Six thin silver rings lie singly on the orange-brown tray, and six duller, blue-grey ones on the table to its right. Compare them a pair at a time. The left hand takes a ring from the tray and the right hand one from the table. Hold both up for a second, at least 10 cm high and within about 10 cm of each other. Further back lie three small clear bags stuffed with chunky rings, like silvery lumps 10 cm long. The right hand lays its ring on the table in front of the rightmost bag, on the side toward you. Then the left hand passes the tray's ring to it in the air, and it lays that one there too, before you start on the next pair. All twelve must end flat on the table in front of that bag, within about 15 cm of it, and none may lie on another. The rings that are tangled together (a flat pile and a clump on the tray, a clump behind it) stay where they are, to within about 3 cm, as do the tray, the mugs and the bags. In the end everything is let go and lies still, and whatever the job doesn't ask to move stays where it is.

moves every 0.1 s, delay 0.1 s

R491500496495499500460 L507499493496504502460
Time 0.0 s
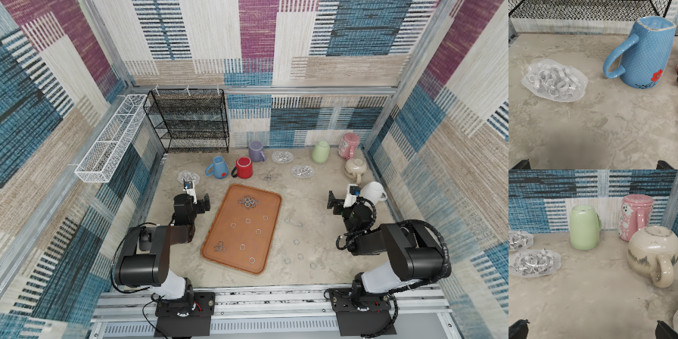C550 R589695378505518598600503495093 L432704382495544589600499505093

R483500491489499500460 L514498486493508505460
R477499488484499499462 L523495478489514508461
R478500487480500499482 L530493473486518510482
R481511487475502498490 L533498469483520511491
R483521484470503498500 L534502468481520512500
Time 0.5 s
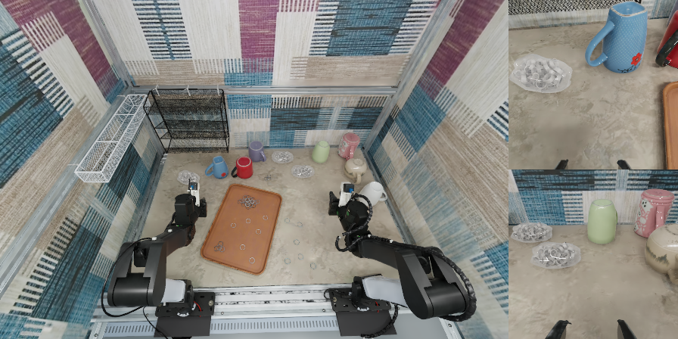C550 R579691375498530595600502501037 L439702375504554584599507491037

R483526481468503497500 L533504467480520512500
R484524480469503497500 L531506465480520513500
R485521479471503497500 L530506464480520513500
R486519478472503497500 L529506463480520513500
R486520479472503496500 L527507463480519513500
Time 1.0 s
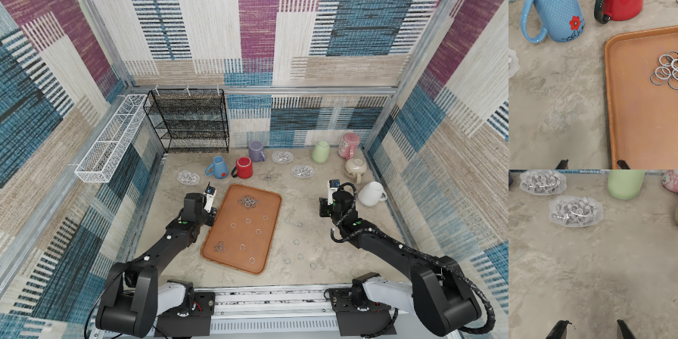C550 R568696370496560580600501504037 L453703363515573567592515463037

R485522479472502496500 L525507464481518513500
R485522479472502496500 L524508464481518514500
R486521478473502496500 L523509464482518514500
R485520478473501496500 L522512464481517514500
R484519478473500497500 L521514464481517514500
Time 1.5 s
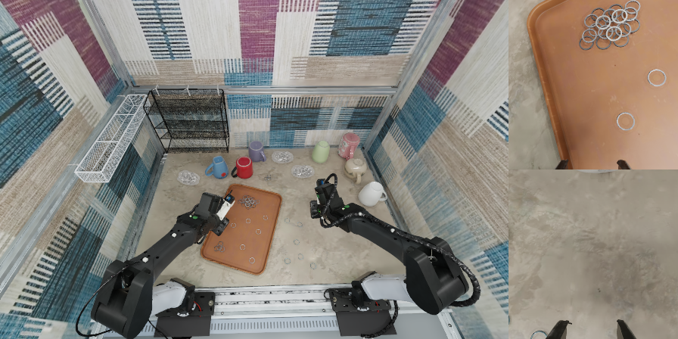C550 R560703365498582557600499506037 L466705350519587545576516437037

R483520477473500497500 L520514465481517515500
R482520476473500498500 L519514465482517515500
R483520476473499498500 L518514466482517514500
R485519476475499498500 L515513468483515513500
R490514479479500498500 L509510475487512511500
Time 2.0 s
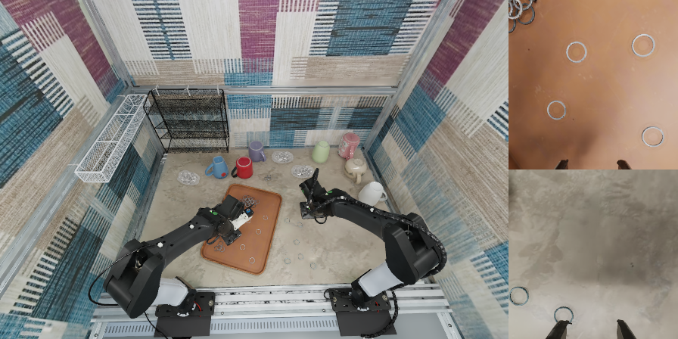C550 R552709361498594533600499508037 L476711339514596524559511420037

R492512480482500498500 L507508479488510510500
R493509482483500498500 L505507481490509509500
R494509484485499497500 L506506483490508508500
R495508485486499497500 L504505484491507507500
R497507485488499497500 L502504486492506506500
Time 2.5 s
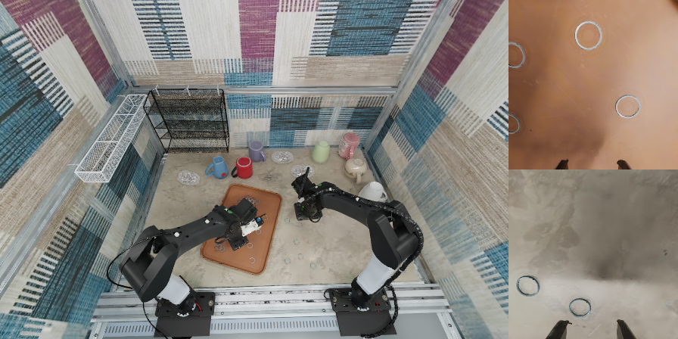C550 R548714357498599515600500509037 L481714333507599511546506412037

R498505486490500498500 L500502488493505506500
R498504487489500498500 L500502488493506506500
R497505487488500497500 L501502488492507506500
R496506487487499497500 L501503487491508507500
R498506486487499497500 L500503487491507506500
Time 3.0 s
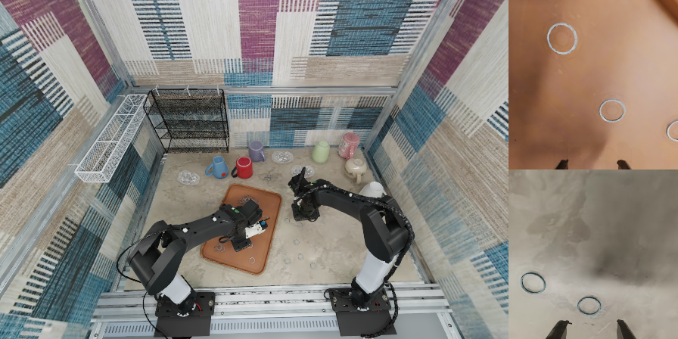C550 R545716356498600507599501510037 L483716331503600506540504409037

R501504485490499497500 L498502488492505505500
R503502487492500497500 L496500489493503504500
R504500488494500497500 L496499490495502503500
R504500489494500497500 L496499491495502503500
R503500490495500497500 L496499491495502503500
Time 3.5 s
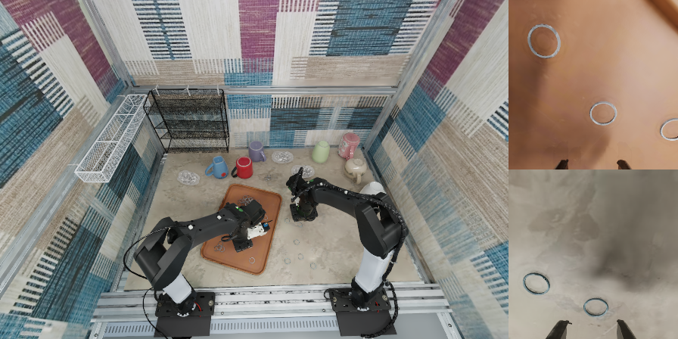C550 R545716355498600503599502510037 L483716330501600503537502407037

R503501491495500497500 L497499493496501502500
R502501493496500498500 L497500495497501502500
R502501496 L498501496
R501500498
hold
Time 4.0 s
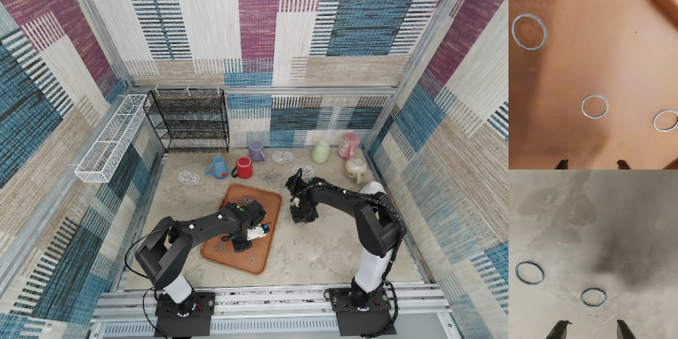C550 R545717353500600498599500510037 L482716328498600499536499407037

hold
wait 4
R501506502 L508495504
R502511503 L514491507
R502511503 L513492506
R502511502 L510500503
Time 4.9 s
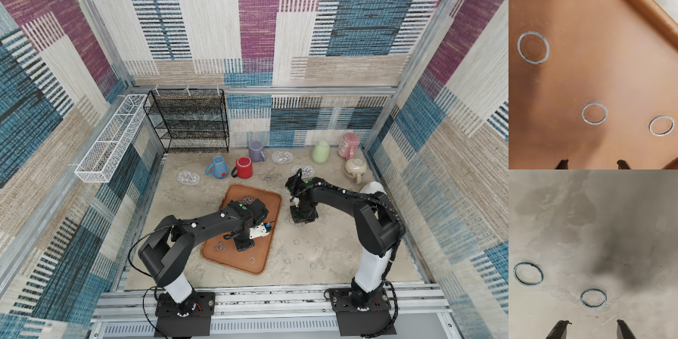C550 R545718353500600498599500510037 L487714331500600500534500406037

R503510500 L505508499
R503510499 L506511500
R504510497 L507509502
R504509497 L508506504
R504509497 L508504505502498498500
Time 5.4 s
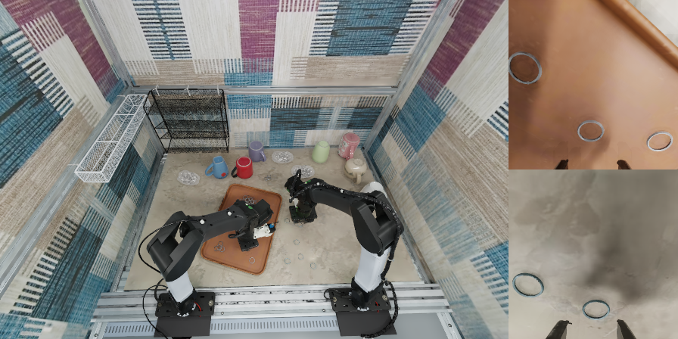C550 R545719353500600498599500510037 L488717330497600497534499406037

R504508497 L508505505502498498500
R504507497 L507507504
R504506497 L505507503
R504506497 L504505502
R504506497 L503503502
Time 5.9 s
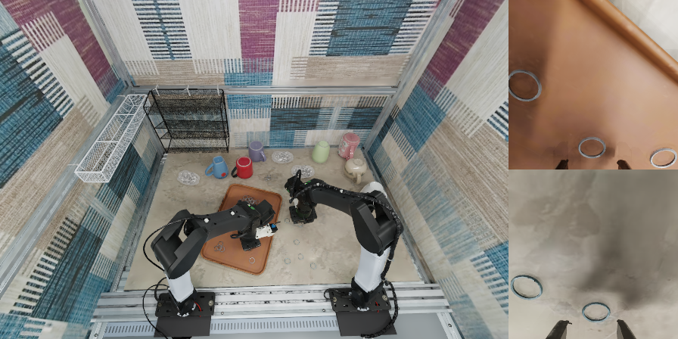C550 R545720353500600499599500510037 L490719331498600498534499406037

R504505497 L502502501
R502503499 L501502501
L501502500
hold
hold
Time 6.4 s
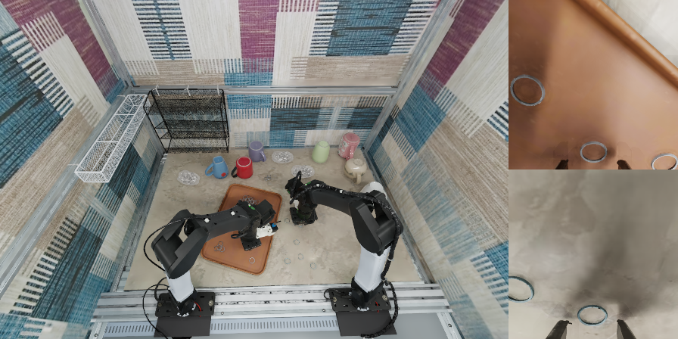C550 R545721353500600498599500510037 L491719331499600499535500406037

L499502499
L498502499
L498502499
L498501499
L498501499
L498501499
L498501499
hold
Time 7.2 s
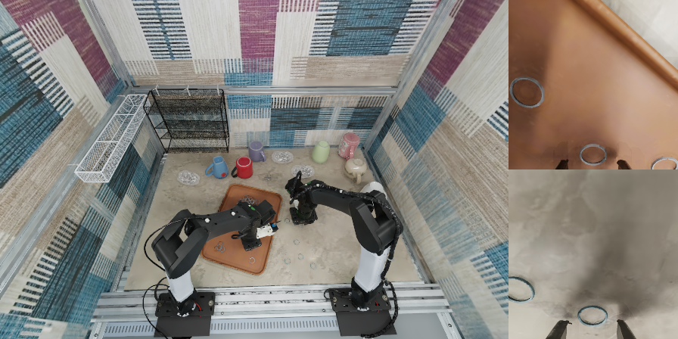C550 R545721353500600498599500511037 L491720331499600499536500407037

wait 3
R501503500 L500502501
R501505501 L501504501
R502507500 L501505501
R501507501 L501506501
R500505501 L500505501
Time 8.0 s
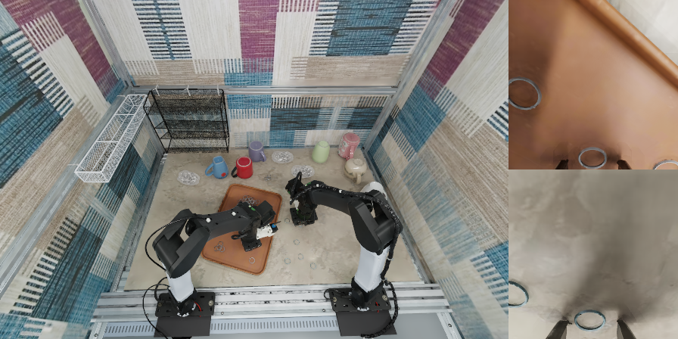C550 R546722353501600497599500510037 L491721331498600499536500407037

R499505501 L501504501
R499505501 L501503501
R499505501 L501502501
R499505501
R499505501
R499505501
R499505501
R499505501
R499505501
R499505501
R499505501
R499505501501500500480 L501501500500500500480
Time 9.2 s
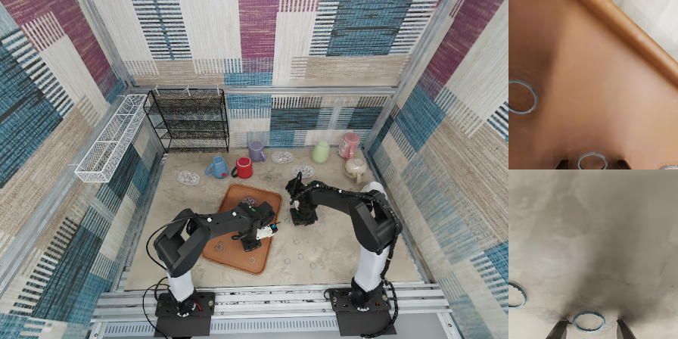C550 R546722353501600497599500510037 L491722331498600499536500407037

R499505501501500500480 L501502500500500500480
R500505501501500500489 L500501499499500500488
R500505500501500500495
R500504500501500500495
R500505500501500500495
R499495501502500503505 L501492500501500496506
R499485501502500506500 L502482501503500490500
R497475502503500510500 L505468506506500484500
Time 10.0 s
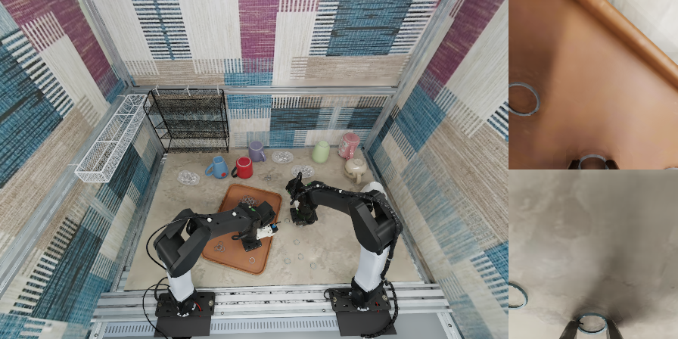C550 R546722353499600498599501510021 L491722331501600500536500407021

R495465503505501513500 L509454511508500479500
R491457506507501515500 L517446522510501475500
R489454506507500516500 L520448526511502474500
R487457506505500516500 L523454530510502475500
R485457507505500516500 L527455535511502474500
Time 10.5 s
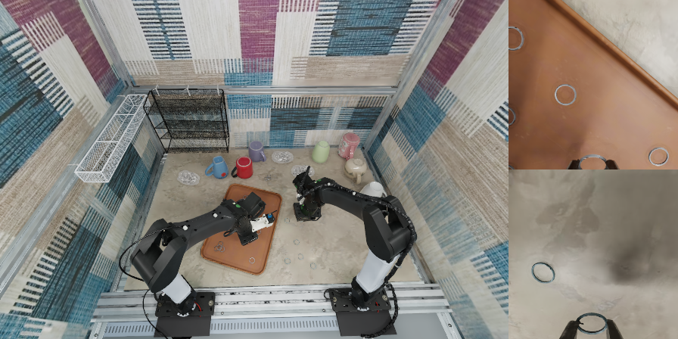C550 R545714354486599502599514508021 L493710336523597508538499407021

R481456511506500517500 L532455540512503473500
R479454514507500517500 L535453544514503471500
R483461512507500514500 L530459534513503477500
R482463512507500513500 L529462535513503477500
R482464512506500513500 L529464535512503478500
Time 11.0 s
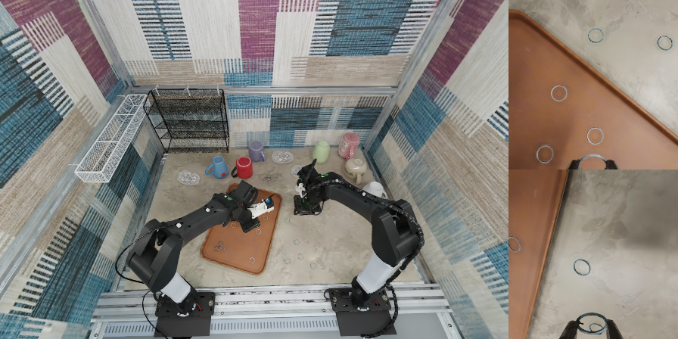C550 R540704357471596505596529507021 L501702348547587516538496407021

R482464513507500513500 L526466535512502479500
R482465515507501513500 L525468533511502480500
R484469513507501512500 L525467530511502481500
R484469514507501512500 L523468528511502483500
R484469515508501511500 L520470526510502484500
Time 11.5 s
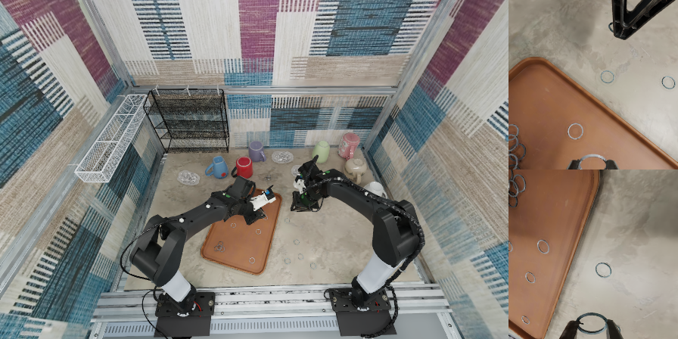C550 R536700359463593506593537508021 L506699356560577521537496407021

R485470515508501510500 L518470524509501485500
R487472513507501509500 L515471520508501487500
R487473513507501509500 L514472518508501488500
R487474513507501509500 L513472517508501488500
R486473514508501510500 L513473518508500487500
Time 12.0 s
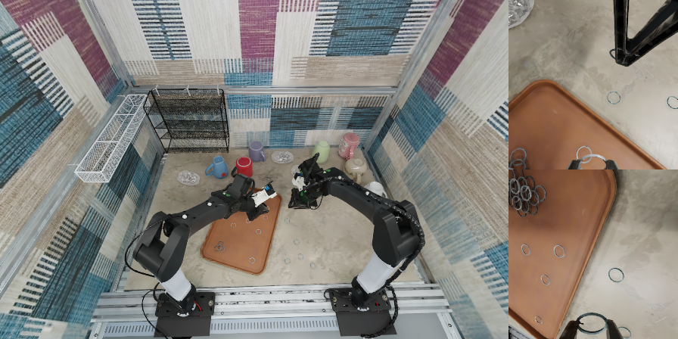C550 R534697361457590508590542508021 L510697361568570523536496407021

R486473515508501510500 L512475518508500486500
R487474514507501509500 L511477515507500488500
R489475513507501508500 L508481511506501491500
R491477511507501506500 L507482508505501493500
R492479510506501506500 L505483506505501494500
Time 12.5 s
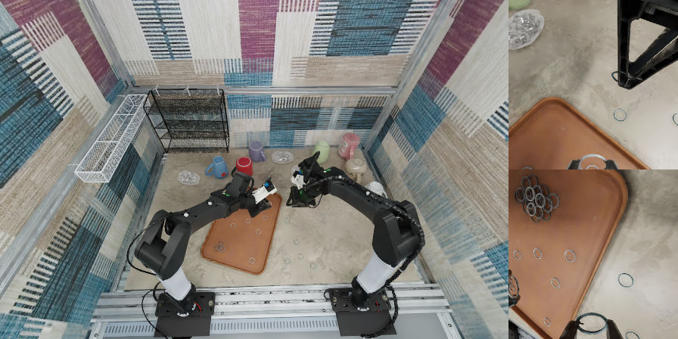C550 R532696363454588509589546507021 L512695364573563526536497407021

R493479510506501505500 L505483506504501495500
R493479510506501505500 L504484505504500495500
R494481509506500505500 L504485505503500496500
R496486505505500504500 L503486504503500496500
R498490502503500502500 L502489503503500497500
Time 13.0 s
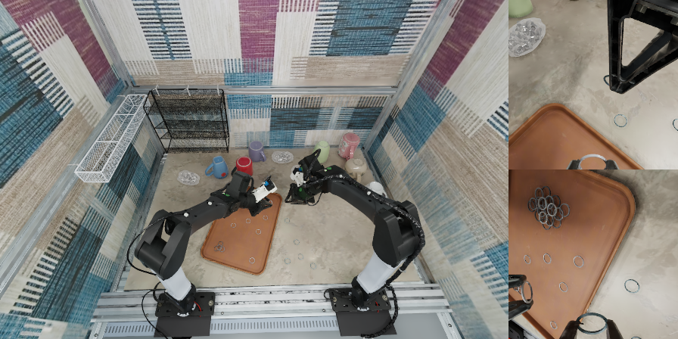C550 R530693365451586512587548508021 L513694365574561527536497407021

R499494501 L501490503502500498500
R500498500 L501492502
L500493501
L500493501
L500493501
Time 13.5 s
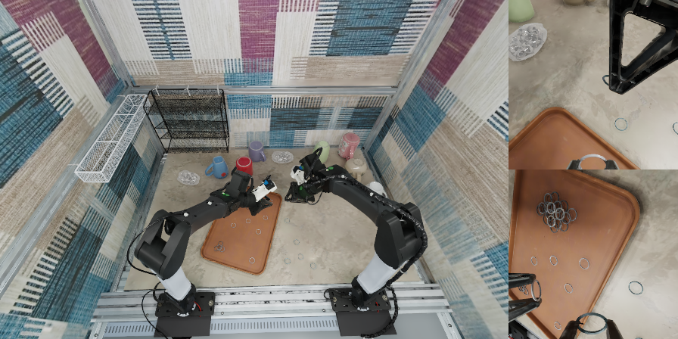C550 R530691365450585514587549509021 L513692365576559527536498407021

L500495501
hold
L499502499
L499503498
L499503498
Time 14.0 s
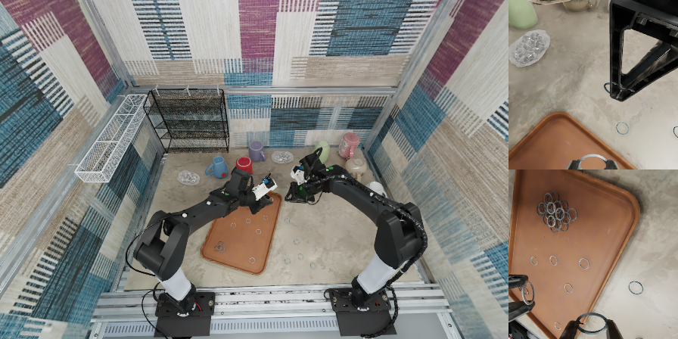C550 R530691365450585514587549509021 L513690366576558528536499407021

L499503498
L499502498
L500502499
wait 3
R504502510500500496500
R507504520501500492500
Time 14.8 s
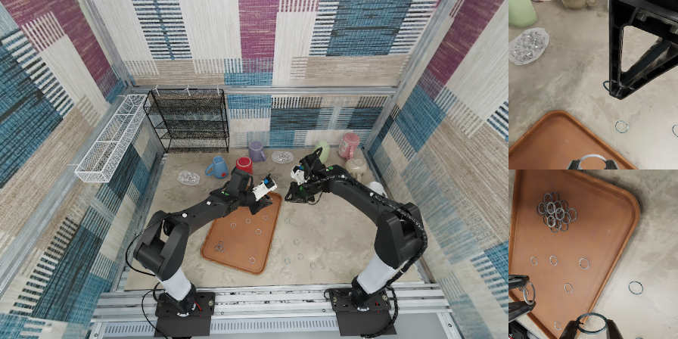C550 R530690365450585515587549509021 L513691366576559528536498407021

R512507533502500488500 L501497501502501496500
R517518539500500484500 L501492503503502491500
R519524533498500484500 L502489504504503489500
R520527531497500484500 L502488504504504486500
R520527531497500484500 L504486504505505484500
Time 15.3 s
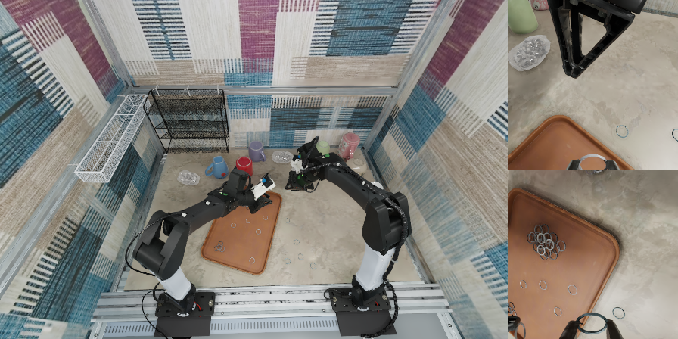C550 R533690381460590520592539510021 L513689367580553528534497406021

R520527536498500484500 L505486503506506482500
R517525526498499487500 L504489502505505486500
R518530523497499486500 L505490502505505485500
R518533523497499486500 L505491503505505484500
R518536531498499485500 L504493503505505483500
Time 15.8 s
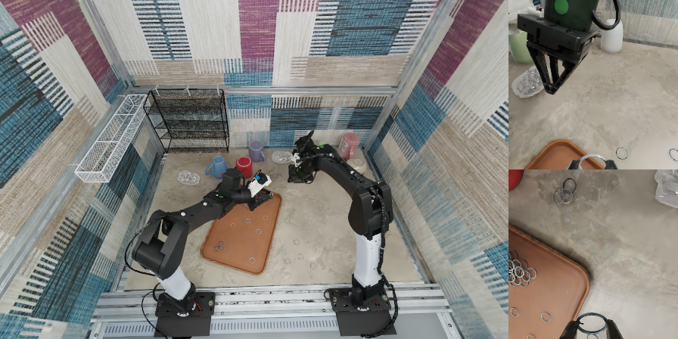C550 R537695394471593522596527511021 L514682368590535527530497405021

R517533522497500487500 L503498503503504487500
R517539518496500486500 L504496503503505486500
R516541515497500486500 L504494503504505485500
R514543518498500486500 L503495503504505484500
R513540513497500487500 L501498502503504487500
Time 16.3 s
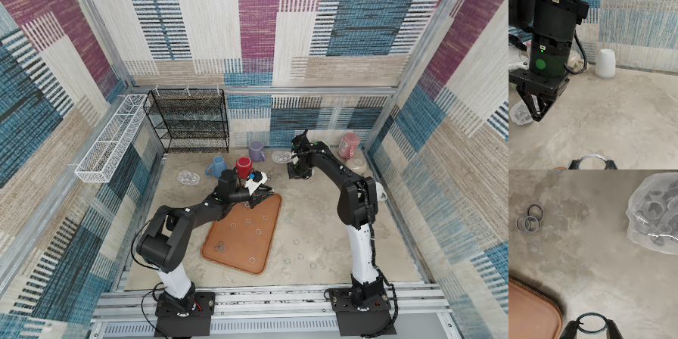C550 R541705403483596522598515511021 L515679370596518524525496403021

R511537511498500489500 L501495502504504487500
R510532507499500490500 L501494502504504487500
R508530505500500491500 L501496502504504487500
R507530505500500491500 L500499501503503489500
R507532503498500491500 L499499500503503490500
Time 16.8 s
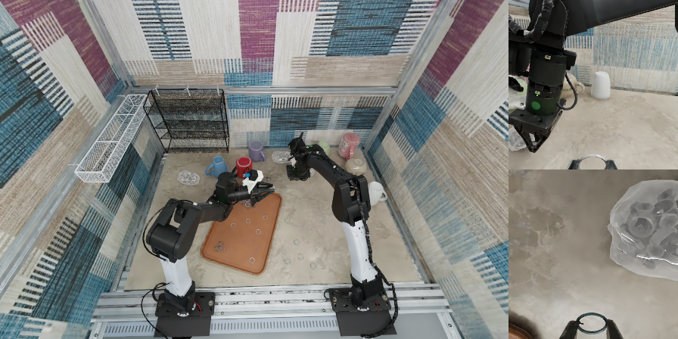C550 R543711407491597525599507510021 L516675371598502519519496402021

R507532499497500492500 L499500499502502493500
R505531497496500494500 L499500501502501493500
R504527497497499495500 L499500502501501492500
R503527496497499495500 L499500504501501491500
R504530495496499495500 L499499505502501491500
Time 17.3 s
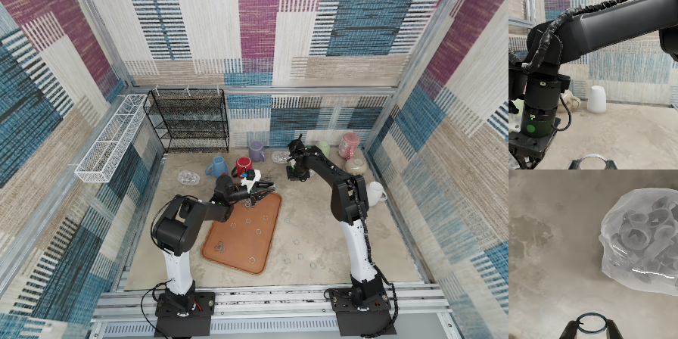C550 R544715409494597525599504510021 L516673371598492516516497401021

R504528495496499495500 L499497505502500493500
R503526495496500495500 L499496504503500495500
R504525494496500495500 L499499504502499497500
R504525494495500495500 L499503504
R503525493495499496500 L499506505
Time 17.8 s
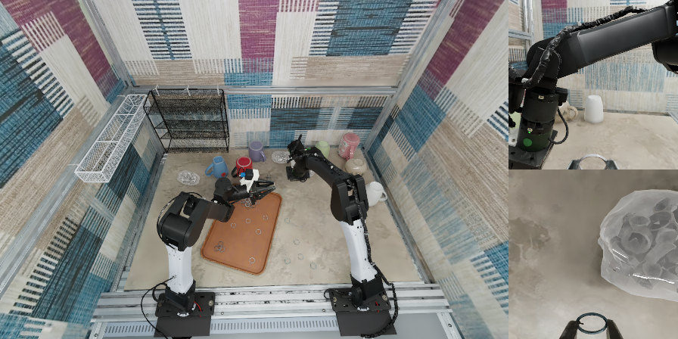C550 R544716409494596526599504510021 L517670371598486513513499401021

R503524493495500496500 L499508505
R503521494496500496500 L499507505
R502513495497499497500 L499504504
R501505498 L499500503
L499499502
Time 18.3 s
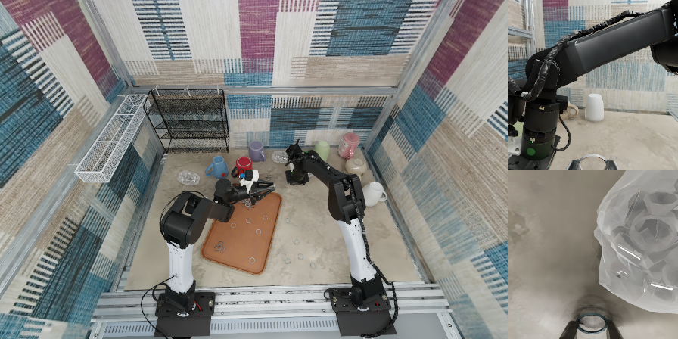C550 R545722407498598521599500510021 L516673372598486514514498401021

L500499502
R500498500
hold
hold
hold
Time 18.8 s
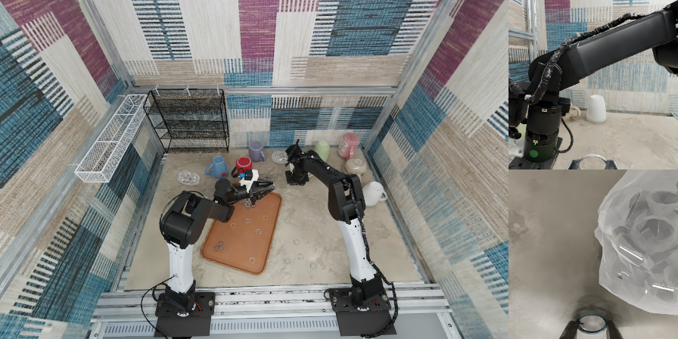C550 R545722407498598521599500511021 L516672372598486515515498401021

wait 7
R500498501
R500498501
R499498501
R499498501501500501514
R500499501501500501509
hold
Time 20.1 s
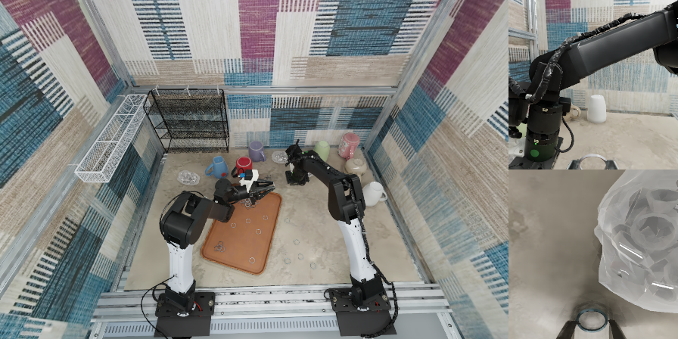C550 R545722407498598521599500511032 L516672372598486515515498401021

hold
hold
hold
hold
R499489498499500506500
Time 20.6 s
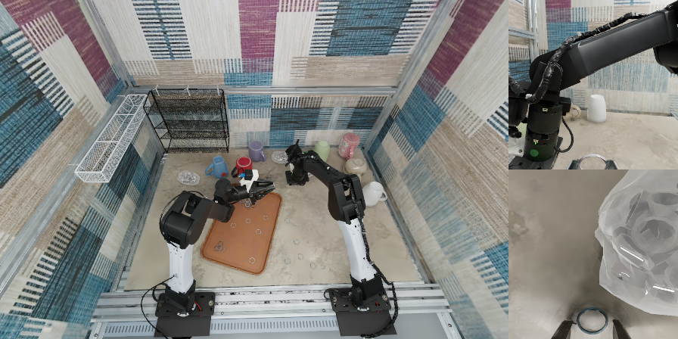C550 R545722407498598521599500511031 L516672372598486515515498401021

R498479498498500512500
R496466494497500518500
R496454491497500523500
R494446486497499526506
R490445481497498528506
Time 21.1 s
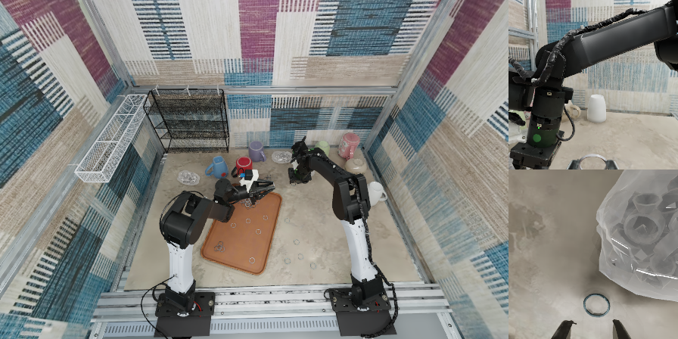C550 R545714406480596519598519509032 L516672372598486515515498401021

R485450475496497528500
R483455471495497528500
R482457469495497529500
R481456470495498530500
R480455472496498531500
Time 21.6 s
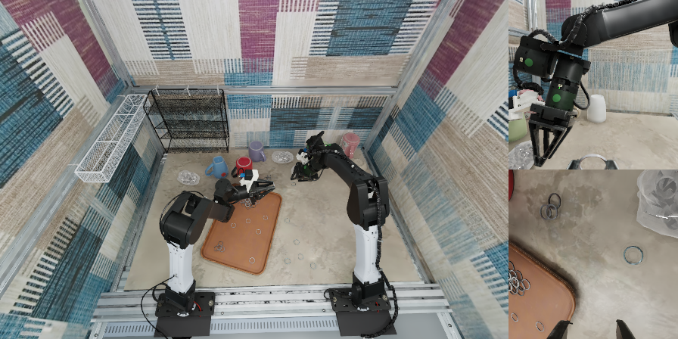C550 R542699396451586514587548508036 L516672372598486515515498401021

R479454473497499531500
R477455472498499531500
R477455471498499531500
R476455472498499532500
R475455473499498532500
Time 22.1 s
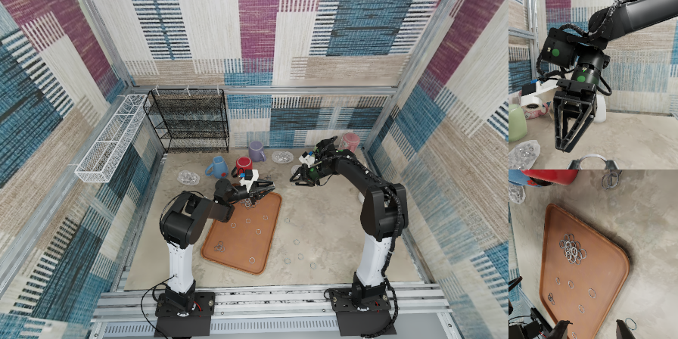C550 R536687384426566511567574504036 L516672372598486515515498401021

R474458474499498532500
R474460476499498530500
R478465483500498525500
R478468488501498522500
R477471490502497520500
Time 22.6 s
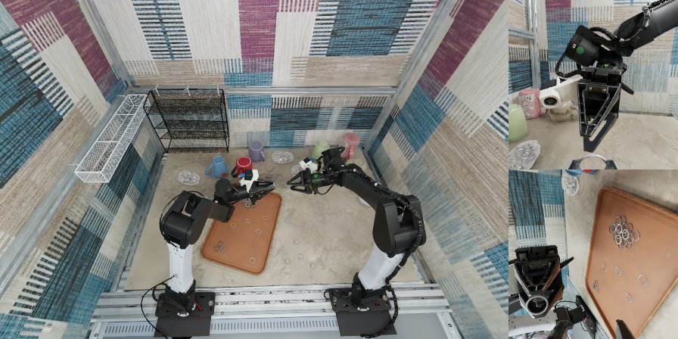C550 R530679376410543511543590499036 L516672372598486515515498401021

R478475490501497518500
R481475492502497516500
R485475494502498514500
R489477496503498511500
R489480497503498511500
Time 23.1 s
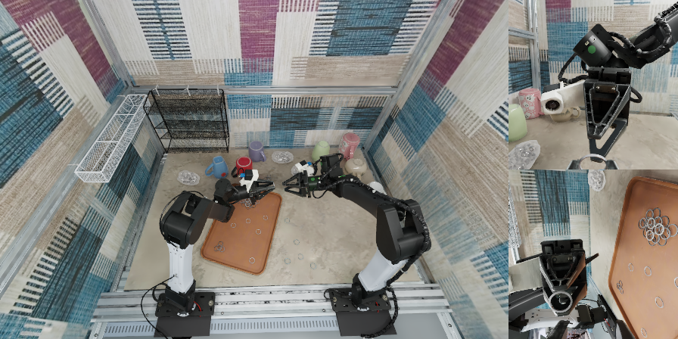C550 R524676372405530510530595496036 L516672372598486515515498401021

R488482497503497511500
R487485496502497511500
R486485497503497512500
R489485498503497510500
R492486499504497507500
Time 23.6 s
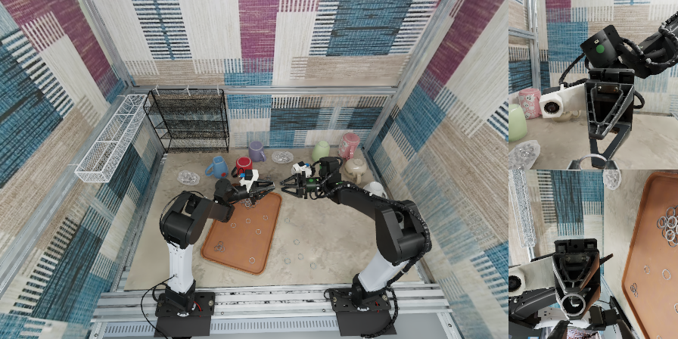C550 R521675372403520511520598496036 L516672372598486515515498401021

R495488500503497505500
R496492500503497503500
R496494499502497503500
R496495499502498502500
R496496499502498502500
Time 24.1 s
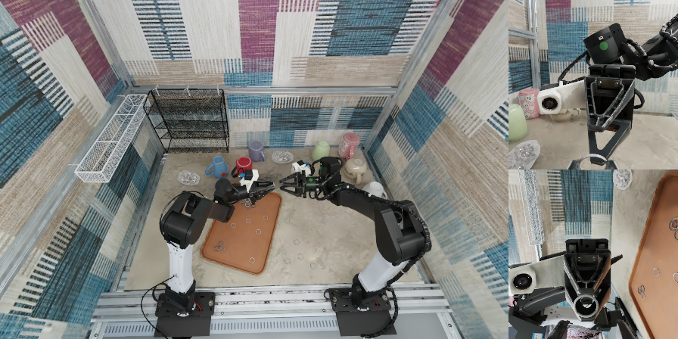C550 R520672372402517510517599498036 L516672372598486515515498401021

R497498499
R499500500
hold
R500503501
R500503501
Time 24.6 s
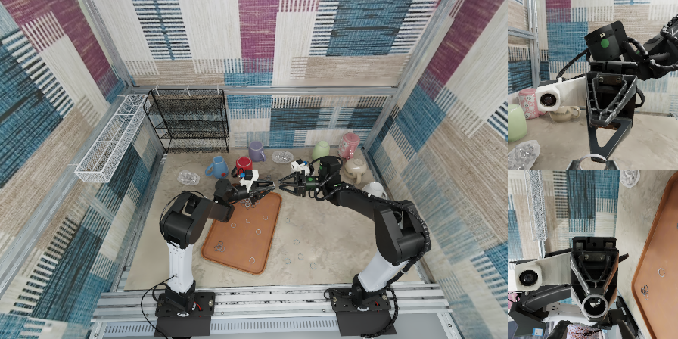C550 R520671371402515509515599500036 L516672372598486515515498401021

R500502501
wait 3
R496501500
R493502500
R493502500
R493503502
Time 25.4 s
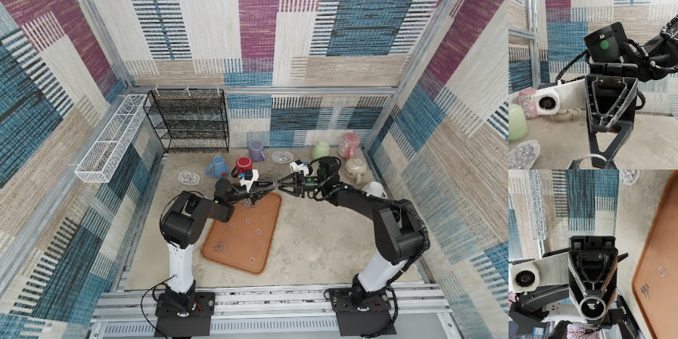C550 R518672371401515507515599499036 L516672372598486515515498401021

R493502504
R492502504
R492502504
R492501505
R496500506
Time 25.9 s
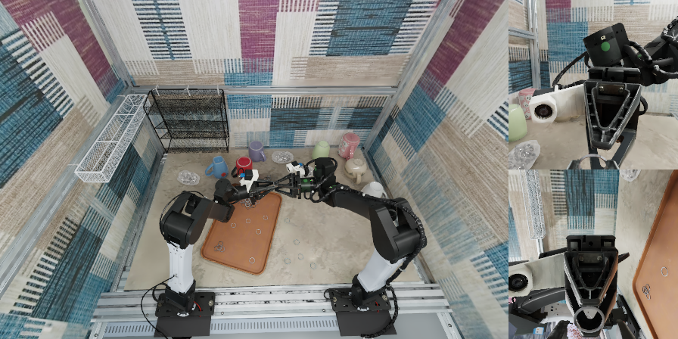C550 R515673370401515506515599499036 L516672372598486515515498401021

R498499506
R500498505
R500497505
R500497505
R500498504
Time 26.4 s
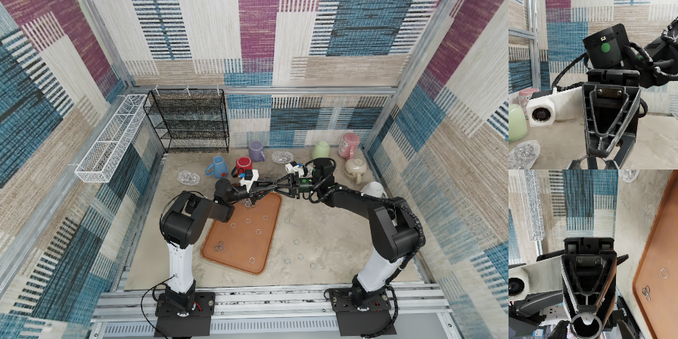C550 R514673371402516507516599499036 L516672372598486515515498401021

R500498503
R500497502
R499498501
R499498501
R499498500
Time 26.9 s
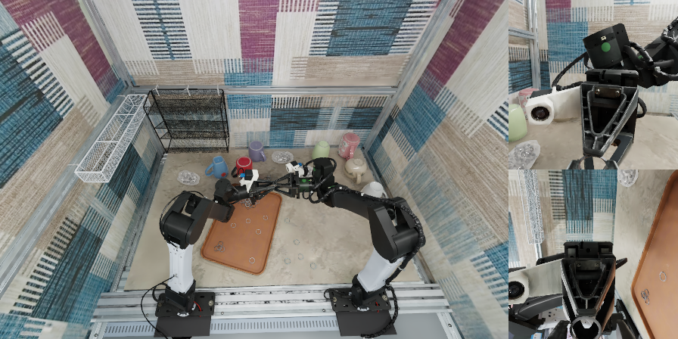C550 R514673372402516509516599499036 L516672372598486515515498401021

R500498500
hold
hold
R500499500500500500481
R500499499500500500481
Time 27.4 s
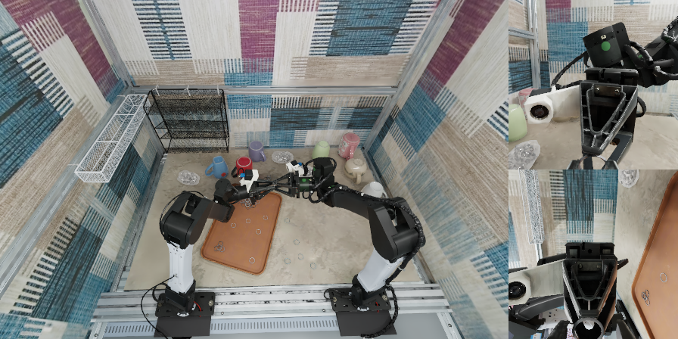C550 R514673372402516509516599500028 L516672372598486515515498401021

R500500499500500500489
hold
hold
hold
R500501499499500500506 L500500500500500499516
L500499500500500499516
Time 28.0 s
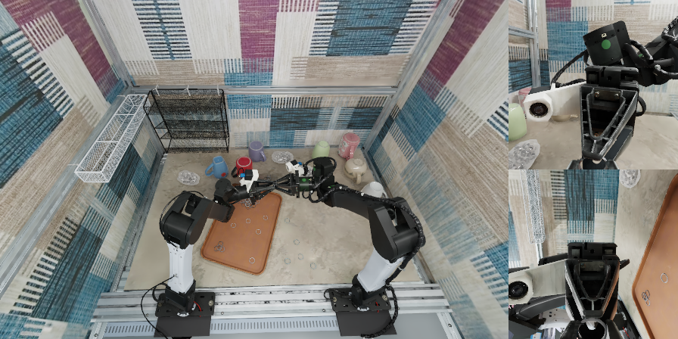C550 R514672372402516509516599500021 L516672372598486515515498401026

L500500500500500500511
hold
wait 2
R510502501500500494500 L491504498498499506500
R519502503501500488500 L481507496496499512500
R530505510503500481500 L472510493495498518500
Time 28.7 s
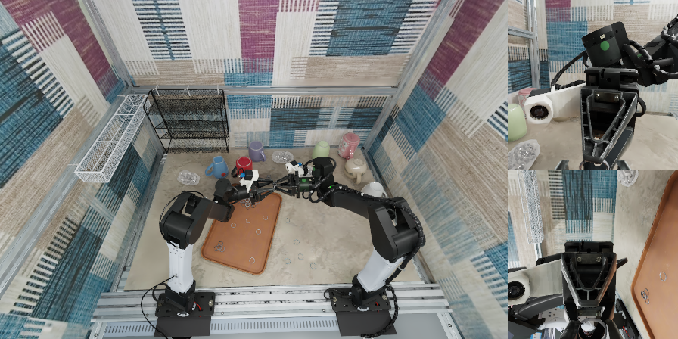C550 R515674372402520508520598498021 L515673372598490516515497401036

R538505515505501477500 L467510490494498523500
R540514516504500474500 L469519486492499526500
R538528513500499472500 L470531482488500528500
R535541513497499470500 L471539481486500529500
R534547513495499470500 L470539480486500530500
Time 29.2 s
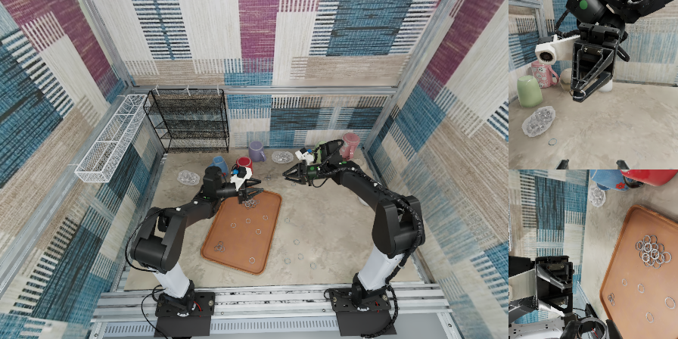C550 R527673383411544515545589508021 L503673370596516521521498402036

R534544514496499470500 L469538478487499530500
R533539517498499471500 L468536476488499530500
R533537518499499471500 L468535474488499530500
R532538518499500471500 L468534474489499530500
R531539518499500471500 L468533474489499530500
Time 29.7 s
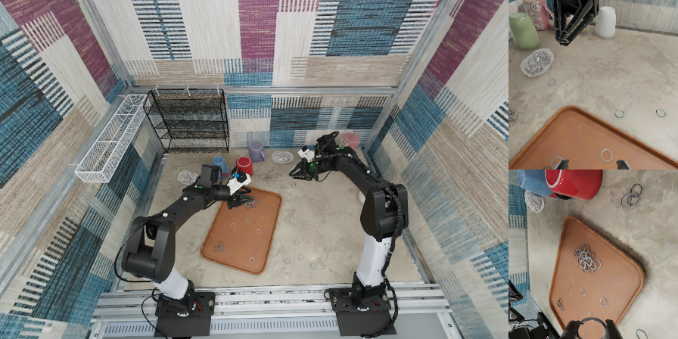C550 R537686393431571516573568510021 L493684366585550519525495403036

R531540518499500471500 L468532475490499529500
R530541519499500471500 L469531476490499529500
R530541519499501471500 L471531477490498529500
R527542517499501471500 L473530478491499529500
R523543514499500471500 L475532479491499529500
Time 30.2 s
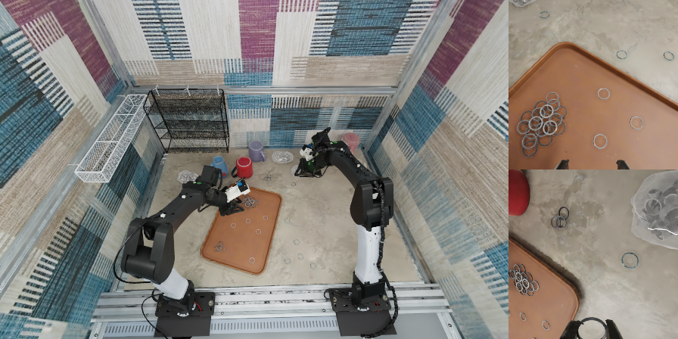C550 R546699403459589521591540510021 L483696360562577515530495405036

R521544512499500471500 L477534481490499529500
R521545512500501471500 L478536482489498529500
R520544509500501473500 L479539484489498529500
R517539507500501477500 L481537485489497528500
R514529507501501483500 L483529487491497523500
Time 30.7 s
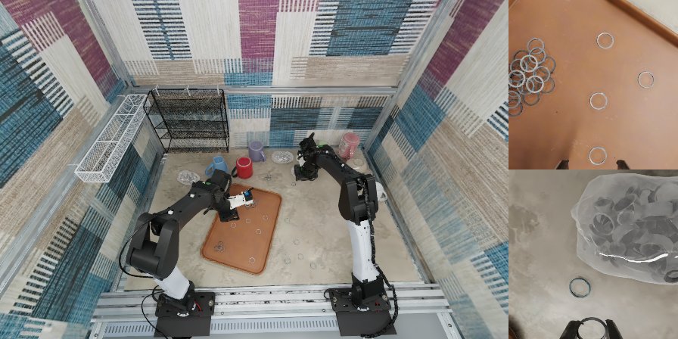C550 R551715407488597521599510511021 L477708356535593509531498405036

R511520505501501489500 L485524489492496520500
R509513504500501493500 L486520490492496518500
R508512501499500496500 L489519490492497516500
R506514498497500497500 L490518489492497514500
R506515497497500497500 L490515488492498513500
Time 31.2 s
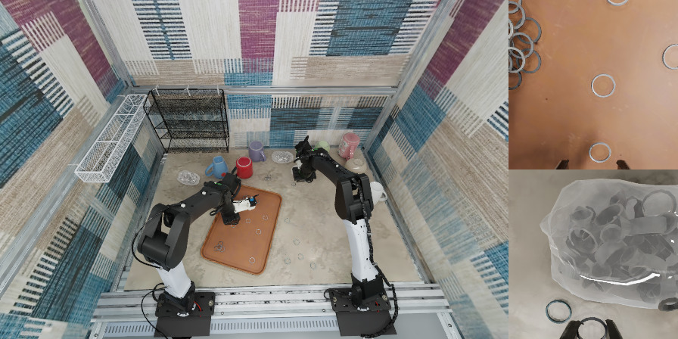C550 R552718409495597524599503510021 L475714356518598507533500406036

R506515495496500497500 L490513488492498513500
R506514495496500497500 L491513489493498513500
R506514494496500497500 L491513488492498513500
R506514493496500497500 L491512487492498513500
R506514493496500497500 L491509488493498510500
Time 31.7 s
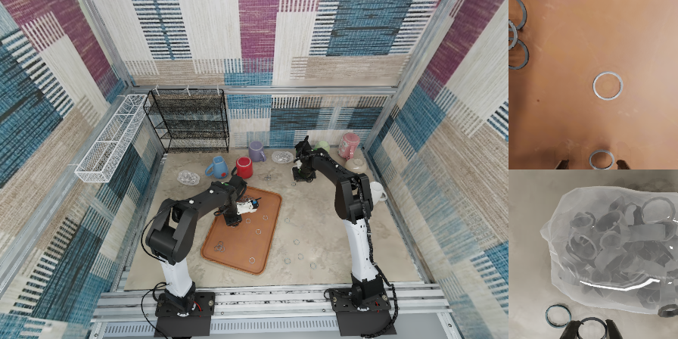C550 R552719410495597525599502510021 L475719356506600504535502406036

R505513493496500498500 L491506487493498508500
R504509495497500498500 L491504487494499506500
R503504497 L492503487494499505500
R502500498 L492504487494499505500
R502498498 L493504487494499505500
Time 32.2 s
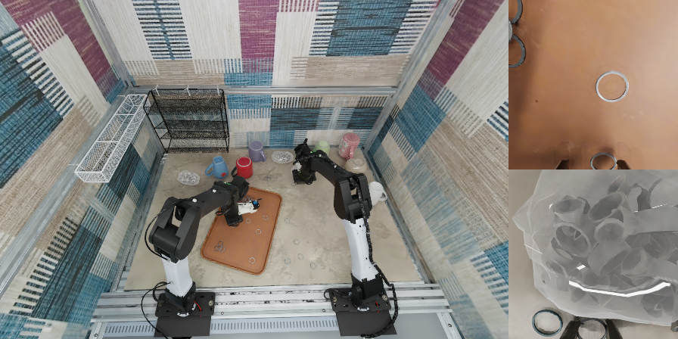C550 R553722409497597523599500510021 L474719356503600504536502407036

R501498499 L494504488494500504500
R501499498 L496503491495500503500
L497501495497500501500
L499499498
hold
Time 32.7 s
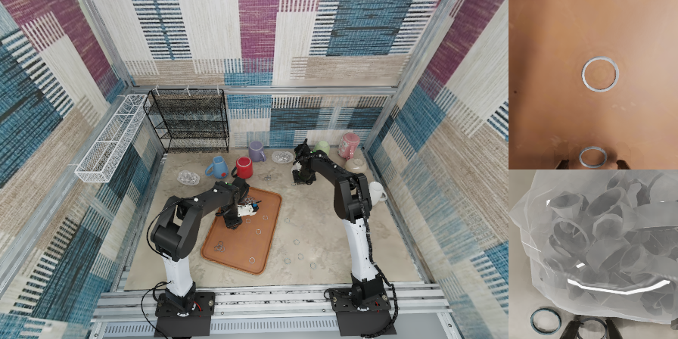C550 R553722408498598522599500511021 L473720353499600498536499407036

hold
hold
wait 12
R500499500500500501514
R500499501500500501509
hold
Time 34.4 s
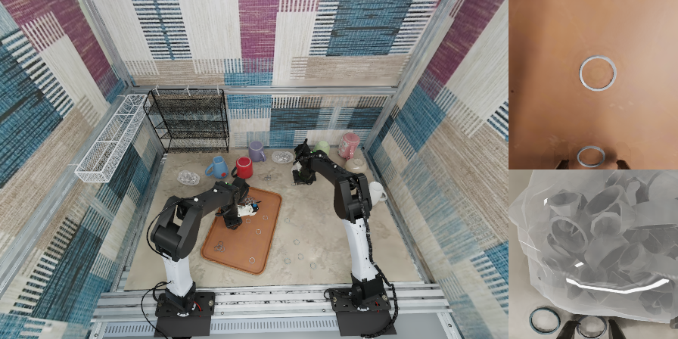C550 R554722408498598522599500510032 L473720353499600498536498407036

R498499500
R498499500
R498499500
R498499500
R498490495
R498482490
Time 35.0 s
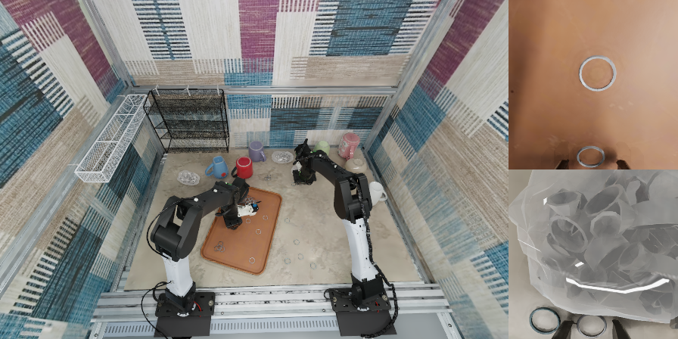C550 R554722408497598521599500510030 L473720353499600498536498407036

R496477477499500500500
R493471467499500500500
R491472468
R489475466500501500506
R489481465499501500506
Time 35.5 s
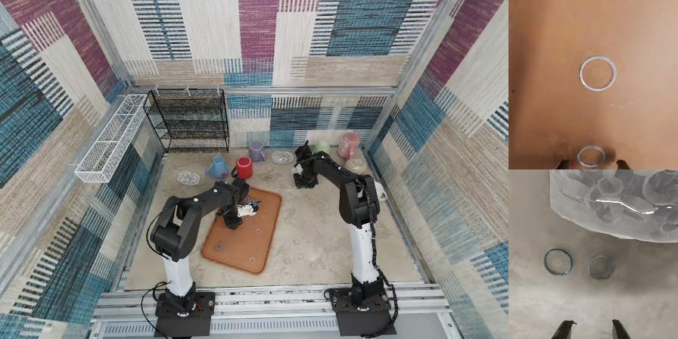C550 R552715396497598518599500512032 L473720353500600498536499407036

R491487460498502500500
R493490471
R493490471499502500500
R492490470500502500500
R492492462498502499500
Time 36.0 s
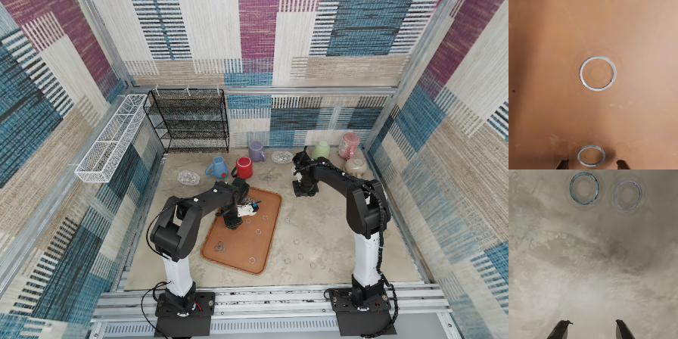C550 R550713381498599513599500512035 L473720353500600498536499407036

R492491473
R492492474
R494495469499503500500
R494498459498502499500
R493495473
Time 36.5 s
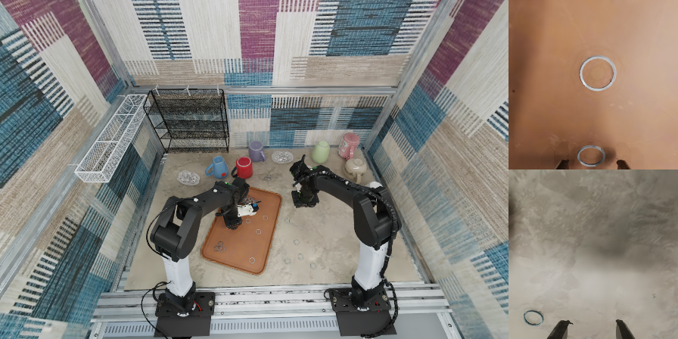C550 R547712366499600509599500512035 L473720353500600498536499407036

R493497472500502500500
R493500469499503500500
R493503460498503499500
R493500472
R492501473499503500500
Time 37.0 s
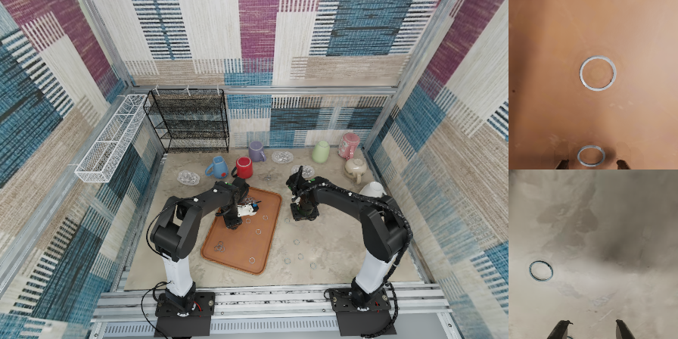C550 R544712352500600506599499513035 L473720353500600498536499407036

R493505472499503500500
R493508466498502500500
R493506472
R493506481499503501500
R493507487499503501500
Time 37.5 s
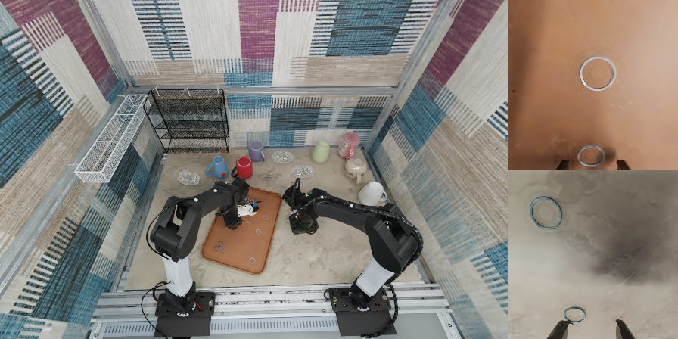C550 R543715340501600502599499513035 L473720353500600498536499407036

R494509488499503501500
R495509489499502500500
R496507490
R495504494500502501500
R496505496499502501500
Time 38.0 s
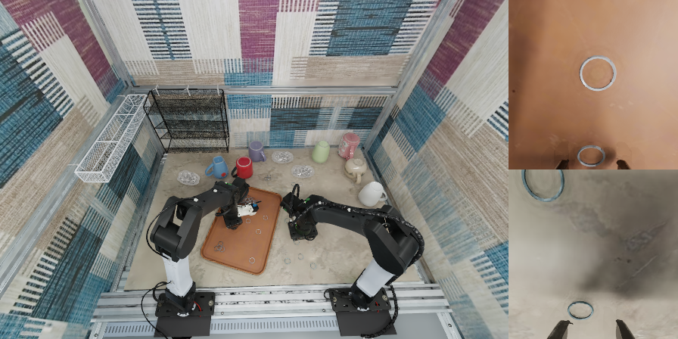C550 R542718335501600500599499512035 L473720353500600498536499407036

R497506497
R497508497499501500500
R498509497
R497507498
R498506498
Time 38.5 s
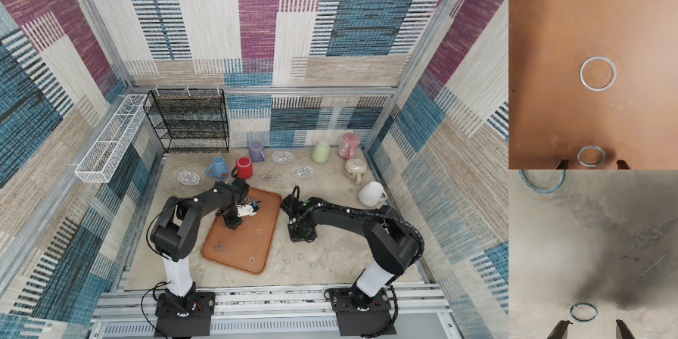C550 R541720335500600500599500511035 L473720353500600498536499407036

R499505498
R499505498
R499505498
R499505498
R500505498
R500504499
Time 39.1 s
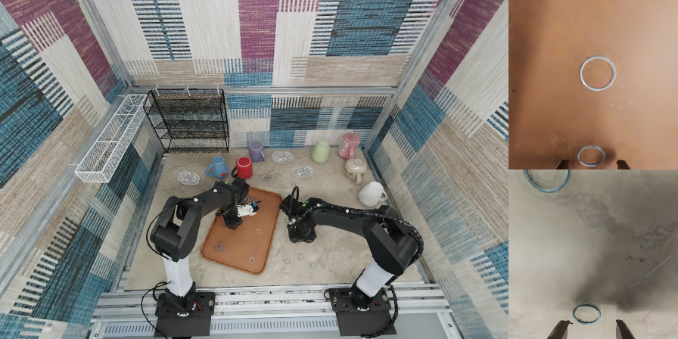C550 R541720334500600499599500511035 L473720353500600498536499407036

R500502500
hold
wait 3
R499500501 L499503501
R497501502 L499505501
R497502502 L499507501
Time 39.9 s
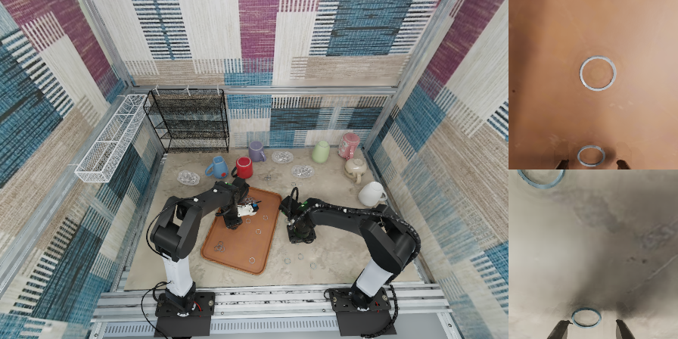C550 R541721334501600499599499510035 L473720353500600498536499407036

R497502502 L500508500
R497501503 L499509500
R498501503 L499509499
R499502502 L499509499
R499503502 L499508499
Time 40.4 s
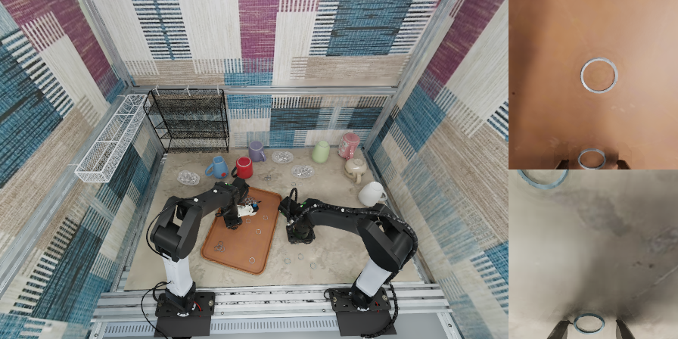C550 R540722334501600499599499510035 L473721353500600499536499407036

R500502501 L499507499
L499507499
L499507499
L499507499
L499506499
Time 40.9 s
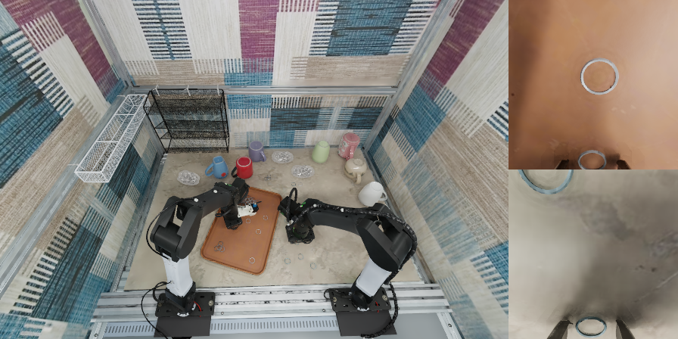C550 R540722335500600499599500510035 L473721353500600499536499407036

L499505499
L499503499
L499502499
L499502499
L499502499
L499502499
L499502499
L499502499
L499502499
R501501500499500500481 L499502499500500501480
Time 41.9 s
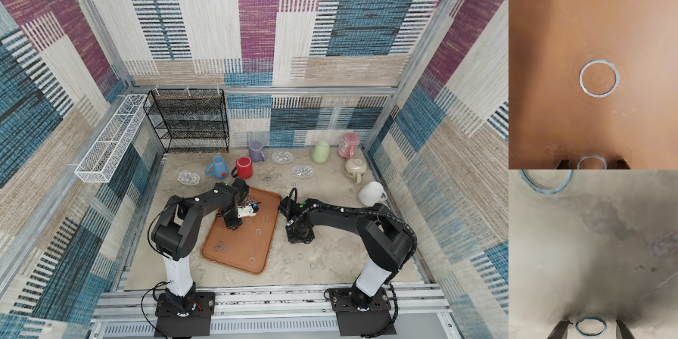C550 R540722335500600499599500510035 L473722353500600499535499406036

R501501500499500500481 L499502499500500501480
R501501500499500499489 L500502498499500501488
R501501499499500499495 L500501497
R501501499499500499495 L500501496
R501501499499500499495 L500501497
R501492500500500502505 L501491498501500496506
R501482501501501506500 L502482498503500490500
R499469505502501510500 L509467500505500484500
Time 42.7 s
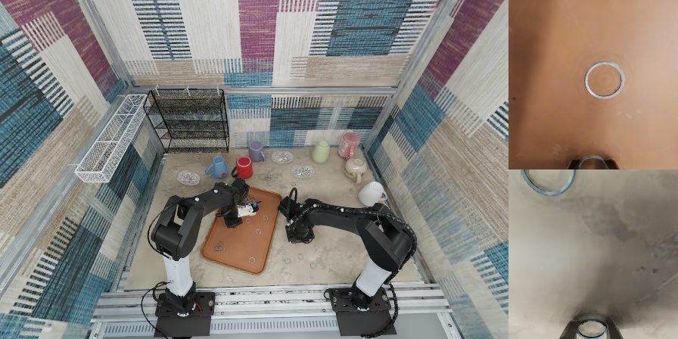C550 R540722335500600499599500510021 L473722354502600500536499407021

R496457508504501514500 L516453502508500479500
R492450514505500516500 L529443509512500475500
R489449519505499517500 L536442511513501473500
R486451524505499517500 L542448514513501473500
R486453527505498517500 L546451517513500472500
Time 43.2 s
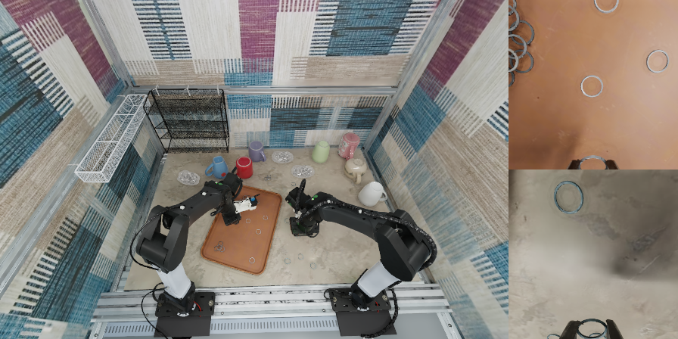C550 R539710340485599503599514506021 L479709354525597506535497406021

R485456528505498517500 L551453520514499472500
R484458530506498518500 L554451522515499471500
R487467521505497514500 L545457518513499476500
R486470522505497514500 L545458517513499476500
R485472524505497513500 L543459517513499476500
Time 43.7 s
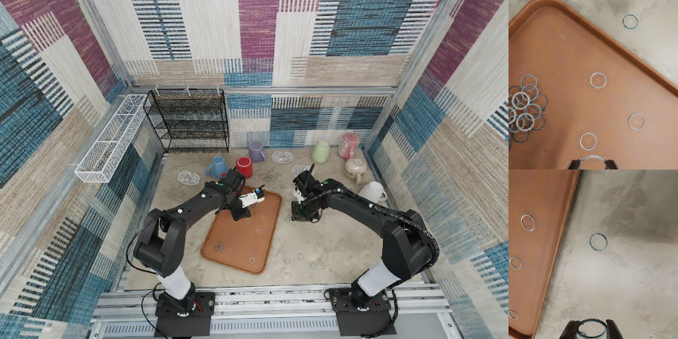C550 R536701350471595508596528506021 L492703359547587514536496407021

R485473525505497513500 L541460515512499478500
R486475526505498513500 L539460515512500478500
R486477523505498512500 L535462514512500480500
R485477523506498512500 L532465513512500481500
R486477522507497511500 L529467511511500483500
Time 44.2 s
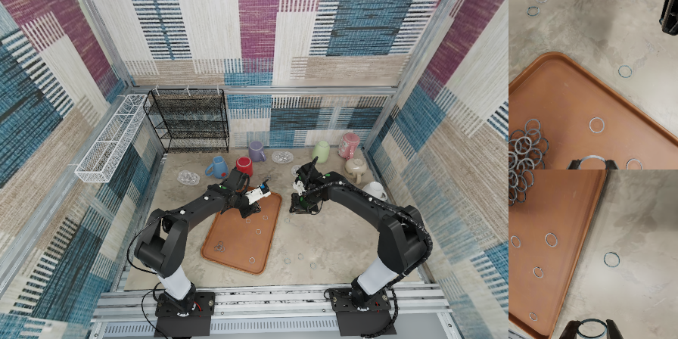C550 R534697357463592508593537505021 L503700362560577520536496407021

R487477520507497510500 L527467511510500484500
R488478517507497509500 L522468510509500486500
R488479517507498509500 L521470509509500486500
R489479517507498509500 L520472507509501486500
R489479518507498510500 L521472506509501486500
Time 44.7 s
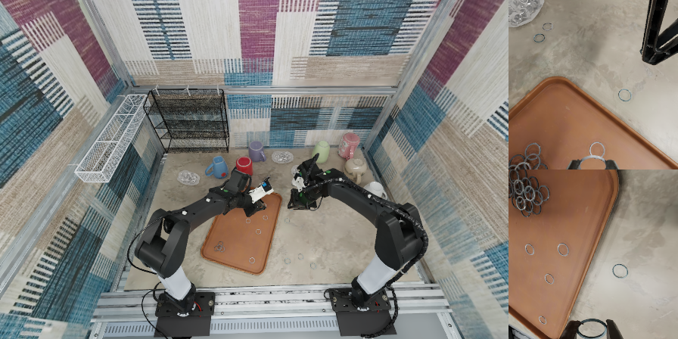C550 R533696360458590509591542505021 L507698364567570524537496407021

R489478519507498510500 L522471507509501485500
R489479517507498509500 L519471507509501487500
R489479514507498508500 L516472507508501489500
R490480512507498507500 L514473506507501491500
R491481511506498507500 L513475505507501492500
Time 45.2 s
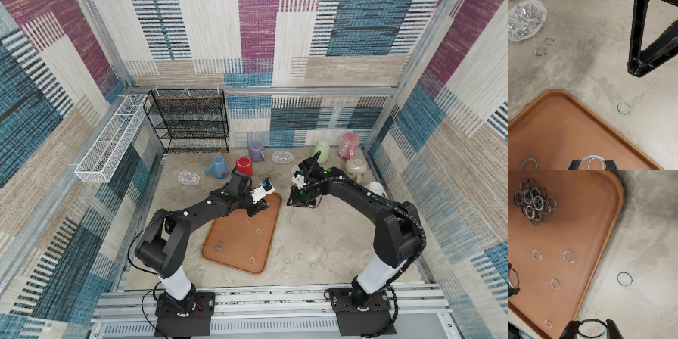C550 R532695363455589511589545505021 L510696365571565526538496407021

R492481510506498506500 L512476504506502493500
R492481510506498506500 L511476503506502493500
R493484509506498505500 L509478503506501494500
R495488506504499504500 L507481503505501495500
R498493502502499502500 L504483503504500496500
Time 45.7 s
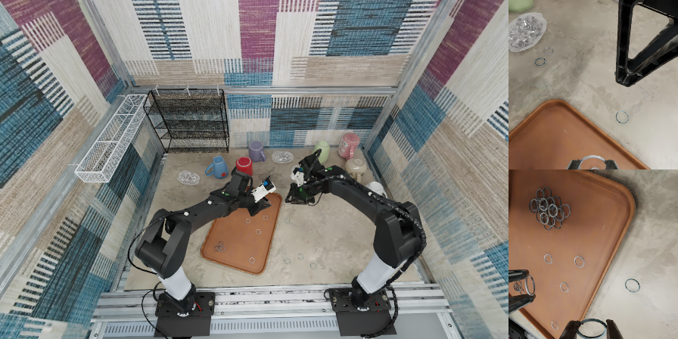C550 R530692365451586513587549508021 L512694365574561527536497407021

R500494500 L502486502503500498500
R500496500 L500489502503500499500
R501497499 L500493502
R501498499 L500497502
R501498499 L500499502
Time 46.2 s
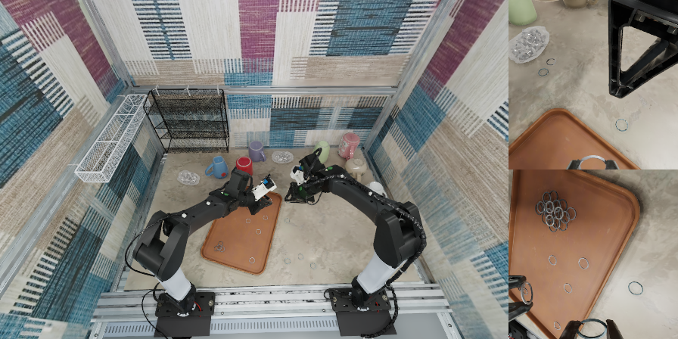C550 R530691365450585514586549509021 L513691366576559528536498407021

R501498499
R501498499
R501498499
hold
L499502500
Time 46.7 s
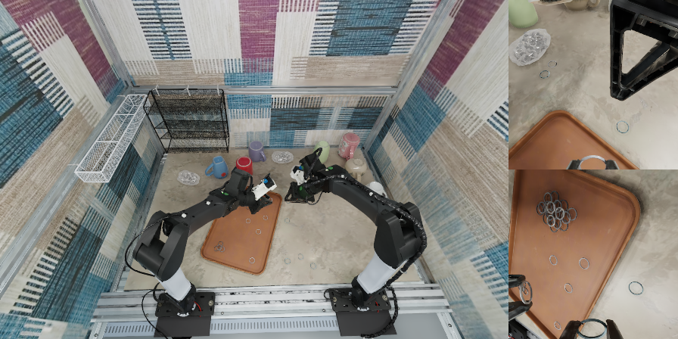C550 R530691365450585514586550509021 L513690366576559528536499407021

hold
L499502500
hold
hold
hold
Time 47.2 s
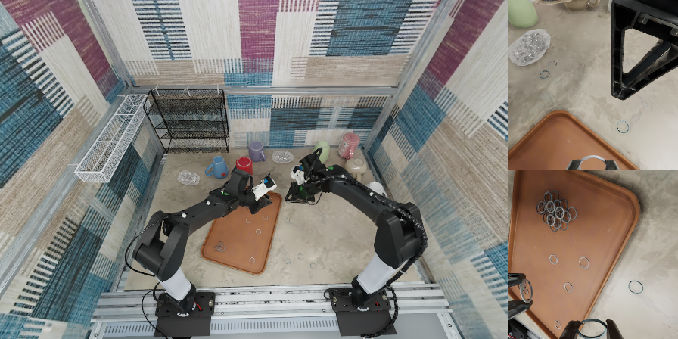C550 R530691365450585514586549509021 L513690366576559528536499407021

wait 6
R506501508501500497500
R512503517502500493500
R520506528502501490500 L501496502501501495500
R525516534500501486500 L501491504502502490500
R524524527497500486500 L503489504503503488500
R526527525497499486500 L503489503503504485500
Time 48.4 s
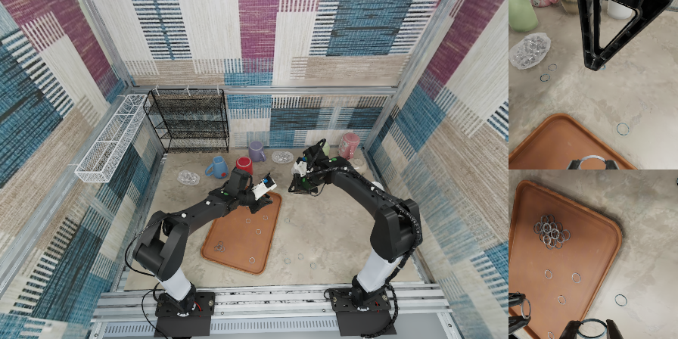C550 R536688377456588520590542510021 L513688367578555529535500406021

R527526525497499486500 L504490501503505483500
R529524531498499486500 L504489500503506481500
R530527533498500486500 L505487501504507479500
R530531531497499486500 L505487501504507479500
R530533529497499486500 L506489500504508479500
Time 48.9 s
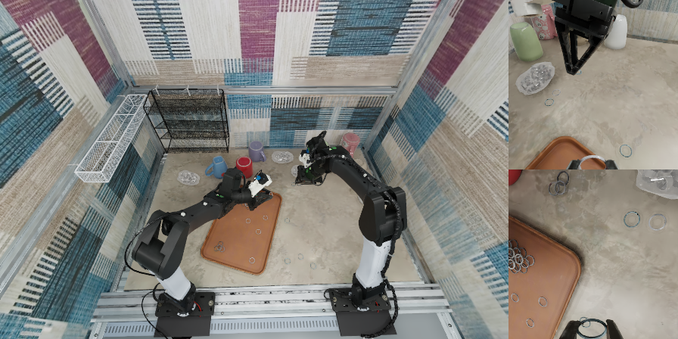C550 R546692390468592522595530510021 L514683369589537529531499405021

R528535529497499486500 L505489500504508479500
R528538528497499486500 L504487500504508479500
R527540527497500486500 L503486500504508479500
R525545524497500486500 L502484499505508479500
R523547520497500486500 L502485498505508479500
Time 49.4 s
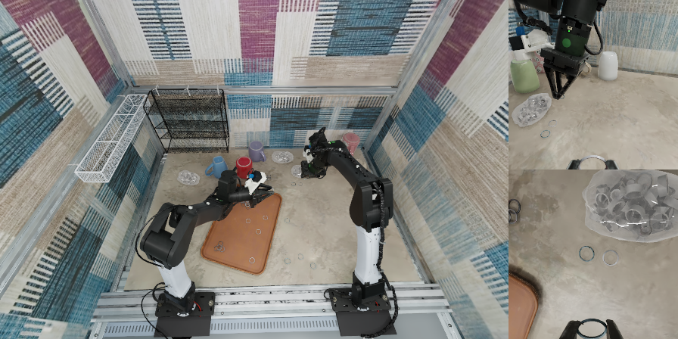C550 R555701403480595523598518511021 L516679372596514524525497403021

R519546516497500487500 L501487496505507481500
R514538514498500489500 L499489495504506485500
R511534512500500491500 L498489495504505487500
R509531509500500492500 L497489496503504489500
R508531507500501492500 L498493497502504490500
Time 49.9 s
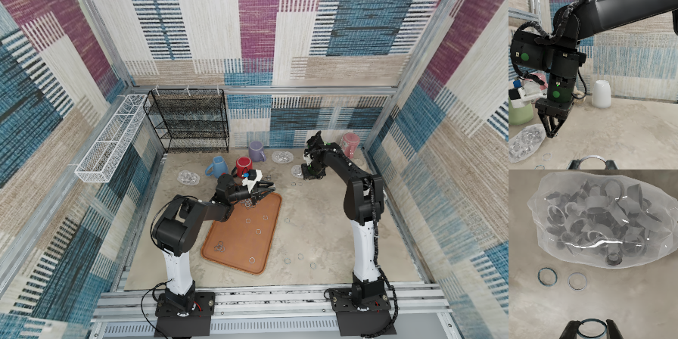C550 R559710407489597523599508512021 L517674373598495519519498402021

R507534503498501493500 L498495498501503492500
R506536501497501493500 L498495499501503493500
R506535498496501494500 L498495500501502494500
R505535497496501495500 L498497500501501496500
R505535496496501496500 L497501500
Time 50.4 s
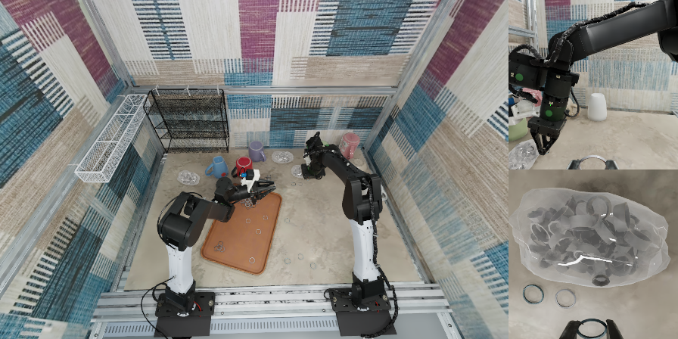C550 R561713410493597525599504511021 L517671372598487516516499401021

R504535496496500496500 L497503500
R504533495495500496500 L497504501
R503530495495500496500 L497505501
R503527495495501496500 L498506501
R503525495496501497500 L499505500
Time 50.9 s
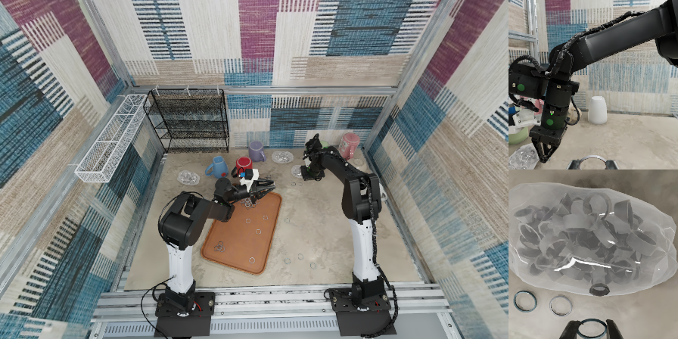C550 R561716410494597525599503511021 L516671373598486516516499401021

R504524495496501497500 L500503499
R503524495496501497500
R503522494496501497500
R503516495497501498500
R502507498
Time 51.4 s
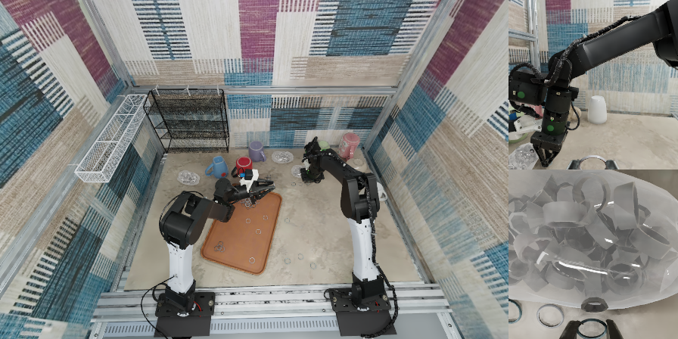C550 R562721409496598522599501511021 L516672372598486515515499401021

hold
hold
hold
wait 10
R500499501500500500514
R500499501500500500508
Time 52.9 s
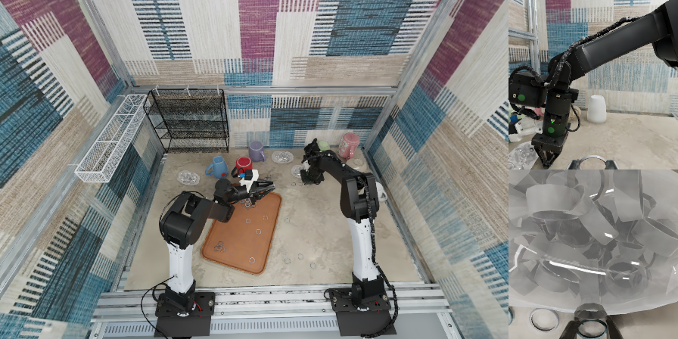C550 R562722409497598522599501510025 L516672372598486515515498401021

hold
R499500497
R499500497
R499500497
R500500497
R498490496498499506500
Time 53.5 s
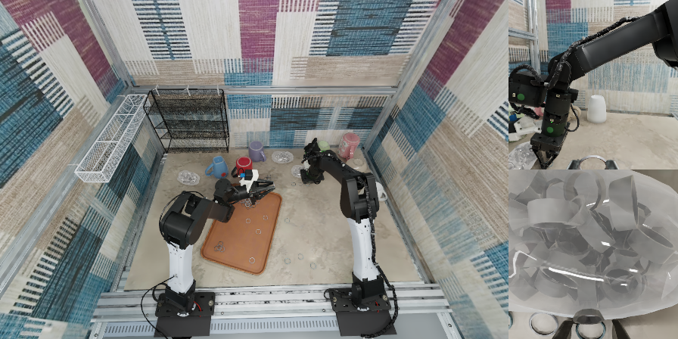C550 R563722409497597522599501510030 L516672372598486515515498401021

R497480496497499512500
R492465493497499519500
R489452491498499524500
R483444484498498527507
R477435480499497529507
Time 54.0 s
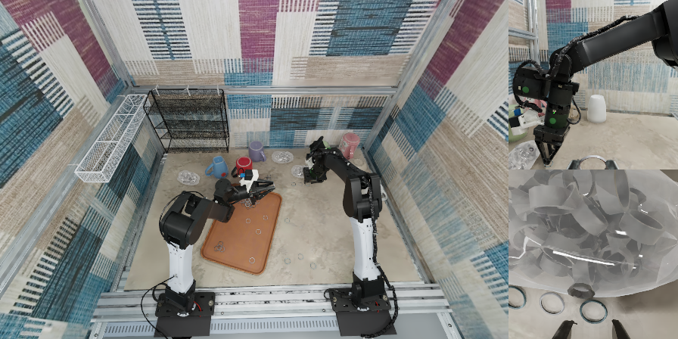C550 R562718407484597517599515508031 L516672372598486515515498401021

R471432476500497530500
R469435473500497531500
R466443467499497531500
R466449464497497531500
R466453463496498532500
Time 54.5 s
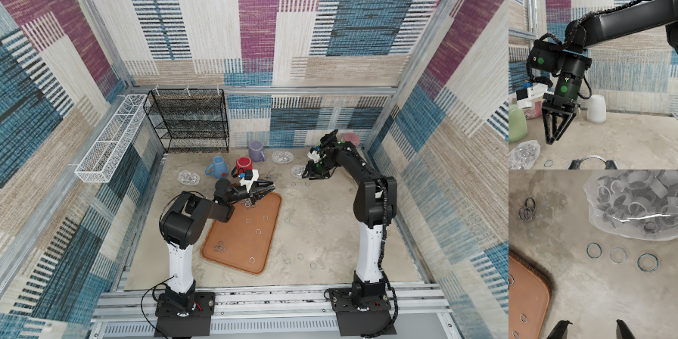C550 R555699399454588515589545508036 L516672372598486516515498401021

R464452465498498532500
R463452466499498533500
R462450468501498533500
R461451470501498533500
R461453471502498532500
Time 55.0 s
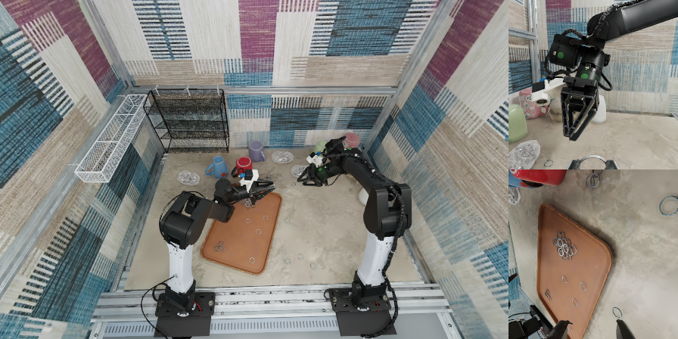C550 R544688385427567510568574500036 L516672372598486516515498401021

R467460479503497526500
R466462480503497526500
R467463482504497525500
R470466480503497523500
R471465484504497522500
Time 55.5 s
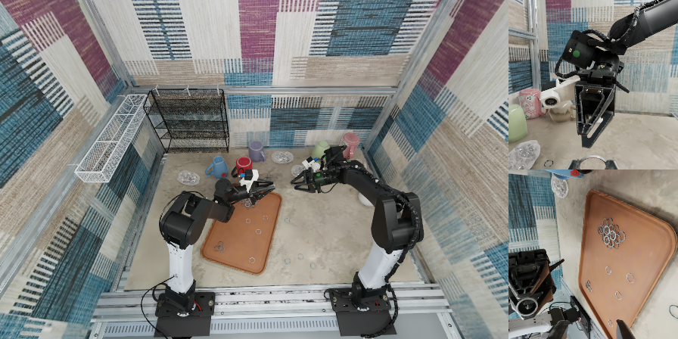C550 R533682376413548509548588496036 L516672372598486516515498401021

R474466488505497521500
R477470490505497519500
R479472491506496517500
R482472492507496515500
R487472492507496513500
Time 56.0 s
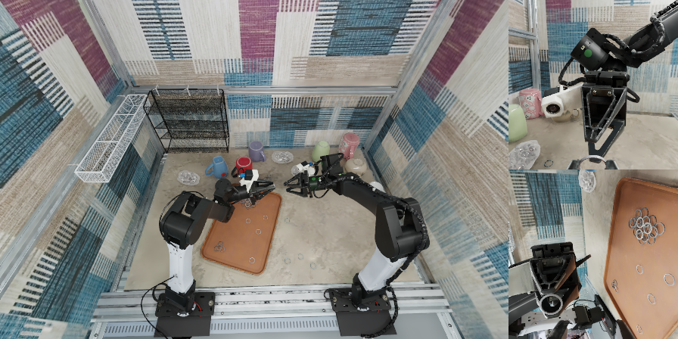C550 R526679373406533510533594493036 L516672372598486516515498401021

R488474493507496513500
R488475493507496513500
R487478492507496513500
R486478492507496513500
R489478493508496511500
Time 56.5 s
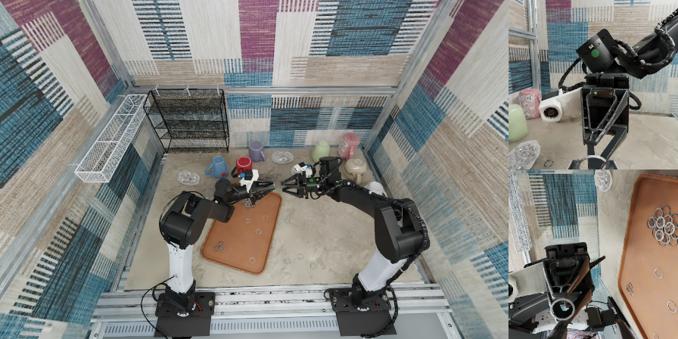C550 R522677373403524511523597492036 L516672372598486516515498401021

R492478494508496509500
R495481494508496506500
R496485493507496505500
R497488492506495504500
R497488492506495503500
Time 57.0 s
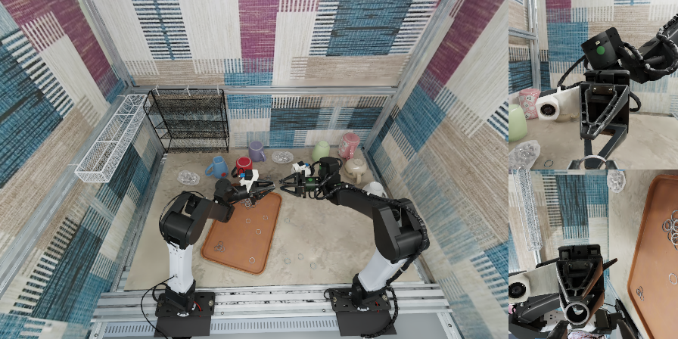C550 R521675373402518511518598494036 L516672372598486516515498401021

R497490493505496503500
R498491495505497502500
R500493496504499501500
R501494499
R501497500
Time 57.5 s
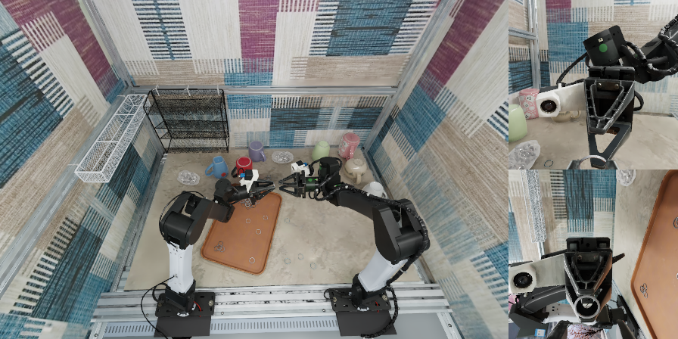C550 R520672371402515508515599498036 L516672372598486516515498401021

hold
R500503501
R500503501
R500503501
R500502501
R500502501
R500502501
R500502501
R500502501
R500502501
R500502501
R500502501
R500502501
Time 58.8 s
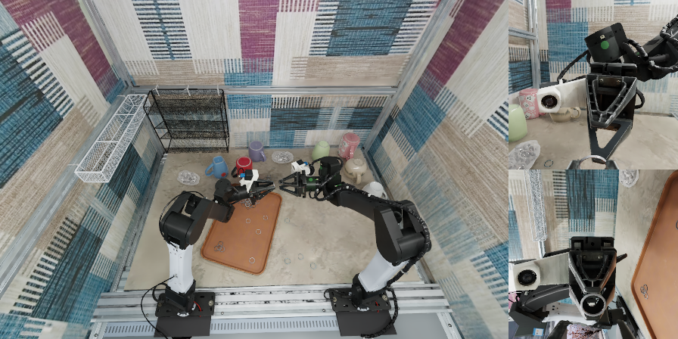C550 R520671371402515509515599500036 L516672372598486516515498401021

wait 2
R496503500
R492504500
R492504500
R492504501
R493504503
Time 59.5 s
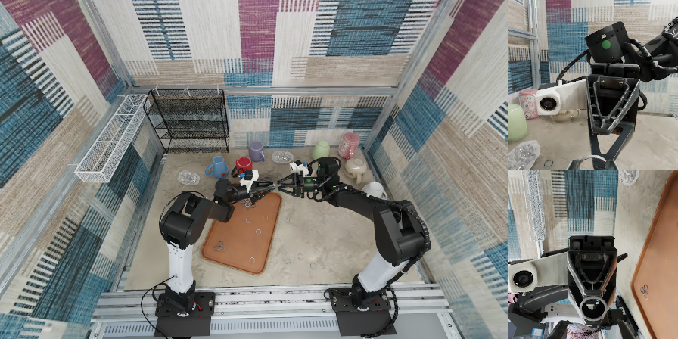C550 R518671370402516508516599500036 L516672372598486516515498401021

R491505504
R493505504
R493505505
R494503505
R495502505
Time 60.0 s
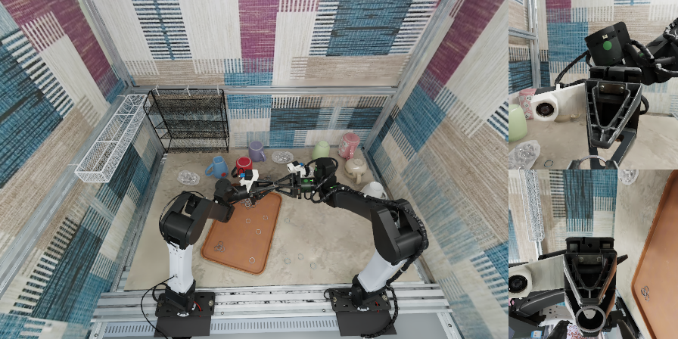C550 R516673370402516508516599499036 L516672372598486516515498401021

R496501504
R498501505
R499501505
R499501504
R499501504
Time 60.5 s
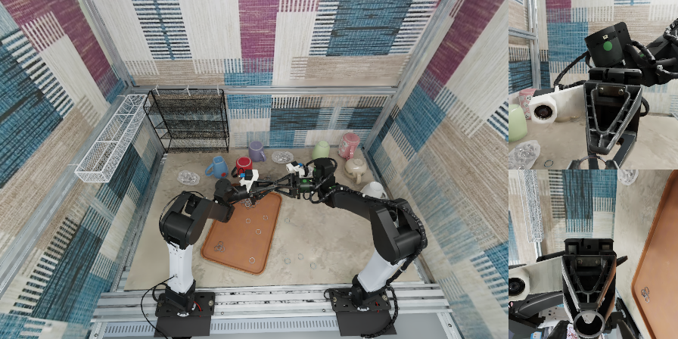C550 R515673371402516509516599499036 L516672372598486516515498401021

R499500504
R499499503
R500498502
R500497501
R500497501
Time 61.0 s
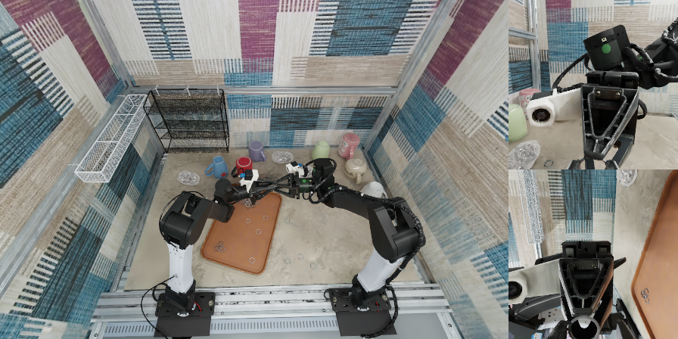C550 R515674371402516509516599499036 L516672372598486516515498401021

R500498501
R500498501
R500498501
R500498501
hold
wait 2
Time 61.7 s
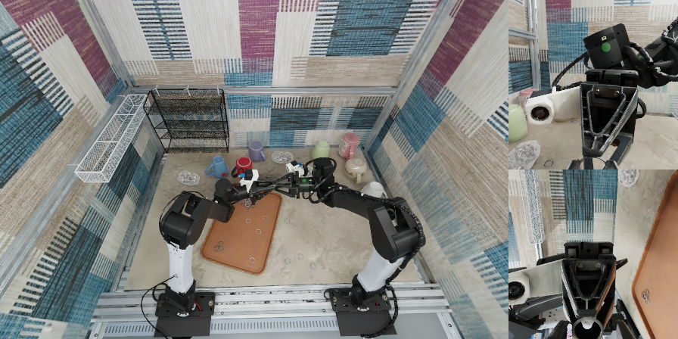C550 R514673372402516509516599499036 L516672372598486516515498401021

hold
R500500500500500500480
R500500500500500500480
R500500500500500500489
hold
hold
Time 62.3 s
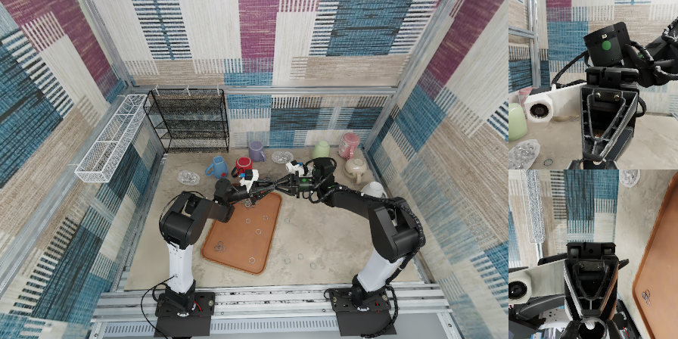C550 R514673372402516509516599500021 L516672372598486516515497401021

hold
R500501499499500500506 L500499500501500499516
R500501499 L500499500501500499516
L500499500500500500510
hold
hold
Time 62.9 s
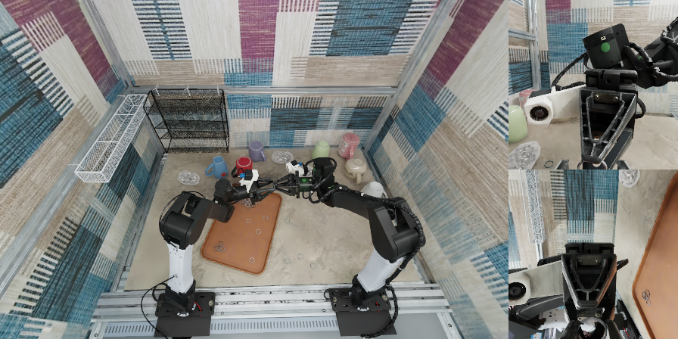C550 R514673372402516509516599499021 L516672372598486515515498401036

hold
R510502501501500494500 L491504499498500506500
R520502502502500488500 L483506497496499511500
R531504507503500482500 L476509494495499518500
R540506511504500479500 L474512491494499522500
R533508504503499482500 L483518491494501519500
R532518502500498480500 L485531489490502521500
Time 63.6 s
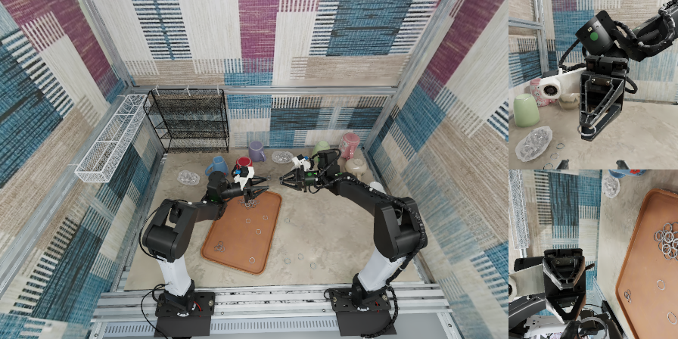C550 R524671378406531513531595505021 L508668372598501521521501402036

R533529503498498477500 L484538488488502523500
R527527502497498481500 L486529490490502519500
R531527505498498480500 L484521489493501519500
R534526507498498478500 L484522488493500521500
R527520506499498482500 L486520490493500518500
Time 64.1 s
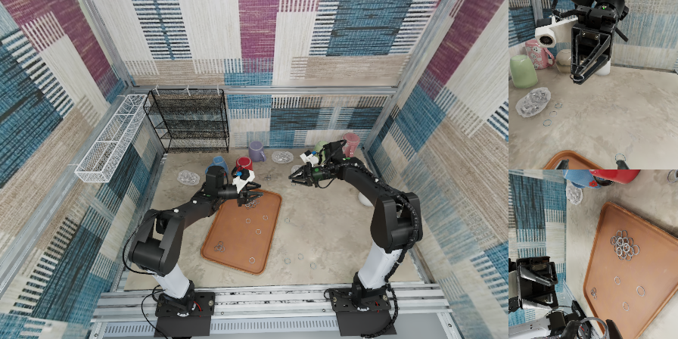C550 R534678384415551514553585506021 L503678369595526520521495402036

R529523507499499481500 L485522489493500519500
R531526507498499479500 L483525488493500521500
R526521507498499482500 L486520489494500518500
R529524510499499481500 L486520488494500519500
R531526510498499479500 L486521488493500520500
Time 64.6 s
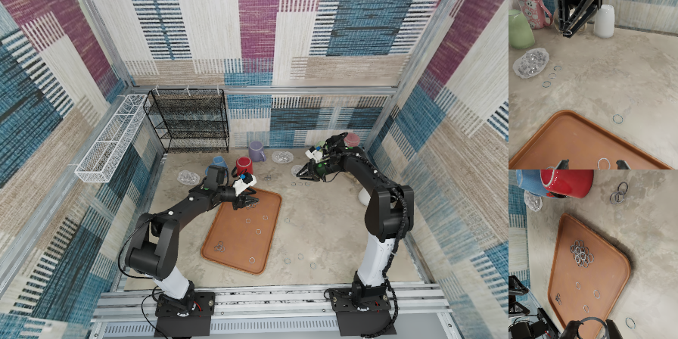C550 R544685390429568516570571508021 L498686366586548519524494403036

R526522508498499482500 L489517489494500517500
R528524510499499481500 L489519489494500518500
R530527510499499479500 L490523486493500520500
R525522509499499482500 L493519488494501517500
R527526511499500481500 L493521489493500519500
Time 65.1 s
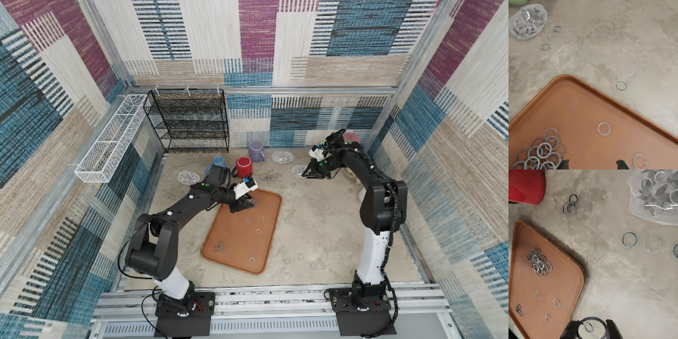C550 R553693398446582518584553510021 L494692364572567518528495404036

R530529511498500479500 L492525490492500521500
R525524509498500482500 L494524491492500518500
R526528510499500481500 L492529490491500519500
R528531510499500479500 L491533489490499521500
R523526508499500482500 L493527490491500518500
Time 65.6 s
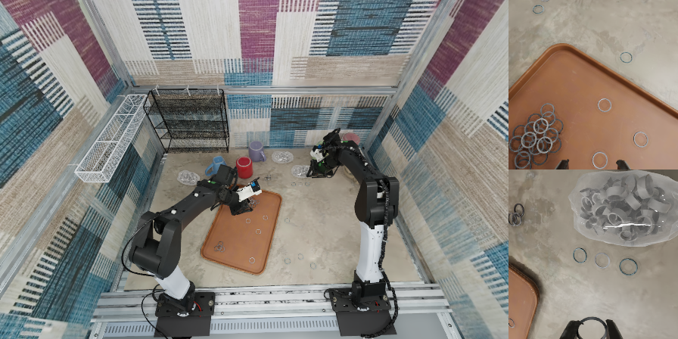C550 R562702403466592519594533510021 L492699362556581516531497405036

R522530511500500481500 L493528491491499520500
R522532512501500479500 L492529491490498521500
R518527511502500482500 L493525492491499518500
R513528509502499483500 L492528490490498519500
R510526506502499485500 L491527490490497520500
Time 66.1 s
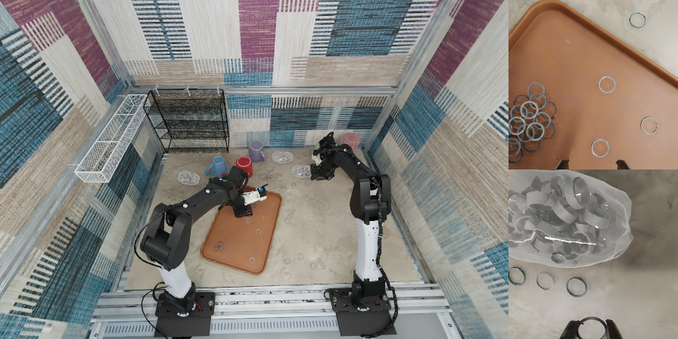C550 R569713408486597521599513509021 L491706361537592511531499405036

R509526503501499487500 L493525491490497519500
R508525499498500490500 L493525490490497518500
R506522497497500494500 L491524490490497518500
R504517495497500496500 L491522490491497517500
R503514494497499497500 L492520489491498515500
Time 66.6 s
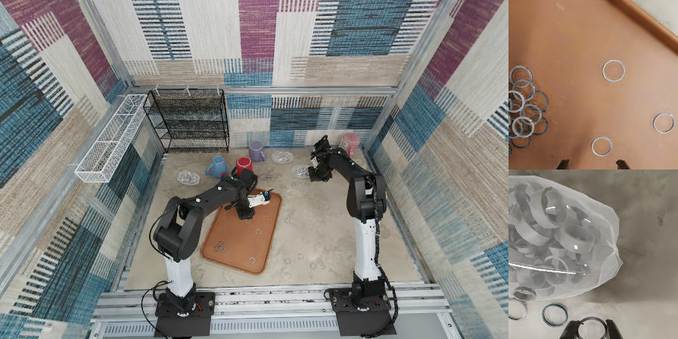C550 R571719411495597524599503510021 L490713362518598507533501406036

R502512493497499497500 L492516489492498512500
R502511493497499498500 L492515489492498511500
R501511492496499498500 L493515490492498512500
R501511491496499498500 L494516489491498513500
R501510491496499498500 L495516489491498512500
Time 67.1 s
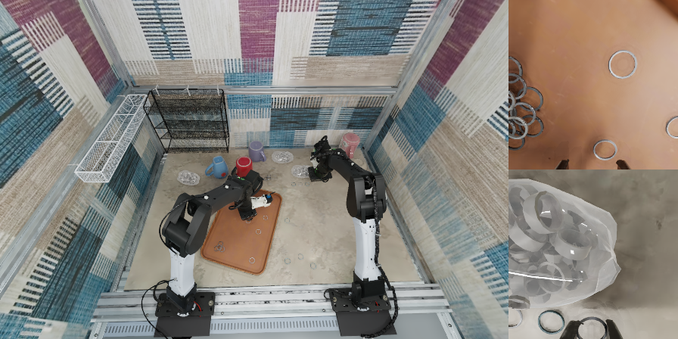C550 R571719411495597525599502510021 L490717362508600506535503406036

R501510491496499498500 L493513487492498510500
R501509492496500498500 L492510487492499507500
R501506494497500499500 L493508488493499506500
R500504495 L494508489493499505500
R501502496 L495508489493499504500
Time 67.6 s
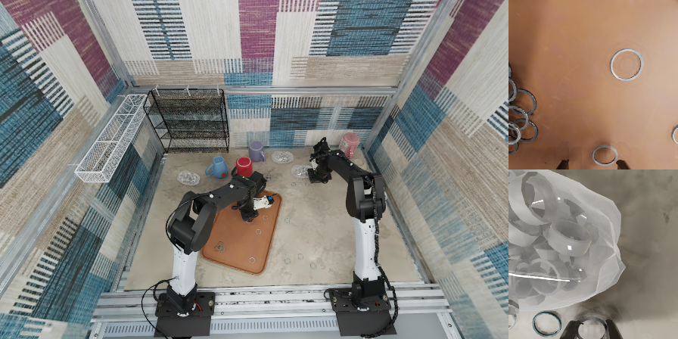C550 R571721410496597523599501510021 L490718361503600504535503407036

R501501497 L495508489493500504500
R500500498 L495507489494500504500
L497504492496500503500
L499501496
hold
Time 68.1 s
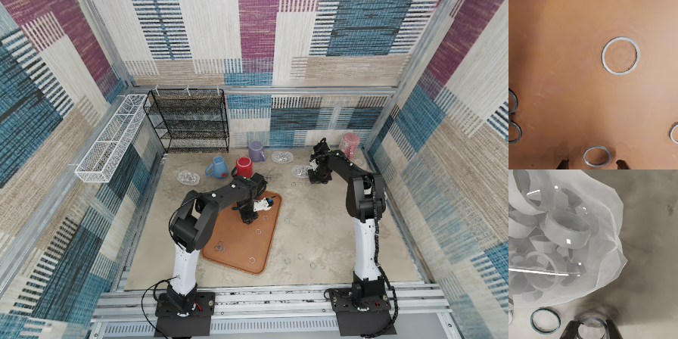C550 R571722409497598521599501510021 L489720359500600499536499407036

hold
hold
R500500501500500500514
R500500501500500500509
hold
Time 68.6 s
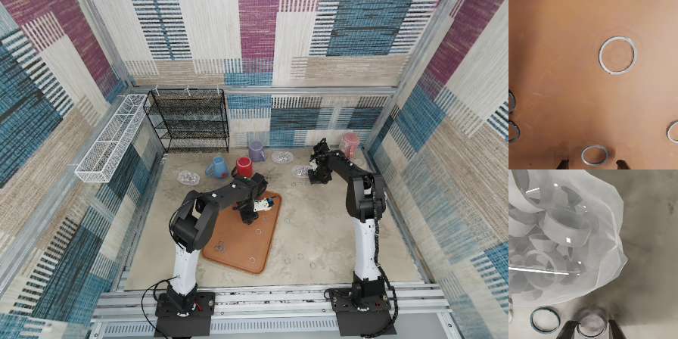C550 R571722408497598521599501510032 L489720359499600498536499407036

R500498501
R500498502
R500498502
R500498501
R497490496
R494482490
R489478477
R484474465499500500500
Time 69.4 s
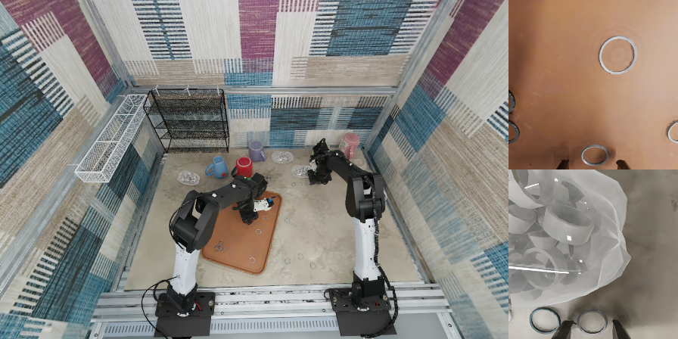C550 R570722407497598520599501511030 L489720359499600498536499407036

R484471463
R484469466502501501506
R485473465502502501506
R486477461
R489481472502503500500
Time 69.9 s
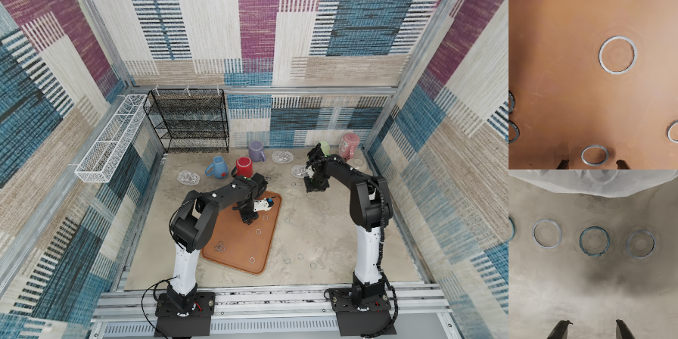C550 R563717392497599515599501513035 L489720359499600498536499407036

R488482473502503500500
R487483472502503500500
R486485462
R489485470502503501500
R488484471502503501500
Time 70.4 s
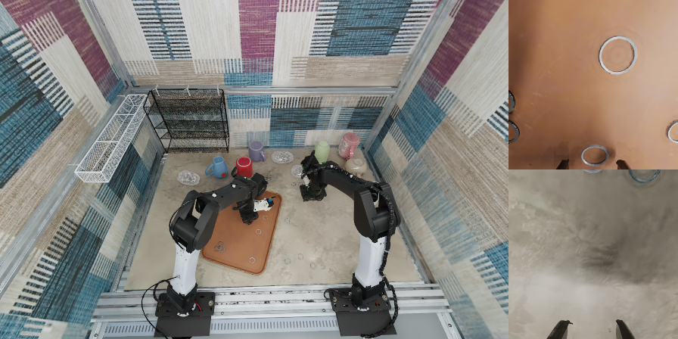C550 R556714377498599512599500514035 L489720359499600498536499407036

R488486470502503501500
R486489461500503500500
R489490468
R490490469501503501500
R491492466500504500500
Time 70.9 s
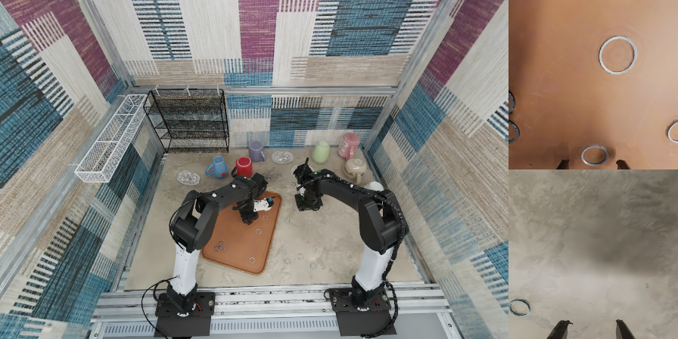C550 R550712365498599510599500514035 L489720359499600498536499407036

R488493459500504500500
R489492468501503500500
R490493468500504500500
R491495466500504500500
R490497459499504500500
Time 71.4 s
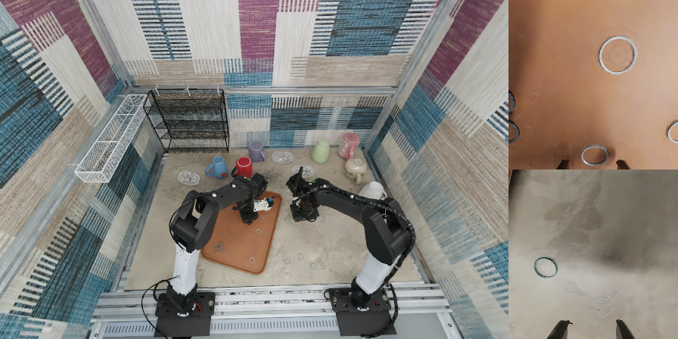C550 R544712352499600508599500513035 L489720359499600498536499407036

R492497466499503500500
R492497468499504500500
R492499466499505500500
R490501458498504500500
R492499466499504500500
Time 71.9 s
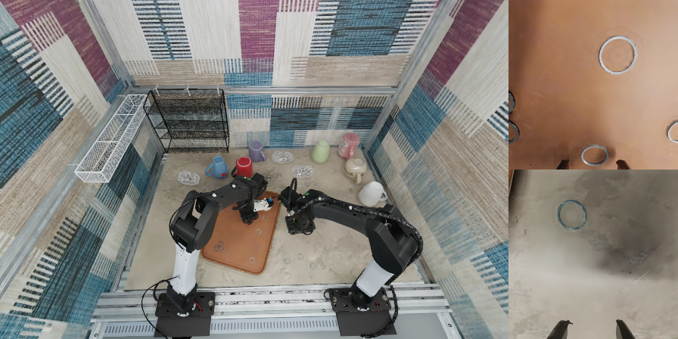C550 R537713337500600505599499515035 L489720359499600498536499407036

R492500468499505501500
R492503467499505501500
R491505463498504501500
R491503469499504501500
R492504477499505502500
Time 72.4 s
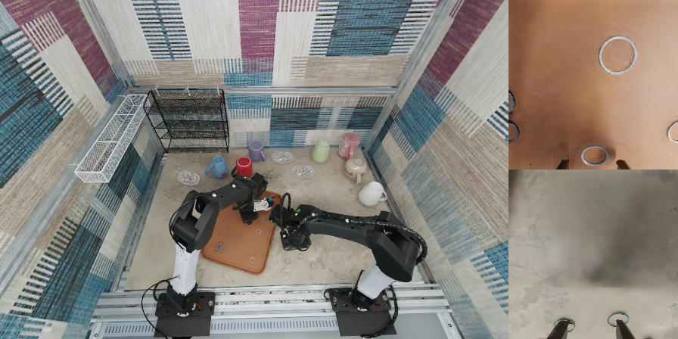C550 R533715324503600502599497515035 L489720359499600498536499407036

R494505482499505503500
R496507483498504502500
R496506484498504502500
R496506486498503502500
R498506488498503501500
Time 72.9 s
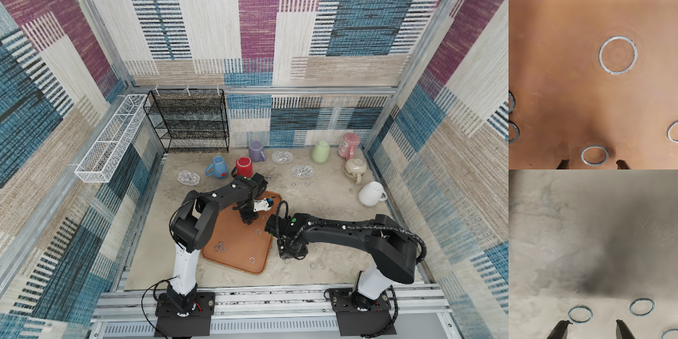C550 R530717319502600502599498512035 L489720359499600498536499407036

R501508490497502501500
R502510492497502500500
R503512492497502500500
R502512492497502500500
R502509493
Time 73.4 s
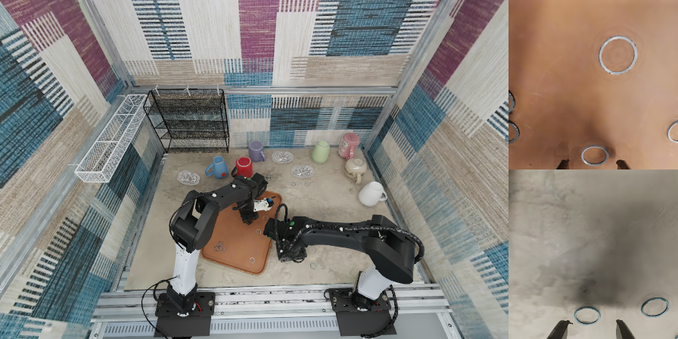C550 R529720317501600501599499511035 L489720359499600498536499407036

R502506494
R502504495
R503504494
R504504494
R504504495
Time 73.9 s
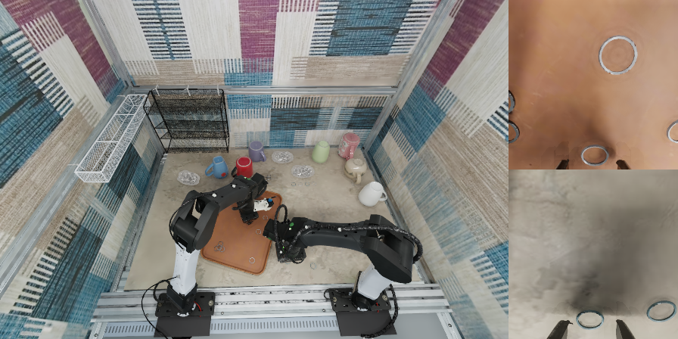C550 R529720317501600500599499511035 L489720359499600498536499407036

R504503496
R502501497
R500499499
hold
hold
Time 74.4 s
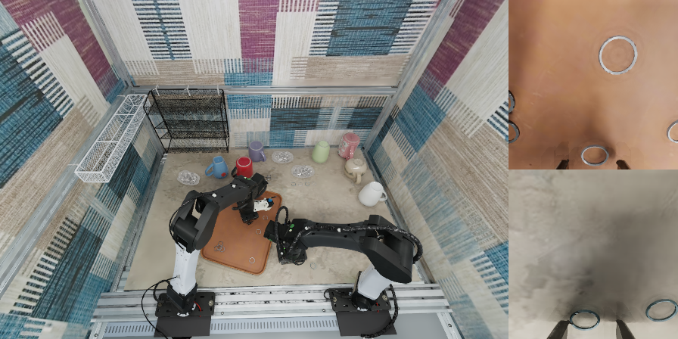C550 R530721315501600499600499510035 L489720359499600498536499407036

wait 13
R498500500 L500502499
R496501499 L500505498
R497502499 L500507498
R497503500 L500507499
R498504501 L501506500
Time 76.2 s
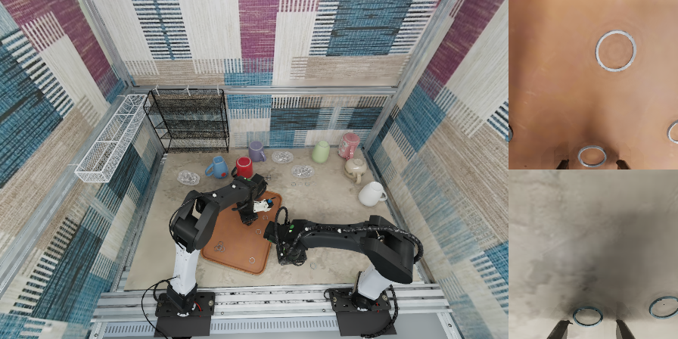C550 R529721315501600499599500511035 L488721358499600498536498407036

R499505501 L501505501
R500506501 L501504500
R501507500 L501503500
R502507500 L501503500
R502507499 L501502500
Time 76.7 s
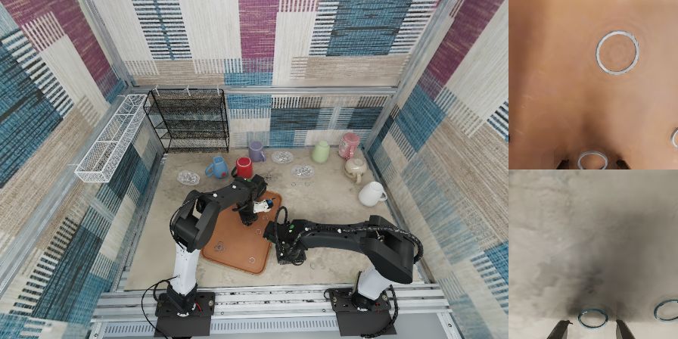C550 R528721315499600500599501510036 L488722358499600498536498407036

R503507499 L501502500
R504507499499500497500 L501502500
R504507499499500497500 L501502500
R504507499499500497500 L501502500
R503506499 L501502500
R502503499 L501502500
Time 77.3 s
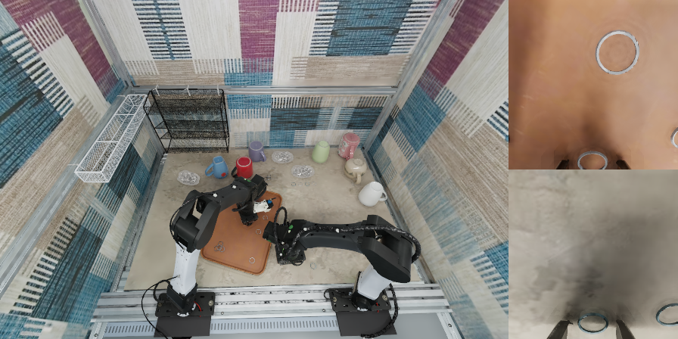C550 R528722315500600499599500510035 L488722358499600498536499407036

R502502500 L500502500
R502501500 L500502501
R502501500500500499481 L500502501500500500480
R502501500500500499481 L500502501500500500480
R502501500500500499489 L500502498499500499489
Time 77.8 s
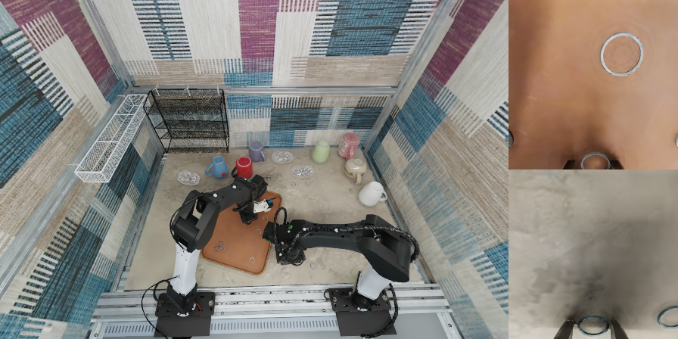C550 R528723315500600499599500510022 L488722359499600499536500407021

R502501500500500499495 L500502498
R502501500500500499495 L500502498
R502501500500500499495 L500502498
R502491501501500502505 L501492498501500494506
R502482502501501506500 L502483498503500489500
R502467510503501510500 L505472499505500483500
R500452518504501513500 L510461501507501478500
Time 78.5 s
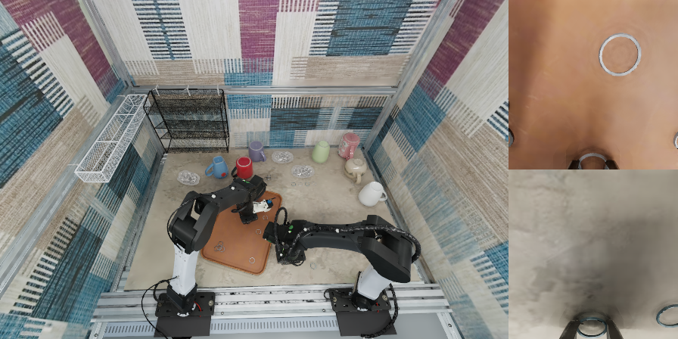C550 R529721316498600500600502510021 L488722357503600500536499407021

R498446531504500516500 L515451507510501474500
R496446539504499517500 L521445512513501472500
R495454542503498516500 L524449513513501473500
R495460540503496515500 L525455512512502475500
R494467533503495514500 L523461510510502478500
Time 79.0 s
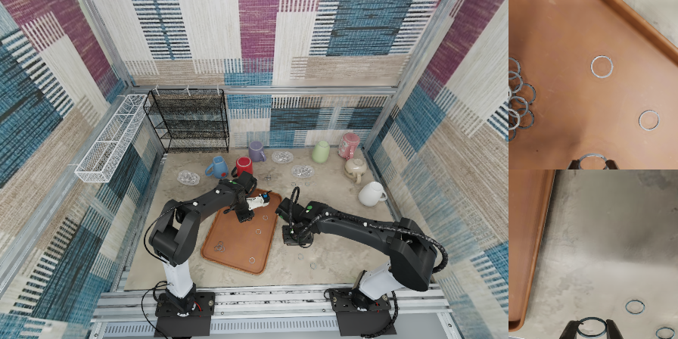C550 R531705331484598505599516504021 L492710358528595509537498407021

R493470534504494514500 L523462511510502478500
R493471537504495514500 L525460512511501477500
R492473537504495514500 L524459513511501478500
R491475540504496514500 L526458514512500477500
R491477539504495514500 L527458515512500477500
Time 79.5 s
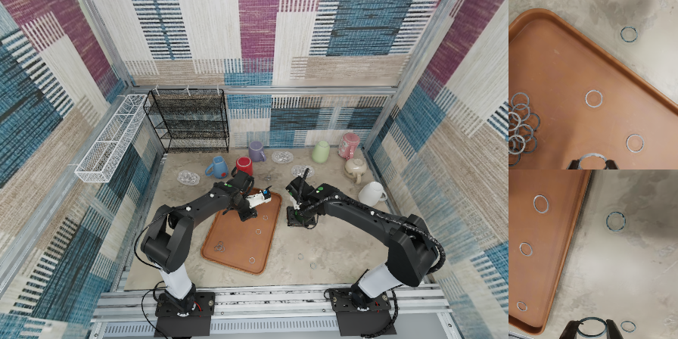C550 R532699344474596508597526504021 L498705359544589514536497407021

R490476539505495514500 L526459514511500477500
R490479529505495512500 L521462513510500481500
R489479525506495513500 L522461514511500481500
R489480523506496513500 L522461513511500482500
R488480525506497513500 L522461513511501482500
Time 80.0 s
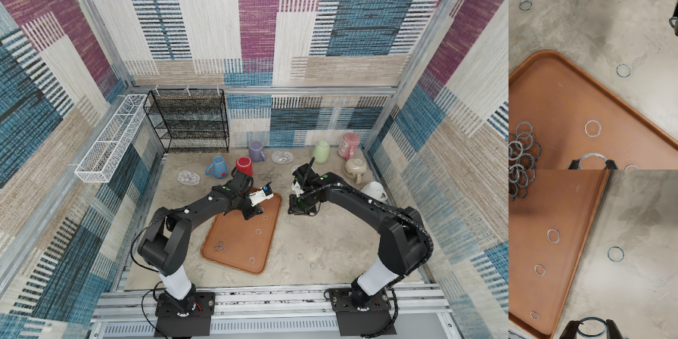C550 R533697354465593508594535505021 L504702361558579519537495407021

R489479526507497512500 L521461512511501483500
R488480524507497512500 L518462511511501484500
R488480519507497510500 L515464509510501486500
R488481518507497511500 L516463508510502486500
R489480519507497511500 L517462509510502486500
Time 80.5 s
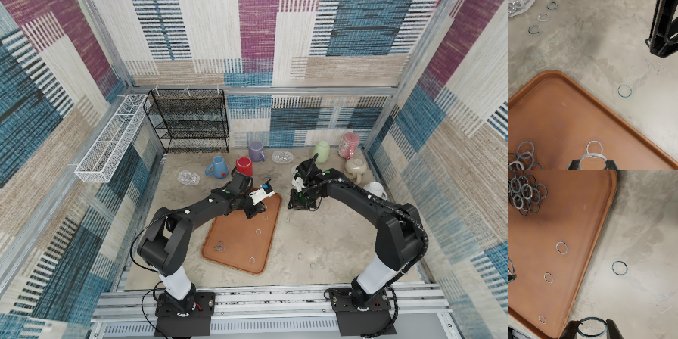C550 R533696359460591509592540504021 L507700364565572523538495408021

R490480521507497511500 L518462508511502485500
R490480521508498511500 L518462508511502485500
R489481518508497510500 L516464506510502486500
R489481514507497509500 L514463506509502488500
R489482512507497508500 L511464506509502490500
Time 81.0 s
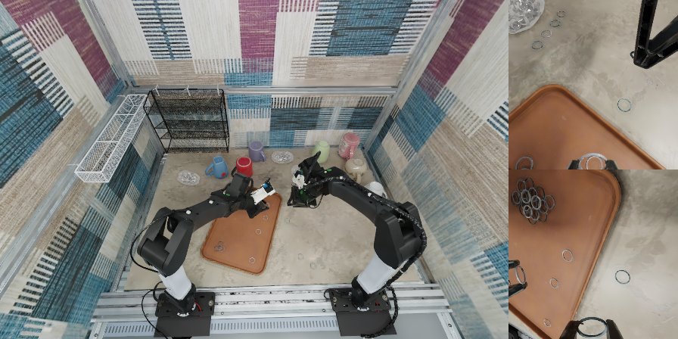C550 R533695362456589511590544505021 L510699365570567525538495408021

R490483511506497508500 L510466505508502491500
R490483512506497507500 L509467504508503492500
R491483511506498507500 L509468504508503492500
R492485510506498506500 L508471504507502493500
R494490507504499504500 L506478504506502495500
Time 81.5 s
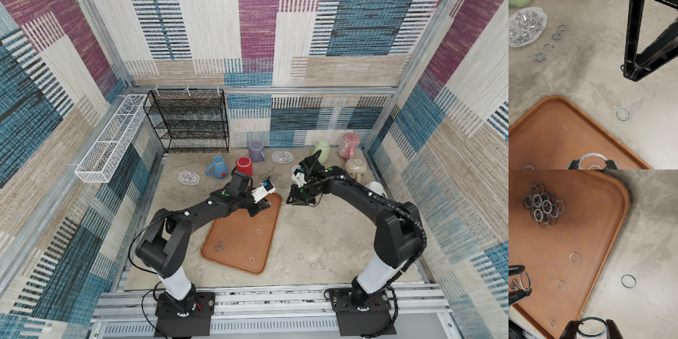C550 R531693364452587513588548507021 L512694365574561527537497407021

R497493503503499503500 L504488503503501497500
R498494502 L502494503
R500497500 L501497503
R501497500 L501497503
R501498499
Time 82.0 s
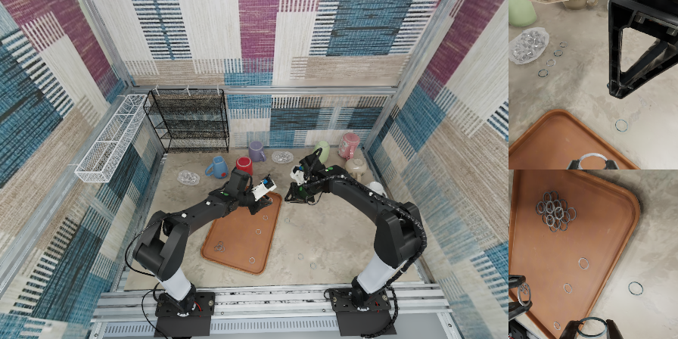C550 R530691365450585514586550509021 L513690366576558528536498407021

R501498499
R501498499 L499503500
R501498499 L499503500
R501498499 L499503500
L499503500
L499503500
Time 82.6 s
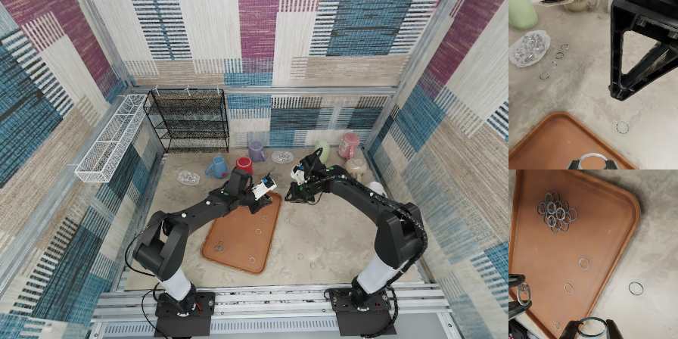C550 R530691365449585515586550510021 L513690366576558528536499407021

L499503500
R501502499 L499503500
R501502499 L499502500
R501502499 L499502500
R501502499 L499503500
R501502499 L499502500
R501502499 L499502500
R501502499 L499502500
R501502499 L499502500
R501502499 L499502499
L499502500
L499502500
L499502499
L500502499
L500502499
R502502510500500495500 L499502500
R505504519501500491500 L499502500
R508507533502501487500 L500497501501501496500
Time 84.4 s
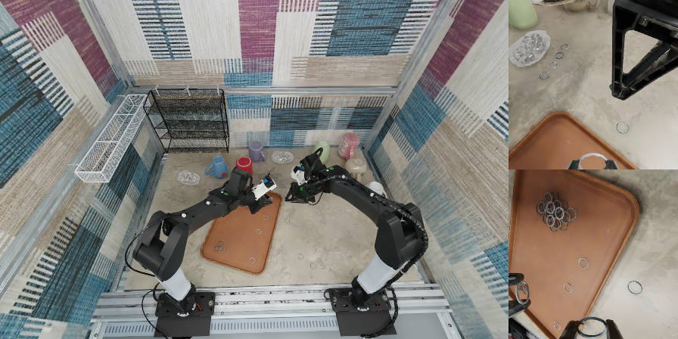C550 R530690367451586515587548510021 L513690366576558528536499407021

R511514542501501485500 L501492503503502491500
R513517534500501485500 L502490503503503489500
R514521533499500485500 L503487504504505485500
R514522533499500485500 L505482504506506482500
R513522535500500485500 L506482503506507481500
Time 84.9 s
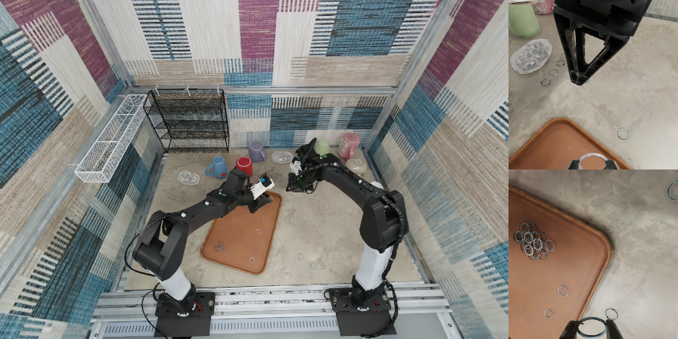C550 R533693381464591519593535510021 L513688368582549529534497406021

R514529535500500485500 L506482503506507479500
R515533532499500484500 L507480504507508478500
R513533531499500485500 L506479503507507478500
R512538528500500484500 L506476502508508478500
R511541522500500484500 L505475501509508478500
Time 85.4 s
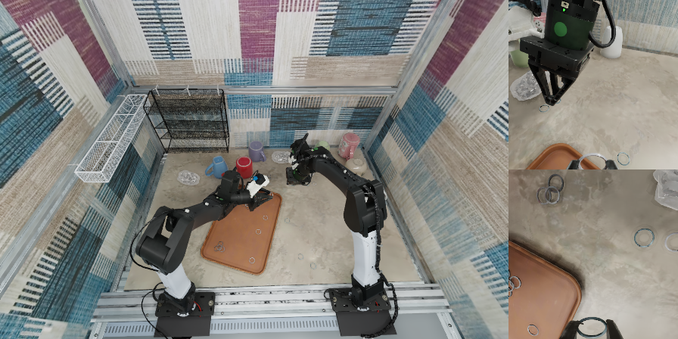C550 R537703395478595521597520511021 L514685370592529526529494404021

R510540518500500485500 L504475502509507480500
R508531516501500489500 L502479500508506484500
R506526515502500490500 L501479499508506485500
R503522512502500491500 L501480499507506485500
R501522511502500492500 L500483499507505485500
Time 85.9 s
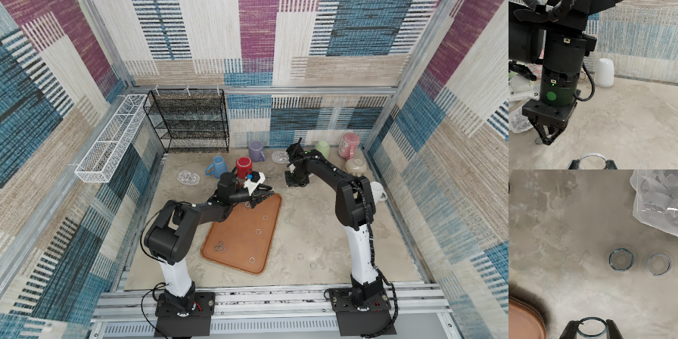C550 R541713399490597520599508510021 L516679372597509522523495403021

R500523509501500493500 L499486498506505487500
R499522507501500493500 L499486497506504489500
R498518506501500495500 L498487497505503492500
R498516504501500496500 L498486498505503492500
R498517503500500496500 L498487500505503491500
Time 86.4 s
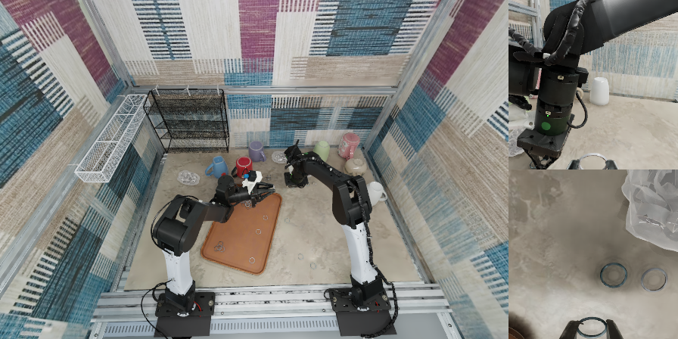C550 R541717401494597522599503510021 L516676372598497519519495402021

R498519502499500496500 L498488501505503490500
R498521500498500496500 L498485503505503490500
R498521499498499497500 L498483502506502492500
R498518499498499497500 L498483501506501494500
R499517499498500497500 L498487500505500496500
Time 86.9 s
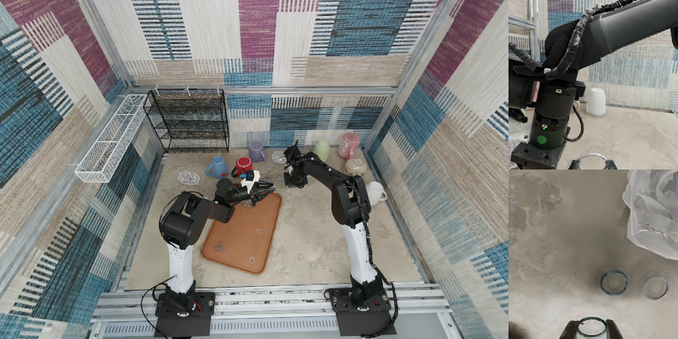C550 R541718402495597523599503510021 L517674372598489516515495401021

R499516498498500497500 L498491501504500497500
R499516498498500497500 L498493501503500498500
R499516498498500497500 L499494501503500498500
R499515497498500497500 L499496502
R500511497 L499498501
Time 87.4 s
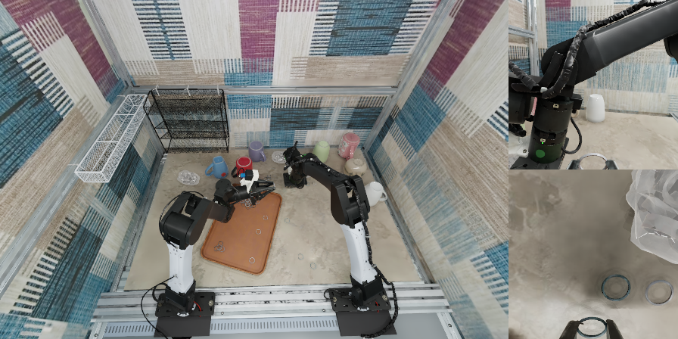C550 R541721401496597522599501510021 L516672372598486515515498401021

R500504499
hold
R501498501
hold
hold
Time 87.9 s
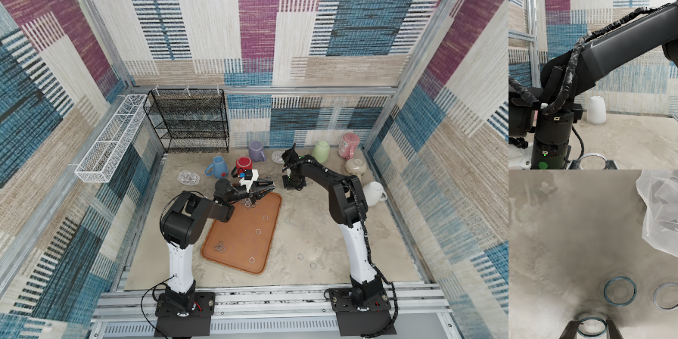C550 R541722401498598521599500511021 L516672372598485515515498401021

R500499501500500500514
R500499501500500500508
hold
hold
hold
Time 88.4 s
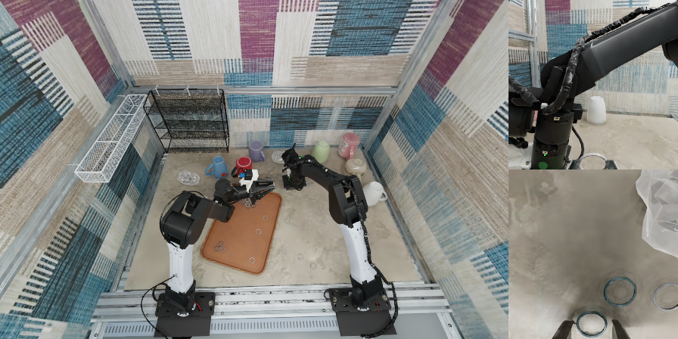C550 R541722401498598521599500511030 L516672372598485515515498401021

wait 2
R499489500499500506500
R499480499498500512500
R497469495497499519500
R496457493497499524500
R494445489498498528507
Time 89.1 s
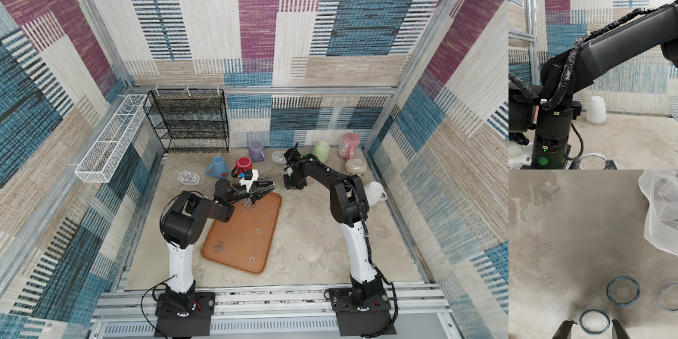C550 R541721401490598518599509509030 L516672372598485515515498401021

R490439484499497530507
R486442478498496531500
R484447474497496531500
R483452471496495531500
R483452470497496531500
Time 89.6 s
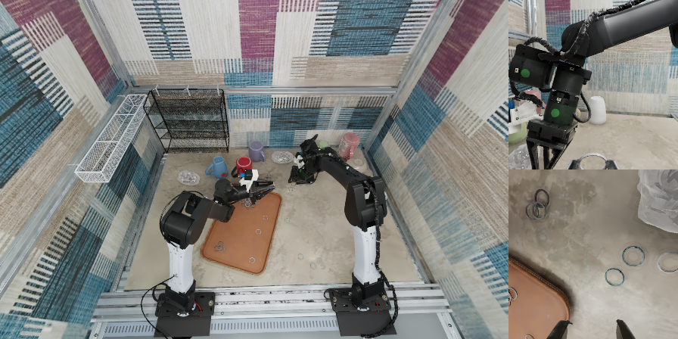C550 R540704396458589516591541507036 L516672372598485515515498401021

R483450470498496532500
R482447471499497533500
R480446472500497534500
R479447472500497534500
R478449471500497534500
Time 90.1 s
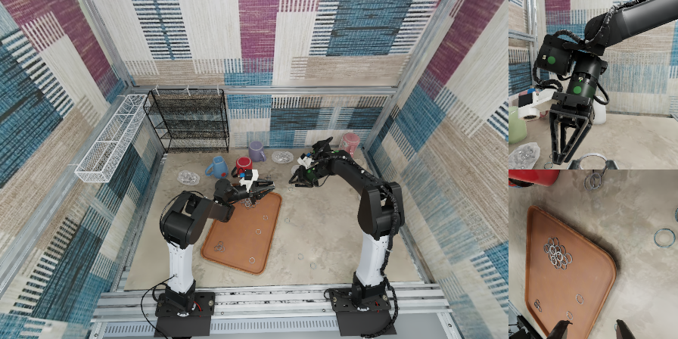C550 R537693387434575511575566503036 L516672372598485515515498401021

R478449471500497534500
R476450470501497534500
R475450471501497535500
R475454475502497532500
R477458482503497528500
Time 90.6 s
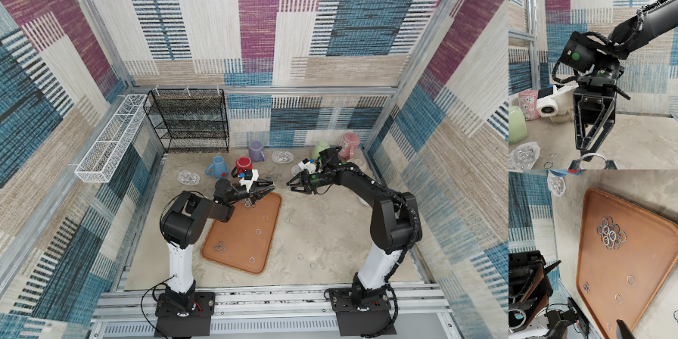C550 R530683376412547510547588496036 L516672372598485515515498401021

R478462486505496523500
R481466488505495520500
R485468488506495517500
R490471490506496513500
R490474490506496512500
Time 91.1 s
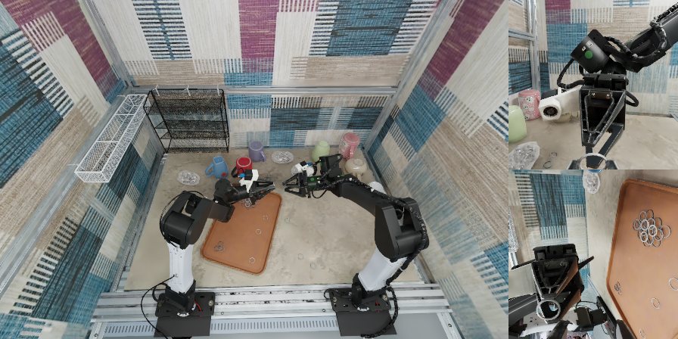C550 R525679374406532511531595494036 L516672372598485515515498401021

R489475490506496513500
R488478489506495514500
R488479489506495514500
R491478490506495511500
R494479491507495509500
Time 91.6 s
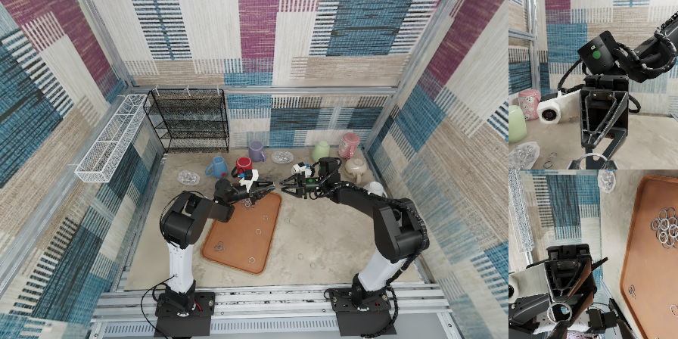C550 R521677373403522512521597493036 L516672372598485515515498401021

R496482492506495506500
R498486491506495505500
R498489490505495504500
R498489490505495504500
R499491491504496503500
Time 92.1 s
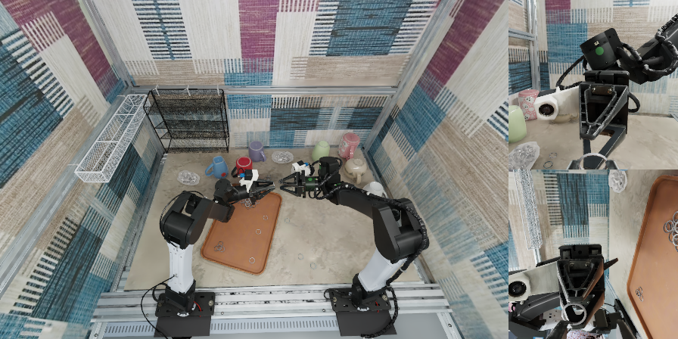C550 R521674373402518511518598496036 L516672372598485515515498401021

R499492493503497502500
R499493495503499501500
R500494497
R500497499
hold
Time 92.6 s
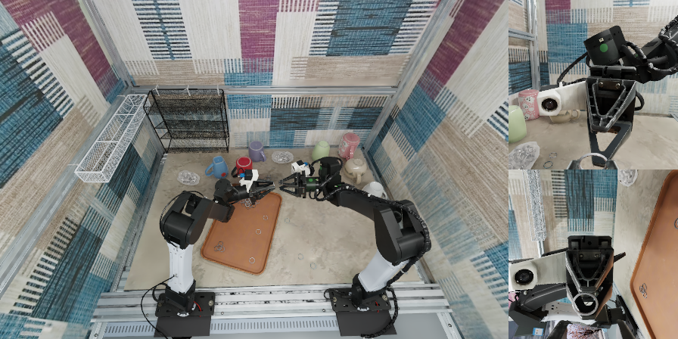C550 R520671371402515508515599500036 L516672372598485515515498401021

R501503502
R500503501
R500503501
R500503501
R500503501
R500503501
R500502501
R500502501
R500502502
R500502501
R500502501
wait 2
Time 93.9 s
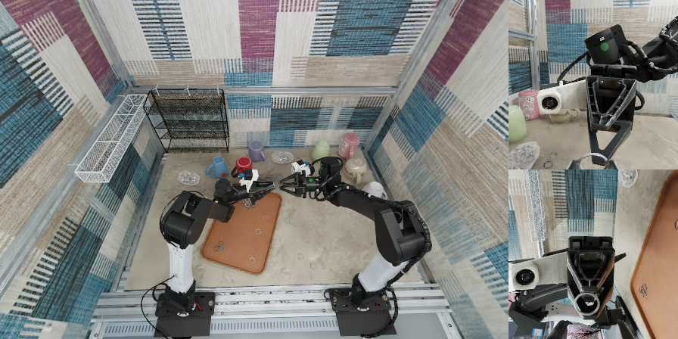C550 R520672371402516509516599500036 L516672372598485515515498401021

R495501501
R492500501
R492500501
R492500503
R492500505
R491499505
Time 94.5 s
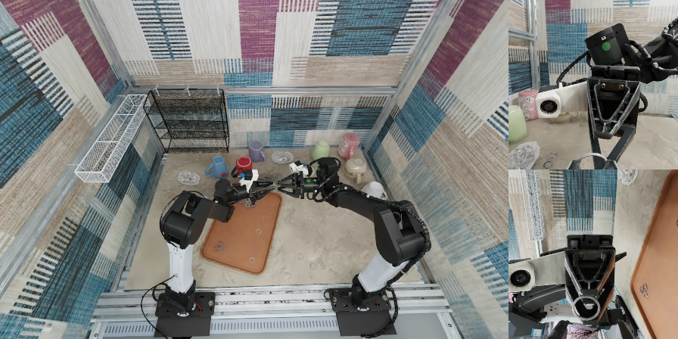C550 R518672370402517508517599499036 L516672372598485515515498401021

R492499506
R492498506
R492498507
R494497507
R496497507
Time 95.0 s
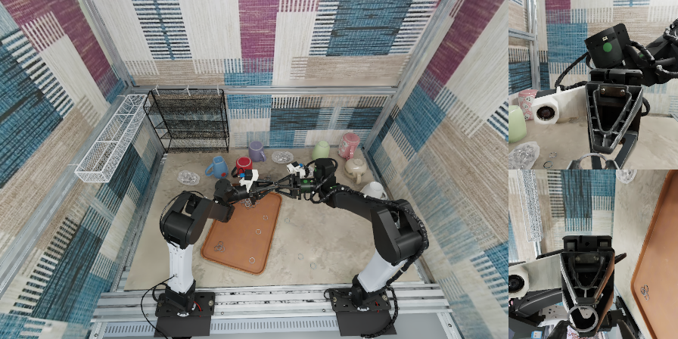C550 R515673370402517508517599498036 L516672372598485515515498401021

R498496507
R498496507
R498496507
R498496507
R498496506
R499496504
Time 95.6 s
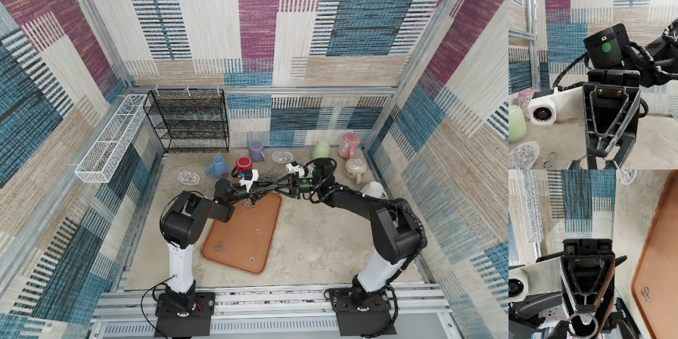C550 R515673371402517509517599498036 L516672372598485515515498401021

R500496502
R500498501
hold
hold
hold
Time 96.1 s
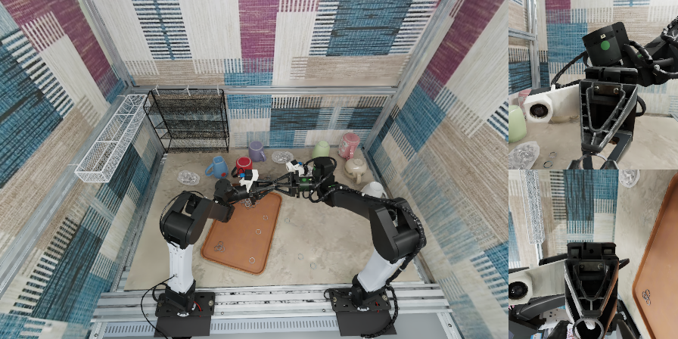C550 R514672372402516509516599500036 L516672372598485515515498401021

R500500499500500500480
R500500500500500500480
R500500499500500500489
hold
hold
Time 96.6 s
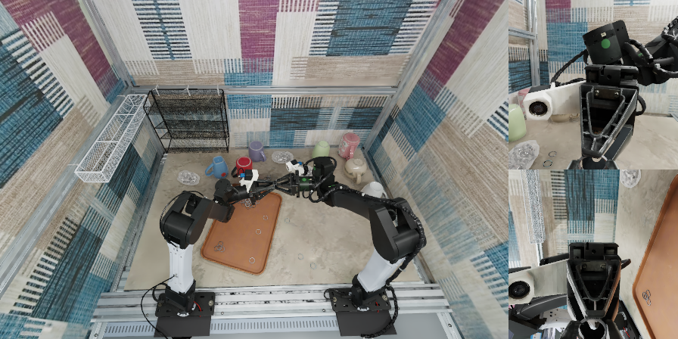C550 R514672372402516509516599500021 L516672372598486515515497401021

hold
R500501499499500500506 L500499500501500500516
L500499500501500500516
L500499500501500500510
hold
hold
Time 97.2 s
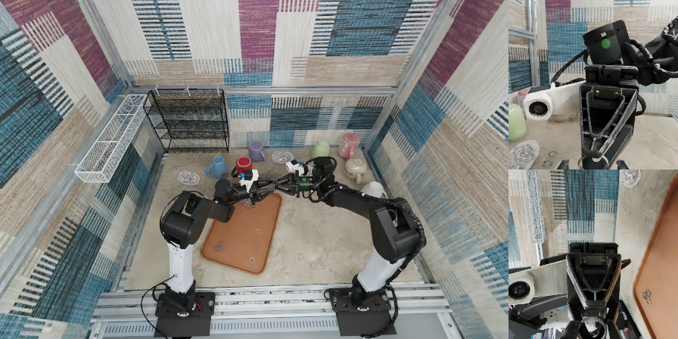C550 R514672372402516509516599500021 L516672372598486515515497401036

hold
R510502501501500494500 L491502498499499506500
R520503502501500488500 L482504495497499511500
R529506508503500482500 L476508490495498518500
R536507512504500477500 L475508486495499522500
R536515511504500474500 L480517481492499526500
R535527509501499472500 L483530477489500528500
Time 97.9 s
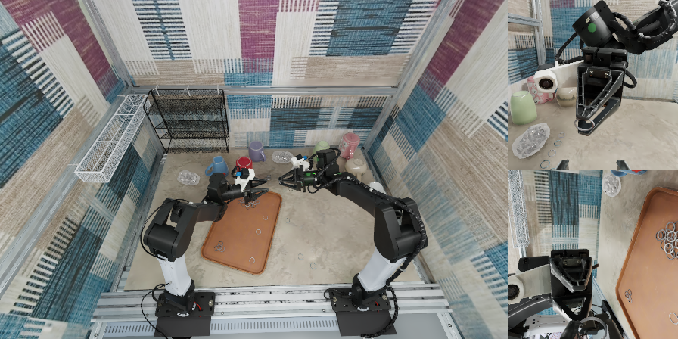C550 R523670378406532513533594506021 L509671370598503520520501402036

R532541508497499470500 L485540475486499529500
R532545509496499470500 L485541476486498530500
R531542510497499470500 L487537476488498530500
R530538512499499471500 L489532475489498530500
R529536513500499471500 L491531473490499530500
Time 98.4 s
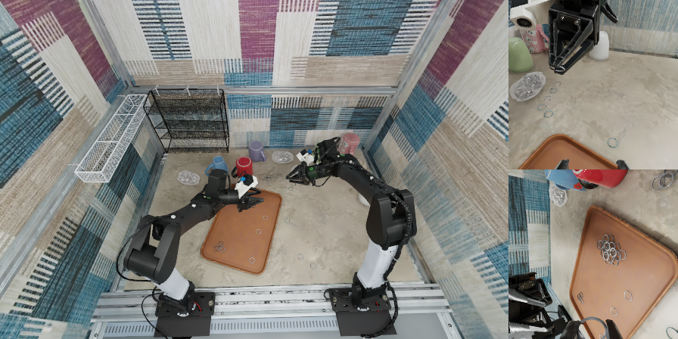C550 R532682386422561515563577508021 L504683363591537520523495403036

R529537514500500471500 L492530472490498529500
R528538514500500471500 L491530474490498529500
R527538514500500471500 L490528476491497529500
R526538514500500471500 L491526479492497529500
R523538513500500471500 L491527480492497529500
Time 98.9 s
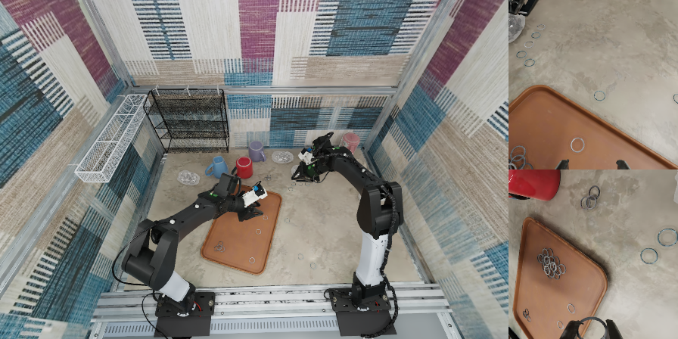C550 R541695394447583519585552509021 L503694355572567516526494404036

R520538512500500471500 L490530482491497529500
R520539511500500471500 L489534483490496530500
R520540510501501471500 L488537484489496530500
R520540509501501471500 L488535484489495530500
R517538508501501474500 L488532486490495529500
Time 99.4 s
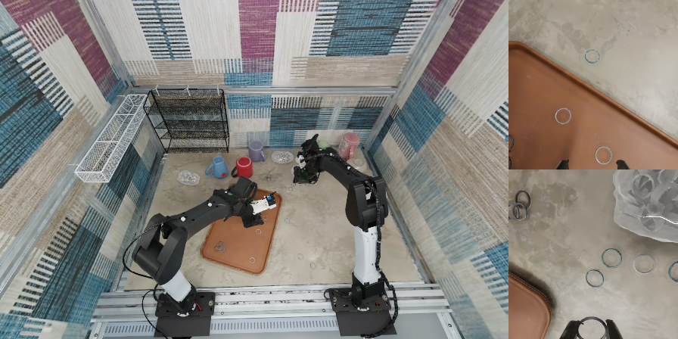C550 R545708399474594520596524510021 L503703350549586511528497404036

R514533508502501478500 L488528488491494527500
R512526507502501483500 L487523489492495523500
R510517505502501489500 L487520490492495521500
R509512503501501493500 L487518490493495519500
R507511500499500495500 L489516491493496517500
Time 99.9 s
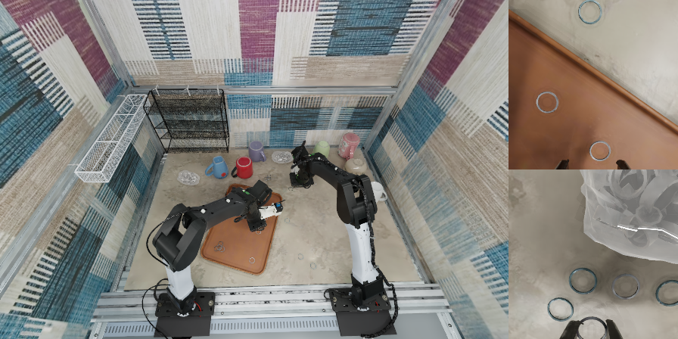C550 R548719402494597523599504510021 L503713349523597506532499405036

R506512497498500496500 L489514489493496516500
R506513495497500497500 L489510490494496513500
R505512494496500497500 L489509490494497513500
R505512493496500497500 L489509490494497514500
R505511492496500497500 L490511491493497515500
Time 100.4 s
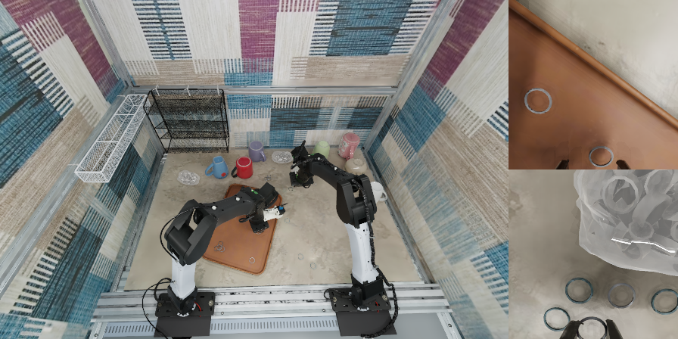C550 R548719403495597525599503510021 L502717349511599504534500406036

R505510493496500497500 L490510489493497514500
R505509493496500497500 L489506488494498511500
R504507494497500498500 L488502488495498508500
R503504494 L489500490496498506500
R502501496 L490500490496498506500
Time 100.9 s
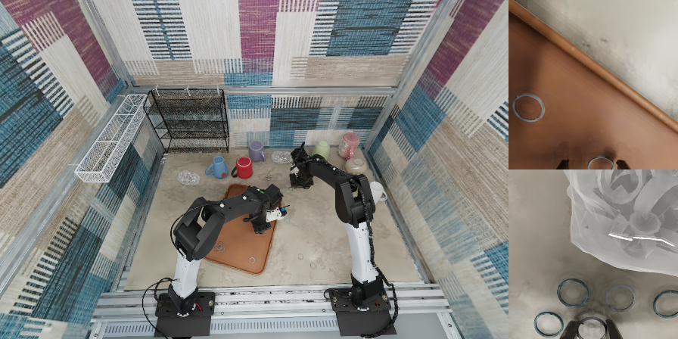C550 R549722402497597523600501510021 L502720348504600502534500406036

R501499498 L491500490496498506500
R501498499 L492500491496499505500
L495500493497499503500
L496501496498500502500
L497502498
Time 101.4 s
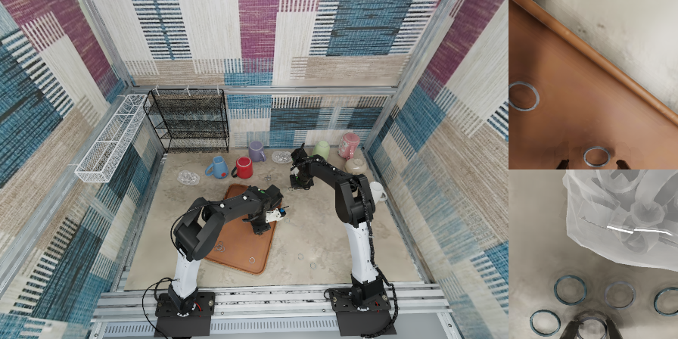C550 R549722402497598522599500510021 L500719346500600500536500407036

L499502499
hold
hold
hold
hold
R500499499500500500514
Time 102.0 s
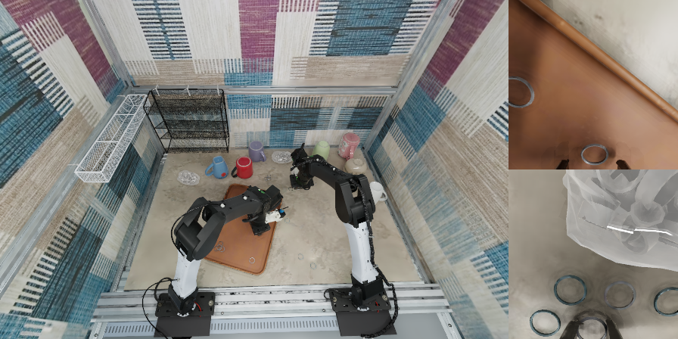C550 R549722402497598522599500510021 L500720346499600499536499407036

R500499499500500500509
hold
hold
hold
hold
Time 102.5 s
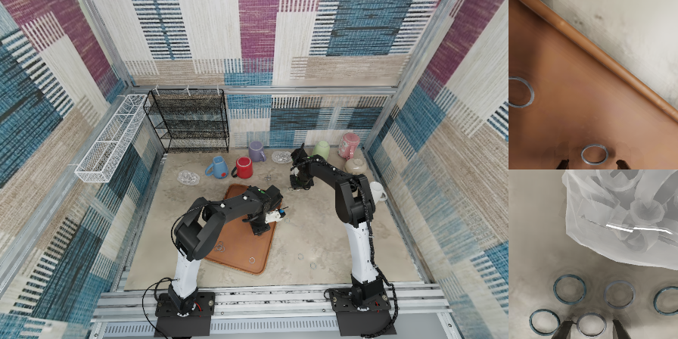C550 R550722401498598522599500510030 L500720346499600499536499407036

hold
R500491494
R500482488
R501478475499500500500
R499473468
R496473470501500501500
R495475470502500502506
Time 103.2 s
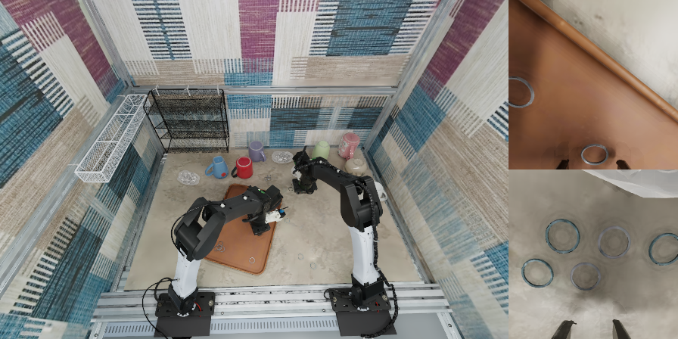C550 R552718389499599516599499511030 L500720346499600499536499407036

R495480470502501502506
R497486463500501501500
R495487476
R495488477502501502500
R496489474502502502500
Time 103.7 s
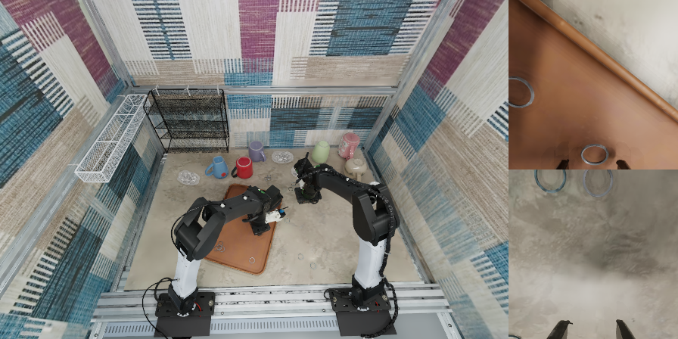C550 R552713375499599514599499512036 L500720346499600499536499407036

R497491465501502502500
R495490476502502502500
R494490477502502502500
R495493474501502502500
R497496464
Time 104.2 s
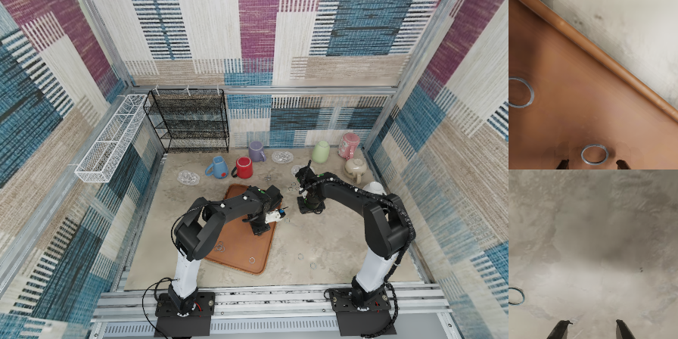C550 R553712360500599511599499512036 L500720346499600499536499407036

R496495473
R496494474501502502500
R496496473500502502500
R497499464499502501500
R496499472
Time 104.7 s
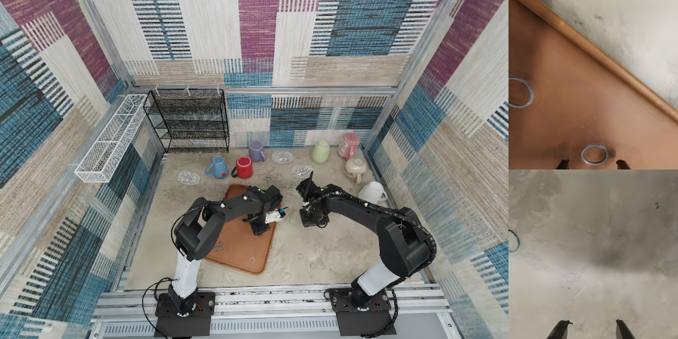C550 R553712345500600509599499513036 L500720346499600499536499407036

R496499471499503501500
R497501470499503501500
R498503461497503501500
R498501471498503501500
R497503471498503501500
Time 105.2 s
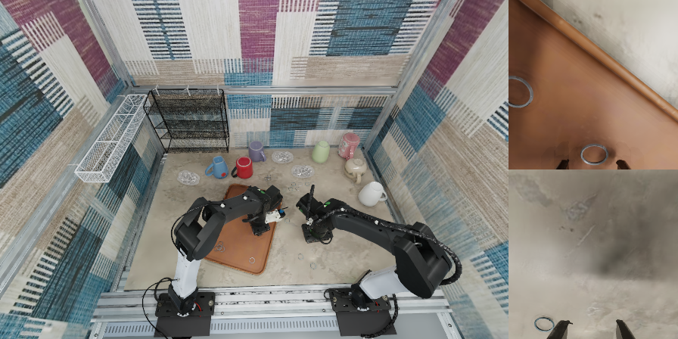C550 R554712330501600506599498513036 L499720346499600499536499407036

R496506469498503502500
R497508464497503501500
R496505472498503502500
R495506479498504502500
R495508482497504502500
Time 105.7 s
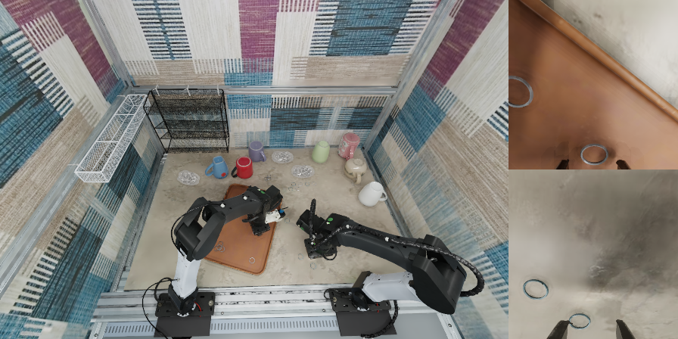C550 R555715318502600504599498513036 L499720346499600499536499407036

R495509484497503502500
R493507488498503503500
R491505491499503503500
R491503494499502504500
R491504496499502503500
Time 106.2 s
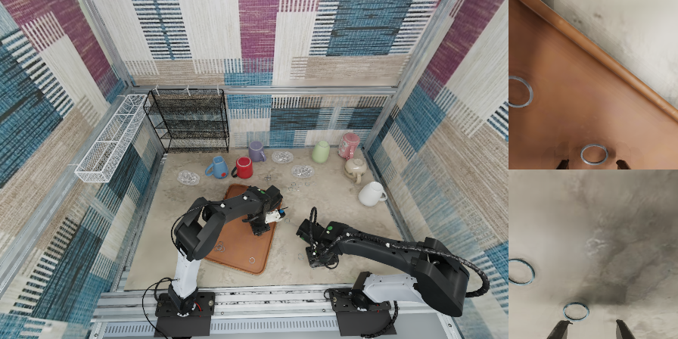C550 R556718312503600501599497512036 L499720346499600499536499407036

R492506498498502503500
R491507498498502503500
R491508498498501503500
R492506499498501502500
R492504499
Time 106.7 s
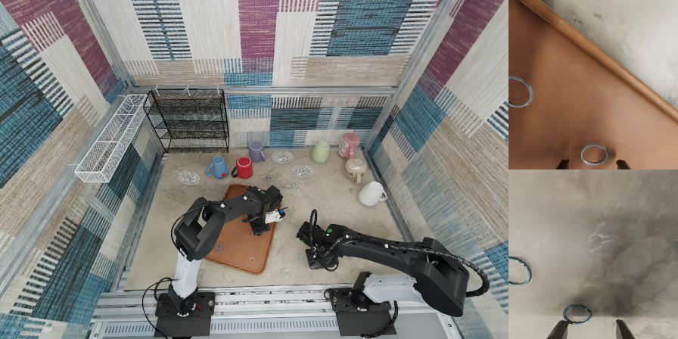C550 R556720311502600500599498511036 L499720346499600499536499407036

R492502500
R492502500
R493502500
R493502500
R494501500
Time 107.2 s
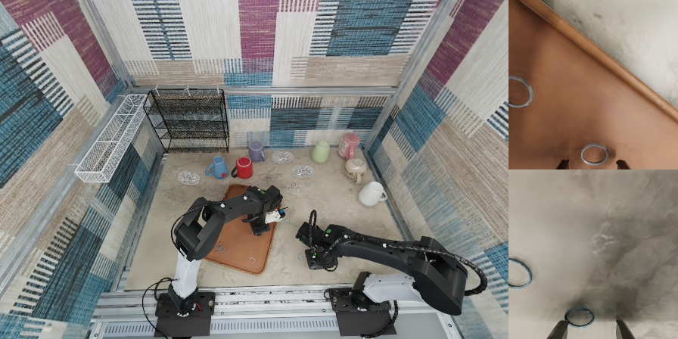C550 R555721311502600499599498511036 L499720346499600499536499407036

R495499501
R496498502
R497498502
R498498502
R498498502
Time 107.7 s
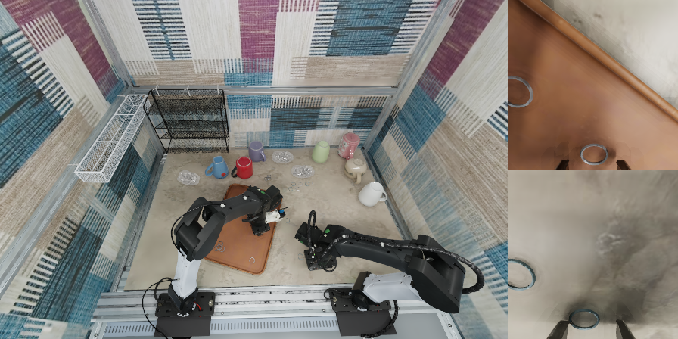C550 R554722310501600498599499510036 L499720346499600499536499407036

R498498502
hold
hold
hold
hold
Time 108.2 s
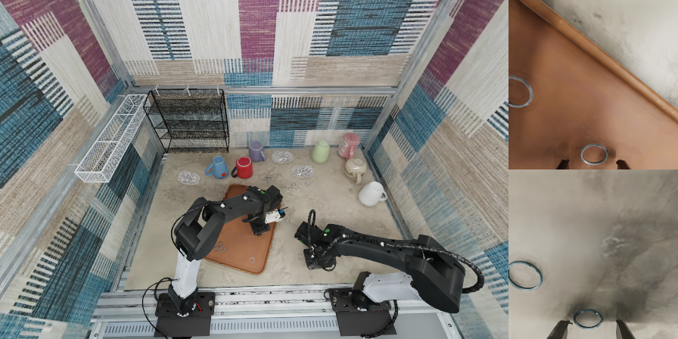C550 R553721311501600499599499510036 L499720346499600499536499407036

R500503499 L501502500
R499505498 L502504500
R499506498 L501506500
R500506499 L501507500
R502506499 L501507501
R503507498 L502505502
R504506497 L502504502
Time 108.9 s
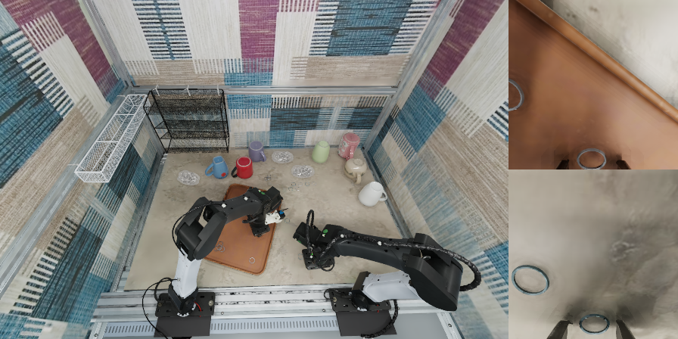C550 R552722311500600499599500511036 L499722345498600498535499407036

R505506497 L502502502
R505505496 L502502502
R505505496 L502502502
R506505496 L502502502
R505504496 L502502502
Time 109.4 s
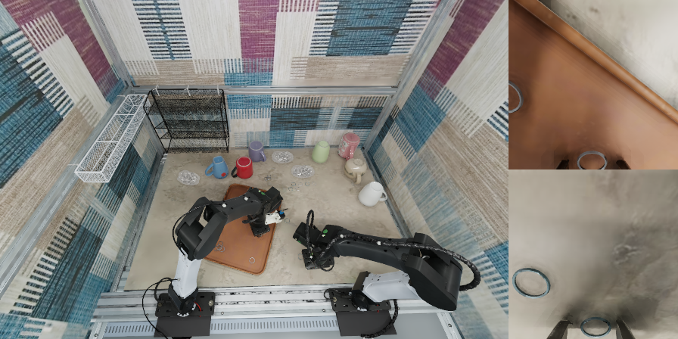C550 R552722311500600499599500510036 L499722345499600498535499407036

R504503497 L502502502
R504503497 L502502502
R504503497 L502502502
R504503497 L502502502
R504503497 L502502502
R504503497499500499481 L502502502500500500480
R504503497499500499481 L501502501500500500480
R504503497499500499489 L501502499499499500489
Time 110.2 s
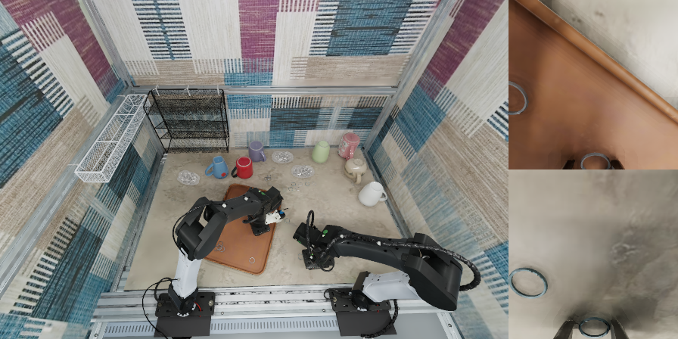C550 R552722311500600499599500510022 L500722346499600500535500406021

R503503497499500499495 L500500499
R503503497499500499495
R503503497499500499495
R502493499500500502505 L501491499501500495506
R502483500501501505500 L501481500503500490500
R497467510502501510500 L503471502506500483500
R493455519503501512500 L506460503507500477500
R488454529503500512500 L508455508508500476500
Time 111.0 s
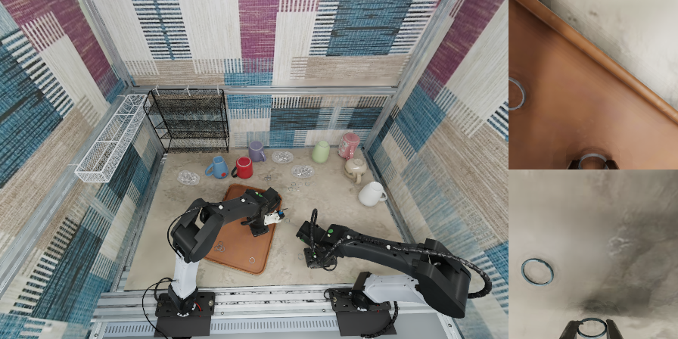C550 R552716313493600501600507507021 L499720345507600502536499407021

R485460532503498511500 L511455513509500477500
R486467531502497510500 L512460512509501479500
R490478520500496506500 L510471507506502484500
R488480523501496507500 L509471507506502484500
R485479528502496508500 L510468510507502483500
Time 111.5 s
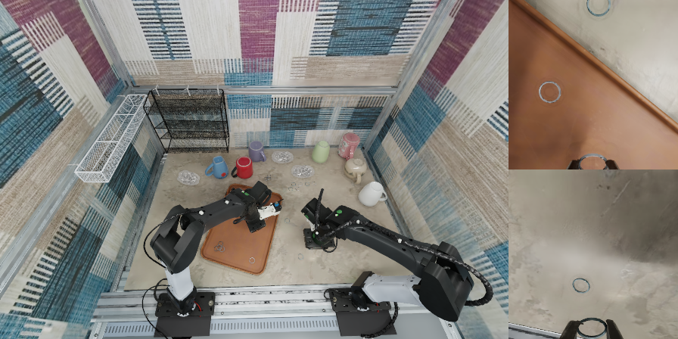C550 R547705325483598505598517507021 L502711348526596509537498407021

R482475538503497510500 L510463512508502481500
R485479530503497508500 L509466511508502484500
R484480531504497509500 L511466512509502483500
R483481533504497509500 L512467512509502482500
R480479542505498511500 L512464515509502480500
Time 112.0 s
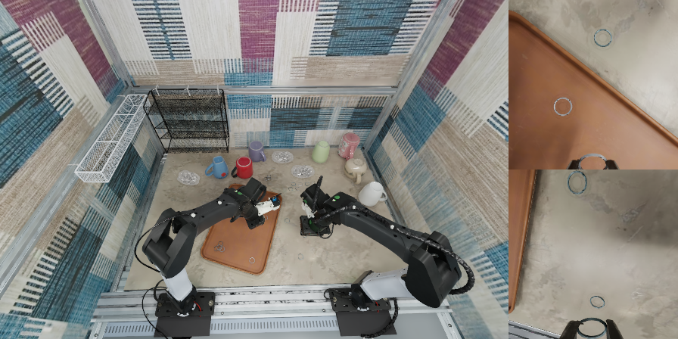C550 R543701335476597505597524506021 L503707351539591513537498407021

R483481535505498509500 L510465514509501483500
R482482535505498510500 L512464515509502482500
R481481537505498511500 L514464515510502482500
R479480543506498512500 L513464516510502481500
R482482537506498510500 L512465515510502483500
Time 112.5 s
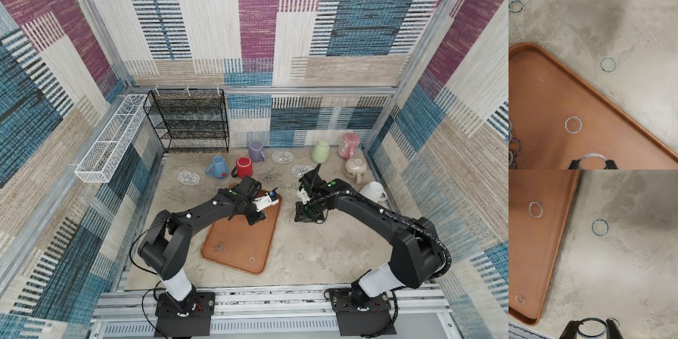C550 R538697349467594507594533505021 L506703356552583518537497407021

R483483532506498510500 L512464516510502482500
R485483528506498510500 L513464516510502482500
R486484528506499511500 L512464516510501482500
R487485526506499510500 L511465514509501483500
R488485523507498509500 L510467513509501485500
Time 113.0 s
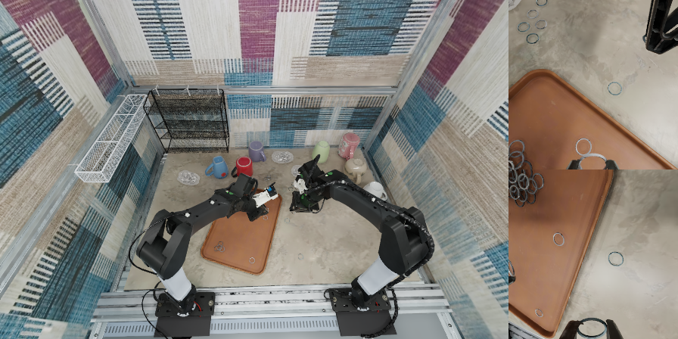C550 R534695357460591509592540505021 L509699360563575522537497407021

R489485519506498508500 L508469510508501487500
R490485518507498508500 L508470510508501488500
R490486519506498508500 L508471510507501487500
R490486520507498508500 L507471511508501487500
R490486521507499508500 L507472511508501486500
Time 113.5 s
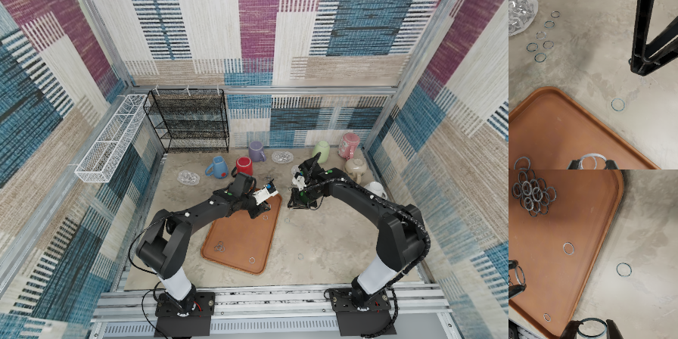C550 R532694360456589510590544506021 L511697363569568525536497407021

R491486519507499508500 L506474510507501488500
R492485516506499507500 L506474508506501489500
R493486514506498506500 L505476506505501491500
R493487513505498505500 L504478505505501493500
R494487512505498505500 L502480504504501494500
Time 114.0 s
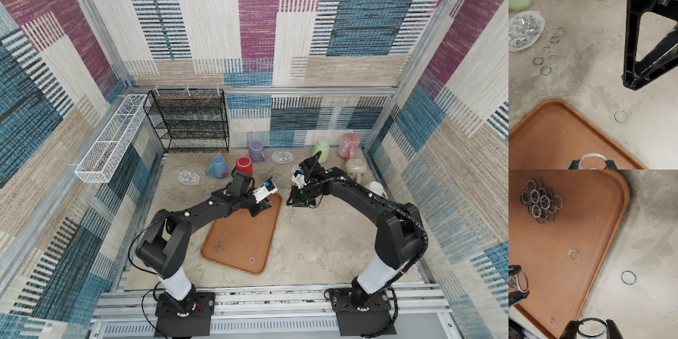C550 R532694362453588511588546506021 L512695365573563527536497407021

R494487512506499504500 L502481503504501494500
R496489510505499504500 L502482503504501495500
R497492506504499502500 L502484502504501496500
R498495503 L501487501503501497500
R499497502 L500490501
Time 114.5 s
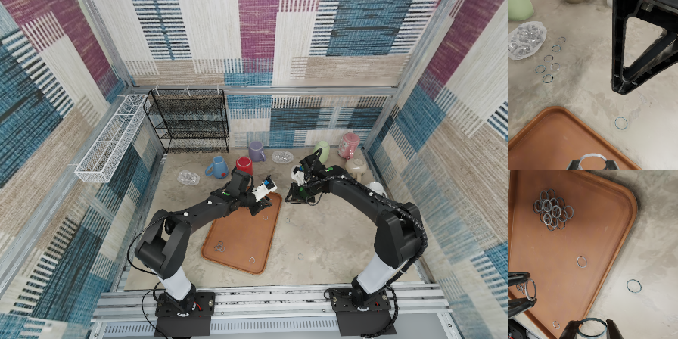C550 R530691365450586514587549509021 L513692365576559527535498406021

L500495501
hold
hold
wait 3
R507500508501500496500
R514502517501500492500
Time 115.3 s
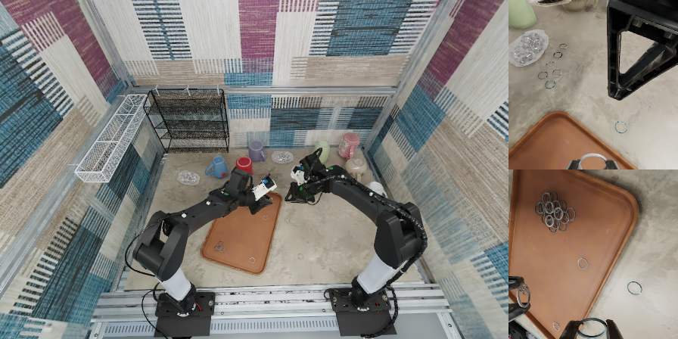C550 R530691366450585515587549510021 L513690366576558528535498406021

R522506527501501488500 L501496502501501496500
R530517531499501484500 L501491503503502492500
R532523525497501483500 L501489504503502490500
R533525523497500483500 L501490503503503487500
R533524523497500484500 L503488502504504485500
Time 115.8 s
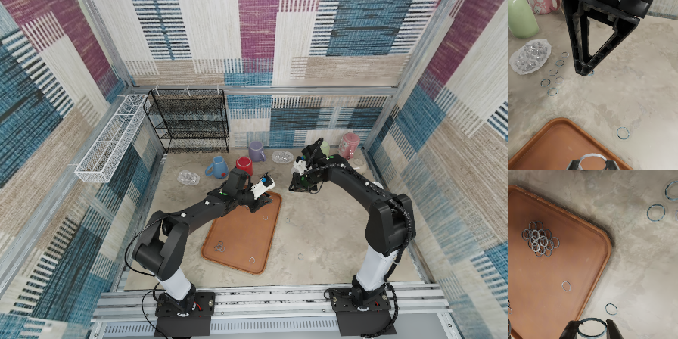C550 R537691379460589520592539511021 L513688367581552528534498406021

R534524527498500484500 L504486502504505483500
R528522519497500487500 L504488502504505486500
R527526517497500486500 L504488503504505485500
R527529517497500486500 L504491502504505485500
R529532523497500485500 L504494502503505484500
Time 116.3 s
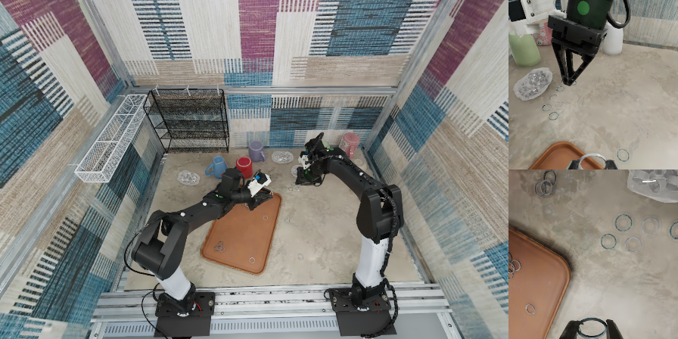C550 R546696391471593522596527512021 L514681368590534527529498404021

R526530517497501487500 L504498502501505487500
R526535514497501486500 L504496503502505486500
R523537512497501486500 L503494503503505485500
R521538515499501486500 L502495503503505485500
R518534514499501488500 L501497502502504488500
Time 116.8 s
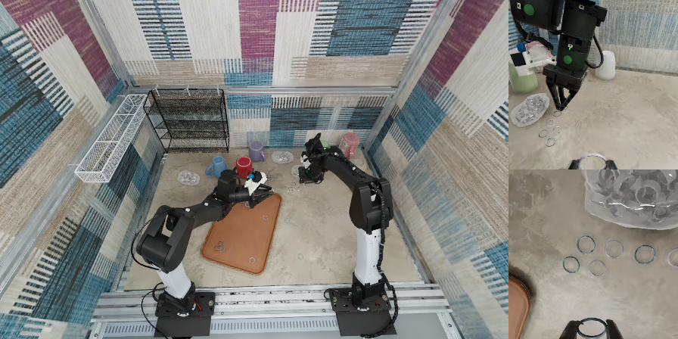C550 R552707398483596521598515512021 L515678370596516523524497403021

R516532509499501489500 L501495502502504487500
R514527507500501490500 L501494501503504487500
R512525506500501490500 L501497502502503488500
R511526503499501491500 L500499502501503489500
R510526500498501491500 L499498501501502491500
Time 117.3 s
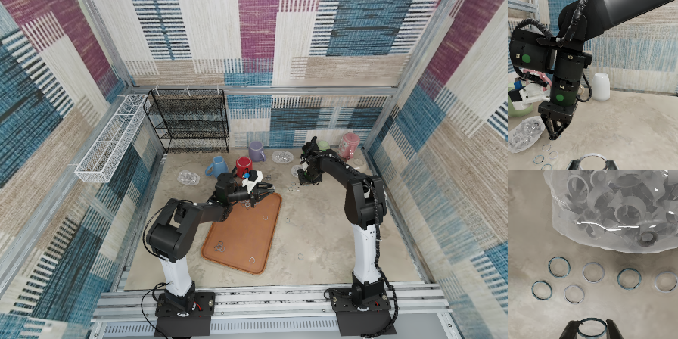C550 R555713402491597523599507512021 L516675371598501519519498402021

R510523498498502493500 L499500501501501493500
R509522496497502494500 L499500502501501493500
R508523494497501495500 L499500504500501493500
R508526492496501495500 L500501505500501492500
R508527491495501495500 L500498507500501491500
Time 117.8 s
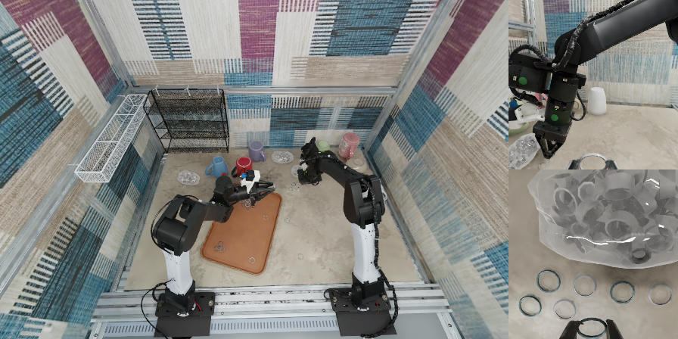C550 R556716404493596526599505512021 L516673371598491516516499401021

R508524491495501495500 L500496506501501493500
R508521492495501495500 L499497506500500495500
R508520491495501495500 L499499505
R508519491495502495500 L499502506
R508519491495502495500 L499505506
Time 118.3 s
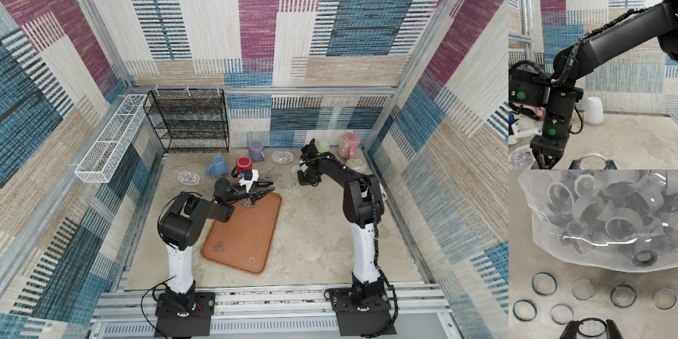C550 R556717404493596526599504512021 L516670371598485513513500401021

R507519491495502496500 L500507507
R506517491495501496500 L500507506
R504511493497501497500 L500505505
R503504496 L499501503
R501499498 L499499503
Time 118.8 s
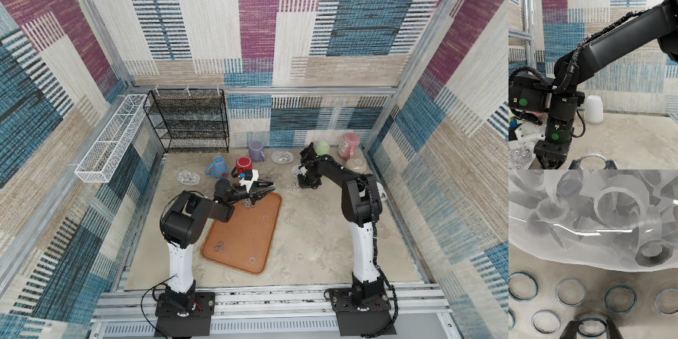C550 R558722402497598522599501511021 L516672372598485513513498401021

R501500498 L499499502
R501500498
R501499498
R501500498
R501500498
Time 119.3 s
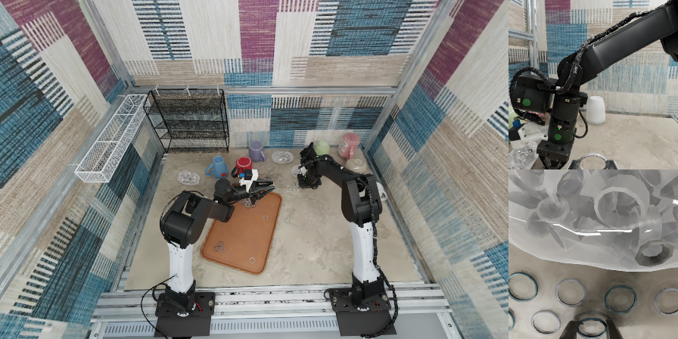C550 R558722402497597522599501511021 L516672372598485515515498401021

R501500498499500500514
R501500498499500500508
R500499498
hold
hold
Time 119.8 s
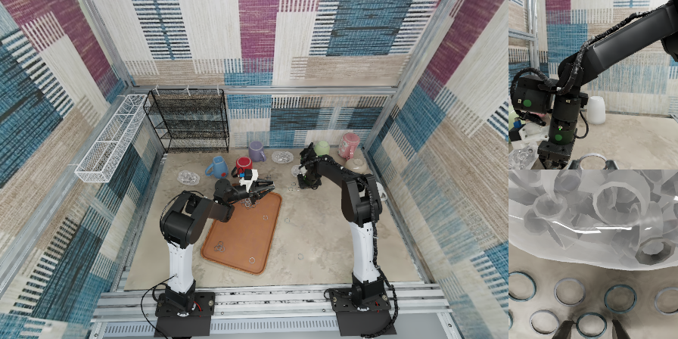C550 R558722402497598522599500511030 L516672372598485515515498401021

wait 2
R499489498499500506500
R498479498498500512500
R494466494497499519500
R491452492497499525500
R484441490499498528507
R478432491502498530507
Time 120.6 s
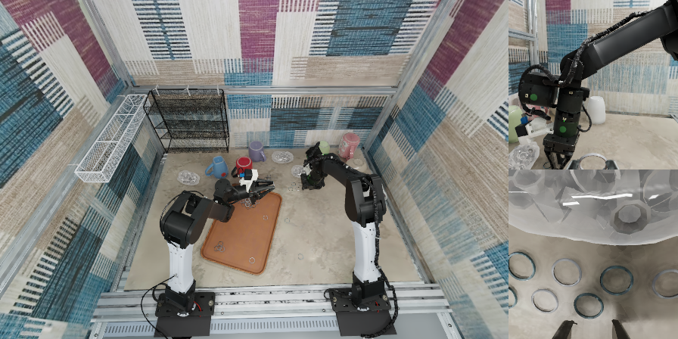C550 R559719399485598515599514508031 L516672372598485515515498401021

R472431488502497532500
R470435485502497532500
R468441481500497532500
R469445477499497532500
R468448474498498533500
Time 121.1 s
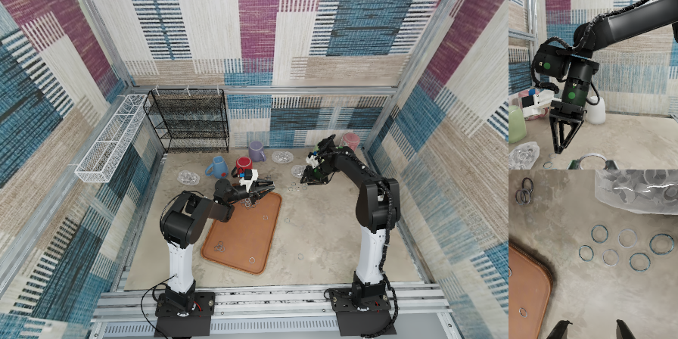C550 R551700393452587514588547507036 L516672372598485515515498401021

R467449472499498533500
R466448473500498533500
R465446476502498534500
R463446479503498534500
R462448479503498535500
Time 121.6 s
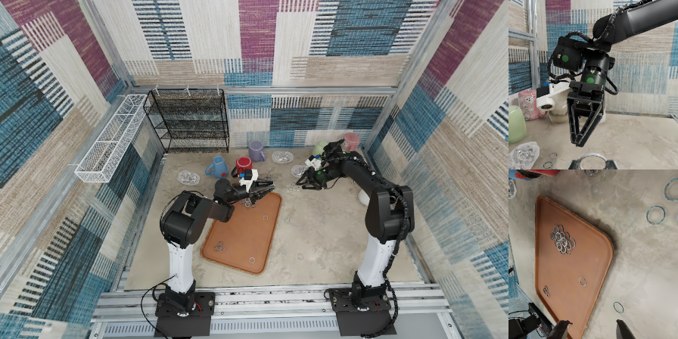C550 R542689381427568509568573500036 L516672372598485515515498401021

R461450480503498534500
R460452482504497533500
R466455488506496527500
R470458493507497525500
R474461496507497522500
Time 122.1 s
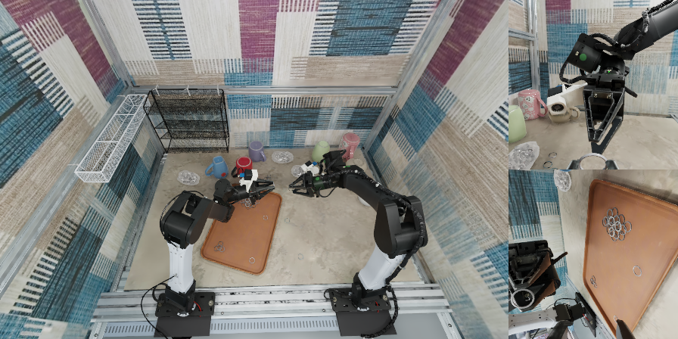C550 R531681373411545509545589494036 L516672372598485515515497401021

R475465494507497520500
R477465496508496518500
R481465496508496517500
R486466498509496514500
R487469498509496513500
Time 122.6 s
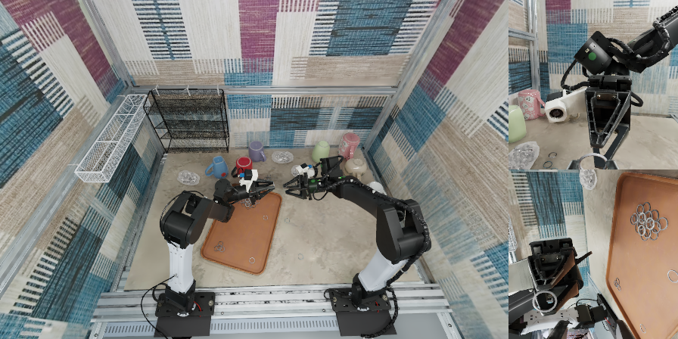C550 R526679372406533510532594491036 L516672372598485515515497401021

R487470498509496514500
R486472496509495514500
R486473496509495515500
R488472497510495512500
R491474498510495510500
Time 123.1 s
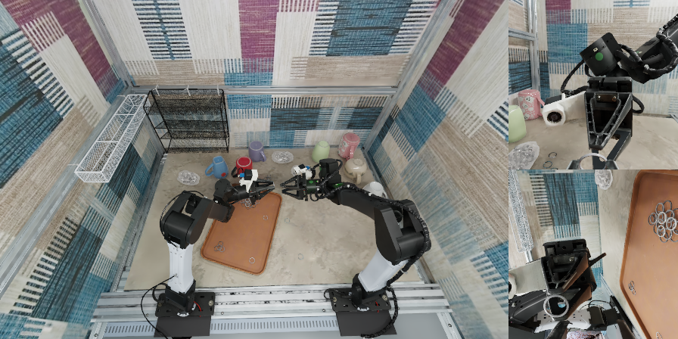C550 R522678371403524511522597490036 L516672372598485515515497401021

R494476499510495507500
R495480497509495506500
R496483496508495505500
R496484496508496504500
R497487497507496503500
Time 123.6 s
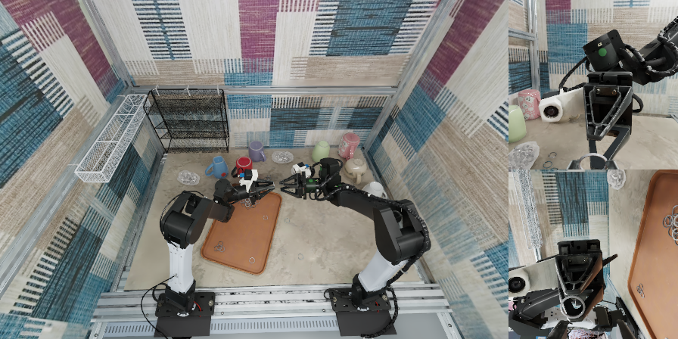C550 R521674372402518510517598494036 L516672372598485515515497401021

R498490498505497502500
R499492499504498502500
R499494500503500501500
R500495501
R500497501
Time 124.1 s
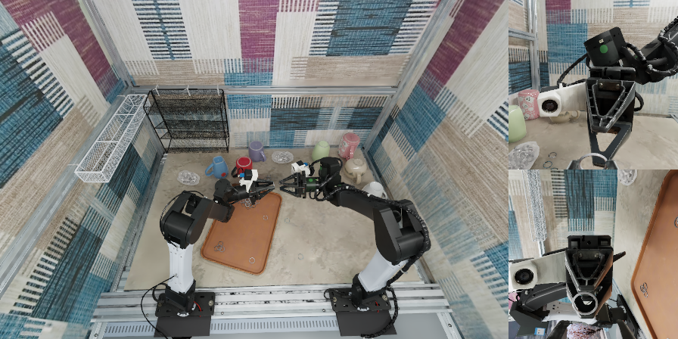C550 R520672371401515508515599499036 L516672372598485515515497401021

hold
hold
hold
hold
hold
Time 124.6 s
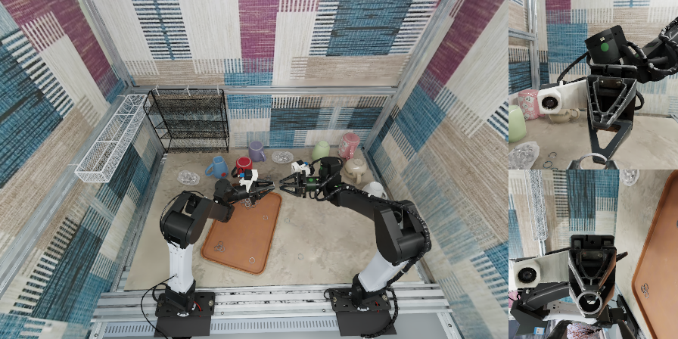C550 R520671371401515508515599500036 L516672372598485515515497401021

hold
hold
hold
R495502501
R491502501
R491501501
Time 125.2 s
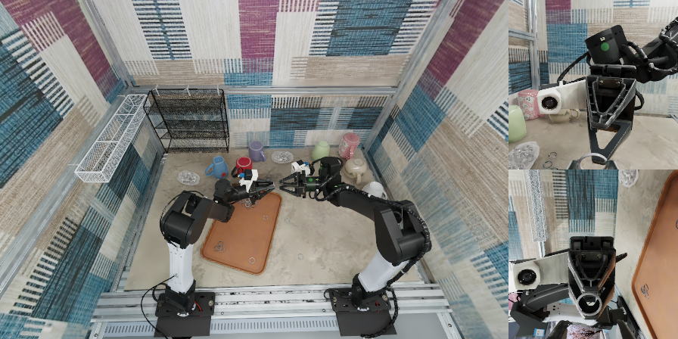C550 R520671371402515509515599499036 L516672372598485515515497401021

R492501503
R493502504
R491502505
R492502505
R492504506
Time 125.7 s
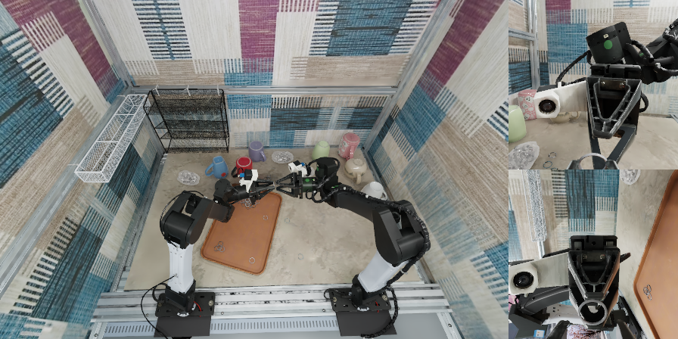C550 R516671370402516508516599499036 L516672372598485515515497401021

R492504507
R494505507
R496505507
R498506507
R498506507
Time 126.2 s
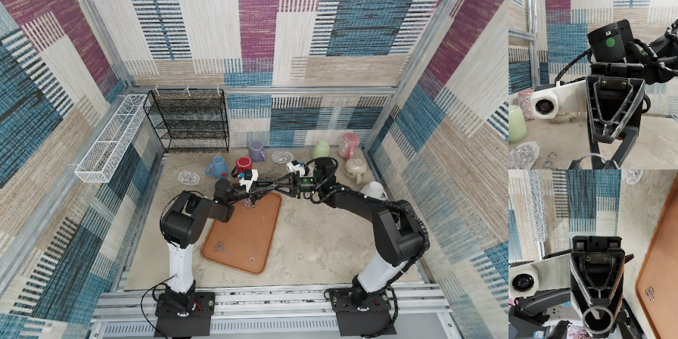C550 R515671370402515509515599499036 L516672372598485515515497401021

R498506507
R498506507
R498506505
R499503503
hold
hold
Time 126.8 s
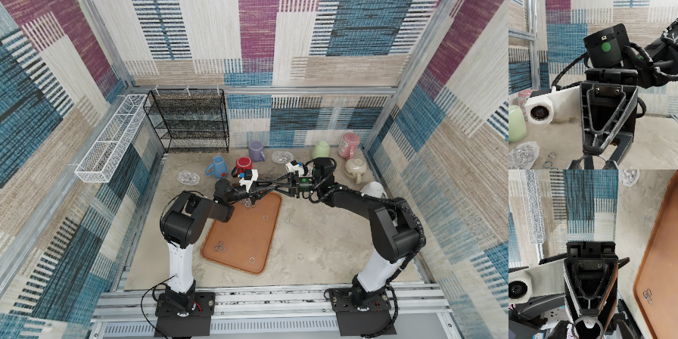C550 R514672371402516509516599498036 L516672372598485515515497401021

hold
hold
hold
hold
R500501499500499500480
R500501499500499500480
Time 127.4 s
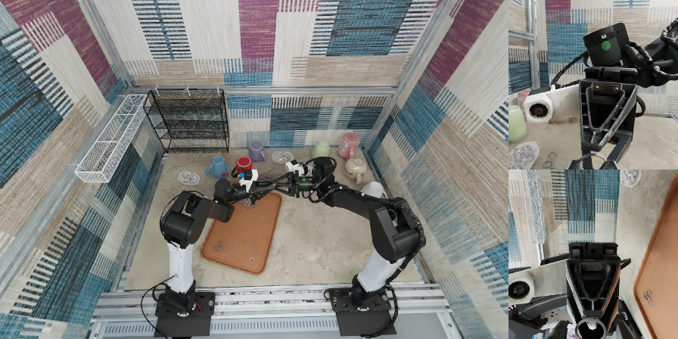C550 R514672372402515509515599499028 L516672372598485515515497401021

R500501499500500500489
hold
hold
hold
R500501500500500500506 L500499501501500500516
R501501500 L500499500501500500516
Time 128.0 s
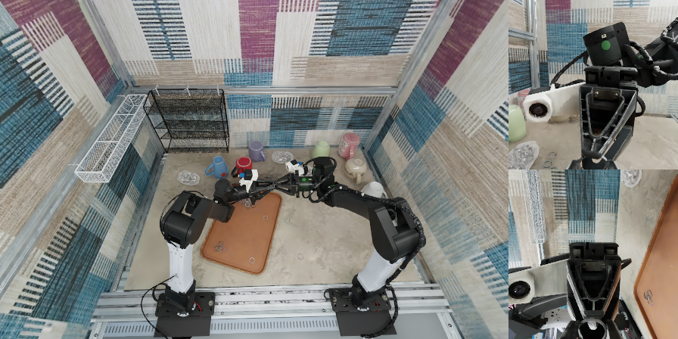C550 R514672372402515509515599499021 L516672372598485515515497401026

R501502499 L500499501500500500511
R501501499
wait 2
R510502500500500494500 L492502497499499506500
R520503501501500488500 L483505493497499512500
R532505506502500481500 L476510484495498519500
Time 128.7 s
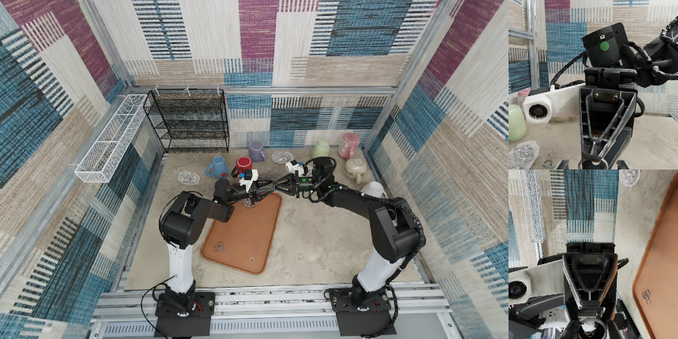C550 R515674372402519508519598499021 L514671371598488515515498401036

R541505510504500477500 L474519478492498523500
R532506503502500482500 L484528482491499519500
R531518499499499480500 L487540478488499522500
R534529500496499477500 L487548475485499525500
R526522501496499481500 L488542478486498521500
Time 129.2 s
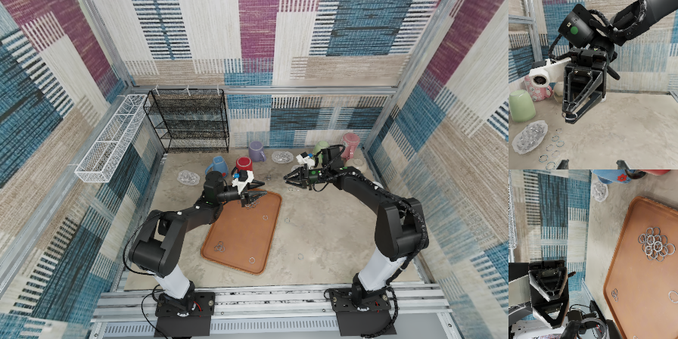C550 R527674378409539512540591506021 L507670364598509518518501402036

R531522505498499479500 L487537474488498522500
R534525504498499477500 L486541470487497524500
R526520503498499482500 L489539476487498520500
R529523504498499480500 L489537471488498522500
R532525506497500478500 L490540467487498525500
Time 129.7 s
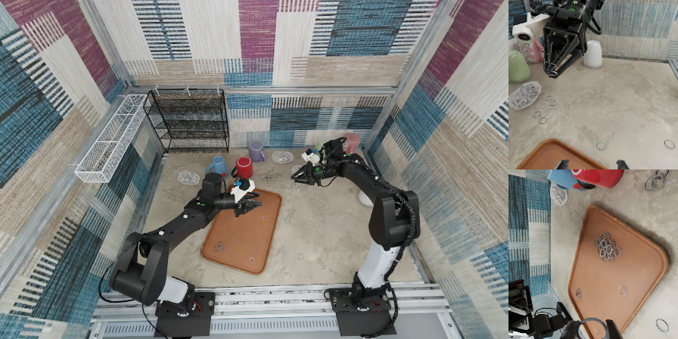C550 R537681384420558514560580508021 L502676356593531520522498402036

R525519505497500483500 L492533472489499520500
R528522507498500481500 L491531471490498522500
R531525506498500478500 L489533470490497524500
R524519505498500482500 L492528475491498520500
R528523507498501481500 L491528473491498521500
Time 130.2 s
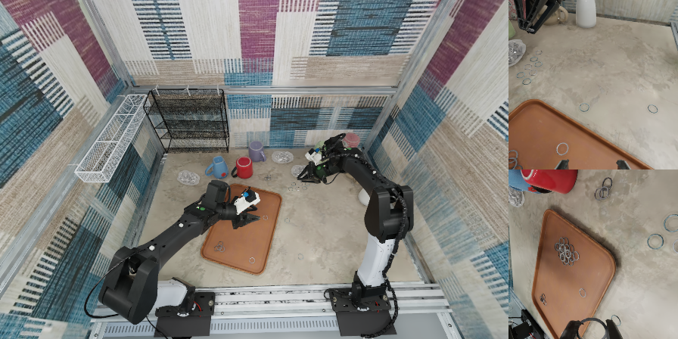C550 R546689390436575517577563511021 L500684344582554518524496403036

R530526508498501478500 L489530471490497524500
R525520506498501483500 L491525476492498520500
R527524508498501481500 L490525474492498522500
R529527508498501478500 L488527475492496524500
R524521507498501482500 L491522479493497519500
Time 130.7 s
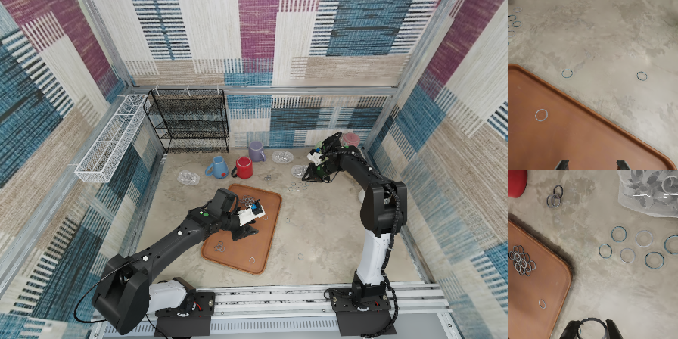C550 R554697395454586519589545511021 L498691335568572515526496403036

R525526507498501480500 L490525477492496521500
R526529508499501478500 L488528476491494523500
R521521506499501482500 L490523481492495520500
R520526508500501481500 L489527479492495522500
R519530509502500478500 L488533480491494525500
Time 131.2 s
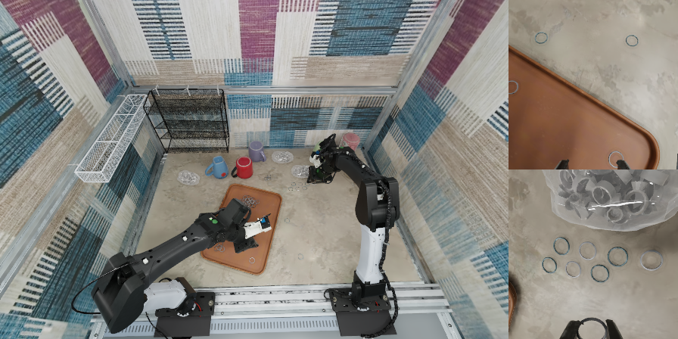C550 R562708399474595519596524510021 L497698326551585512527497404036

R514523507502500483500 L489529483492495521500
R513527504501500483500 L488532482492495523500
R513529500499501484500 L487531485493494523500
R512527499498501486500 L489529486493495521500
R509523496497501490500 L489528488493495520500
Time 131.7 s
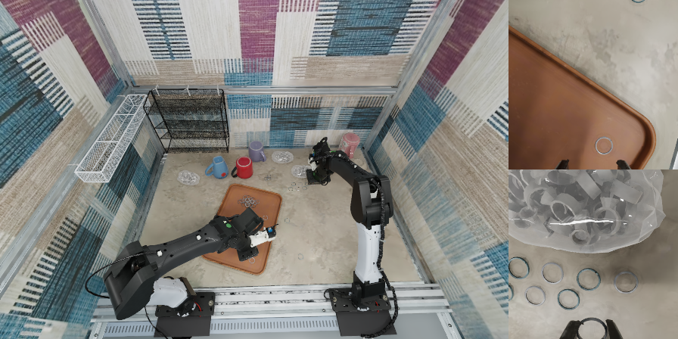C550 R565716403491597524599506511021 L496708320531595507530497405036

R507517494497501494500 L488525492494495519500
R506512493497501496500 L489523493495496518500
R504510493497501497500 L489522492495496517500
R504510493497501497500 L488519492495497515500
R504510492496501497500 L489515493495497513500
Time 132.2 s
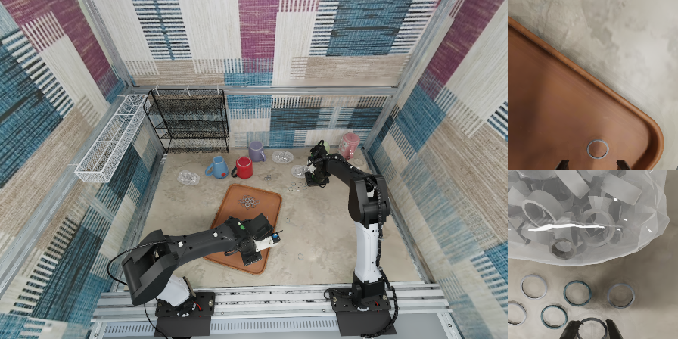C550 R566719404495597525599503511021 L496714318517598504533498406036

R504510491496501497500 L489515493495497514500
R503509490496500498500 L488515493495498515500
R503509490495500498500 L488517492494498517500
R503507490495500498500 L486516492494498516500
R503506491496501498500 L486512493495498514500
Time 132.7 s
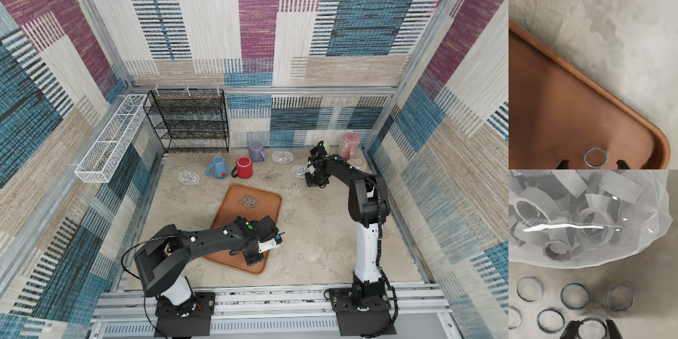C550 R566720404495597525599502511021 L496717318509600502535499406036

R503505491496501498500 L486509492496499511500
R503505492496501498500 L486507493497499510500
R502504493496500499500 L487507492496499510500
R501503495 L487507493496499509500
R500501498 L488507493497499508500
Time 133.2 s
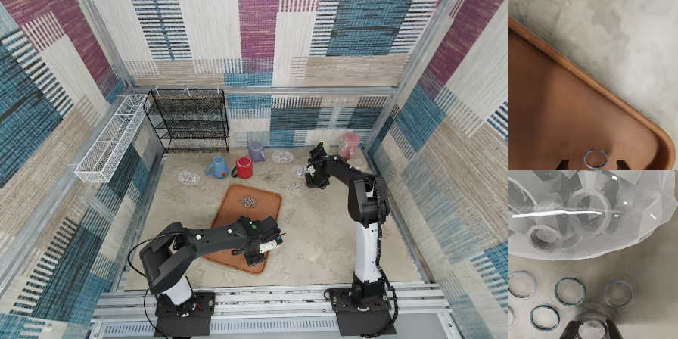C550 R567722402497598521599501511021 L495718318504600501535499406036

L491505495498500506500
R499498501 L494502497499500504500
R499498501 L497502498
R499498501
R499498501
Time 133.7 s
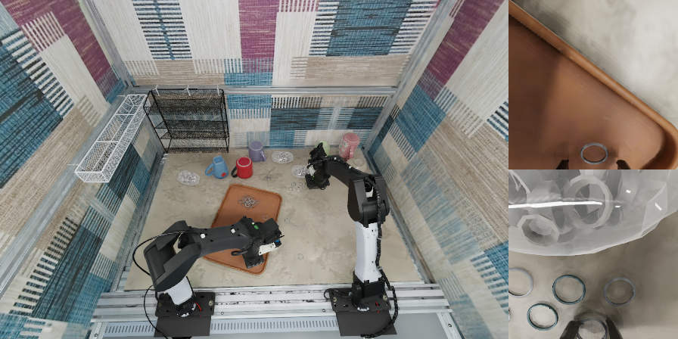C550 R567722401497598521599501511021 L493719316499600499536500407036

R499498501
R499498501
R499498501
R499498502
R500498502
R499498502
R499499502
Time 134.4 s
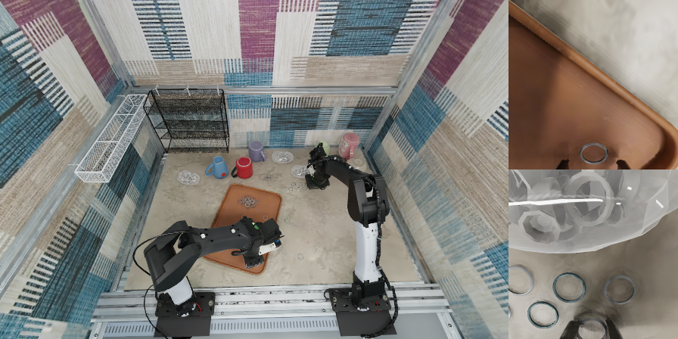C550 R567722401497598521599501511021 L493719316499600499536500407036

R500499502
R500499502
R499499502
R500499502
hold
hold
R500500501501500500514
R500500501501500500509
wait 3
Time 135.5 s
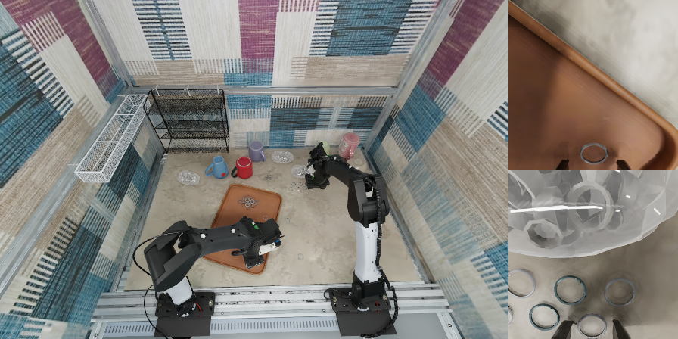C550 R567722402497598522599501511030 L493719316499600499536500407036

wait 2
R498492495
R495483491
R487477481498500500500
R480470472497500500500
R482469472
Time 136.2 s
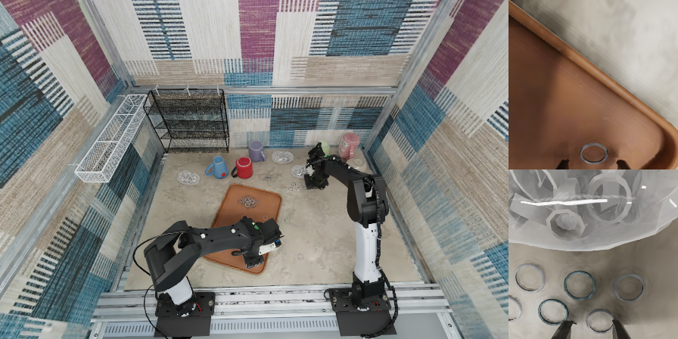C550 R563720399496598520599501512030 L493719316499600499536500407036

R481472468497502499506
R482479464495503498506
R483485463494503498500
R481488460494503498500
R481488460494503498500
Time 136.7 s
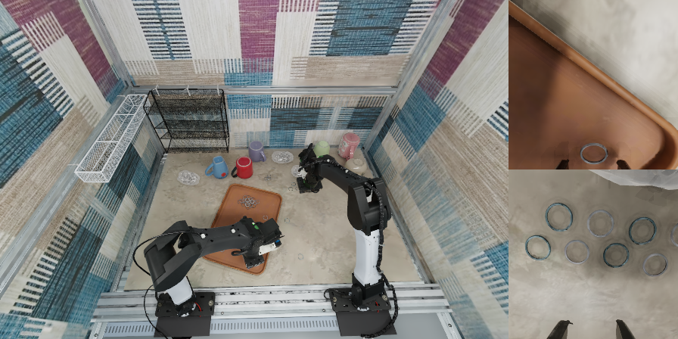C550 R553714388496599515599502514035 L493719316499600499536500407036

R483488462495504498500
R482490462495504498500
R482493461495504497500
R484495463495504497500
R483499463495504497500
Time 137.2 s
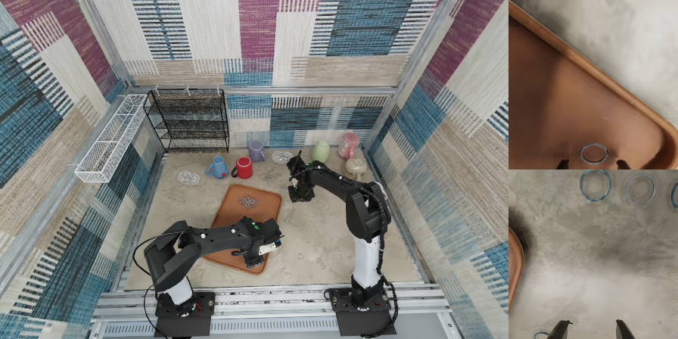C550 R542713374497600509599502514035 L493719316499600499536500407036

R485501465496504498500
R487502468496504498500
R492498477497504498500
R494499483498504499500
R497502486498503499500
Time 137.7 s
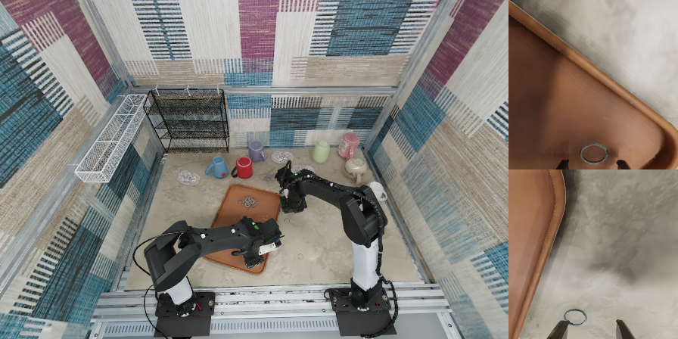C550 R535716364499600504599501513035 L493719316499600499536500407036

R498505485497502499500
R497504487497502499500
R497504489498502500500
R498503491498502500500
R500506491497501499500
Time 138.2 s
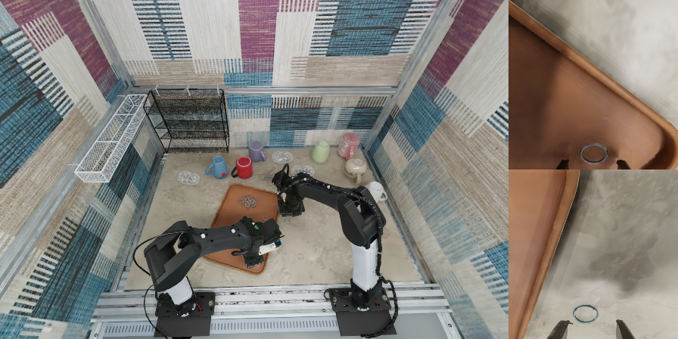C550 R533718361500600502599500512036 L493719316499600499536500407036

R500506492496501499500
R500509493495501499500
R501510492495501499500
R501510493495501499500
R502507494496501499500
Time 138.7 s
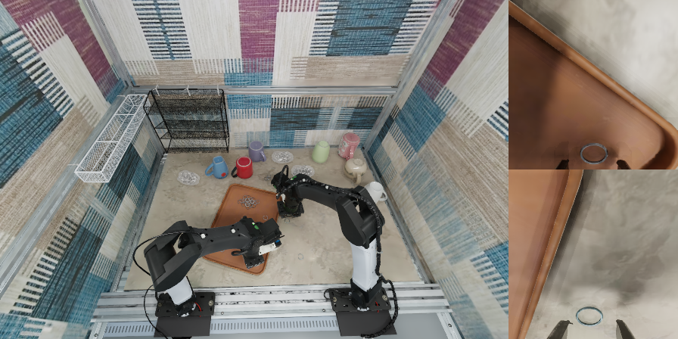C550 R533720360499600501599501511036 L493719316499600499536500407036

R502506494497501498500
R502505494497501498500
R503505494497501498500
R503505494497501498500
R503503495497501499500
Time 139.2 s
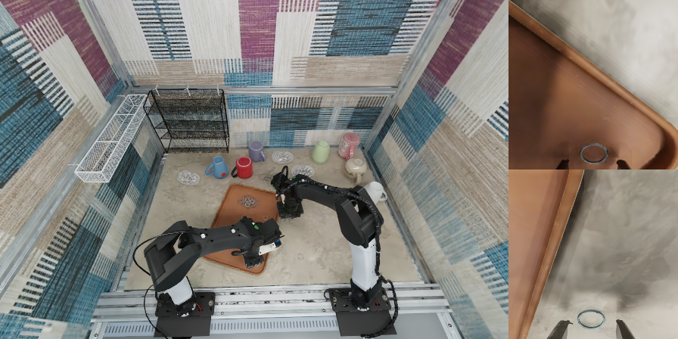C550 R532720360499600500599501511036 L493719316499600499536500407036

R502502496
R502501497
R502501497
R502501498
hold
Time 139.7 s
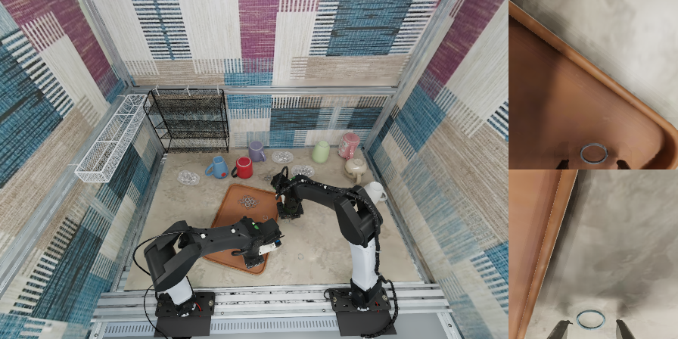C550 R533721359500600498599501510036 L493719316499600499536500407036

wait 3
R500501500 L501502500
R500503499 L502505501
R500504500 L502506501
R500504500 L502507501
R498503502 L502505501
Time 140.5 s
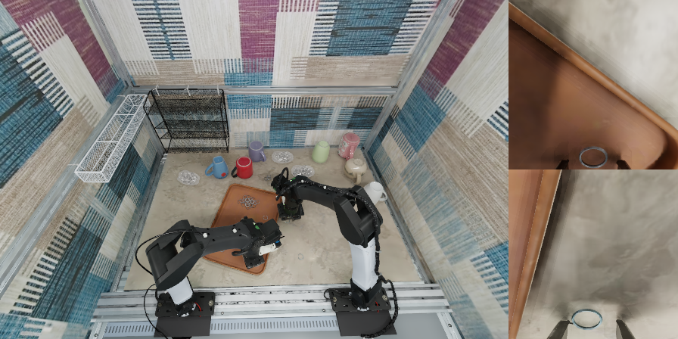C550 R533722358501600497599500510036 L493721316498600499536499407036

R498503503 L501505501
R497502504 L500505500
R497502504 L499504499
R497501503 L498504499
R498501503 L498504498
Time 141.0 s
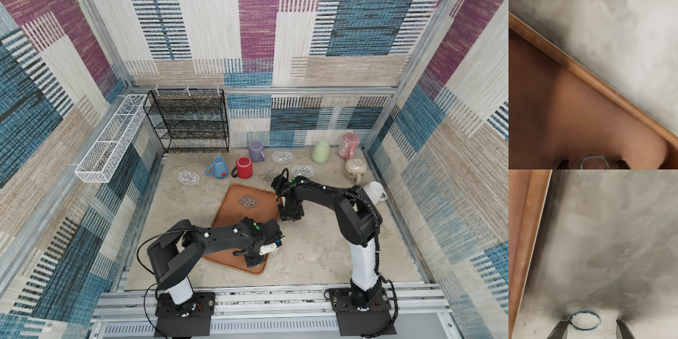C550 R534722357501600496599499510036 L494721317499600499536500407036

R498501503 L498504498
R498501503 L497504498
R497501503 L497503498
R498501503 L498502499
R498501503 L498502499
R497501504502500501481 L498502499499500500480
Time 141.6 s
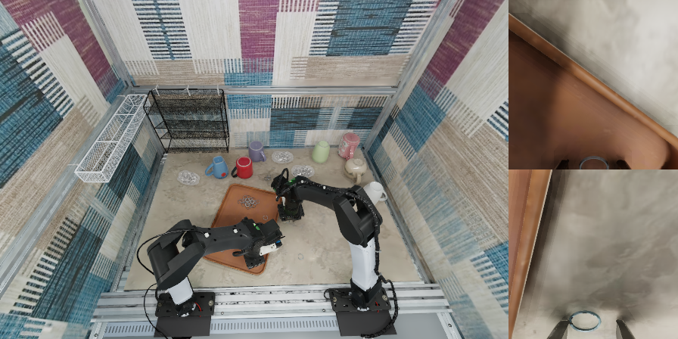C550 R534722357501600496599499510036 L494722317499600499536500407036

R497501504502500501481 L498502499499500500480
R498501503502500500489 L498502499499500500488
R499501502501500500495 L497501499
R499501502501499500495 L497501499
R499501502501499500495 L498501499
R499492503502500503505 L499491500501500496506
R499484503503500506500 L499481502503500490500
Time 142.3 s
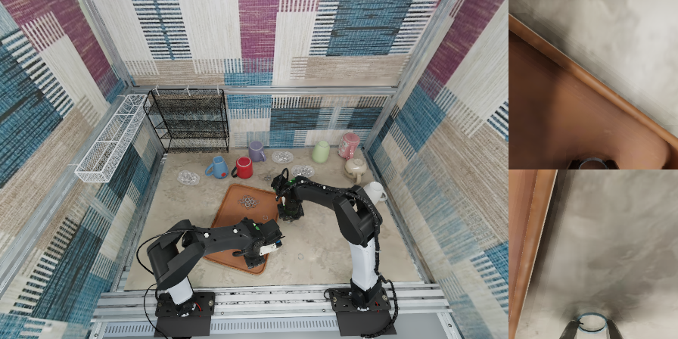C550 R533722358500600497600500510021 L494722317500600500536500407021

R498477503504500509500 L502468508505500485500
R497470503505500513500 L509456517507500480500
R496468504505500512500 L513458520507500482500
R495465506506500513500 L515462525507501482500
R494466506506500513500 L518463530507502482500
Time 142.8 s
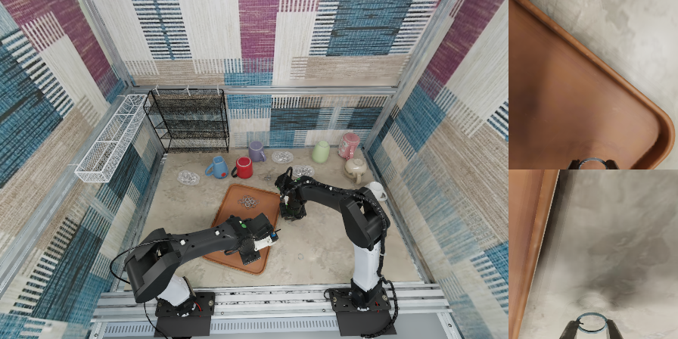C550 R533719357493600499599507509021 L493713320514599505537500407021

R495469504505499513500 L521460535508502481500
R496468505505500513500 L526457541510502478500
R495466506506499514500 L529457543511503477500
R495467506506499514500 L527459543510503477500
R495466506506499514500 L528460546511503477500
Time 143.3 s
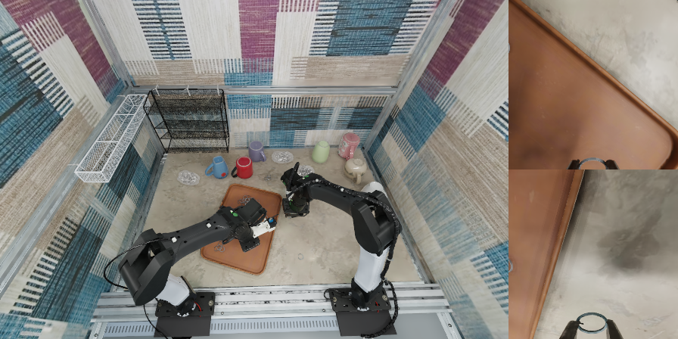C550 R533711358481598503598519507021 L497705332531594511539498408021

R494466507506499514500 L530461548512504477500
R494467507506499513500 L529465547511504478500
R494466507506499514500 L530466548512504477500
R494466507507499514500 L530465549512504477500
R494466507507499514500 L529464548513504478500
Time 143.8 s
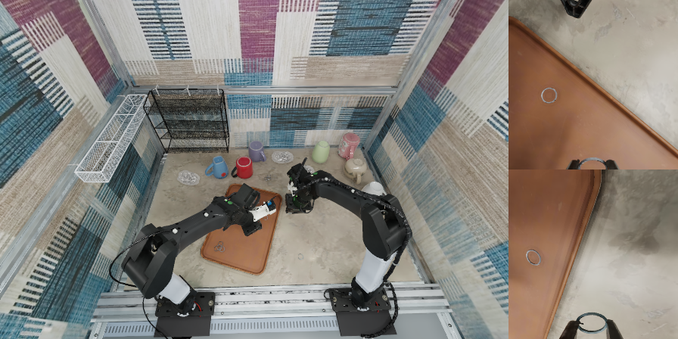C550 R533705360470595506595530506021 L502701346549586517539496408021

R494470506506498511500 L526466539512504481500
R493471507506498511500 L523466534512503481500
R493471508507498511500 L522467531512503482500
R494469509507499512500 L520468532512503482500
R494468510508499511500 L518471530511503483500
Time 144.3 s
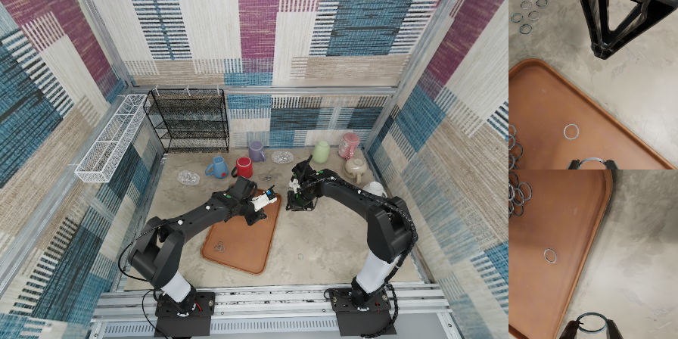C550 R532701361463592507593537505021 L507698356561577521538496408021

R494469509508499510500 L517471527510502485500
R493473508507498509500 L515472522510502487500
R493472508507498509500 L514472520510502487500
R494471510508498510500 L513472521510502486500
R494469511508499510500 L511475521509502486500
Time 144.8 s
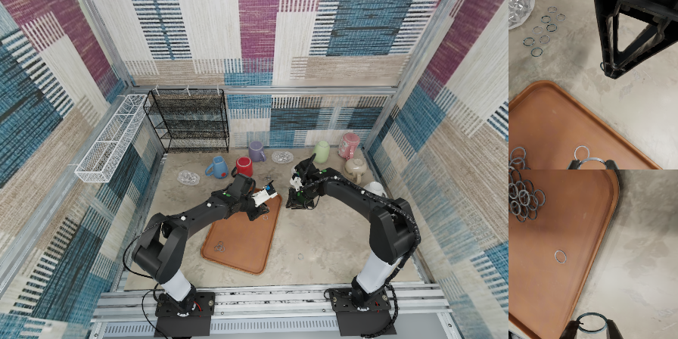C550 R532699362459591508591541505021 L510696360567570524537496407021

R494467512509499511500 L511478520508501486500
R493468511509498510500 L510480515507501488500
R493470510509498509500 L509480512506501490500
R493472508508498507500 L507479510506501492500
R494473508508498507500 L506480510506501493500
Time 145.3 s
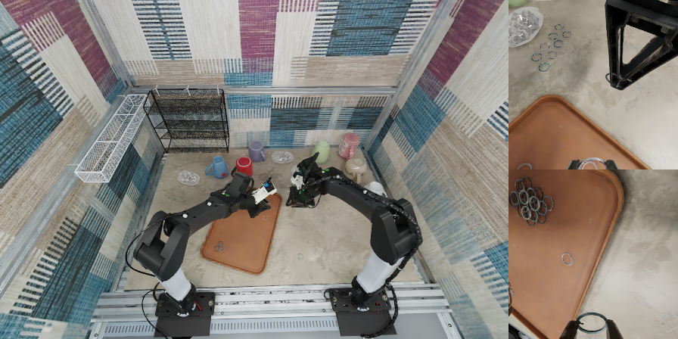C550 R532698363455589509589545504021 L512695363572564526537497407021

R494473508508498506500 L505481509505501493500
R495473508508498506500 L505481509505501493500
R495475508508498505500 L505483508505501494500
R496482506506499504500 L504486506504501496500
R498492503503499502500 L503489504503501497500
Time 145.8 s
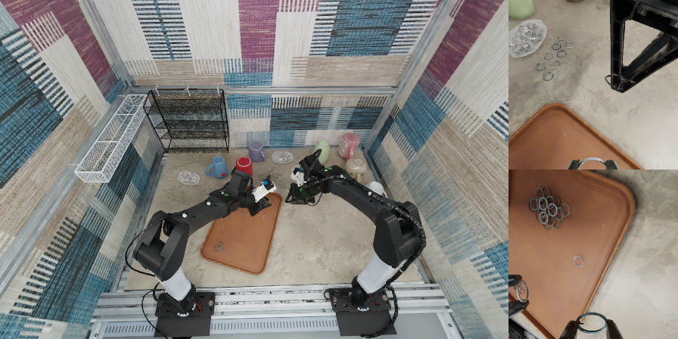C550 R530691365450586514587549509021 L513692365575560527536498407021

L502492503
R500503500 L501493503
R500503500 L501494502
R500503500 L501495502
R500503500 L500497501
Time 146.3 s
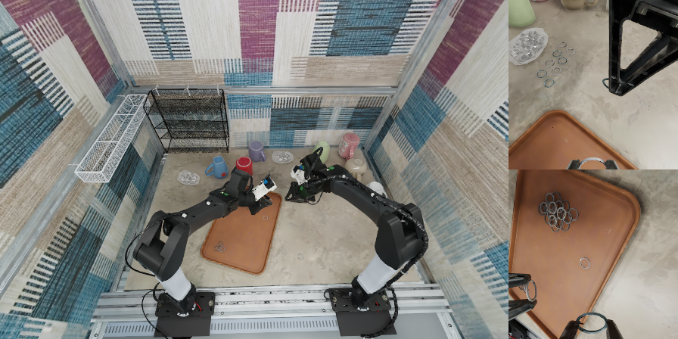C550 R530690365449585515586550510021 L513690366576558528535498406021

R500503500
R500503500
R500503500
R500503500
R500503500
R500503500
R500503500
R501503500
R501503500
R501502500
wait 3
R509502506500501496500
R517503513501501493500
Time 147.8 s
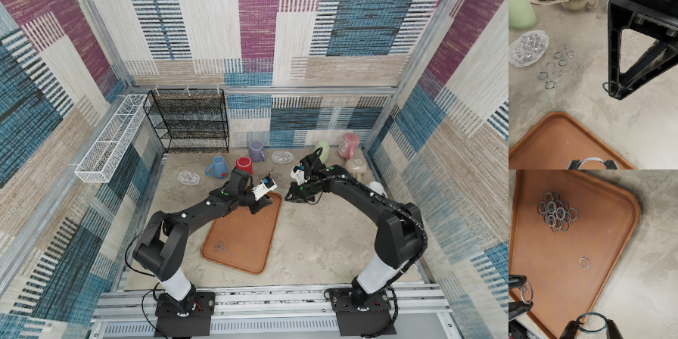C550 R530691366450585514586549510021 L513690366577558528535498406021

R528504521501501490500 L500496502501501496500
R536505525502500487500 L501492503502502492500
R534505520501499488500 L502489503503503489500
R535508518500499487500 L504489502504504486500
R536509518500498488500 L505490499503506484500
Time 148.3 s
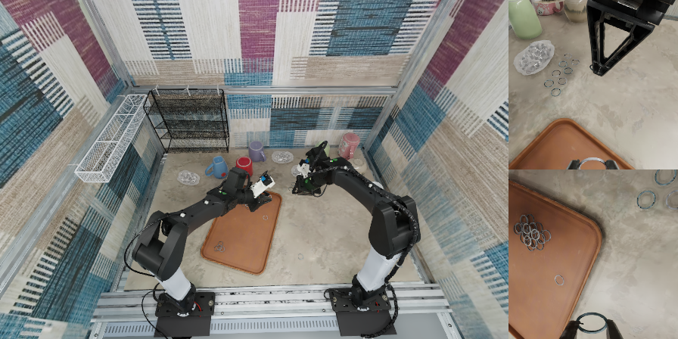C550 R541693376459589518591540509021 L513687368581551529535499406021

R538510521500498487500 L505490499504506483500
R530508514499499490500 L505492499503506486500
R529509513499498490500 L506493499503506486500
R531510514499498489500 L506494499503506485500
R535512519500498488500 L505497499502507483500
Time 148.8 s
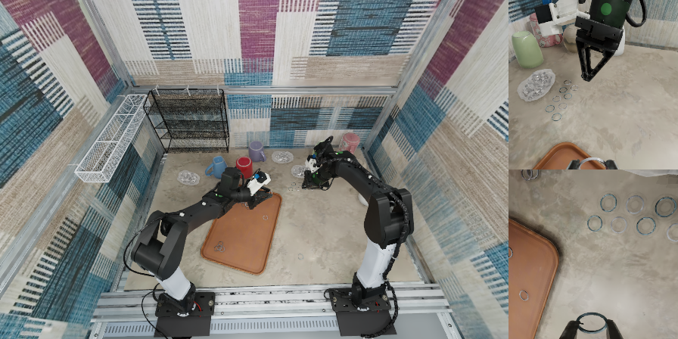C550 R552696385469593519595530510021 L514680369590534528530499405021

R529511514500499490500 L504503499500506487500
R530514513499499490500 L505503500501506487500
R529516514499499490500 L505500499502506486500
R532519520500499489500 L505499500502507484500
R526516513499499490500 L503503499501505487500
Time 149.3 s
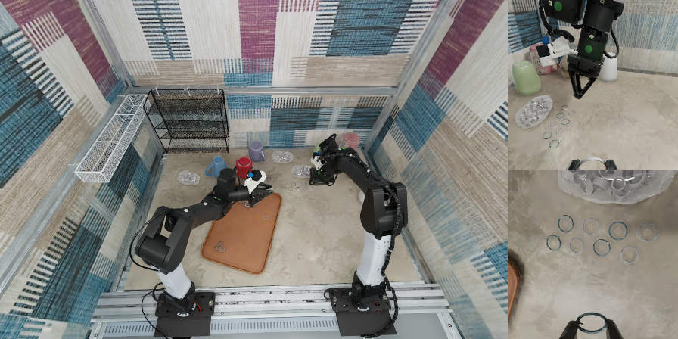C550 R563702393478595520597521510021 L515676371596516524525498403021

R525520513500499490500 L503500499501505486500
R522521514502499490500 L502498498502506486500
R522523516502499490500 L502498499502506485500
R519521514502500491500 L501501499501505488500
R516520510501500491500 L501499498501504489500
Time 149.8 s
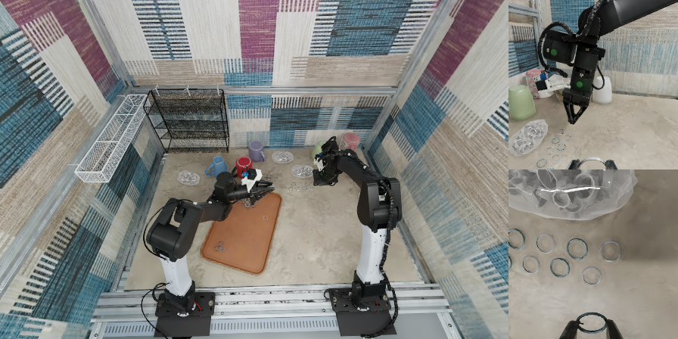C550 R571712398487597519599511511021 L516673372598498520520498402021

R512516507502500492500 L501498498502503490500
R509515504502500493500 L501499500501503492500
R508516502501500493500 L501502502500502493500
R507517499499501494500 L501502503500502494500
R507516498498501494500 L501503503500501495500
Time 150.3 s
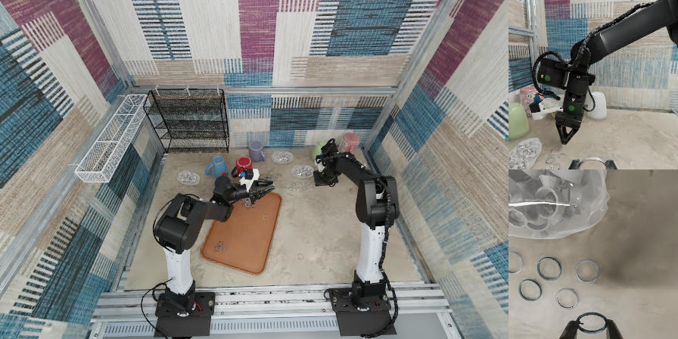C550 R574716402493597523599505511021 L516670372598488515515499401021

R506516496498501496500 L500506502499501497500
R505515495498500496500 L500508502
R504516494498500497500 L500510503
R504514495498500497500 L501512503
R504511494497501497500 L501513504497499500500
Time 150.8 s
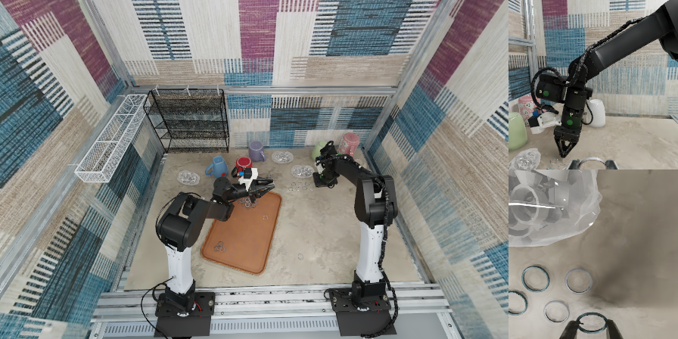C550 R575719402494597524599503511021 L516668372598485514514501401021

R504508494497500497500 L501512503497499500500
R504507494497500497500 L500507502
R504506494498501498500
R503506494498501498500
R503506494498501498500
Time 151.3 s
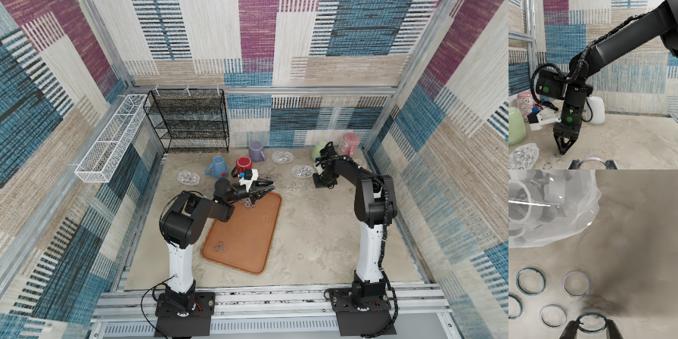C550 R575721402495597523599502511021 L516671372598485514514499401021

R502503496
R502501498
R500501498
R500501498
R500501498
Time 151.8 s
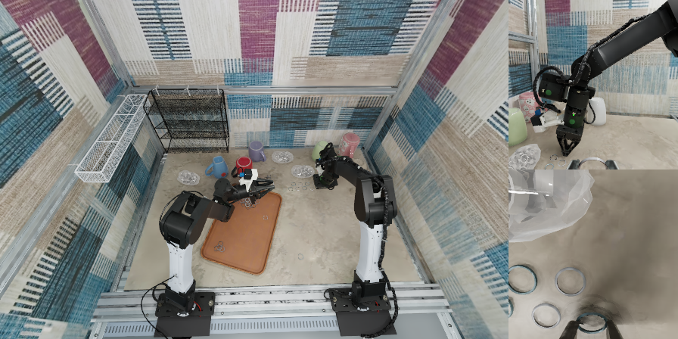C550 R576722401497597522599501511021 L516671373598484515515499401021

L500502499
L500502499
L500502499
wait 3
R499500500499500500514
R499500500499500500509
hold
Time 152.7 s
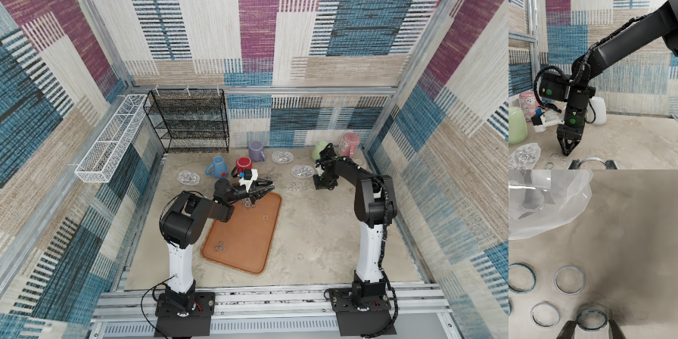C550 R576722400497598521599501510032 L516671372598485515515498401021

hold
R499498502
R499498502
R499498502
R498488502500499506500
R497479501500499512500
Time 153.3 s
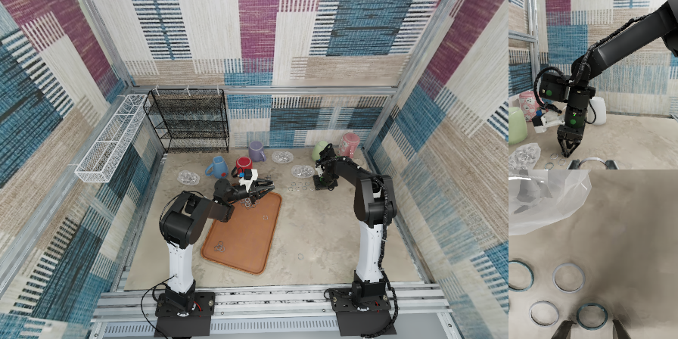C550 R576722400497598521599501510031 L516671372598485515515498401021

R491464497499499519500
R487454491498499524500
R479445485497498527506
R471438481498497528506
R464435477499497530500
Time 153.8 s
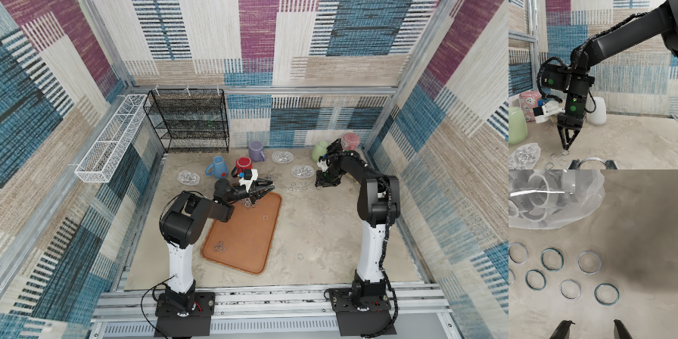C550 R572712399475595515597525508036 L516671372598485515515498401021

R462436474500498530500
R459440472499498531500
R457444470499499531500
R456450467497499532500
R455453466497499532500
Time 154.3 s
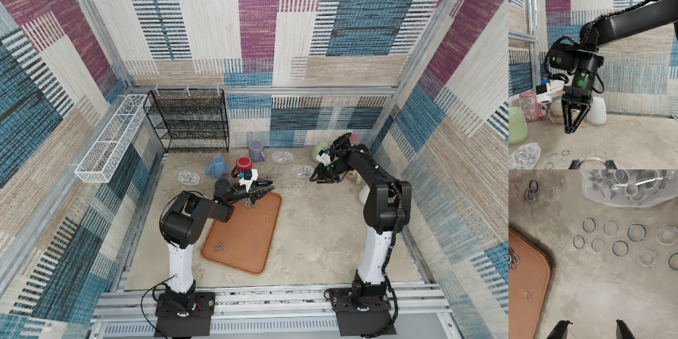C550 R561696392449584514586551507036 L516671372598485515515498401021

R453455468498498531500
R452455471499498531500
R462460479501498525500
R463461481502498525500
R462462481503499526500
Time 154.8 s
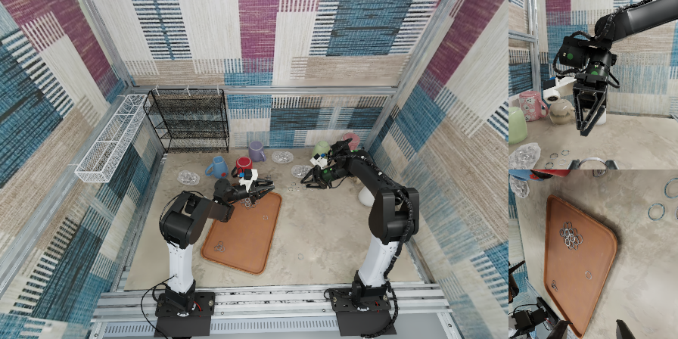C550 R547686382426567509567574502036 L516671372598485515515498401021

R467465482503499523500
R463463483503498524500
R464462486504498525500
R466466486504498524500
R469467487504498523500
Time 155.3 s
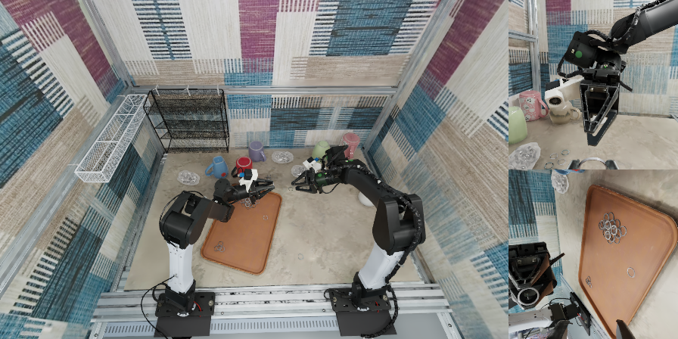C550 R533681374413548508548588496036 L516671372598485515515498401021

R474467492506498521500
R477468494507498519500
R481470494507498517500
R484471494507498515500
R488472494508497513500
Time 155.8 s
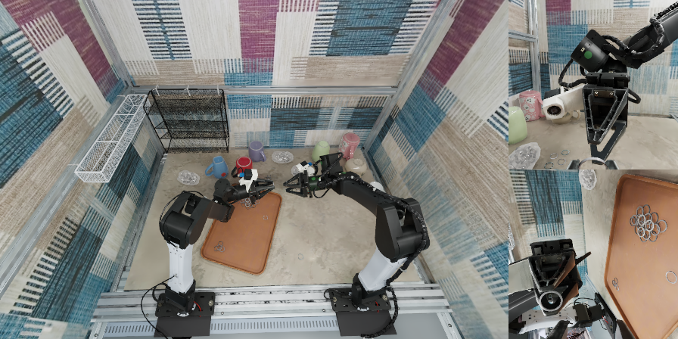C550 R525678373406534509533594493036 L516671372598485515515498401021

R489473495508497513500
R490475494508497513500
R489477493508497513500
R489477493508496514500
R491476494509496511500
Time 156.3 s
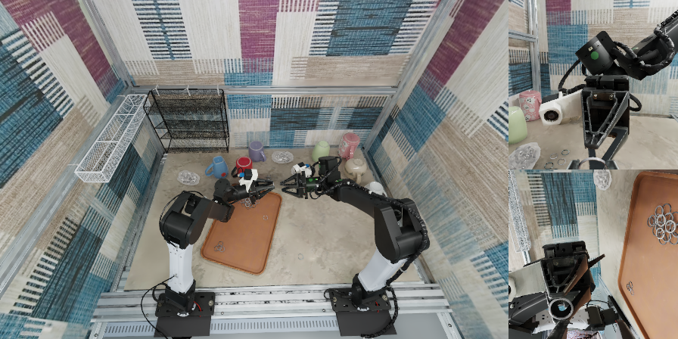C550 R522677373404524510523597491036 L516671372598485515515498401021

R495478494509496509500
R497481494508496506500
R499486493507496505500
R499488492507497504500
R499489492507497504500
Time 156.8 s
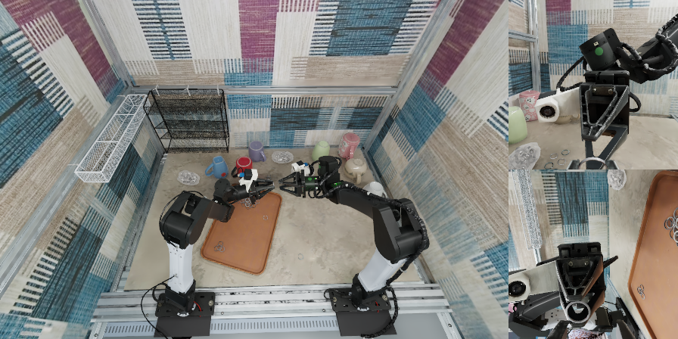C550 R520674373402519510518598494036 L516671372598485515515498401021

R500489493506497503500
R499488495506498502500
R500489497505499502500
R500493499504499501500
hold
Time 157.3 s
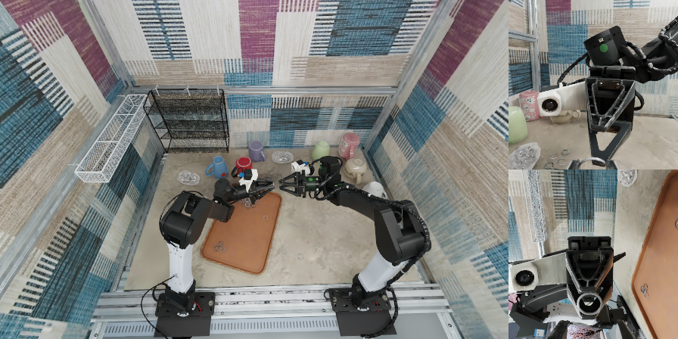C550 R520670371402515509515599500036 L516671372598485515515498401021

R500503501
R500504501
R500504501
R500504501
R500504501
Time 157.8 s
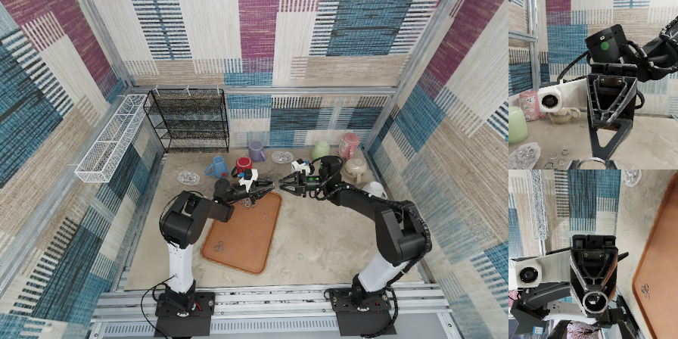C550 R520670371401515508515599501036 L516671372598485515515498401021

R500504501
R500503501
R500503501
R500503501
R500502501
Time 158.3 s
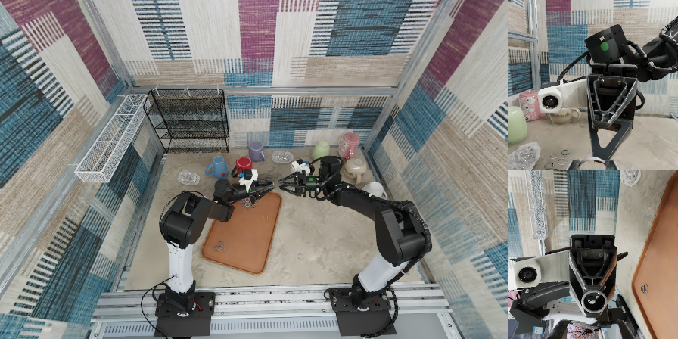C550 R520671371401515508515599501036 L516671372598485515515498401021

R500502502
R500502502
R500502502
R500501502
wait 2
R496500502
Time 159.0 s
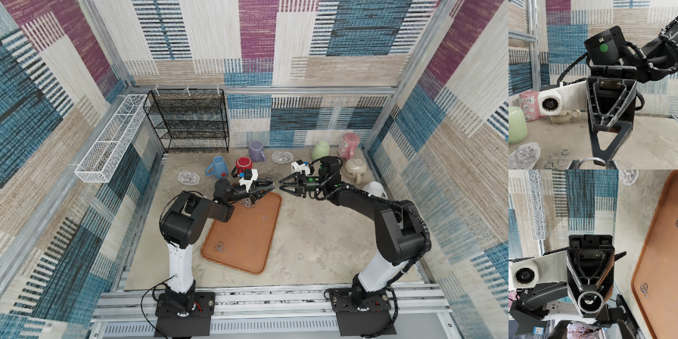C550 R520671371402516508516599499036 L516671372598485515515498401021

R492501502
R491500502
R491498503
R491496505
R491495506
R492494505
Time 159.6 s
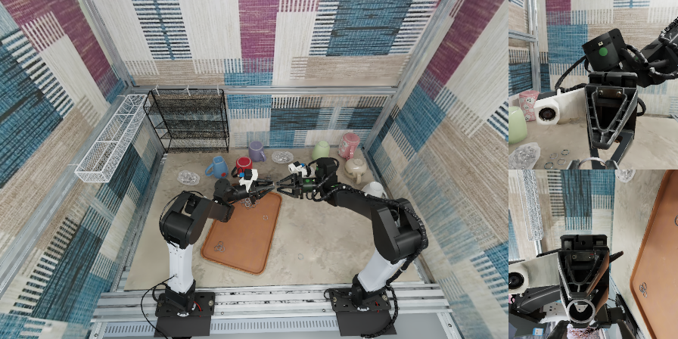C550 R517674371402517507517599498036 L516671372598485515515498401021

R492493505
R492493505502502501500
R493493505502502501500
R494493504503501501500
R495493503503500501500
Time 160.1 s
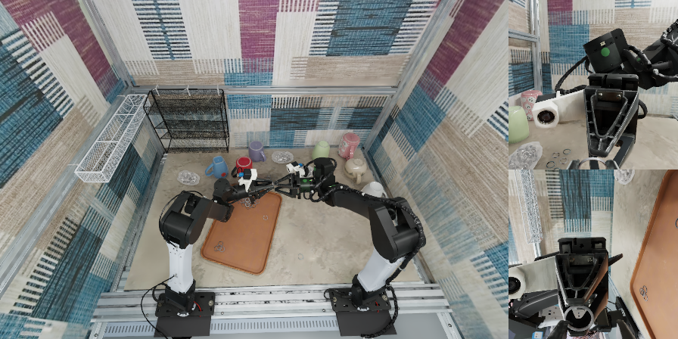C550 R515674371402517508517598497036 L515671373598485516516498401021

R495493503503500501500
R496493502503500501500
R496493502503500501500 L502500499
R496493502 L502500499
R496493502 L502500499
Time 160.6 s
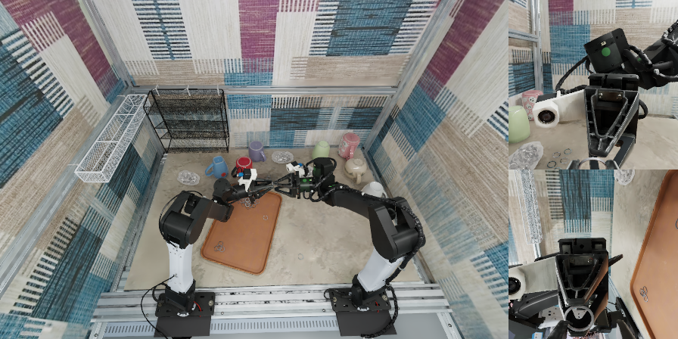C550 R515674372402517508517598497036 L515671373597485517517498401021

R497494501 L502500498
R498496500 L502500498
R503501501
R505504501 L498500503
R505504501 L498500503
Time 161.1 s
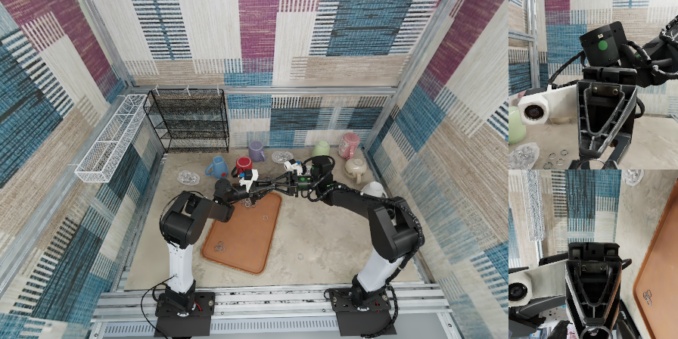C550 R513671372402516508516599501036 L516671372598485515515498401021

R504504500 L498500503
R503504499 L498500502
R502504499 L499500502
R501504498
R501504498
R501503498
R501502498
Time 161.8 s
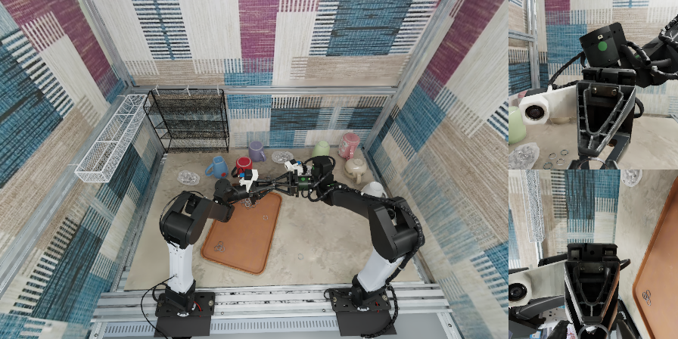C550 R513672372402516508516599501036 L516671372598485515515498401021

hold
hold
hold
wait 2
R500499500500500500481
R500499500500500500481
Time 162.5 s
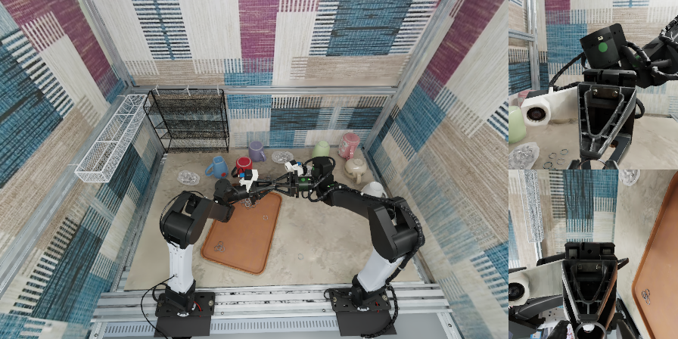C550 R514673372402516508516599500028 L516672372598485515515498401021

R500499500500500501489
L500498501
L499498501
L500498501
R500499500500500500506 L500498501500500500516
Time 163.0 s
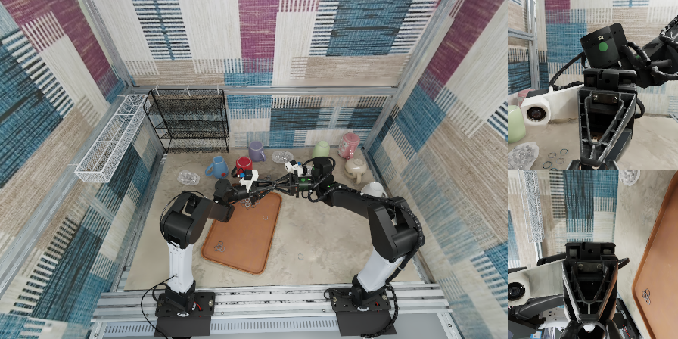C550 R514673372402516508516599500021 L516672372598485515514498401021

L500498501500500500516
L500498501500500500510
L499500500
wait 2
R509500501501500494500 L492503498498499506500
R519501501502500489500 L485505496497499512500
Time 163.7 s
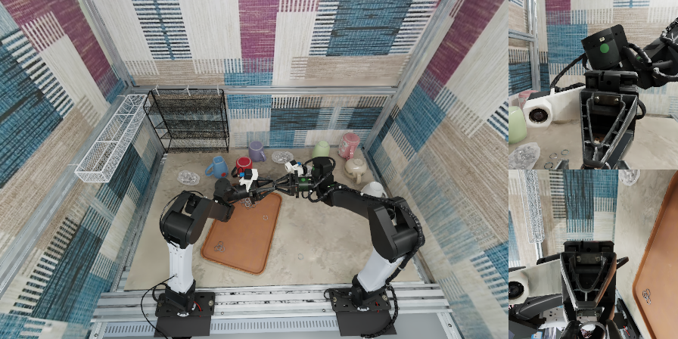C550 R514673371402517508517599498021 L516672373598486515515497401036

R528502506504500482500 L479508492496499518500
R533502507506500478500 L478509486496500522500
R534509508506499475500 L484520482494501525500
R535521505504499472500 L488534480490502528500
R533532505501499470500 L493541481489502529500
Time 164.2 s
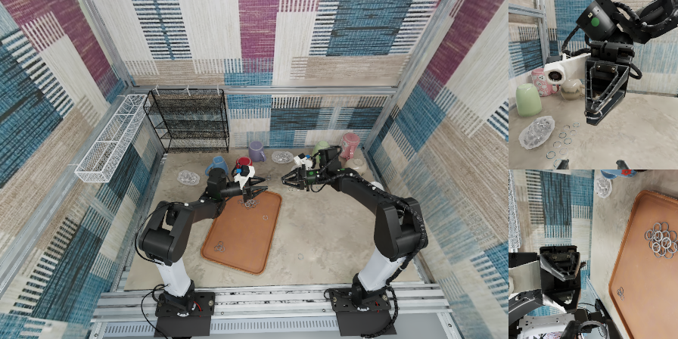C550 R526672378408537513538592506021 L508673372597510520521497402036

R532541507499499469500 L495540483489500529500
R531545508498499469500 L497537482491500529500
R531542510499499469500 L499534481492500529500
R531540511501499469500 L501531481493501528500
R530538513502499469500 L501529483493501528500
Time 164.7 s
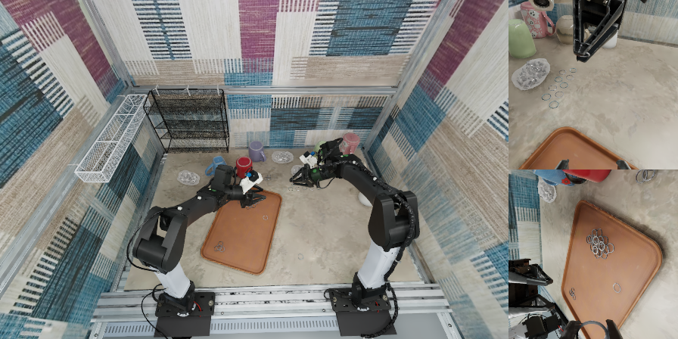C550 R536684383426566514567574507021 L507687369587545520525493403036

R529539513502499470500 L500530485493500528500
R528539515501500470500 L500532486492500528500
R526540514501500470500 L500537486490499528500
R526540515502500469500 L499539487489499529500
R522540513502500469500 L498538488490499529500
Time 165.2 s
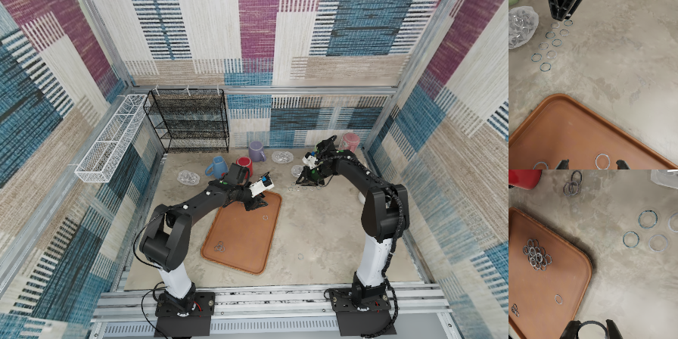C550 R546697389452586517588548508021 L509696367567572516529495404036

R520540512502500470500 L497535488491499528500
R519541512503500470500 L496534488491499528500
R519541514504500470500 L495534488490498528500
R516538513504500473500 L495532489490498527500
R513535511504500477500 L493529487490497525500
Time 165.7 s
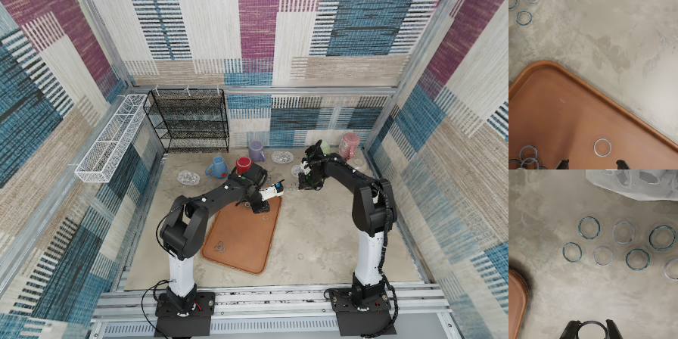C550 R551711392479596519598520510021 L510706366543590511531497405036

R511530508503500481500 L492524487491497522500
R509523505502500487500 L491521487491497520500
R507520502501500491500 L492519488492497518500
R505517499500500493500 L493518487492498517500
R504516498499500495500 L493517486492498515500
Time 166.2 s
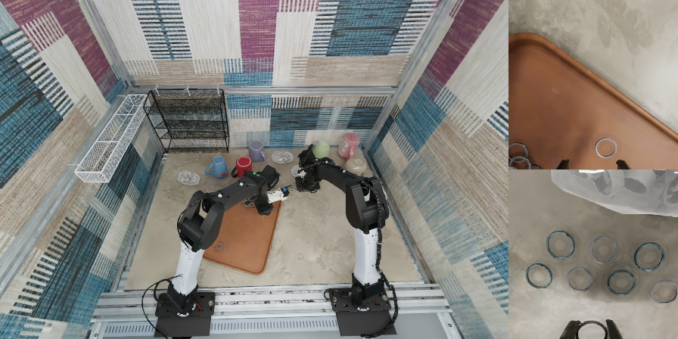C550 R553718395493597523599505510021 L509714366518598506534500406036

R503514498498500495500 L494513486493499512500
R502513497498500496500 L494512487494499511500
R502512497498500496500 L494512488494499511500
R502510497498499496500 L496513488493499512500
R502510496498499496500 L496513487493499511500
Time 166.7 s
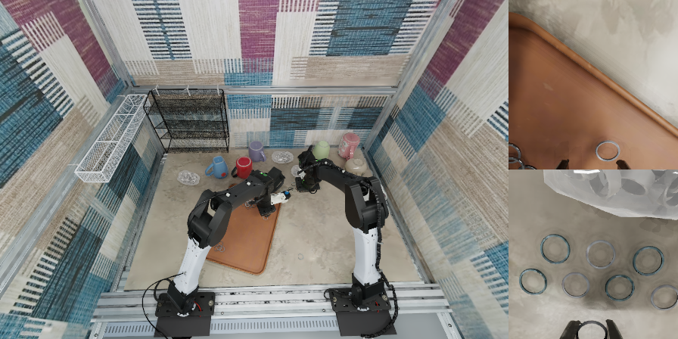C550 R553719396494597524599504510021 L509717366507600504535501406036

R502510496498500496500 L495510486494499509500
R502509496498500496500 L494507485494499507500
R501507496498500497500 L495504487495499505500
R501504497 L497504489496500504500
R502501498 L497505488496500503500
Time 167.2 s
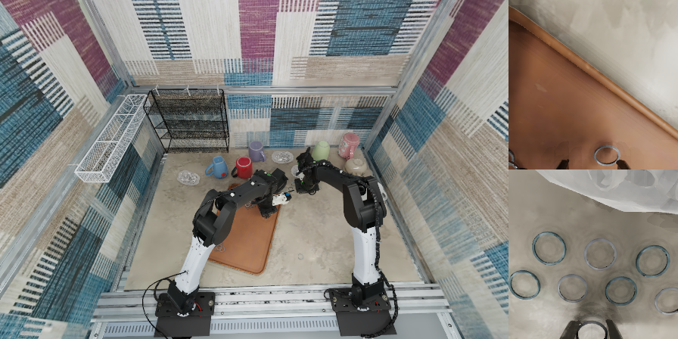C550 R554722395497597522599501510021 L508718365502600502536501407036

L497505488495500503500
L498505489496500503500
L498505492496500502500
L499503495
hold
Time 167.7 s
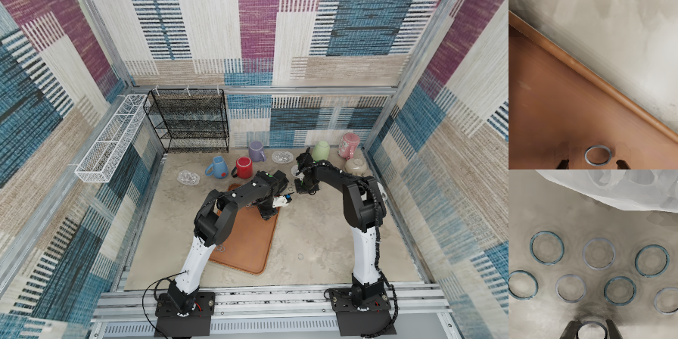C550 R554722395497598522599500510021 L508720363499600499536499407036

hold
hold
hold
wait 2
R500499501500500500514
R500499501500500500509
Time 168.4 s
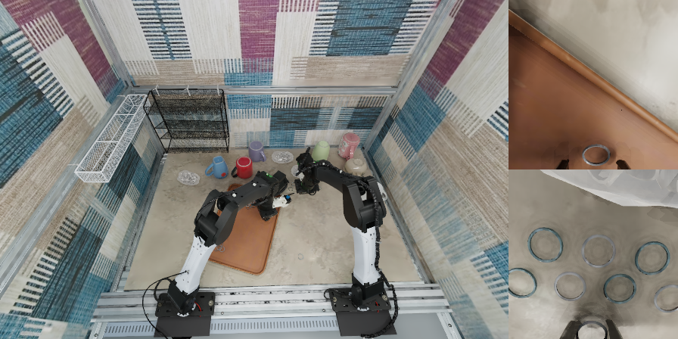C550 R554722394497598521599500510025 L507720363499600499536499407036

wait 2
R499499502
R499499502
R499499502
R498491496
R498482491
R496477478
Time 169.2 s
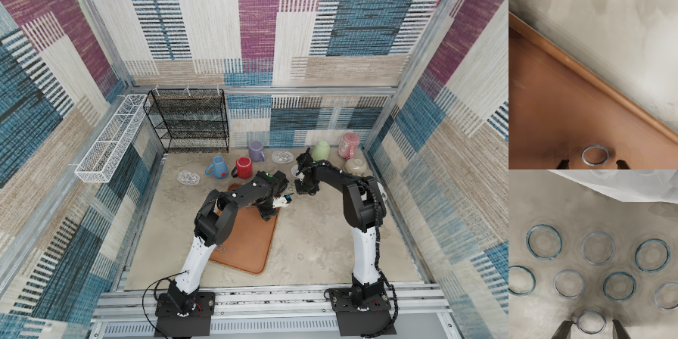C550 R554722393498598520599500510030 L508720363499600498536499407036

R493471466500500501500
R492469464500500501500
R491470463500500501506
R492477461500501501506
R494484454498501500500
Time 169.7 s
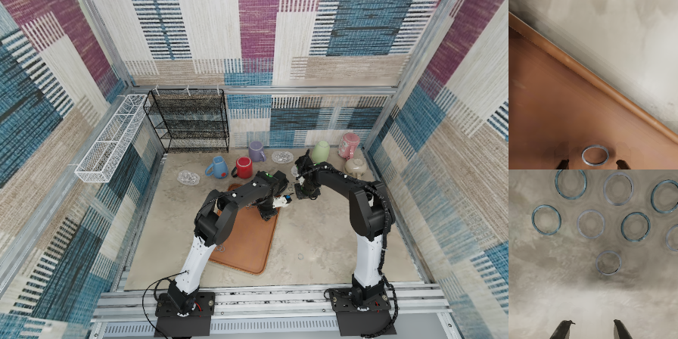C550 R552715381498598517599500512035 L508720363499600498536499407036

R496486465
R495486467499502500500
R495487465
R495490454498502500500
R496489464
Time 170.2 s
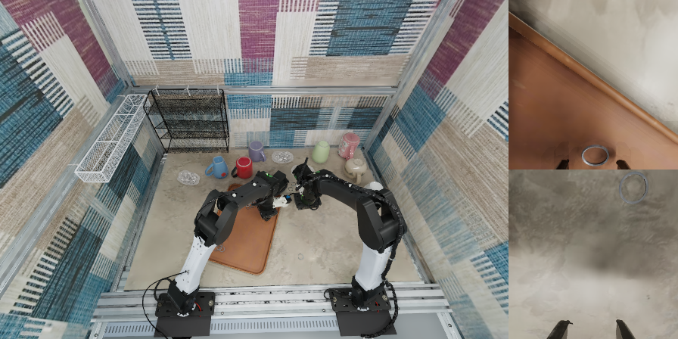C550 R549713365499599512599500513036 L508720363499600498536499407036

R496490466499502501500
R496493464499503501500
R495495454498502500500
R496494465
R496494466499502501500
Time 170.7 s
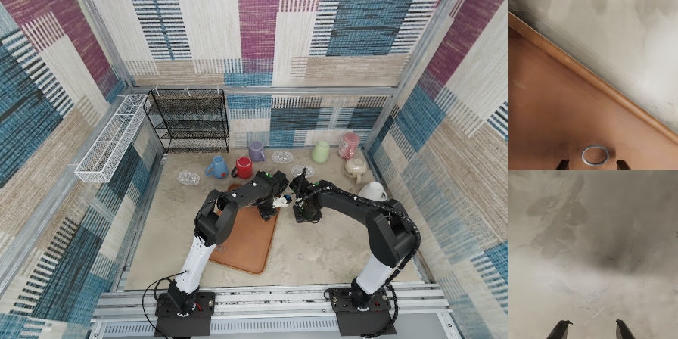C550 R546712350499600509599500513036 L508720363499600498536499407036

R497498464498503500500
R496501454497503500500
R496499464498502500500
R498501465498503501500
R497503465498504501500
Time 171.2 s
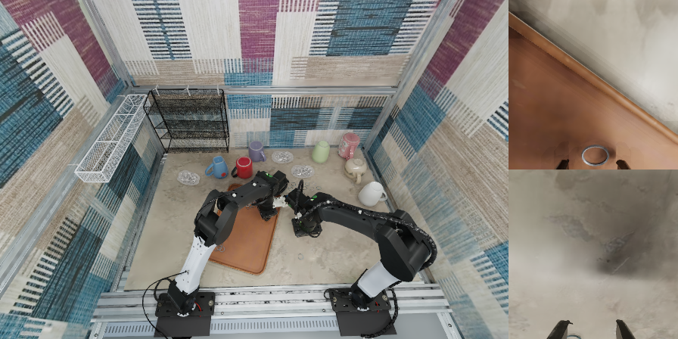C550 R545713338500600506599499513036 L508720363499600498536499407036

R497506460497503501500
R495504467498503501500
R496505475498503502500
R497507479498503502500
R497508481497503502500
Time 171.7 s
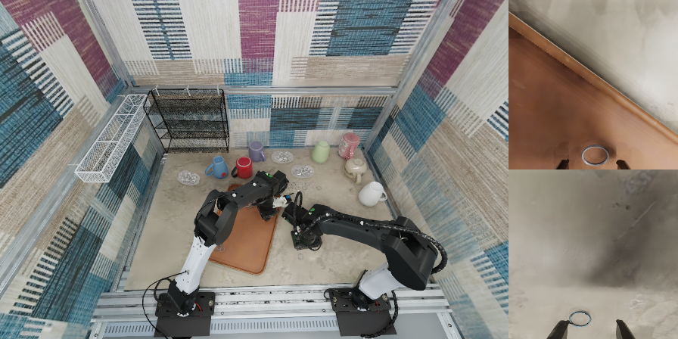C550 R544716326503600503599497513036 L508720363499600498536499407036

R497507483498502503500
R496505486499502503500
R497504488499502503500
R497503491499502503500
R497505493498501503500
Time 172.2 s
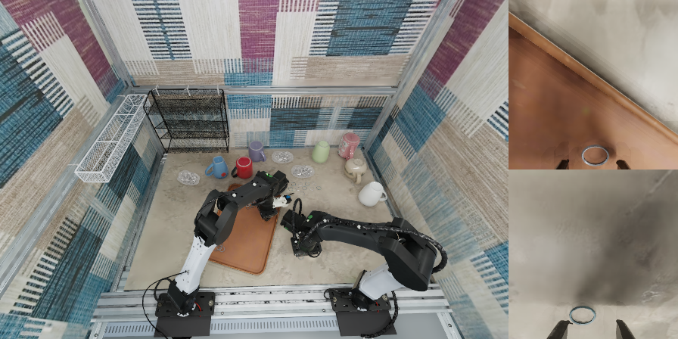C550 R543719321503600501599497511036 L508720363499600498536499407036

R498506493498501502500
R498507492497501502500
R499507493
R500506493
R500504494
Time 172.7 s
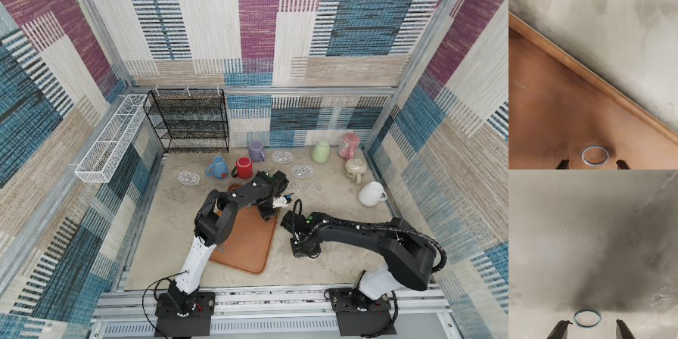C550 R542720321501600500599499510036 L508720363499600498536499407036

R501503494
R501503494
R501503494
R501503495
R500501496
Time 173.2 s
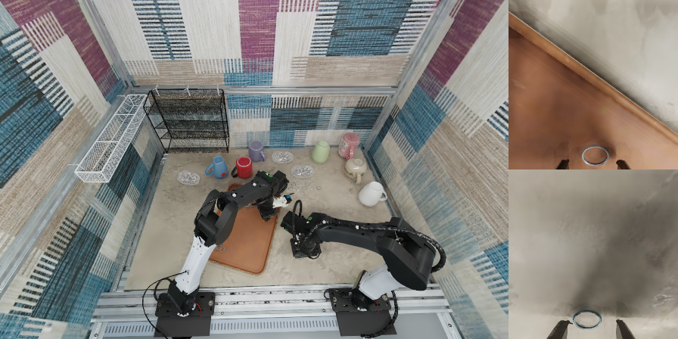C550 R543721320501600498599499510036 L508720363499600498536499407036

R499500498
hold
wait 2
R500502500 L500502500
R499503500 L501505499
R499504500 L501506499
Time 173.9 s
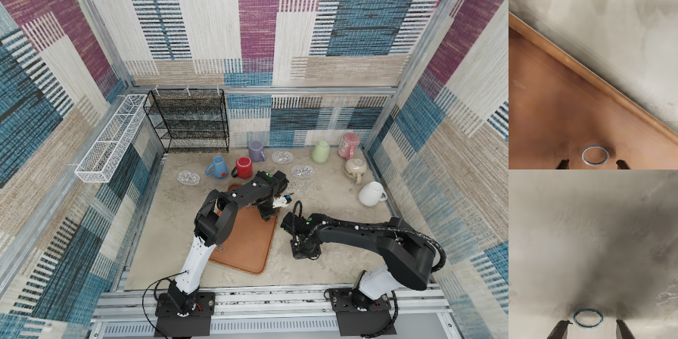C550 R543721319500600498600500510036 L508720363499600498536499407036

R499504501 L500507499
R499505501 L499509499
R500505500 L499510498
R500504500 L499510498
R500503500 L498510497
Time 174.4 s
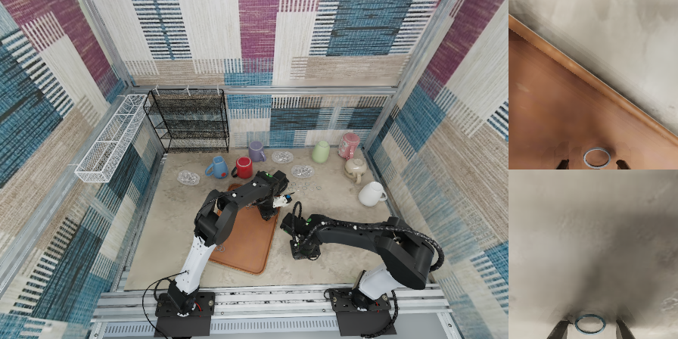C550 R542722319500600498600500510036 L508720363500600499536499407036

L497510496
L497510496
L497510496
L497508496
L499506497
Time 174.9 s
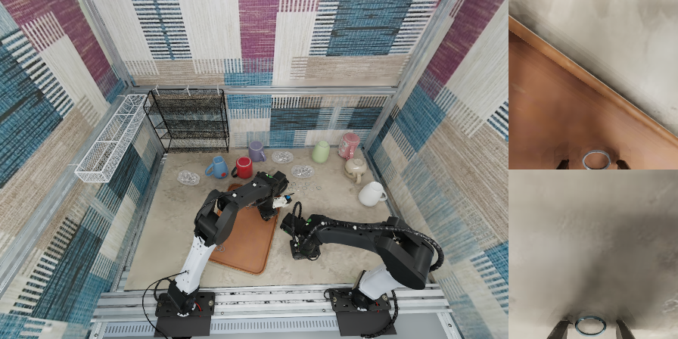C550 R542722320500600498600500510036 L508721363500600499536499407036

L499505498
L500503499
L500503499
L500503499
hold
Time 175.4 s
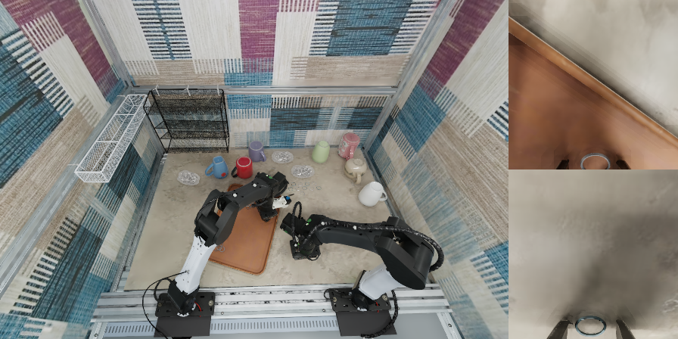C550 R542722320500600498600500510036 L508722363500600499536499407036

hold
L500503499
L500504499
L500504499
L500504499
L500504499
L500504499
L500504499
L500504499
L500504499
L500504499
R501501500500499499481 L500504499500500500480
R501501500500499499481 L500504499500500500480
R500501500500499499489 L500504497499500500489
R500501500500500500495 L499503497
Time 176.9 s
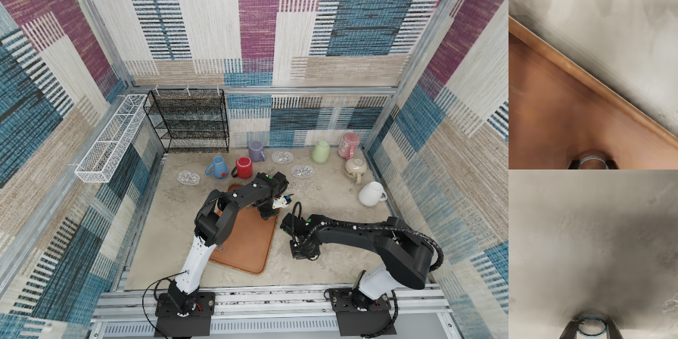C550 R542722320500600498600500510021 L508722363500600500536500407021

R500501500500500500495 L499503497
R501501500500500499495 L499503497
R500492501501500503505 L499495497501500495506
R499482502502500506500 L500487498503500490500
R498469509503500509500 L501480498504500485500
R496457515504501512500 L503473500505501481500
R496459516503500511500 L505471500505501482500
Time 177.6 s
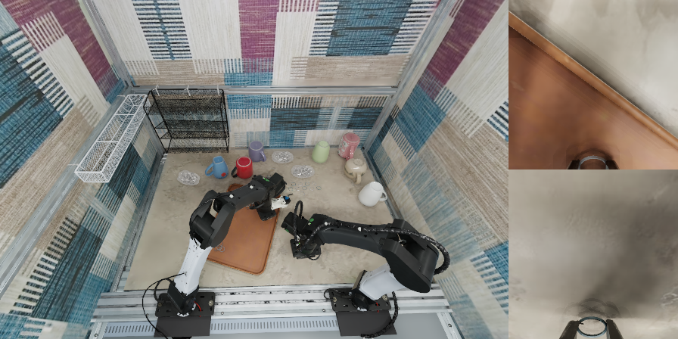C550 R542718321495600500599505509021 L508722362509600503537500407021

R492459522504499511500 L506465504507502481500
R492462526503498511500 L508459509510501479500
R493465526503499510500 L508456511511501479500
R491465530504498511500 L510450515513501477500
R490468532504498511500 L513446518515501475500
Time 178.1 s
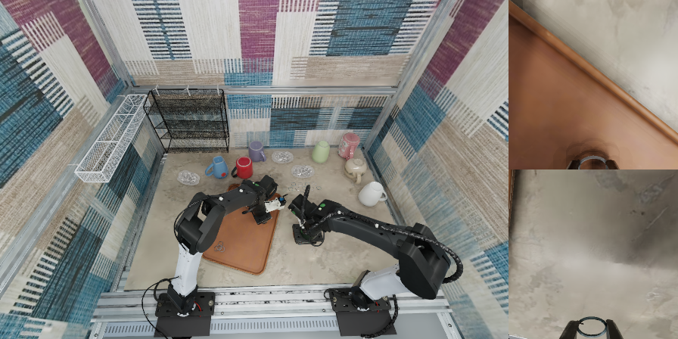C550 R539706331483598504598516507021 L507719359524597504537494407021

R490472530503498511500 L512449517515502477500
R490474534504498511500 L512448516515502477500
R489474536504497512500 L513447517516502476500
R488475535504497511500 L511448516515502477500
R487475538505497512500 L512445517516501476500
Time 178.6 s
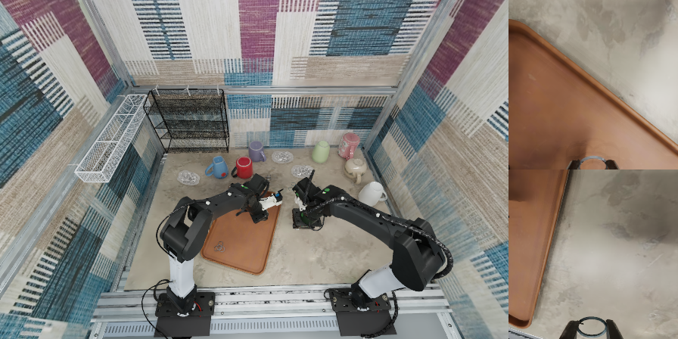C550 R537700344472596507596527505021 L508713359542590511537493407021

R487476537505497512500 L513444518516501476500
R487477537506498512500 L512445517516501477500
R488478535507498512500 L512445517516501477500
R488479530507498512500 L511446517515500478500
R489479527507498512500 L511447516515500480500
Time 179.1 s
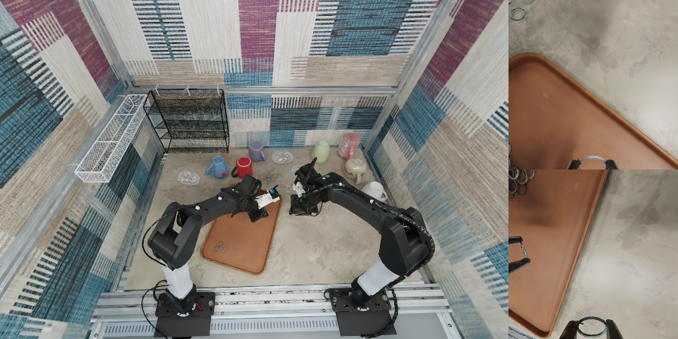C550 R534697355463593508593536505021 L509707360558580517536493407021

R489479525507498511500 L510449516514500482500
R490480523507498510500 L509450515514501483500
R491481519507498508500 L507453515512501486500
R492482518507499508500 L507453514512500486500
R493482518507499508500 L507452514513500485500
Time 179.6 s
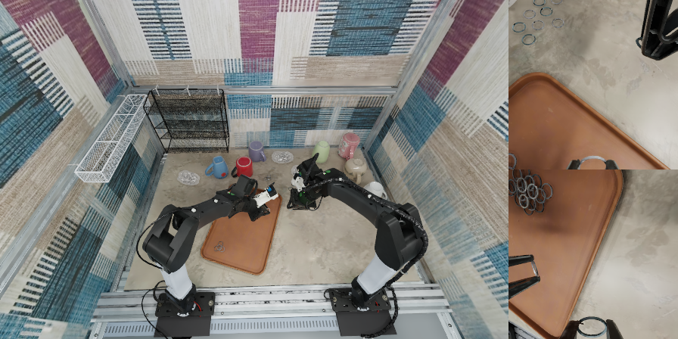C550 R532696359458590509591542506021 L511704362565573520536493407021

R493481520507499509500 L507450513513500484500
R493481521508499509500 L506449514514500484500
R493481519508499508500 L506450514513500486500
R493482515507498507500 L505453513513500488500
R493482513507498506500 L504456512512500490500
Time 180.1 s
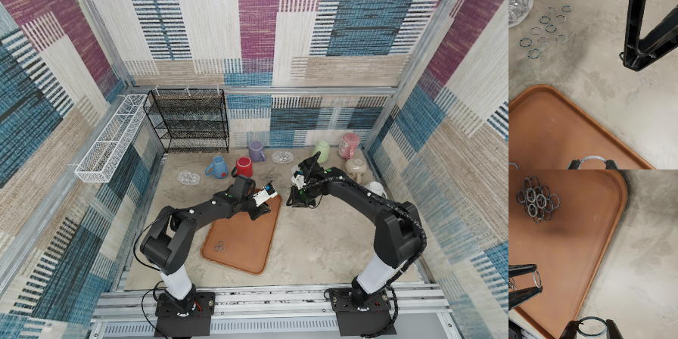C550 R532695362454588510589546505021 L512701363571567522536493407021

R494483512507498505500 L503458511511500491500
R495483512507499505500 L502459510511501491500
R496483512506499505500 L502459510511501492500
R496485511506499504500 L502463509510501493500
R498488507504499503500 L503473507508501495500
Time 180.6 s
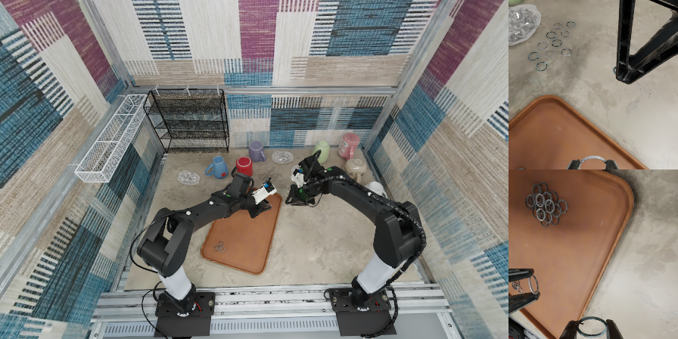C550 R531692365451586513587548508021 L512694364574562526536496407021

R498494502502499502500 L503485505504501497500
R500497500 L502493504
R500497500 L501496503
R501498500 L501498502
R500498500
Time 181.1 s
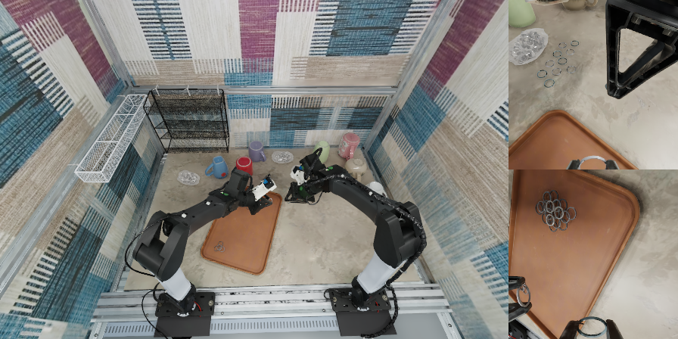C550 R530691365449585513586550509021 L513690365576558528535498406021

R500498500
R500498500
R500498500 L500502500
L500502500
L500502500
L499503500
L499503499
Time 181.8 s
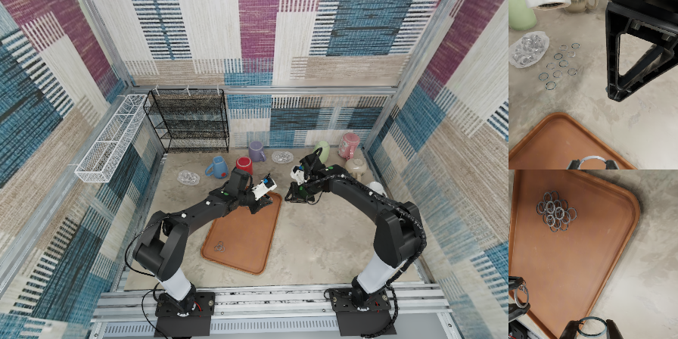C550 R530691366449585514586550509021 L513690366577558528535498406021

L499503499
L499503499
L499503499
L499503499
L499503499
L499503499
L499503500
L499503500
L500503500
L500502500
L500502500
L500502500
L500502500
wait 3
R509502506501500495500
R516504514501501491500
R526508523502501487500 L500496502502501496500
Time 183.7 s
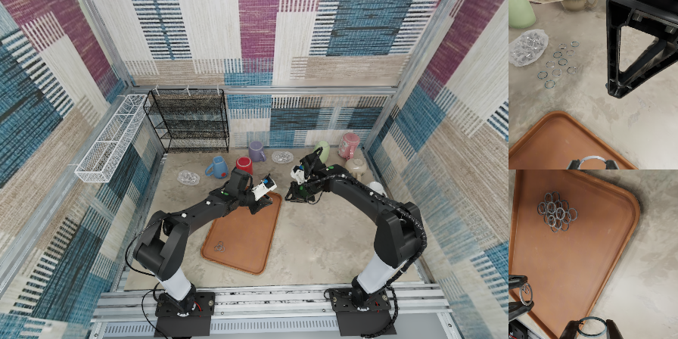C550 R531689367450585515587549510021 L513690366576558527535498406021

R534517529501500484500 L501491504503502491500
R534526524499499484500 L502489504504503489500
R535531522497499483500 L503487503504504485500
R534531522498498484500 L506485501504505483500
R535529526499498484500 L506483502505506480500
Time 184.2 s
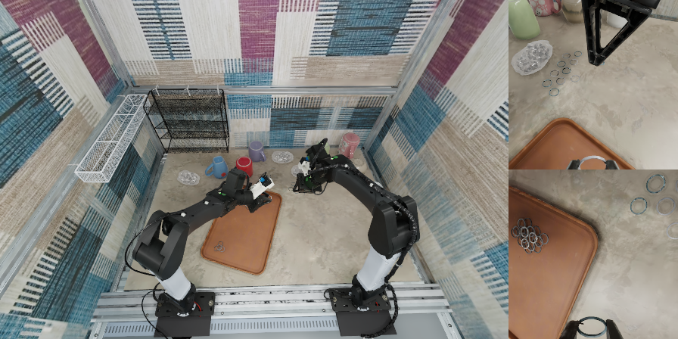C550 R542691378463591520593536509021 L512688368582550528534498406021

R528526519498498487500 L506485501504505484500
R528530518498498487500 L506483501505506483500
R528534518498498486500 L507481501506506482500
R531539523498498485500 L506480501506507480500
R525534518498499488500 L504484500505505485500
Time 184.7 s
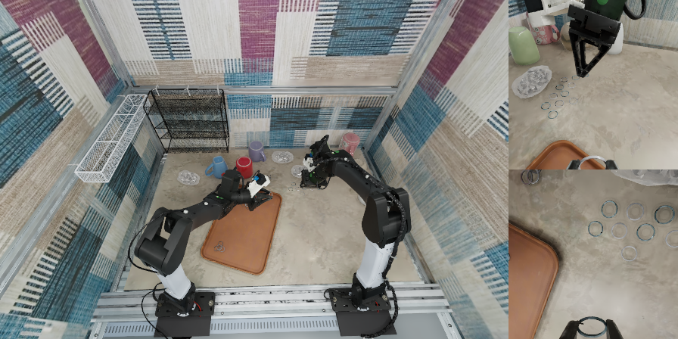C550 R552697387474594521596524510021 L514685370591533526529496404021

R524538516499499487500 L504480499506506484500
R521540515500498487500 L504478499506506483500
R521543517501499486500 L503480499506506482500
R518542513499499488500 L502484498505505485500
R515541509499499489500 L502482498506505484500
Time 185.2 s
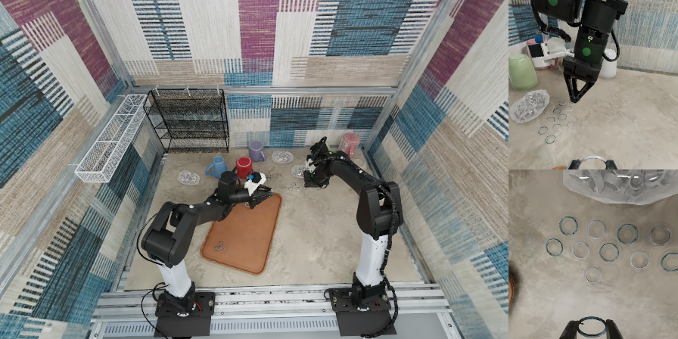C550 R558707393485596522599513510021 L515682371596516524525495403021

R513539505498499490500 L502479498506506484500
R511538502498500490500 L501480498506505485500
R510538499497500491500 L499482497505505487500
R510536498497500491500 L499482496505504488500
R509531497497500493500 L499485496505503491500
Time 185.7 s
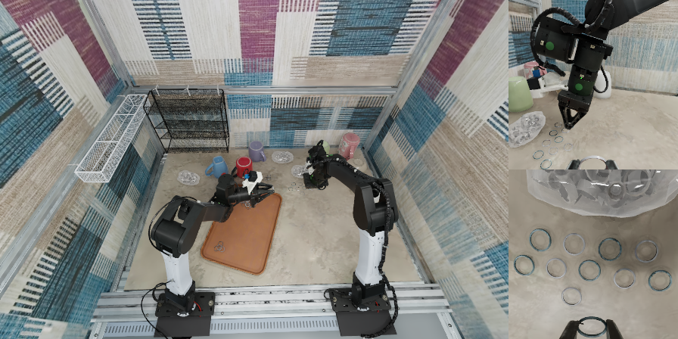C550 R561713396492597524599506510021 L516678372598500520520495402021

R507529497497500494500 L499486497504503491500
R506530495496499495500 L499485498504503491500
R505531495496499495500 L499484500504503490500
R505532494495499495500 L499482501505503489500
R505530493495499495500 L499482501505502491500
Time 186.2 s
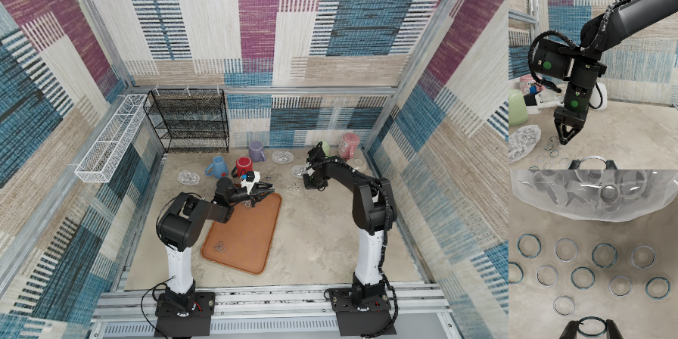C550 R561715396493596525599504510021 L516676373598491517516495401021

R505527493495499496500 L499483500505501493500
R505525493496499496500 L499486499504501496500
R505524493496499496500 L499489499503500497500
R505524492495499496500 L499491500502500498500
R505523493495499496500 L499493500
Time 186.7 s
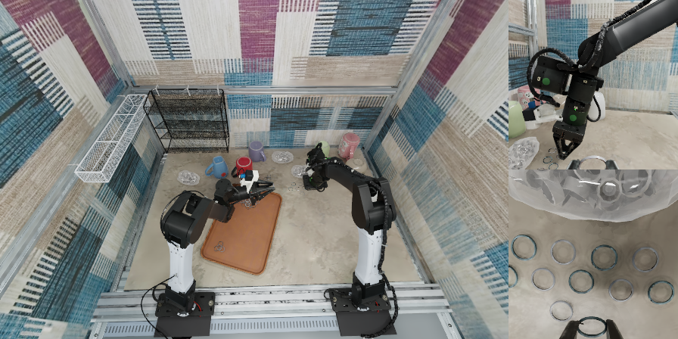C550 R562717396494597525599504510021 L516674372598487515515497401021

R505520493496500496500 L499494500
R503514495497500497500 L499495500
R502505498 L499496500
L499497500
R499498501 L500498500
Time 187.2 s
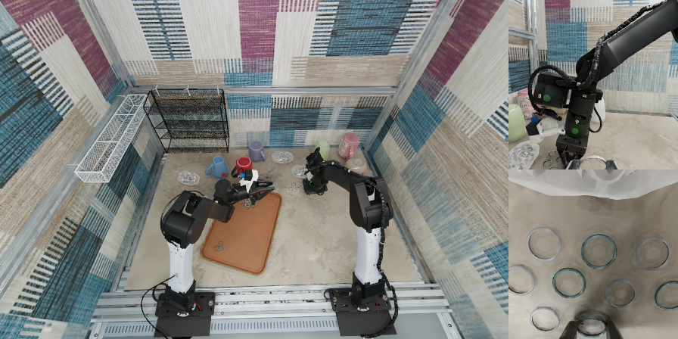C550 R563722394497598521599501510021 L516673372598486515515498401021

R499498501 L500498500
R499498501 L500498500
R500498501
R499498501
R499499501
R499498501
R500498501
R500499501
R499499501
R499499501
R500498501
R500499501
hold
R499499501
R499499501500500500514
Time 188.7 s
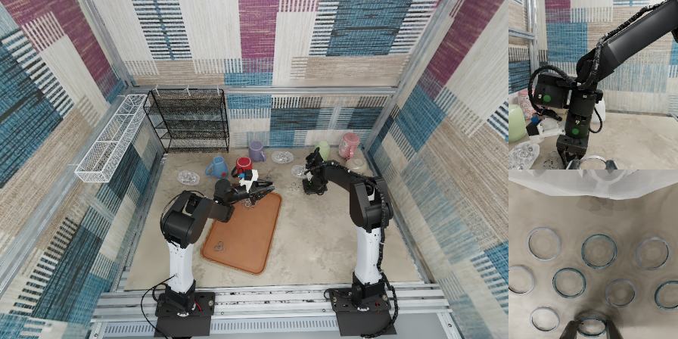C550 R563722394497598521599501510021 L516672372598485515515498401021

R500499501500500500509
hold
hold
hold
hold
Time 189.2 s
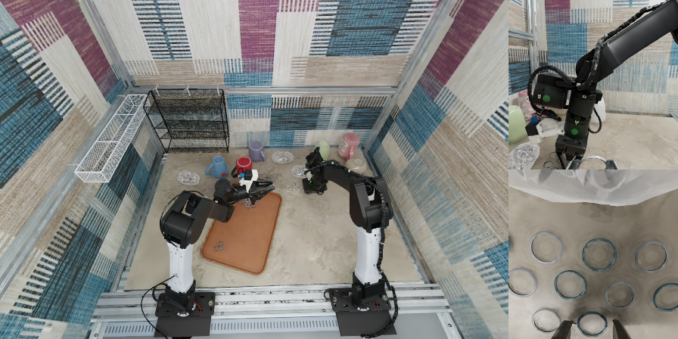C550 R563721395497598522599501510031 L516672372598485515515498401021

hold
R499491498499500506500
R498482497498499512500
R494468495497499519500
R492456493497499524500
R486446489497499527506
R480441484498498529506
R474441480498497530500
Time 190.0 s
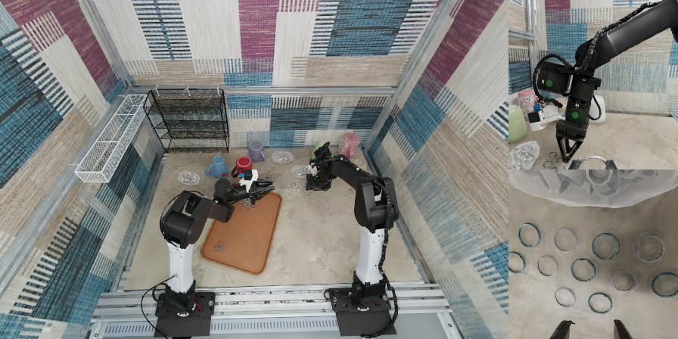C550 R561711394475595518597524508036 L516672372598485515515498401021

R472445477497497531500
R469448475496497531500
R469448475496498532500
R467449474496499532500
R466450472496499533500
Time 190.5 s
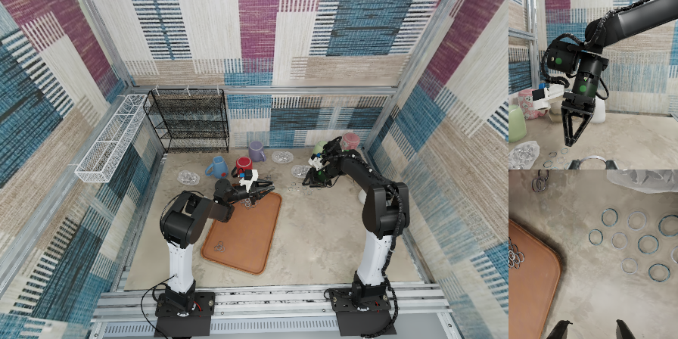C550 R552696389446583515584553509036 L516672372598485515515498401021

R465454469495499533500
R464456470495499533500
R462457473496499533500
R461456475497499533500
R458457476498498533500
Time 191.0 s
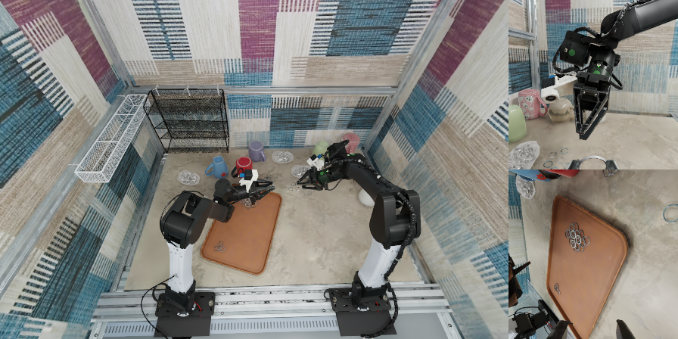C550 R541685379422562511563578502036 L516672372598485515515498401021

R459459478499497532500
R468464484500498527500
R473468489501498524500
R476470491502498521500
R478472491502497519500
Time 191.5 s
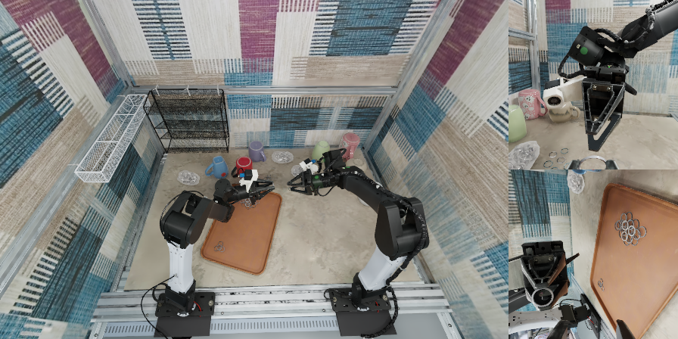C550 R529679374409540511540591498036 L516672372598485515515498401021

R480473491503497517500
R484474492503497515500
R489476492504497513500
R490478492504497512500
R491480492504497513500
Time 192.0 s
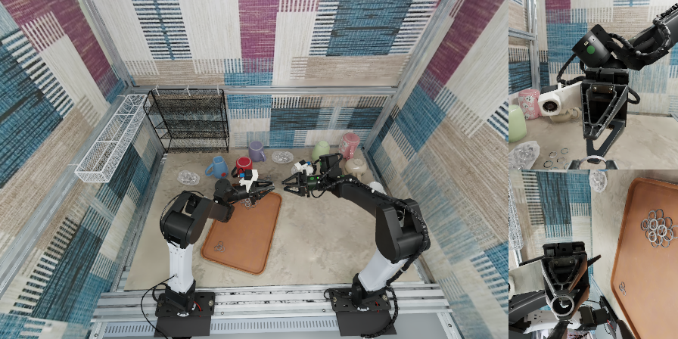C550 R524676374405529511529596496036 L516672372598485515515498401021

R489481491504496513500
R489481491504496514500
R492481493505496511500
R495484493505496508500
R497486494504496506500
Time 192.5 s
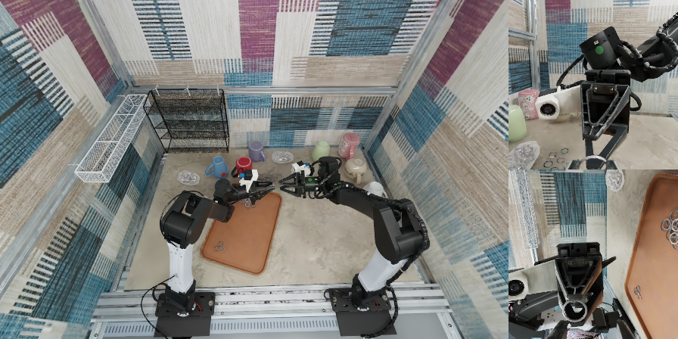C550 R521674373403519511519598496036 L516672372598485515515498401021

R498490492504496504500
R499493492503496504500
R499494491503496503500
R499495493502497502500
R500495495502498502500
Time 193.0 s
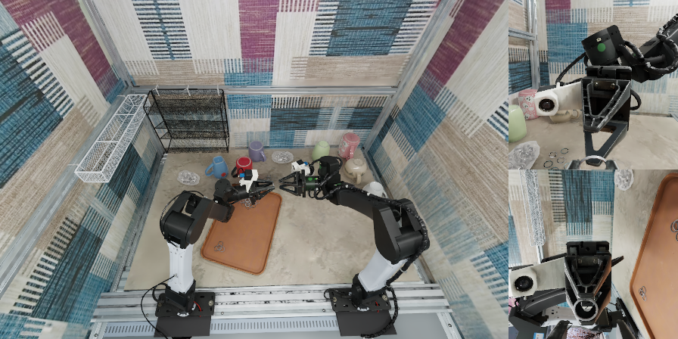C550 R520673372402516509516599498036 L516672372598485515515498401021

R500495497
R501496498
R501496499
R501497500
hold
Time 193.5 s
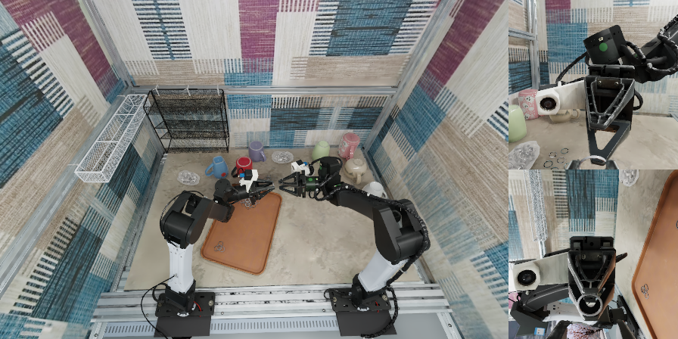C550 R520671371401515508515599500036 L516672372598485515515498401021

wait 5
R496503501
R492504501
R491503501
R490504502
R491506504
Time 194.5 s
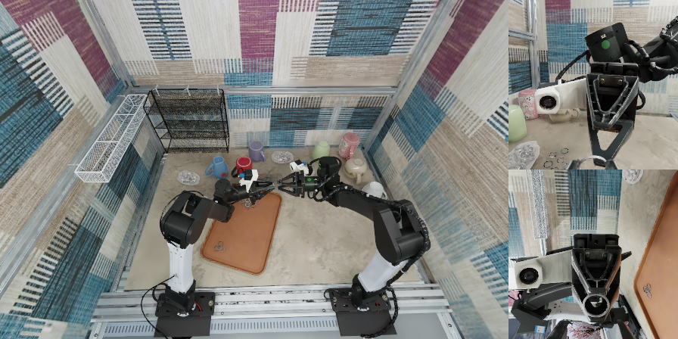C550 R518670370401514507514599500036 L516672372598485515515498401021

R491507506
R492508506
R492509507
R491510507499502498500
R493511507498502498500
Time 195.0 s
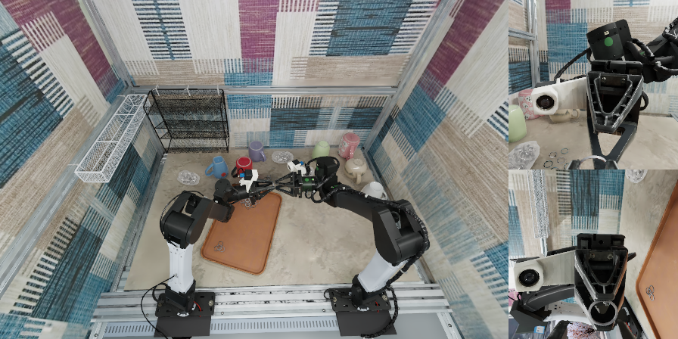C550 R516670370401514507514599501036 L516672372598485515515498401021

R495510508498502498500
R497509508
R497508508
R497508508
R497508508
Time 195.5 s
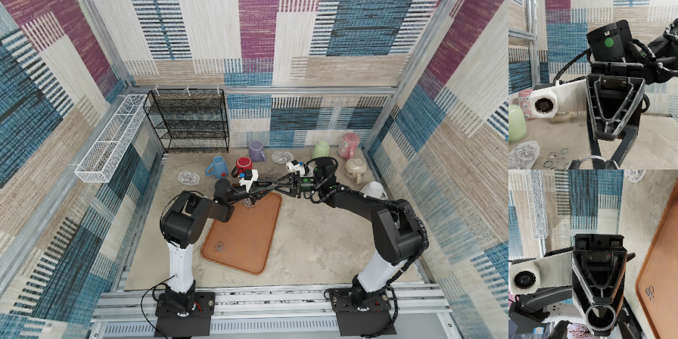C550 R515671370401514507514599501036 L516672372598485515515498401021

R498506507
R498502505
R499498503
R499498501
hold
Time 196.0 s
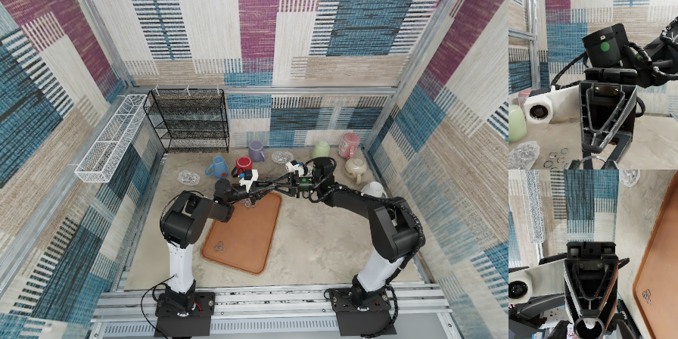C550 R514672372402515509515599500036 L516672372598485515515498401021

hold
hold
R500501499500500500480
R500501499500500500480
R500501499500500500489
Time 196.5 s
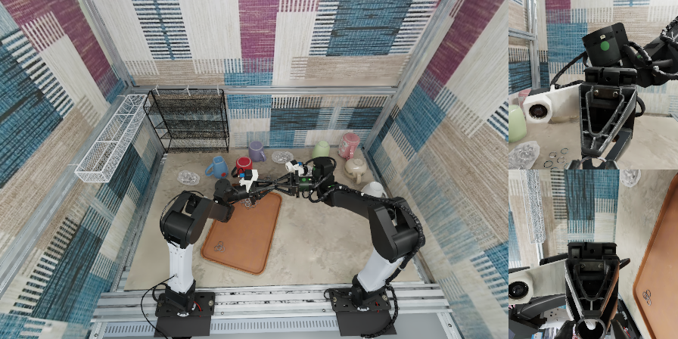C550 R514672372402515509515599500021 L516672372598486515515498401021

hold
hold
hold
R500501499500500500506 L500500500501500500516
L500500500500500500516
L500500500500500500510
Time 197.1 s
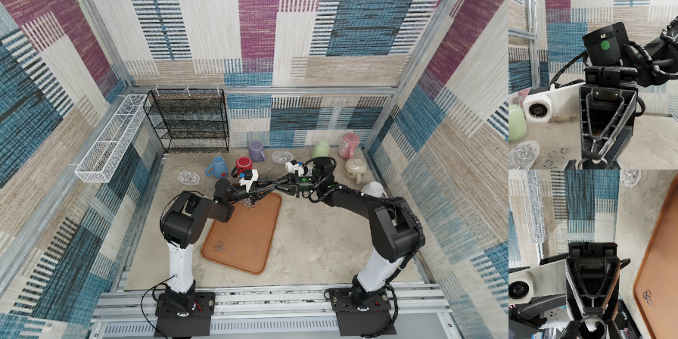C550 R514672372402515509515599500021 L516672372598486515515498401036

hold
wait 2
R511502501501500494500 L493501499499499504500
R521502501501500489500 L486503498498498509500
R533503505503500482500 L472506495497496515500
R542501509506501478500 L462512491495496520500
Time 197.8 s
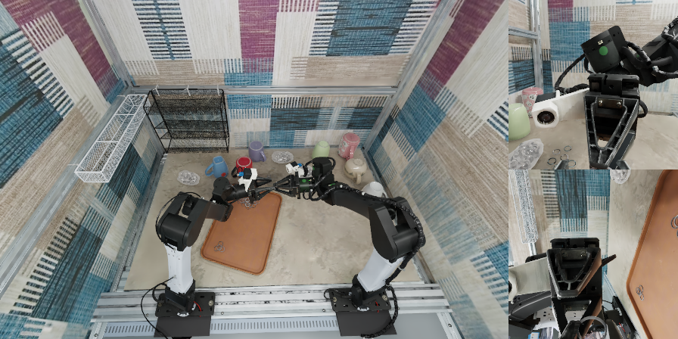C550 R517675373403524508524597498021 L512669373598490519519499402036

R533499503505500483500 L472519491494499517500
R531507498503498482500 L472527488491500517500
R531514496501498481500 L469535485488501518500
R529511500501498483500 L468533483488502516500
R534517505501499480500 L466525482490501517500
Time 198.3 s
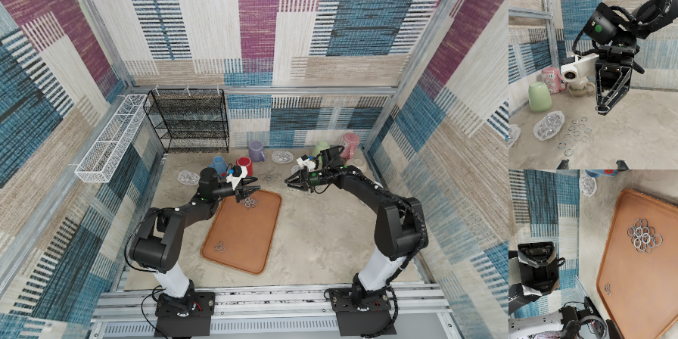C550 R529675377411543512544590505021 L498669373596509527527502404036

R538524508500499477500 L470524480489501519500
R529520504499498482500 L481521482490503515500
R531520504500498481500 L487515485491502514500
R533522505500498479500 L490517487491501513500
R527516504500499483500 L493516489492501510500
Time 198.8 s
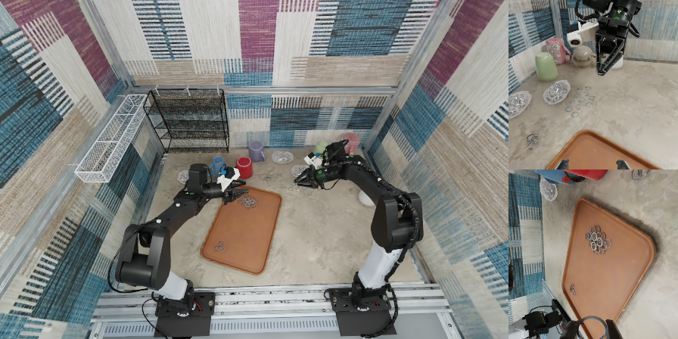C550 R540683381423563513564577507021 L489673369592528528528501404036

R530519508500499481500 L495511491494501506500
R533522508500499479500 L497508492495502503500
R526517507500499483500 L498505494496502501500
R530521508500500482500 L499502496
R532524508500500479500 L500501497
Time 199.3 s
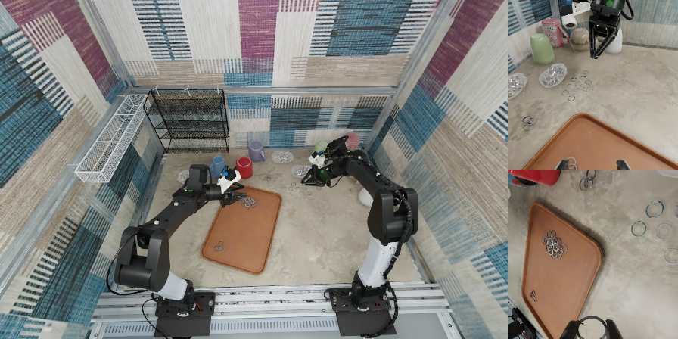C550 R550690385439578515579560509021 L488676368590535526529499404036

R526518508500500484500 L501500497
R528522510501500482500 L501500498
R531525510501500479500 L501500498
R526518509501500483500
R527522512502500481500
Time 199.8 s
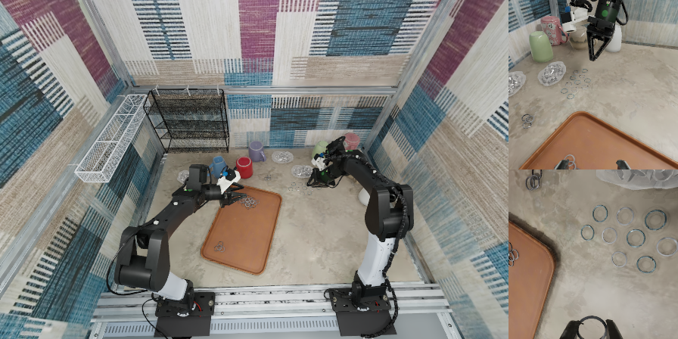C550 R559700389459590516591540509021 L488676367590535526528498404036

R527525514503500479500
R522519513503500484500
R522524512503501483500
R519525509502500483500
R517527507502500483500
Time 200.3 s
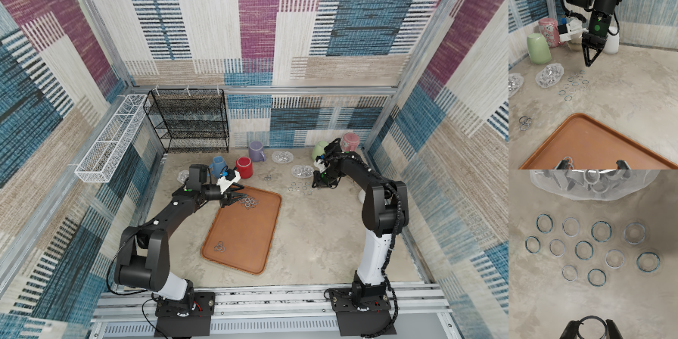C550 R567708394478595521597520510021 L488675367591534525527498404036

R513528504500500485500 L500502501
R511525502500500487500
R510521502500500489500
R508517501500500491500
R507515500499500493500
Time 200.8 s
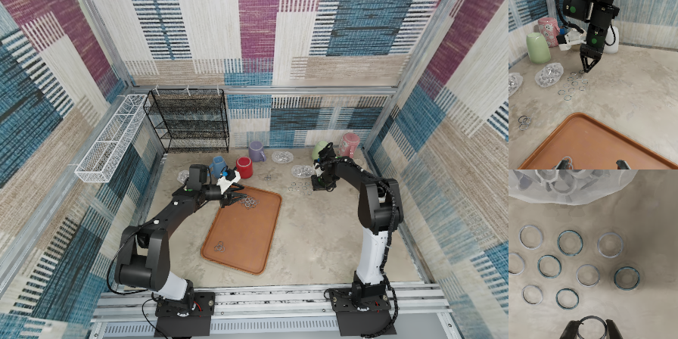C550 R570716395491597523599506510021 L488676367591534524527497404036

R506513499499500494500
R505514498498500495500
R504514497498500497500
R503515496498500498500
R502513496497500498500
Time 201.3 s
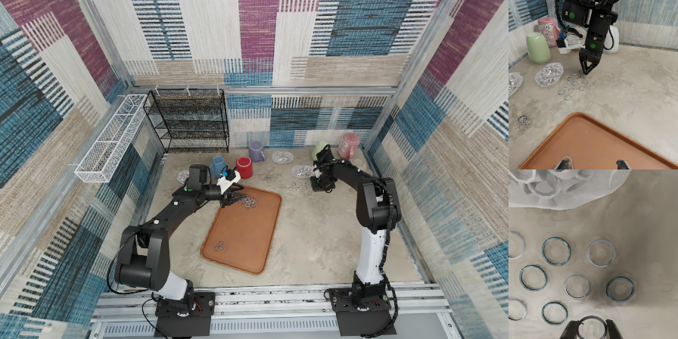C550 R571719396495597524599502510021 L488676367591534524527497404036

R502509496497500498500
R502506497
R502504497
R502503497
R502503497
R501503497
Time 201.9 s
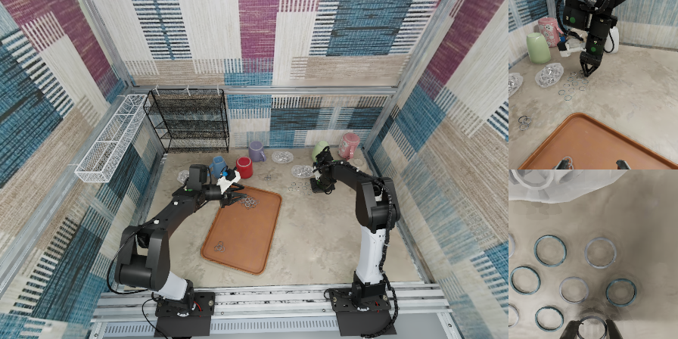C550 R571721395496597523599502510021 L488676367591534525527498404036

R501503498
R501501498
hold
R500498500
R500498500
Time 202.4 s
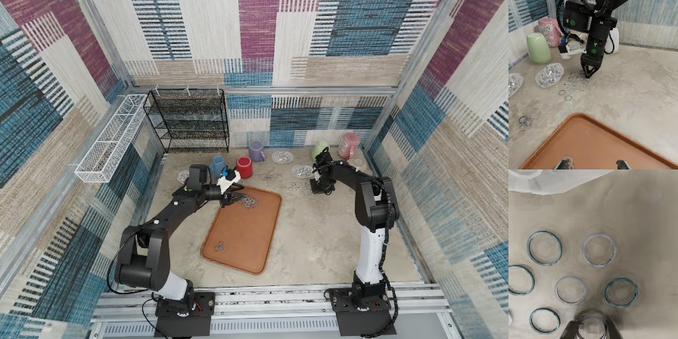C550 R571722395497598521600501510021 L488675367591534525527498404036

R500498501
R500498501
R500498501
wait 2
R500499501501500500514
R500499501501500500509
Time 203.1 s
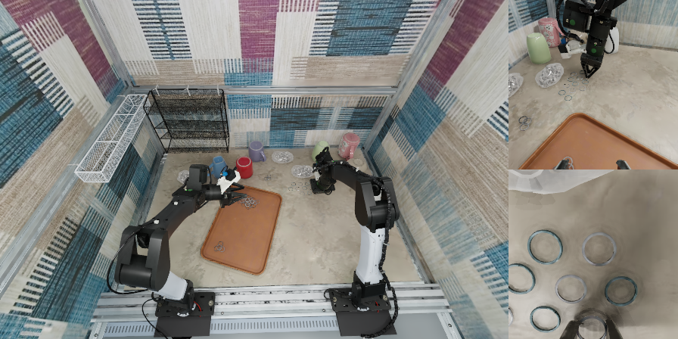C550 R571722395497598521599501510025 L488675367591534525527498404036

hold
hold
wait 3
R499490500
R499480499
R495465495
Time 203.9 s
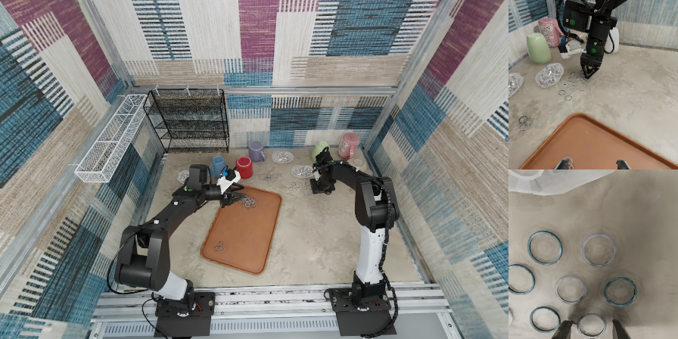C550 R572722395497598521599501510030 L488675367591534525527498404036

R491451492
R485443485501500501506
R482442478501501501506
R478451470
R476459465
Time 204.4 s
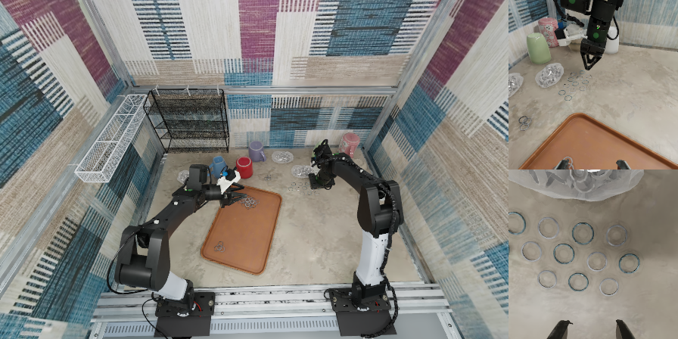C550 R565705391496597523599501513035 L488675367591534525527498404036

R482472471498503500500
R491482478498503500500
R499489485498504500500
R500492487498504500500
R500492487499503500500
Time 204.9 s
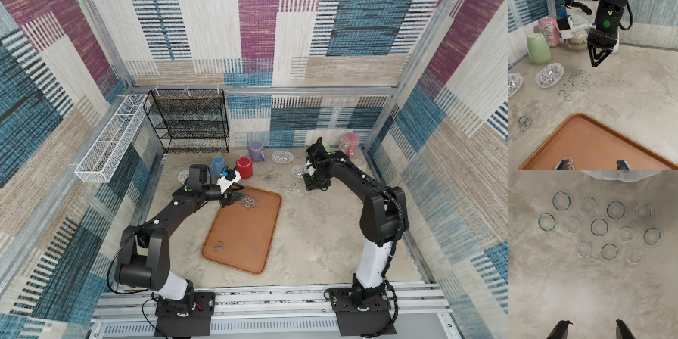C550 R559699385496598522599501513035 L488675367591534525527498404036

R498491487
R499491489
R501493491
R503495492
R503496493
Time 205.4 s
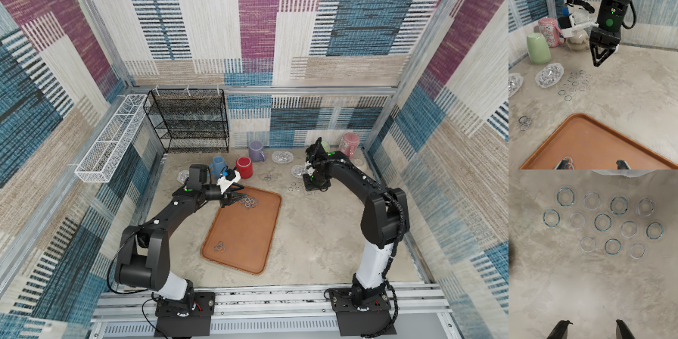C550 R558698383496597522599501513035 L488675367591534525527498404036

R503495493
R503495493
R502496494
R502497496
R501499498
hold
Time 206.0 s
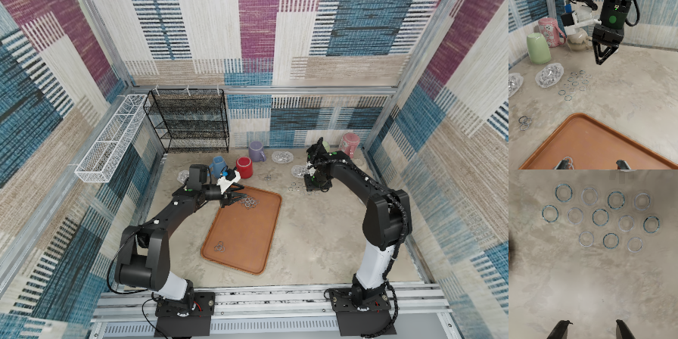C550 R558696382497598522599501511035 L488675367591534525527498404036

hold
hold
hold
hold
hold
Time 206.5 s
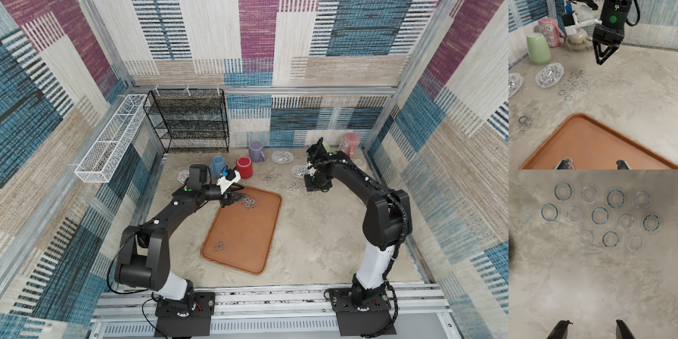C550 R558696381497598522599501511035 L488675367591534525527498404036

hold
hold
hold
hold
hold
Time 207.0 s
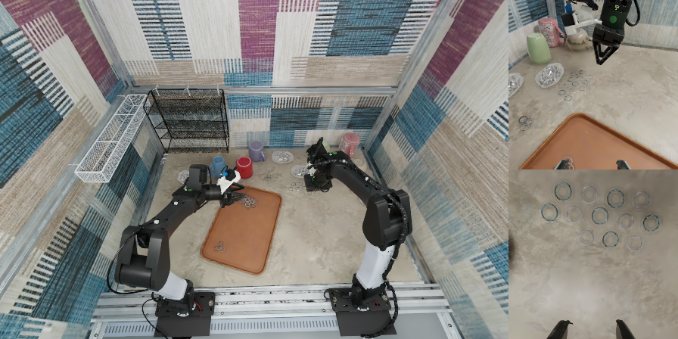C550 R558696381497598522599501511035 L488675367591534525527498404036

hold
hold
hold
hold
hold
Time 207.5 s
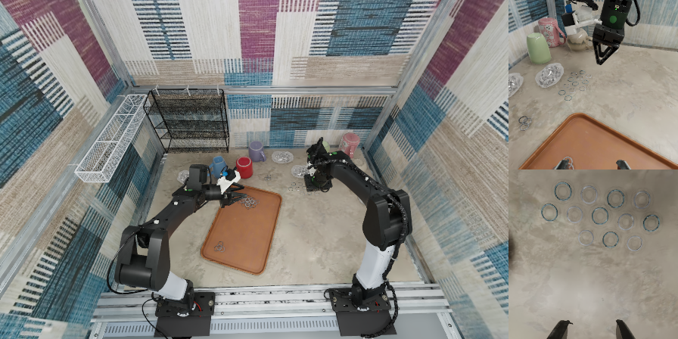C550 R558696381497598522599501511035 L488675367591534525527498404036

done
